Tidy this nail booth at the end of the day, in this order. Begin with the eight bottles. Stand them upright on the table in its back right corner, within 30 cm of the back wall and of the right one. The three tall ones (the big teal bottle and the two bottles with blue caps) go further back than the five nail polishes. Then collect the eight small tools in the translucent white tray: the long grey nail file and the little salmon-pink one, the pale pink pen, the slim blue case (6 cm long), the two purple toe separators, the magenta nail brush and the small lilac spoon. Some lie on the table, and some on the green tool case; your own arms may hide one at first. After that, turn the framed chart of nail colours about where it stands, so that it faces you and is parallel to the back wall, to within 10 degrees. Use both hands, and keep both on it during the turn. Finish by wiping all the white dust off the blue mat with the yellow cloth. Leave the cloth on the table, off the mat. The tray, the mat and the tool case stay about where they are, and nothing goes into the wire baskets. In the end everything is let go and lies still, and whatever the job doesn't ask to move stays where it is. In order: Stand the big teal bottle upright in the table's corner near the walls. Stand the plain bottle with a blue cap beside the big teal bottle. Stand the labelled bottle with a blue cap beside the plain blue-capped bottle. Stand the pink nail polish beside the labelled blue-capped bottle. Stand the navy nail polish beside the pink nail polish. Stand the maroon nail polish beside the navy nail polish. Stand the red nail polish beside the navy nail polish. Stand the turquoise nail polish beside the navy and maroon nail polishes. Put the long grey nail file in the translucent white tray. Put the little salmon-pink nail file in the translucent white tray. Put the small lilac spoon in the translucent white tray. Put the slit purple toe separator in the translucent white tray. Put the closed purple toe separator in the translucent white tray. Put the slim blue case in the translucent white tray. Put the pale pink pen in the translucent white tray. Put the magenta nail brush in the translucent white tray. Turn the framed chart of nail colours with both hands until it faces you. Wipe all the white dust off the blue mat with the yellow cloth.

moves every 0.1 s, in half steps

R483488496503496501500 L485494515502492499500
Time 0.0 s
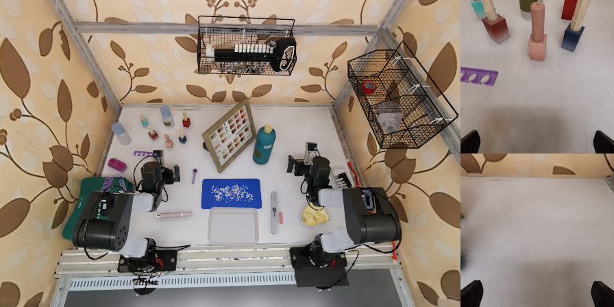C557 R583709381497542591600499503103 L436717371496554584600500504103

R468474491506490504500 L466488529502482499500
R440452486510482504500 L434476551502472499494
R418432480515474505500 L405462569506466500494
R394418474517468504500 L380456575506466500493
R388414468517464504500 L369462571504470500500
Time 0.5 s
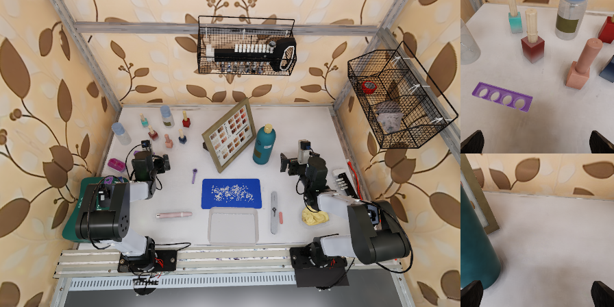C557 R569698378483533593598500518103 L420712381481553583598501522095

R389420468513464505500 L365466566503476501495
R398422473513468505500 L369468565503484501500
R418432484510474504500 L381470562505490502494
R433438491510480504500 L392472559505494502500
R464458495506488504500 L418476553508498503493
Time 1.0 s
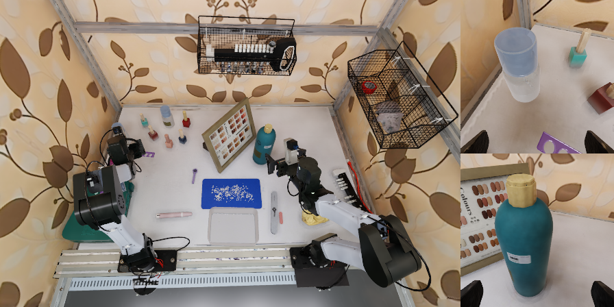C557 R552688373466527590594500535103 L395707391468550580593500537087

R480468499505494502500 L435478548509498505495
R490474502 L466484533508502503500
R491474504505498502500 L486486523505504502500
R491472504505498502500 L494484518505504502500
R492470506505498502500 L496482517506504504500
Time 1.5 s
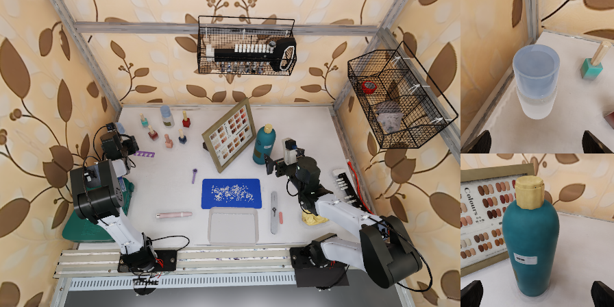C557 R551687373464527589593500537103 L387707396467549580592500538083

R493474505505498502500 L495482515506502504500
R496482502 L495484515505502502500
R497496499 L495486513505502502500
L495490509
L497496503
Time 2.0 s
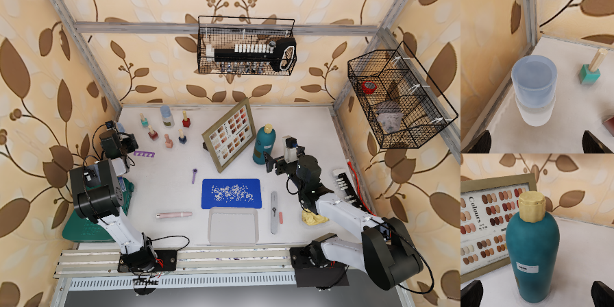C557 R550684373463525590593500538103 L387705397467547582593500537083

hold
hold
hold
hold
hold
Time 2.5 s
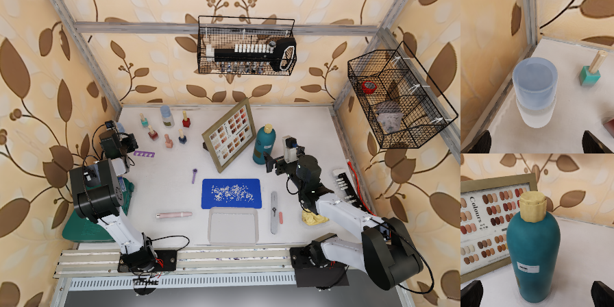C557 R550684373463525590592500538103 L387705398467547582593500537083

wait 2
R488508522 L490510517
R476518542500498500500 L481520534
R463526569 L472532553502498499500
R461524583 L469536560
R465506577510500503500 L474528554
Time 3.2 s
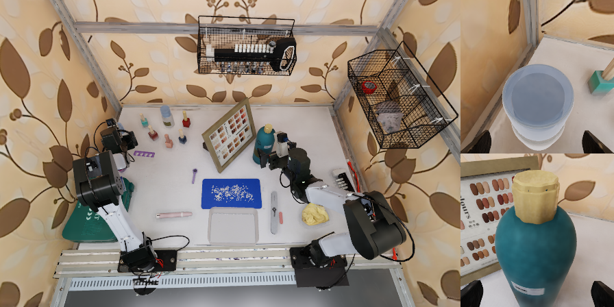C557 R545691382463530588592500539103 L383710405467547582593500537083

R469494567513500505500 L479518543
R479488548513500505500 L484508530
R485490537510500504500 L488504524
R492492523508500503483 L493502516503500501481
R495494513505500502483 L497502508500500500481
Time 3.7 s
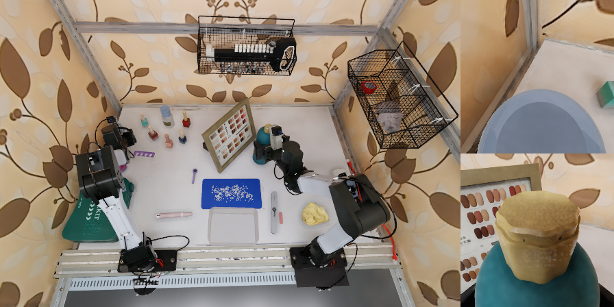C557 R541691391462526589592500539091 L380714412466546582593500538069

R497496508503500503490 L499500503500500500490
R499498507
R499500507
R500500506
R500500504502500499460 L498500501500500500460
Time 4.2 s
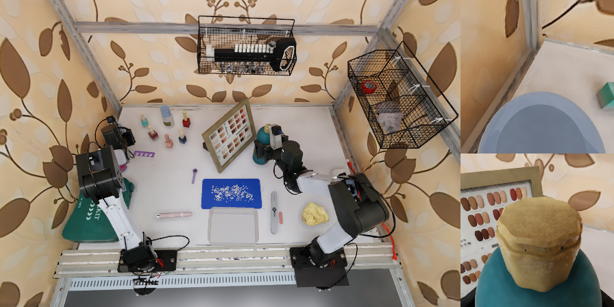C557 R541691392462525589592500539086 L380714412466546582593500538064

R502500504502500499460 L500500500500500500460
R501498502502500499460 L499502498500500500460
R501498502500500500460 L499500498500500500460
R501498502500500500460 L499500498500500500460
R501478502 L499480498
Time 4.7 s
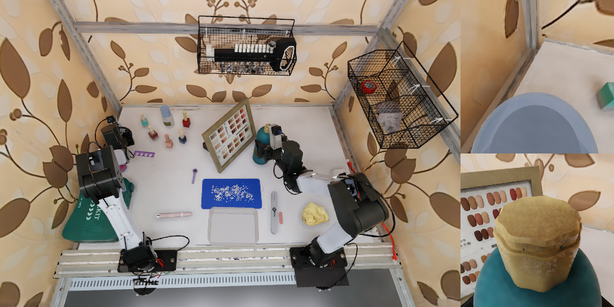C557 R541691392462525589592500539077 L380714412467546582593500537053

R501458502 L499460498
R500440500 L499442498
R500422496 L501422497
R501424493508500503490 L501424497
R501424497513502505490 L500426500508500503490
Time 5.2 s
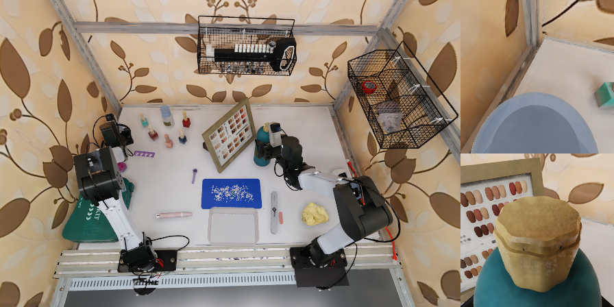C557 R541691391462533587592500540077 L380711412467550580593500537053

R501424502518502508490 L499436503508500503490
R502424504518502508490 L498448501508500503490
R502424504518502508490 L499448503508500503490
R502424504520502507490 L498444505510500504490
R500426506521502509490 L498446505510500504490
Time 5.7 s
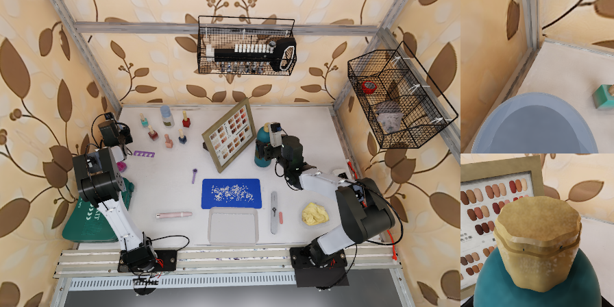C557 R541690390463534586592500540077 L380708411467549581593500538053

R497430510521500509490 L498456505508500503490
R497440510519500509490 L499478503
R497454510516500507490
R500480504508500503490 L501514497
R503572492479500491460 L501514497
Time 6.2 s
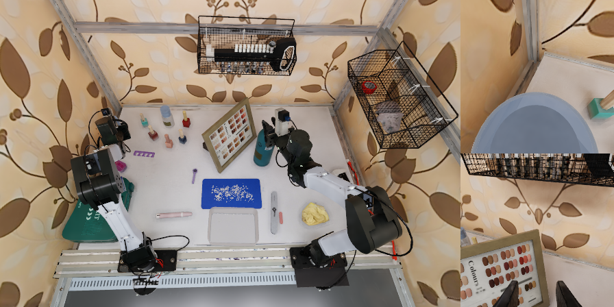C557 R540665393460507592592500540030 L380703412466546582593500538053

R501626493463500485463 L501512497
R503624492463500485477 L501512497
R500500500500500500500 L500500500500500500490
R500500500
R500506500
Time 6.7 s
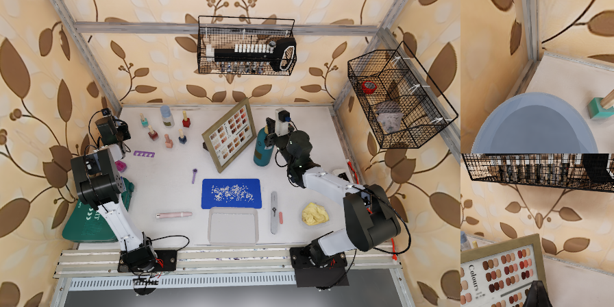C557 R540664394460503592592500540000 L380703412467546582593500538053

R500508500
R504504488497500499514 L500488500
R508502477495500498510 L500478500
R517500458495500498523 L500466500
R526496442495502498515 L499452503
R526498427495510498529 L499450503
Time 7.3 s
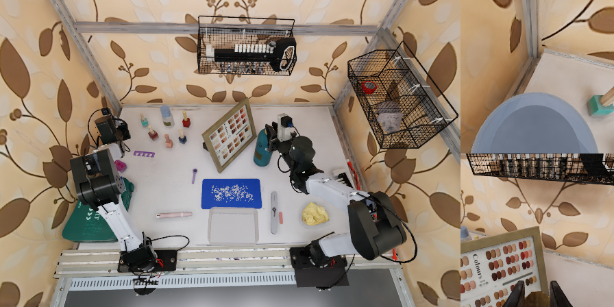C557 R542666389460505592592500540025 L380703412467548581593500538053

R526494420498518501521 L499458503505500502490
R521510420500524500531 L499474503
R525530425498530501521 L499484503
R527566446498528501529 L499484503
R528582463502526504519 L499482503
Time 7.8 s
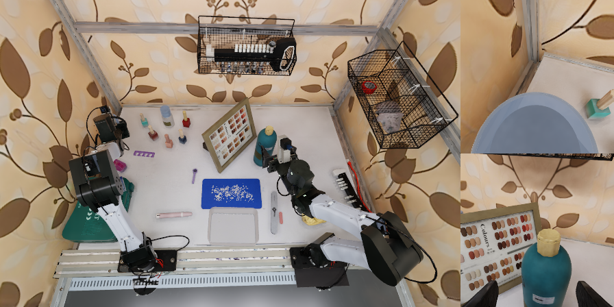C557 R544678372470510595595498530079 L380699412467547582593500538053

R525588483507520506522 L499482503
R515586494510514509512 L499484503
R507550501516510513513 L499488503
R502514504523506519507 L501492502
R497464508528504521500
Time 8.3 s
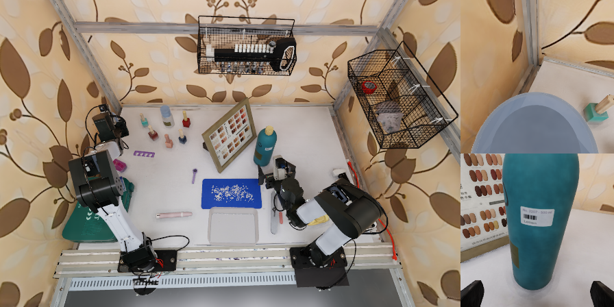C557 R548703369478519596597494524102 L379697412467546582593500538053

R495444509525502520500
R494440507522502517500
R495454504513500512500
R495468504510500509500
R495476504507500506500
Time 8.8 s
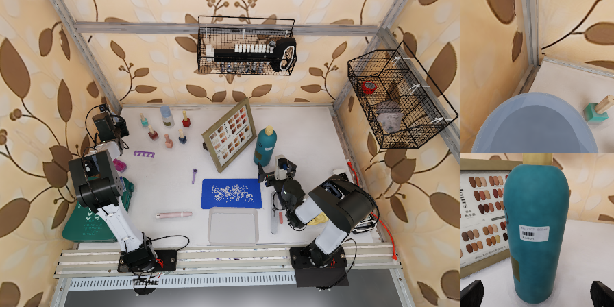C557 R547699370477508597597498523102 L379697412467546582593500538053

R496478502507500506500
R496482502504500505500
R497486503
R497490503
R497498503
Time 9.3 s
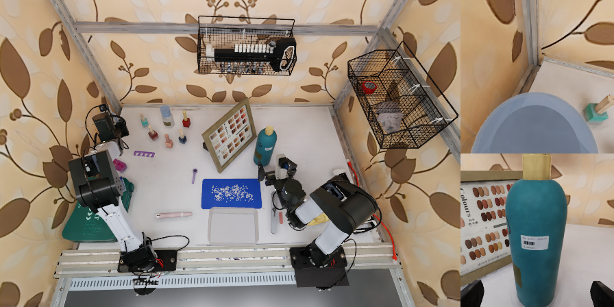C557 R547697370477505597597500523102 L379697412467546582593500538053

hold
hold
hold
R500504500
R500504500
R500504500
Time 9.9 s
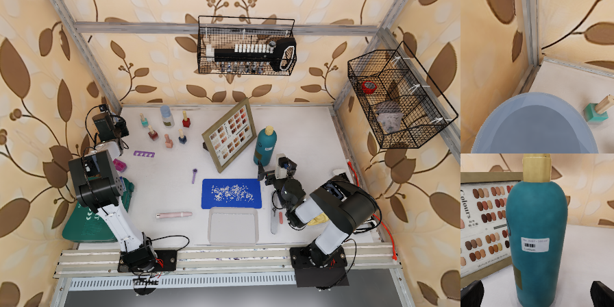C557 R547696370477505597597500523102 L379697412467546582593500538053

hold
hold
hold
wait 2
R495500524
R490502549503500501500
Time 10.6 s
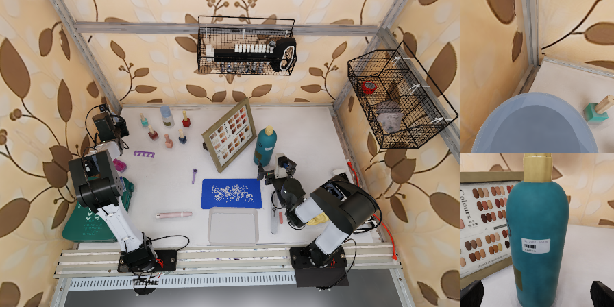C557 R546695371477504597597500523102 L379697412467546582593500538053

R484508576
R484524589
R485524575
R488524561496496495500
R491528541496496495500
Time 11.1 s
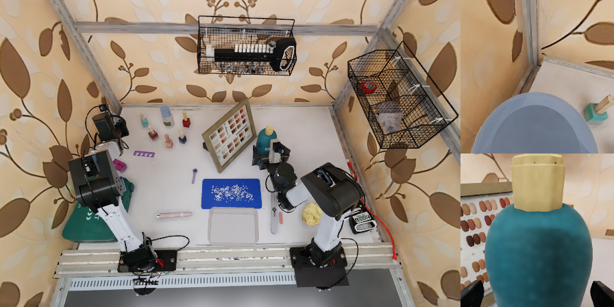C557 R543694386478501598598502522102 L379697412467546582593500538053

R496532532493498494500
R499532520493498494484
R503526512493498494484
R505526507493498494491
R504526505496498495500
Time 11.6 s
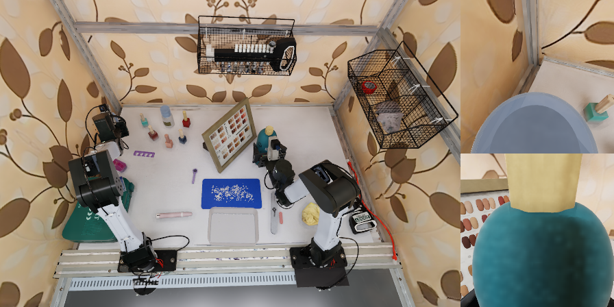C557 R541696389477502597597501523087 L380697412467546582593500538053

R506524504496500495500
R506522504
R506514504498500496460
R503506501499500498460
R500504500499500498460
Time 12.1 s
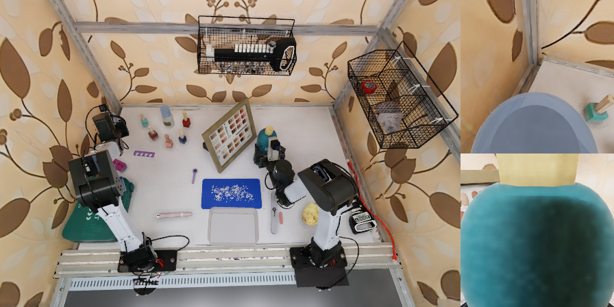C557 R542698390477504597597501523076 L380697412467546582593500538053

R500504500499500498460
R500504500499500498460
R500484500
R500462500
R500444500
R502426499
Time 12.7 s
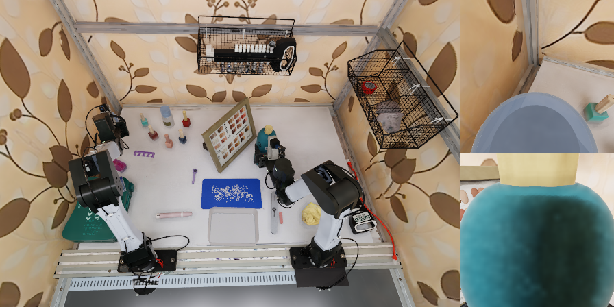C557 R542698390477509597597499523076 L380697412467546582593500538053

R502428499506500504490
R501430502511500506490
R500430504517500510490
R498428505519502509490
R500428504520502511490
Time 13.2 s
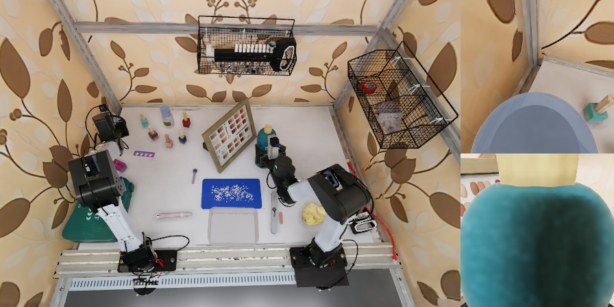C557 R542698389477514596597497524076 L380697412467546582593500538053

R500428504520502511490
R498430505520500511490
R498432505520500511490
R496436506520500511490
R496446506517500510490
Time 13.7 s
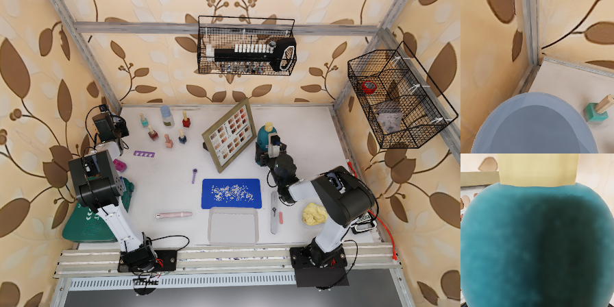C557 R542693389477511597597498524076 L380697412467546582593500538053

R498462505514500507490
R499474503511500506490
R500484500506500504490
R500490500
hold
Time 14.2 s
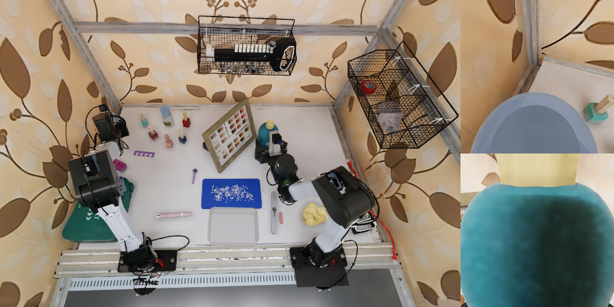C557 R542689390476505597597500524076 L380697412467546582593500538053

hold
hold
R508500510 L513494490500504500490
R514500518501502502490 L527488482500508500490
R524502533500504500490 L555474465500516500490
R530506542500506500490 L576458458503522501490
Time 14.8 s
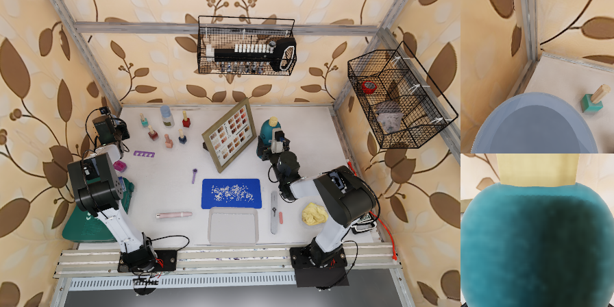C557 R545686393479503598598500521076 L383696407468547583593500536053

R537514554497506499490 L604446449503530501490
R540530561492504497490 L624442445501534502490
R545542572490504496490 L633448439496536502490
R550548579487504495490 L636456436493536499490
R552552585485504495490 L632464433490534497490
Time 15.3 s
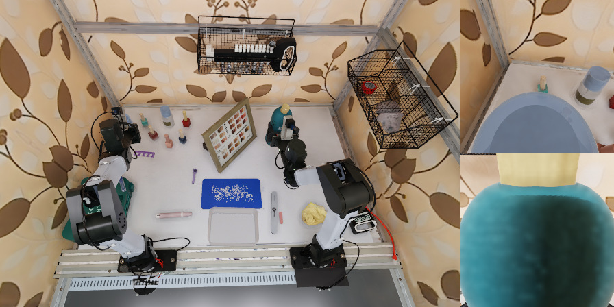C557 R557682407487497599599501514076 L406680396484541590599501517053

R553558586484504493490 L632472431488532498490
R554560588482504494490 L632476431486530497490
R554562588482504494490 L632478431484528498490
R554562588481504495490 L628478432482524499490
R554562588481504497490 L623482430482520499490
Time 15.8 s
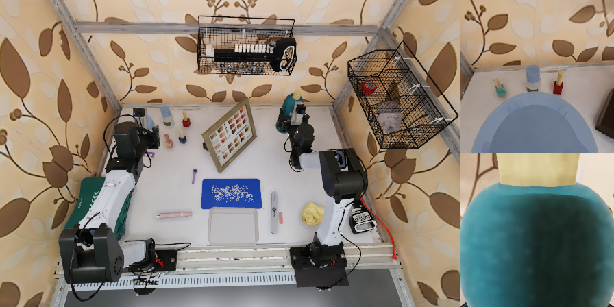C557 R569682423493496600600501507076 L432668385503539592600501497053

R555564588481504497490 L620484434482516499490
R555566588481504497490 L615478438485514500490
R555568588480504498490 L619480447487514499490
R556568589480506498490 L620480455489514500490
R555568588480506498490 L624502466489514500490
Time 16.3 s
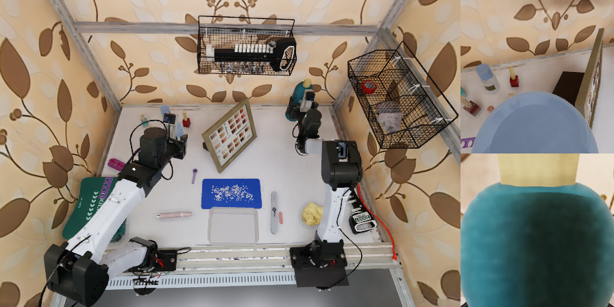C557 R584682443500495600600501500076 L464661371522543588597500476053

R555568588480506498490 L626518474490514502490
R556570583478506498490 L624544490492512501490
R554574579478506500490 L623562506493512503490
R542588565478504500490 L619574520496512502490
R530600552478502500490 L617582528500512500490
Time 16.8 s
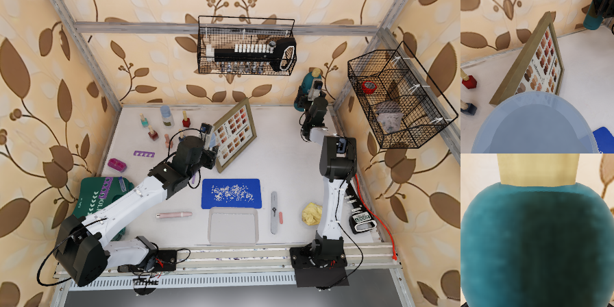C557 R595682458506495600600501494076 L489669367534547582592501461053

R516608534478500500490 L612594532501512497490
R505606524478498500490 L610602535501514497490
R498594516480498499490 L605606539503514497490
R496578510485498500490 L604606542505516496490
R497562508489498500490 L600604539505518496490
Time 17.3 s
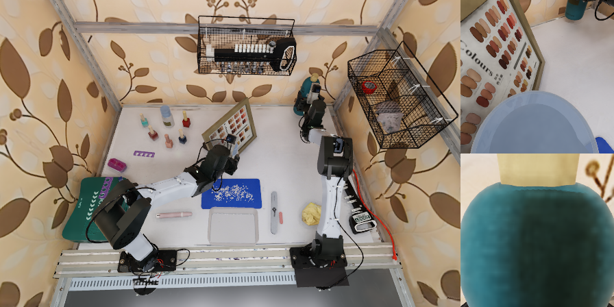C557 R598693462507501600600501493076 L510693373541549577588501452053

R496556506491498499490 L598602538505520496490
R496550506491498499490 L580586532507516495490
R496546506491498499490 L566568529508514493490
R498542505493498499490 L547542520510510492490
R498540505494498500490 L535530516508506493490
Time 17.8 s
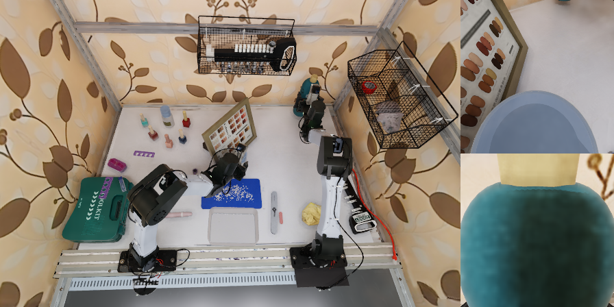C557 R598694462507502600600501493076 L519711377546549574585501447053

R496540506494498500490 L526520511507506495490
R498542505494498500490 L520522507504504498490
R497538503494498500490 L517524504
R498530501494498500490 L513526501
R498512501 L513528499
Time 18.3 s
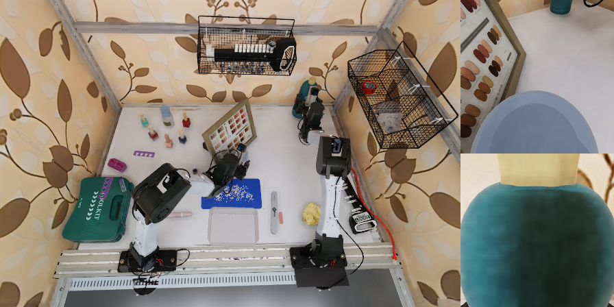C557 R598698462506503600600501494076 L521711378548545575584499446053

R500510500 L513528499497504503490
R500510500 L513528499498504505490
R500510500 L510530498498504505490
R500510500 L510526498498504505490
R500510500 L509510501
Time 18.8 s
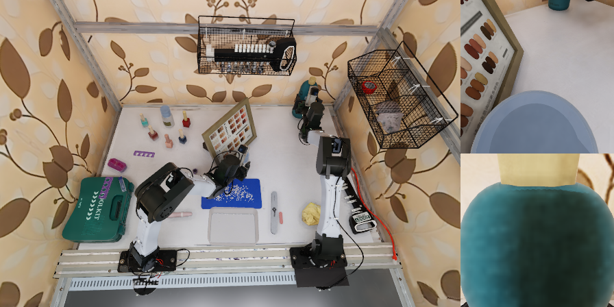C557 R598698462506503600600501494076 L522713378549545575584500445053

R500510500 L504508500
R500510500 L501508497
R500510500 L498508496
R500508500 L497508497
R500510500 L497508497
R500508500 L498508496
R500508500 L498508496
R500508500 L498508496
R500508500 L497508497
R500508500 L497508497
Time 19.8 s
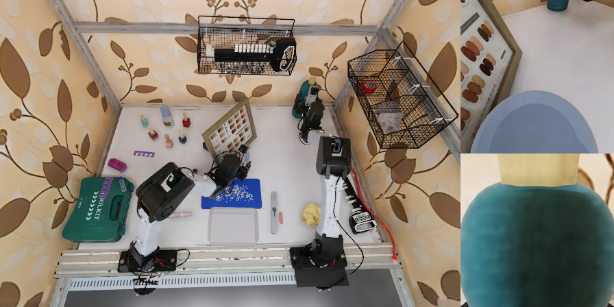C557 R598698462506504600600501494076 L523713379549545575583501445053

R500508500497500499523 L498506496496500502519
R500508500497500499523 L497506497496500502519
R500508500497500499520 L497506497496500502517
R500532496491500499500 L498502501
R500548494485500500500
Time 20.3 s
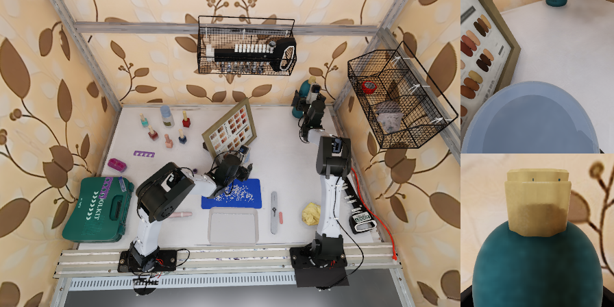C557 R598693463506497600600501494097 L523715378549547573583501444071

R500548496485500500500
R499544470485500500500 L488484486
R498538447486500502500 L477470470
R493512414492500501500 L453456444501496497500
R488450401506498500500 L437430426507492495500
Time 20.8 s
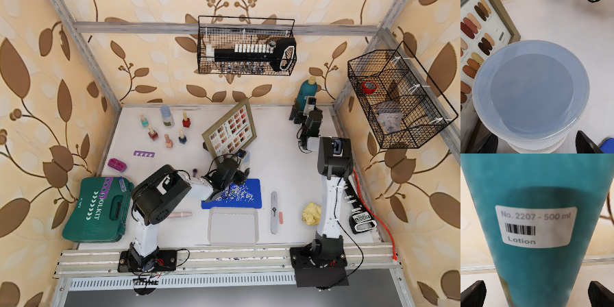C557 R597710452505515599600500494097 L518715372549550572582501443071

R462406390513488499500 L409418427511484489500
R438396387513480499500 L385426437513476488500
R414414384506470500500 L362442468513470490500
R398442384497464499500 L351450494513466490500
R384466381491460499500 L346452535513466490500
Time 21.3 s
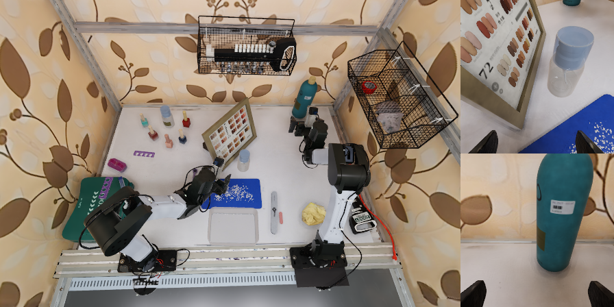C557 R587701428493519598600501507097 L495706361541546579589501454071

R383480379486460497500 L347452554512468493500
R386488376483460496500 L363458571511476495500
R390494374481460495500 L377466574508484499500
R391502372480460493495 L391474582504490500500
R391510372477462492495 L402470592504494500500
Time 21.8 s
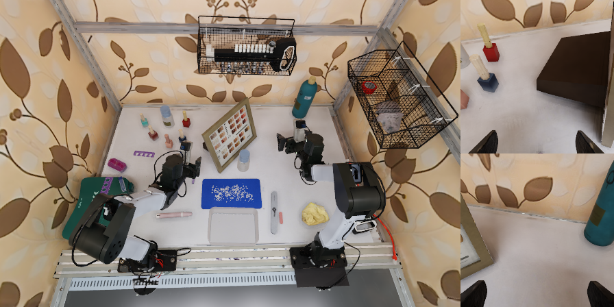C557 R566699403471529591595500531095 L465701377523542588597499474071

R392520369477462490494 L411470604505494502500
R394526368474462489500 L411474604503494503500
R395536370473464487495 L413476605502492504500
R396540372475466486500 L411476606499490503500
R395542385478472489495 L414474611497486503500
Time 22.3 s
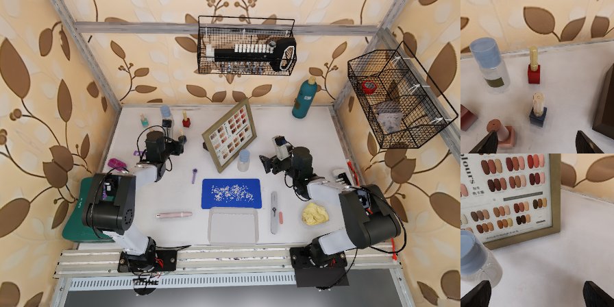C557 R543701378450542576584500555087 L445697400514542590599500485071

R403542399483482490500 L414476611494484502500
R419532434489496494495 L424482605492480501500
R436520459495508498500 L432486597487478501500
R471510486498514501500 L447494576486478502500
R491508499499514503500 L455498559486476502500
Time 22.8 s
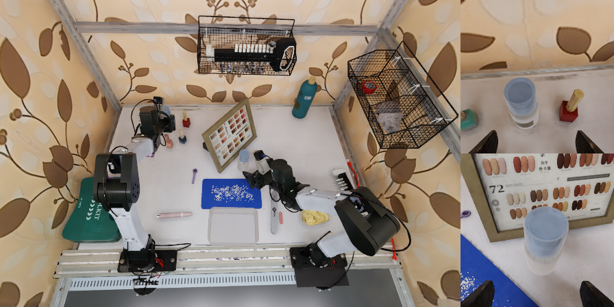C557 R527707365446549569579500562082 L434692422505545589600500495071

R505500507501512502500 L464504528487480501500
R502496506502508504500 L471508508491484499500
R502498504501506502500 L477508496493490499500
R502498504 L480502499497492499500
L481498501500492500500
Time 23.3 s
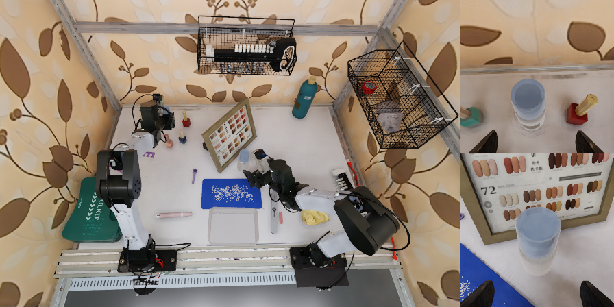C557 R528706366449548571581500558082 L432694424501550587600500499071

L482494503502492499500
L484494502502494499500
L488494503
R497502497 L493494503
R497502497 L499496503
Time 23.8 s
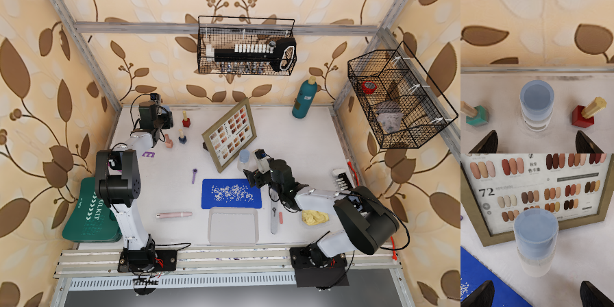C557 R528706366449548572582500558082 L430693424498549587600500502071

hold
hold
hold
R489510515 L501512519
R477520533501500502500 L499522539
R464530554 L498536559
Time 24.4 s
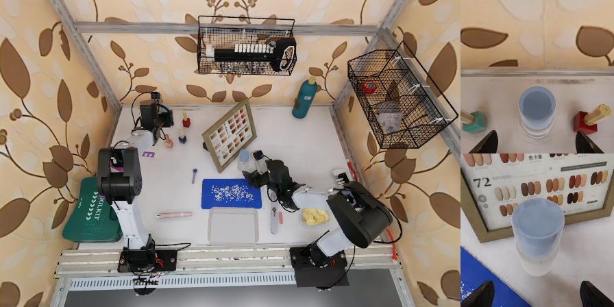C557 R528710367450550571582500558082 L430694427498549587600500502071

R453520569506500504500 L499544567
R455502568509500507500 L498538557
R462492559512500508500 L499526546
R471486544509500507500 L500514530
R476488536509500507500 L500506526
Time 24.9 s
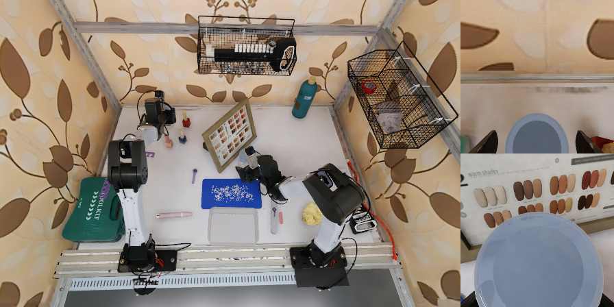C557 R521718377450550570582500558082 L430703439498550587600500502071

R485486526507500506480 L500504515503500501483
R491484519506500504480 L500504506500500500483
R493482514506500504490 L500504500500500500490
R493482514506500504500
R493482514
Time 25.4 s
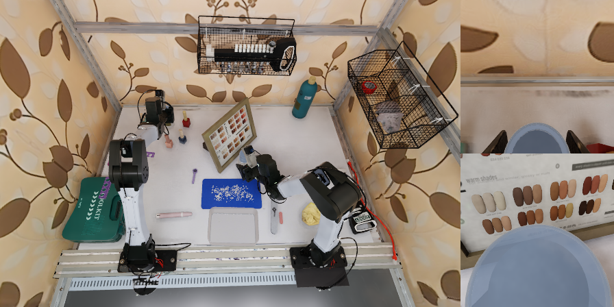C557 R520718378449549571582500558063 L429703440498549587600500503054

R495484513
R496488510503500501460 L500502500500500500460
R497494508501500502460 L500502500500500500460
R499498503500500500460 L500502500500500500461
R501498502500500500460 L500502500500500500461
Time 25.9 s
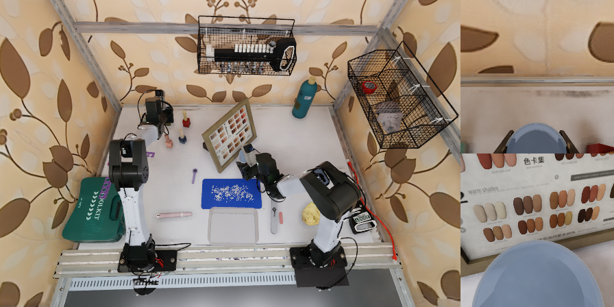C557 R519716379449547572582500558053 L429703440498549587600500503040

R500498500500500500460 L500502500500500500461
R500478500 L500482500
R500458500 L502462499
R500438500 L502442499
R502420499 L502424499
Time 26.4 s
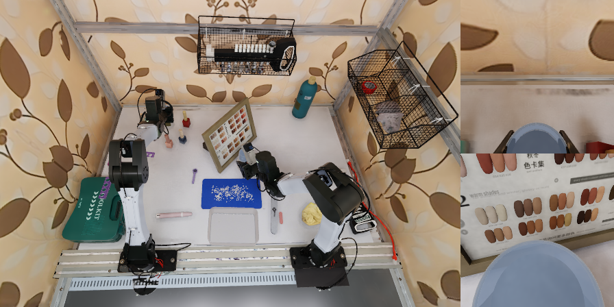C557 R519713379449549571582500558053 L429703440498552586600500503040

R500430500 L500426500
R502454499 L501426502509500501490
R502482495 L501430502511500500490
R504492494 L501428502513500501490
R501486497 L502426504513500501490
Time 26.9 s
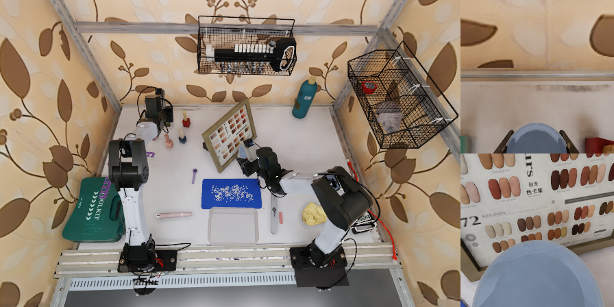C557 R519708380449549571582500558053 L429703439498555584600500503040

R502482499 L500426504513500501490
R500480500 L500426504513500501490
R500482500 L500432506515500500490
R500486500 L500450506512500502490
R500494500 L502478504506500500490
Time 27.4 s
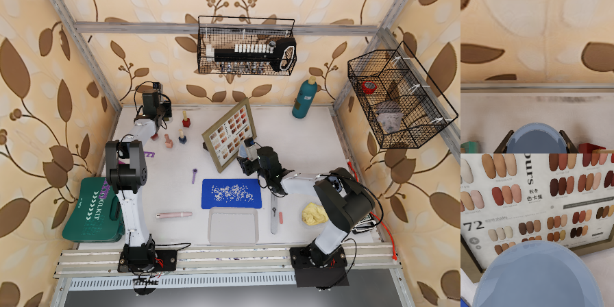C557 R519706380449547572582500558053 L429693440497550587600500503040

L502502504
L503514501
L501514502
L503514501
L503514501
L500514500
L500516500
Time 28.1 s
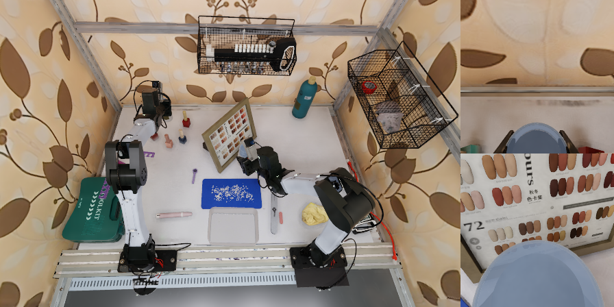C557 R519706380449547572582500558053 L429692440497548587600500503040

L502516499
L502516499
L499516498
L499518498
R520502507500504500490 L508508488496502502490
R540502514500510500490 L514500477496504502490
R572504527500514500490 L523484462498508501490
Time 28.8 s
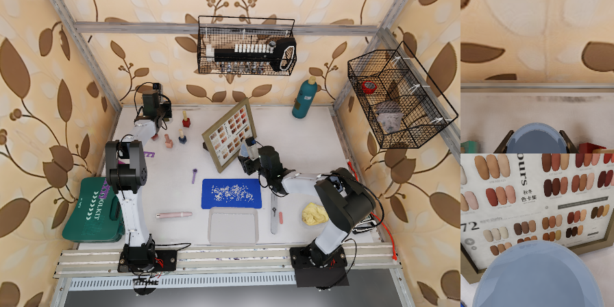C557 R522706381451547573583500556053 L429696438497551586600500503040

R596506534500518500490 L531454450501510502490
R612508541500518500490 L550404432507514501490
R613506542502516499490 L566366419512520502490
R613504542502512499490 L578354401512524502490
R612502541502510499490 L583364390507526501490
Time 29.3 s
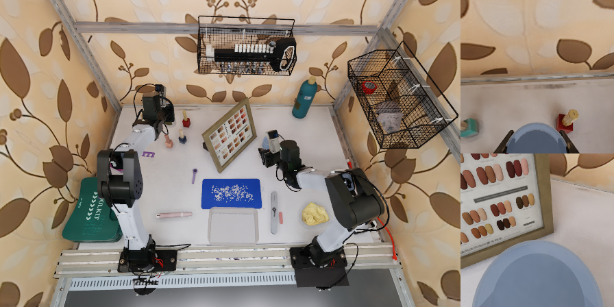C557 R546707391463548580591501541053 L438682425504549587600499496040

R612504541502510499490 L581388382501528502490
R608506542502508499490 L579410377497528503490
R604506548502508499490 L578424373493528503490
R603508557502508499490 L576428369493528503490
R599510567499510498490 L577430367493530505490
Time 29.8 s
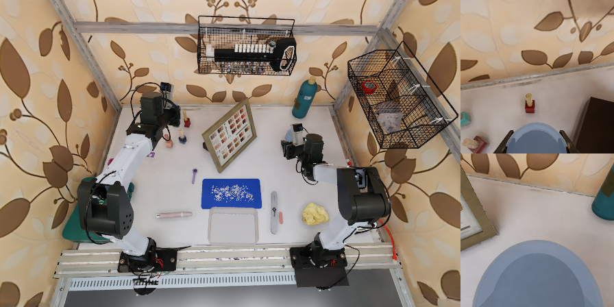C557 R571705401474546585596500529053 L453662404517546587598499481040

R600514569497510499490 L575432361493530505490
R597518573496512500490 L572442358492532506490
R595522573494514500490 L568450355492532506490
R592528577492516501490 L579484360490534506490
R591530579490516502490 L589514364490536506490
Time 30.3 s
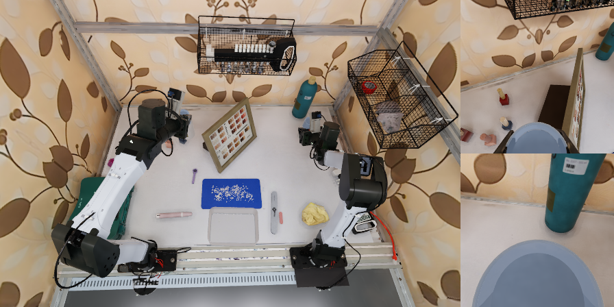C557 R592703417486543589599499517053 L469647379534544583593500462040

R589530585490518502490 L604560401488530507490
R590532588490520502490 L609588438490524506490
R588536589490524502490 L608602479493514505490
R589540591489526505490 L604600507499506503490
R587542592487530505490 L604592527504502498490
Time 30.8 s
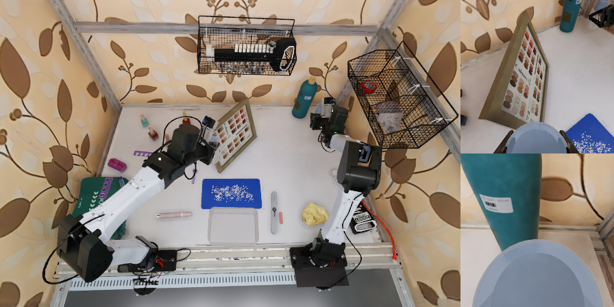C557 R608702435496541591600498505053 L491665367546553571584500446040

R588542594487532505490 L603584535507500495490
R584544593485532506490 L602578543510498494490
R582548590485532506490 L601574547512498493490
R575560577483530507490 L599574546512498493490
R568574565481528508490 L594572546510498492490
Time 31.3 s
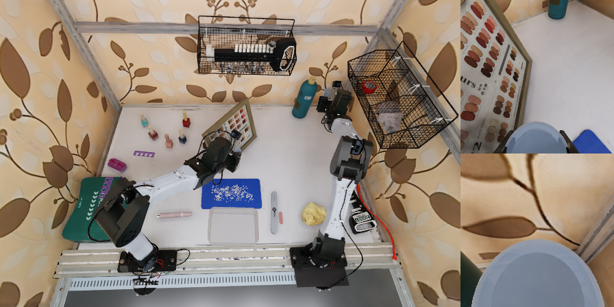C557 R623699459512538592599499487053 L514691373548555569582501443040

R554594543480522508490 L574562539510496492490
R543606526480518508490 L558544535511496491490
R528610506479514507490 L536516529514496488490
R520598496483510505490 L524500522513496490490
R514580492487508505490 L512500514510496492490
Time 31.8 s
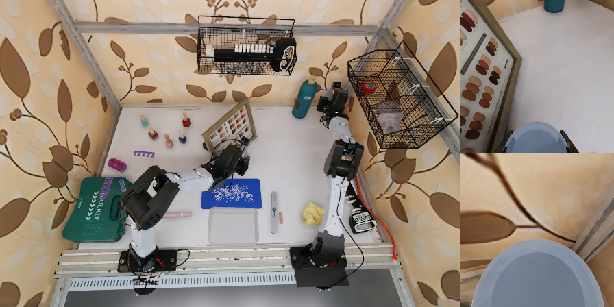C557 R628708465518544588598500480053 L522703377549551571582500443040

R513562495493506503490 L507508508505498496490
R511556495493504503490 L505510502
R511556495493504503490 L502512499
R511556495493504503490 L501512497
R511556495493504503490 L499512498
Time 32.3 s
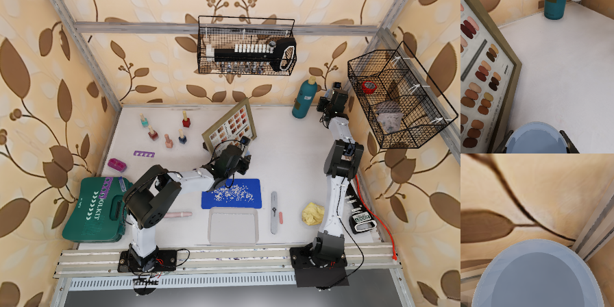C557 R628709465519544588598500479053 L523702379550548572583499444040

R511556495493504503490 L498514496
R511556495493504503490 L498512496
R509552496493504503490 L498508496
R509536496 L499504498
R506512498 L499504498
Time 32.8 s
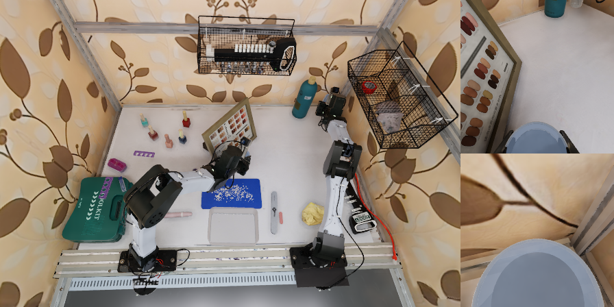C557 R629717464519547586598501478053 L523703378549549572583499444040

R503492501 L499504498
R500492500 L499504498
R498492501 L499504498
R498492501
R498492501 L499504498
R500492500 L500504500
R498492501
R498494501
R498494501
R498494501 L500504500
R498494501502500499518 L500504500501500502522
R498494501502500499518 L499504498501500502522
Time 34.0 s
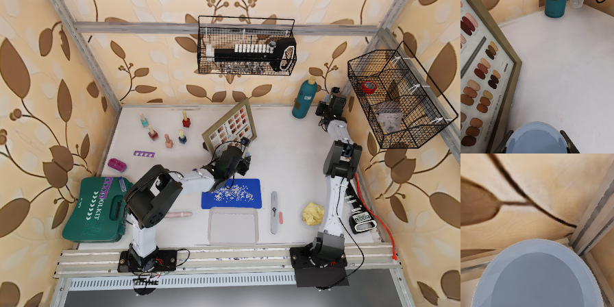C557 R629717464520547586597501477053 L523703378549549572583499444040

R500494500502500499517 L499504498501500502521
R498494501
R498496501 L497502499
L497504499
R494484481 L487490484
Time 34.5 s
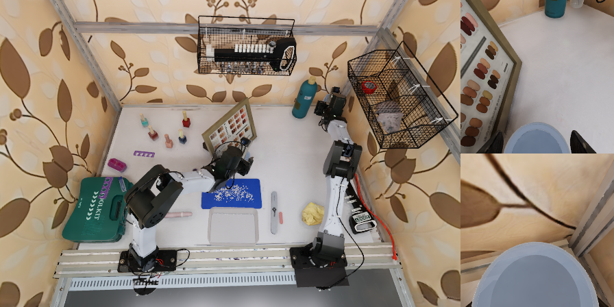C557 R629716464520547586597501477069 L523704378549549572583500444061

R490474461 L476476469
R472456432500494500500 L453452450500496500500
R458422424507488497500 L435414442503492497500
R428418419514476497500 L404398451504480494500
R405428420518464497500 L379410463502468495500
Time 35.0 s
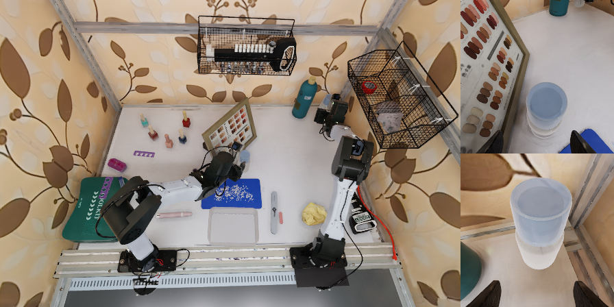C557 R624713447517551584598501480069 L513695368546549574585500447061

R384458418516456496500 L355444479497462499500
R368482416512450497500 L339470493494458502500
R361488414510448498500 L331488511493458503495
R362482412510448498500 L335494520494460502495
R366474410512450497500 L346506535494466502495
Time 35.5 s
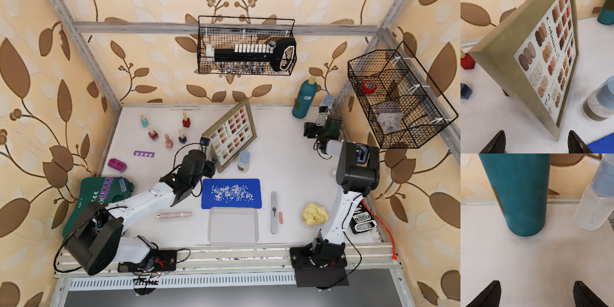C557 R602712426494549587600502506069 L482690370525549584596500472056

R368472409512452497500 L354514545496472502500
R367476408512454497500 L369524556496480500500
R367484403508454499500 L383528563500486500500
R370490400506456500505 L398530572502490499500
R374492398506458500505 L402534577502494499500
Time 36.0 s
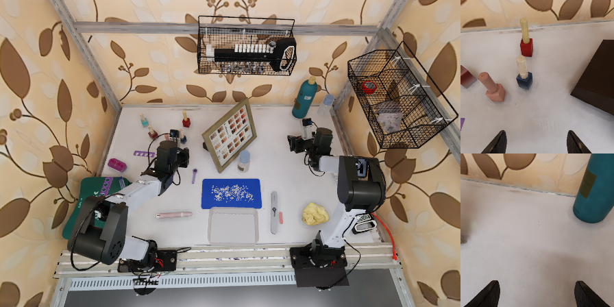C557 R580709409474546585596501529072 L455697381506553585600501492055

R375492396504460500500 L409522574506494498494
R377494395504462500500 L415506576510496498494
R377496395503466501500 L433486569514498498494
R379498394500468500500 L447478561514500498500
R381500395498474501500 L472472542513502499500
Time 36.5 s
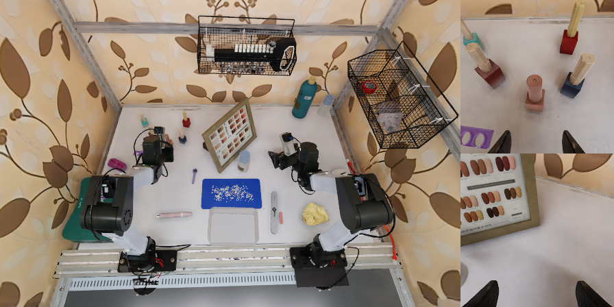C557 R553706386453544577585500552074 L435708392498556583600501502047

R387502397497480499500 L490470528511504500500
R397508406496488500506 L501468519509506501500
R406512418493494499506 L502470516508506499500
R428514441490504497505 L502470516508506499500
R446516457490512497500 L502472516508504499500
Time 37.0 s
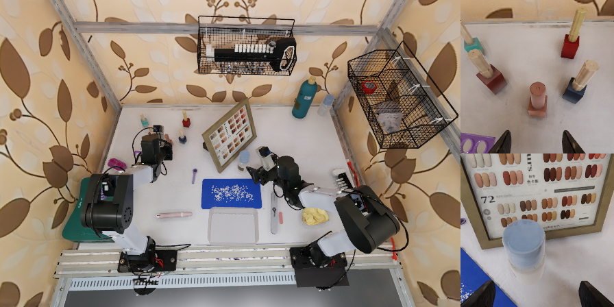C557 R530704368443543570578500563080 L435707393499554584600500501047

R478520477490514496500 L499476513506504500500
R498520490491512495500 L499484507
R510518498491510495500 L497492503
R508516499494506496500 L500496500
R506514498494504496500 L500496500
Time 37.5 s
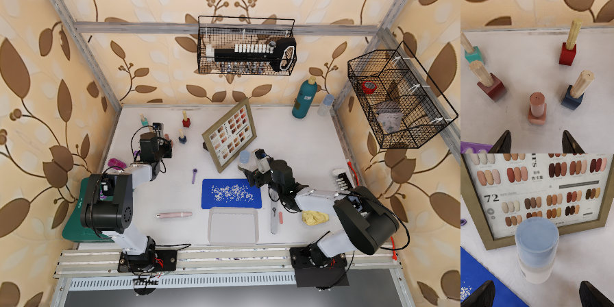C557 R528705367447545572581500559081 L435705395501553585600500499047

R503514497495502498500
R503512497 L500496500
R500510496
R498508496
R499506498
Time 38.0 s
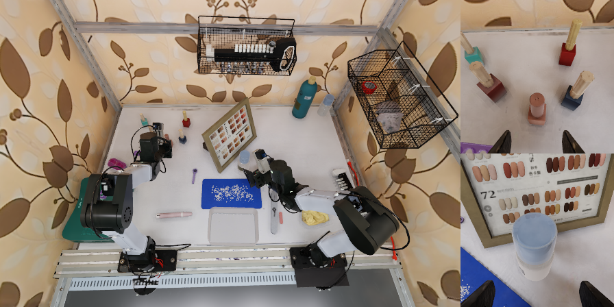C557 R528706366449546572582501558081 L435704395501553585600500499047

R499506498
R499504498
R499504498
R499504498
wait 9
R489512515 L500512515
R478524531 L500522530
R466532549 L500536548
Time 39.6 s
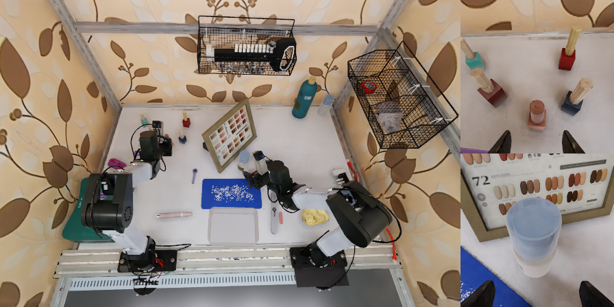C557 R528711367450550571582501558081 L435703396501551586600500499047

R455518564506500504500 L499558556
R453494565512500508500 L499560546
R458484556515500509500 L501548539
R468480543512500508500 L500532530
R474482537511500506500 L499526529
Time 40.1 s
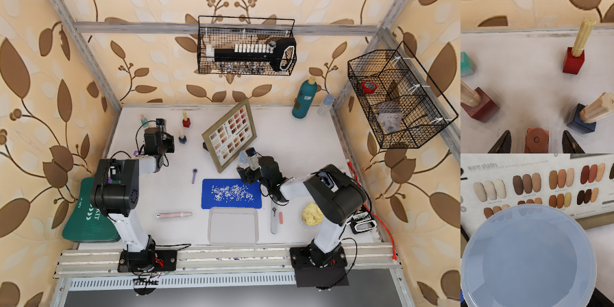C557 R522718375450551570582501558081 L435710405501553585600500499047

R480480525509500505481 L499524518502498499481
R484478519509500505481 L499526509500498500481
R488478513509498505490 L500526504498500501490
R488478513509498505500 L501526502
R488480513506500504500 L501526502
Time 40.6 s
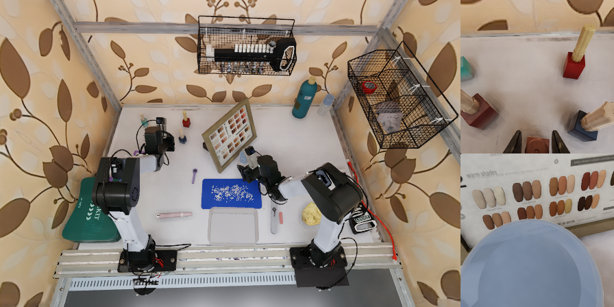C557 R521718377450549571582501558063 L435710407501551586600500499028

R490482513505500502500 L501526502
R492484512505500502460 L501524502497500499472
R494490507503500501460 L500514500497500499472
R499496503503500501460 L500506500500500500484
R499496503501500502460 L499506498497500499484
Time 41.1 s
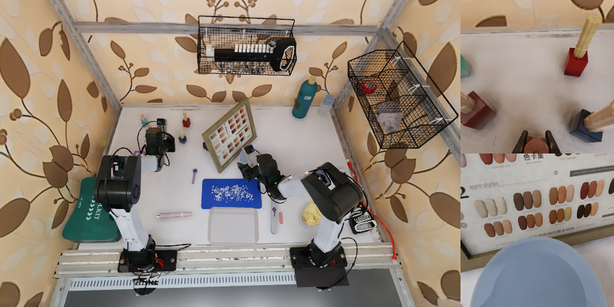C557 R520716378449548572582500558052 L435712407501552586600500499017

R498496501501500502460 L499506498497500499484
R499476503 L499486498
R499456503 L498466496
R498436501 L498446496
R500418500 L498428494
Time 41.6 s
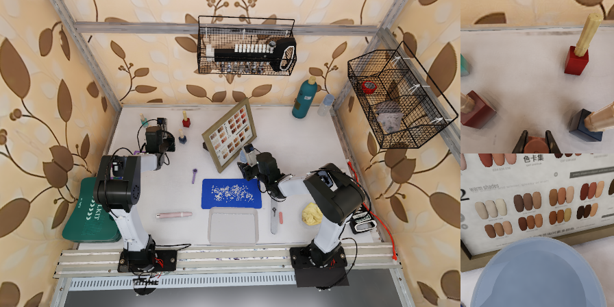C557 R520714378450550571582500558052 L435712407501555584600500499017

R498424501506500504490 L498428496
R498446501505500502490 L498436501509498501490
R501472497 L497454499507498501490
R503484497 L498466496
R502478499 L501466497
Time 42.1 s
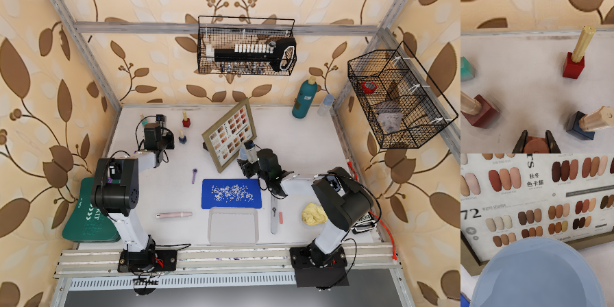C557 R519709378450550571582500558052 L435708407501555583600500499017

R501472502506500504490 L500462500506500500490
R501472502506500504490 L500464500508500499490
R499474503506500504490 L501470502506500500490
R499484503 L501484502
R501496502
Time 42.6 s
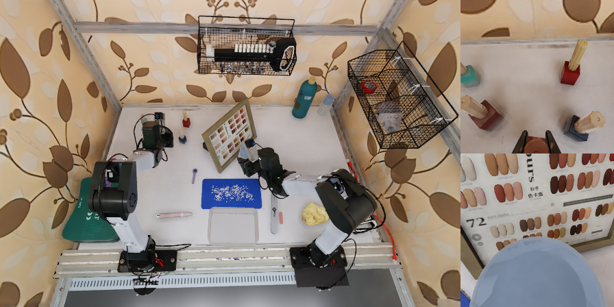C557 R519706378449547572582500558052 L435703407501553585600500499017

hold
hold
R513500510500502500490 L518500486500498500490
R525500520500506500490 L535498470500494500490
R549502534500512500490 L557486444
R568502550500516500490 L578480421499498498490
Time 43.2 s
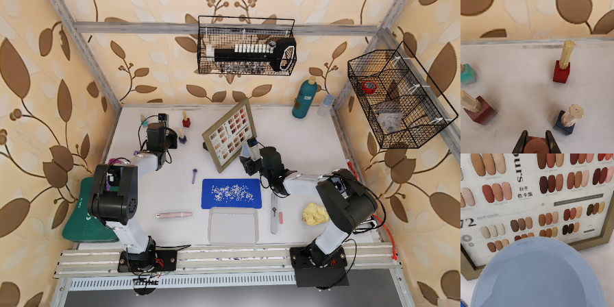C557 R523706381452547574584500555052 L441700402500551586600501499017

R595502569500522500490 L583474408497500497490
R608502579500524500490 L580472400497502497490
R620506587500526500490 L579476396493502499490
R623516588496526500490 L577482393491502499490
R622528586493526499490 L578488395488504503490
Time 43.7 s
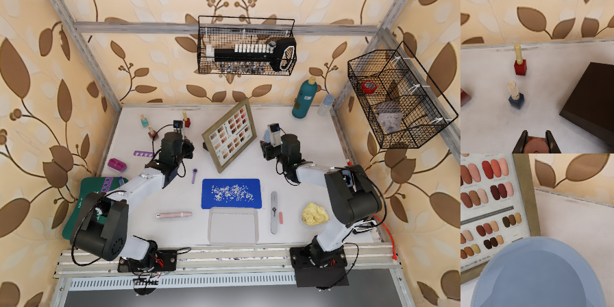C557 R548703398468544584593499536052 L462687384508548588600498492017

R621532584493526499490 L578496395486506503490
R620530582493524499490 L584508405487508505490
R622532582492524501490 L590518413485512506490
R625530583492526501490 L599534436488516507490
R625532583492526501490 L605538457490518506490
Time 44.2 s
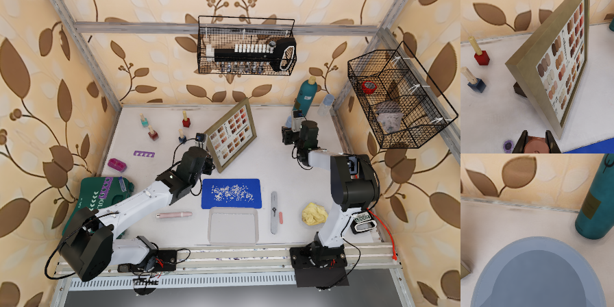C557 R574702417486543589599499516052 L485684367521550584597498477017

R624536581490526502490 L613544490495522504490
R626538580490528502490 L620558513498526505490
R628540579488528503490 L617570536499530503490
R630542579488530503490 L619570548503534501490
R629544577488530503490 L613566555506536498490
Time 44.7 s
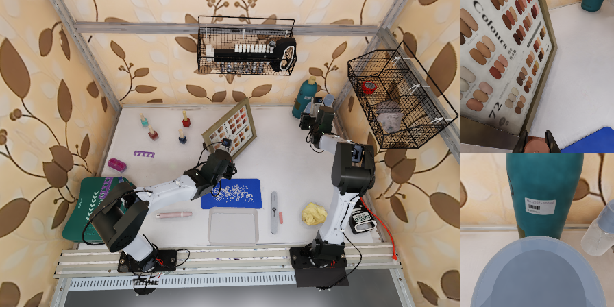C557 R599701436502541591600499499052 L506697370532555577592500461017

R627548573487532505490 L605564556507536495490
R607568555487528505490 L582564546507532495490
R588586540485524506490 L563564537507526495490
R553598517485516506490 L536554524506516498490
R528598504485510506490 L521544515506510498490
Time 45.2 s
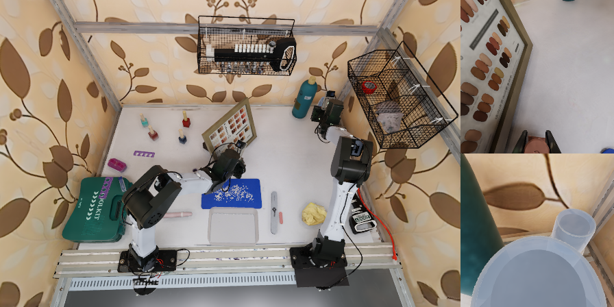C557 R616705448514542590599499485052 L518709377543554572586500449017

R514582497490506506490 L515532509506508498490
R512562497493506505490 L509528507506506498490
R512548497495504504490 L506530504
R512544497495504504490 L501534502
R510542498495504504490 L497536499498504505490
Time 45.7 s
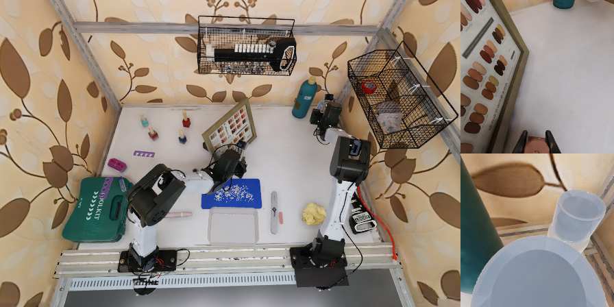C557 R616711447515545588599499484052 L520709378546550573585499447017

R510542498495504504490 L497536497498504505490
R510542498495504504490 L497536497496504506490
R510542498495504504490 L497536497496502506490
R510536498497504503490 L494534496495502504490
R510522498 L496524495
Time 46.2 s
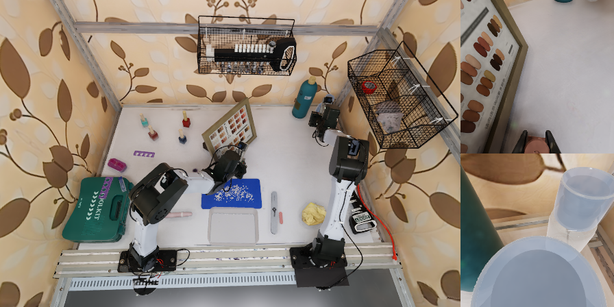C557 R616716447515548587599500483052 L520712378546552572584500446017

R509502501 L497512497
R506494500 L497506499
R502496499 L499506498
L497506497
L497506497
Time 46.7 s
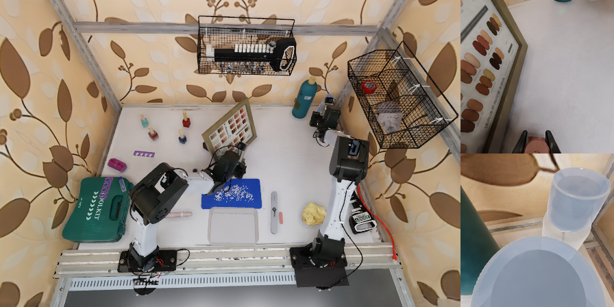C557 R617716447516546587598501482052 L520712378546551572584500446017

L497506497
L499506498
L499506498
L499506498
L499506498
L497506499
L499506498
L499506498
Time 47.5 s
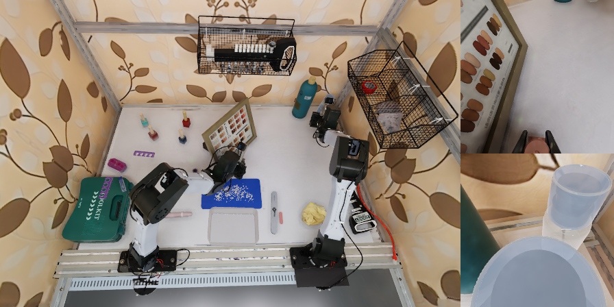C557 R617716447516547587598501482052 L520712378547551572584500446017

L499506498
L497506499
L499506498
R500496500500500500519 L497506499499500503519
R500496500500500500519 L499506498499500503519
R500496500500500500517 L499504498499500503517
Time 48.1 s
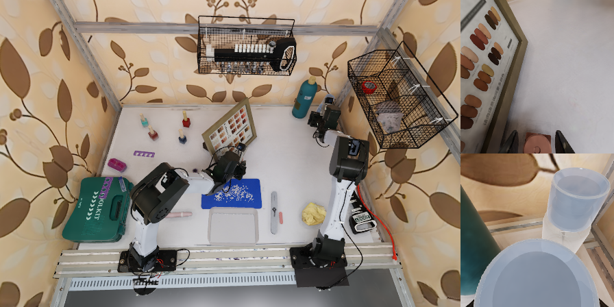C557 R617716447516546588598501482070 L519714378546554571584500446034

L502494499
R499504498 L503484503
R499504498 L505484502505500496500
R495490478 L495468487
R494478459 L484454472
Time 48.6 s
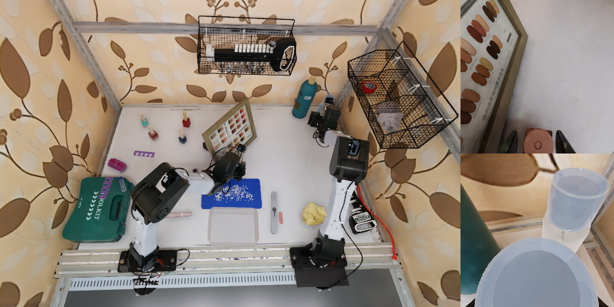C557 R617716446516547587598501482070 L518716377545555570584500446035

R473464429496496500500 L450440451503496497500
R458444418500492500500 L427424439505492496500
R424448415504482498500 L399430438505486496500
R394460420506472500500 L378444446501480497500
R369482422504464498494 L360464469497476499500
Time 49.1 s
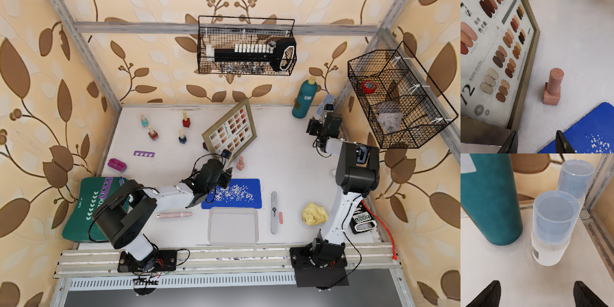C557 R607709427511549586599500488069 L501705364542554573586501449035

R358494422502460499494 L347474491496472500500
R363494420502460499494 L349482523496472502505
R367486418502462499500 L361490542496478502505
R370482419504462498495 L381496568498484501500
R369484418502462499500 L397500581498490501500
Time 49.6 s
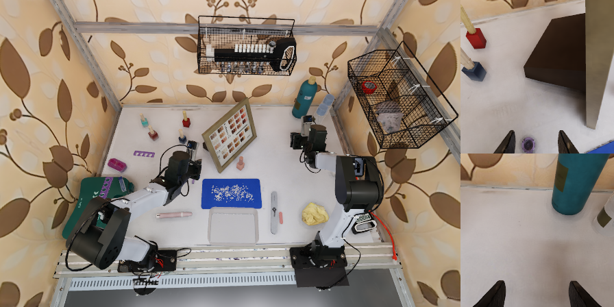C557 R581708410490551586599500511060 L469703373524556579596500471040

R368490416502462499495 L415496600502492499500
R369496413500464500500 L425488613506492498500
R370498411498464501495 L434482613510490498505
R372498410498464501500 L440478611514486497505
R376498408497466499500 L456476598516486498500
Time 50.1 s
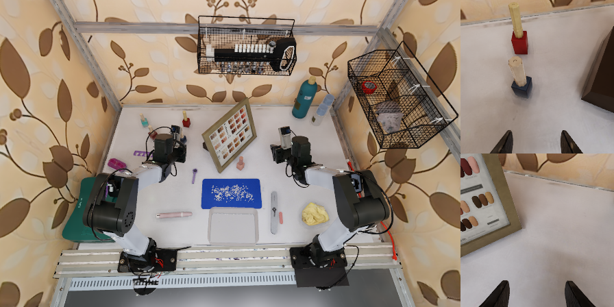C557 R554706392469550581594500535053 L452707393514558580598500483044

R378502408496468500500 L466476585516484498500
R384506407495470498495 L482474555514488498500
R391512409492472497495 L488474535512492497500
R411518420490478496495 L491472521510494498500
R429520432490482496500 L492474518509494496500
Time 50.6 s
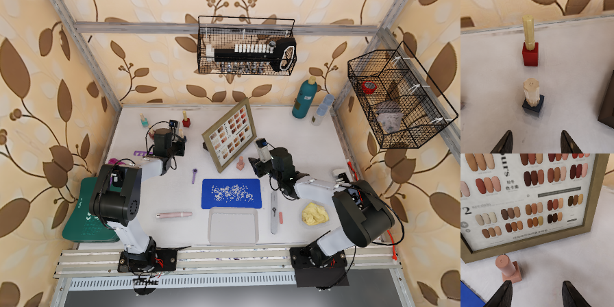C557 R529703375451549572583500556048 L450707399512556582599501485044

R453520448490488496500 L492474518509494496500
R465520458491492495500 L492474518509494496500
R482520473492496497500 L493478516507496497500
R495518483492500497500 L496486510506496498500
R503518490492502497500 L498494505
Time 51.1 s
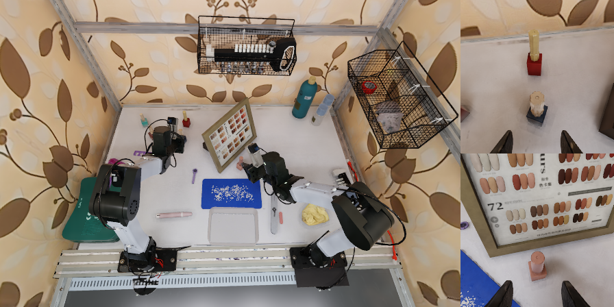C557 R523703370448551569580500560047 L449704401510552585599500488044

R503518490494502496500
R503516490495500498500
R501516491
R501516491
R501512491
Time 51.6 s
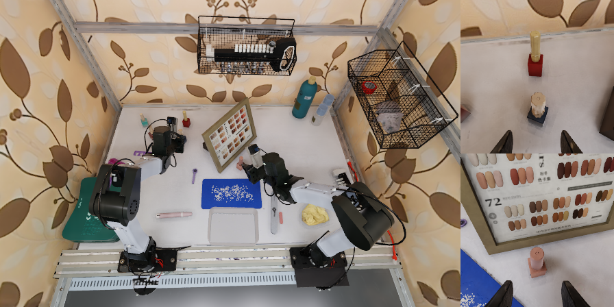C557 R523704369449552568580500560047 L449704402510552585599500488044

R500508494
R499506498
hold
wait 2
R493512514 L503512514
R483522527 L505524528
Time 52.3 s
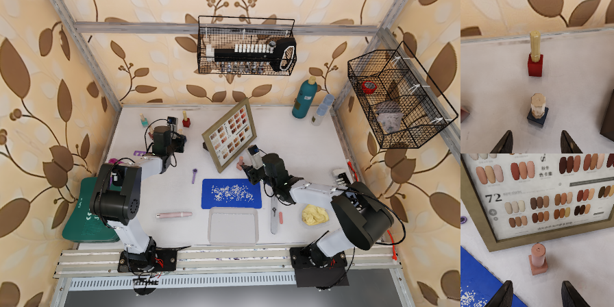C557 R523706369449554568580500560047 L449704403510552585599500488044

R473534544 L506536545
R465530558 L506540552
R463510558509502505500 L506528545
R466496553511502506500 L504516537
R473488546512502508500 L504506526
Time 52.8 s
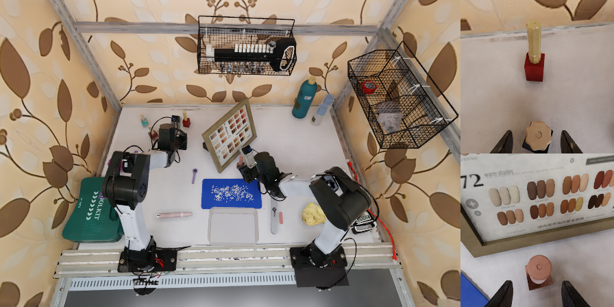C557 R519716374451557566580500560047 L450712411510554584599500488044

R475488540509500507500 L503504523
R482488531509500505480 L501504513503502501483
R486488525507500506480 L500504506503502501483
R491486521507502506489 L501502502501502502491
R493488520506502504500
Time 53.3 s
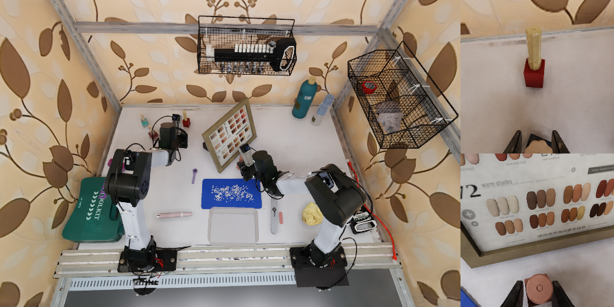C557 R517716376450556566580500560027 L450713414510552585599500488028

R493488520506502504500
R492490518506502504500
R493490516505500502473 L500502500500502500473
R496492510503500503473 L500502500500502500473
R498494505503500501484 L500500500500500500485
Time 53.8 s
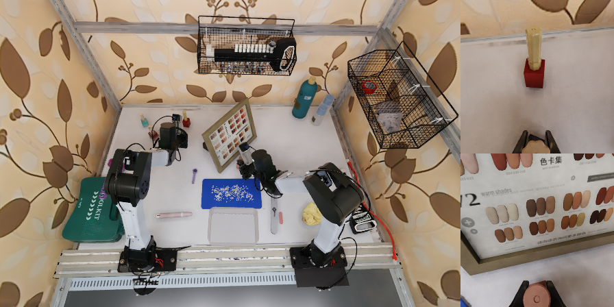C557 R516715378449554567580500560017 L450713414510552585599500488016

R499494503503500501484 L499500498501500502485
R499494503503500501484 L499500498501500502485
R499474503 L499480498
R498454501 L499460498
R500436500 L499440498
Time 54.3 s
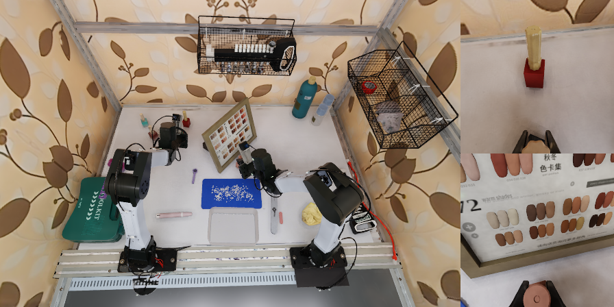C557 R515714379449554568580500560017 L450713414510553584599500488016

R503422497 L499422498
R505438496 L500424496
R506466493 L499432498506500500490
R507494491496500495490 L498452496
R508502488494500496490 L500466496
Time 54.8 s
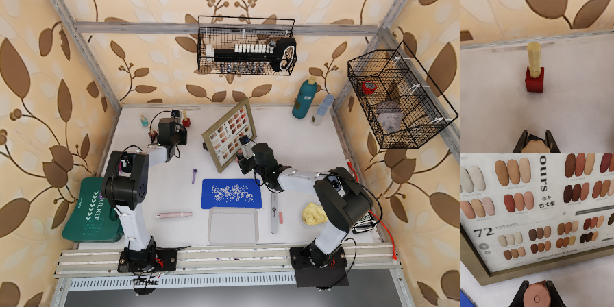C557 R515705379449552568580500560017 L450708414510554583599500488016

R507496491 L499464498
R504490494 L499462498
R501488497 L500462500506500498490
R500490500 L501466502506500498490
R500496500 L502480504
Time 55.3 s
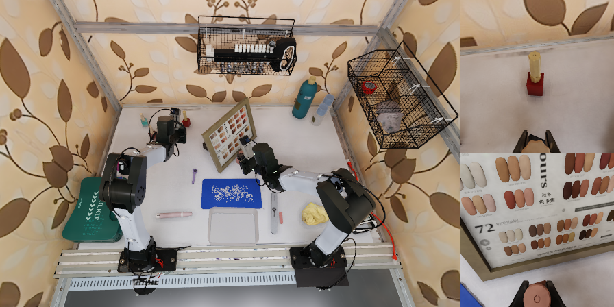C557 R516705379449553568580500560017 L450703414510552585599500488016

hold
L499508498
L499510498
L499508498
L500506500
L500506500
L500506500
L500506500
L500506500
L500506500
R514500507500502500490 L502504480500496500490
R529500514500506500490 L503502460500492500490
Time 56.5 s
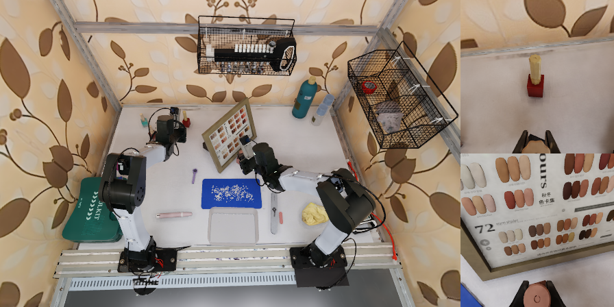C557 R516705379449553568580500559017 L449703413509553584599500489016

R551500524500512500490 L516496429500492500490
R569504530499516498490 L529478412502492499490
R596510539499520498490 L549460404507496497490
R616518545497524497490 L556458399507498497490
R633520551497528497490 L557468392506500498490
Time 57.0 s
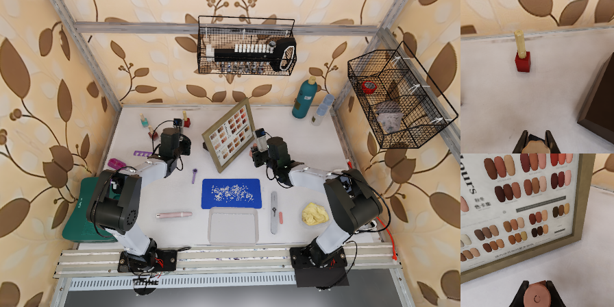C557 R530703387458552574587501548017 L456700397509553584599500490016

R637516554498528496490 L557476390502502499490
R634516553498526496490 L560482389498504501490
R632516554498526496490 L563488390496504502490
R631516556497526499490 L569494394496506502490
R630516563497526499490 L573502399494508502490
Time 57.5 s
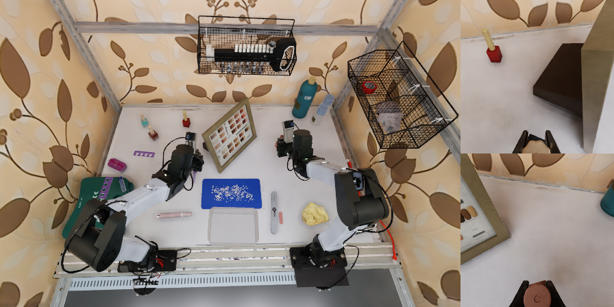C557 R560703398477552582597501526017 L472692376517550585598499482016

R628518569497524499490 L582514415493510505490
R627524567495524498490 L590520430493514505490
R628526564495526498490 L599530462493518505490
R630528563493526499490 L605534492496520506490
R631532561493526499490 L611536524500522504490
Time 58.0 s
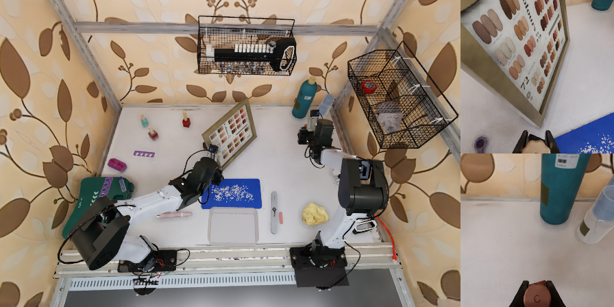C557 R591701414498549587600501502017 L494697364529554579594500466016

R634534562491528499490 L619528538504524500490
R635536559491528499490 L620520550507528497490
R635536559489530500490 L622516556507532495490
R631538556489530500490 L608522553507532495490
R630542553488530503490 L595530547507530497490
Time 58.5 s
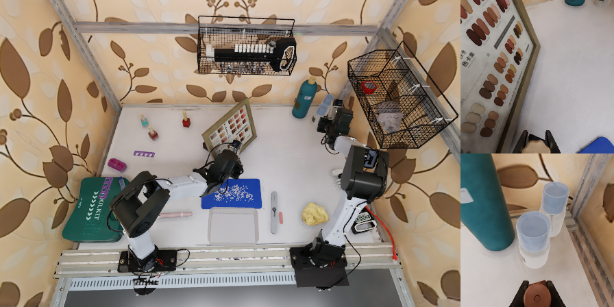C557 R618700428514548587599500483017 L515704374540554574588499452016

R605564539488526503490 L569540532506524500490
R582586527486522503490 L551544524506518500490
R547596509486514503490 L532536515506512500490
R523592504486508503490 L522528511506508498490
R513572499492504501490 L516516508506506498490
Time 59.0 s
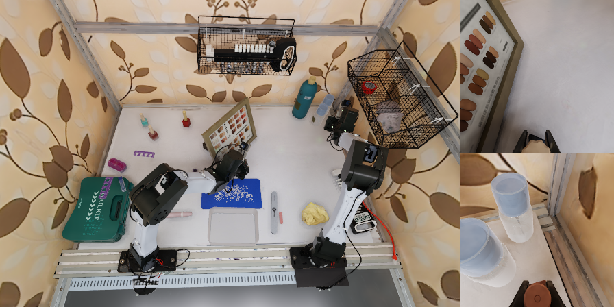C557 R630708433522551583596500474017 L522712377545554571584500446016

R512556502496504502490 L513514505506506498490
R512546502 L509512505504504498490
R511546500 L508512503
R510546498494504500490 L505514502
R509546496494504500490 L504514500
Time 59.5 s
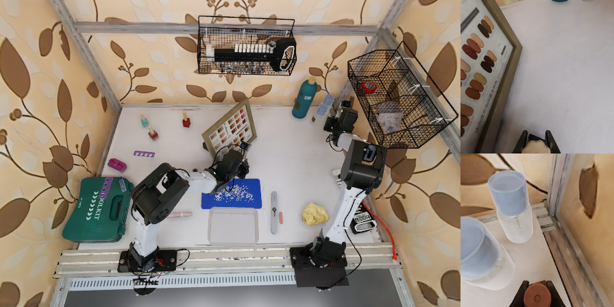C557 R630710433523551583596501473017 L523711378547553571584499446016

R508542494492502501490 L504514500
R507526495 L504516500
R506508498 L504514498
L502508499
hold
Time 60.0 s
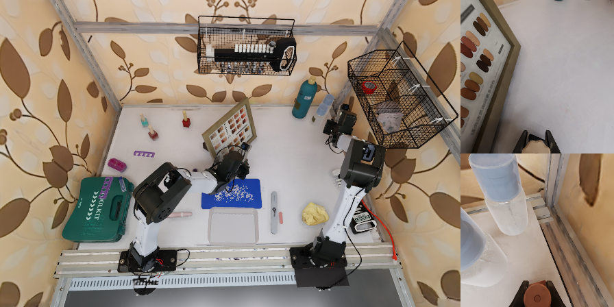C557 R631715433524553581596500472017 L523713378547552571583499445016

hold
hold
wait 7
R498498501500500500519 L499502498501500502520
R498498501500500500519 L499502498501500502520
R498498501502500499516 L499504498500500500516
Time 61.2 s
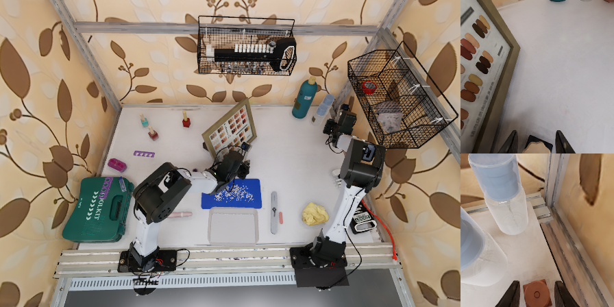C557 R631715432524553581596500472034 L523713378548552571583500444035

L499506498
L498506496
L497508497
R493484483 L485492480
R487470464 L475476465
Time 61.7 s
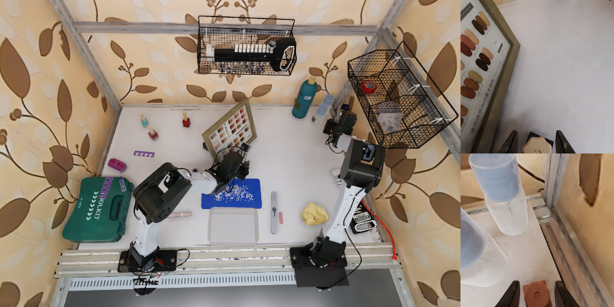C557 R632715433524553581596500472034 L523713378548552571583500444035

R457464438500492500500 L443462441502486499500
R430448425502486499500 L420436431508472493500
R397444428506476500500 L391434439513458490500
R369452435508466499500 L371444455514446488500
R354470434506460500500 L352456492514442488500
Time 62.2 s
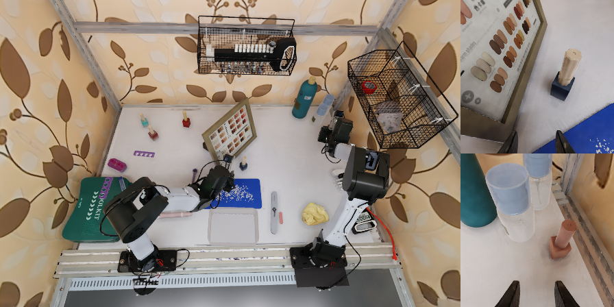C557 R616710417515555582598500481034 L503711363534553578591502458035

R355482430504460498500 L341460513515442489500
R357484427504460500505 L337458541515448489505
R359478426506460500505 L339456555513454490505
R359476426506462500500 L352458565511464491500
R359478426506462500500 L364460569510474494500
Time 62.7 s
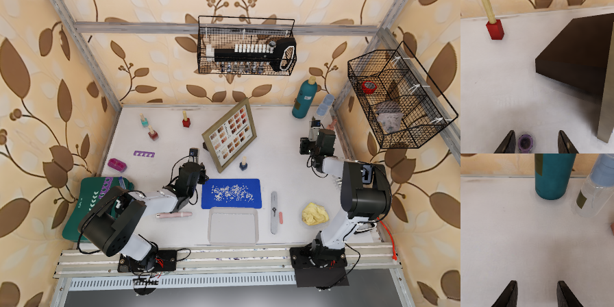C557 R588709402495555583600500506038 L469708372507549587600501491039

R361482425504462500500 L376466572509484496500
R364488422503462501500 L385466578508490499500
R366492421503464501500 L392466585508494499500
R364492417503464501500 L396464595508496499500
R368494416501464502505 L397466596506496500500
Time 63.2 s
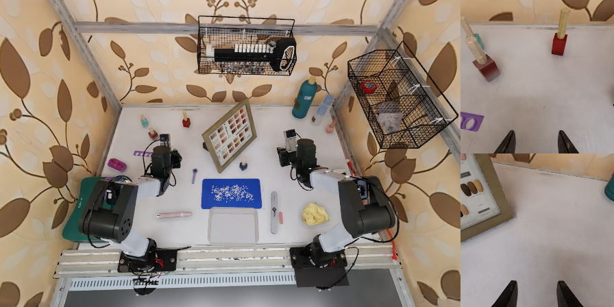C557 R559707388473554580595500533039 L439707387493548587600501508039

R373494418501468502505 L396466595504496500500
R380494419501470502500 L403470590500496500505
R386498422498472501500 L408480581496498500505
R407502430498478501500 L426490563490498497505
R426502440498484501500 L443500550484500498500
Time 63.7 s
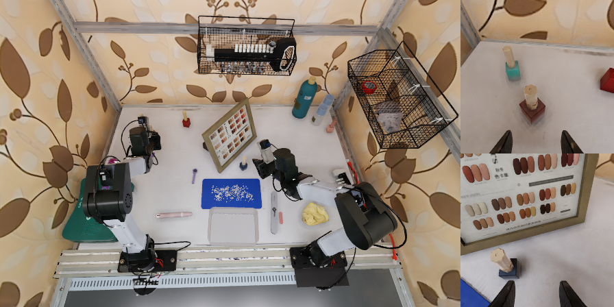C557 R534705375455552572585500553043 L419703403486547587599500516045

R451504453496490500500 L474502526486502497500
R465504462496492500500 L496502510490504497500
R485504474 L506502500493504499500
R495504483 L507498501496504500500
R504504488 L505494502
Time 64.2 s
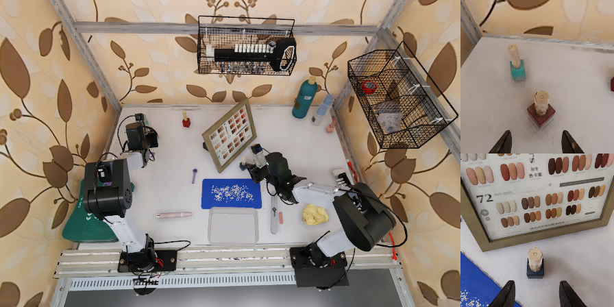C557 R526705370450552569581500559043 L415704406486552584599501516046

R504504490 L504492505
R504502488 L504490505
R504504488 L502488506
R504504490 L502492504
R503506492 L501494502
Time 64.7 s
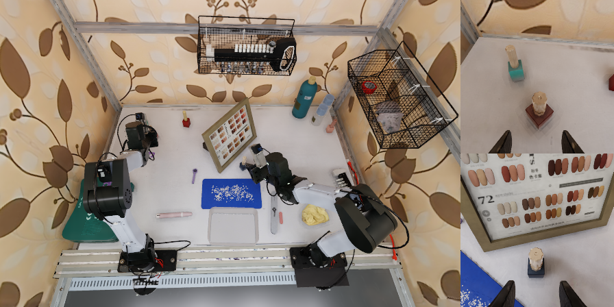C557 R526704369450552569581500558043 L415704406487553584599501515046

R503508492 L501494502
R502508495 L501494502
R501504497 L500496500
L498496501
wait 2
R492510512 L500508515
R482520525 L498518531
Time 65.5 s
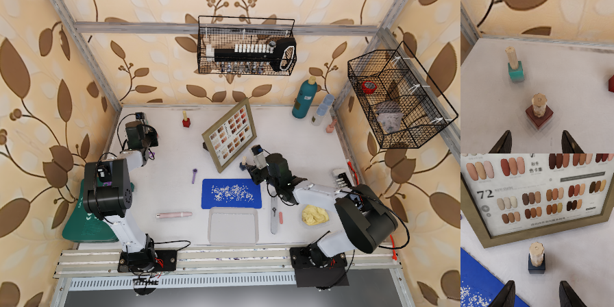C557 R527705368451554568581501558043 L415704406487553584599501515046

R472534542 L494532548
R462540555 L492548555
R461520557508500503500 L493544546
R463502552511500506500 L494532539
R471492544512500508500 L495518530
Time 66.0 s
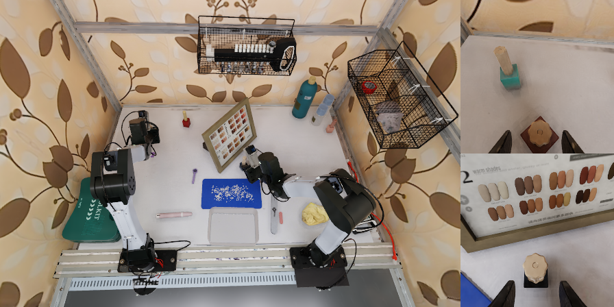C557 R523715374452557566581501558043 L414711415487554583599501514046

R473492539511500506500 L494512528
R480494530509500505484 L497510519504500500481
R484492524506500504484 L498512512502500499481
R486490519506500504491 L498510505502500499490
R486490519506500504500 L498510505
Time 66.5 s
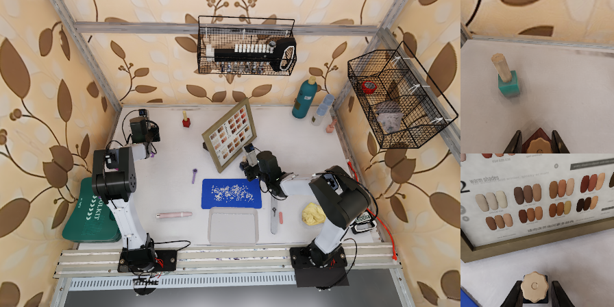C557 R521715376451555568581500558028 L414711418487553584599501514028

R488492518506500504500 L500510504
R488494518 L500510504
R490494513503500503472 L501510502500500500473
R495496509503500501472 L501506502500500500473
R497498503500500500484 L501500502500500500485
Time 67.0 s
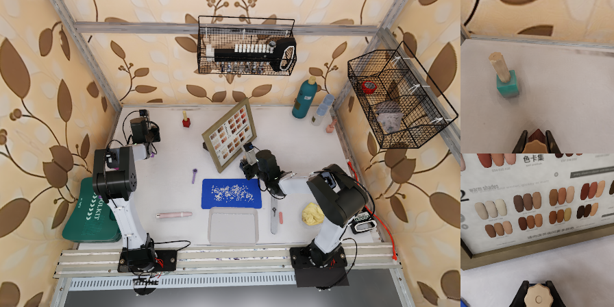C557 R520715378451553569581500558017 L414712418488552584599500514017

R497496503500500500484 L498502501500500500485
R499496503500500500484 L498502501500500500485
R500478500 L500482500
R501462497 L502460499
R501442497 L501442497
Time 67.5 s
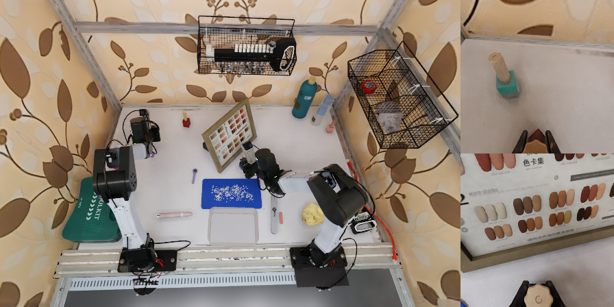C557 R519714379451554568581500558017 L414712419488553584599500514017

R501422497 L501424497
R501434497 L500424496
R504460494 L499428498507500501490
R507490491 L499442498507500501490
R507500491 L500454496
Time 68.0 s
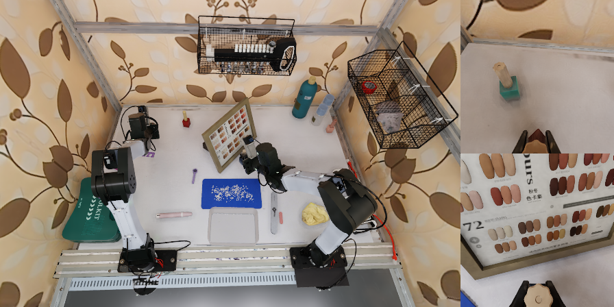C557 R519705380451553569581500558017 L414708419488554583599500514017

R505494491 L500456496
R504492494 L499454498506500500490
R504490494 L500456500507500501490
R503488497 L501468502506500500490
R501492497 L501484502
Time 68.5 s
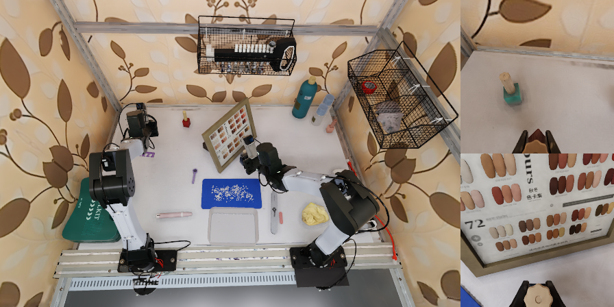C557 R519704379451553569581500558017 L414702419488552584599500514017

hold
R501506497 L500506500
R501506497 L500504500
R501506497 L500504500
R501506497
R501506497
R501506497
R502506499
R502504499
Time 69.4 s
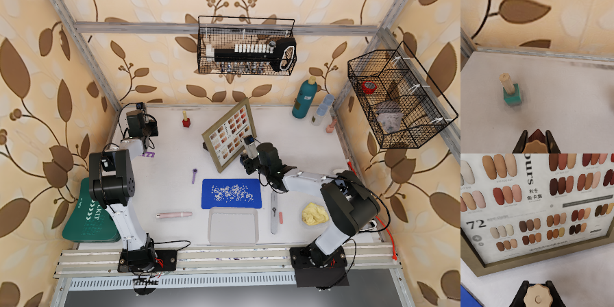C557 R520704379451553569581500558017 L414702419488552584599500514017

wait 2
R517500510500506500490 L514502486500492500490
R536500520500514500490 L530500473500486500490
R565500536500520500490 L555496445500480500490
R588500550503524501490 L577486423500476500490
R606498564503526501490 L588472408503476501490
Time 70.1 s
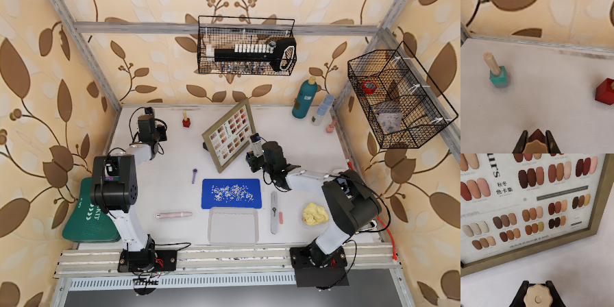C557 R529706383458555572586500550017 L426702411485554583598500518017

R610496567503524501490 L587466402504474500490
R606494569505520502490 L586474393502478499490
R605496571505516502490 L584484388498482501490
R602500575504514500490 L581492387494486502490
R602502579504512500490 L580494385493490503490
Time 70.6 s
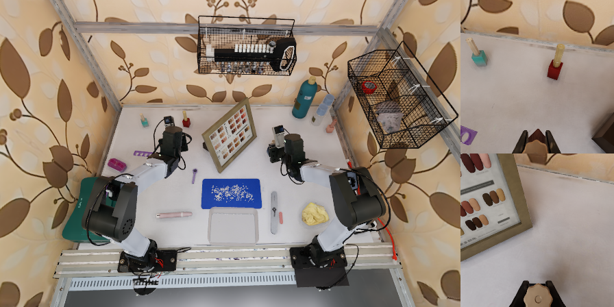C557 R553708395472555578594501533017 L450693392485551585598497519017

R599498583506510500490 L578494386493492503490
R599494583506508500490 L578498384492496506490
R601494582508508499490 L580502389492500507490
R600496580506510500490 L582508395491504510490
R603500577504512500490 L589518407491512510490
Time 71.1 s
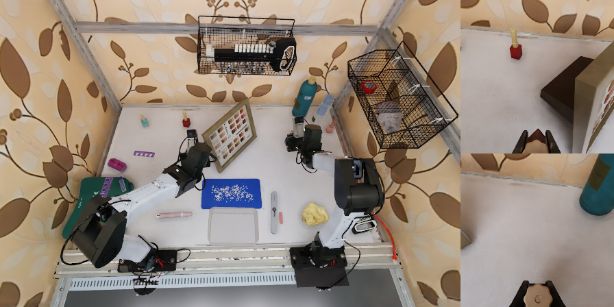C557 R573708408481554582598500522016 L473687374494551586599494510016

R605500576504514500490 L595522422492518512490
R610500574502518499490 L606524452497528510490
R613502570500522500490 L617528480501536508490
R613500566500526500490 L622548519502546510490
R614500561498532501490 L630560542504560509490
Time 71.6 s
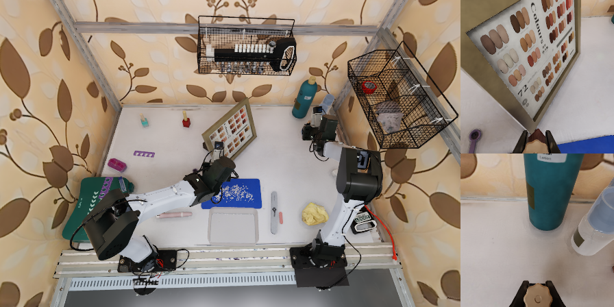C557 R597707423495551586600500505016 L499693365515554583599498483016

R607508551496536502490 L625560563505566507490
R601514545496538502490 L620556576508570503490
R582530531496534502490 L592556570509558501490
R566540523494528502490 L571558553510548498490
R547544513496520502490 L547552524508534499490
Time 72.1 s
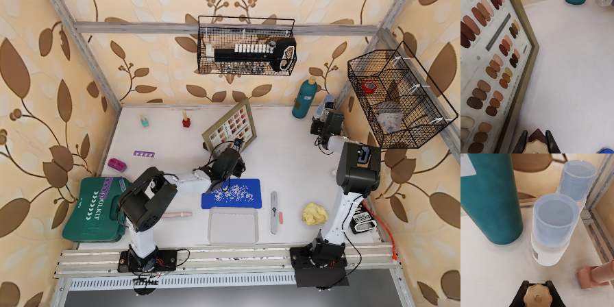C557 R611709429511553584599500486016 L516707377541555573588498452016

R533538512498512501490 L532544510508522499490
R526528511500508500490 L518528508508512499490
R523520514504506500490 L509526507507506501490
R521510515504504500490 L502526504
R521506513504504500490 L496530502
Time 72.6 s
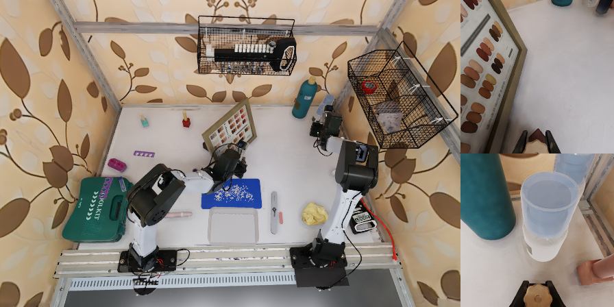C557 R612714429514554583599500484016 L520709378547551572584498446016

R520504511 L494528500
R520504511 L494528500
R520504511 L493530499
R520504511 L493530499
R517502510 L492528497
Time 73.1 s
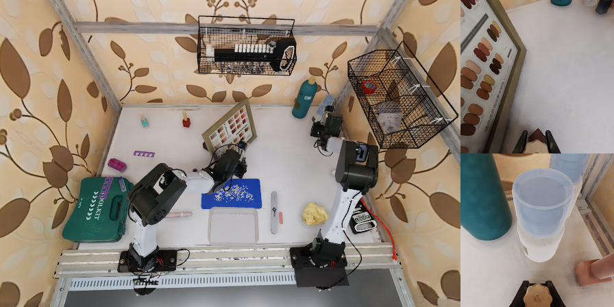C557 R614715430514554583598500483016 L520710378547551572584499446016

R510498509 L492522497
R503494507 L493512499
R498496505 L496504500
L496504502
L497504499
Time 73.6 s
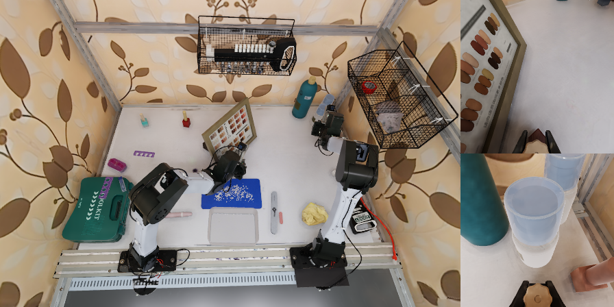C557 R615714431515553584598501482017 L520712378546552572584500445016

L497504499
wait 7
R500502500500500500519 L499502498498500501520
R502500499500500500519 L499502498498500501520
R499500498500500500516 L499502498498500501516
R499504498
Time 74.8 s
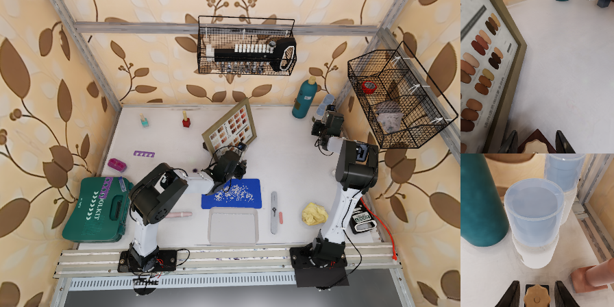C557 R615714431515552584598501482034 L520712378546552572584500445035

R499504498
R501504497
R495490478 L488488486
R490474461 L479472470
R460468434498492501500 L450452451501494497500
R432450420502484499500 L429420443506492493500
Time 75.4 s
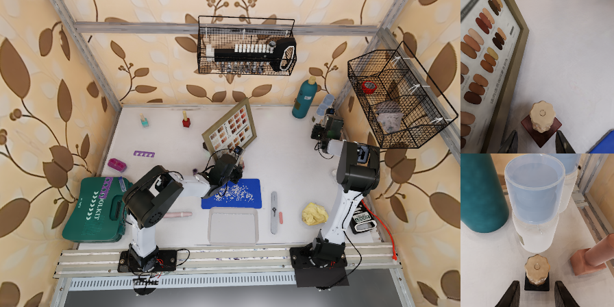C557 R613715424515556582598501482034 L514713372545556570584501446035

R399442418506474498500 L403414447510484492500
R371448423507466497500 L383418457510478492500
R358464422506460498500 L365436482508474494500
R356478418504458498500 L357448498507472495500
R362480416504460498505 L360460527506472498505
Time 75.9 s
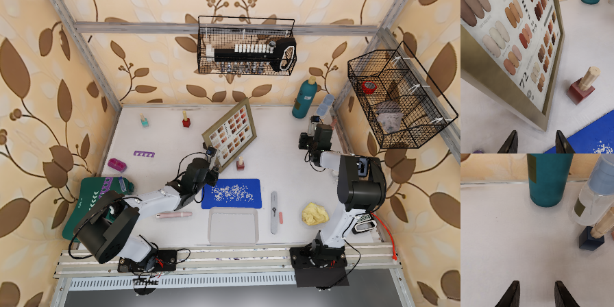C557 R589710409498555583600501502035 L488701366535551578591500460036

R364478417506460500505 L369470545504478498505
R364474417506460500500 L390480573504484500500
R366476417506460500500 L406488588503490501500
R367478414504460500500 L430488609504494500500
R368482411504462498500 L446480626508496499500
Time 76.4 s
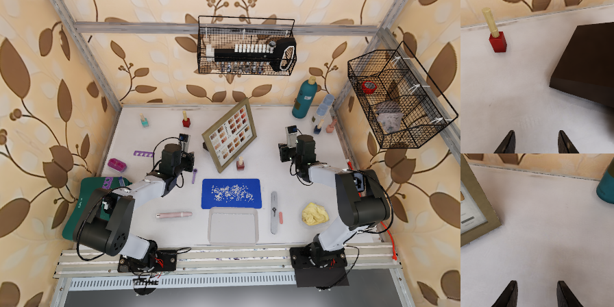C557 R562707394477554581596501527038 L462703382519555581597500477039

R370484411502462499505 L457474637510496498500
R374488409502464499505 L463470643513494499500
R381492410500466500500 L470470648513494499505
R387496410499468498500 L474476647511492500505
R406498420497474499500 L480482631506494500500
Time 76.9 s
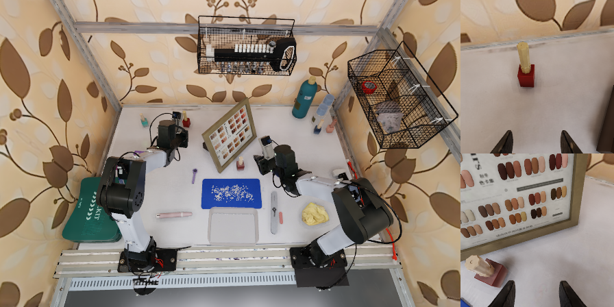C557 R536705379457552574586500550043 L453704408513553584599500485044

R423500428497480499500 L485488616503494501500
R450504443497486497500 L492490590500494500500
R466506454497490497500 L495492571
R487506469497496497500 L497494540
R502506478 L498492520
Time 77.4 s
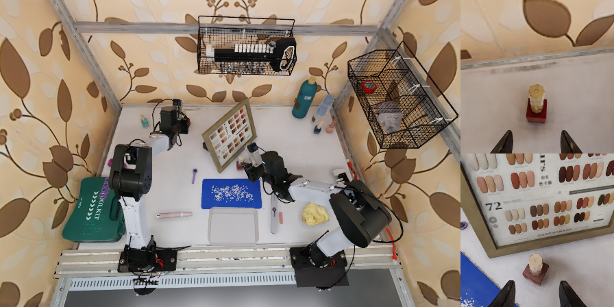C557 R522704370448551568580500560043 L450704426510553584599500488044

R508506484 L499490509
R509506485 L499486509
R508504484 L500484511
R508506484 L501482513
R507504484 L500484511
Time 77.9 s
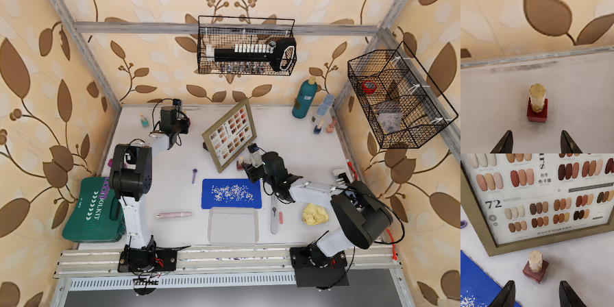C557 R523704370449552568580500560043 L450704426510553584599500488044

R504504490 L501488508
R502504495
R501504497
hold
hold
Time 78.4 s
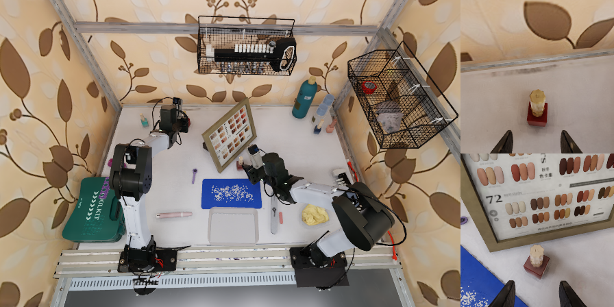C557 R523705368449553568580500560043 L450703427510553584599500488044

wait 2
R490510513 L502510514
R482520525 L501522530
R471532540 L503534544
R461536553 L503542550
R458518556506500504500 L502534542
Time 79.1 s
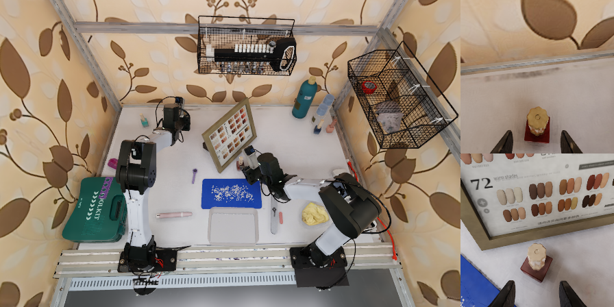C557 R521713372451557565580500560043 L451709434510553584599500488044

R463504552509500507500 L502522536
R468494543509500507500 L501512523
R472494537509500507500 L500506522
R480494530507500506484 L500506511502498499483
R484494524506500504484 L498506505500498500483
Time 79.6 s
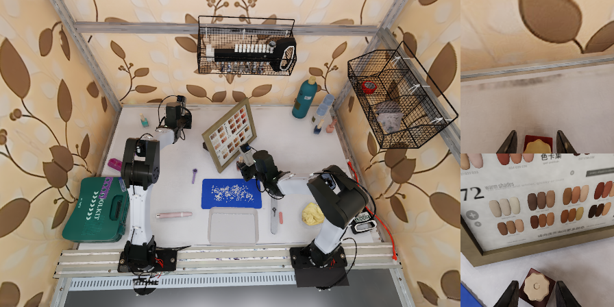C557 R517715376450556566580500560032 L452711439510552585599500488032

R486492519506500504491 L497506499500498500491
R486490519506500504500 L497504499
R488492518506500504500 L497504499
R488494518
R491494515503500503472 L500504500500500500473
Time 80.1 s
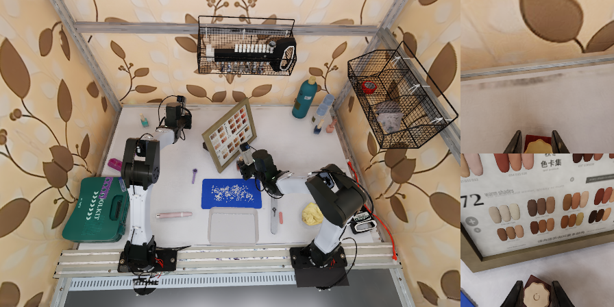C557 R516714378449554567580500560022 L452712439510552585599500489022

R495494509503500501472 L500504500500500500473
R498496505503500501484 L500504500500500500485
R499496503501500502484 L500504500500500500485
R499496503501500502484 L499504498500500500485
R499476503 L499484498
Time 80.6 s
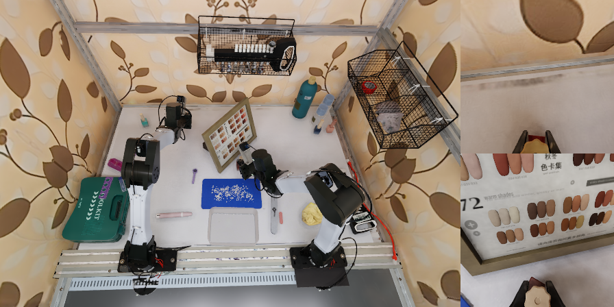C557 R516714378449554567580500560016 L452712439509552585599500489016

R499456503 L499464498
R500438500 L501444497
R503426497 L500424496
R505438496 L499426498
R506464493 L499426498
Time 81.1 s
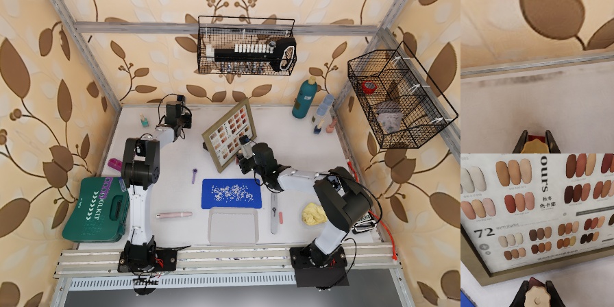C557 R515704380448551569580500560016 L452712439509555583599500489016

R509490490 L500426500506500500490
R511500489496500495490 L500426500508500499490
R507496491 L500426500508500499490
R508492493 L500426500510500498490
R506490493 L502428504511500500490
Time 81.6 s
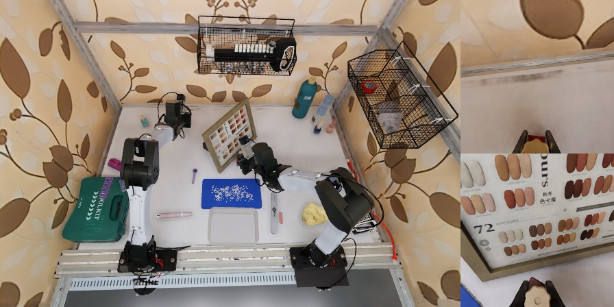C557 R515705379449554567580500560016 L451710438509557582599500489016

R505488496 L500440506513500499490
R503494497 L500466506508500499490
R502504499 L501496502
R502508499 L501512502
R501508497 L501512502
R501506497 L501512502
R501506497 L501512502
R501506497 L501512502
R501506497 L501512502
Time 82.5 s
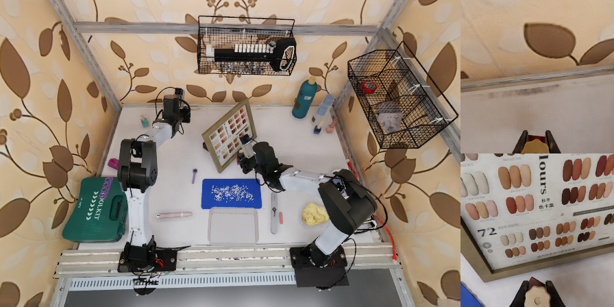C557 R516703379449553568580500560016 L451701439509552585599500489016

R501506497 L501512502
R501506497 L500514500
R499506498 L500514500
R500502500 L500514500
L500514500
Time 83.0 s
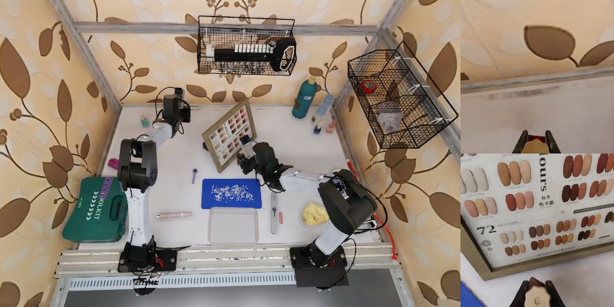C557 R516704378449553568580500560016 L452700439509551585599500489016

L499514498
L499512498
L499506498
hold
hold
R514502514498502501490 L501502482
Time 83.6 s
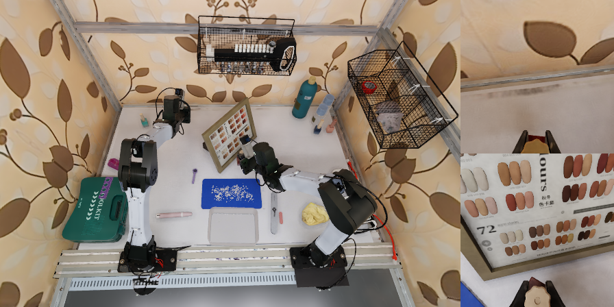C557 R516704378449553568580500560016 L452702439509552585599500489016

R531502528498506501490 L502502469
R551502546500508500490 L506500435
R571502562500512500490 L512476413500498500490
R579502571500512500490 L519434388511498500490
R579502576501512502490 L529416376514498498490
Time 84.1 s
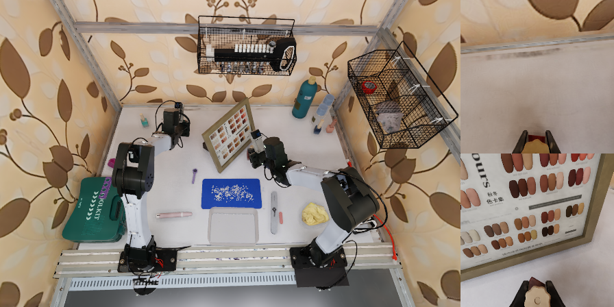C557 R529705387456554572585499552016 L451710422508559580600500490017

R578496580501510502490 L540416365516500498490
R579490582502510504490 L543420363516500498490
R582488583503510503490 L546424364514500498490
R584490582502510504490 L547428366513500499490
R587496579501510502490 L552428368510500498490
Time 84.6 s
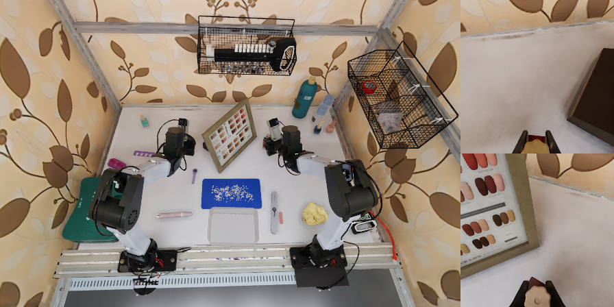C557 R548705403465553577591499542016 L462699394511555583599500486016

R588498576499510503490 L556432367507502497490
R589498576501514502490 L563436370502504499490
R591498573499516503490 L567442373498506501490
R594498572499518503490 L584460388495510504490
R598498570499522503490 L593478399493514505490
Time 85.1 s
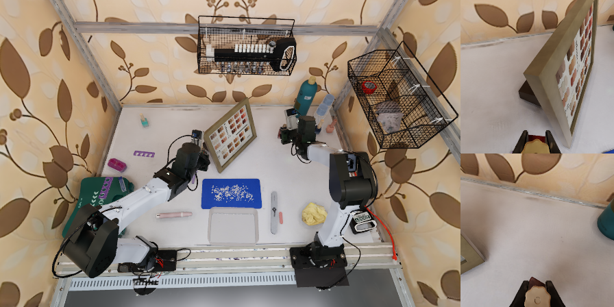C557 R567705417475553581596500529016 L481685370522550584597498475016

R601500567499526503490 L607512439492520507490
R604502563499530503490 L614524477496522506490
R609504559499536503490 L617540521499524503490
R613504555499542503490 L620550544503526501490
R603514544499540503490 L618546560507530497490
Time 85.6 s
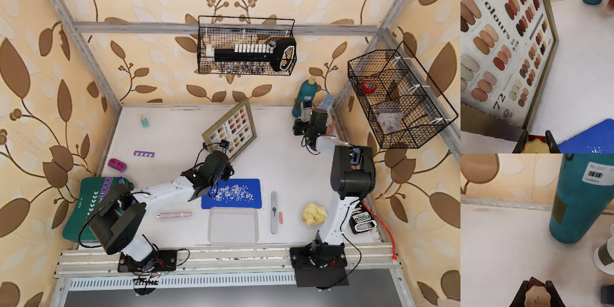C557 R587705428492552585599499510016 L503699369532558575592501461016

R588524535497538503490 L619536568510534494490
R566532525498530505490 L599532557513532490490
R550534521500524504490 L577532544513526490490
R535528518502516504490 L545522525512518493490
R527518517505512502490 L528512516511512495490
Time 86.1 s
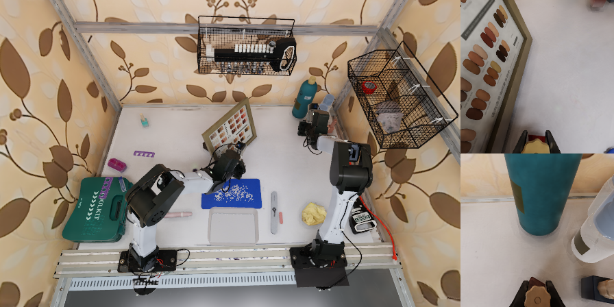C557 R595713430503556583600499497016 L518712377543555571586499449016

R520506518508508503490 L517500510509508496490
R518502518508508503490 L509508505506506500490
R517502515508506503490 L505508502
R516504513505506502490 L502508499
R515502511505506502490 L498508496
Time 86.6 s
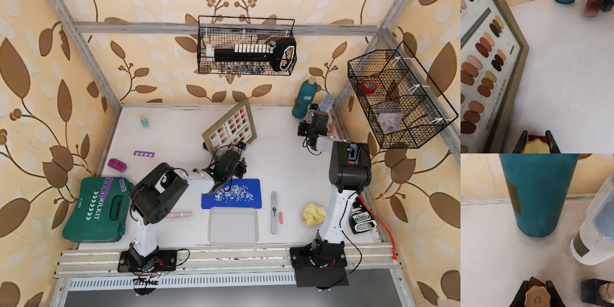C557 R596713431504554584600499495016 L520712379546551573585499447016

R515502511503506503490 L498508494498504505490
R515502509503506503490 L498508494498504505490
R515504509503504503490 L498508494
R515502509 L498508494
R510498509 L497508497
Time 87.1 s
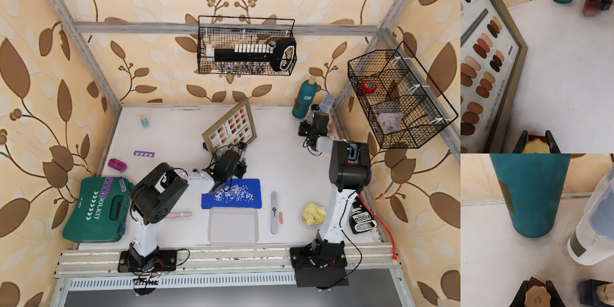C557 R598714431506554584600500493016 L520712379546551572584500446016

R505494507 L497508497
R500496504 L497508497
R497496503 L497508497
R497496503 L497508497
R498496501 L497508497
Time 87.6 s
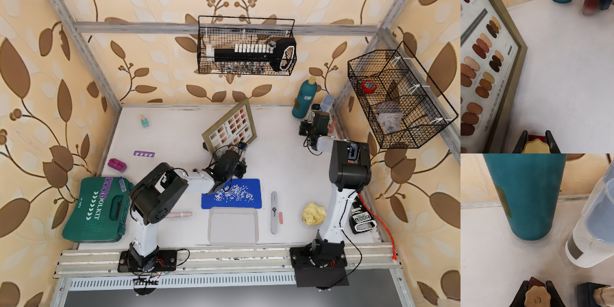C557 R598714432506553585600500493016 L520712379547551572584500446016

L497506497
L497506497
L497506497
R497500499500500500519 L497506497498500501520
R497500499500500500519 L497506497498500501519
R499500498500500500516 L497506497498500501516
L503494501
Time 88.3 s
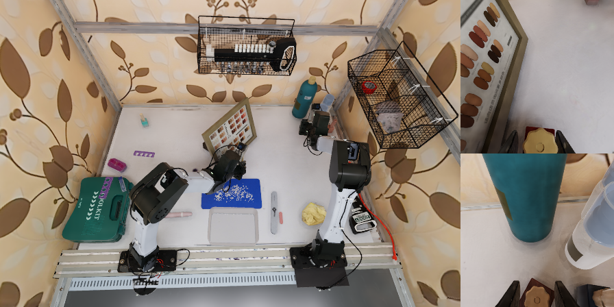C557 R598714432506552585600500493034 L519714378545555570584501446035

L506488504505500496500
R498504496 L506488504505500496500
R496490480 L495472489505498496500
R496476463 L485458474505498496500
R469468435496492500500 L453440450506490493500
R447450418498484501500 L434414439511480491500
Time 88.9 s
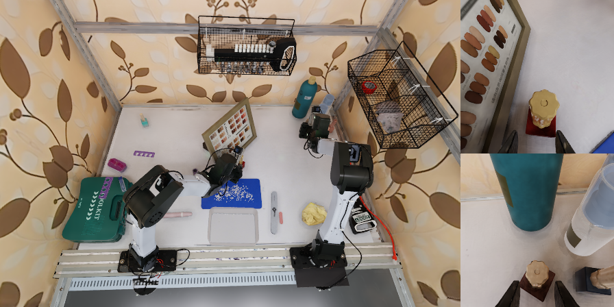C557 R598715428506554584600500493034 L515715374544557569584501446035

R416452411500474500500 L403410443515468489500
R387466408499464498500 L384422455513458490500
R369486407497456497500 L359446484512452493500
R366494406495454498500 L346460505508452494500
R373492407497456497500 L341472533507454497500
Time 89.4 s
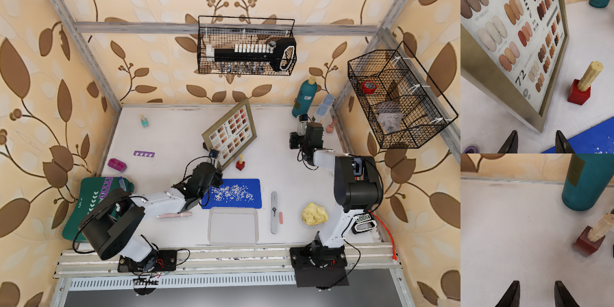C557 R579709411490556582599501512034 L493703365531550581593500464035

R376486408499456498500 L344476547507460497500
R376486404499456498505 L358482558507468497500
R377490401497456497505 L369486565506476500500
R377492401497458497500 L384484576508484499500
R380496398497458497500 L394484585509490501500
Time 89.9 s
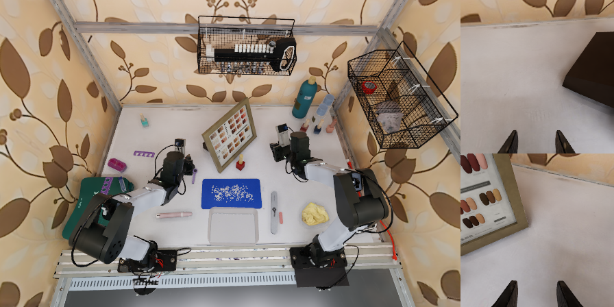C557 R552706392466555576592501540038 L456704377505550586600500494035

R383500394497460497500 L403486596509494501500
R388502395495462498500 L407476605513496499500
R397500402497468499505 L409470611515498500505
R406500409499476498505 L407472612513498501505
R429504423503490501505 L407474612512496502500
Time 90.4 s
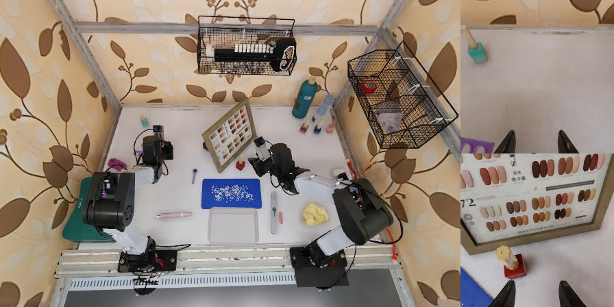C557 R528704374448555565579501562043 L432707396496551586600500505039

R447502440503500503500 L405476610510494503500
R477498466504508505500 L403480607507492501500
R497492488506508504500 L400486604503490501500
R508488499505508502500 L404490593498488501500
R510490498503506501500 L412494586494488500500
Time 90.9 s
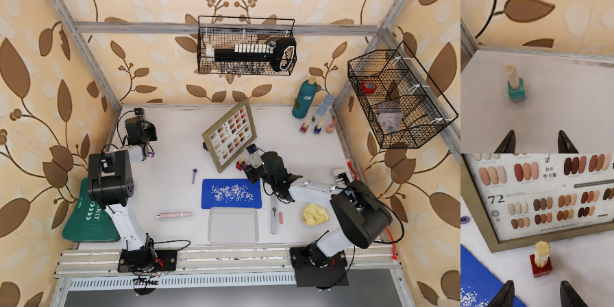C557 R522705369448554566579501561044 L410705418487548587599500515039

R507494495 L430494567489488500500
R506494493 L445496555487488499500
R506498493 L470500527488492498500
R501502493 L485504511491494499500
R500504496 L495510498493496499500
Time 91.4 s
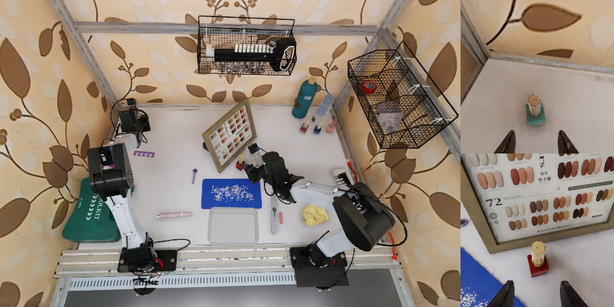C557 R523704369449553568580500560044 L402704426484551584598500519039

R498504496 L494504502496496500500
R500504496 L493498505
R501504497 L493496505
L494494507
L496494506
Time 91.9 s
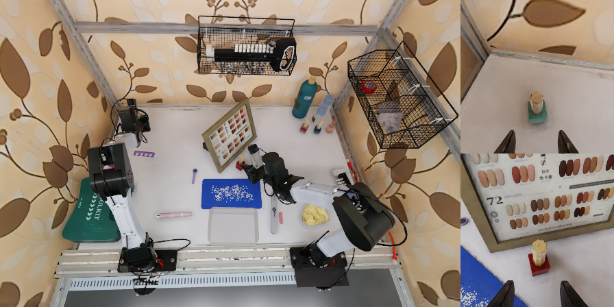C557 R523704369449553568580500560044 L402705426483553583598500520039

L497496503
hold
hold
hold
R491512515 L497510514
R482522531 L492520529
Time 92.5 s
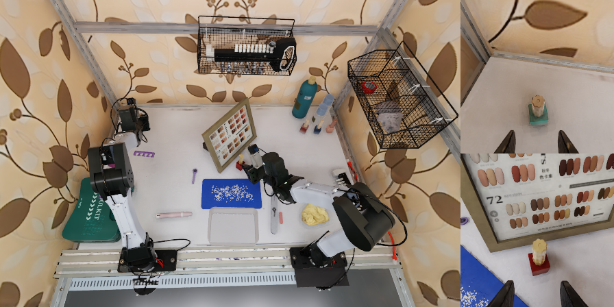C557 R523705369449554567580500560044 L401705427482553583598500521039

R471536546 L489532546
R464538560 L486540551
R463520556506502504500 L490534543
R467506550509502507500 L491526532
R473496544511500506500 L494516522
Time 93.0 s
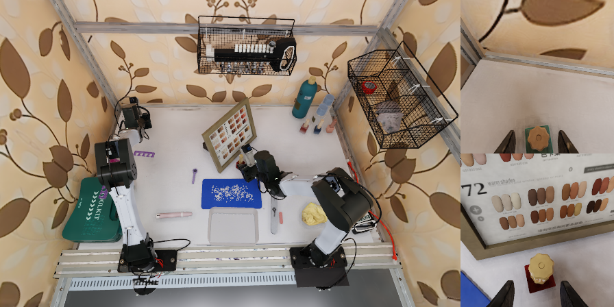C557 R518714375450557566580500560044 L399713436482553583598500521039

R477496540509500507500 L495508519
R482496531507500506482 L496504512501500502485
R486494523506500504482 L498504505501500502485
R489492520506500504490 L498504501500500500491
R491494519506500504500
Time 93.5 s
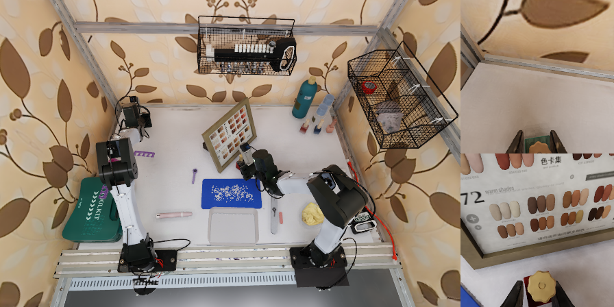C557 R517714377450555567580500560027 L399713438482552583598500521024

R491494519505500502500
R491496519
R493498516503500503472 L500502500500500500476
R497498510503500501472 L500500500500500500476
R500498504503500501484 L500498500500500500487
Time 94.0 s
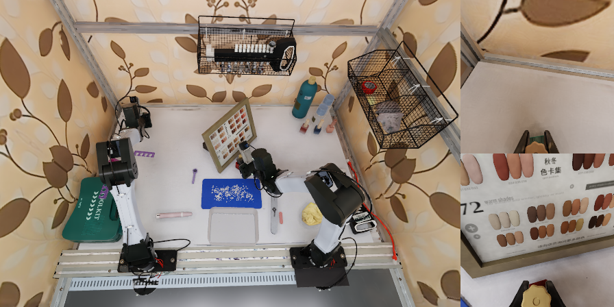C557 R516714379449553568580500560017 L399714438482553583598500521014

R502500504500500500484 L500498500500500500487
R502500504500500500484 L500498500500500500487
R501480502 L500478500
R502460499 L500458500
R499440498 L500438500
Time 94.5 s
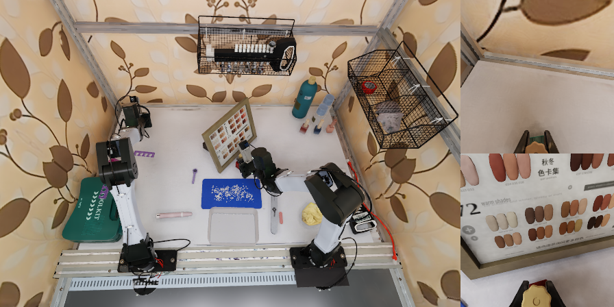C557 R516713379450554567580500560017 L399714438482555582598500521014

R501422497 L500420500
R501430497 L500422500507500501490
R502454495 L500426500510500503490
R505482491 L500428500510500503490
R507492491 L499426503512500504490
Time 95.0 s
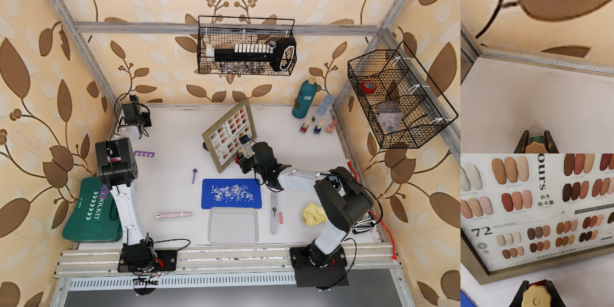C557 R515705380449553568580500560017 L399714437483558580598500521014

R503488492 L499424503512500504490
R502484495 L498422505514500503490
R502482495 L498426505514500503490
R501482497 L498444505512500502490
R499488498 L500472504505500502490
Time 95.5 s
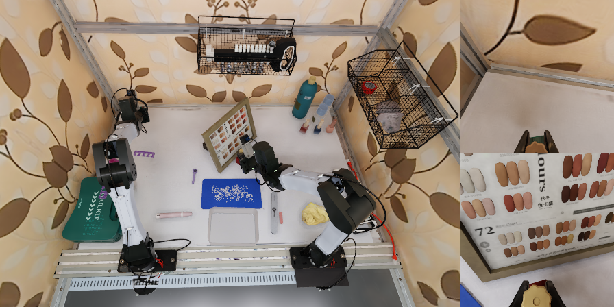C557 R516703379449553568580500560017 L399703438482553583598500521014

hold
R500506500 L500512500
R500504500 L500514500
R500504500 L500514500
R500504500 L500514500
L500514500
L500514500
L500512500
L500512500
L500512500
R518504508500506500490 L512512487
R535502516500512500490 L523514471
R561500527500518500490 L544514443499498498490
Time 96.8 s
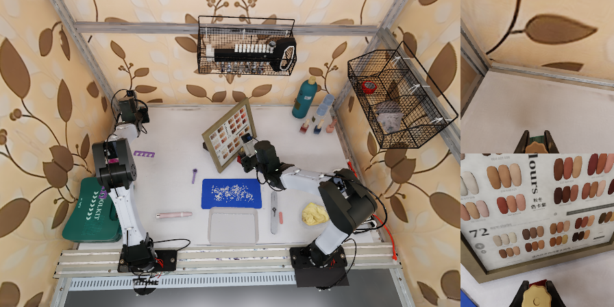C557 R518703381451553569582500558017 L399707435481555582597501522014

R578500533500522500490 L559498424
R594496535500522500490 L586458410509498501490
R599490535500522500490 L602426411518498501490
R604486537500520500490 L608418406520498501490
R605488535500518500490 L607428402519498499490
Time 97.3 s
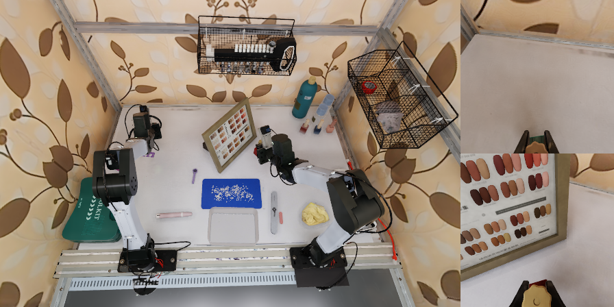C557 R538702391463553577590500543017 L417707415482557580598502521014

R604492533499516498490 L603442399514498498490
R602492534499514498490 L602454395510500498490
R601488534500514500490 L605456397507502497490
R598482540500514500490 L605454397507502497490
R595478543503514501490 L604456395506504498490
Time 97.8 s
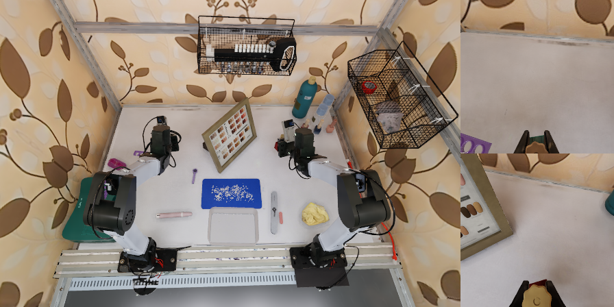C557 R562701399475554581596500529017 L441697396487553584599500515014

R595480547503516501490 L604466390501504497490
R596494545500516500490 L602474389497506499490
R600508543496518500490 L599478388495506498490
R601516541496520500490 L599486393492508501490
R600516539496522500490 L601492398492510501490
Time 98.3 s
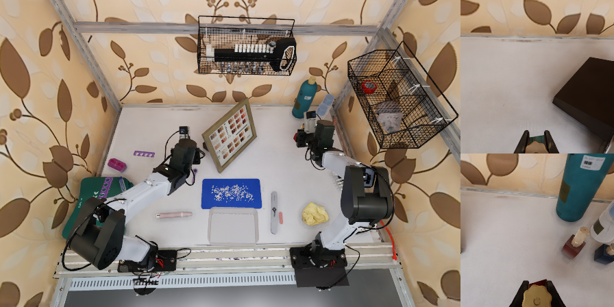C557 R585698408488552585599500514017 L468688377499550586600498502014

R602516538496524502490 L608506410491516504490
R603516540498526501490 L614508425493520503490
R607520540498530501490 L620510455497526503490
R609524540498534501490 L628520480499532503490
R608526536499536503490 L629546510499540503490
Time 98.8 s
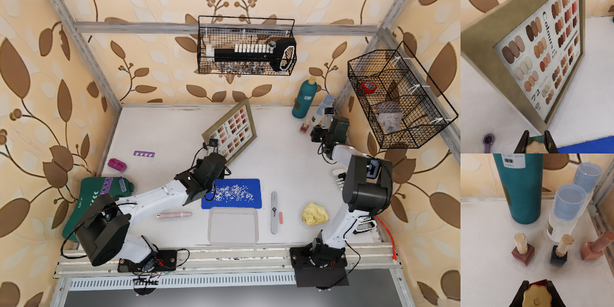C557 R606701415504553585600500496017 L494691366516554583598500482014

R607524534499538503490 L633556530501550502490
R592530529501534502490 L629558551504556498490
R575536525501530502490 L625552563507560495490
R553544517501522502490 L599550557508550493490
R537544515503518501490 L575550547510542492490
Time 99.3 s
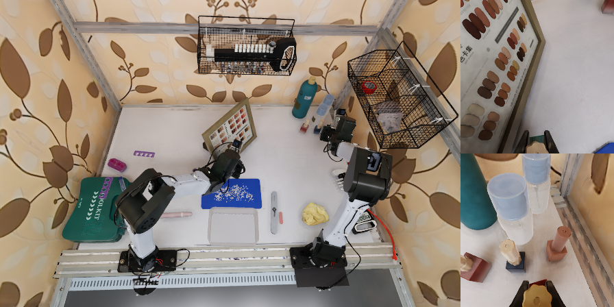C557 R621709418517555582598500479017 L514707376537557574589501455014

R525532514504512500490 L550538523510530492490
R517522515506508500490 L536526509508520493490
R513514512506506500490 L525510503508512493490
R510514509506506500490 L517506499507508495490
R509514507504506500490 L510508498505506496490
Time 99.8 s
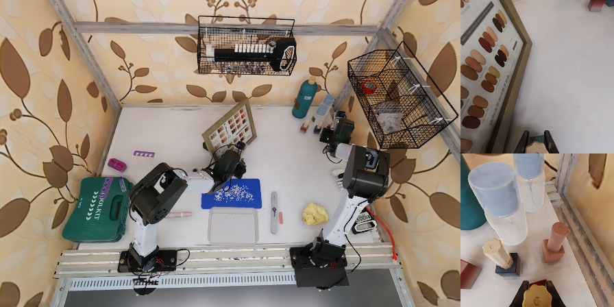C557 R622712420519554582597500477017 L519712379544553573586500448014

R509514505503506501490 L506512493502506499490
R507516501501506502490 L503512492500506500490
R507516501 L503514490498506501490
R507516501 L503516490499506503490
R507516501 L501516491
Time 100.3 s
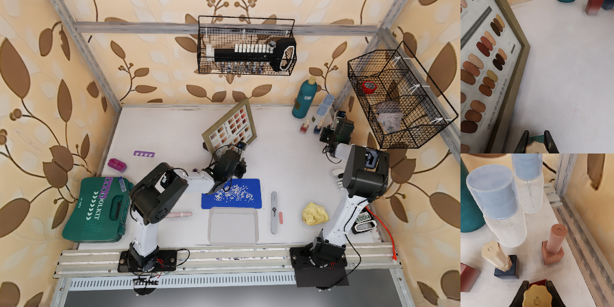C557 R623712420520553582597500476017 L520712379545552573585500447014

R504514500 L499514492
R504508500 L499514492
L498510494
L499504498
hold
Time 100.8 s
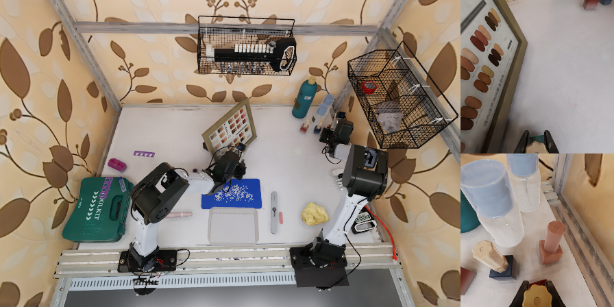C557 R623713420521553582597501474017 L519714378546552572584500446014

hold
hold
R499502498500500500519 L499502498500500500518
R499502498500500500519 L499502498500500500518
R499502498500500500516 L499502498500500500515
R498506496
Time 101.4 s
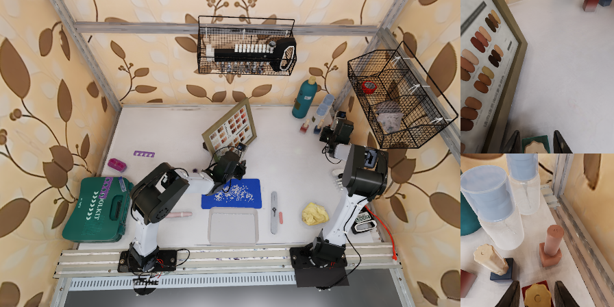C557 R624713421522552583597501474034 L520713378546552572584500446031

R498508494 L499504498
R498508494
R493494477 L489488485
R485478459 L479476470498498501500
R452466440498490501500 L453460448491490504500
R422436437504482498500 L434436439489480505500
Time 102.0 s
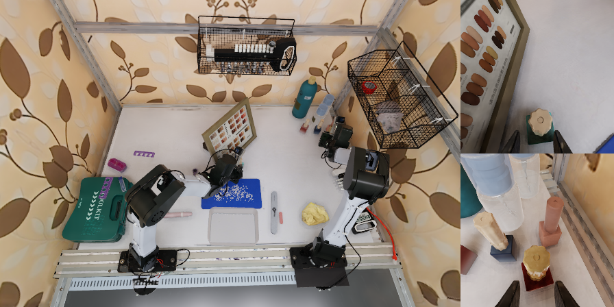C557 R621715413521555581597500474034 L515714373544556570585501447031

R386438439506470498500 L409438431479468507500
R356454444506462498500 L385462426469456513500
R341472444504454498500 L361496425456448518500
R340478442504454498500 L347520422446444522500
R347470444506454500500 L336538431442446522500
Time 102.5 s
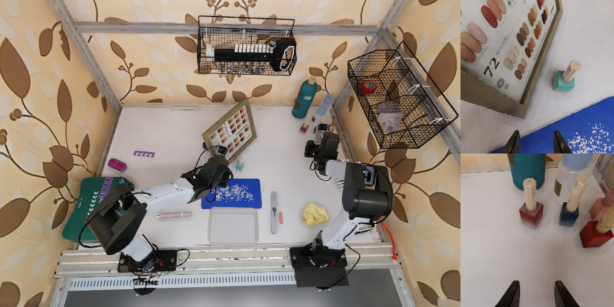C557 R596712399503557582600501496034 L496705361526570566594497466031

R348464446510454498500 L327546441439446521500
R348462446511456500505 L337546467440454518500
R346466442509456501505 L362542481439466514500
R348470439509456501500 L411524504447482509500
R351472438507458501500 L451512522457494505500
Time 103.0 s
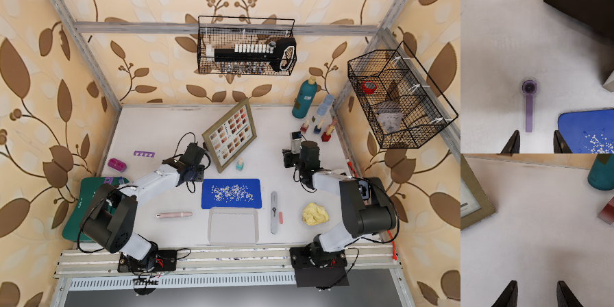C557 R566709387480555581597501524038 L469713362503590544600499494031

R353476437507458501500 L481506508469504504500
R355476436505460502500 L494502490479506502500
R361478434505462502500 L495496478488506503500
R365478434505464502500 L496492484493504503500
R385480441503470501500 L495490489494502502500
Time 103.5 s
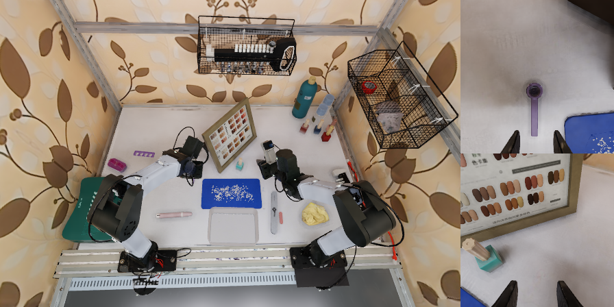C557 R539708376459554573587501549038 L468715363504593536600499492031

R402480451503476501500 L496490491
R428478467503482503500 L498490494
R441478477503486503500 L499488498
R462478492503492503500 L500492500
R473480498 L500494500
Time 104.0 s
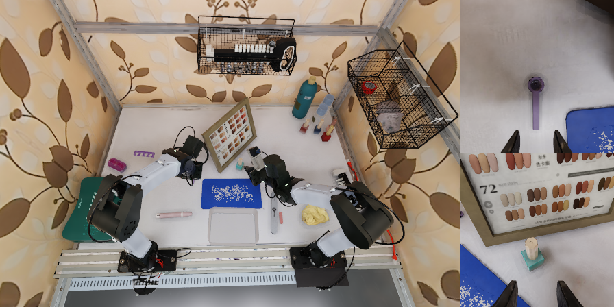C557 R525708368449554567580501560038 L467714361503594533600500492031

R484482502 L501494502
R486484502 L501494502
R486484502 L501494502
R486484502 L500494504
R487488501 L499494503
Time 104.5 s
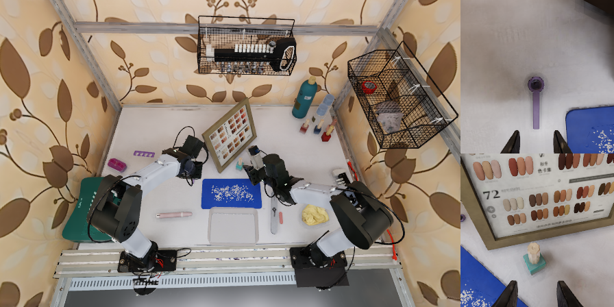C557 R523706369449553568580500560038 L467714361503594533600500492031

R494494500 L501498502
hold
hold
hold
hold
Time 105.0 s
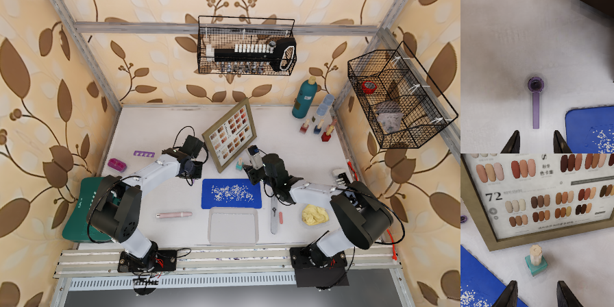C557 R523706368449553567580501560038 L467714361503594533600500492031

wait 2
R489508511
R481520523
R470532536
R465536542
R467524542
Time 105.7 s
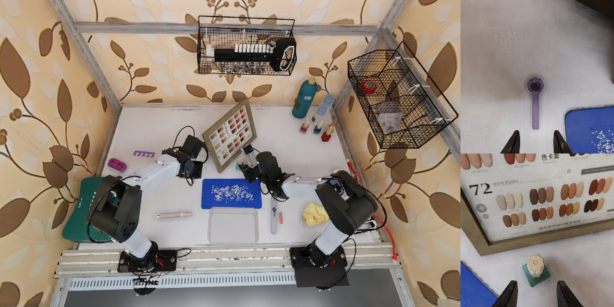C557 R519713373450556566580501560038 L467713362503594534600500492031

R471510536507500506500
R477500529509500505500
R481498523509500505500
R487496516506500504485
R493496509505500502485
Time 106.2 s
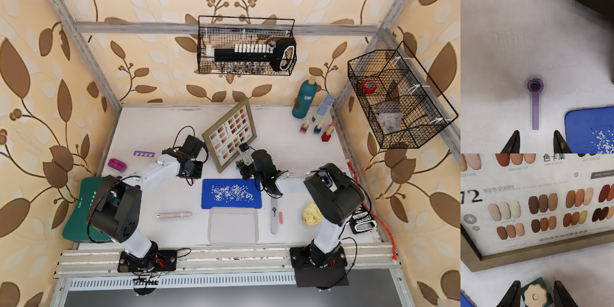C557 R516716377449555566580501561032 L467713362503594534600500492031

R496494506505500502491
R497494503
R497496503
R497496503
R499498503503500501476
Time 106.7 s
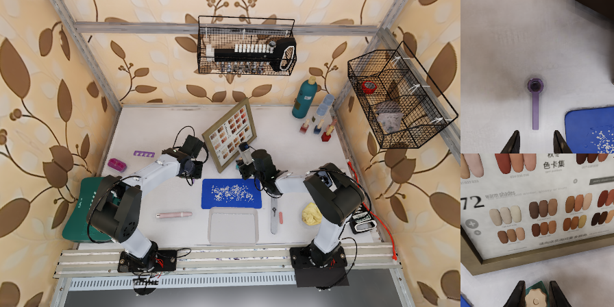C557 R515715378449553567580500561019 L467713362503594534600500492031

R501500502500500500476
R500502500500500500485
R500502500500500500486
R502502499500500500486
R502482499
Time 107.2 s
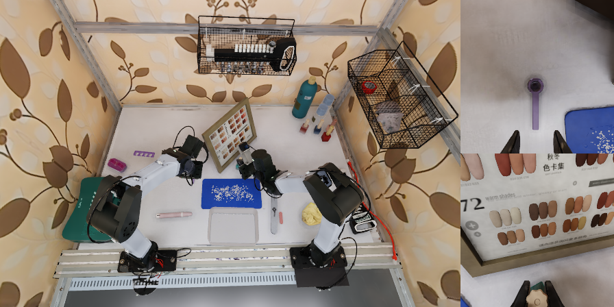C557 R515715378449553567580500560015 L467713362503594534600500492031

R502462499
R502442499
R502424499
R500428500
R502448499
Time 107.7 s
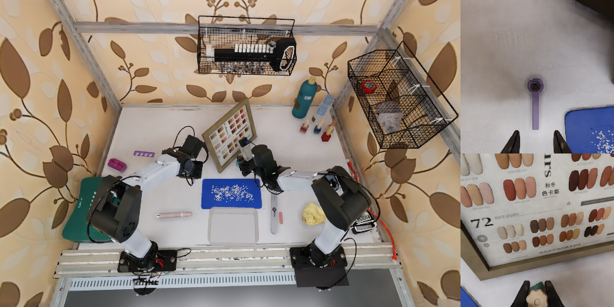C557 R515707379449553567580500560015 L467713362503594534600500492031

R505474496
R505486496
R503482497
R502478499
R500476500
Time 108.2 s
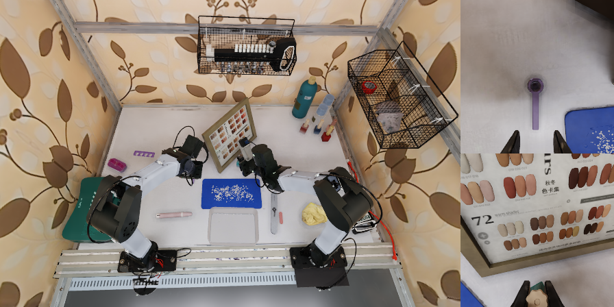C557 R516707378449555566580500560015 L467713362503594534600500492031

R501478502
R499484503
R499494503
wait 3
R523498514500506500490
R546496527500512500490
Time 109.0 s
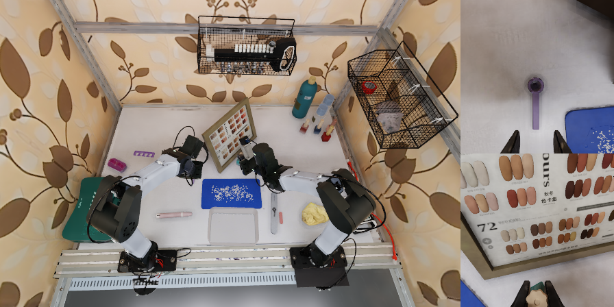C557 R515705378449553567580500560015 L467714362503594534600500492031

R582498546500518500490
R610500563500524500490
R629506572500526500490
R629512572499524498490
R628516569499522498490
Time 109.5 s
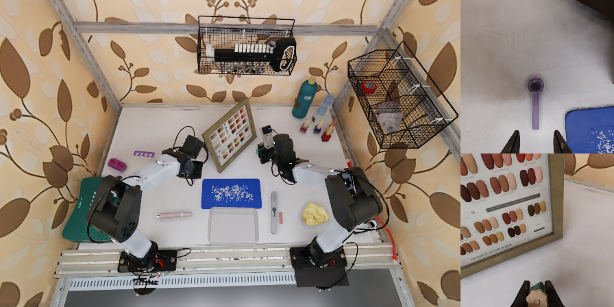C557 R541704393464553577591500542015 L467714362503594534600500492031

R625518572499522498490
R626526569497522499490
R629532566496524500490
R633530560496528500490
R634524557497530499490
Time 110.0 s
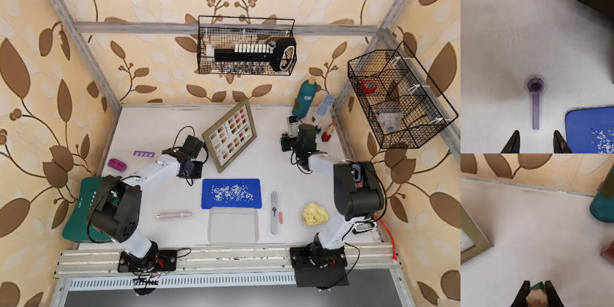C557 R566704406480552583597500524015 L467714362503594534600500492031

R637522554497532499490
R642524550496536500490
R644526545494540500490
R643530538492542501490
R620548529493536503490
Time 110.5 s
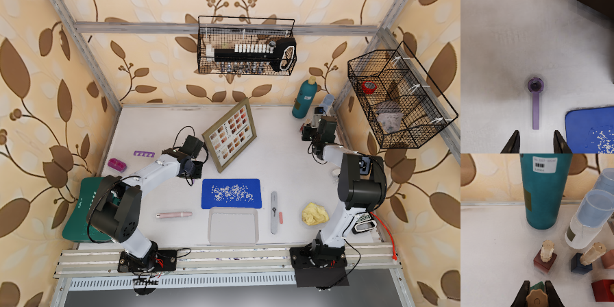C557 R597702418503549587600499497015 L467714362503594534600500492031

R596568519491530504490
R557580507491520504490
R528576504493512503490
R512554504498506501490
R508540503
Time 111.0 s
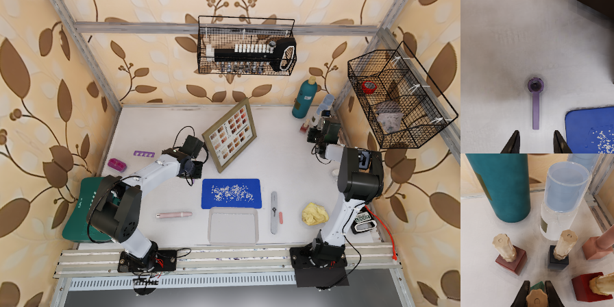C557 R606711419510554584599500488015 L467714362503594534600500492031

R507534501
R508534499
R507536495
R506538493
R506538493
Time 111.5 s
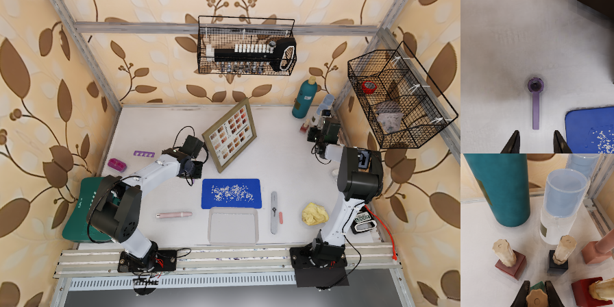C557 R606710421511551585599500488015 L467714362503594534600500492031

R506538493
R505538491494502502490
R505528491
R504514494
hold
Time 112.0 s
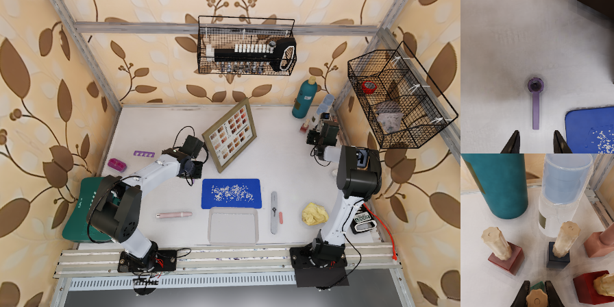C557 R607715420511553584599500487015 L467714362503594534600500492031

hold
hold
R499500498500500500517
R500500500500500500517
R500500500500500500515
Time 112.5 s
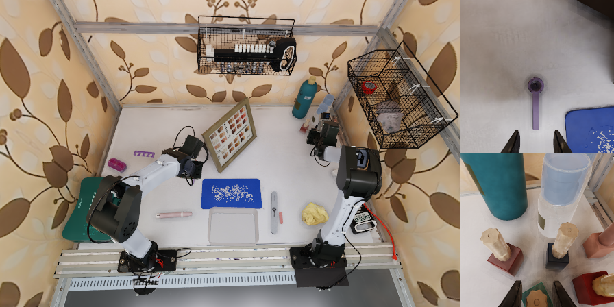C557 R607714420511552584599500486030 L467714362503594534600500492031

hold
R499504498
R499504498
R495488478
R491474458
R471466423487500501500
R455446406482500503500
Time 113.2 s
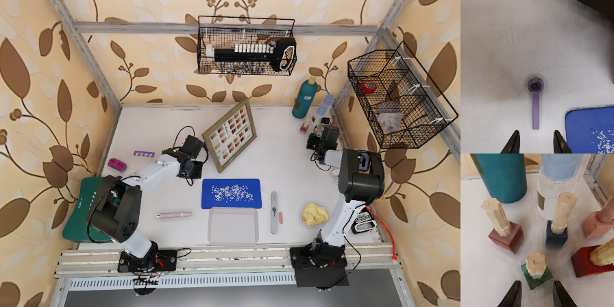C557 R606715412512557581599500486031 L467714362503594534600500492031

R433450389472498505500
R412476376461496505500
R404510360448496506505
R405532349440498507505
R413534341438500506500
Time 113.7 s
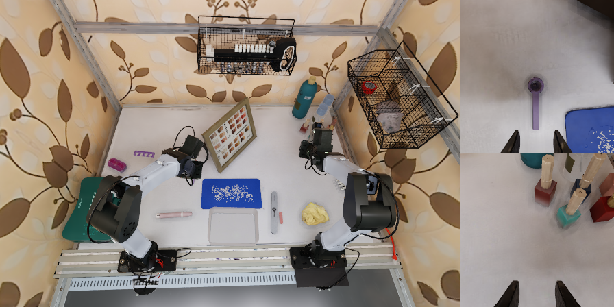C557 R589709391506573568599502489035 L467714362503594534600500492031

R415530336437502504500
R418526332437502504500
R421524329436502502500
R427522327436504502506
R428516329438504502506
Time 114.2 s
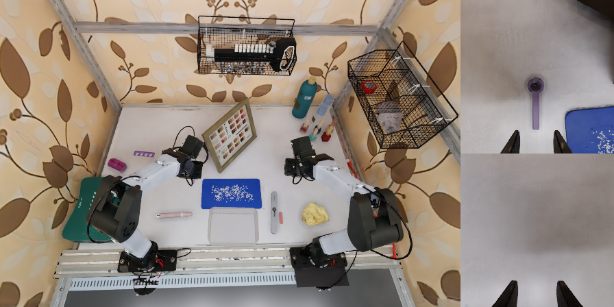C557 R570713363501592540600502492039 L467714362503594534600500492031

R429508332440504501505
R429500337442506500500
R436492355449506502500
R444488369453506502500
R462488397461508501500
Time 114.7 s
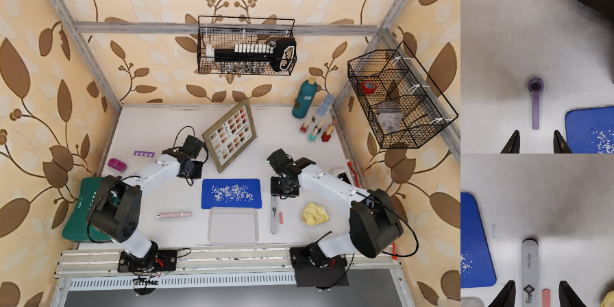C557 R555715338500599511600501492042 L467714362503594534600500492031

R472488416468506500500
R487488443478506498500
R497490462484502498500
R502490473488500496500
R502490480490498497500
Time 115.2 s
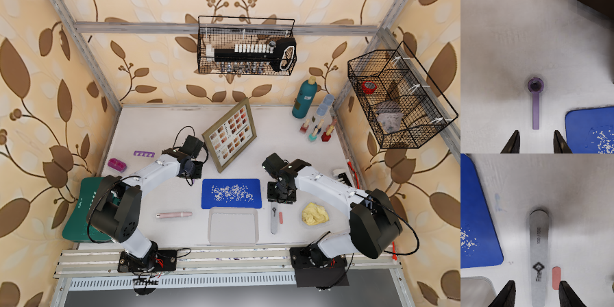C557 R552715332498600503599502489042 L467714362503594534600500492031

R503488481490498497500
R503488481492498497500
R502490484492498497500
R503494486494498496500
R503498490
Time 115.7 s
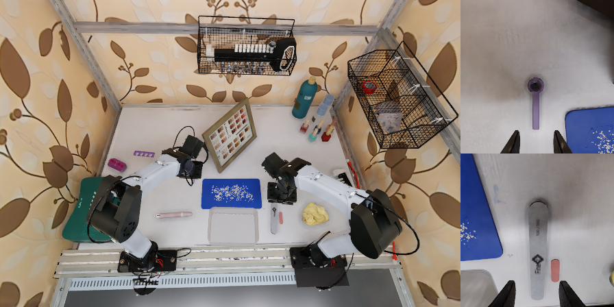C557 R552713330499600500599501490042 L467714362503594534600500492031

R502500495
hold
hold
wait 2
R500514504511500500500
R498526505522500500500
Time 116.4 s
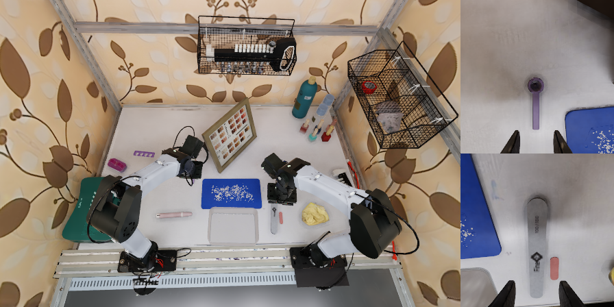C557 R552714329500600500600500490042 L467714362503594534600500492031

R501554508530502499500
R505568511536502498500
R503560523532504500500
R497544529527504502500
R495530535521504504500
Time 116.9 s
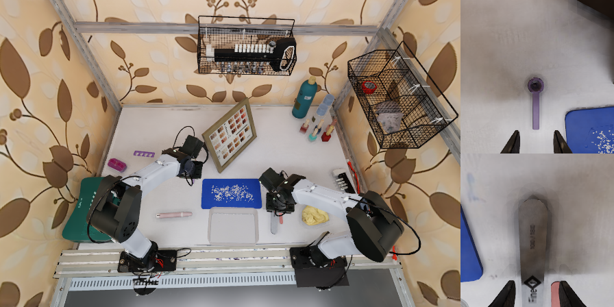C557 R553724328503599510600498491042 L467714362503594534600500492031

R498530527514504503500
R503526514509502501500
R507518508508502499500
R509510507506502498500
R509510507506502498500
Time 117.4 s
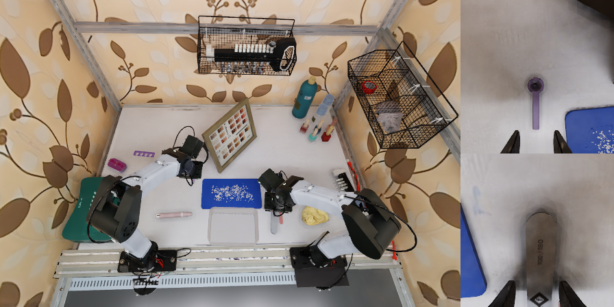C557 R551727330501599514600500490042 L467714362503594534600500492031

R509508507506502498500
R509510507506502498495
R509510507506502498495
R509510505506502498491
R507510501504500498491
R506510500502500499491
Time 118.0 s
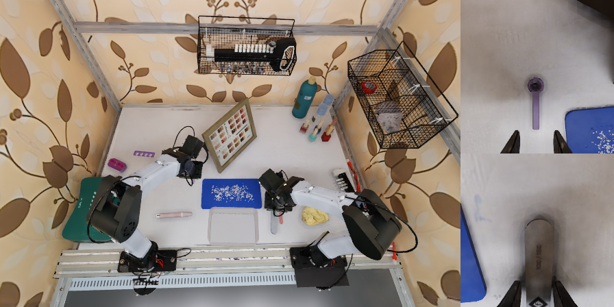C557 R552727331501598517600500490030 L467714362503594534600500492031

R505510496499500498491
R504510494497500499491
R503508492496500500491
R505486491496500500491
R504464490496500500491
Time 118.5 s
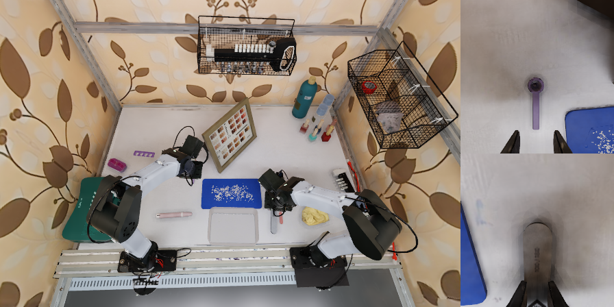C557 R552727332502598519599500490020 L467714362503594534600500492031

R503442490496500500495
R500422494496500502495
R497432497499500503495
R501458493496500502506
R505480487495500498500
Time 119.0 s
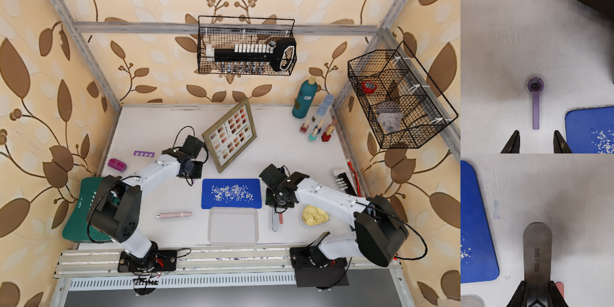C557 R552719332502598519599500490020 L467714362503594534600500492031

R504486490
R500484496
R499484498
R497484499
R496486502
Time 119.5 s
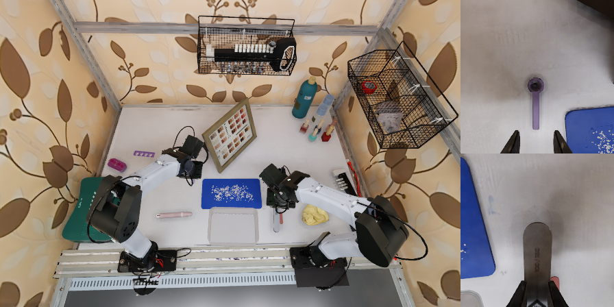C557 R553718331503598517599499490020 L467714362503594534600500492031

R496492500
R497496499
hold
hold
hold
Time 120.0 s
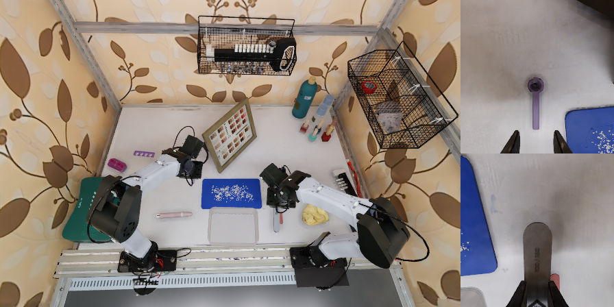C557 R552717331502599517599499490020 L467714362503594534600500492031

hold
R493478499501490502500
R486456497501478502500
R470428491503460501500
R461416479502446499500
R446424464500434496500
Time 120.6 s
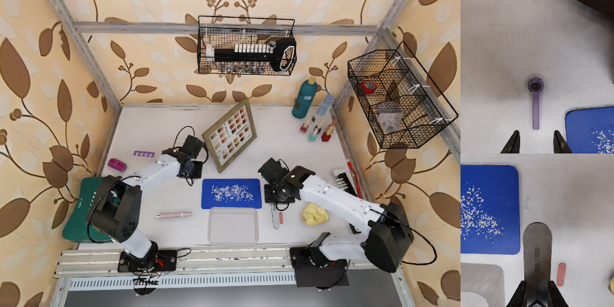C557 R546705331495598521600503507020 L467714362503594534600500492031

R439440456500430494500
R425464449501426491500
R416480448501426493500
R406494450504426494500
R401498454505426496500
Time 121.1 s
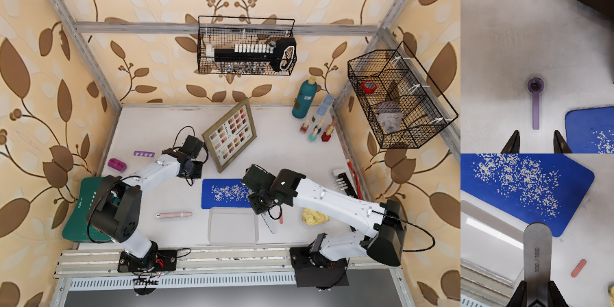C557 R529696321487597519586502551020 L467714362503594534600500492031

R391500456506426500500
R381502458507428501500
R381518458506436504500
R385532461506442504500
R416550474504460505500
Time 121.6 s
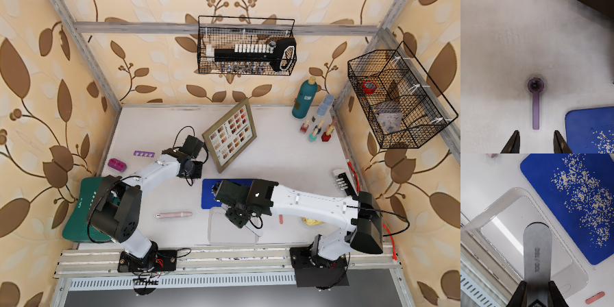C557 R509698312480597514559500581020 L467714362503594534600500492031

R441560488502474506500
R466562497502486506500
R482572499501490502500
R488578496500492500500
R488578496500494500500
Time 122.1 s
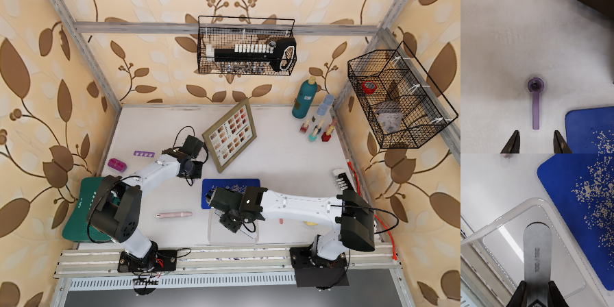C557 R505707311477596514553501585020 L467714362503594534600500492031

R488574498
R488574498
R488570498
R490568497
R490560497
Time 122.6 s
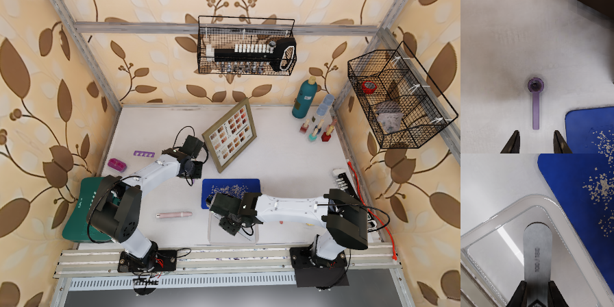C557 R504717312476596514553501585020 L467714362503594534600500492031

R492554497
R494542496
R498532494
R500528496
R502528495500496496500
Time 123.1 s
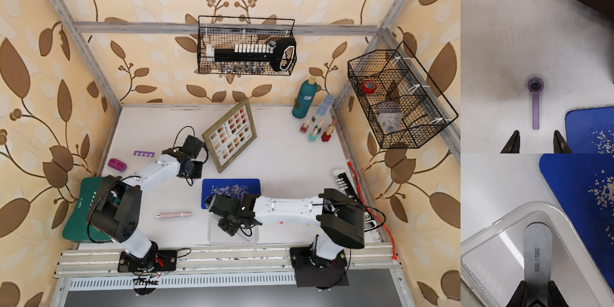C557 R503719312475596514553501585020 L467714362503594534600500492031

R504528494500494496500
R506528493500494494500
R506524493500496496500
R503514497
R499504498
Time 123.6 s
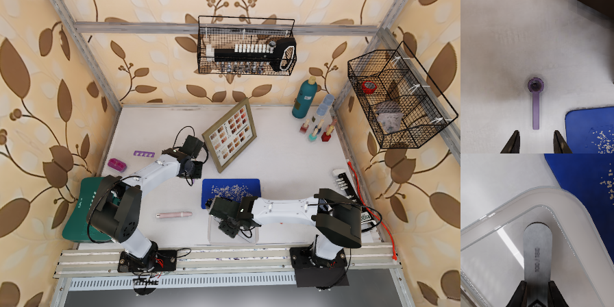C557 R504723311477596514552500586020 L467714362503594534600500492031

hold
hold
hold
hold
hold
R503500501499500498515
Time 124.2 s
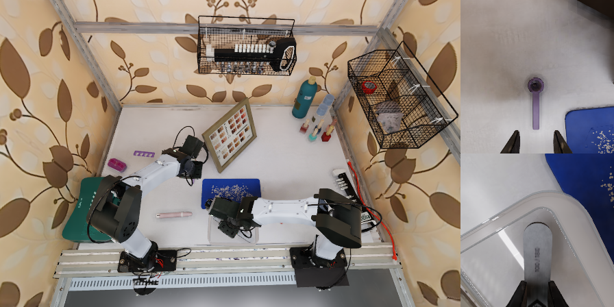C557 R503723311476596514551501586020 L467714362503594534600500492031

R503500501499500498515
R503500501499500498510
hold
hold
hold
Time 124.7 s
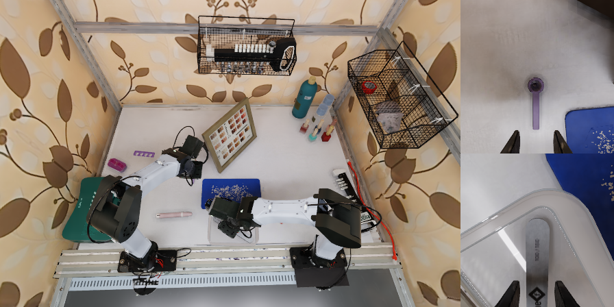C557 R504723311476596514551500586034 L467714362503594534600500492031

R501476502501500502500
R499452503502500506500
R496414502504500509500
R491380504506502515500
R498362505509508516500
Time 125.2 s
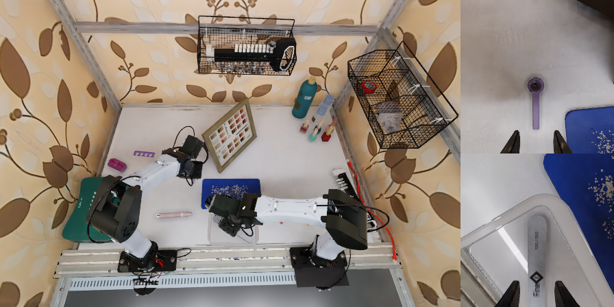C557 R503713311475596514551501586034 L467714362503594534600500492031

R512368504508516514500
R546422503501536502500
R574470502495554493500
R604498507491568489500
R624508512489576489500
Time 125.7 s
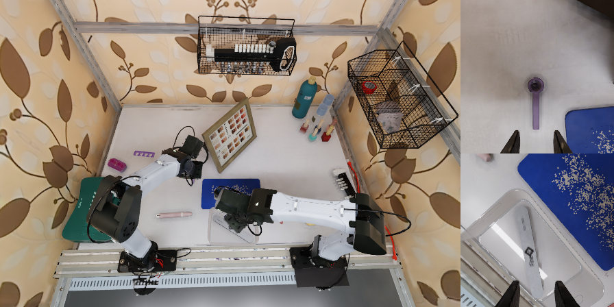C557 R512703311479596520569500573034 L467714362503594534600500492031

R647502515488580492500
R658494526489584494500
R661506525490582496500
R657522520491580495500
R643544512491574493500
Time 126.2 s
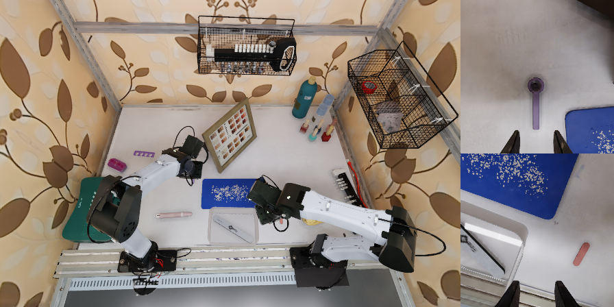C557 R541705316493598520595501530034 L467714362503594534600500492031

R625554509490568496500
R594552509493556499500
R568546507496544502500
R530524505500526506500
R509510505503514507500
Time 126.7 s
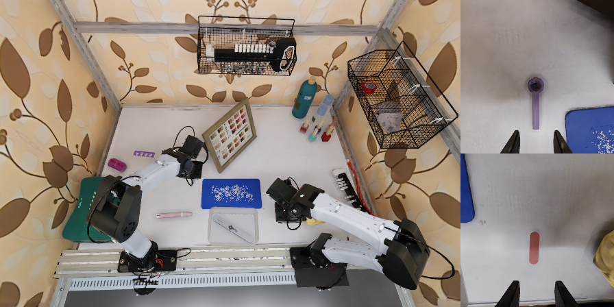C557 R558714317503599515600496501034 L467714362503594534600500492031

R495500504504508509500
R496500502503506507500
R500500500502506506500
R502500499502506504500
R502500499502506504500
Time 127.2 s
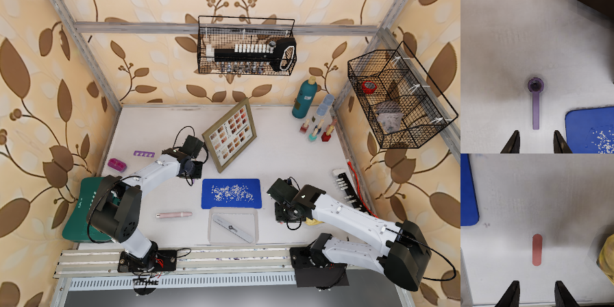C557 R558714317501599517600499500034 L467714362503594534600500492031

hold
hold
hold
hold
hold
R501522502 L497520503
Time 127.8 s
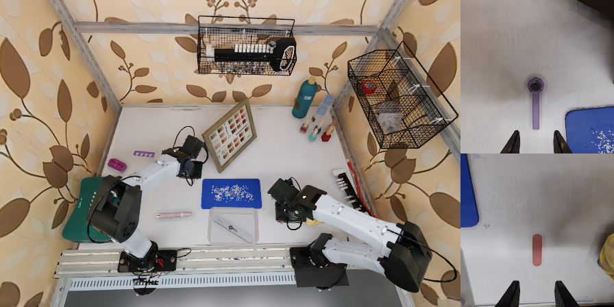C557 R558714317500599517600500497034 L467714362503594534600500492031

R502544506500502500500 L497542508
R501560508 L497560510
R496562510 L497570514
R488548513 L501556517
R486534514 L503540518
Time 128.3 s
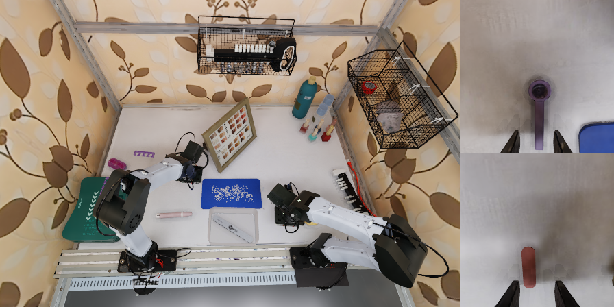C557 R559725317502599515600498495034 L466724362502595532600501492031

R487524516 L506528519506502498500
R490524513 L503528518
R493518509500498500495 L501524513
R495512504500496500495 L499518507
R497510503 L499512503
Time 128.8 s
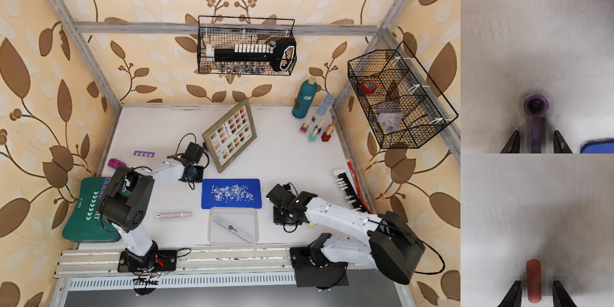C557 R558727318501599517600500494030 L467726364503594534600500492031

R496508502 L498512501
R496508502 L497512499
R496508502 L497512499
R496508502499496498495 L497512499497500499495
R496508502499496498495 L497514497496500500495
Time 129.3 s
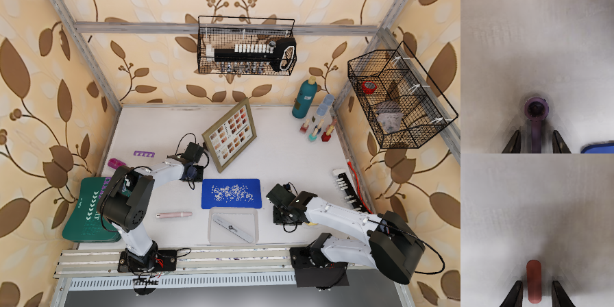C557 R558727319501598517600500495027 L467726365503593536600500492028

R498508501499496498491 L498514494496500500491
R497506499499498498491 L499514492496500500491
R499508498497498499491 L499514492496500500491
R500508496497498499491 L500514489494500500491
R502508495497498499492 L501514487494502500492
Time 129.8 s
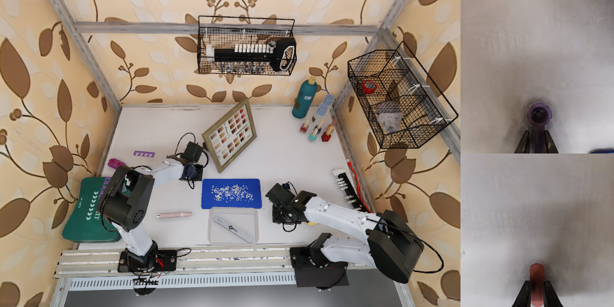C557 R558727320500598518600500495013 L467726366502593537600500493012

R503504492497498499494 L501514487494502500494
R503482492496498500495 L502490484492502501495
R503458492496498500495 L501468482491502499495
R503434492497498499495 L502446484491502499495
R501414497500500500506 L501424487494502500495
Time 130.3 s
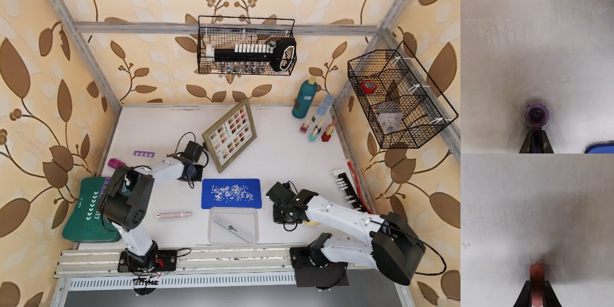C557 R557723319500599517600501496012 L466726364502595532600501492008

R502430499 L502426495499500498506
R508458493 L504432505507500497500
R513480488496500495500 L506442510511500495500
R508482493 L508448514511500495500
R503482497 L509448518513500495500
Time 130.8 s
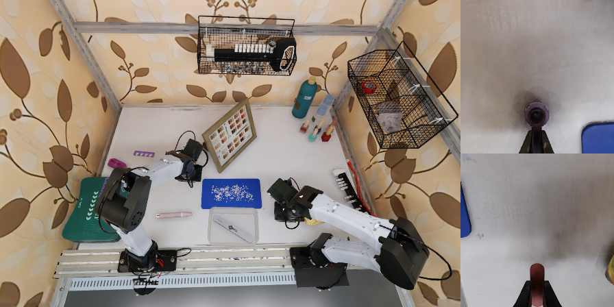C557 R558718319500599516600500496012 L466723361501596528600501492008

R502482499 L510448520513500495500
R499482503 L510452520513500495500
R499486503 L506466515510500498500
R499492503 L502488506
hold
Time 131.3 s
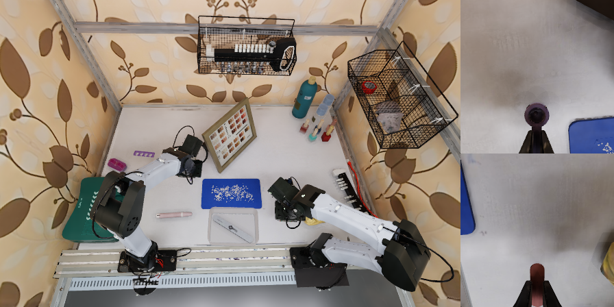C557 R558716319500599517600501496012 L467716364504594534600499492008

L497504499
L498504501
L498504501
L498504501
L498504501
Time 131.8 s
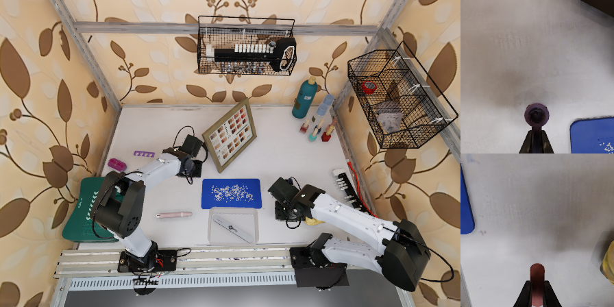C557 R558716318500599517600500496012 L467716364503594533600500492008

L500504500
hold
L500504500
L502504499
R487484499503490501500 L502504499
R473466498504480500500
R450446495505464502500
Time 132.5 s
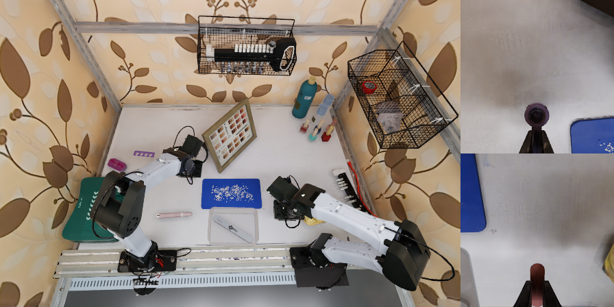C557 R556714319499598518600502498012 L467716364503594534600500492008

R436438485505452502500
R419446477503442503500
R408456471503434501500
R395476465500430500500
R383486464499428503500
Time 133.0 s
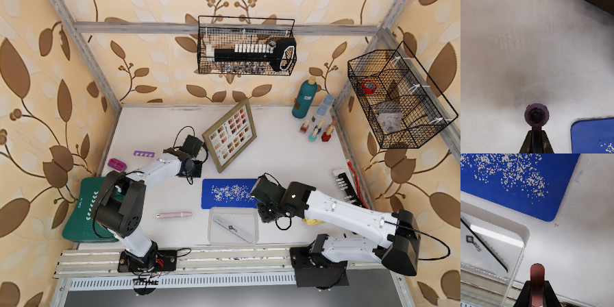C557 R536702316486597520592505539012 L467717364502594533600500492008

R379498463498426505500
R376500467497426508500
R383500468497424510500
R390500469496422512500
R410500470496420512500
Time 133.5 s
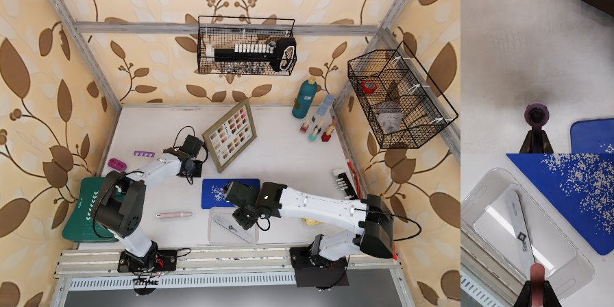C557 R515701311477597510566508575012 L467717364503594534600500492008

R421500472494418511500
R438502471493418509500
R451502470490416508500
R464512471490420508500
R473522472490422506500
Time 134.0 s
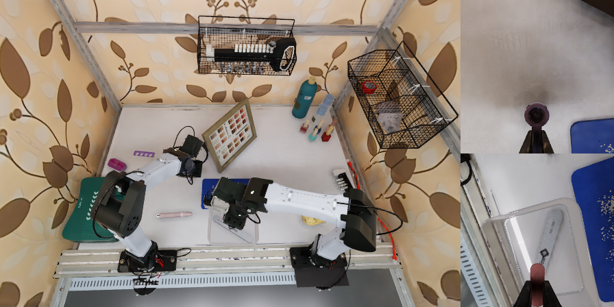C557 R505701308472596497528511595012 L467717364503594534600500492008

R485548474491442504500
R489566472492458501500
R493580473493474503500
R497590471492484501500
R496584476492490501500
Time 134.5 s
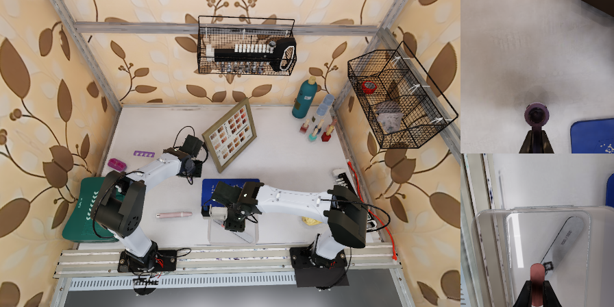C557 R504711306474596489505513599012 L467717364503594534600500492008

R490572476493492505500
R489558479493494505500
R492548480493494505500
R493536483493496503500
R497526482493496503500
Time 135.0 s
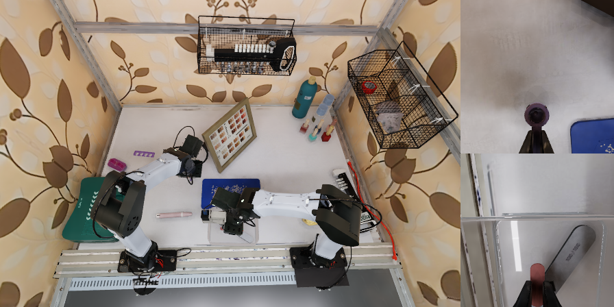C557 R503720306472595489504512599012 L467717364503594534600500492008

R501522480492496501500
R504520479491496499500
R508520477490496497500
R508520477492496497500
R509518481492496497500
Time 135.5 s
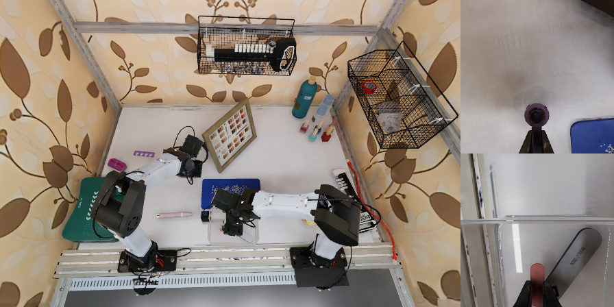C557 R503722305472595487503514599012 L467717364503594534600500492008

R505512487495498498500
R502506495
hold
hold
hold
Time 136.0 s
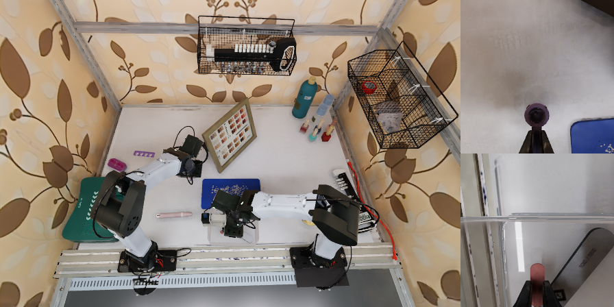C557 R503723303472595485502516599012 L467717364503594534600500492008

hold
hold
R500500500500500500514
R500500500500500500514
R502478504500500500510
R501456508499500503500
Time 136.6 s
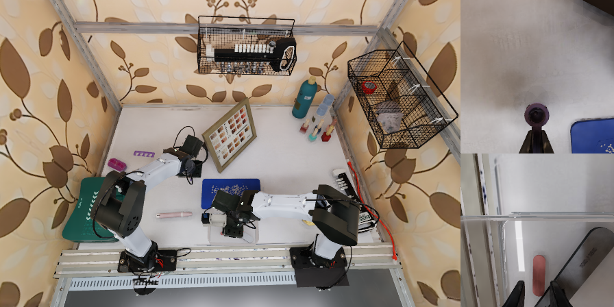C557 R504723303473595485502516599025 L467717364502594533600500492008

R501422513496500506500
R494386518496500512500
R495360526497500519500 L505486487500508500500
R502354525497502519500 L513474473501516502500
R545386542496518517500 L526454446500534504500
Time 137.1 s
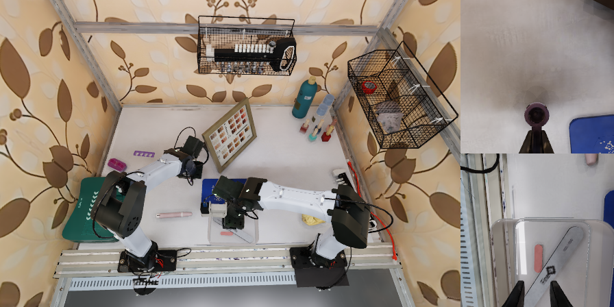C557 R502705307466592483502518598025 L468717362503595532599501489008

R584418556496536517500 L537432427502548506500
R619446574501552517507 L553422407503560507500
R631460576502558516507 L564428394501568508500
R625464578505560517507 L575450383498572512500
R618466581508562520500 L578468379498574512500
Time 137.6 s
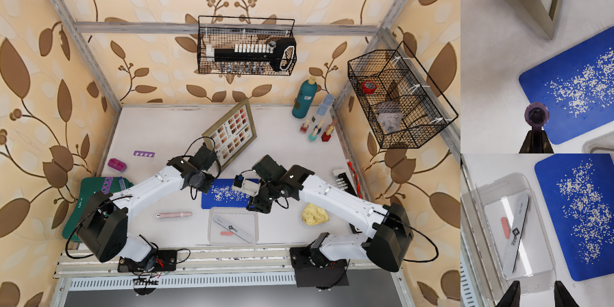C557 R526697323453589500534519592034 L483705344512594532587505452008

R617466580510562520506 L582480384498572512500
R615462580514562518505 L584486390502572510500
R613456581518560517506 L585488402504570509500
R616456582521560513500 L586484415505570507500
R615458580522558511506 L585482428507570506500
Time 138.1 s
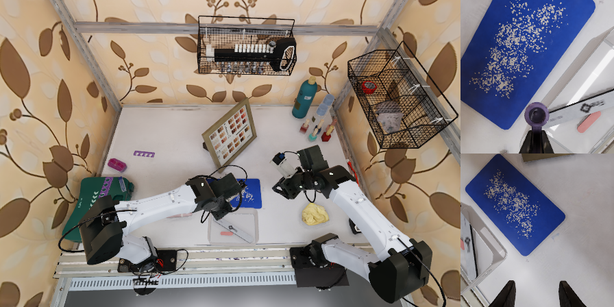C557 R551691339453583529571516569043 L501705322519595524554510417008

R616456582525558507505 L587478438507570506500
R616454587526558505507 L585476444508572503500
R617452590529560501505 L583476449507574501500
R619448596531562496507 L572492460505568502500
R624444603531564492505 L564510467504562500500
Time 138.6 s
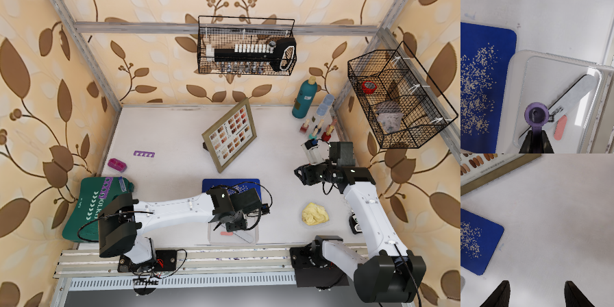C557 R574688354468579553592512538054 L516705311524595518515515402008

R620444602530562488505 L543534484504544498500
R615438600531560487500 L532546498502528495500
R595440584529550486500 L520556507501516493500
R583440570525542488500 L517564510500510494500
R560446551522530491500 L518556512500508494500
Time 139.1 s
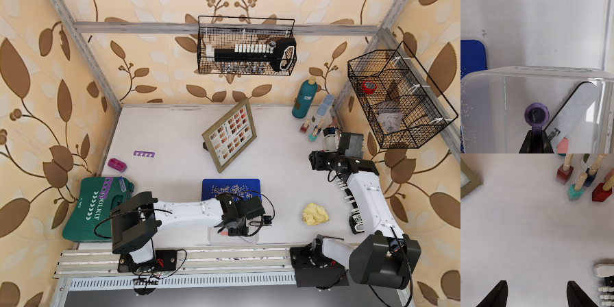C557 R589686366489577563599504513057 L519716310523596515501516401008

R540450535521522493500 L519546516501506491500
R527454524517514495500 L521530513500506489500
R523458519516512496500 L519522509501504491500
R520458518516510496500 L518508506501504491500
R518458518516508496500 L513500505500504494500
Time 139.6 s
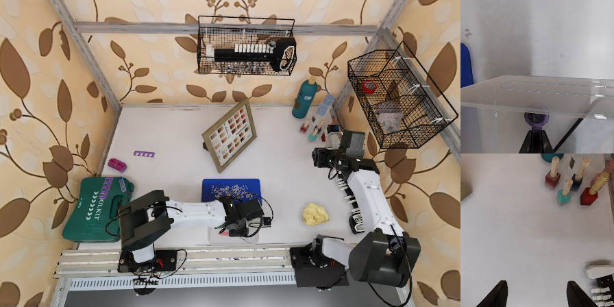C557 R592684369495575566600502506057 L520724311525595516501516401008

R515460515514506497500 L508496503500504494500
R511470511510504498500 L508496503498504496500
R506482504506502500500 L505496502
R502492499 L505496502
R499496498 L505496502
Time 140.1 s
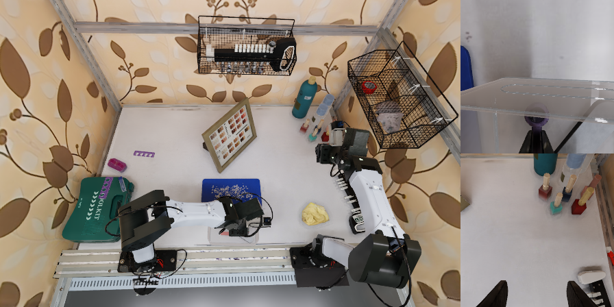C557 R594680371497571570600500503057 L520724311526595515500516401008

L505496502
L505496502
L504496500
L504496500
L504496500
L503496503
L503496503
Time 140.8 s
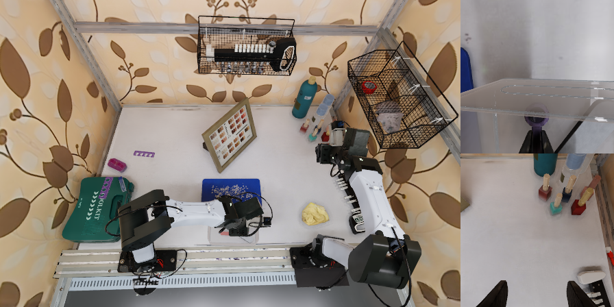C557 R594680371497571571600500503057 L520724312527595514499515401008

L503496503501500497518
L503496501501500497518
L503498501502500499511
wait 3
L500474496501500497500
L500452494502500495500
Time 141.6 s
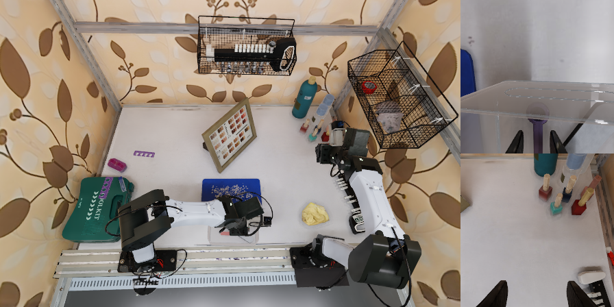C557 R594680371497571571600501504057 L521724312527595515499516401025

L499416487503500492500
L498386484504500490500
L490370480506498489500
L478374477506494493500
L419418492498478501500
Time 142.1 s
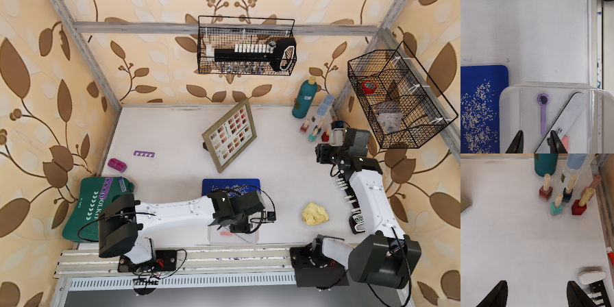C557 R594680371497571571600501504057 L523701310538591518500519402025

L372458509492462507500
L332492523489450511505
L316512532486444514505
L318518529486444514505
L325516526486444512500
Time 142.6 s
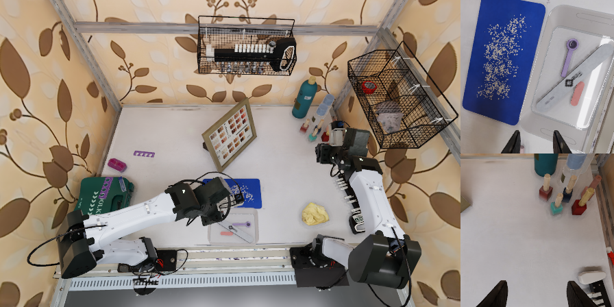C557 R594680371497571571600501504057 L494696317530592524530515406031

L328516523485446511500
L329516520484448509500
L333518515481452508506
L337520509481458506506
L344520504478462505505
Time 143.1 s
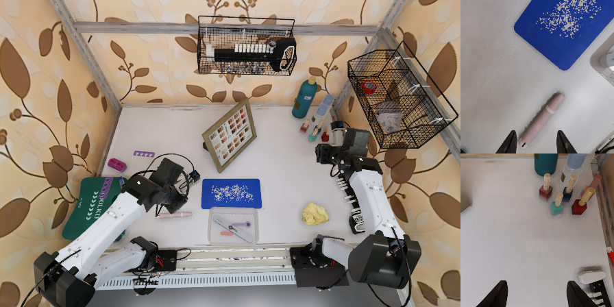C557 R594680371497571571600501504057 L459696328516594530568512427037

L349520501480464504500
L356518501481468501500
L362514505482470499500
L365508512483470496505
L368500522487470495505
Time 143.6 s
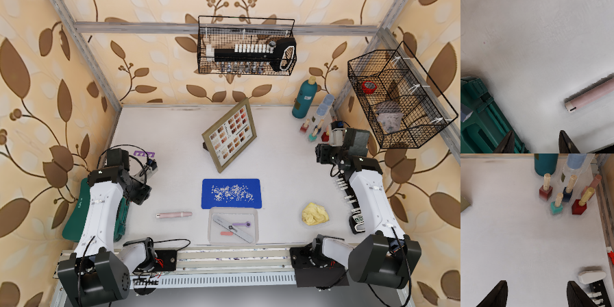C557 R594680371497571571600501504057 L428698331506597524588506453041

L370498525491470495506
L371498527493468494500
L373500528493466494500
L375498532496464495500
L397498527496470495500
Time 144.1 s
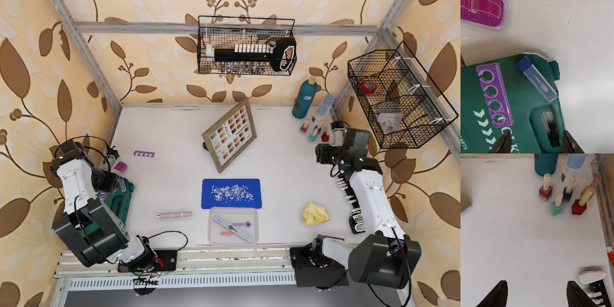C557 R594680371497571571600501504057 L395698338501598519598503482046

L418500521496474495500
L444500512496478495500
L457502505496480495500
L480504498496486495500
L493504492494490496500
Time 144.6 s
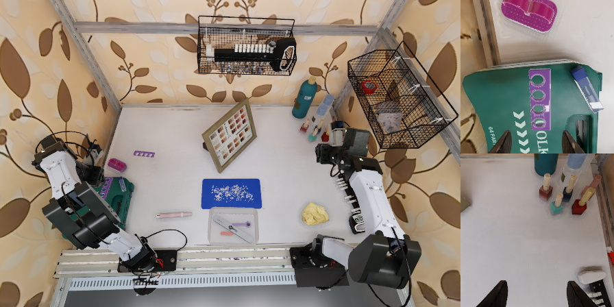C557 R594680371497571571600501504057 L383698342499598519600503492046

L505504491493494494500
L505504491494494496500
L507506491494494496500
L508506488493496494500
L509506490494496496500
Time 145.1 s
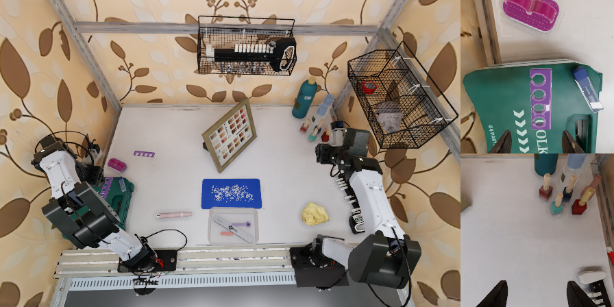C557 R594680371497571571600501504057 L383698342499598518600502494046

L507506491496498495500
L502504495
L501504497
hold
hold
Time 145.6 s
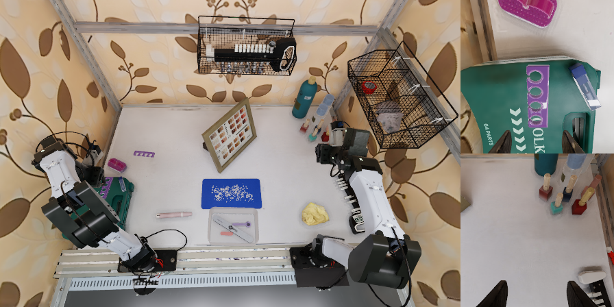C557 R594680371497571571600501504057 L383698341501599516600500495046

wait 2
L502520504
L502542506
L501564508
L501574513
L496560517
L494544518506500504500
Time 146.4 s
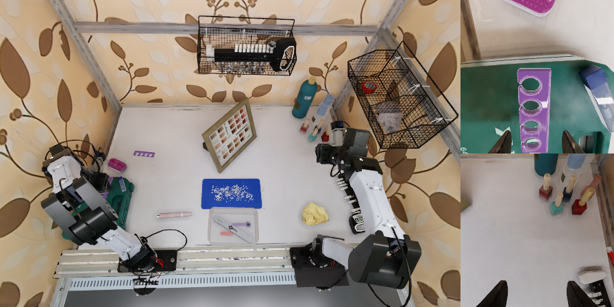C557 R594680371497571571600501504057 L384710340503599514600498496046

L492530518507500506500
L496526517506500504500
L499520513
L502514510
L504508509
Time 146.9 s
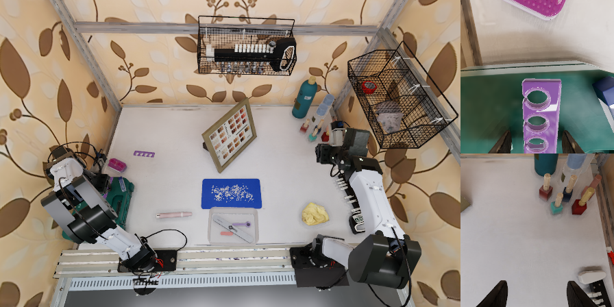C557 R594680371497571571600501504057 L383713341501599516600499496046

L503508507
L503508507
L504508509503502501495
L504508509503502501495
L503508507501502502491
L505508507501502502491
L504508505501502502491
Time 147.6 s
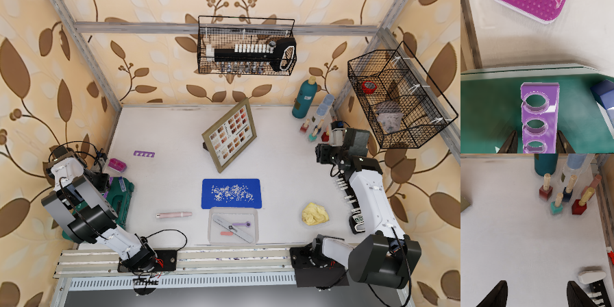C557 R594680371497571571600501504057 L383713342501599517600500496034

L501508502501500502491
L498508501500500500491
L496508502498500501491
L497508499498500501491
L497508499498500501491
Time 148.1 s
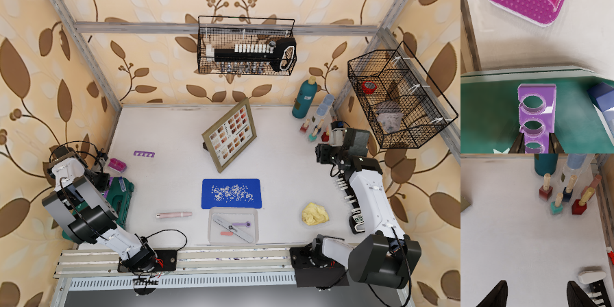C557 R594680371497571571600501504057 L384713342501598518600500496022

L497508497498500501491
L497508497498500501495
L497508497498500501495
L497486497498500501495
L497464497498500501506
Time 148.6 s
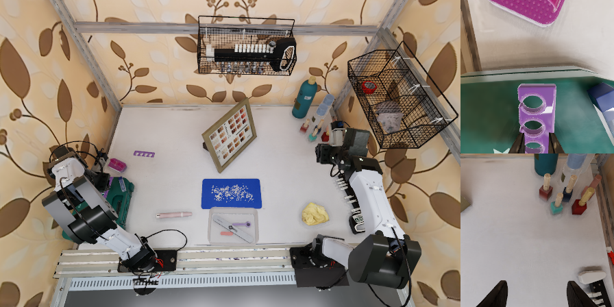C557 R594680371497571571600501504057 L384712342501598518600500496022

L497444497
L497424497
L498436496
L503454492
L505470487
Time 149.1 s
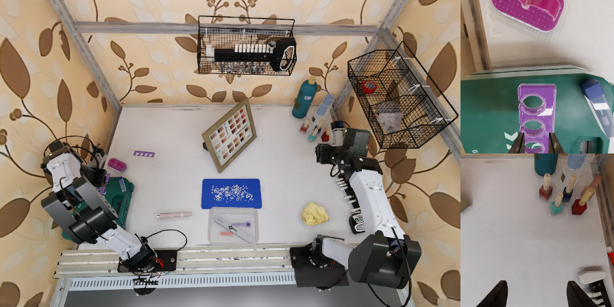C557 R594680371497571571600501504057 L383707343502599517600499496022

L503470490
L500470494
L498470496
L497472499
L497478499
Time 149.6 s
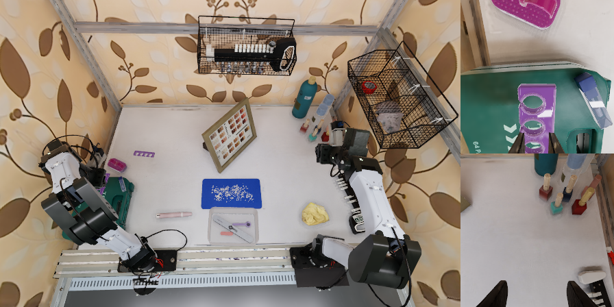C557 R594680371497571571600501504057 L383704342501599516600499496022

L497486499
hold
hold
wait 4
L514502498500506500500
L530502494500510500500
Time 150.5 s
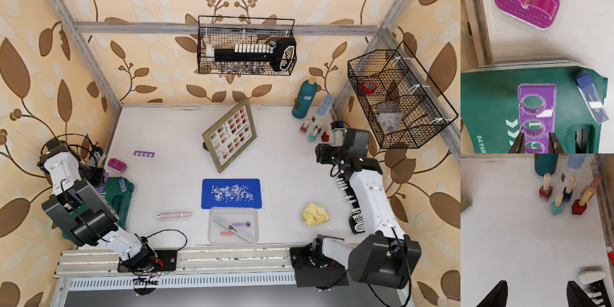C557 R594680371497571571600501504057 L384703342501599517600500495022

L553502487500518500500
L574506480497524499500
L605508472497534499500
L626512465496542500500
L647512457495548498500
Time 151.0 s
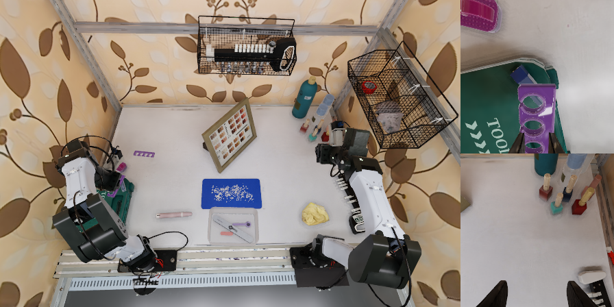C557 R594680371497571571600501504057 L398702340502598517598501480022

L652512455495552498500
L653512450495550498500
L652516448492550497500
L651516447490546497500
L647516446488542498500
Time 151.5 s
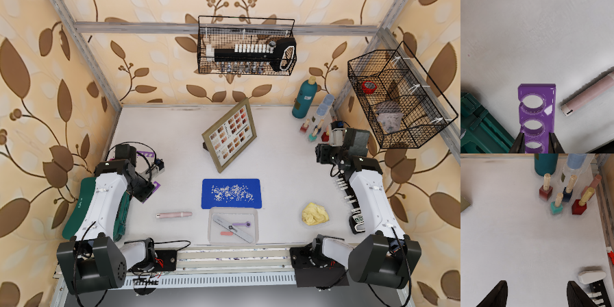C557 R594680371497571571600501504057 L434701332509598516579503439022

L646518444489538500500
L642518446489536500500
L638516447490534502500
L635516451493532503500
L637514459493530503500
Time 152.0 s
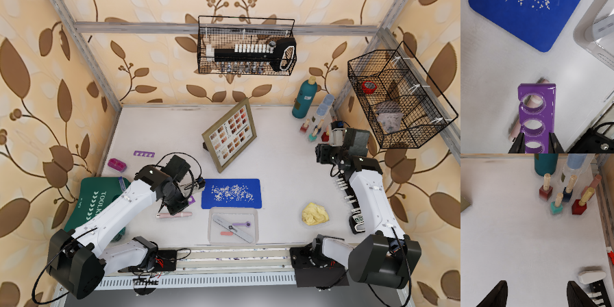C557 R594680371497571571600501504057 L463702322513599508553500415022

L642508472498532501500
L649504478500532500500
L651504477502534499500
L652504474502536499500
L651506473502538499500
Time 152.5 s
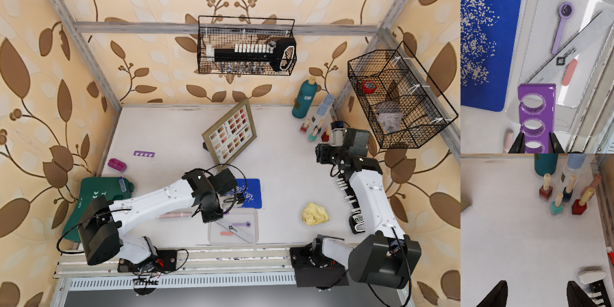C557 R594680371497571571600501504057 L497702314514599502522499402022

L644510471502540499500
L636516472501540502500
L594544481501530502500
L556570488501520502500
L519590492500510504500
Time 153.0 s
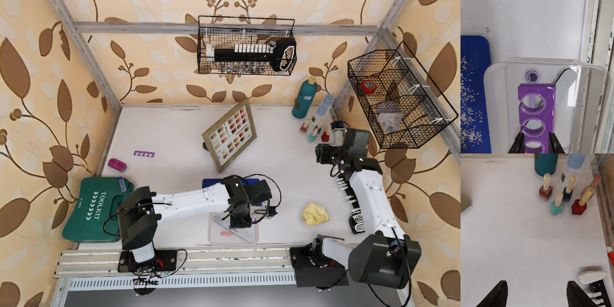C557 R594680371497571571600501504057 L518704310515599501502500400022

L507600495500506504500
L505596496499506503500
L506588498
L508568499
L508558499
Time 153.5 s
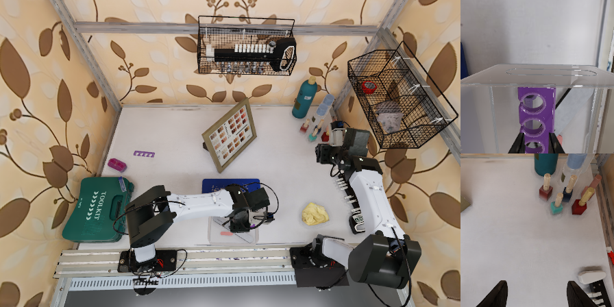C557 R594680371497571571600501504057 L519718310514599500501500400022

L504544498
L498536496
L495530493
L493530492498502505500
L490530491497502508500
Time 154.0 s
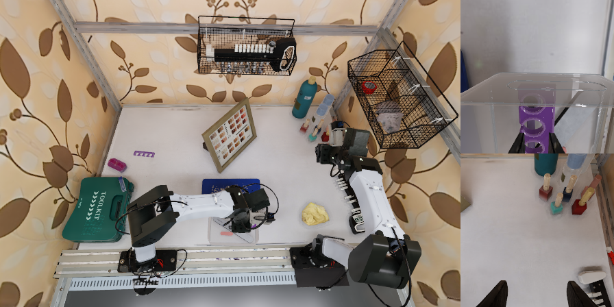C557 R594680371497571571600501504057 L520721310516599501500501400022

L491526493497502508500
L493516494
L498506496
hold
hold
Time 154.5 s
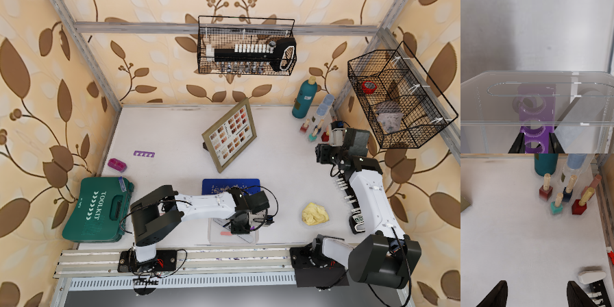C557 R594680371497571571600501504057 L519724309513599500500500400022

hold
L500498500500500500520
L500498500500500500520
L500498500500500500513
hold
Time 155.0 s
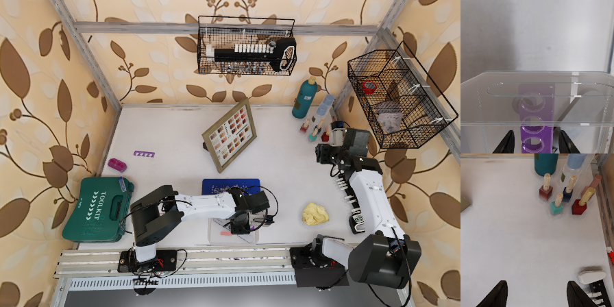C557 R594680371497571571600501504057 L519724309513599500499500400041

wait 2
L500476500501500497500
L500452500500500494500
L500416500501500491500
L505380502500500485500
L503358507501494480500
L489356511501488480500
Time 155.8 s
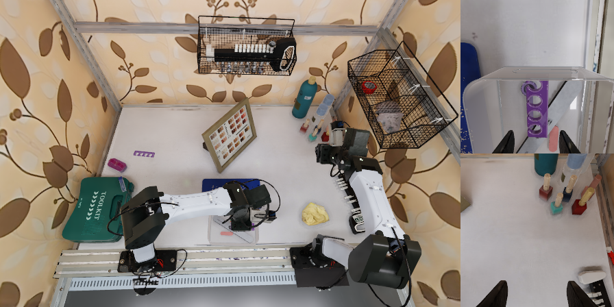C557 R594680371497571571600501504057 L520709309519598501499501400041

L453404528498468490500
L424448546497446497500
L406482560496430502500
L398502563494422502500
L402502566498420501500
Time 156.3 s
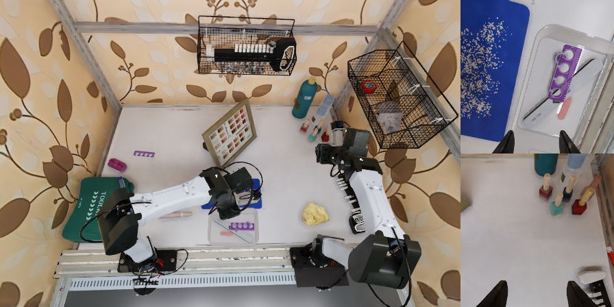C557 R594680371497571571600501504057 L508702317520598505526499404041

L408498570502420499500
L410496571504420498500
L411498573504418498500
L411498573506418498500
L411498573506418498500
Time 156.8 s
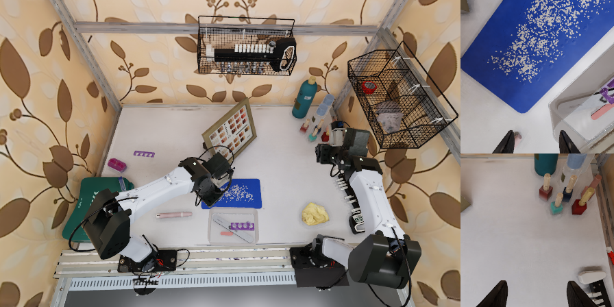C557 R594680371497571571600501504057 L488704332513599511572498431041

L411498573507420497500
L411498573507420497500
L409498572506420500500
L409498572506420500500
L409502572506420500500
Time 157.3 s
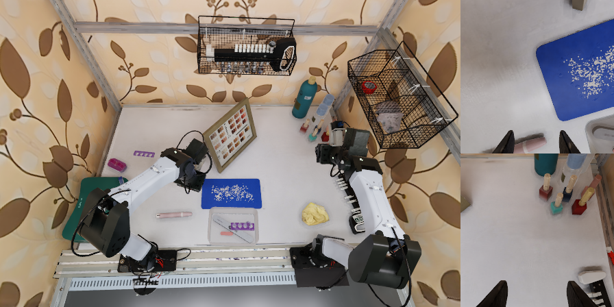C557 R594680371497571571600501504057 L470705344506599516596499473041

L409504574504420500500
L410504576505420502500
L410500580505420502500
L408498581507420501500
L407498579507418501500
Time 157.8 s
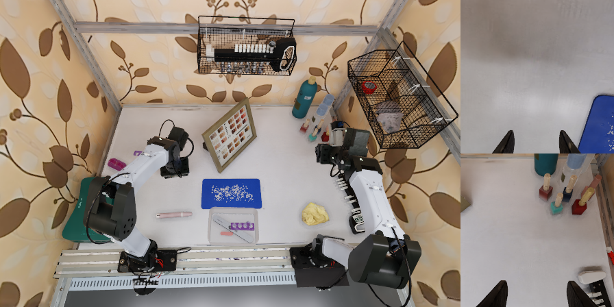C557 R594680371497571571600501504057 L454708356498599515599499516041

L406498576505418502500
L405500574506418504500
L403500570504418505505
L401502564502418504505
L400502563502418504500
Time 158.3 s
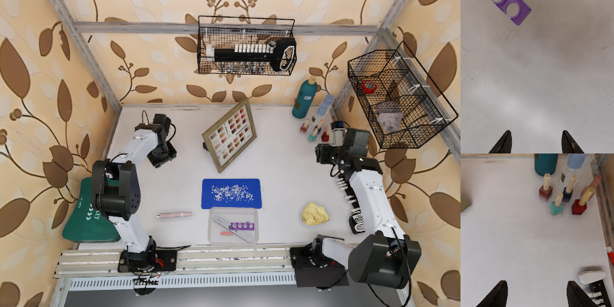C557 R594680371497571571600501504057 L436710372491599513577498564046

L399502559500418504500
L399502554498416505500
L398504553497416503500
L405504543497422503500
L412504534495428504500
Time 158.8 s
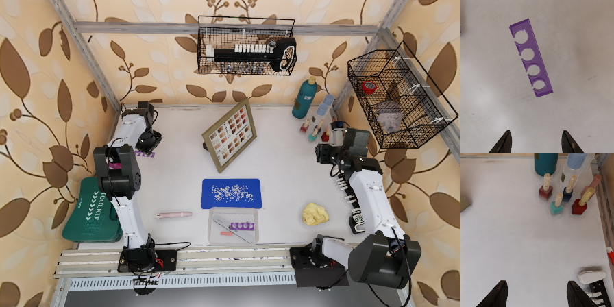C557 R594680371497571571600501504057 L419712387487599509539497592046

L431502517493442505500
L447502509493454505500
L456502499493462503500
L458502498493466503500
L465502495493474505500
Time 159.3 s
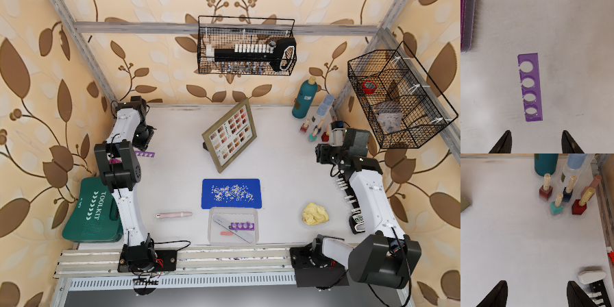C557 R594680371497571571600501504057 L411712392486599506517496599046

L472502490493480505500
L479500485493486505500
L482498488493490505500
L481500491496492506500
L481500491496492506500
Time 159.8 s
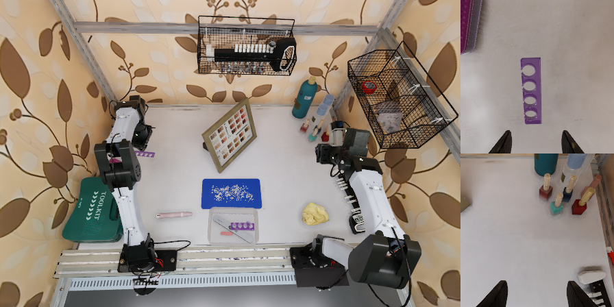C557 R594680371497571571600501504057 L410712392485599504512497599046

L483502490496492506500
L486502493497494503500
L492502497
hold
hold
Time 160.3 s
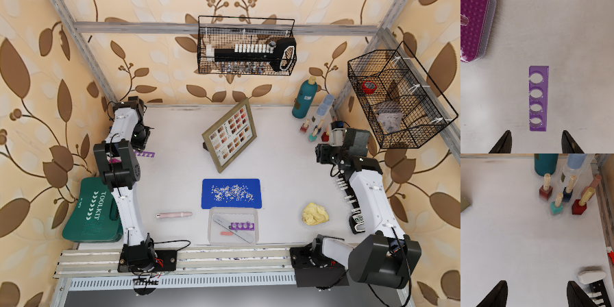C557 R594680371497571571600501504057 L408713390483599502509500600046

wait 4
L501520502
L500540500
L499564498
L497578497
L495566504
L494554507
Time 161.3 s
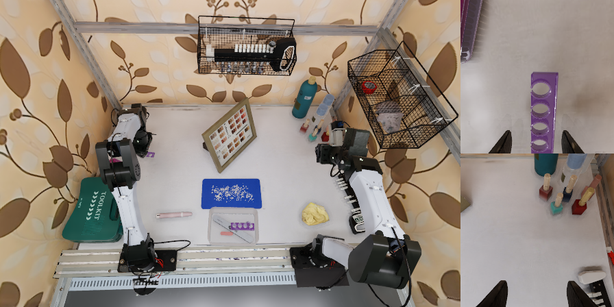C557 R594680371497571571600501504057 L408723390484599500509501600046

L494540507
L495534504
L498528501500504500495
L499522498497504499495
L500518494
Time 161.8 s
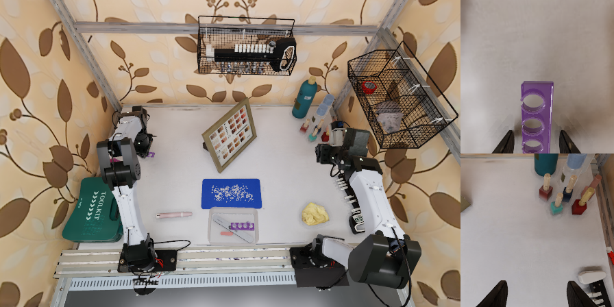C557 R594680371497571571600501504057 L408726391483599502509499600042

L500514494
L500512494
L500512494
L500512494497502499495
L500512494499502498495
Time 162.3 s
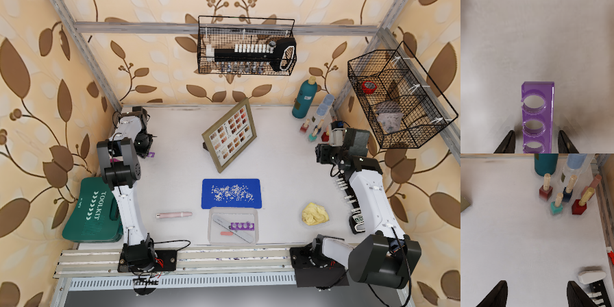C557 R594680371497571571600501504057 L408727391483599502510500600039

L500512496499500498491
L500512496499500498491
L500512496499500498491
L501510497499500498491
L501510497499500498491
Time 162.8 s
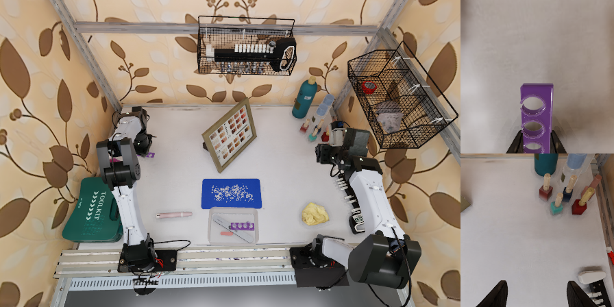C557 R594680371497571571600501504057 L407727390483599502510500599022

L504510498499500498491
L504510498499500498491
L504510498499500498492
L504510498499500498495
L504510498499500498495
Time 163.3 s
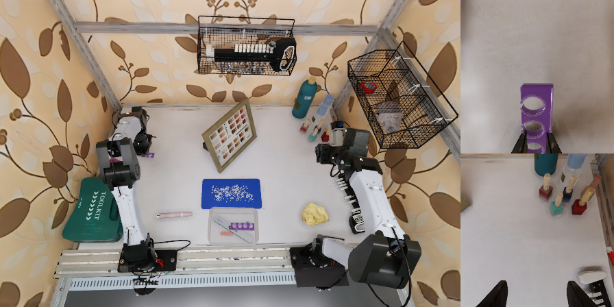C557 R594680371497571571600501504057 L407727390483598502510500599018

L504490498499500498506
L504468498
L504446498
L504426500
L504430505
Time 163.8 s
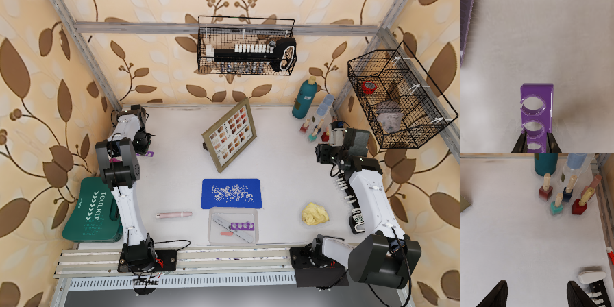C557 R594680371497571571600501504057 L407723391483599501510500600018

L505446502
L506460498
L506464500
L503464503
L504464505
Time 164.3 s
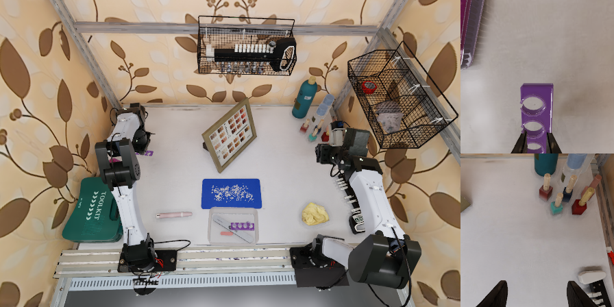C557 R594680371497571571600501504057 L407721390483599500510502599018

L503466507
L503470507
L503476503
L503482501
L503486501
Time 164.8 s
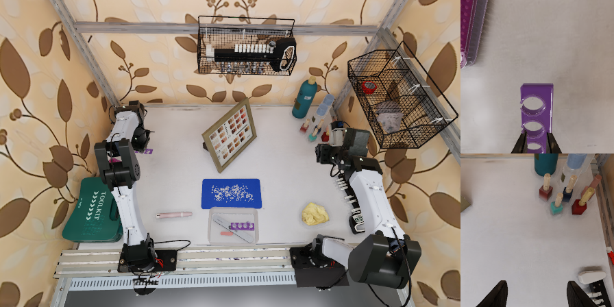C557 R594680371497571571600501504057 L407718390484599501510501600018

L501490502
L501496502
hold
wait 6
L513502479503510503500
L526502459509520505500
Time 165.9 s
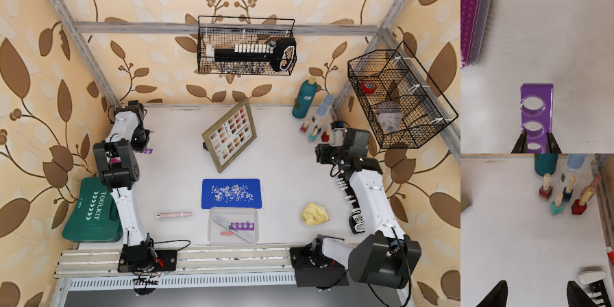C557 R594680371497571571600501504057 L408718388484599502511500599018

L553492433513538505500
L575476435519554505500
L593466442525566503500
L603468445524574501500
L609474438521576498500
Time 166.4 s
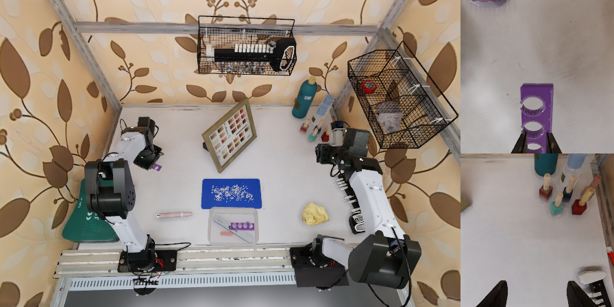C557 R594680371497571571600501504057 L424713368486598514544494589018

L611478433516578498500
L615478431513578495500
L615478431510578494500
L613482432508578494500
L607486430506576493500
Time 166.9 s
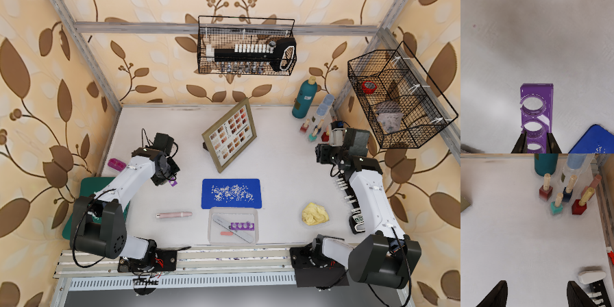C557 R594680371497571571600501504057 L445707353498597526578486561018

L602490432502576495500
L597492432500576494500
L594496433498576494500
L591500432496578495500
L588500436496578495500
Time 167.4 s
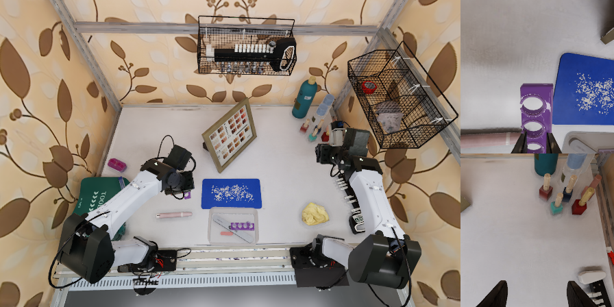C557 R594680371497571571600501504057 L467703339516596525597481511018

L587500438496578495500
L585500439496578495500
L585498444496578495500
L585496448496578495500
L587494454498578494500
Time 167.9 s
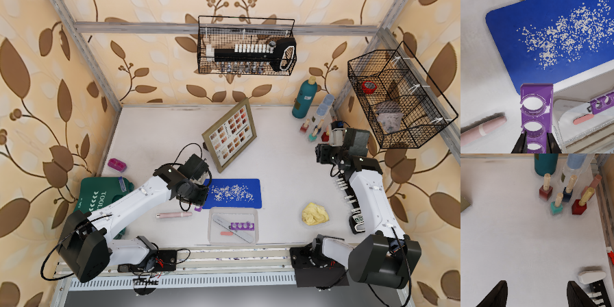C557 R594680371497571571600501504057 L482702327527596511591479465018

L588496457496578495500
L586498456496578495500
L584498457494580496500
L581500456493580494500
L579500457492580497500
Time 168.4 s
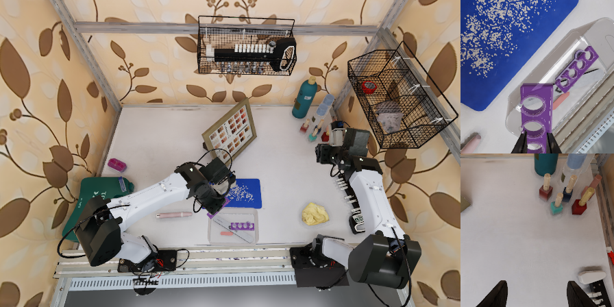C557 R594680371497571571600501504057 L497701319530595495564476427018

L579502455492582497500
L576504454492582497500
L573506453490582497500
L566510451491580499500
L565516452491578499500
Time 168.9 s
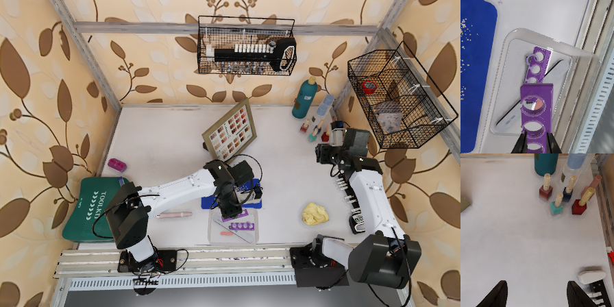C557 R594680371497571571600501504057 L512701312523595480522474406018

L547540451492560501500
L530564453490544502500
L516582459492526501500
L512592465491516499500
L512588471493508499500
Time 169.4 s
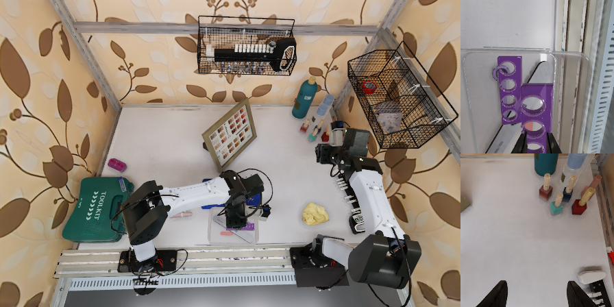C557 R594680371497571571600501504057 L515710305516595473502473404018

L519578477494506496500
L522562485496504495500
L520554490494502496500
L516540491495502498500
L511532491493500499500
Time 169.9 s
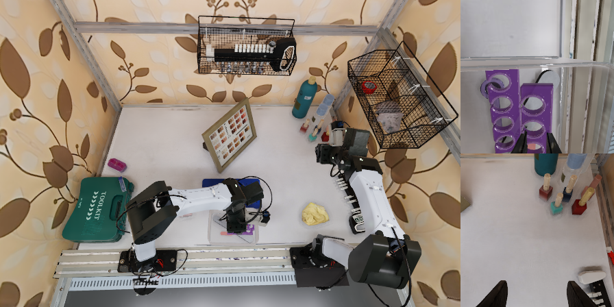C557 R594680371497571571600501504057 L516719303517595474500473404018

L509526490494500500500
L506524489492500501500
L504524488492502501500
L503524486492502501500
L501520487493500503500
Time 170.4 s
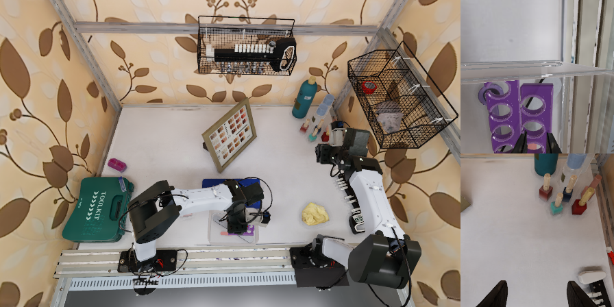C557 R594680371497571571600501504057 L517721302517595472499472404018

L501512491
L503504497
hold
hold
L500500500500500500521
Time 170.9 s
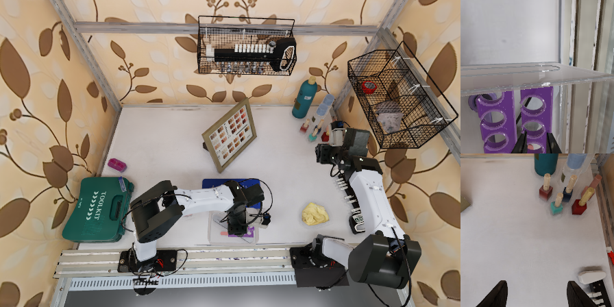C557 R594680371497571571600501504057 L517722302517594471499470405022

L500500500500500500521
L498500501500500500512
hold
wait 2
L499478509
L500456515497500499500
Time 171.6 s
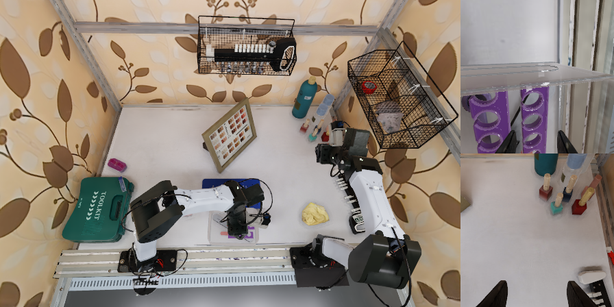C557 R594680371497571571600501504057 L517721301517594470499470405038

L499422524494500496500
L503394533493500492500
L489380537492498490500
L474376532490496491500
L430406529497478493500
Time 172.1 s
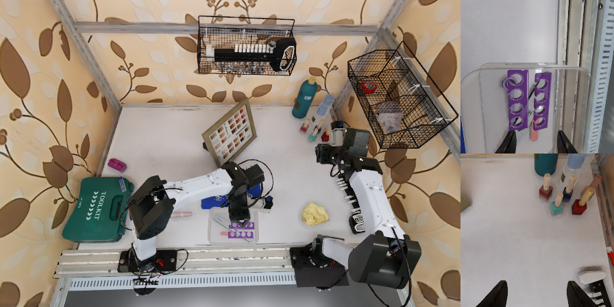C557 R594680371497571571600501504057 L518706310522592468503466406038

L395430528503460492500
L369456528510444494500
L371470533514436497500
L380482545519432499500
L384488554522430502500
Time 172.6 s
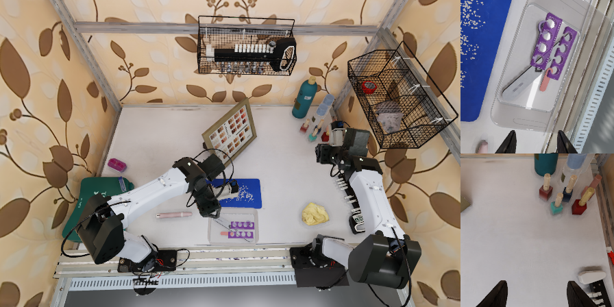C557 R594680371497571571600501504057 L492699315533593482537469412038

L378490556521430504500
L375490558521430509500
L371490555520430511500
L367494550517430515500
L363494545513430516500
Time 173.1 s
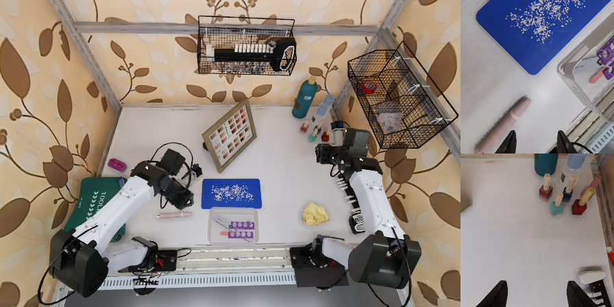C557 R594680371497571571600501504057 L467698325532594507575479438038

L360496542509432518500
L358496539506434519500
L359496536504434520500
L358496534501434519500
L359494536499434520500
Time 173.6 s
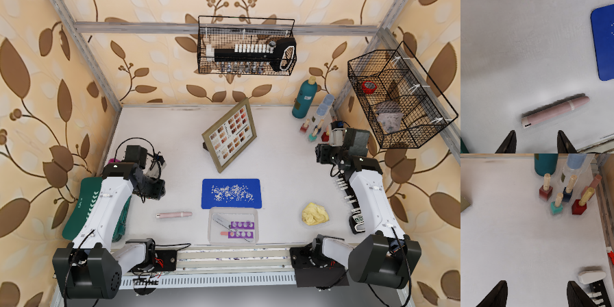C557 R594680371497571571600501504057 L439699333517597519597487480038

L357490541497434519500
L357482546499434520500
L359480547499436520500
L361480546499436518500
L382482540500446515500
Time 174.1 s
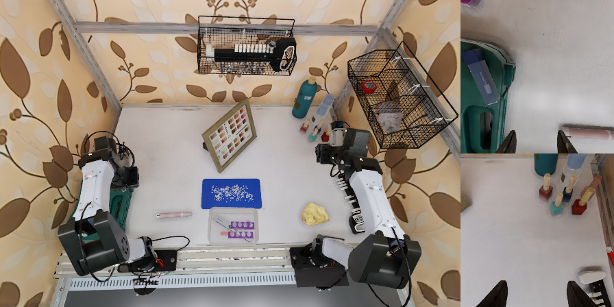C557 R594680371497571571600501504057 L413700340502599516597494523038

L399482533499454513500
L421482524501464513500
L434480518500470511500
L453482511502480510500
L468484507502488510500
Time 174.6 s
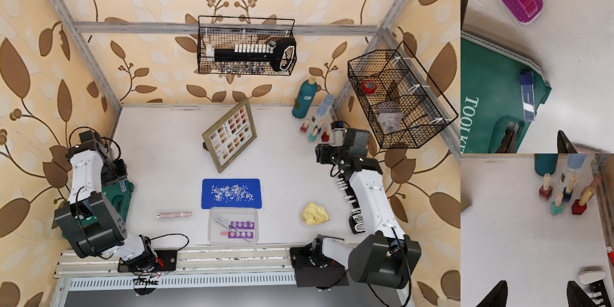C557 R594680371497571571600501504057 L402699344497599515591496542038

L479484502502492510500
L482484503502494510500
L482484503503496507500
L483484505503496507500
L486486503503498507500
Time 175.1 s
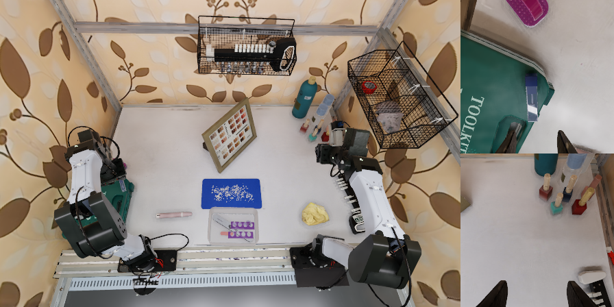C557 R594680371497571571600501504057 L401698345496599515590497543038

L490490502502498506500
L493494499
L496494500
L498494501
L501496502
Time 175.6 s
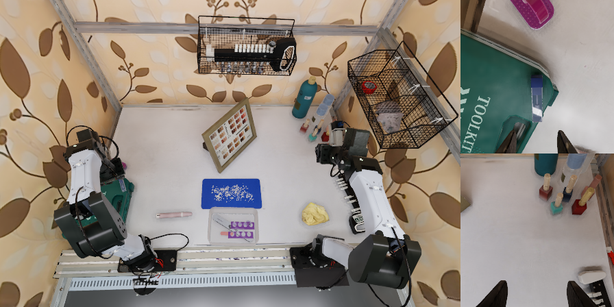C557 R594680371497571571600501504057 L400698344493599515590499544038

L501496502
L501496502
L501496502
L501496502
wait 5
L501520502
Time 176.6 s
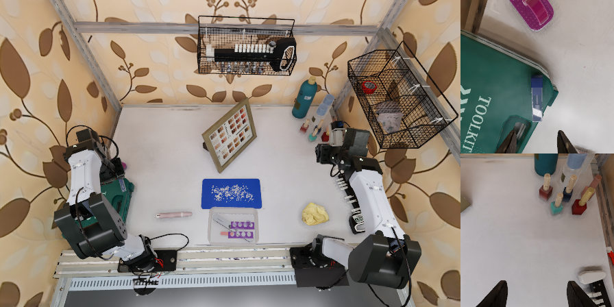C557 R594680371497571571600501504057 L399697345493598516590499544038

L499540503500498500500
L498566501
L499584498
L500578500
L498566505
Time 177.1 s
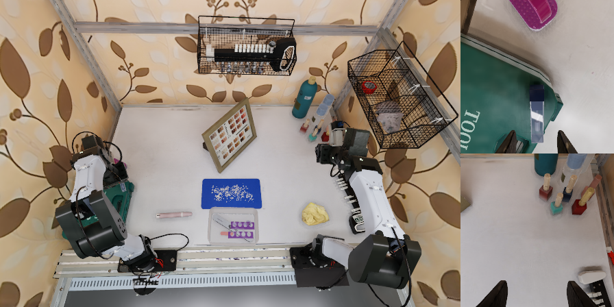C557 R594680371497571571600501504057 L399706345492598517590499545038

L497556503
L498552501495498498500
L500544496494498496495
L503538492492498497495
L504532490491498495494
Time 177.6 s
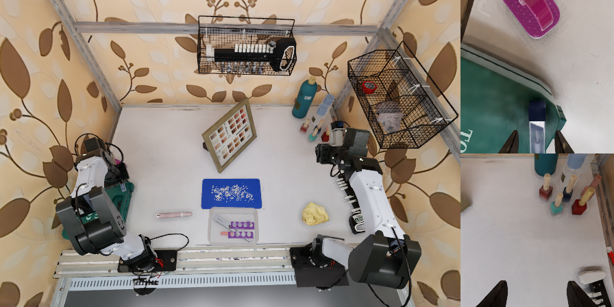C557 R594680371497571571600501504057 L398709347491598519589499545033

L505530487491498495500
L507530486490500496500
L507530486490500496500
L507526486491500495500
L504516490495500498500
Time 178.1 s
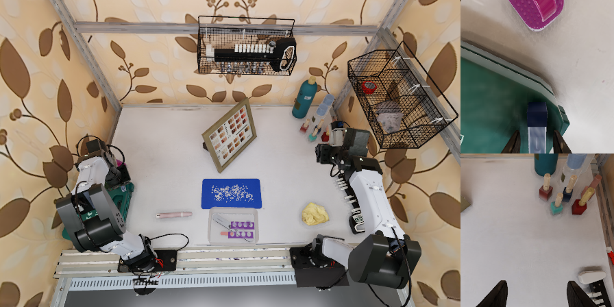C557 R594680371497571571600501504057 L399712346493598516589499545031

L502506495497500499495
L502506495497500499495
L502506495497500499491
L502506495497500499491
L504506494497500499491
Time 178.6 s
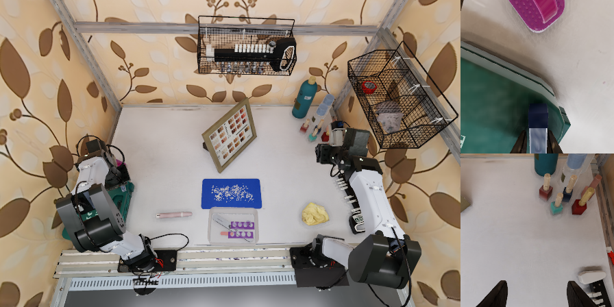C557 R594680371497571571600501504057 L398712346492598517589500545019

L504506494497500497491
L504506494497500497493
L504506494497500497494
L503506492497500497495
L503506492497500497495
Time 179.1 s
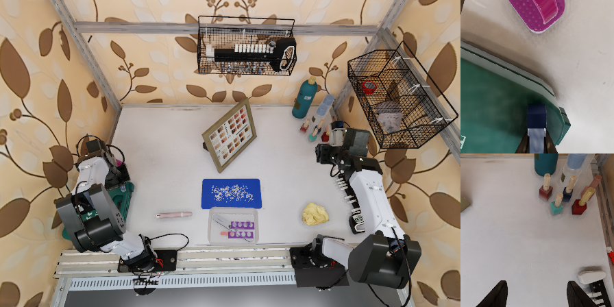C557 R594680371497571571600501504057 L398712346492598517589500545013

L503486492497500497506
L503464492
L503444492
L502424499
L496432510
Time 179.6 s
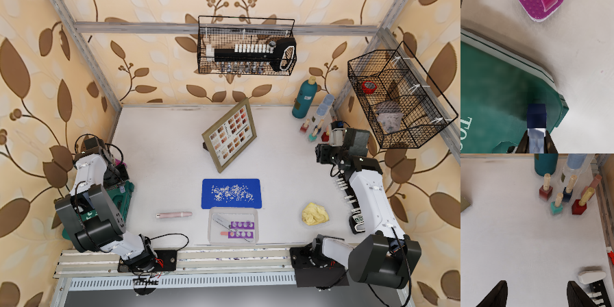C557 R594680371497571571600501504057 L399708344494599512589500545013

L496448510506500504500
L498464505506500504500
L495466509509500505500
L493466514511500506500
L493466516511500506500
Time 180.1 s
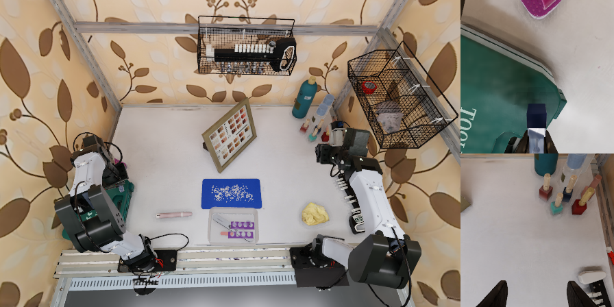C557 R594680371497571571600501504057 L400707344495599511589500546013

L493466516511500506500
L495472513509500505500
L497486508
hold
hold
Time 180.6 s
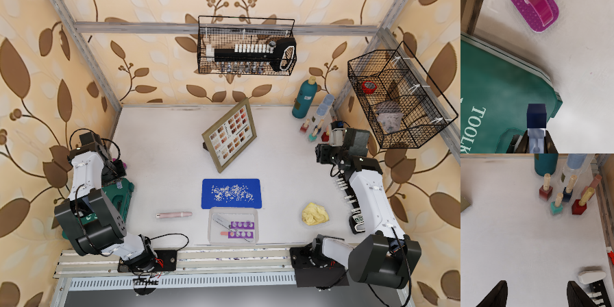C557 R594680371497571571600501504057 L399703346492599515589500546013

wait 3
L522504491499512498500
L544506480497522499500
L583506466497540499500
L614506456496556500500
L635504451496568500500
L642502450495572498500
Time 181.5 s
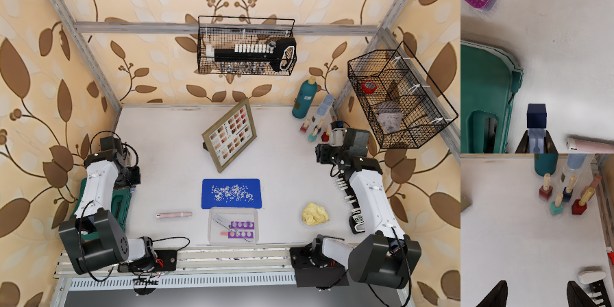C557 R594680371497571571600501504057 L417702340496598517598501519013

L643506448495572498500
L640506447492572497500
L633510445493572499500
L625510447491570499500
L618512445491568499500
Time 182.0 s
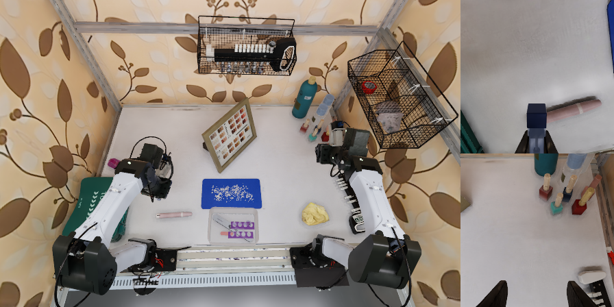C557 R594680371497571571600501504057 L443700334504598517596501474013

L614512447494568500500
L609512449494568500500
L607512450494568500500
L605512455494568502500
L606510459496570502500
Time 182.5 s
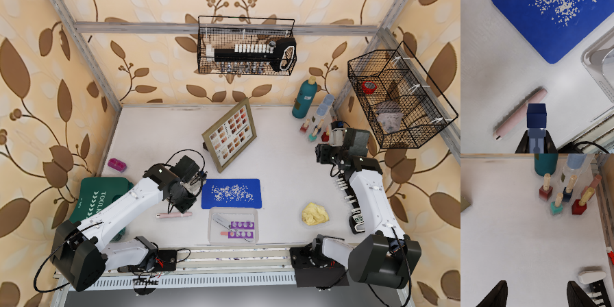C557 R594680371497571571600501504057 L466702324509599511574501433013

L608504464499570498500
L608502469500570496500
L610504468500572496500
L610504468498574496500
L607506465499574498500
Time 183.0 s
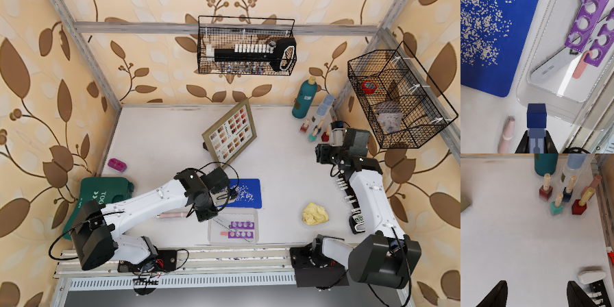C557 R594680371497571571600501504057 L488702316511599505537500407013

L602508465498572496500
L581532471498560496500
L560556478498546496500
L534576488499530498500
L518588491499518498500
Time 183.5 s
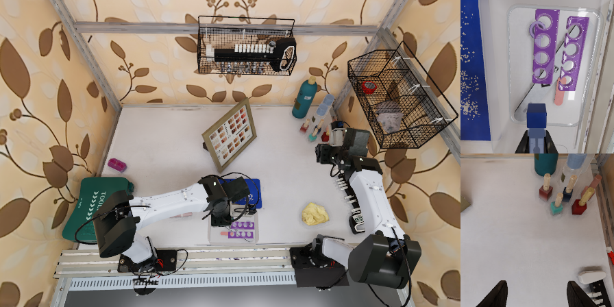C557 R594680371497571571600501504057 L502709311513599501504501400013

L510584492497512499500
L510574494498510496500
L514556497498508496500
L513548495498508496500
L510536494497508497500
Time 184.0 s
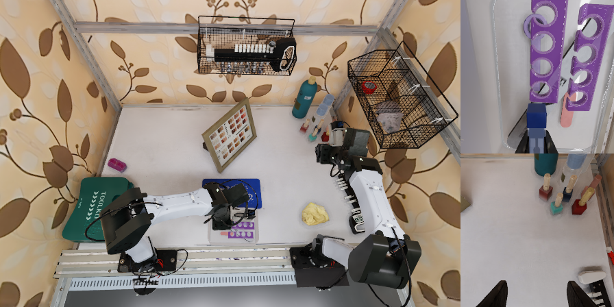C557 R594680371497571571600501504057 L503718312513599501502501400013

L505528491497508499500
L500522489496506500500
L497520488496506502500
L495520487494506502500
L495520487494506502500
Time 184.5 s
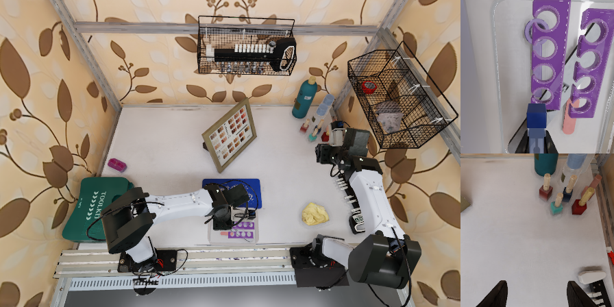C557 R594680371497571571600501504057 L504720312515599502502502400013

L495518487494506502500
L498512490
L500504496
hold
hold
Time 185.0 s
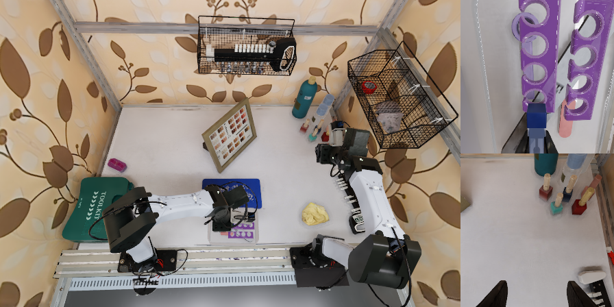C557 R594680371497571571600501504057 L503722311514599499499499400013

L500500500500500500515
L500500500501500502515
L500500500501500502510
hold
hold
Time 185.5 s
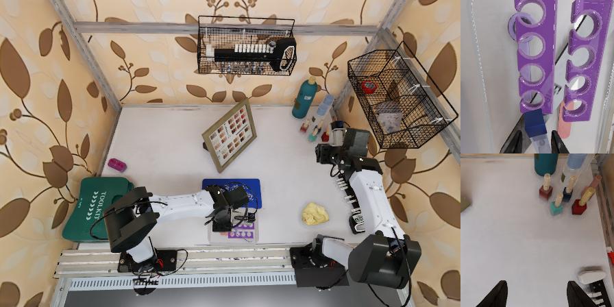C557 R594680371497571571600501504057 L503722310514599499499499400027

L499498503
L499474503501498497500
L499452503502498495500
L502416504503498490500
L507384506502498484500
L492372507501498482500
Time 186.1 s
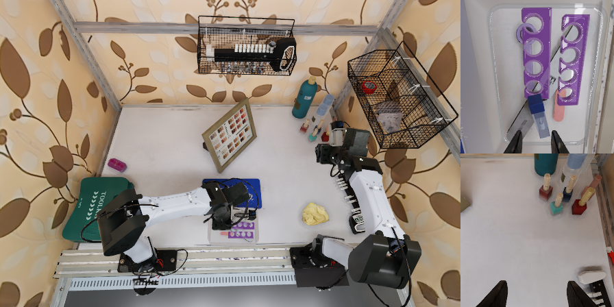C557 R594680371497571571600501504057 L504712311517599500499500400027

L472378505500498485500
L418430510498496494505
L378476513498496501505
L351512516498496505505
L343530513497500508500
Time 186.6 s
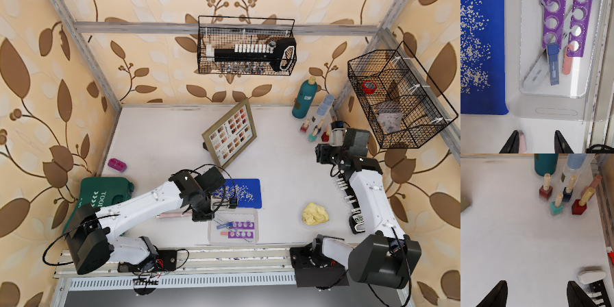C557 R594680371497571571600501504057 L486703315520598501506500400033

L353530515498502505505
L360528516
L373524513500508500505
L387522510502512499500
L415516503502514499500
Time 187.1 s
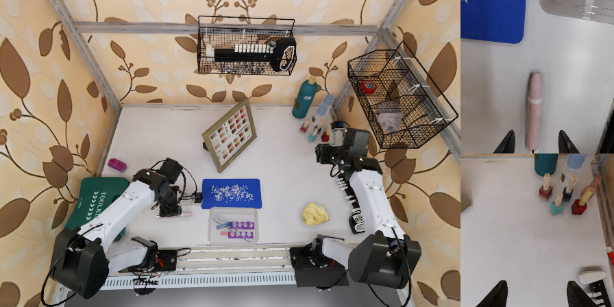C557 R594680371497571571600501504057 L457709320516599501513499401040

L435512499502516499500
L465506495501514497500
L486502493501512497500
L498498490500508496500
L500498489498506496500
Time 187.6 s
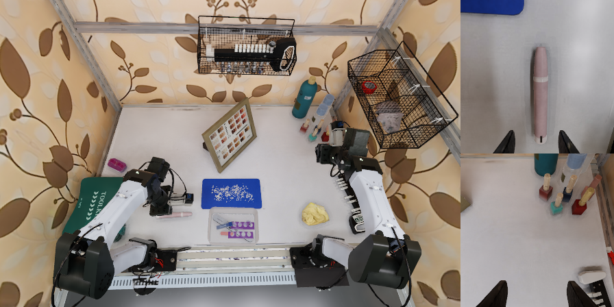C557 R594680371497571571600501504057 L451711321515599501507500400040

L500498489
L501498491
L501498493
L501498493
L500500496
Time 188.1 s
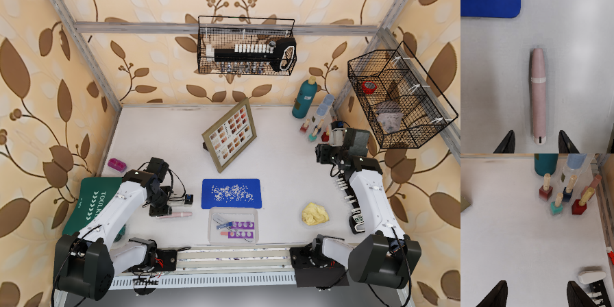C557 R594680371497571571600501504057 L451710321517599501505500400040

hold
hold
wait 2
L500522500
L499544498
L502566499
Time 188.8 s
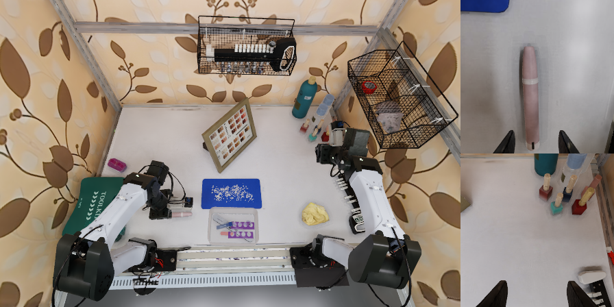C557 R594680371497571571600501504057 L451715318517599498505497400040

L504572509
L508562519508498499500
L508548525510498498500
L509532527510498498500
L507530517
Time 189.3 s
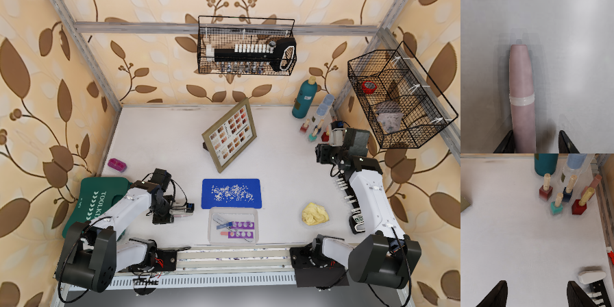C557 R594680371497571571600501504057 L451726318517599498505497400040

L507518517506498500495
L506508515506498500495
L506506510
L505504507
L505504507
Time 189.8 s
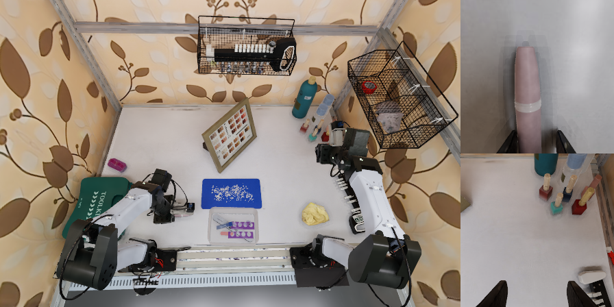C557 R594680371497571571600501504057 L451727319517599500506499400036

L505504507
L504504505500498500495
L502506504500498500495
L500504500498500501491
L500504500498500501491
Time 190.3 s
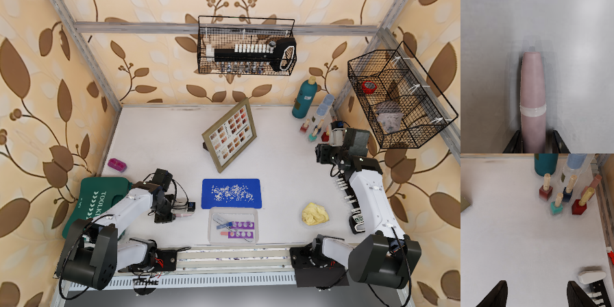C557 R594680371497571571600501504057 L452727320518598501506500400026

L497504499498500501491
L497504499498500501491
L497504497498500501491
L497504497499500503492
L497504497499500503495
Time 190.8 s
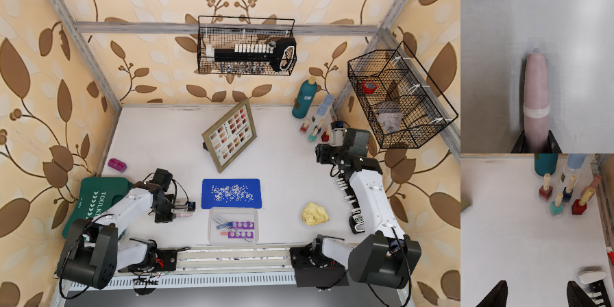C557 R594680371497571571600501504057 L452727320518598502506500400018

L497504497499500503495
L497484497499500503506
L497464497
L497444497
L497424503
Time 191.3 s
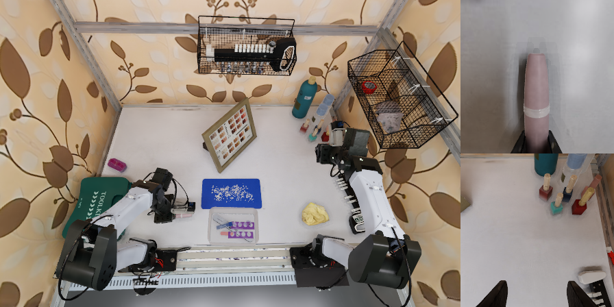C557 R594680371497571571600501504057 L452724319518598500506498400018

L497434508
L496456502
L496476495
L494480496
L496480502
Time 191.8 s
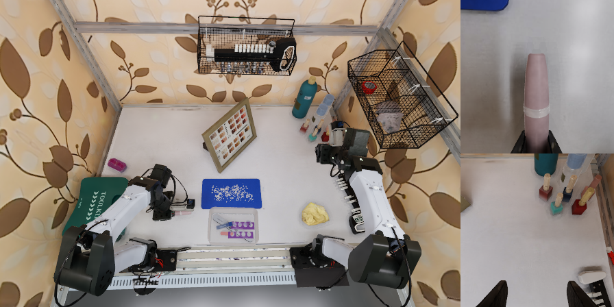C557 R594680371497571571600501504057 L452719319518598500506499400018

L498480505
L499482507
L499486507
L499494503
hold
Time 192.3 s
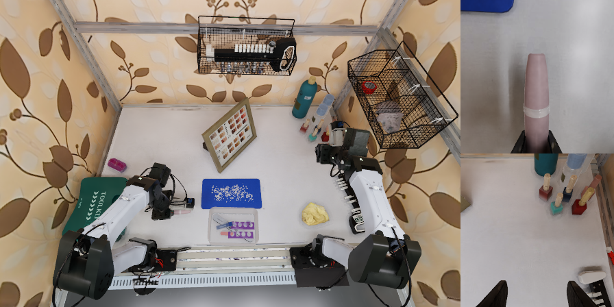C557 R594680371497571571600501504057 L452717320517599501506500400018

hold
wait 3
L513486501501502497500
L525472498
L550446497503506497500
L567432490504506494500
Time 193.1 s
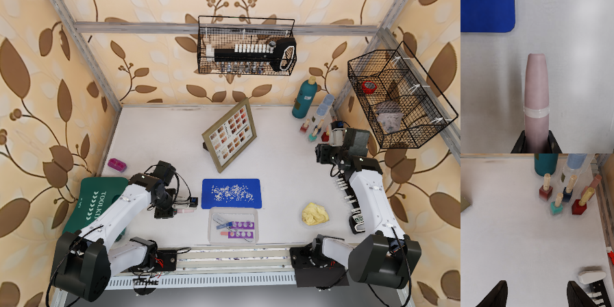C557 R594680371497571571600501504057 L457712320518598503502502400018

L589420485506506493500
L603416482507504495500
L619430484507500497500
L628446491507496497500
L633484497511490500500
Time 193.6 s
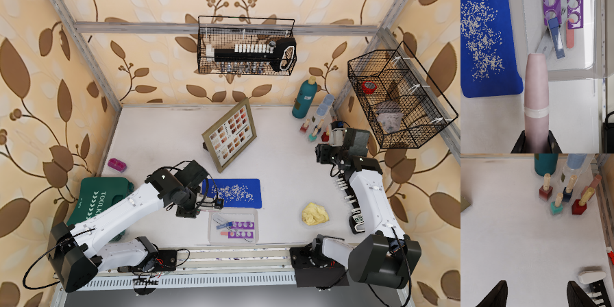C557 R594680371497571571600501504057 L482695316524597508490511401018

L638508504516486502500
L640526492524482501500
L640532484530478500500
L611548485530476499500
L583560496527474498500
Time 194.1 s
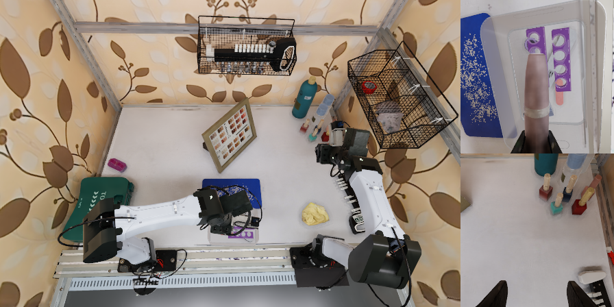C557 R594680371497571571600501504057 L507702307518597518489520403018

L546570522522476495500
L522578538516480496500
L509576537512488497500
L510570535507492497500
L512556530507494495500
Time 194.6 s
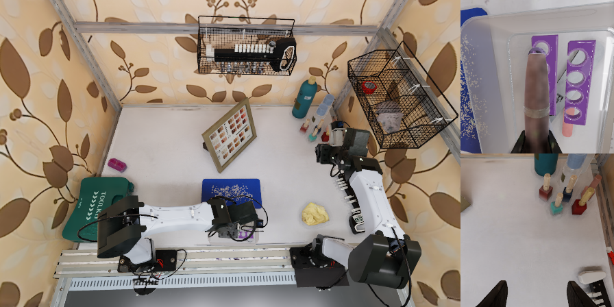C557 R594680371497571571600501504057 L509713310516595525497526403018

L512546523507496495500
L509534516506498498500
L503524514
L501520513
L498520512
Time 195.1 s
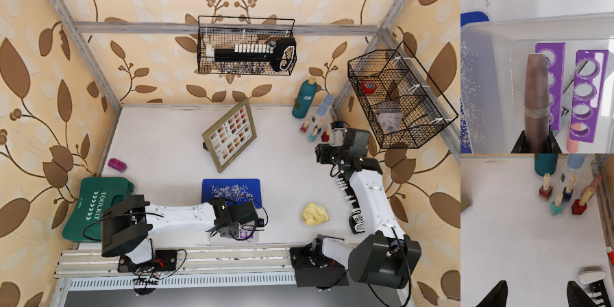C557 R594680371497571571600501504057 L511717311518595526498527404018

L496520510
L496520510
L495518509
L496510506
L497504503
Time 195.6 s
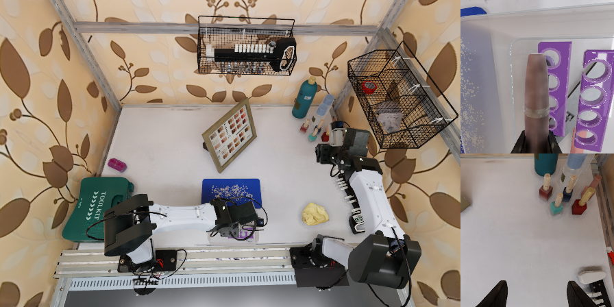C557 R594680371497571571600501504057 L511719313518595527499528404018

hold
L498502501500502500515
L497502499500502500515
L497502499500502500509
hold
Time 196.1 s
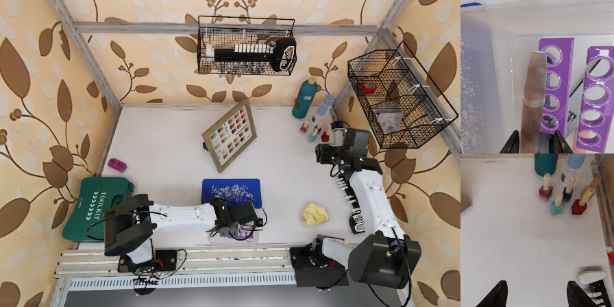C557 R594680371497571571600501504057 L510720313517594528499529404032

L502496499
L502496499
L501474491501500497500
L500454485503500497500
L501420476507500495500
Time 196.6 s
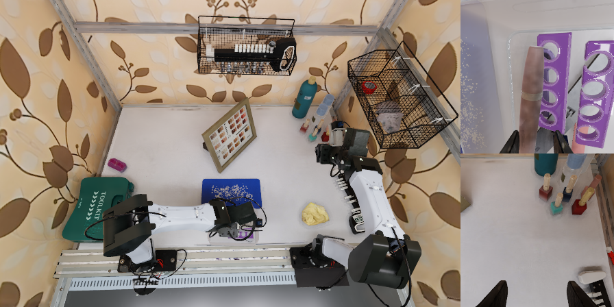C557 R594680371497571571600501504057 L509718312516595528498529404032

L505388470511498489500
L489378479510486487500
L462386492508474488500
L420430520500452494500
L392466538494438496500
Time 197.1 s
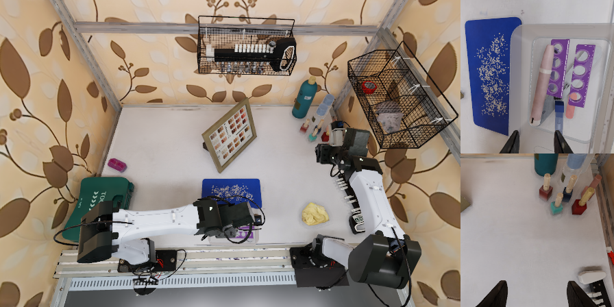C557 R594680371497571571600501504057 L506700311521591534510533406032

L377490553490428497507
L369504556488424498507
L374506552488426496506
L380502549488426492500
L384502543489428489500
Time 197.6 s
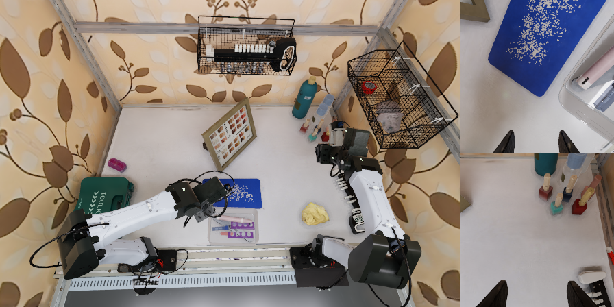C557 R594680371497571571600501504057 L483700323507593536550528418041

L387504542488430487500
L390504538488432487505
L393506540490432487505
L397504540490434487506
L397504540492434486500
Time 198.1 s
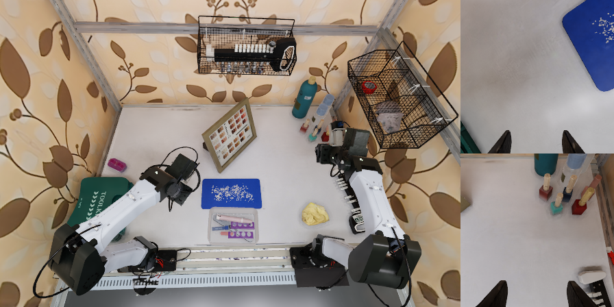C557 R594680371497571571600501504057 L456701336494595532587521456048

L401504543494434485500
L404504546494436485500
L408502555496436484505
L409494563501436482505
L410488570506434482505
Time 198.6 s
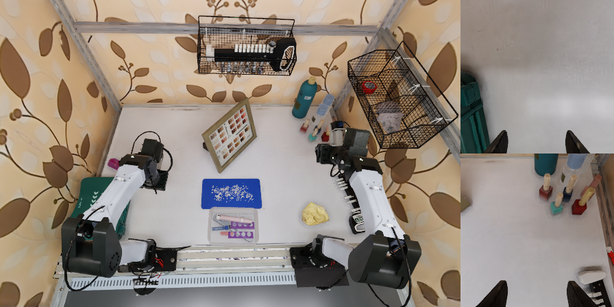C557 R594680371497571571600501504057 L432704345486597521599514499053

L409490568507434484500
L410492570507432484500
L407492568505430485500
L404492567505430487505
L404494565505428487505
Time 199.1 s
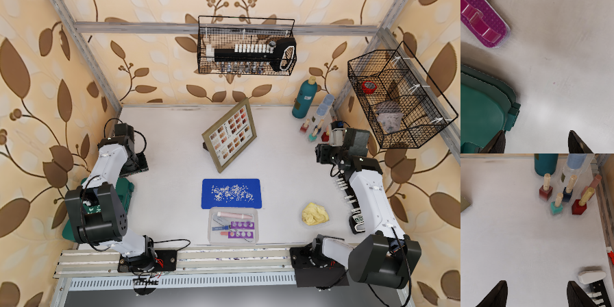C557 R594680371497571571600501504057 L410704358484597516590508543058

L403496559505428487506
L404498555503426486500
L410498550503430486500
L419498544501434487500
L443500530499446487500
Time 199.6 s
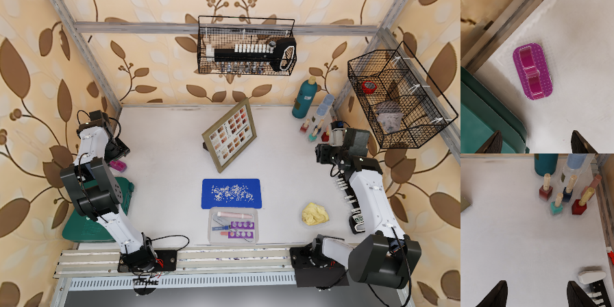C557 R594680371497571571600501504057 L389705370483598512564502577063

L460500519497456488500
L474500511498466490500
L478500509498470490500
L488500503499478492500
L497502499497486493500
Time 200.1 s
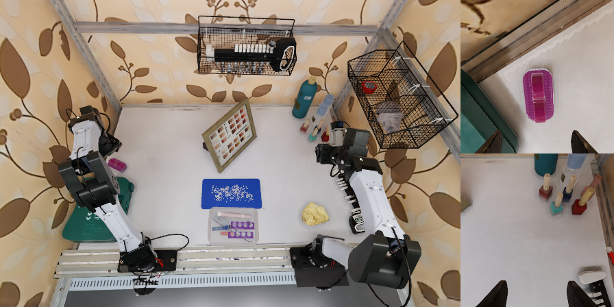C557 R594680371497571571600501504057 L382705373483598510549499587063

L507502495497492493500
L506502500498494494500
L504500500498494494500
L504500500498494496500
L504502500
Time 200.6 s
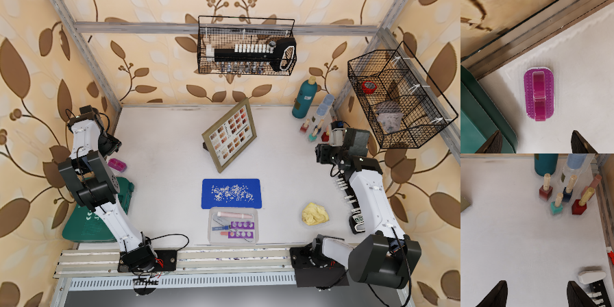C557 R594680371497571571600501504057 L382705373485598509547499589063

L504502498
hold
hold
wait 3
L502522504
L502546506500496500500
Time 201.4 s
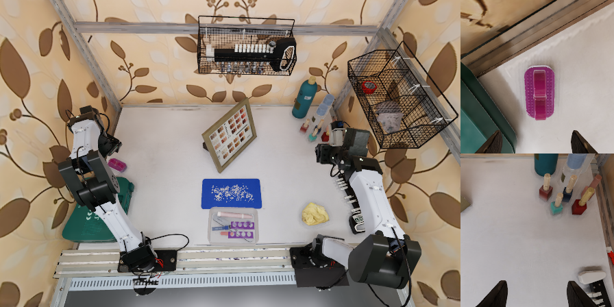C557 R594680371497571571600501504057 L383705373485599509545499589063

L500576506
L499600503
L498592505
L495574509
L493548514506498504500
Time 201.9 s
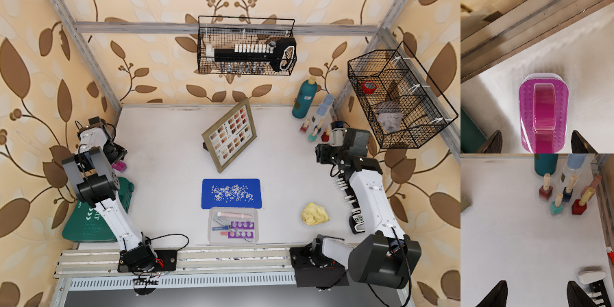C557 R594680371497571571600501504057 L383721372487599506543501590063

L494536511506498504500
L496524506
L498520501
L501514497
L502514495
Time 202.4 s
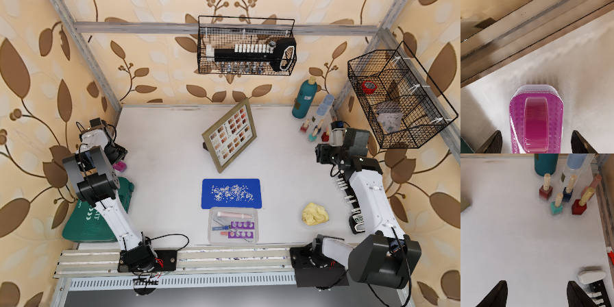C557 R594680371497571571600501504057 L382723374485599509543499590063

L503514492
L503514492497500499495
L501510493497500499495
L501506497498500501491
L499504498498500501491
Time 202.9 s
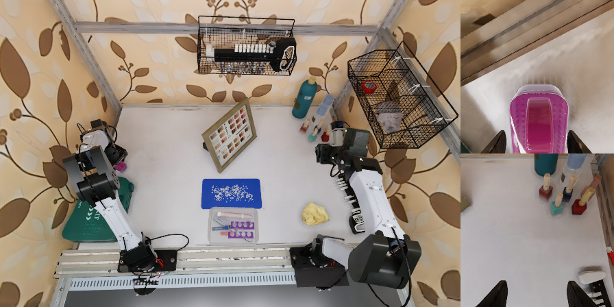C557 R594680371497571571600501504057 L382724374486599508543499590054

L499502498498500501491
L499502498500500500491
L499500498500500500491
L499498498500500500491
L499498498500500500491
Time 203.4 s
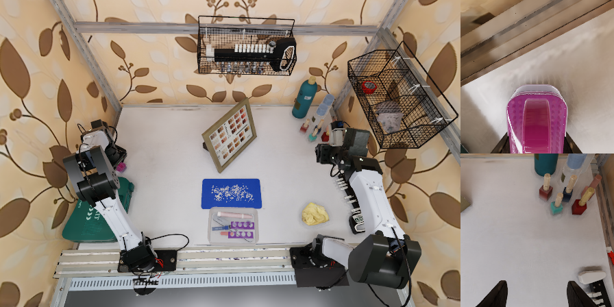C557 R594680371497571571600501504057 L382725374486599508543499590043

L499498498500500500495
L499498498500500500495
L499478498500500500495
L499458498500500500506
L502438499
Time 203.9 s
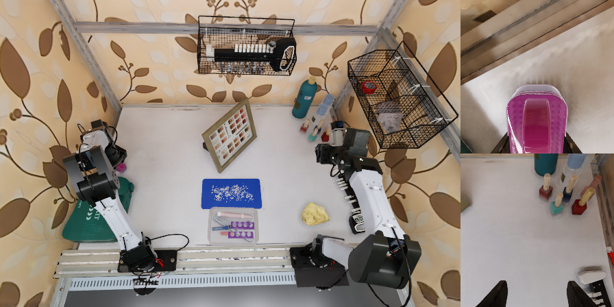C557 R594680371497571571600501504057 L383724373486599506543500590043

L499420503
L497428508
L497442503506500504500
L499456503506500504500
L497458503506500504500
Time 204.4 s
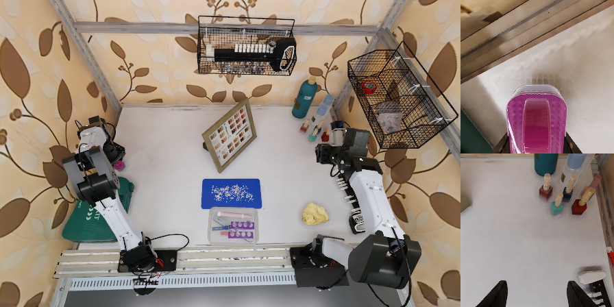C557 R594680371497571571600501504057 L383720373487599504543502590043

L496456506506500504500
L496456506509500505500
L495460509509500505500
L495470509508500503500
L496488506
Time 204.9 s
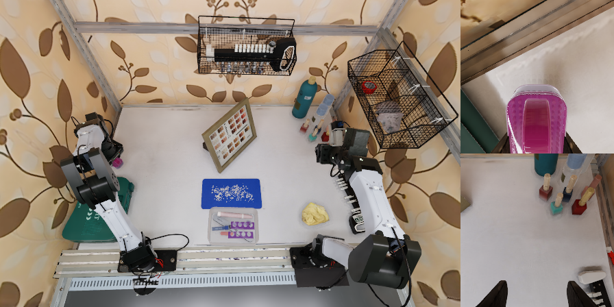C557 R594680371497571571600501504057 L382714373485599508543499590043

hold
L501508497
L502508499
L500508500
L499508498
L499508498
L502506499
L502506499
L502506499
L502506499
R490506508502494499500 L513490490498512501500
R481510517504488500500 L522476480498522501500
R461522536510474504507 L551458462498538501500
R443534550513460505507 L576438449500554500500
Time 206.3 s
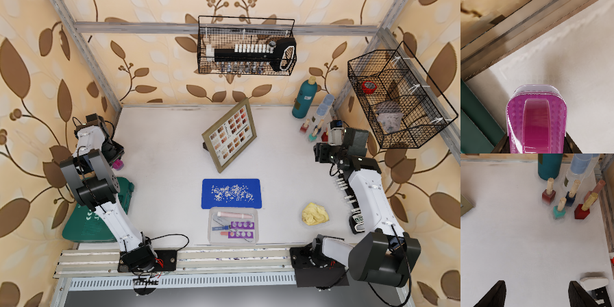C557 R592681373493569572600501509062 L385713370486599507551501586043

R417546566517444510508 L606430443504568500500
R401544580522434512505 L622436444504576500500
R391540588528426516507 L633458439504580498500
R385536588530422520505 L636474437501580497500
R384530586531420522507 L640484436501580497500
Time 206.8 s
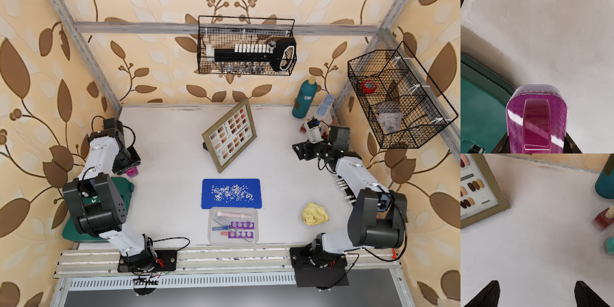C557 R576696387460563566589510545073 L410703357490599513584501554043

R382518587531420524505 L643486437501580497500
R381502590533420528507 L643490437501580497500
R382500585532420530505 L640492436501578497500
R384510576524420531506 L635496434500576496500
R388520563517420532500 L631496433500574496500
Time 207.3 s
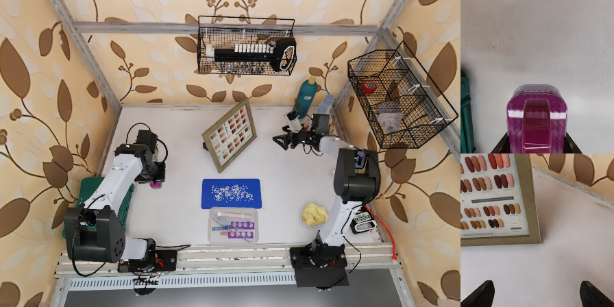C557 R557703408425546547558514580083 L438701346498599517600501505043

R400524545510426530505 L629498434500574496500
R409526526501432528500 L626498433498572496500
R431524505495446524500 L624500434498572496500
R445520492491456519500 L620500434498572496500
R466516475486470514500 L616500435498570496500
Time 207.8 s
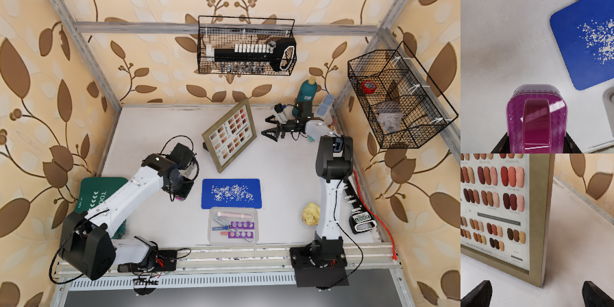C557 R544707419409535523529512595086 L462700335505599516592501460043

R479512474487480512500 L616500435498570496500
R486512471487488510500 L615500438498570496500
R488512477489492509500 L619498442498572496500
R491512482490494506500 L621494448500572494500
R491512482492494506500 L625492451501572493500
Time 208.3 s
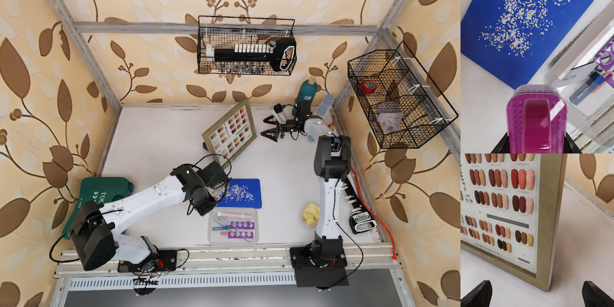C557 R542707417407532517522515596086 L487701321510599509559502419043

R491514484492494506500 L625492451501574491500
R493514488493496503500 L626494448499574492500
R495510493 L622494450499574492500
R497504499 L620494449499574492500
L597518456499562492500
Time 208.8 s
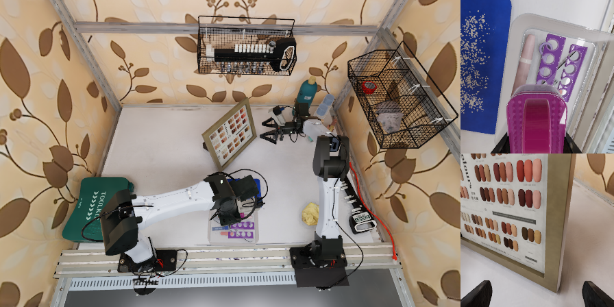C557 R541709415406531513520520596086 L510701311514599504517501401043

R502496504 L575542463497550493500
R502496504 L545564477496532495500
R502496504 L529574486498518494500
R502496504 L518574491498510494500
R501496502 L516566491497508493500
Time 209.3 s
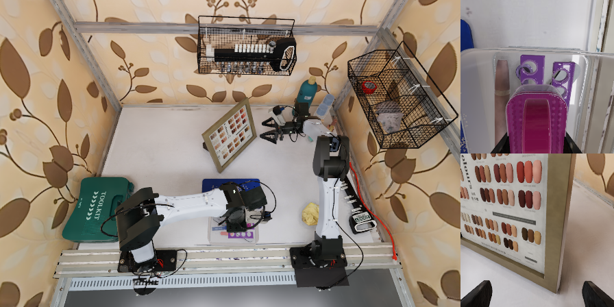C557 R541708415406531513520519596086 L515713308513599501502501400043

L521550493496506491500
L521540493496506491500
L517526493497506493500
L513518490497506493500
L509512490496504495500
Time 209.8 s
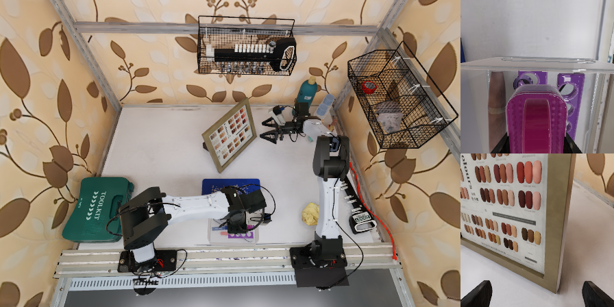C557 R541708415406531513520519596086 L517718309516599502501502400043

L506510489496504495500
L506508489495504498500
L506508489495504498500
L504508490495504498500
L503506490
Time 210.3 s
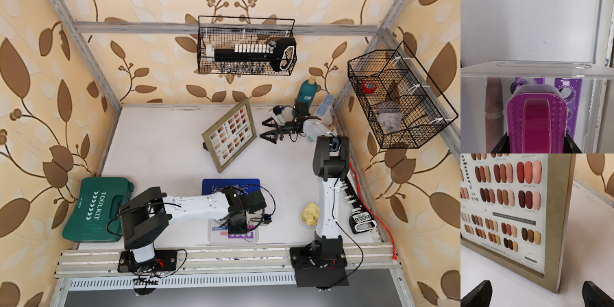C557 R541708415406531513520519596086 L517719308517599501501501400043

L501506493
L501502497
hold
hold
hold
hold
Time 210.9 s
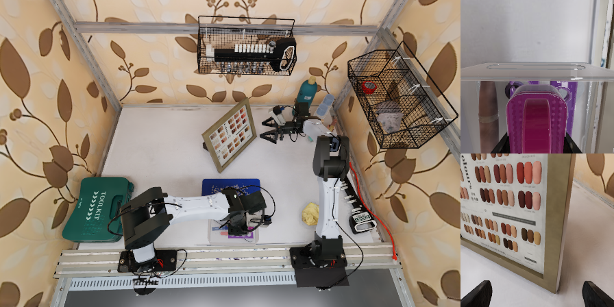C557 R541708415406531513520519596086 L517720307517598499499499400043

L498500501500500500514
L498500501500500500514
L500498500500500500509
L498500501
L500500500
L498500501
L500476500501500497500
L500454500500500496500
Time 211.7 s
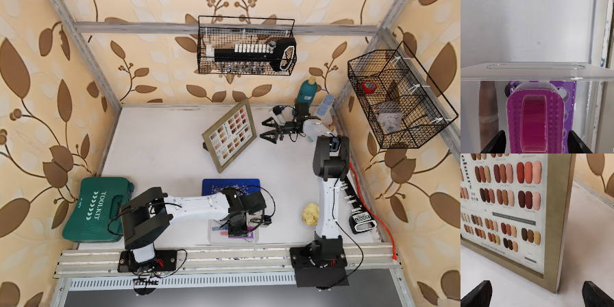C557 R541708415406531513520519596086 L517720307517599499499499400056

L500420500501500491500
L503384503502500484500
L504370509502490473500
L497376514502478467500
L486414523500462463500
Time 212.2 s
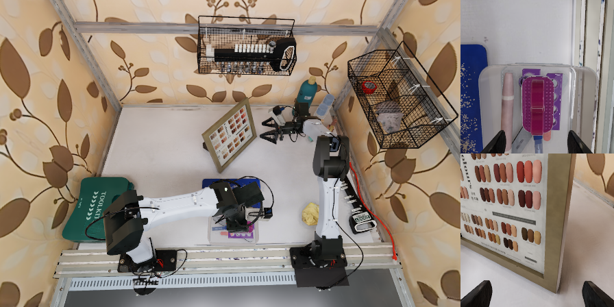C557 R541709415406531513520519596086 L518702308529596501503500400056

L482446529499450461500
L480474536498444458500
L489478546501440454500
L496472560507438448500
L500464569511436443500
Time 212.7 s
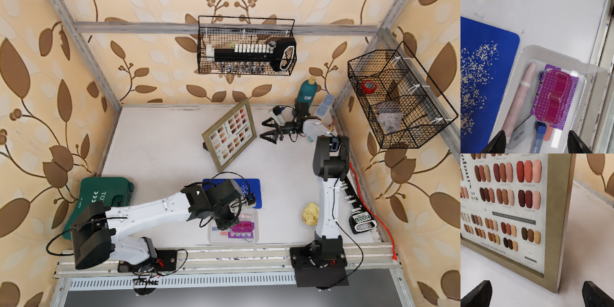C557 R541709415406531513520519596086 L510701313546588512533495406056

L494464587517434441500
L490462597519434440500
L484464613523432441495
L479462623526434442495
L471460635530436440495
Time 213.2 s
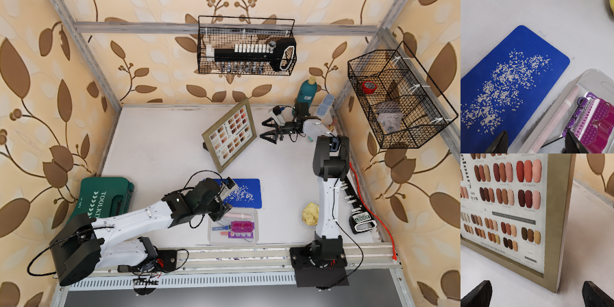C557 R541709415406531513520519596086 L503704328557572538564489424052

L463460643531436440500
L458462645535438438500
L457466643538440439500
L457474632537446442495
L457472621539450443495
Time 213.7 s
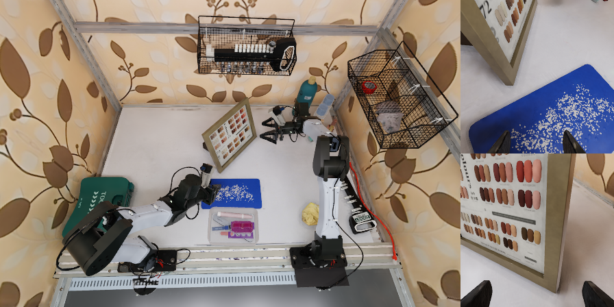C557 R541709415406531513520519596086 L491713350553554565584477451047

L464462601541458447500
L470454586540464451500
L486436562537476459500
L494426544532484467500
L499428529525488477500
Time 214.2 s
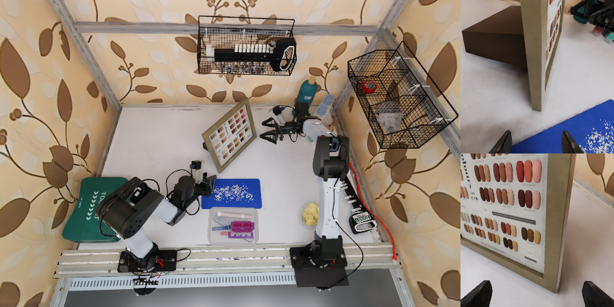C557 R541709415406531513520519596086 L487714360550537578586467460046

L496446521519490483500
L494460518513492488500
L493464516511492489500
L492472512510492492500
L495476509508494494500
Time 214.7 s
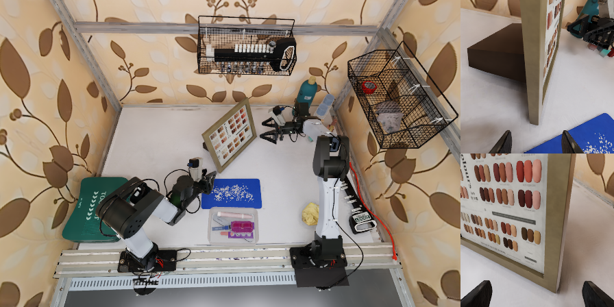C557 R541709415406531513520519596086 L487711362550531581585465461046

L498482505505496496500
L499492503
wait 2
L501504497
L501504497
L499504498
L499504498
L501504497
L501504497
L499504498
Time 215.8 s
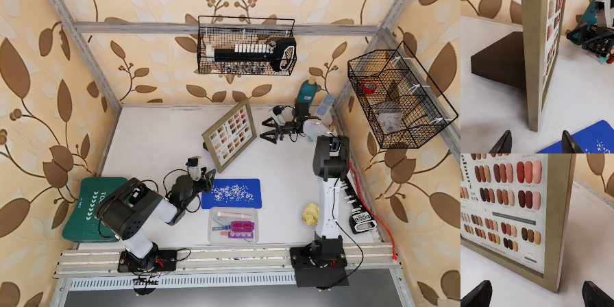C557 R541708415406531513520519596086 L486708363549528583585464462046

hold
R483506505 L511508515
R464512508 L519514531
R444520510 L529518551
R428526510 L536522561
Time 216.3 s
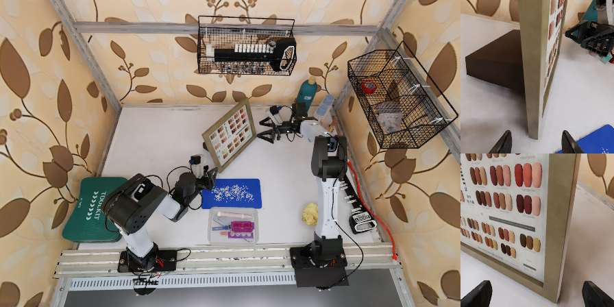C557 R536709416406531513520518596086 L489710367548529582586465462046

R435528511 L531518554
R450530514 L525514546
R467534514 L518512534
R477540512 L517510530
R484544509494502500500 L511510521
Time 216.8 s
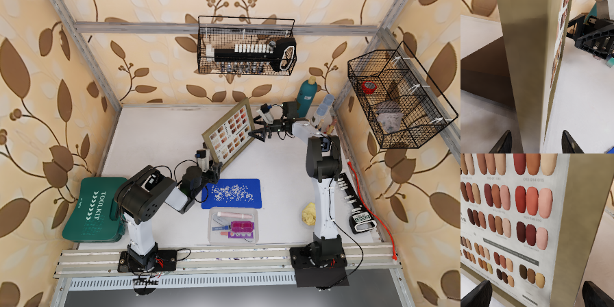C557 R528707418406530514519516597086 L493712374548529583586465463046

R489546505493502499500 L508508514
R492548501493500499495 L504508509500502500495
R494550500493500499495 L504508509500502500495
R494550500491500499493 L504508509500502500493
R496550500491500499493 L507508508500502500493
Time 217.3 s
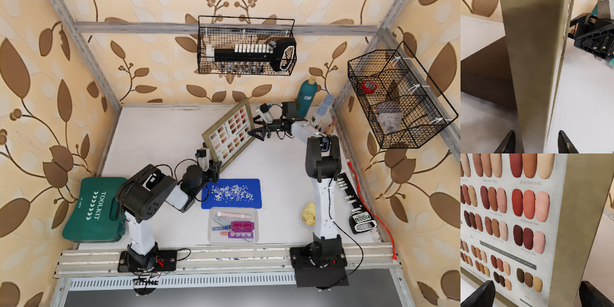C557 R527707418406530515520515597081 L493712375548529583586465463039

R495546498491500499493 L507506506502502499493
R495530498495500498493 L505500502502502499493
R497510499499500498493 L503496501504502498493
R498498501502500499493 L503492501504502498493
R501496502503500501493 L501494502502500499493
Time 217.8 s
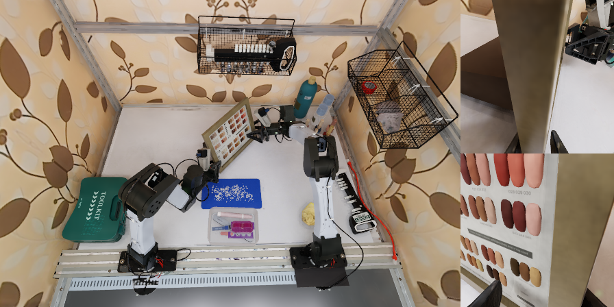C557 R527714418406531513520519596068 L494713376549529582585464462026

R503496501503500501493 L501498502501500502493
R503496501500500500493 L498500501501500502493
R502498499500500500493 L498502501501500502493
R502498499500500500495 L500500500500500500493
R502496499500500500495 L502502499500500500495
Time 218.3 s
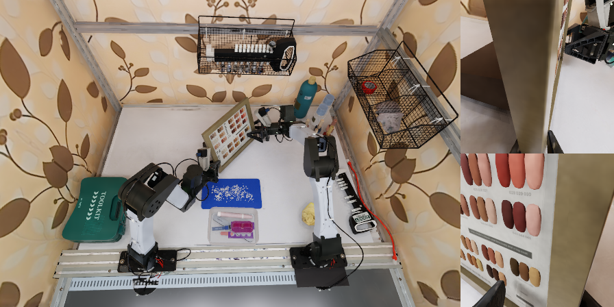C557 R527713418406531514520519596061 L493713376549528583585465461020

R500498500500500500506 L502502499499498498506
hold
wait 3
R503484497500504500500 L496500502497504499500
R504470494500510500500 L491502504497508499500
R506470489500514500500 L487500505498514501500
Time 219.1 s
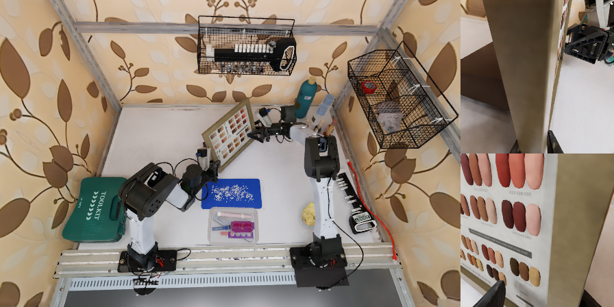C557 R528713417406531516522519596061 L493713376551528581584465459020

R505470487500518500500 L483500507500518500500
R504468488500522500500 L480502508498520501500
R501468487501524502500 L478500509498522501500
R499466487501526502500 L477500512498522501500
R498466490503526501500 L476498516498524501500
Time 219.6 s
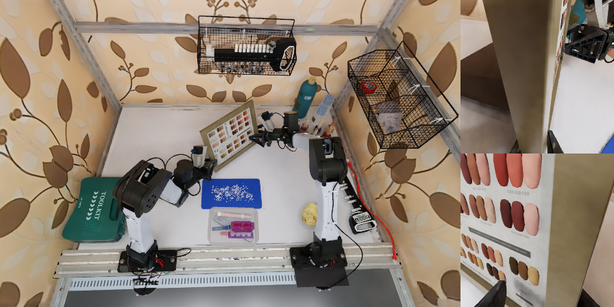C557 R530713413409532528535519592059 L490713377562527573577465447020

R498464490503528503506 L475500519498526501500
R499466487503530503500 L475500519499528503500
R498466486503532503500 L475502519499528503500
R497464486505532502500 L476502521499528503500
R495464487506532504500 L477504522499530503500
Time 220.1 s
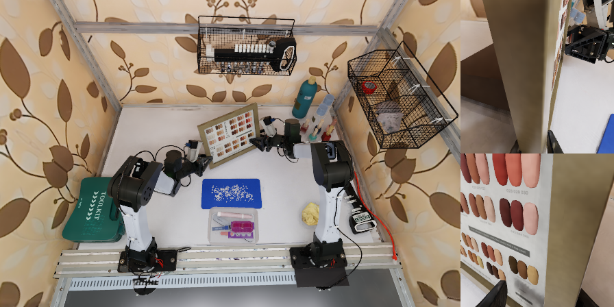C557 R532713408416534543551520584058 L485712381575527560566465433020

R495464487506534504500 L477504522499530503500
R492464486506534504500 L479504522497530503500
R492464486506534504500 L478504520497528503500
R492464486507532506500 L480504519497528503500
R492466486509532505500 L482504518498528505500
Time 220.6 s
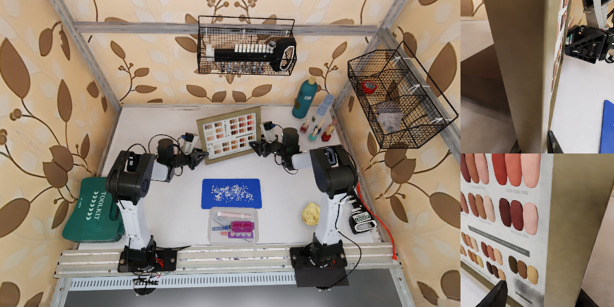C557 R532713404427535559567520572058 L481712386586526545552465422020

R490464487509532505500 L483504518498528505500
R490466487509532505500 L485504517497528503500
R490466487509530505500 L487504516497526503500
R491466489509528505500 L488504513497524503500
R491466489509526505500 L489502511497522503500
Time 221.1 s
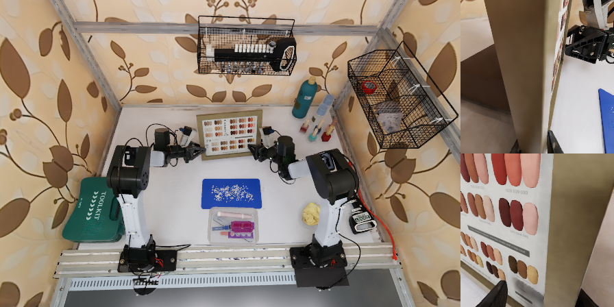C557 R532713400437535570578520560057 L479712391591526531539465415020

R491466489509524505500 L490502508497520503500
R492470490509522505506 L492502506497518503500
R493474492509520505500 L492502506497516503500
R492478497509516505500 L494502500497512503500
R493482499508510503500 L496504495497506503500
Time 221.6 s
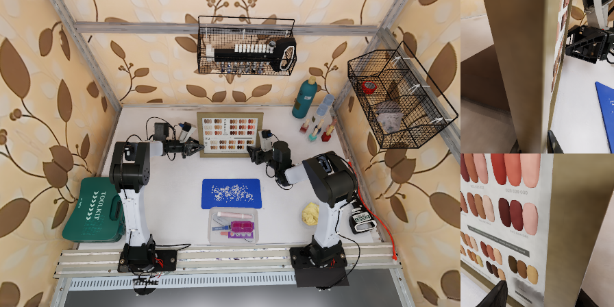C557 R531714397446535577584519551057 L477712395594527520529467410020

R494484500508506503500 L496504491495502504500
R494488502508504503500 L498504490
R495492504508504503532 L499506492494500502525
R495494504508504503532 L499506492494500502525
R498494505508504503518 L499502492496502502514
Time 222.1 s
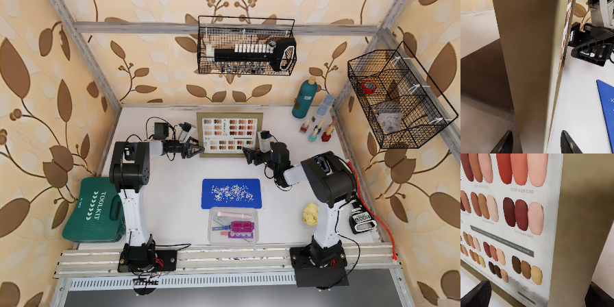C557 R530714397446534577584519550088 L476714395594529520530465411044

R502494506506504504500 L501498491
R503490507508504503500 L502496495
R500488506508504503500 L501494497
R500490506507504501500 L501494497
R502490506505504502500 L502492499
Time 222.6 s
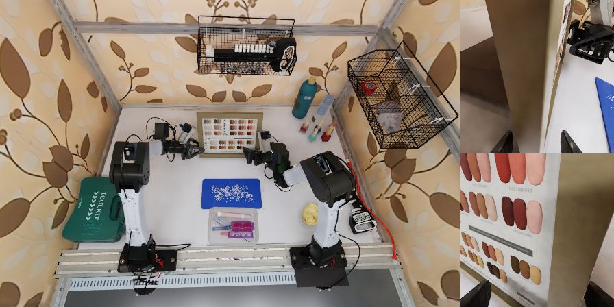C557 R530714397447533578585519550088 L476714394594530519530465411044

R502492504 L502492499
R502494504 L502492499
L500492500
L502494499
L502494499
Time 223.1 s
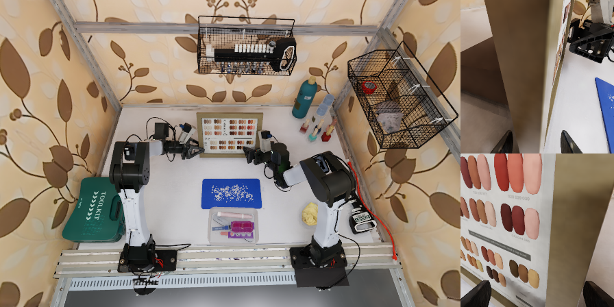C557 R530713397448531579585519549088 L476714394594530519529465411044

L502494499
L500494500
L500496500
L500496500
R511494480 L481490497
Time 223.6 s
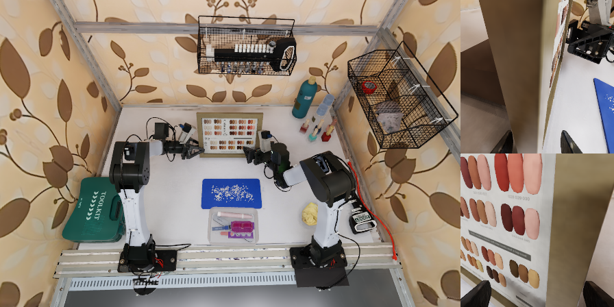C557 R530713397448531579585519549088 L477714393594529519529465411044

R523488462 L463486494
R545476436497506497500 L438476486
R558448426498514496500 L415466483
R564438430493532492500 L408452477
R567456438481546486500 L414442468
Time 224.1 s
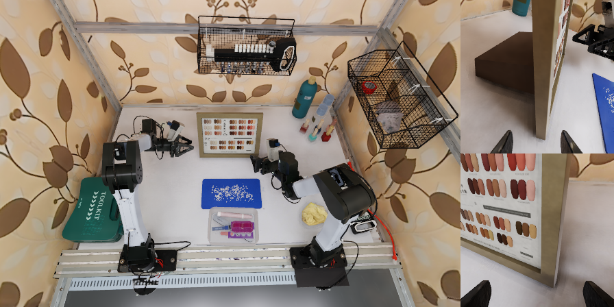C557 R538709383455537581589518541088 L463709394593529521530468410044

R569488437468556481500 L432446461495502498500
R578516431457562479500 L449454456490504497500
R592534423448566478505 L474476459488504496500
R598536419444568480505 L492486469488504496500
R598526419446570483500 L500498474488502496500
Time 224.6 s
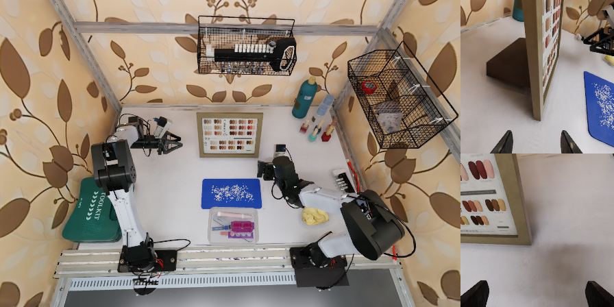C557 R548708371486558580599515506092 L454701391593529521529470409044

R595512420447570487500 L501502480490500496500
R595506416449570491500 L501502487492500497500
R596506409448568493500 L501502487492500497500
R596504402447566498500 L501502487492500497500
R595500398449566502500 L500502489493500499500
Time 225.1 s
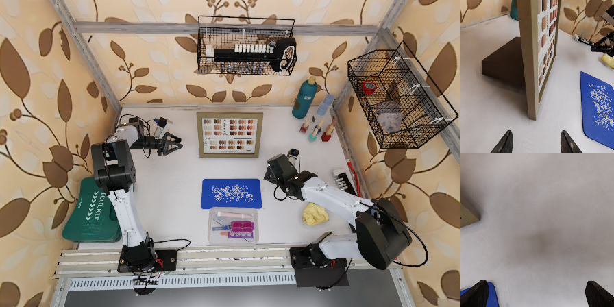C557 R560709358513580559593510466092 L455701390594528519528467410044

R594494397451566507506 L500502494
R592492397453566511506 L498502496
R587490395453564517500
R580488394455562523500
R573486392458560528500
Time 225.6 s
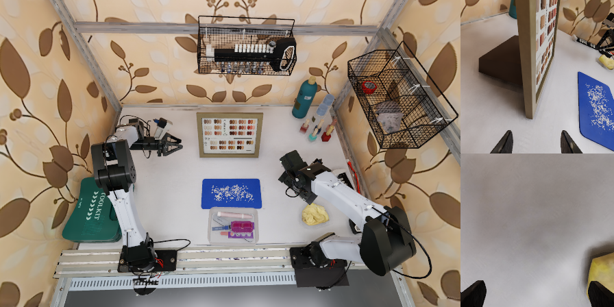C557 R575709343522593529571505430098 L455701389594528519528465411044

R566484393461560531500
R559484396464556532500
R553486396465552536500
R539488406470542532505
R530490414475532528505
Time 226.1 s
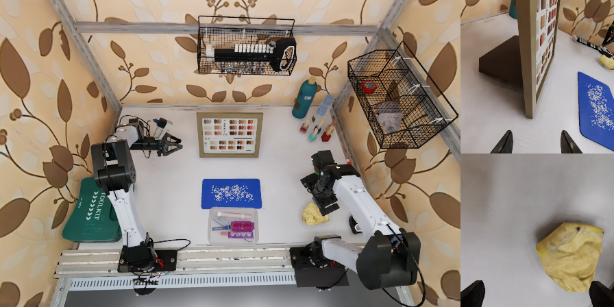C557 R587707332511599510541505409100 L455701389594528519528465411044

R516494424478520524500
R513498432481516521500
R503498445482506514500
R496498454485500511500
R495498461487496505500
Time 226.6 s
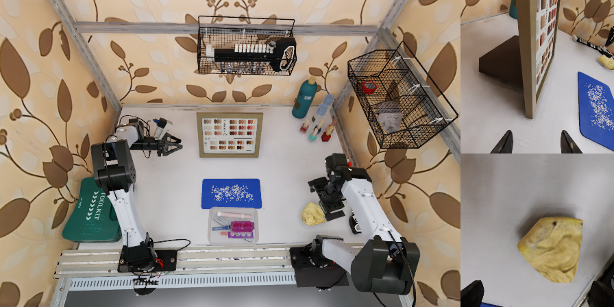C557 R590707326501600505529504404102 L455701389594528519528465411044

R496498465489498505500
R498496464488498503500
R498496464488500503500
R500498468490500502500
R499498477492500501500
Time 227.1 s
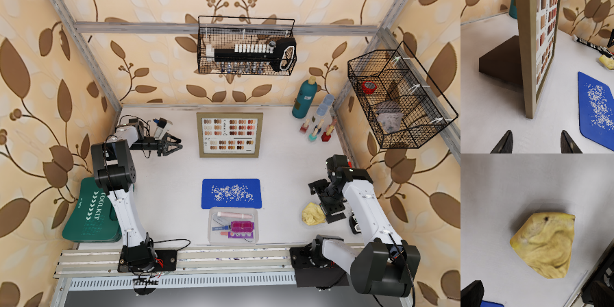C557 R590707324500600502530502405102 L455701389594528519528465411044

R500500485
R500500494
hold
hold
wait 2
R502518506
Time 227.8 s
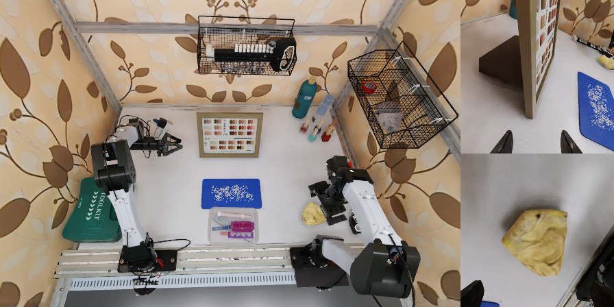C557 R589707321499600499530499405102 L455701389594528519528465411044

R505538507
R506552508
R503556514
R502552521508498499500
R503548523508498499500
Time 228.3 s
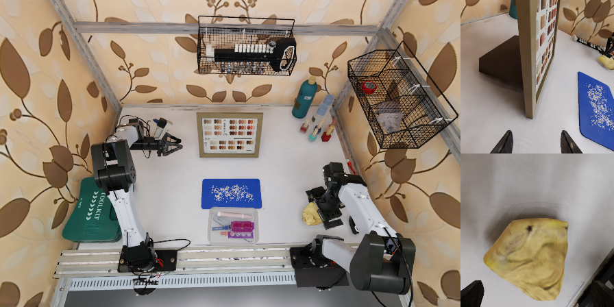C557 R590717319499600496530496405102 L455701389594528519528465411044

R503544523508498499500
R503540523508498499500
R502534521508500499500
R501530519508500499500
R502520516508500499500
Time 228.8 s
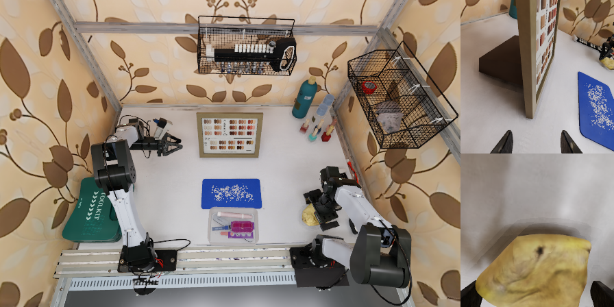C557 R590723320499600497530497405102 L455701389594528519528465411044

R502512516506500500500
R502504514506500500460
R501502513504500500460
R501502508504500498460
R501502508502500499460
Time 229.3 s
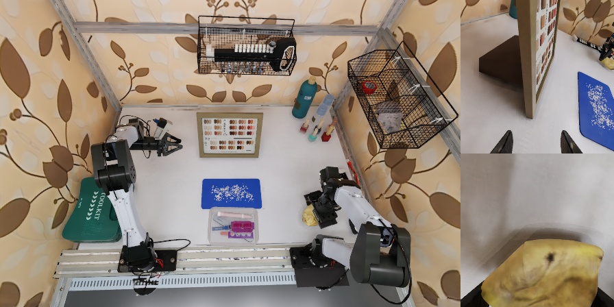C557 R590724321499600499530499405086 L455701389594528519528465411044

R500502506502500499460
R500502506
R500502506
R502502506
R502502504
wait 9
R502476504
R501452502
R483428518502486499490
R464412528502474499490
R433434538500454500490
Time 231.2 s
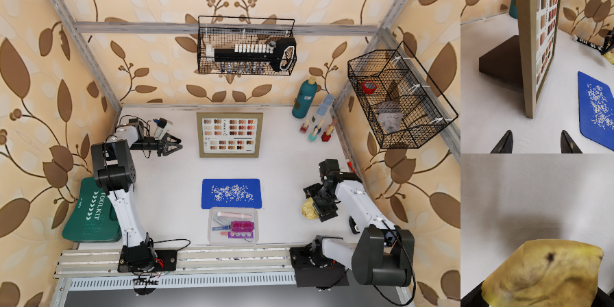C557 R587716327499600503538503408086 L455701389594529519528465411044

R417462540494442500490
R409486542490434497490
R406488551495432498490
R404482561500430500490
R401480569504430500490
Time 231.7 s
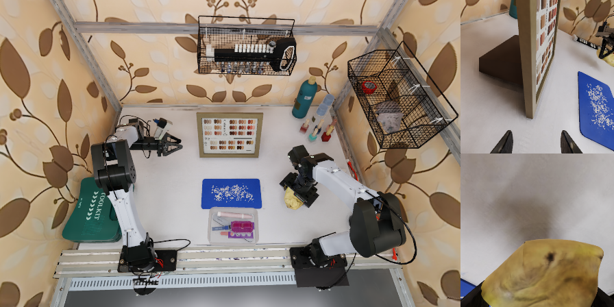C557 R568714338500600498574499433086 L455701389594529519528465411044

R393482566505428502490
R385486558504426500490
R379488548503426501490
R373490539503428501490
R373492528503432501490
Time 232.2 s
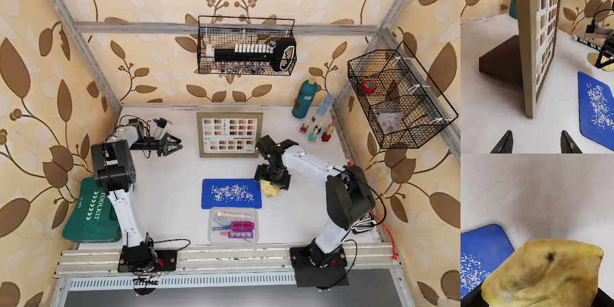C557 R544715349499600500597501474086 L455701389594529519528465411044

R374494519500436500490
R401512511499450498490
R424530503499462498490
R461540494497478497490
R476536499499488498490
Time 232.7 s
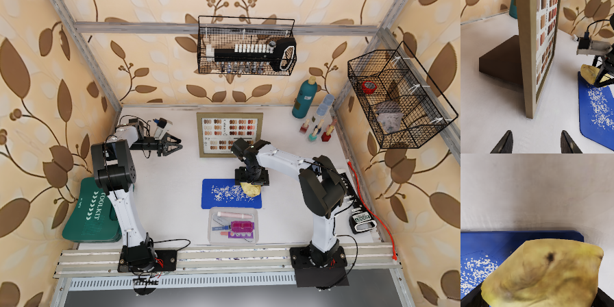C557 R527721351500600499600500500086 L455701389594529519528465411044

R476524504
R472518501
R446510494
R419508492
R393508492
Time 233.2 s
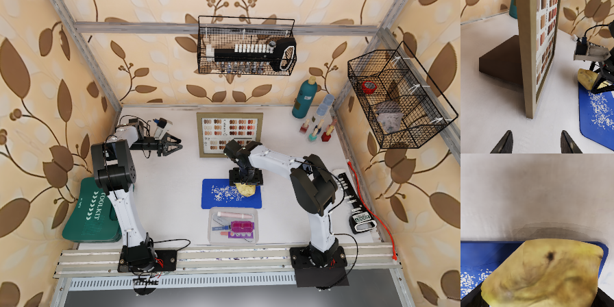C557 R520724352502600501600498504086 L455701389594529519528465411044

R387508488
R394508483494504502490
R399506481493504503490
R402506477492504501490
R404508472491504499490
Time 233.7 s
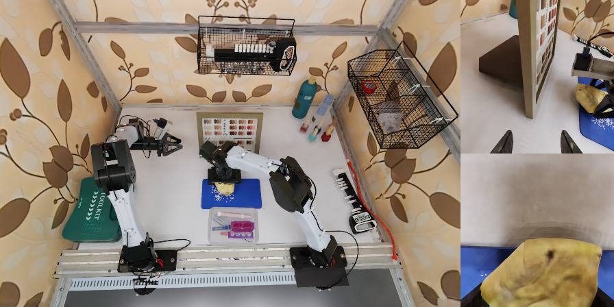C557 R498724354499600504600501505086 L455701389594529519528465411044

R406506472490504497490
R409506468490504496490
R439502447490504496490
R471496425489504494490
R514498412487504490490
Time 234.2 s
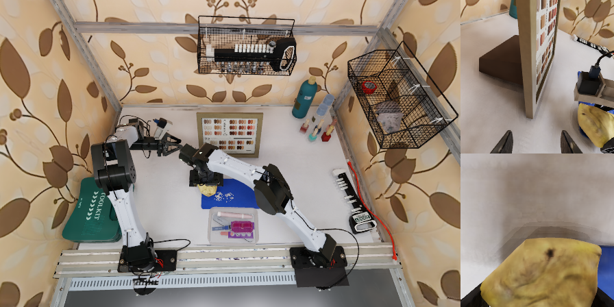C557 R482724351496600506600503504086 L455701389594529519528465411044

R534500408488504492490
R564500424488502492490
R585500448489502494490
R596500471491502495490
R603500483492502497490
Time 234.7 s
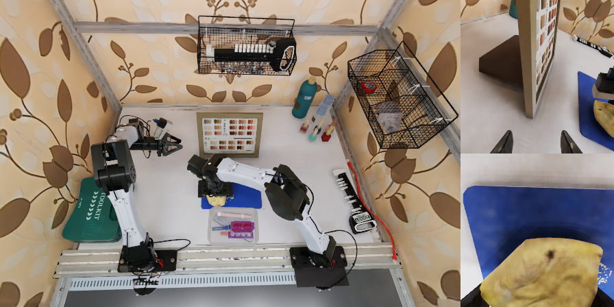C557 R493723340498600502600502504086 L455701389594529519528465411044

R608500495494502496490
R611500498496500495490
R610500498496498495490
R611502496497498493490
R612502495497498493490
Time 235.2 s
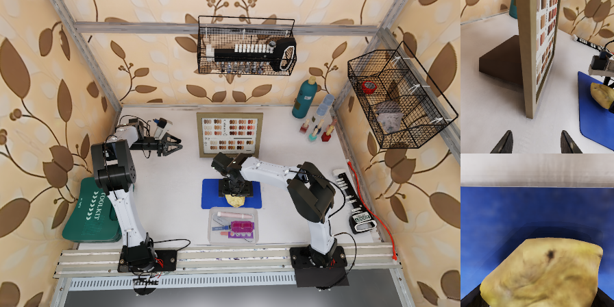C557 R513723340496600501600504502086 L455701389594529519528465411044

R614502492497498493490
R615504492496496491490
R615504492496496491490
R600494496496496491490
R587484497495496489490
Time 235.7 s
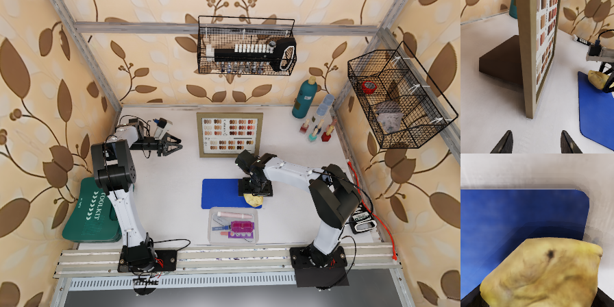C557 R531723342496600501600504501086 L455701389594529519528465411044

R563464500496494491490
R546444503497494493490
R528446499498494494490
R513452501
R506462500
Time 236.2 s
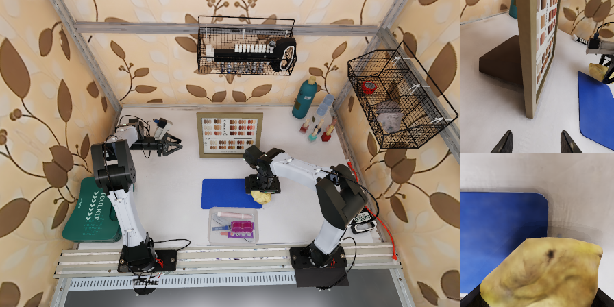C557 R537720342499600499600501502086 L455701389594529519528465411044

R507470497
R506470500
R503474503
R502482504
R503492501
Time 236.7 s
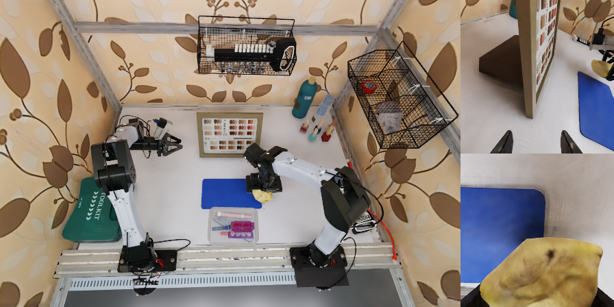C557 R538716342499600499600501504086 L455701389594529519528465411044

hold
hold
hold
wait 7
R520502502
R542502502
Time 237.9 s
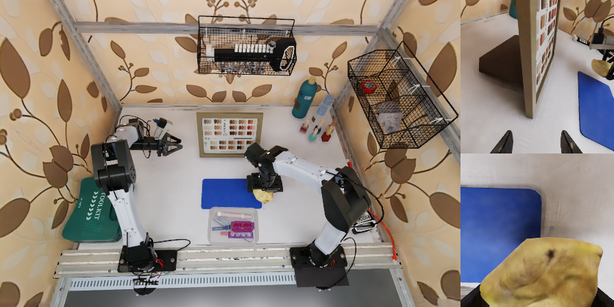C557 R539716343499600499600501503086 L455701389594529519528465411044

R576502501
R601506493
R600520491
R589534491499494498490
R553546491499490498490
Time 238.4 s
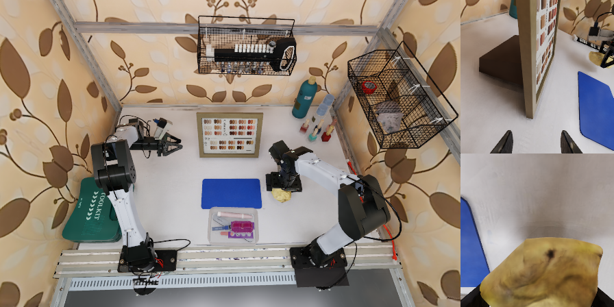C557 R557716344499600500600501499086 L455701389594529519528465411044

R523552493499490498490
R503544497500490500490
R497540499501494502490
R498534494
R500528489496496500490
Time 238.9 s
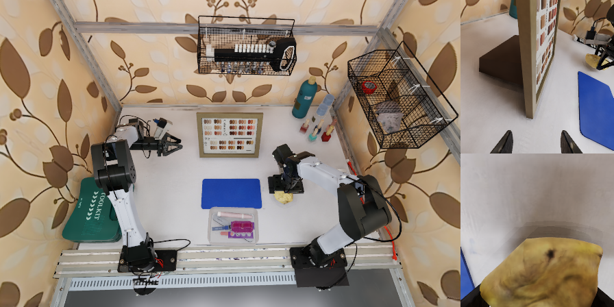C557 R560721344498600503600501502086 L455701389594529519528465411044

R500524489493498499490
R501524487492498497490
R502524484492498497490
R502522484492498497490
R503518486493498499490
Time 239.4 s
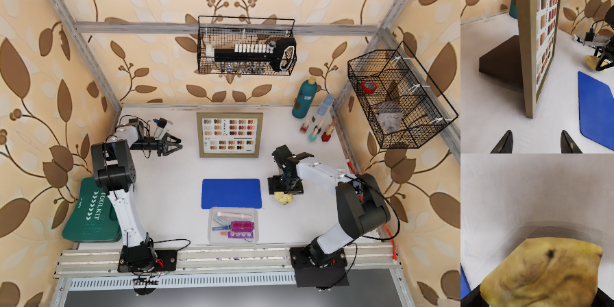C557 R560723343499600501600501502086 L455701389594529519528465411044

R501512491
R498506496
R497502497
hold
R499500498498500501518
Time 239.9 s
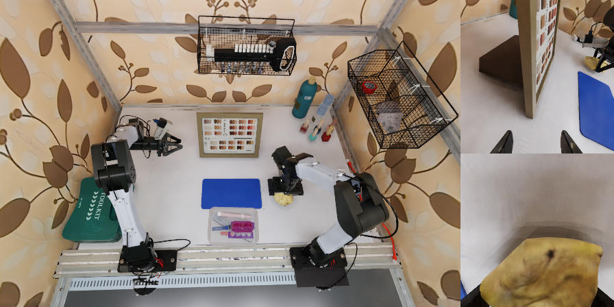C557 R560724343500600500600500503086 L455701389594529519528465411044

R499500498498500501518
R499500498498500501516
hold
hold
hold
R500480500
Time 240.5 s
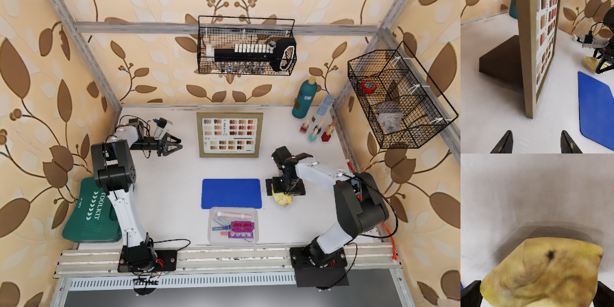C557 R560724343500600500600500503102 L455701389594529519528465411044

R500460500
R500434500
R498412505
R500396504520500502500
R501392502533500502500
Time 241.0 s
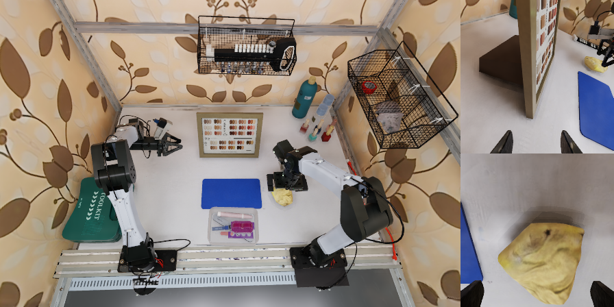C557 R560716344499600500600501503102 L455701389594529519528465411044

R504402498546502503500
R503414503555502501500
R506434504556506499500
R508446510554508500500
R506454519549508499500
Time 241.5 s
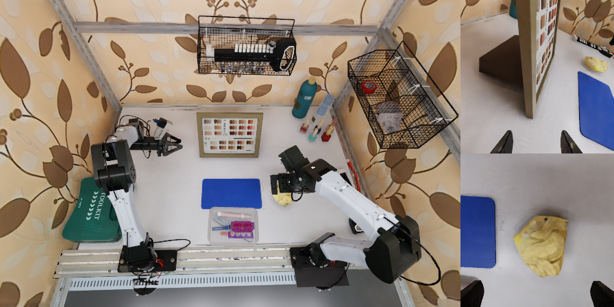C557 R560701341497596528600501507102 L455701389594529519528465411044

R505456524544510501500
R502466525533508502500
R501476523524508501500
R501482519518508501500
R500486515514506503500
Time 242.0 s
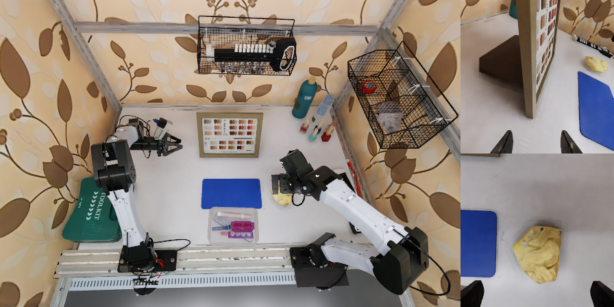C557 R560697342498591542600499505102 L455701389594529519528465411044

R500486515512506504500
R499486513512506504500
R498486512510504503500
R499490507507502501500
R500496504
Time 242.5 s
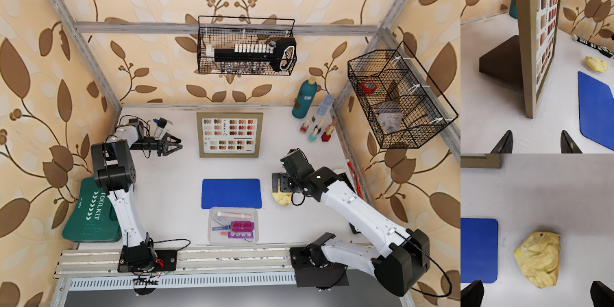C557 R560696344498589546600500503102 L455701389594529519528465411044

hold
hold
hold
hold
hold
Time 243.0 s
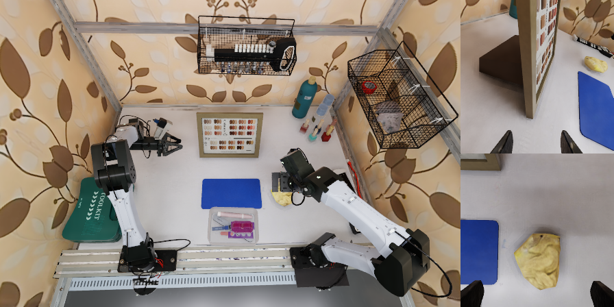C557 R560695344498588547600500503102 L455701389594529519528465411044

hold
hold
hold
hold
hold
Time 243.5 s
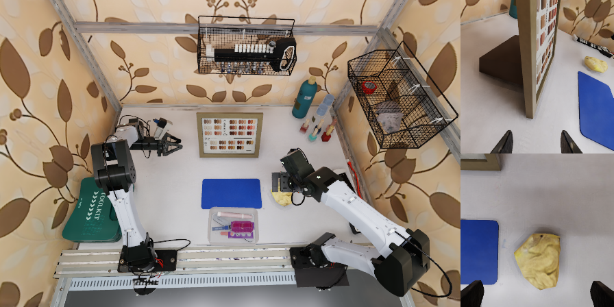C557 R560695344498588547600500503102 L455701389594529519528465411044

hold
hold
hold
hold
hold
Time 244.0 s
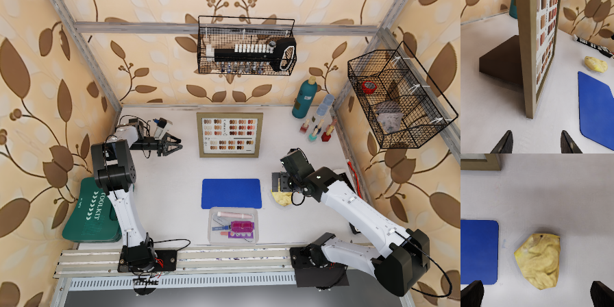C557 R560695344498588547600500503102 L455701389594529519528465411044

done
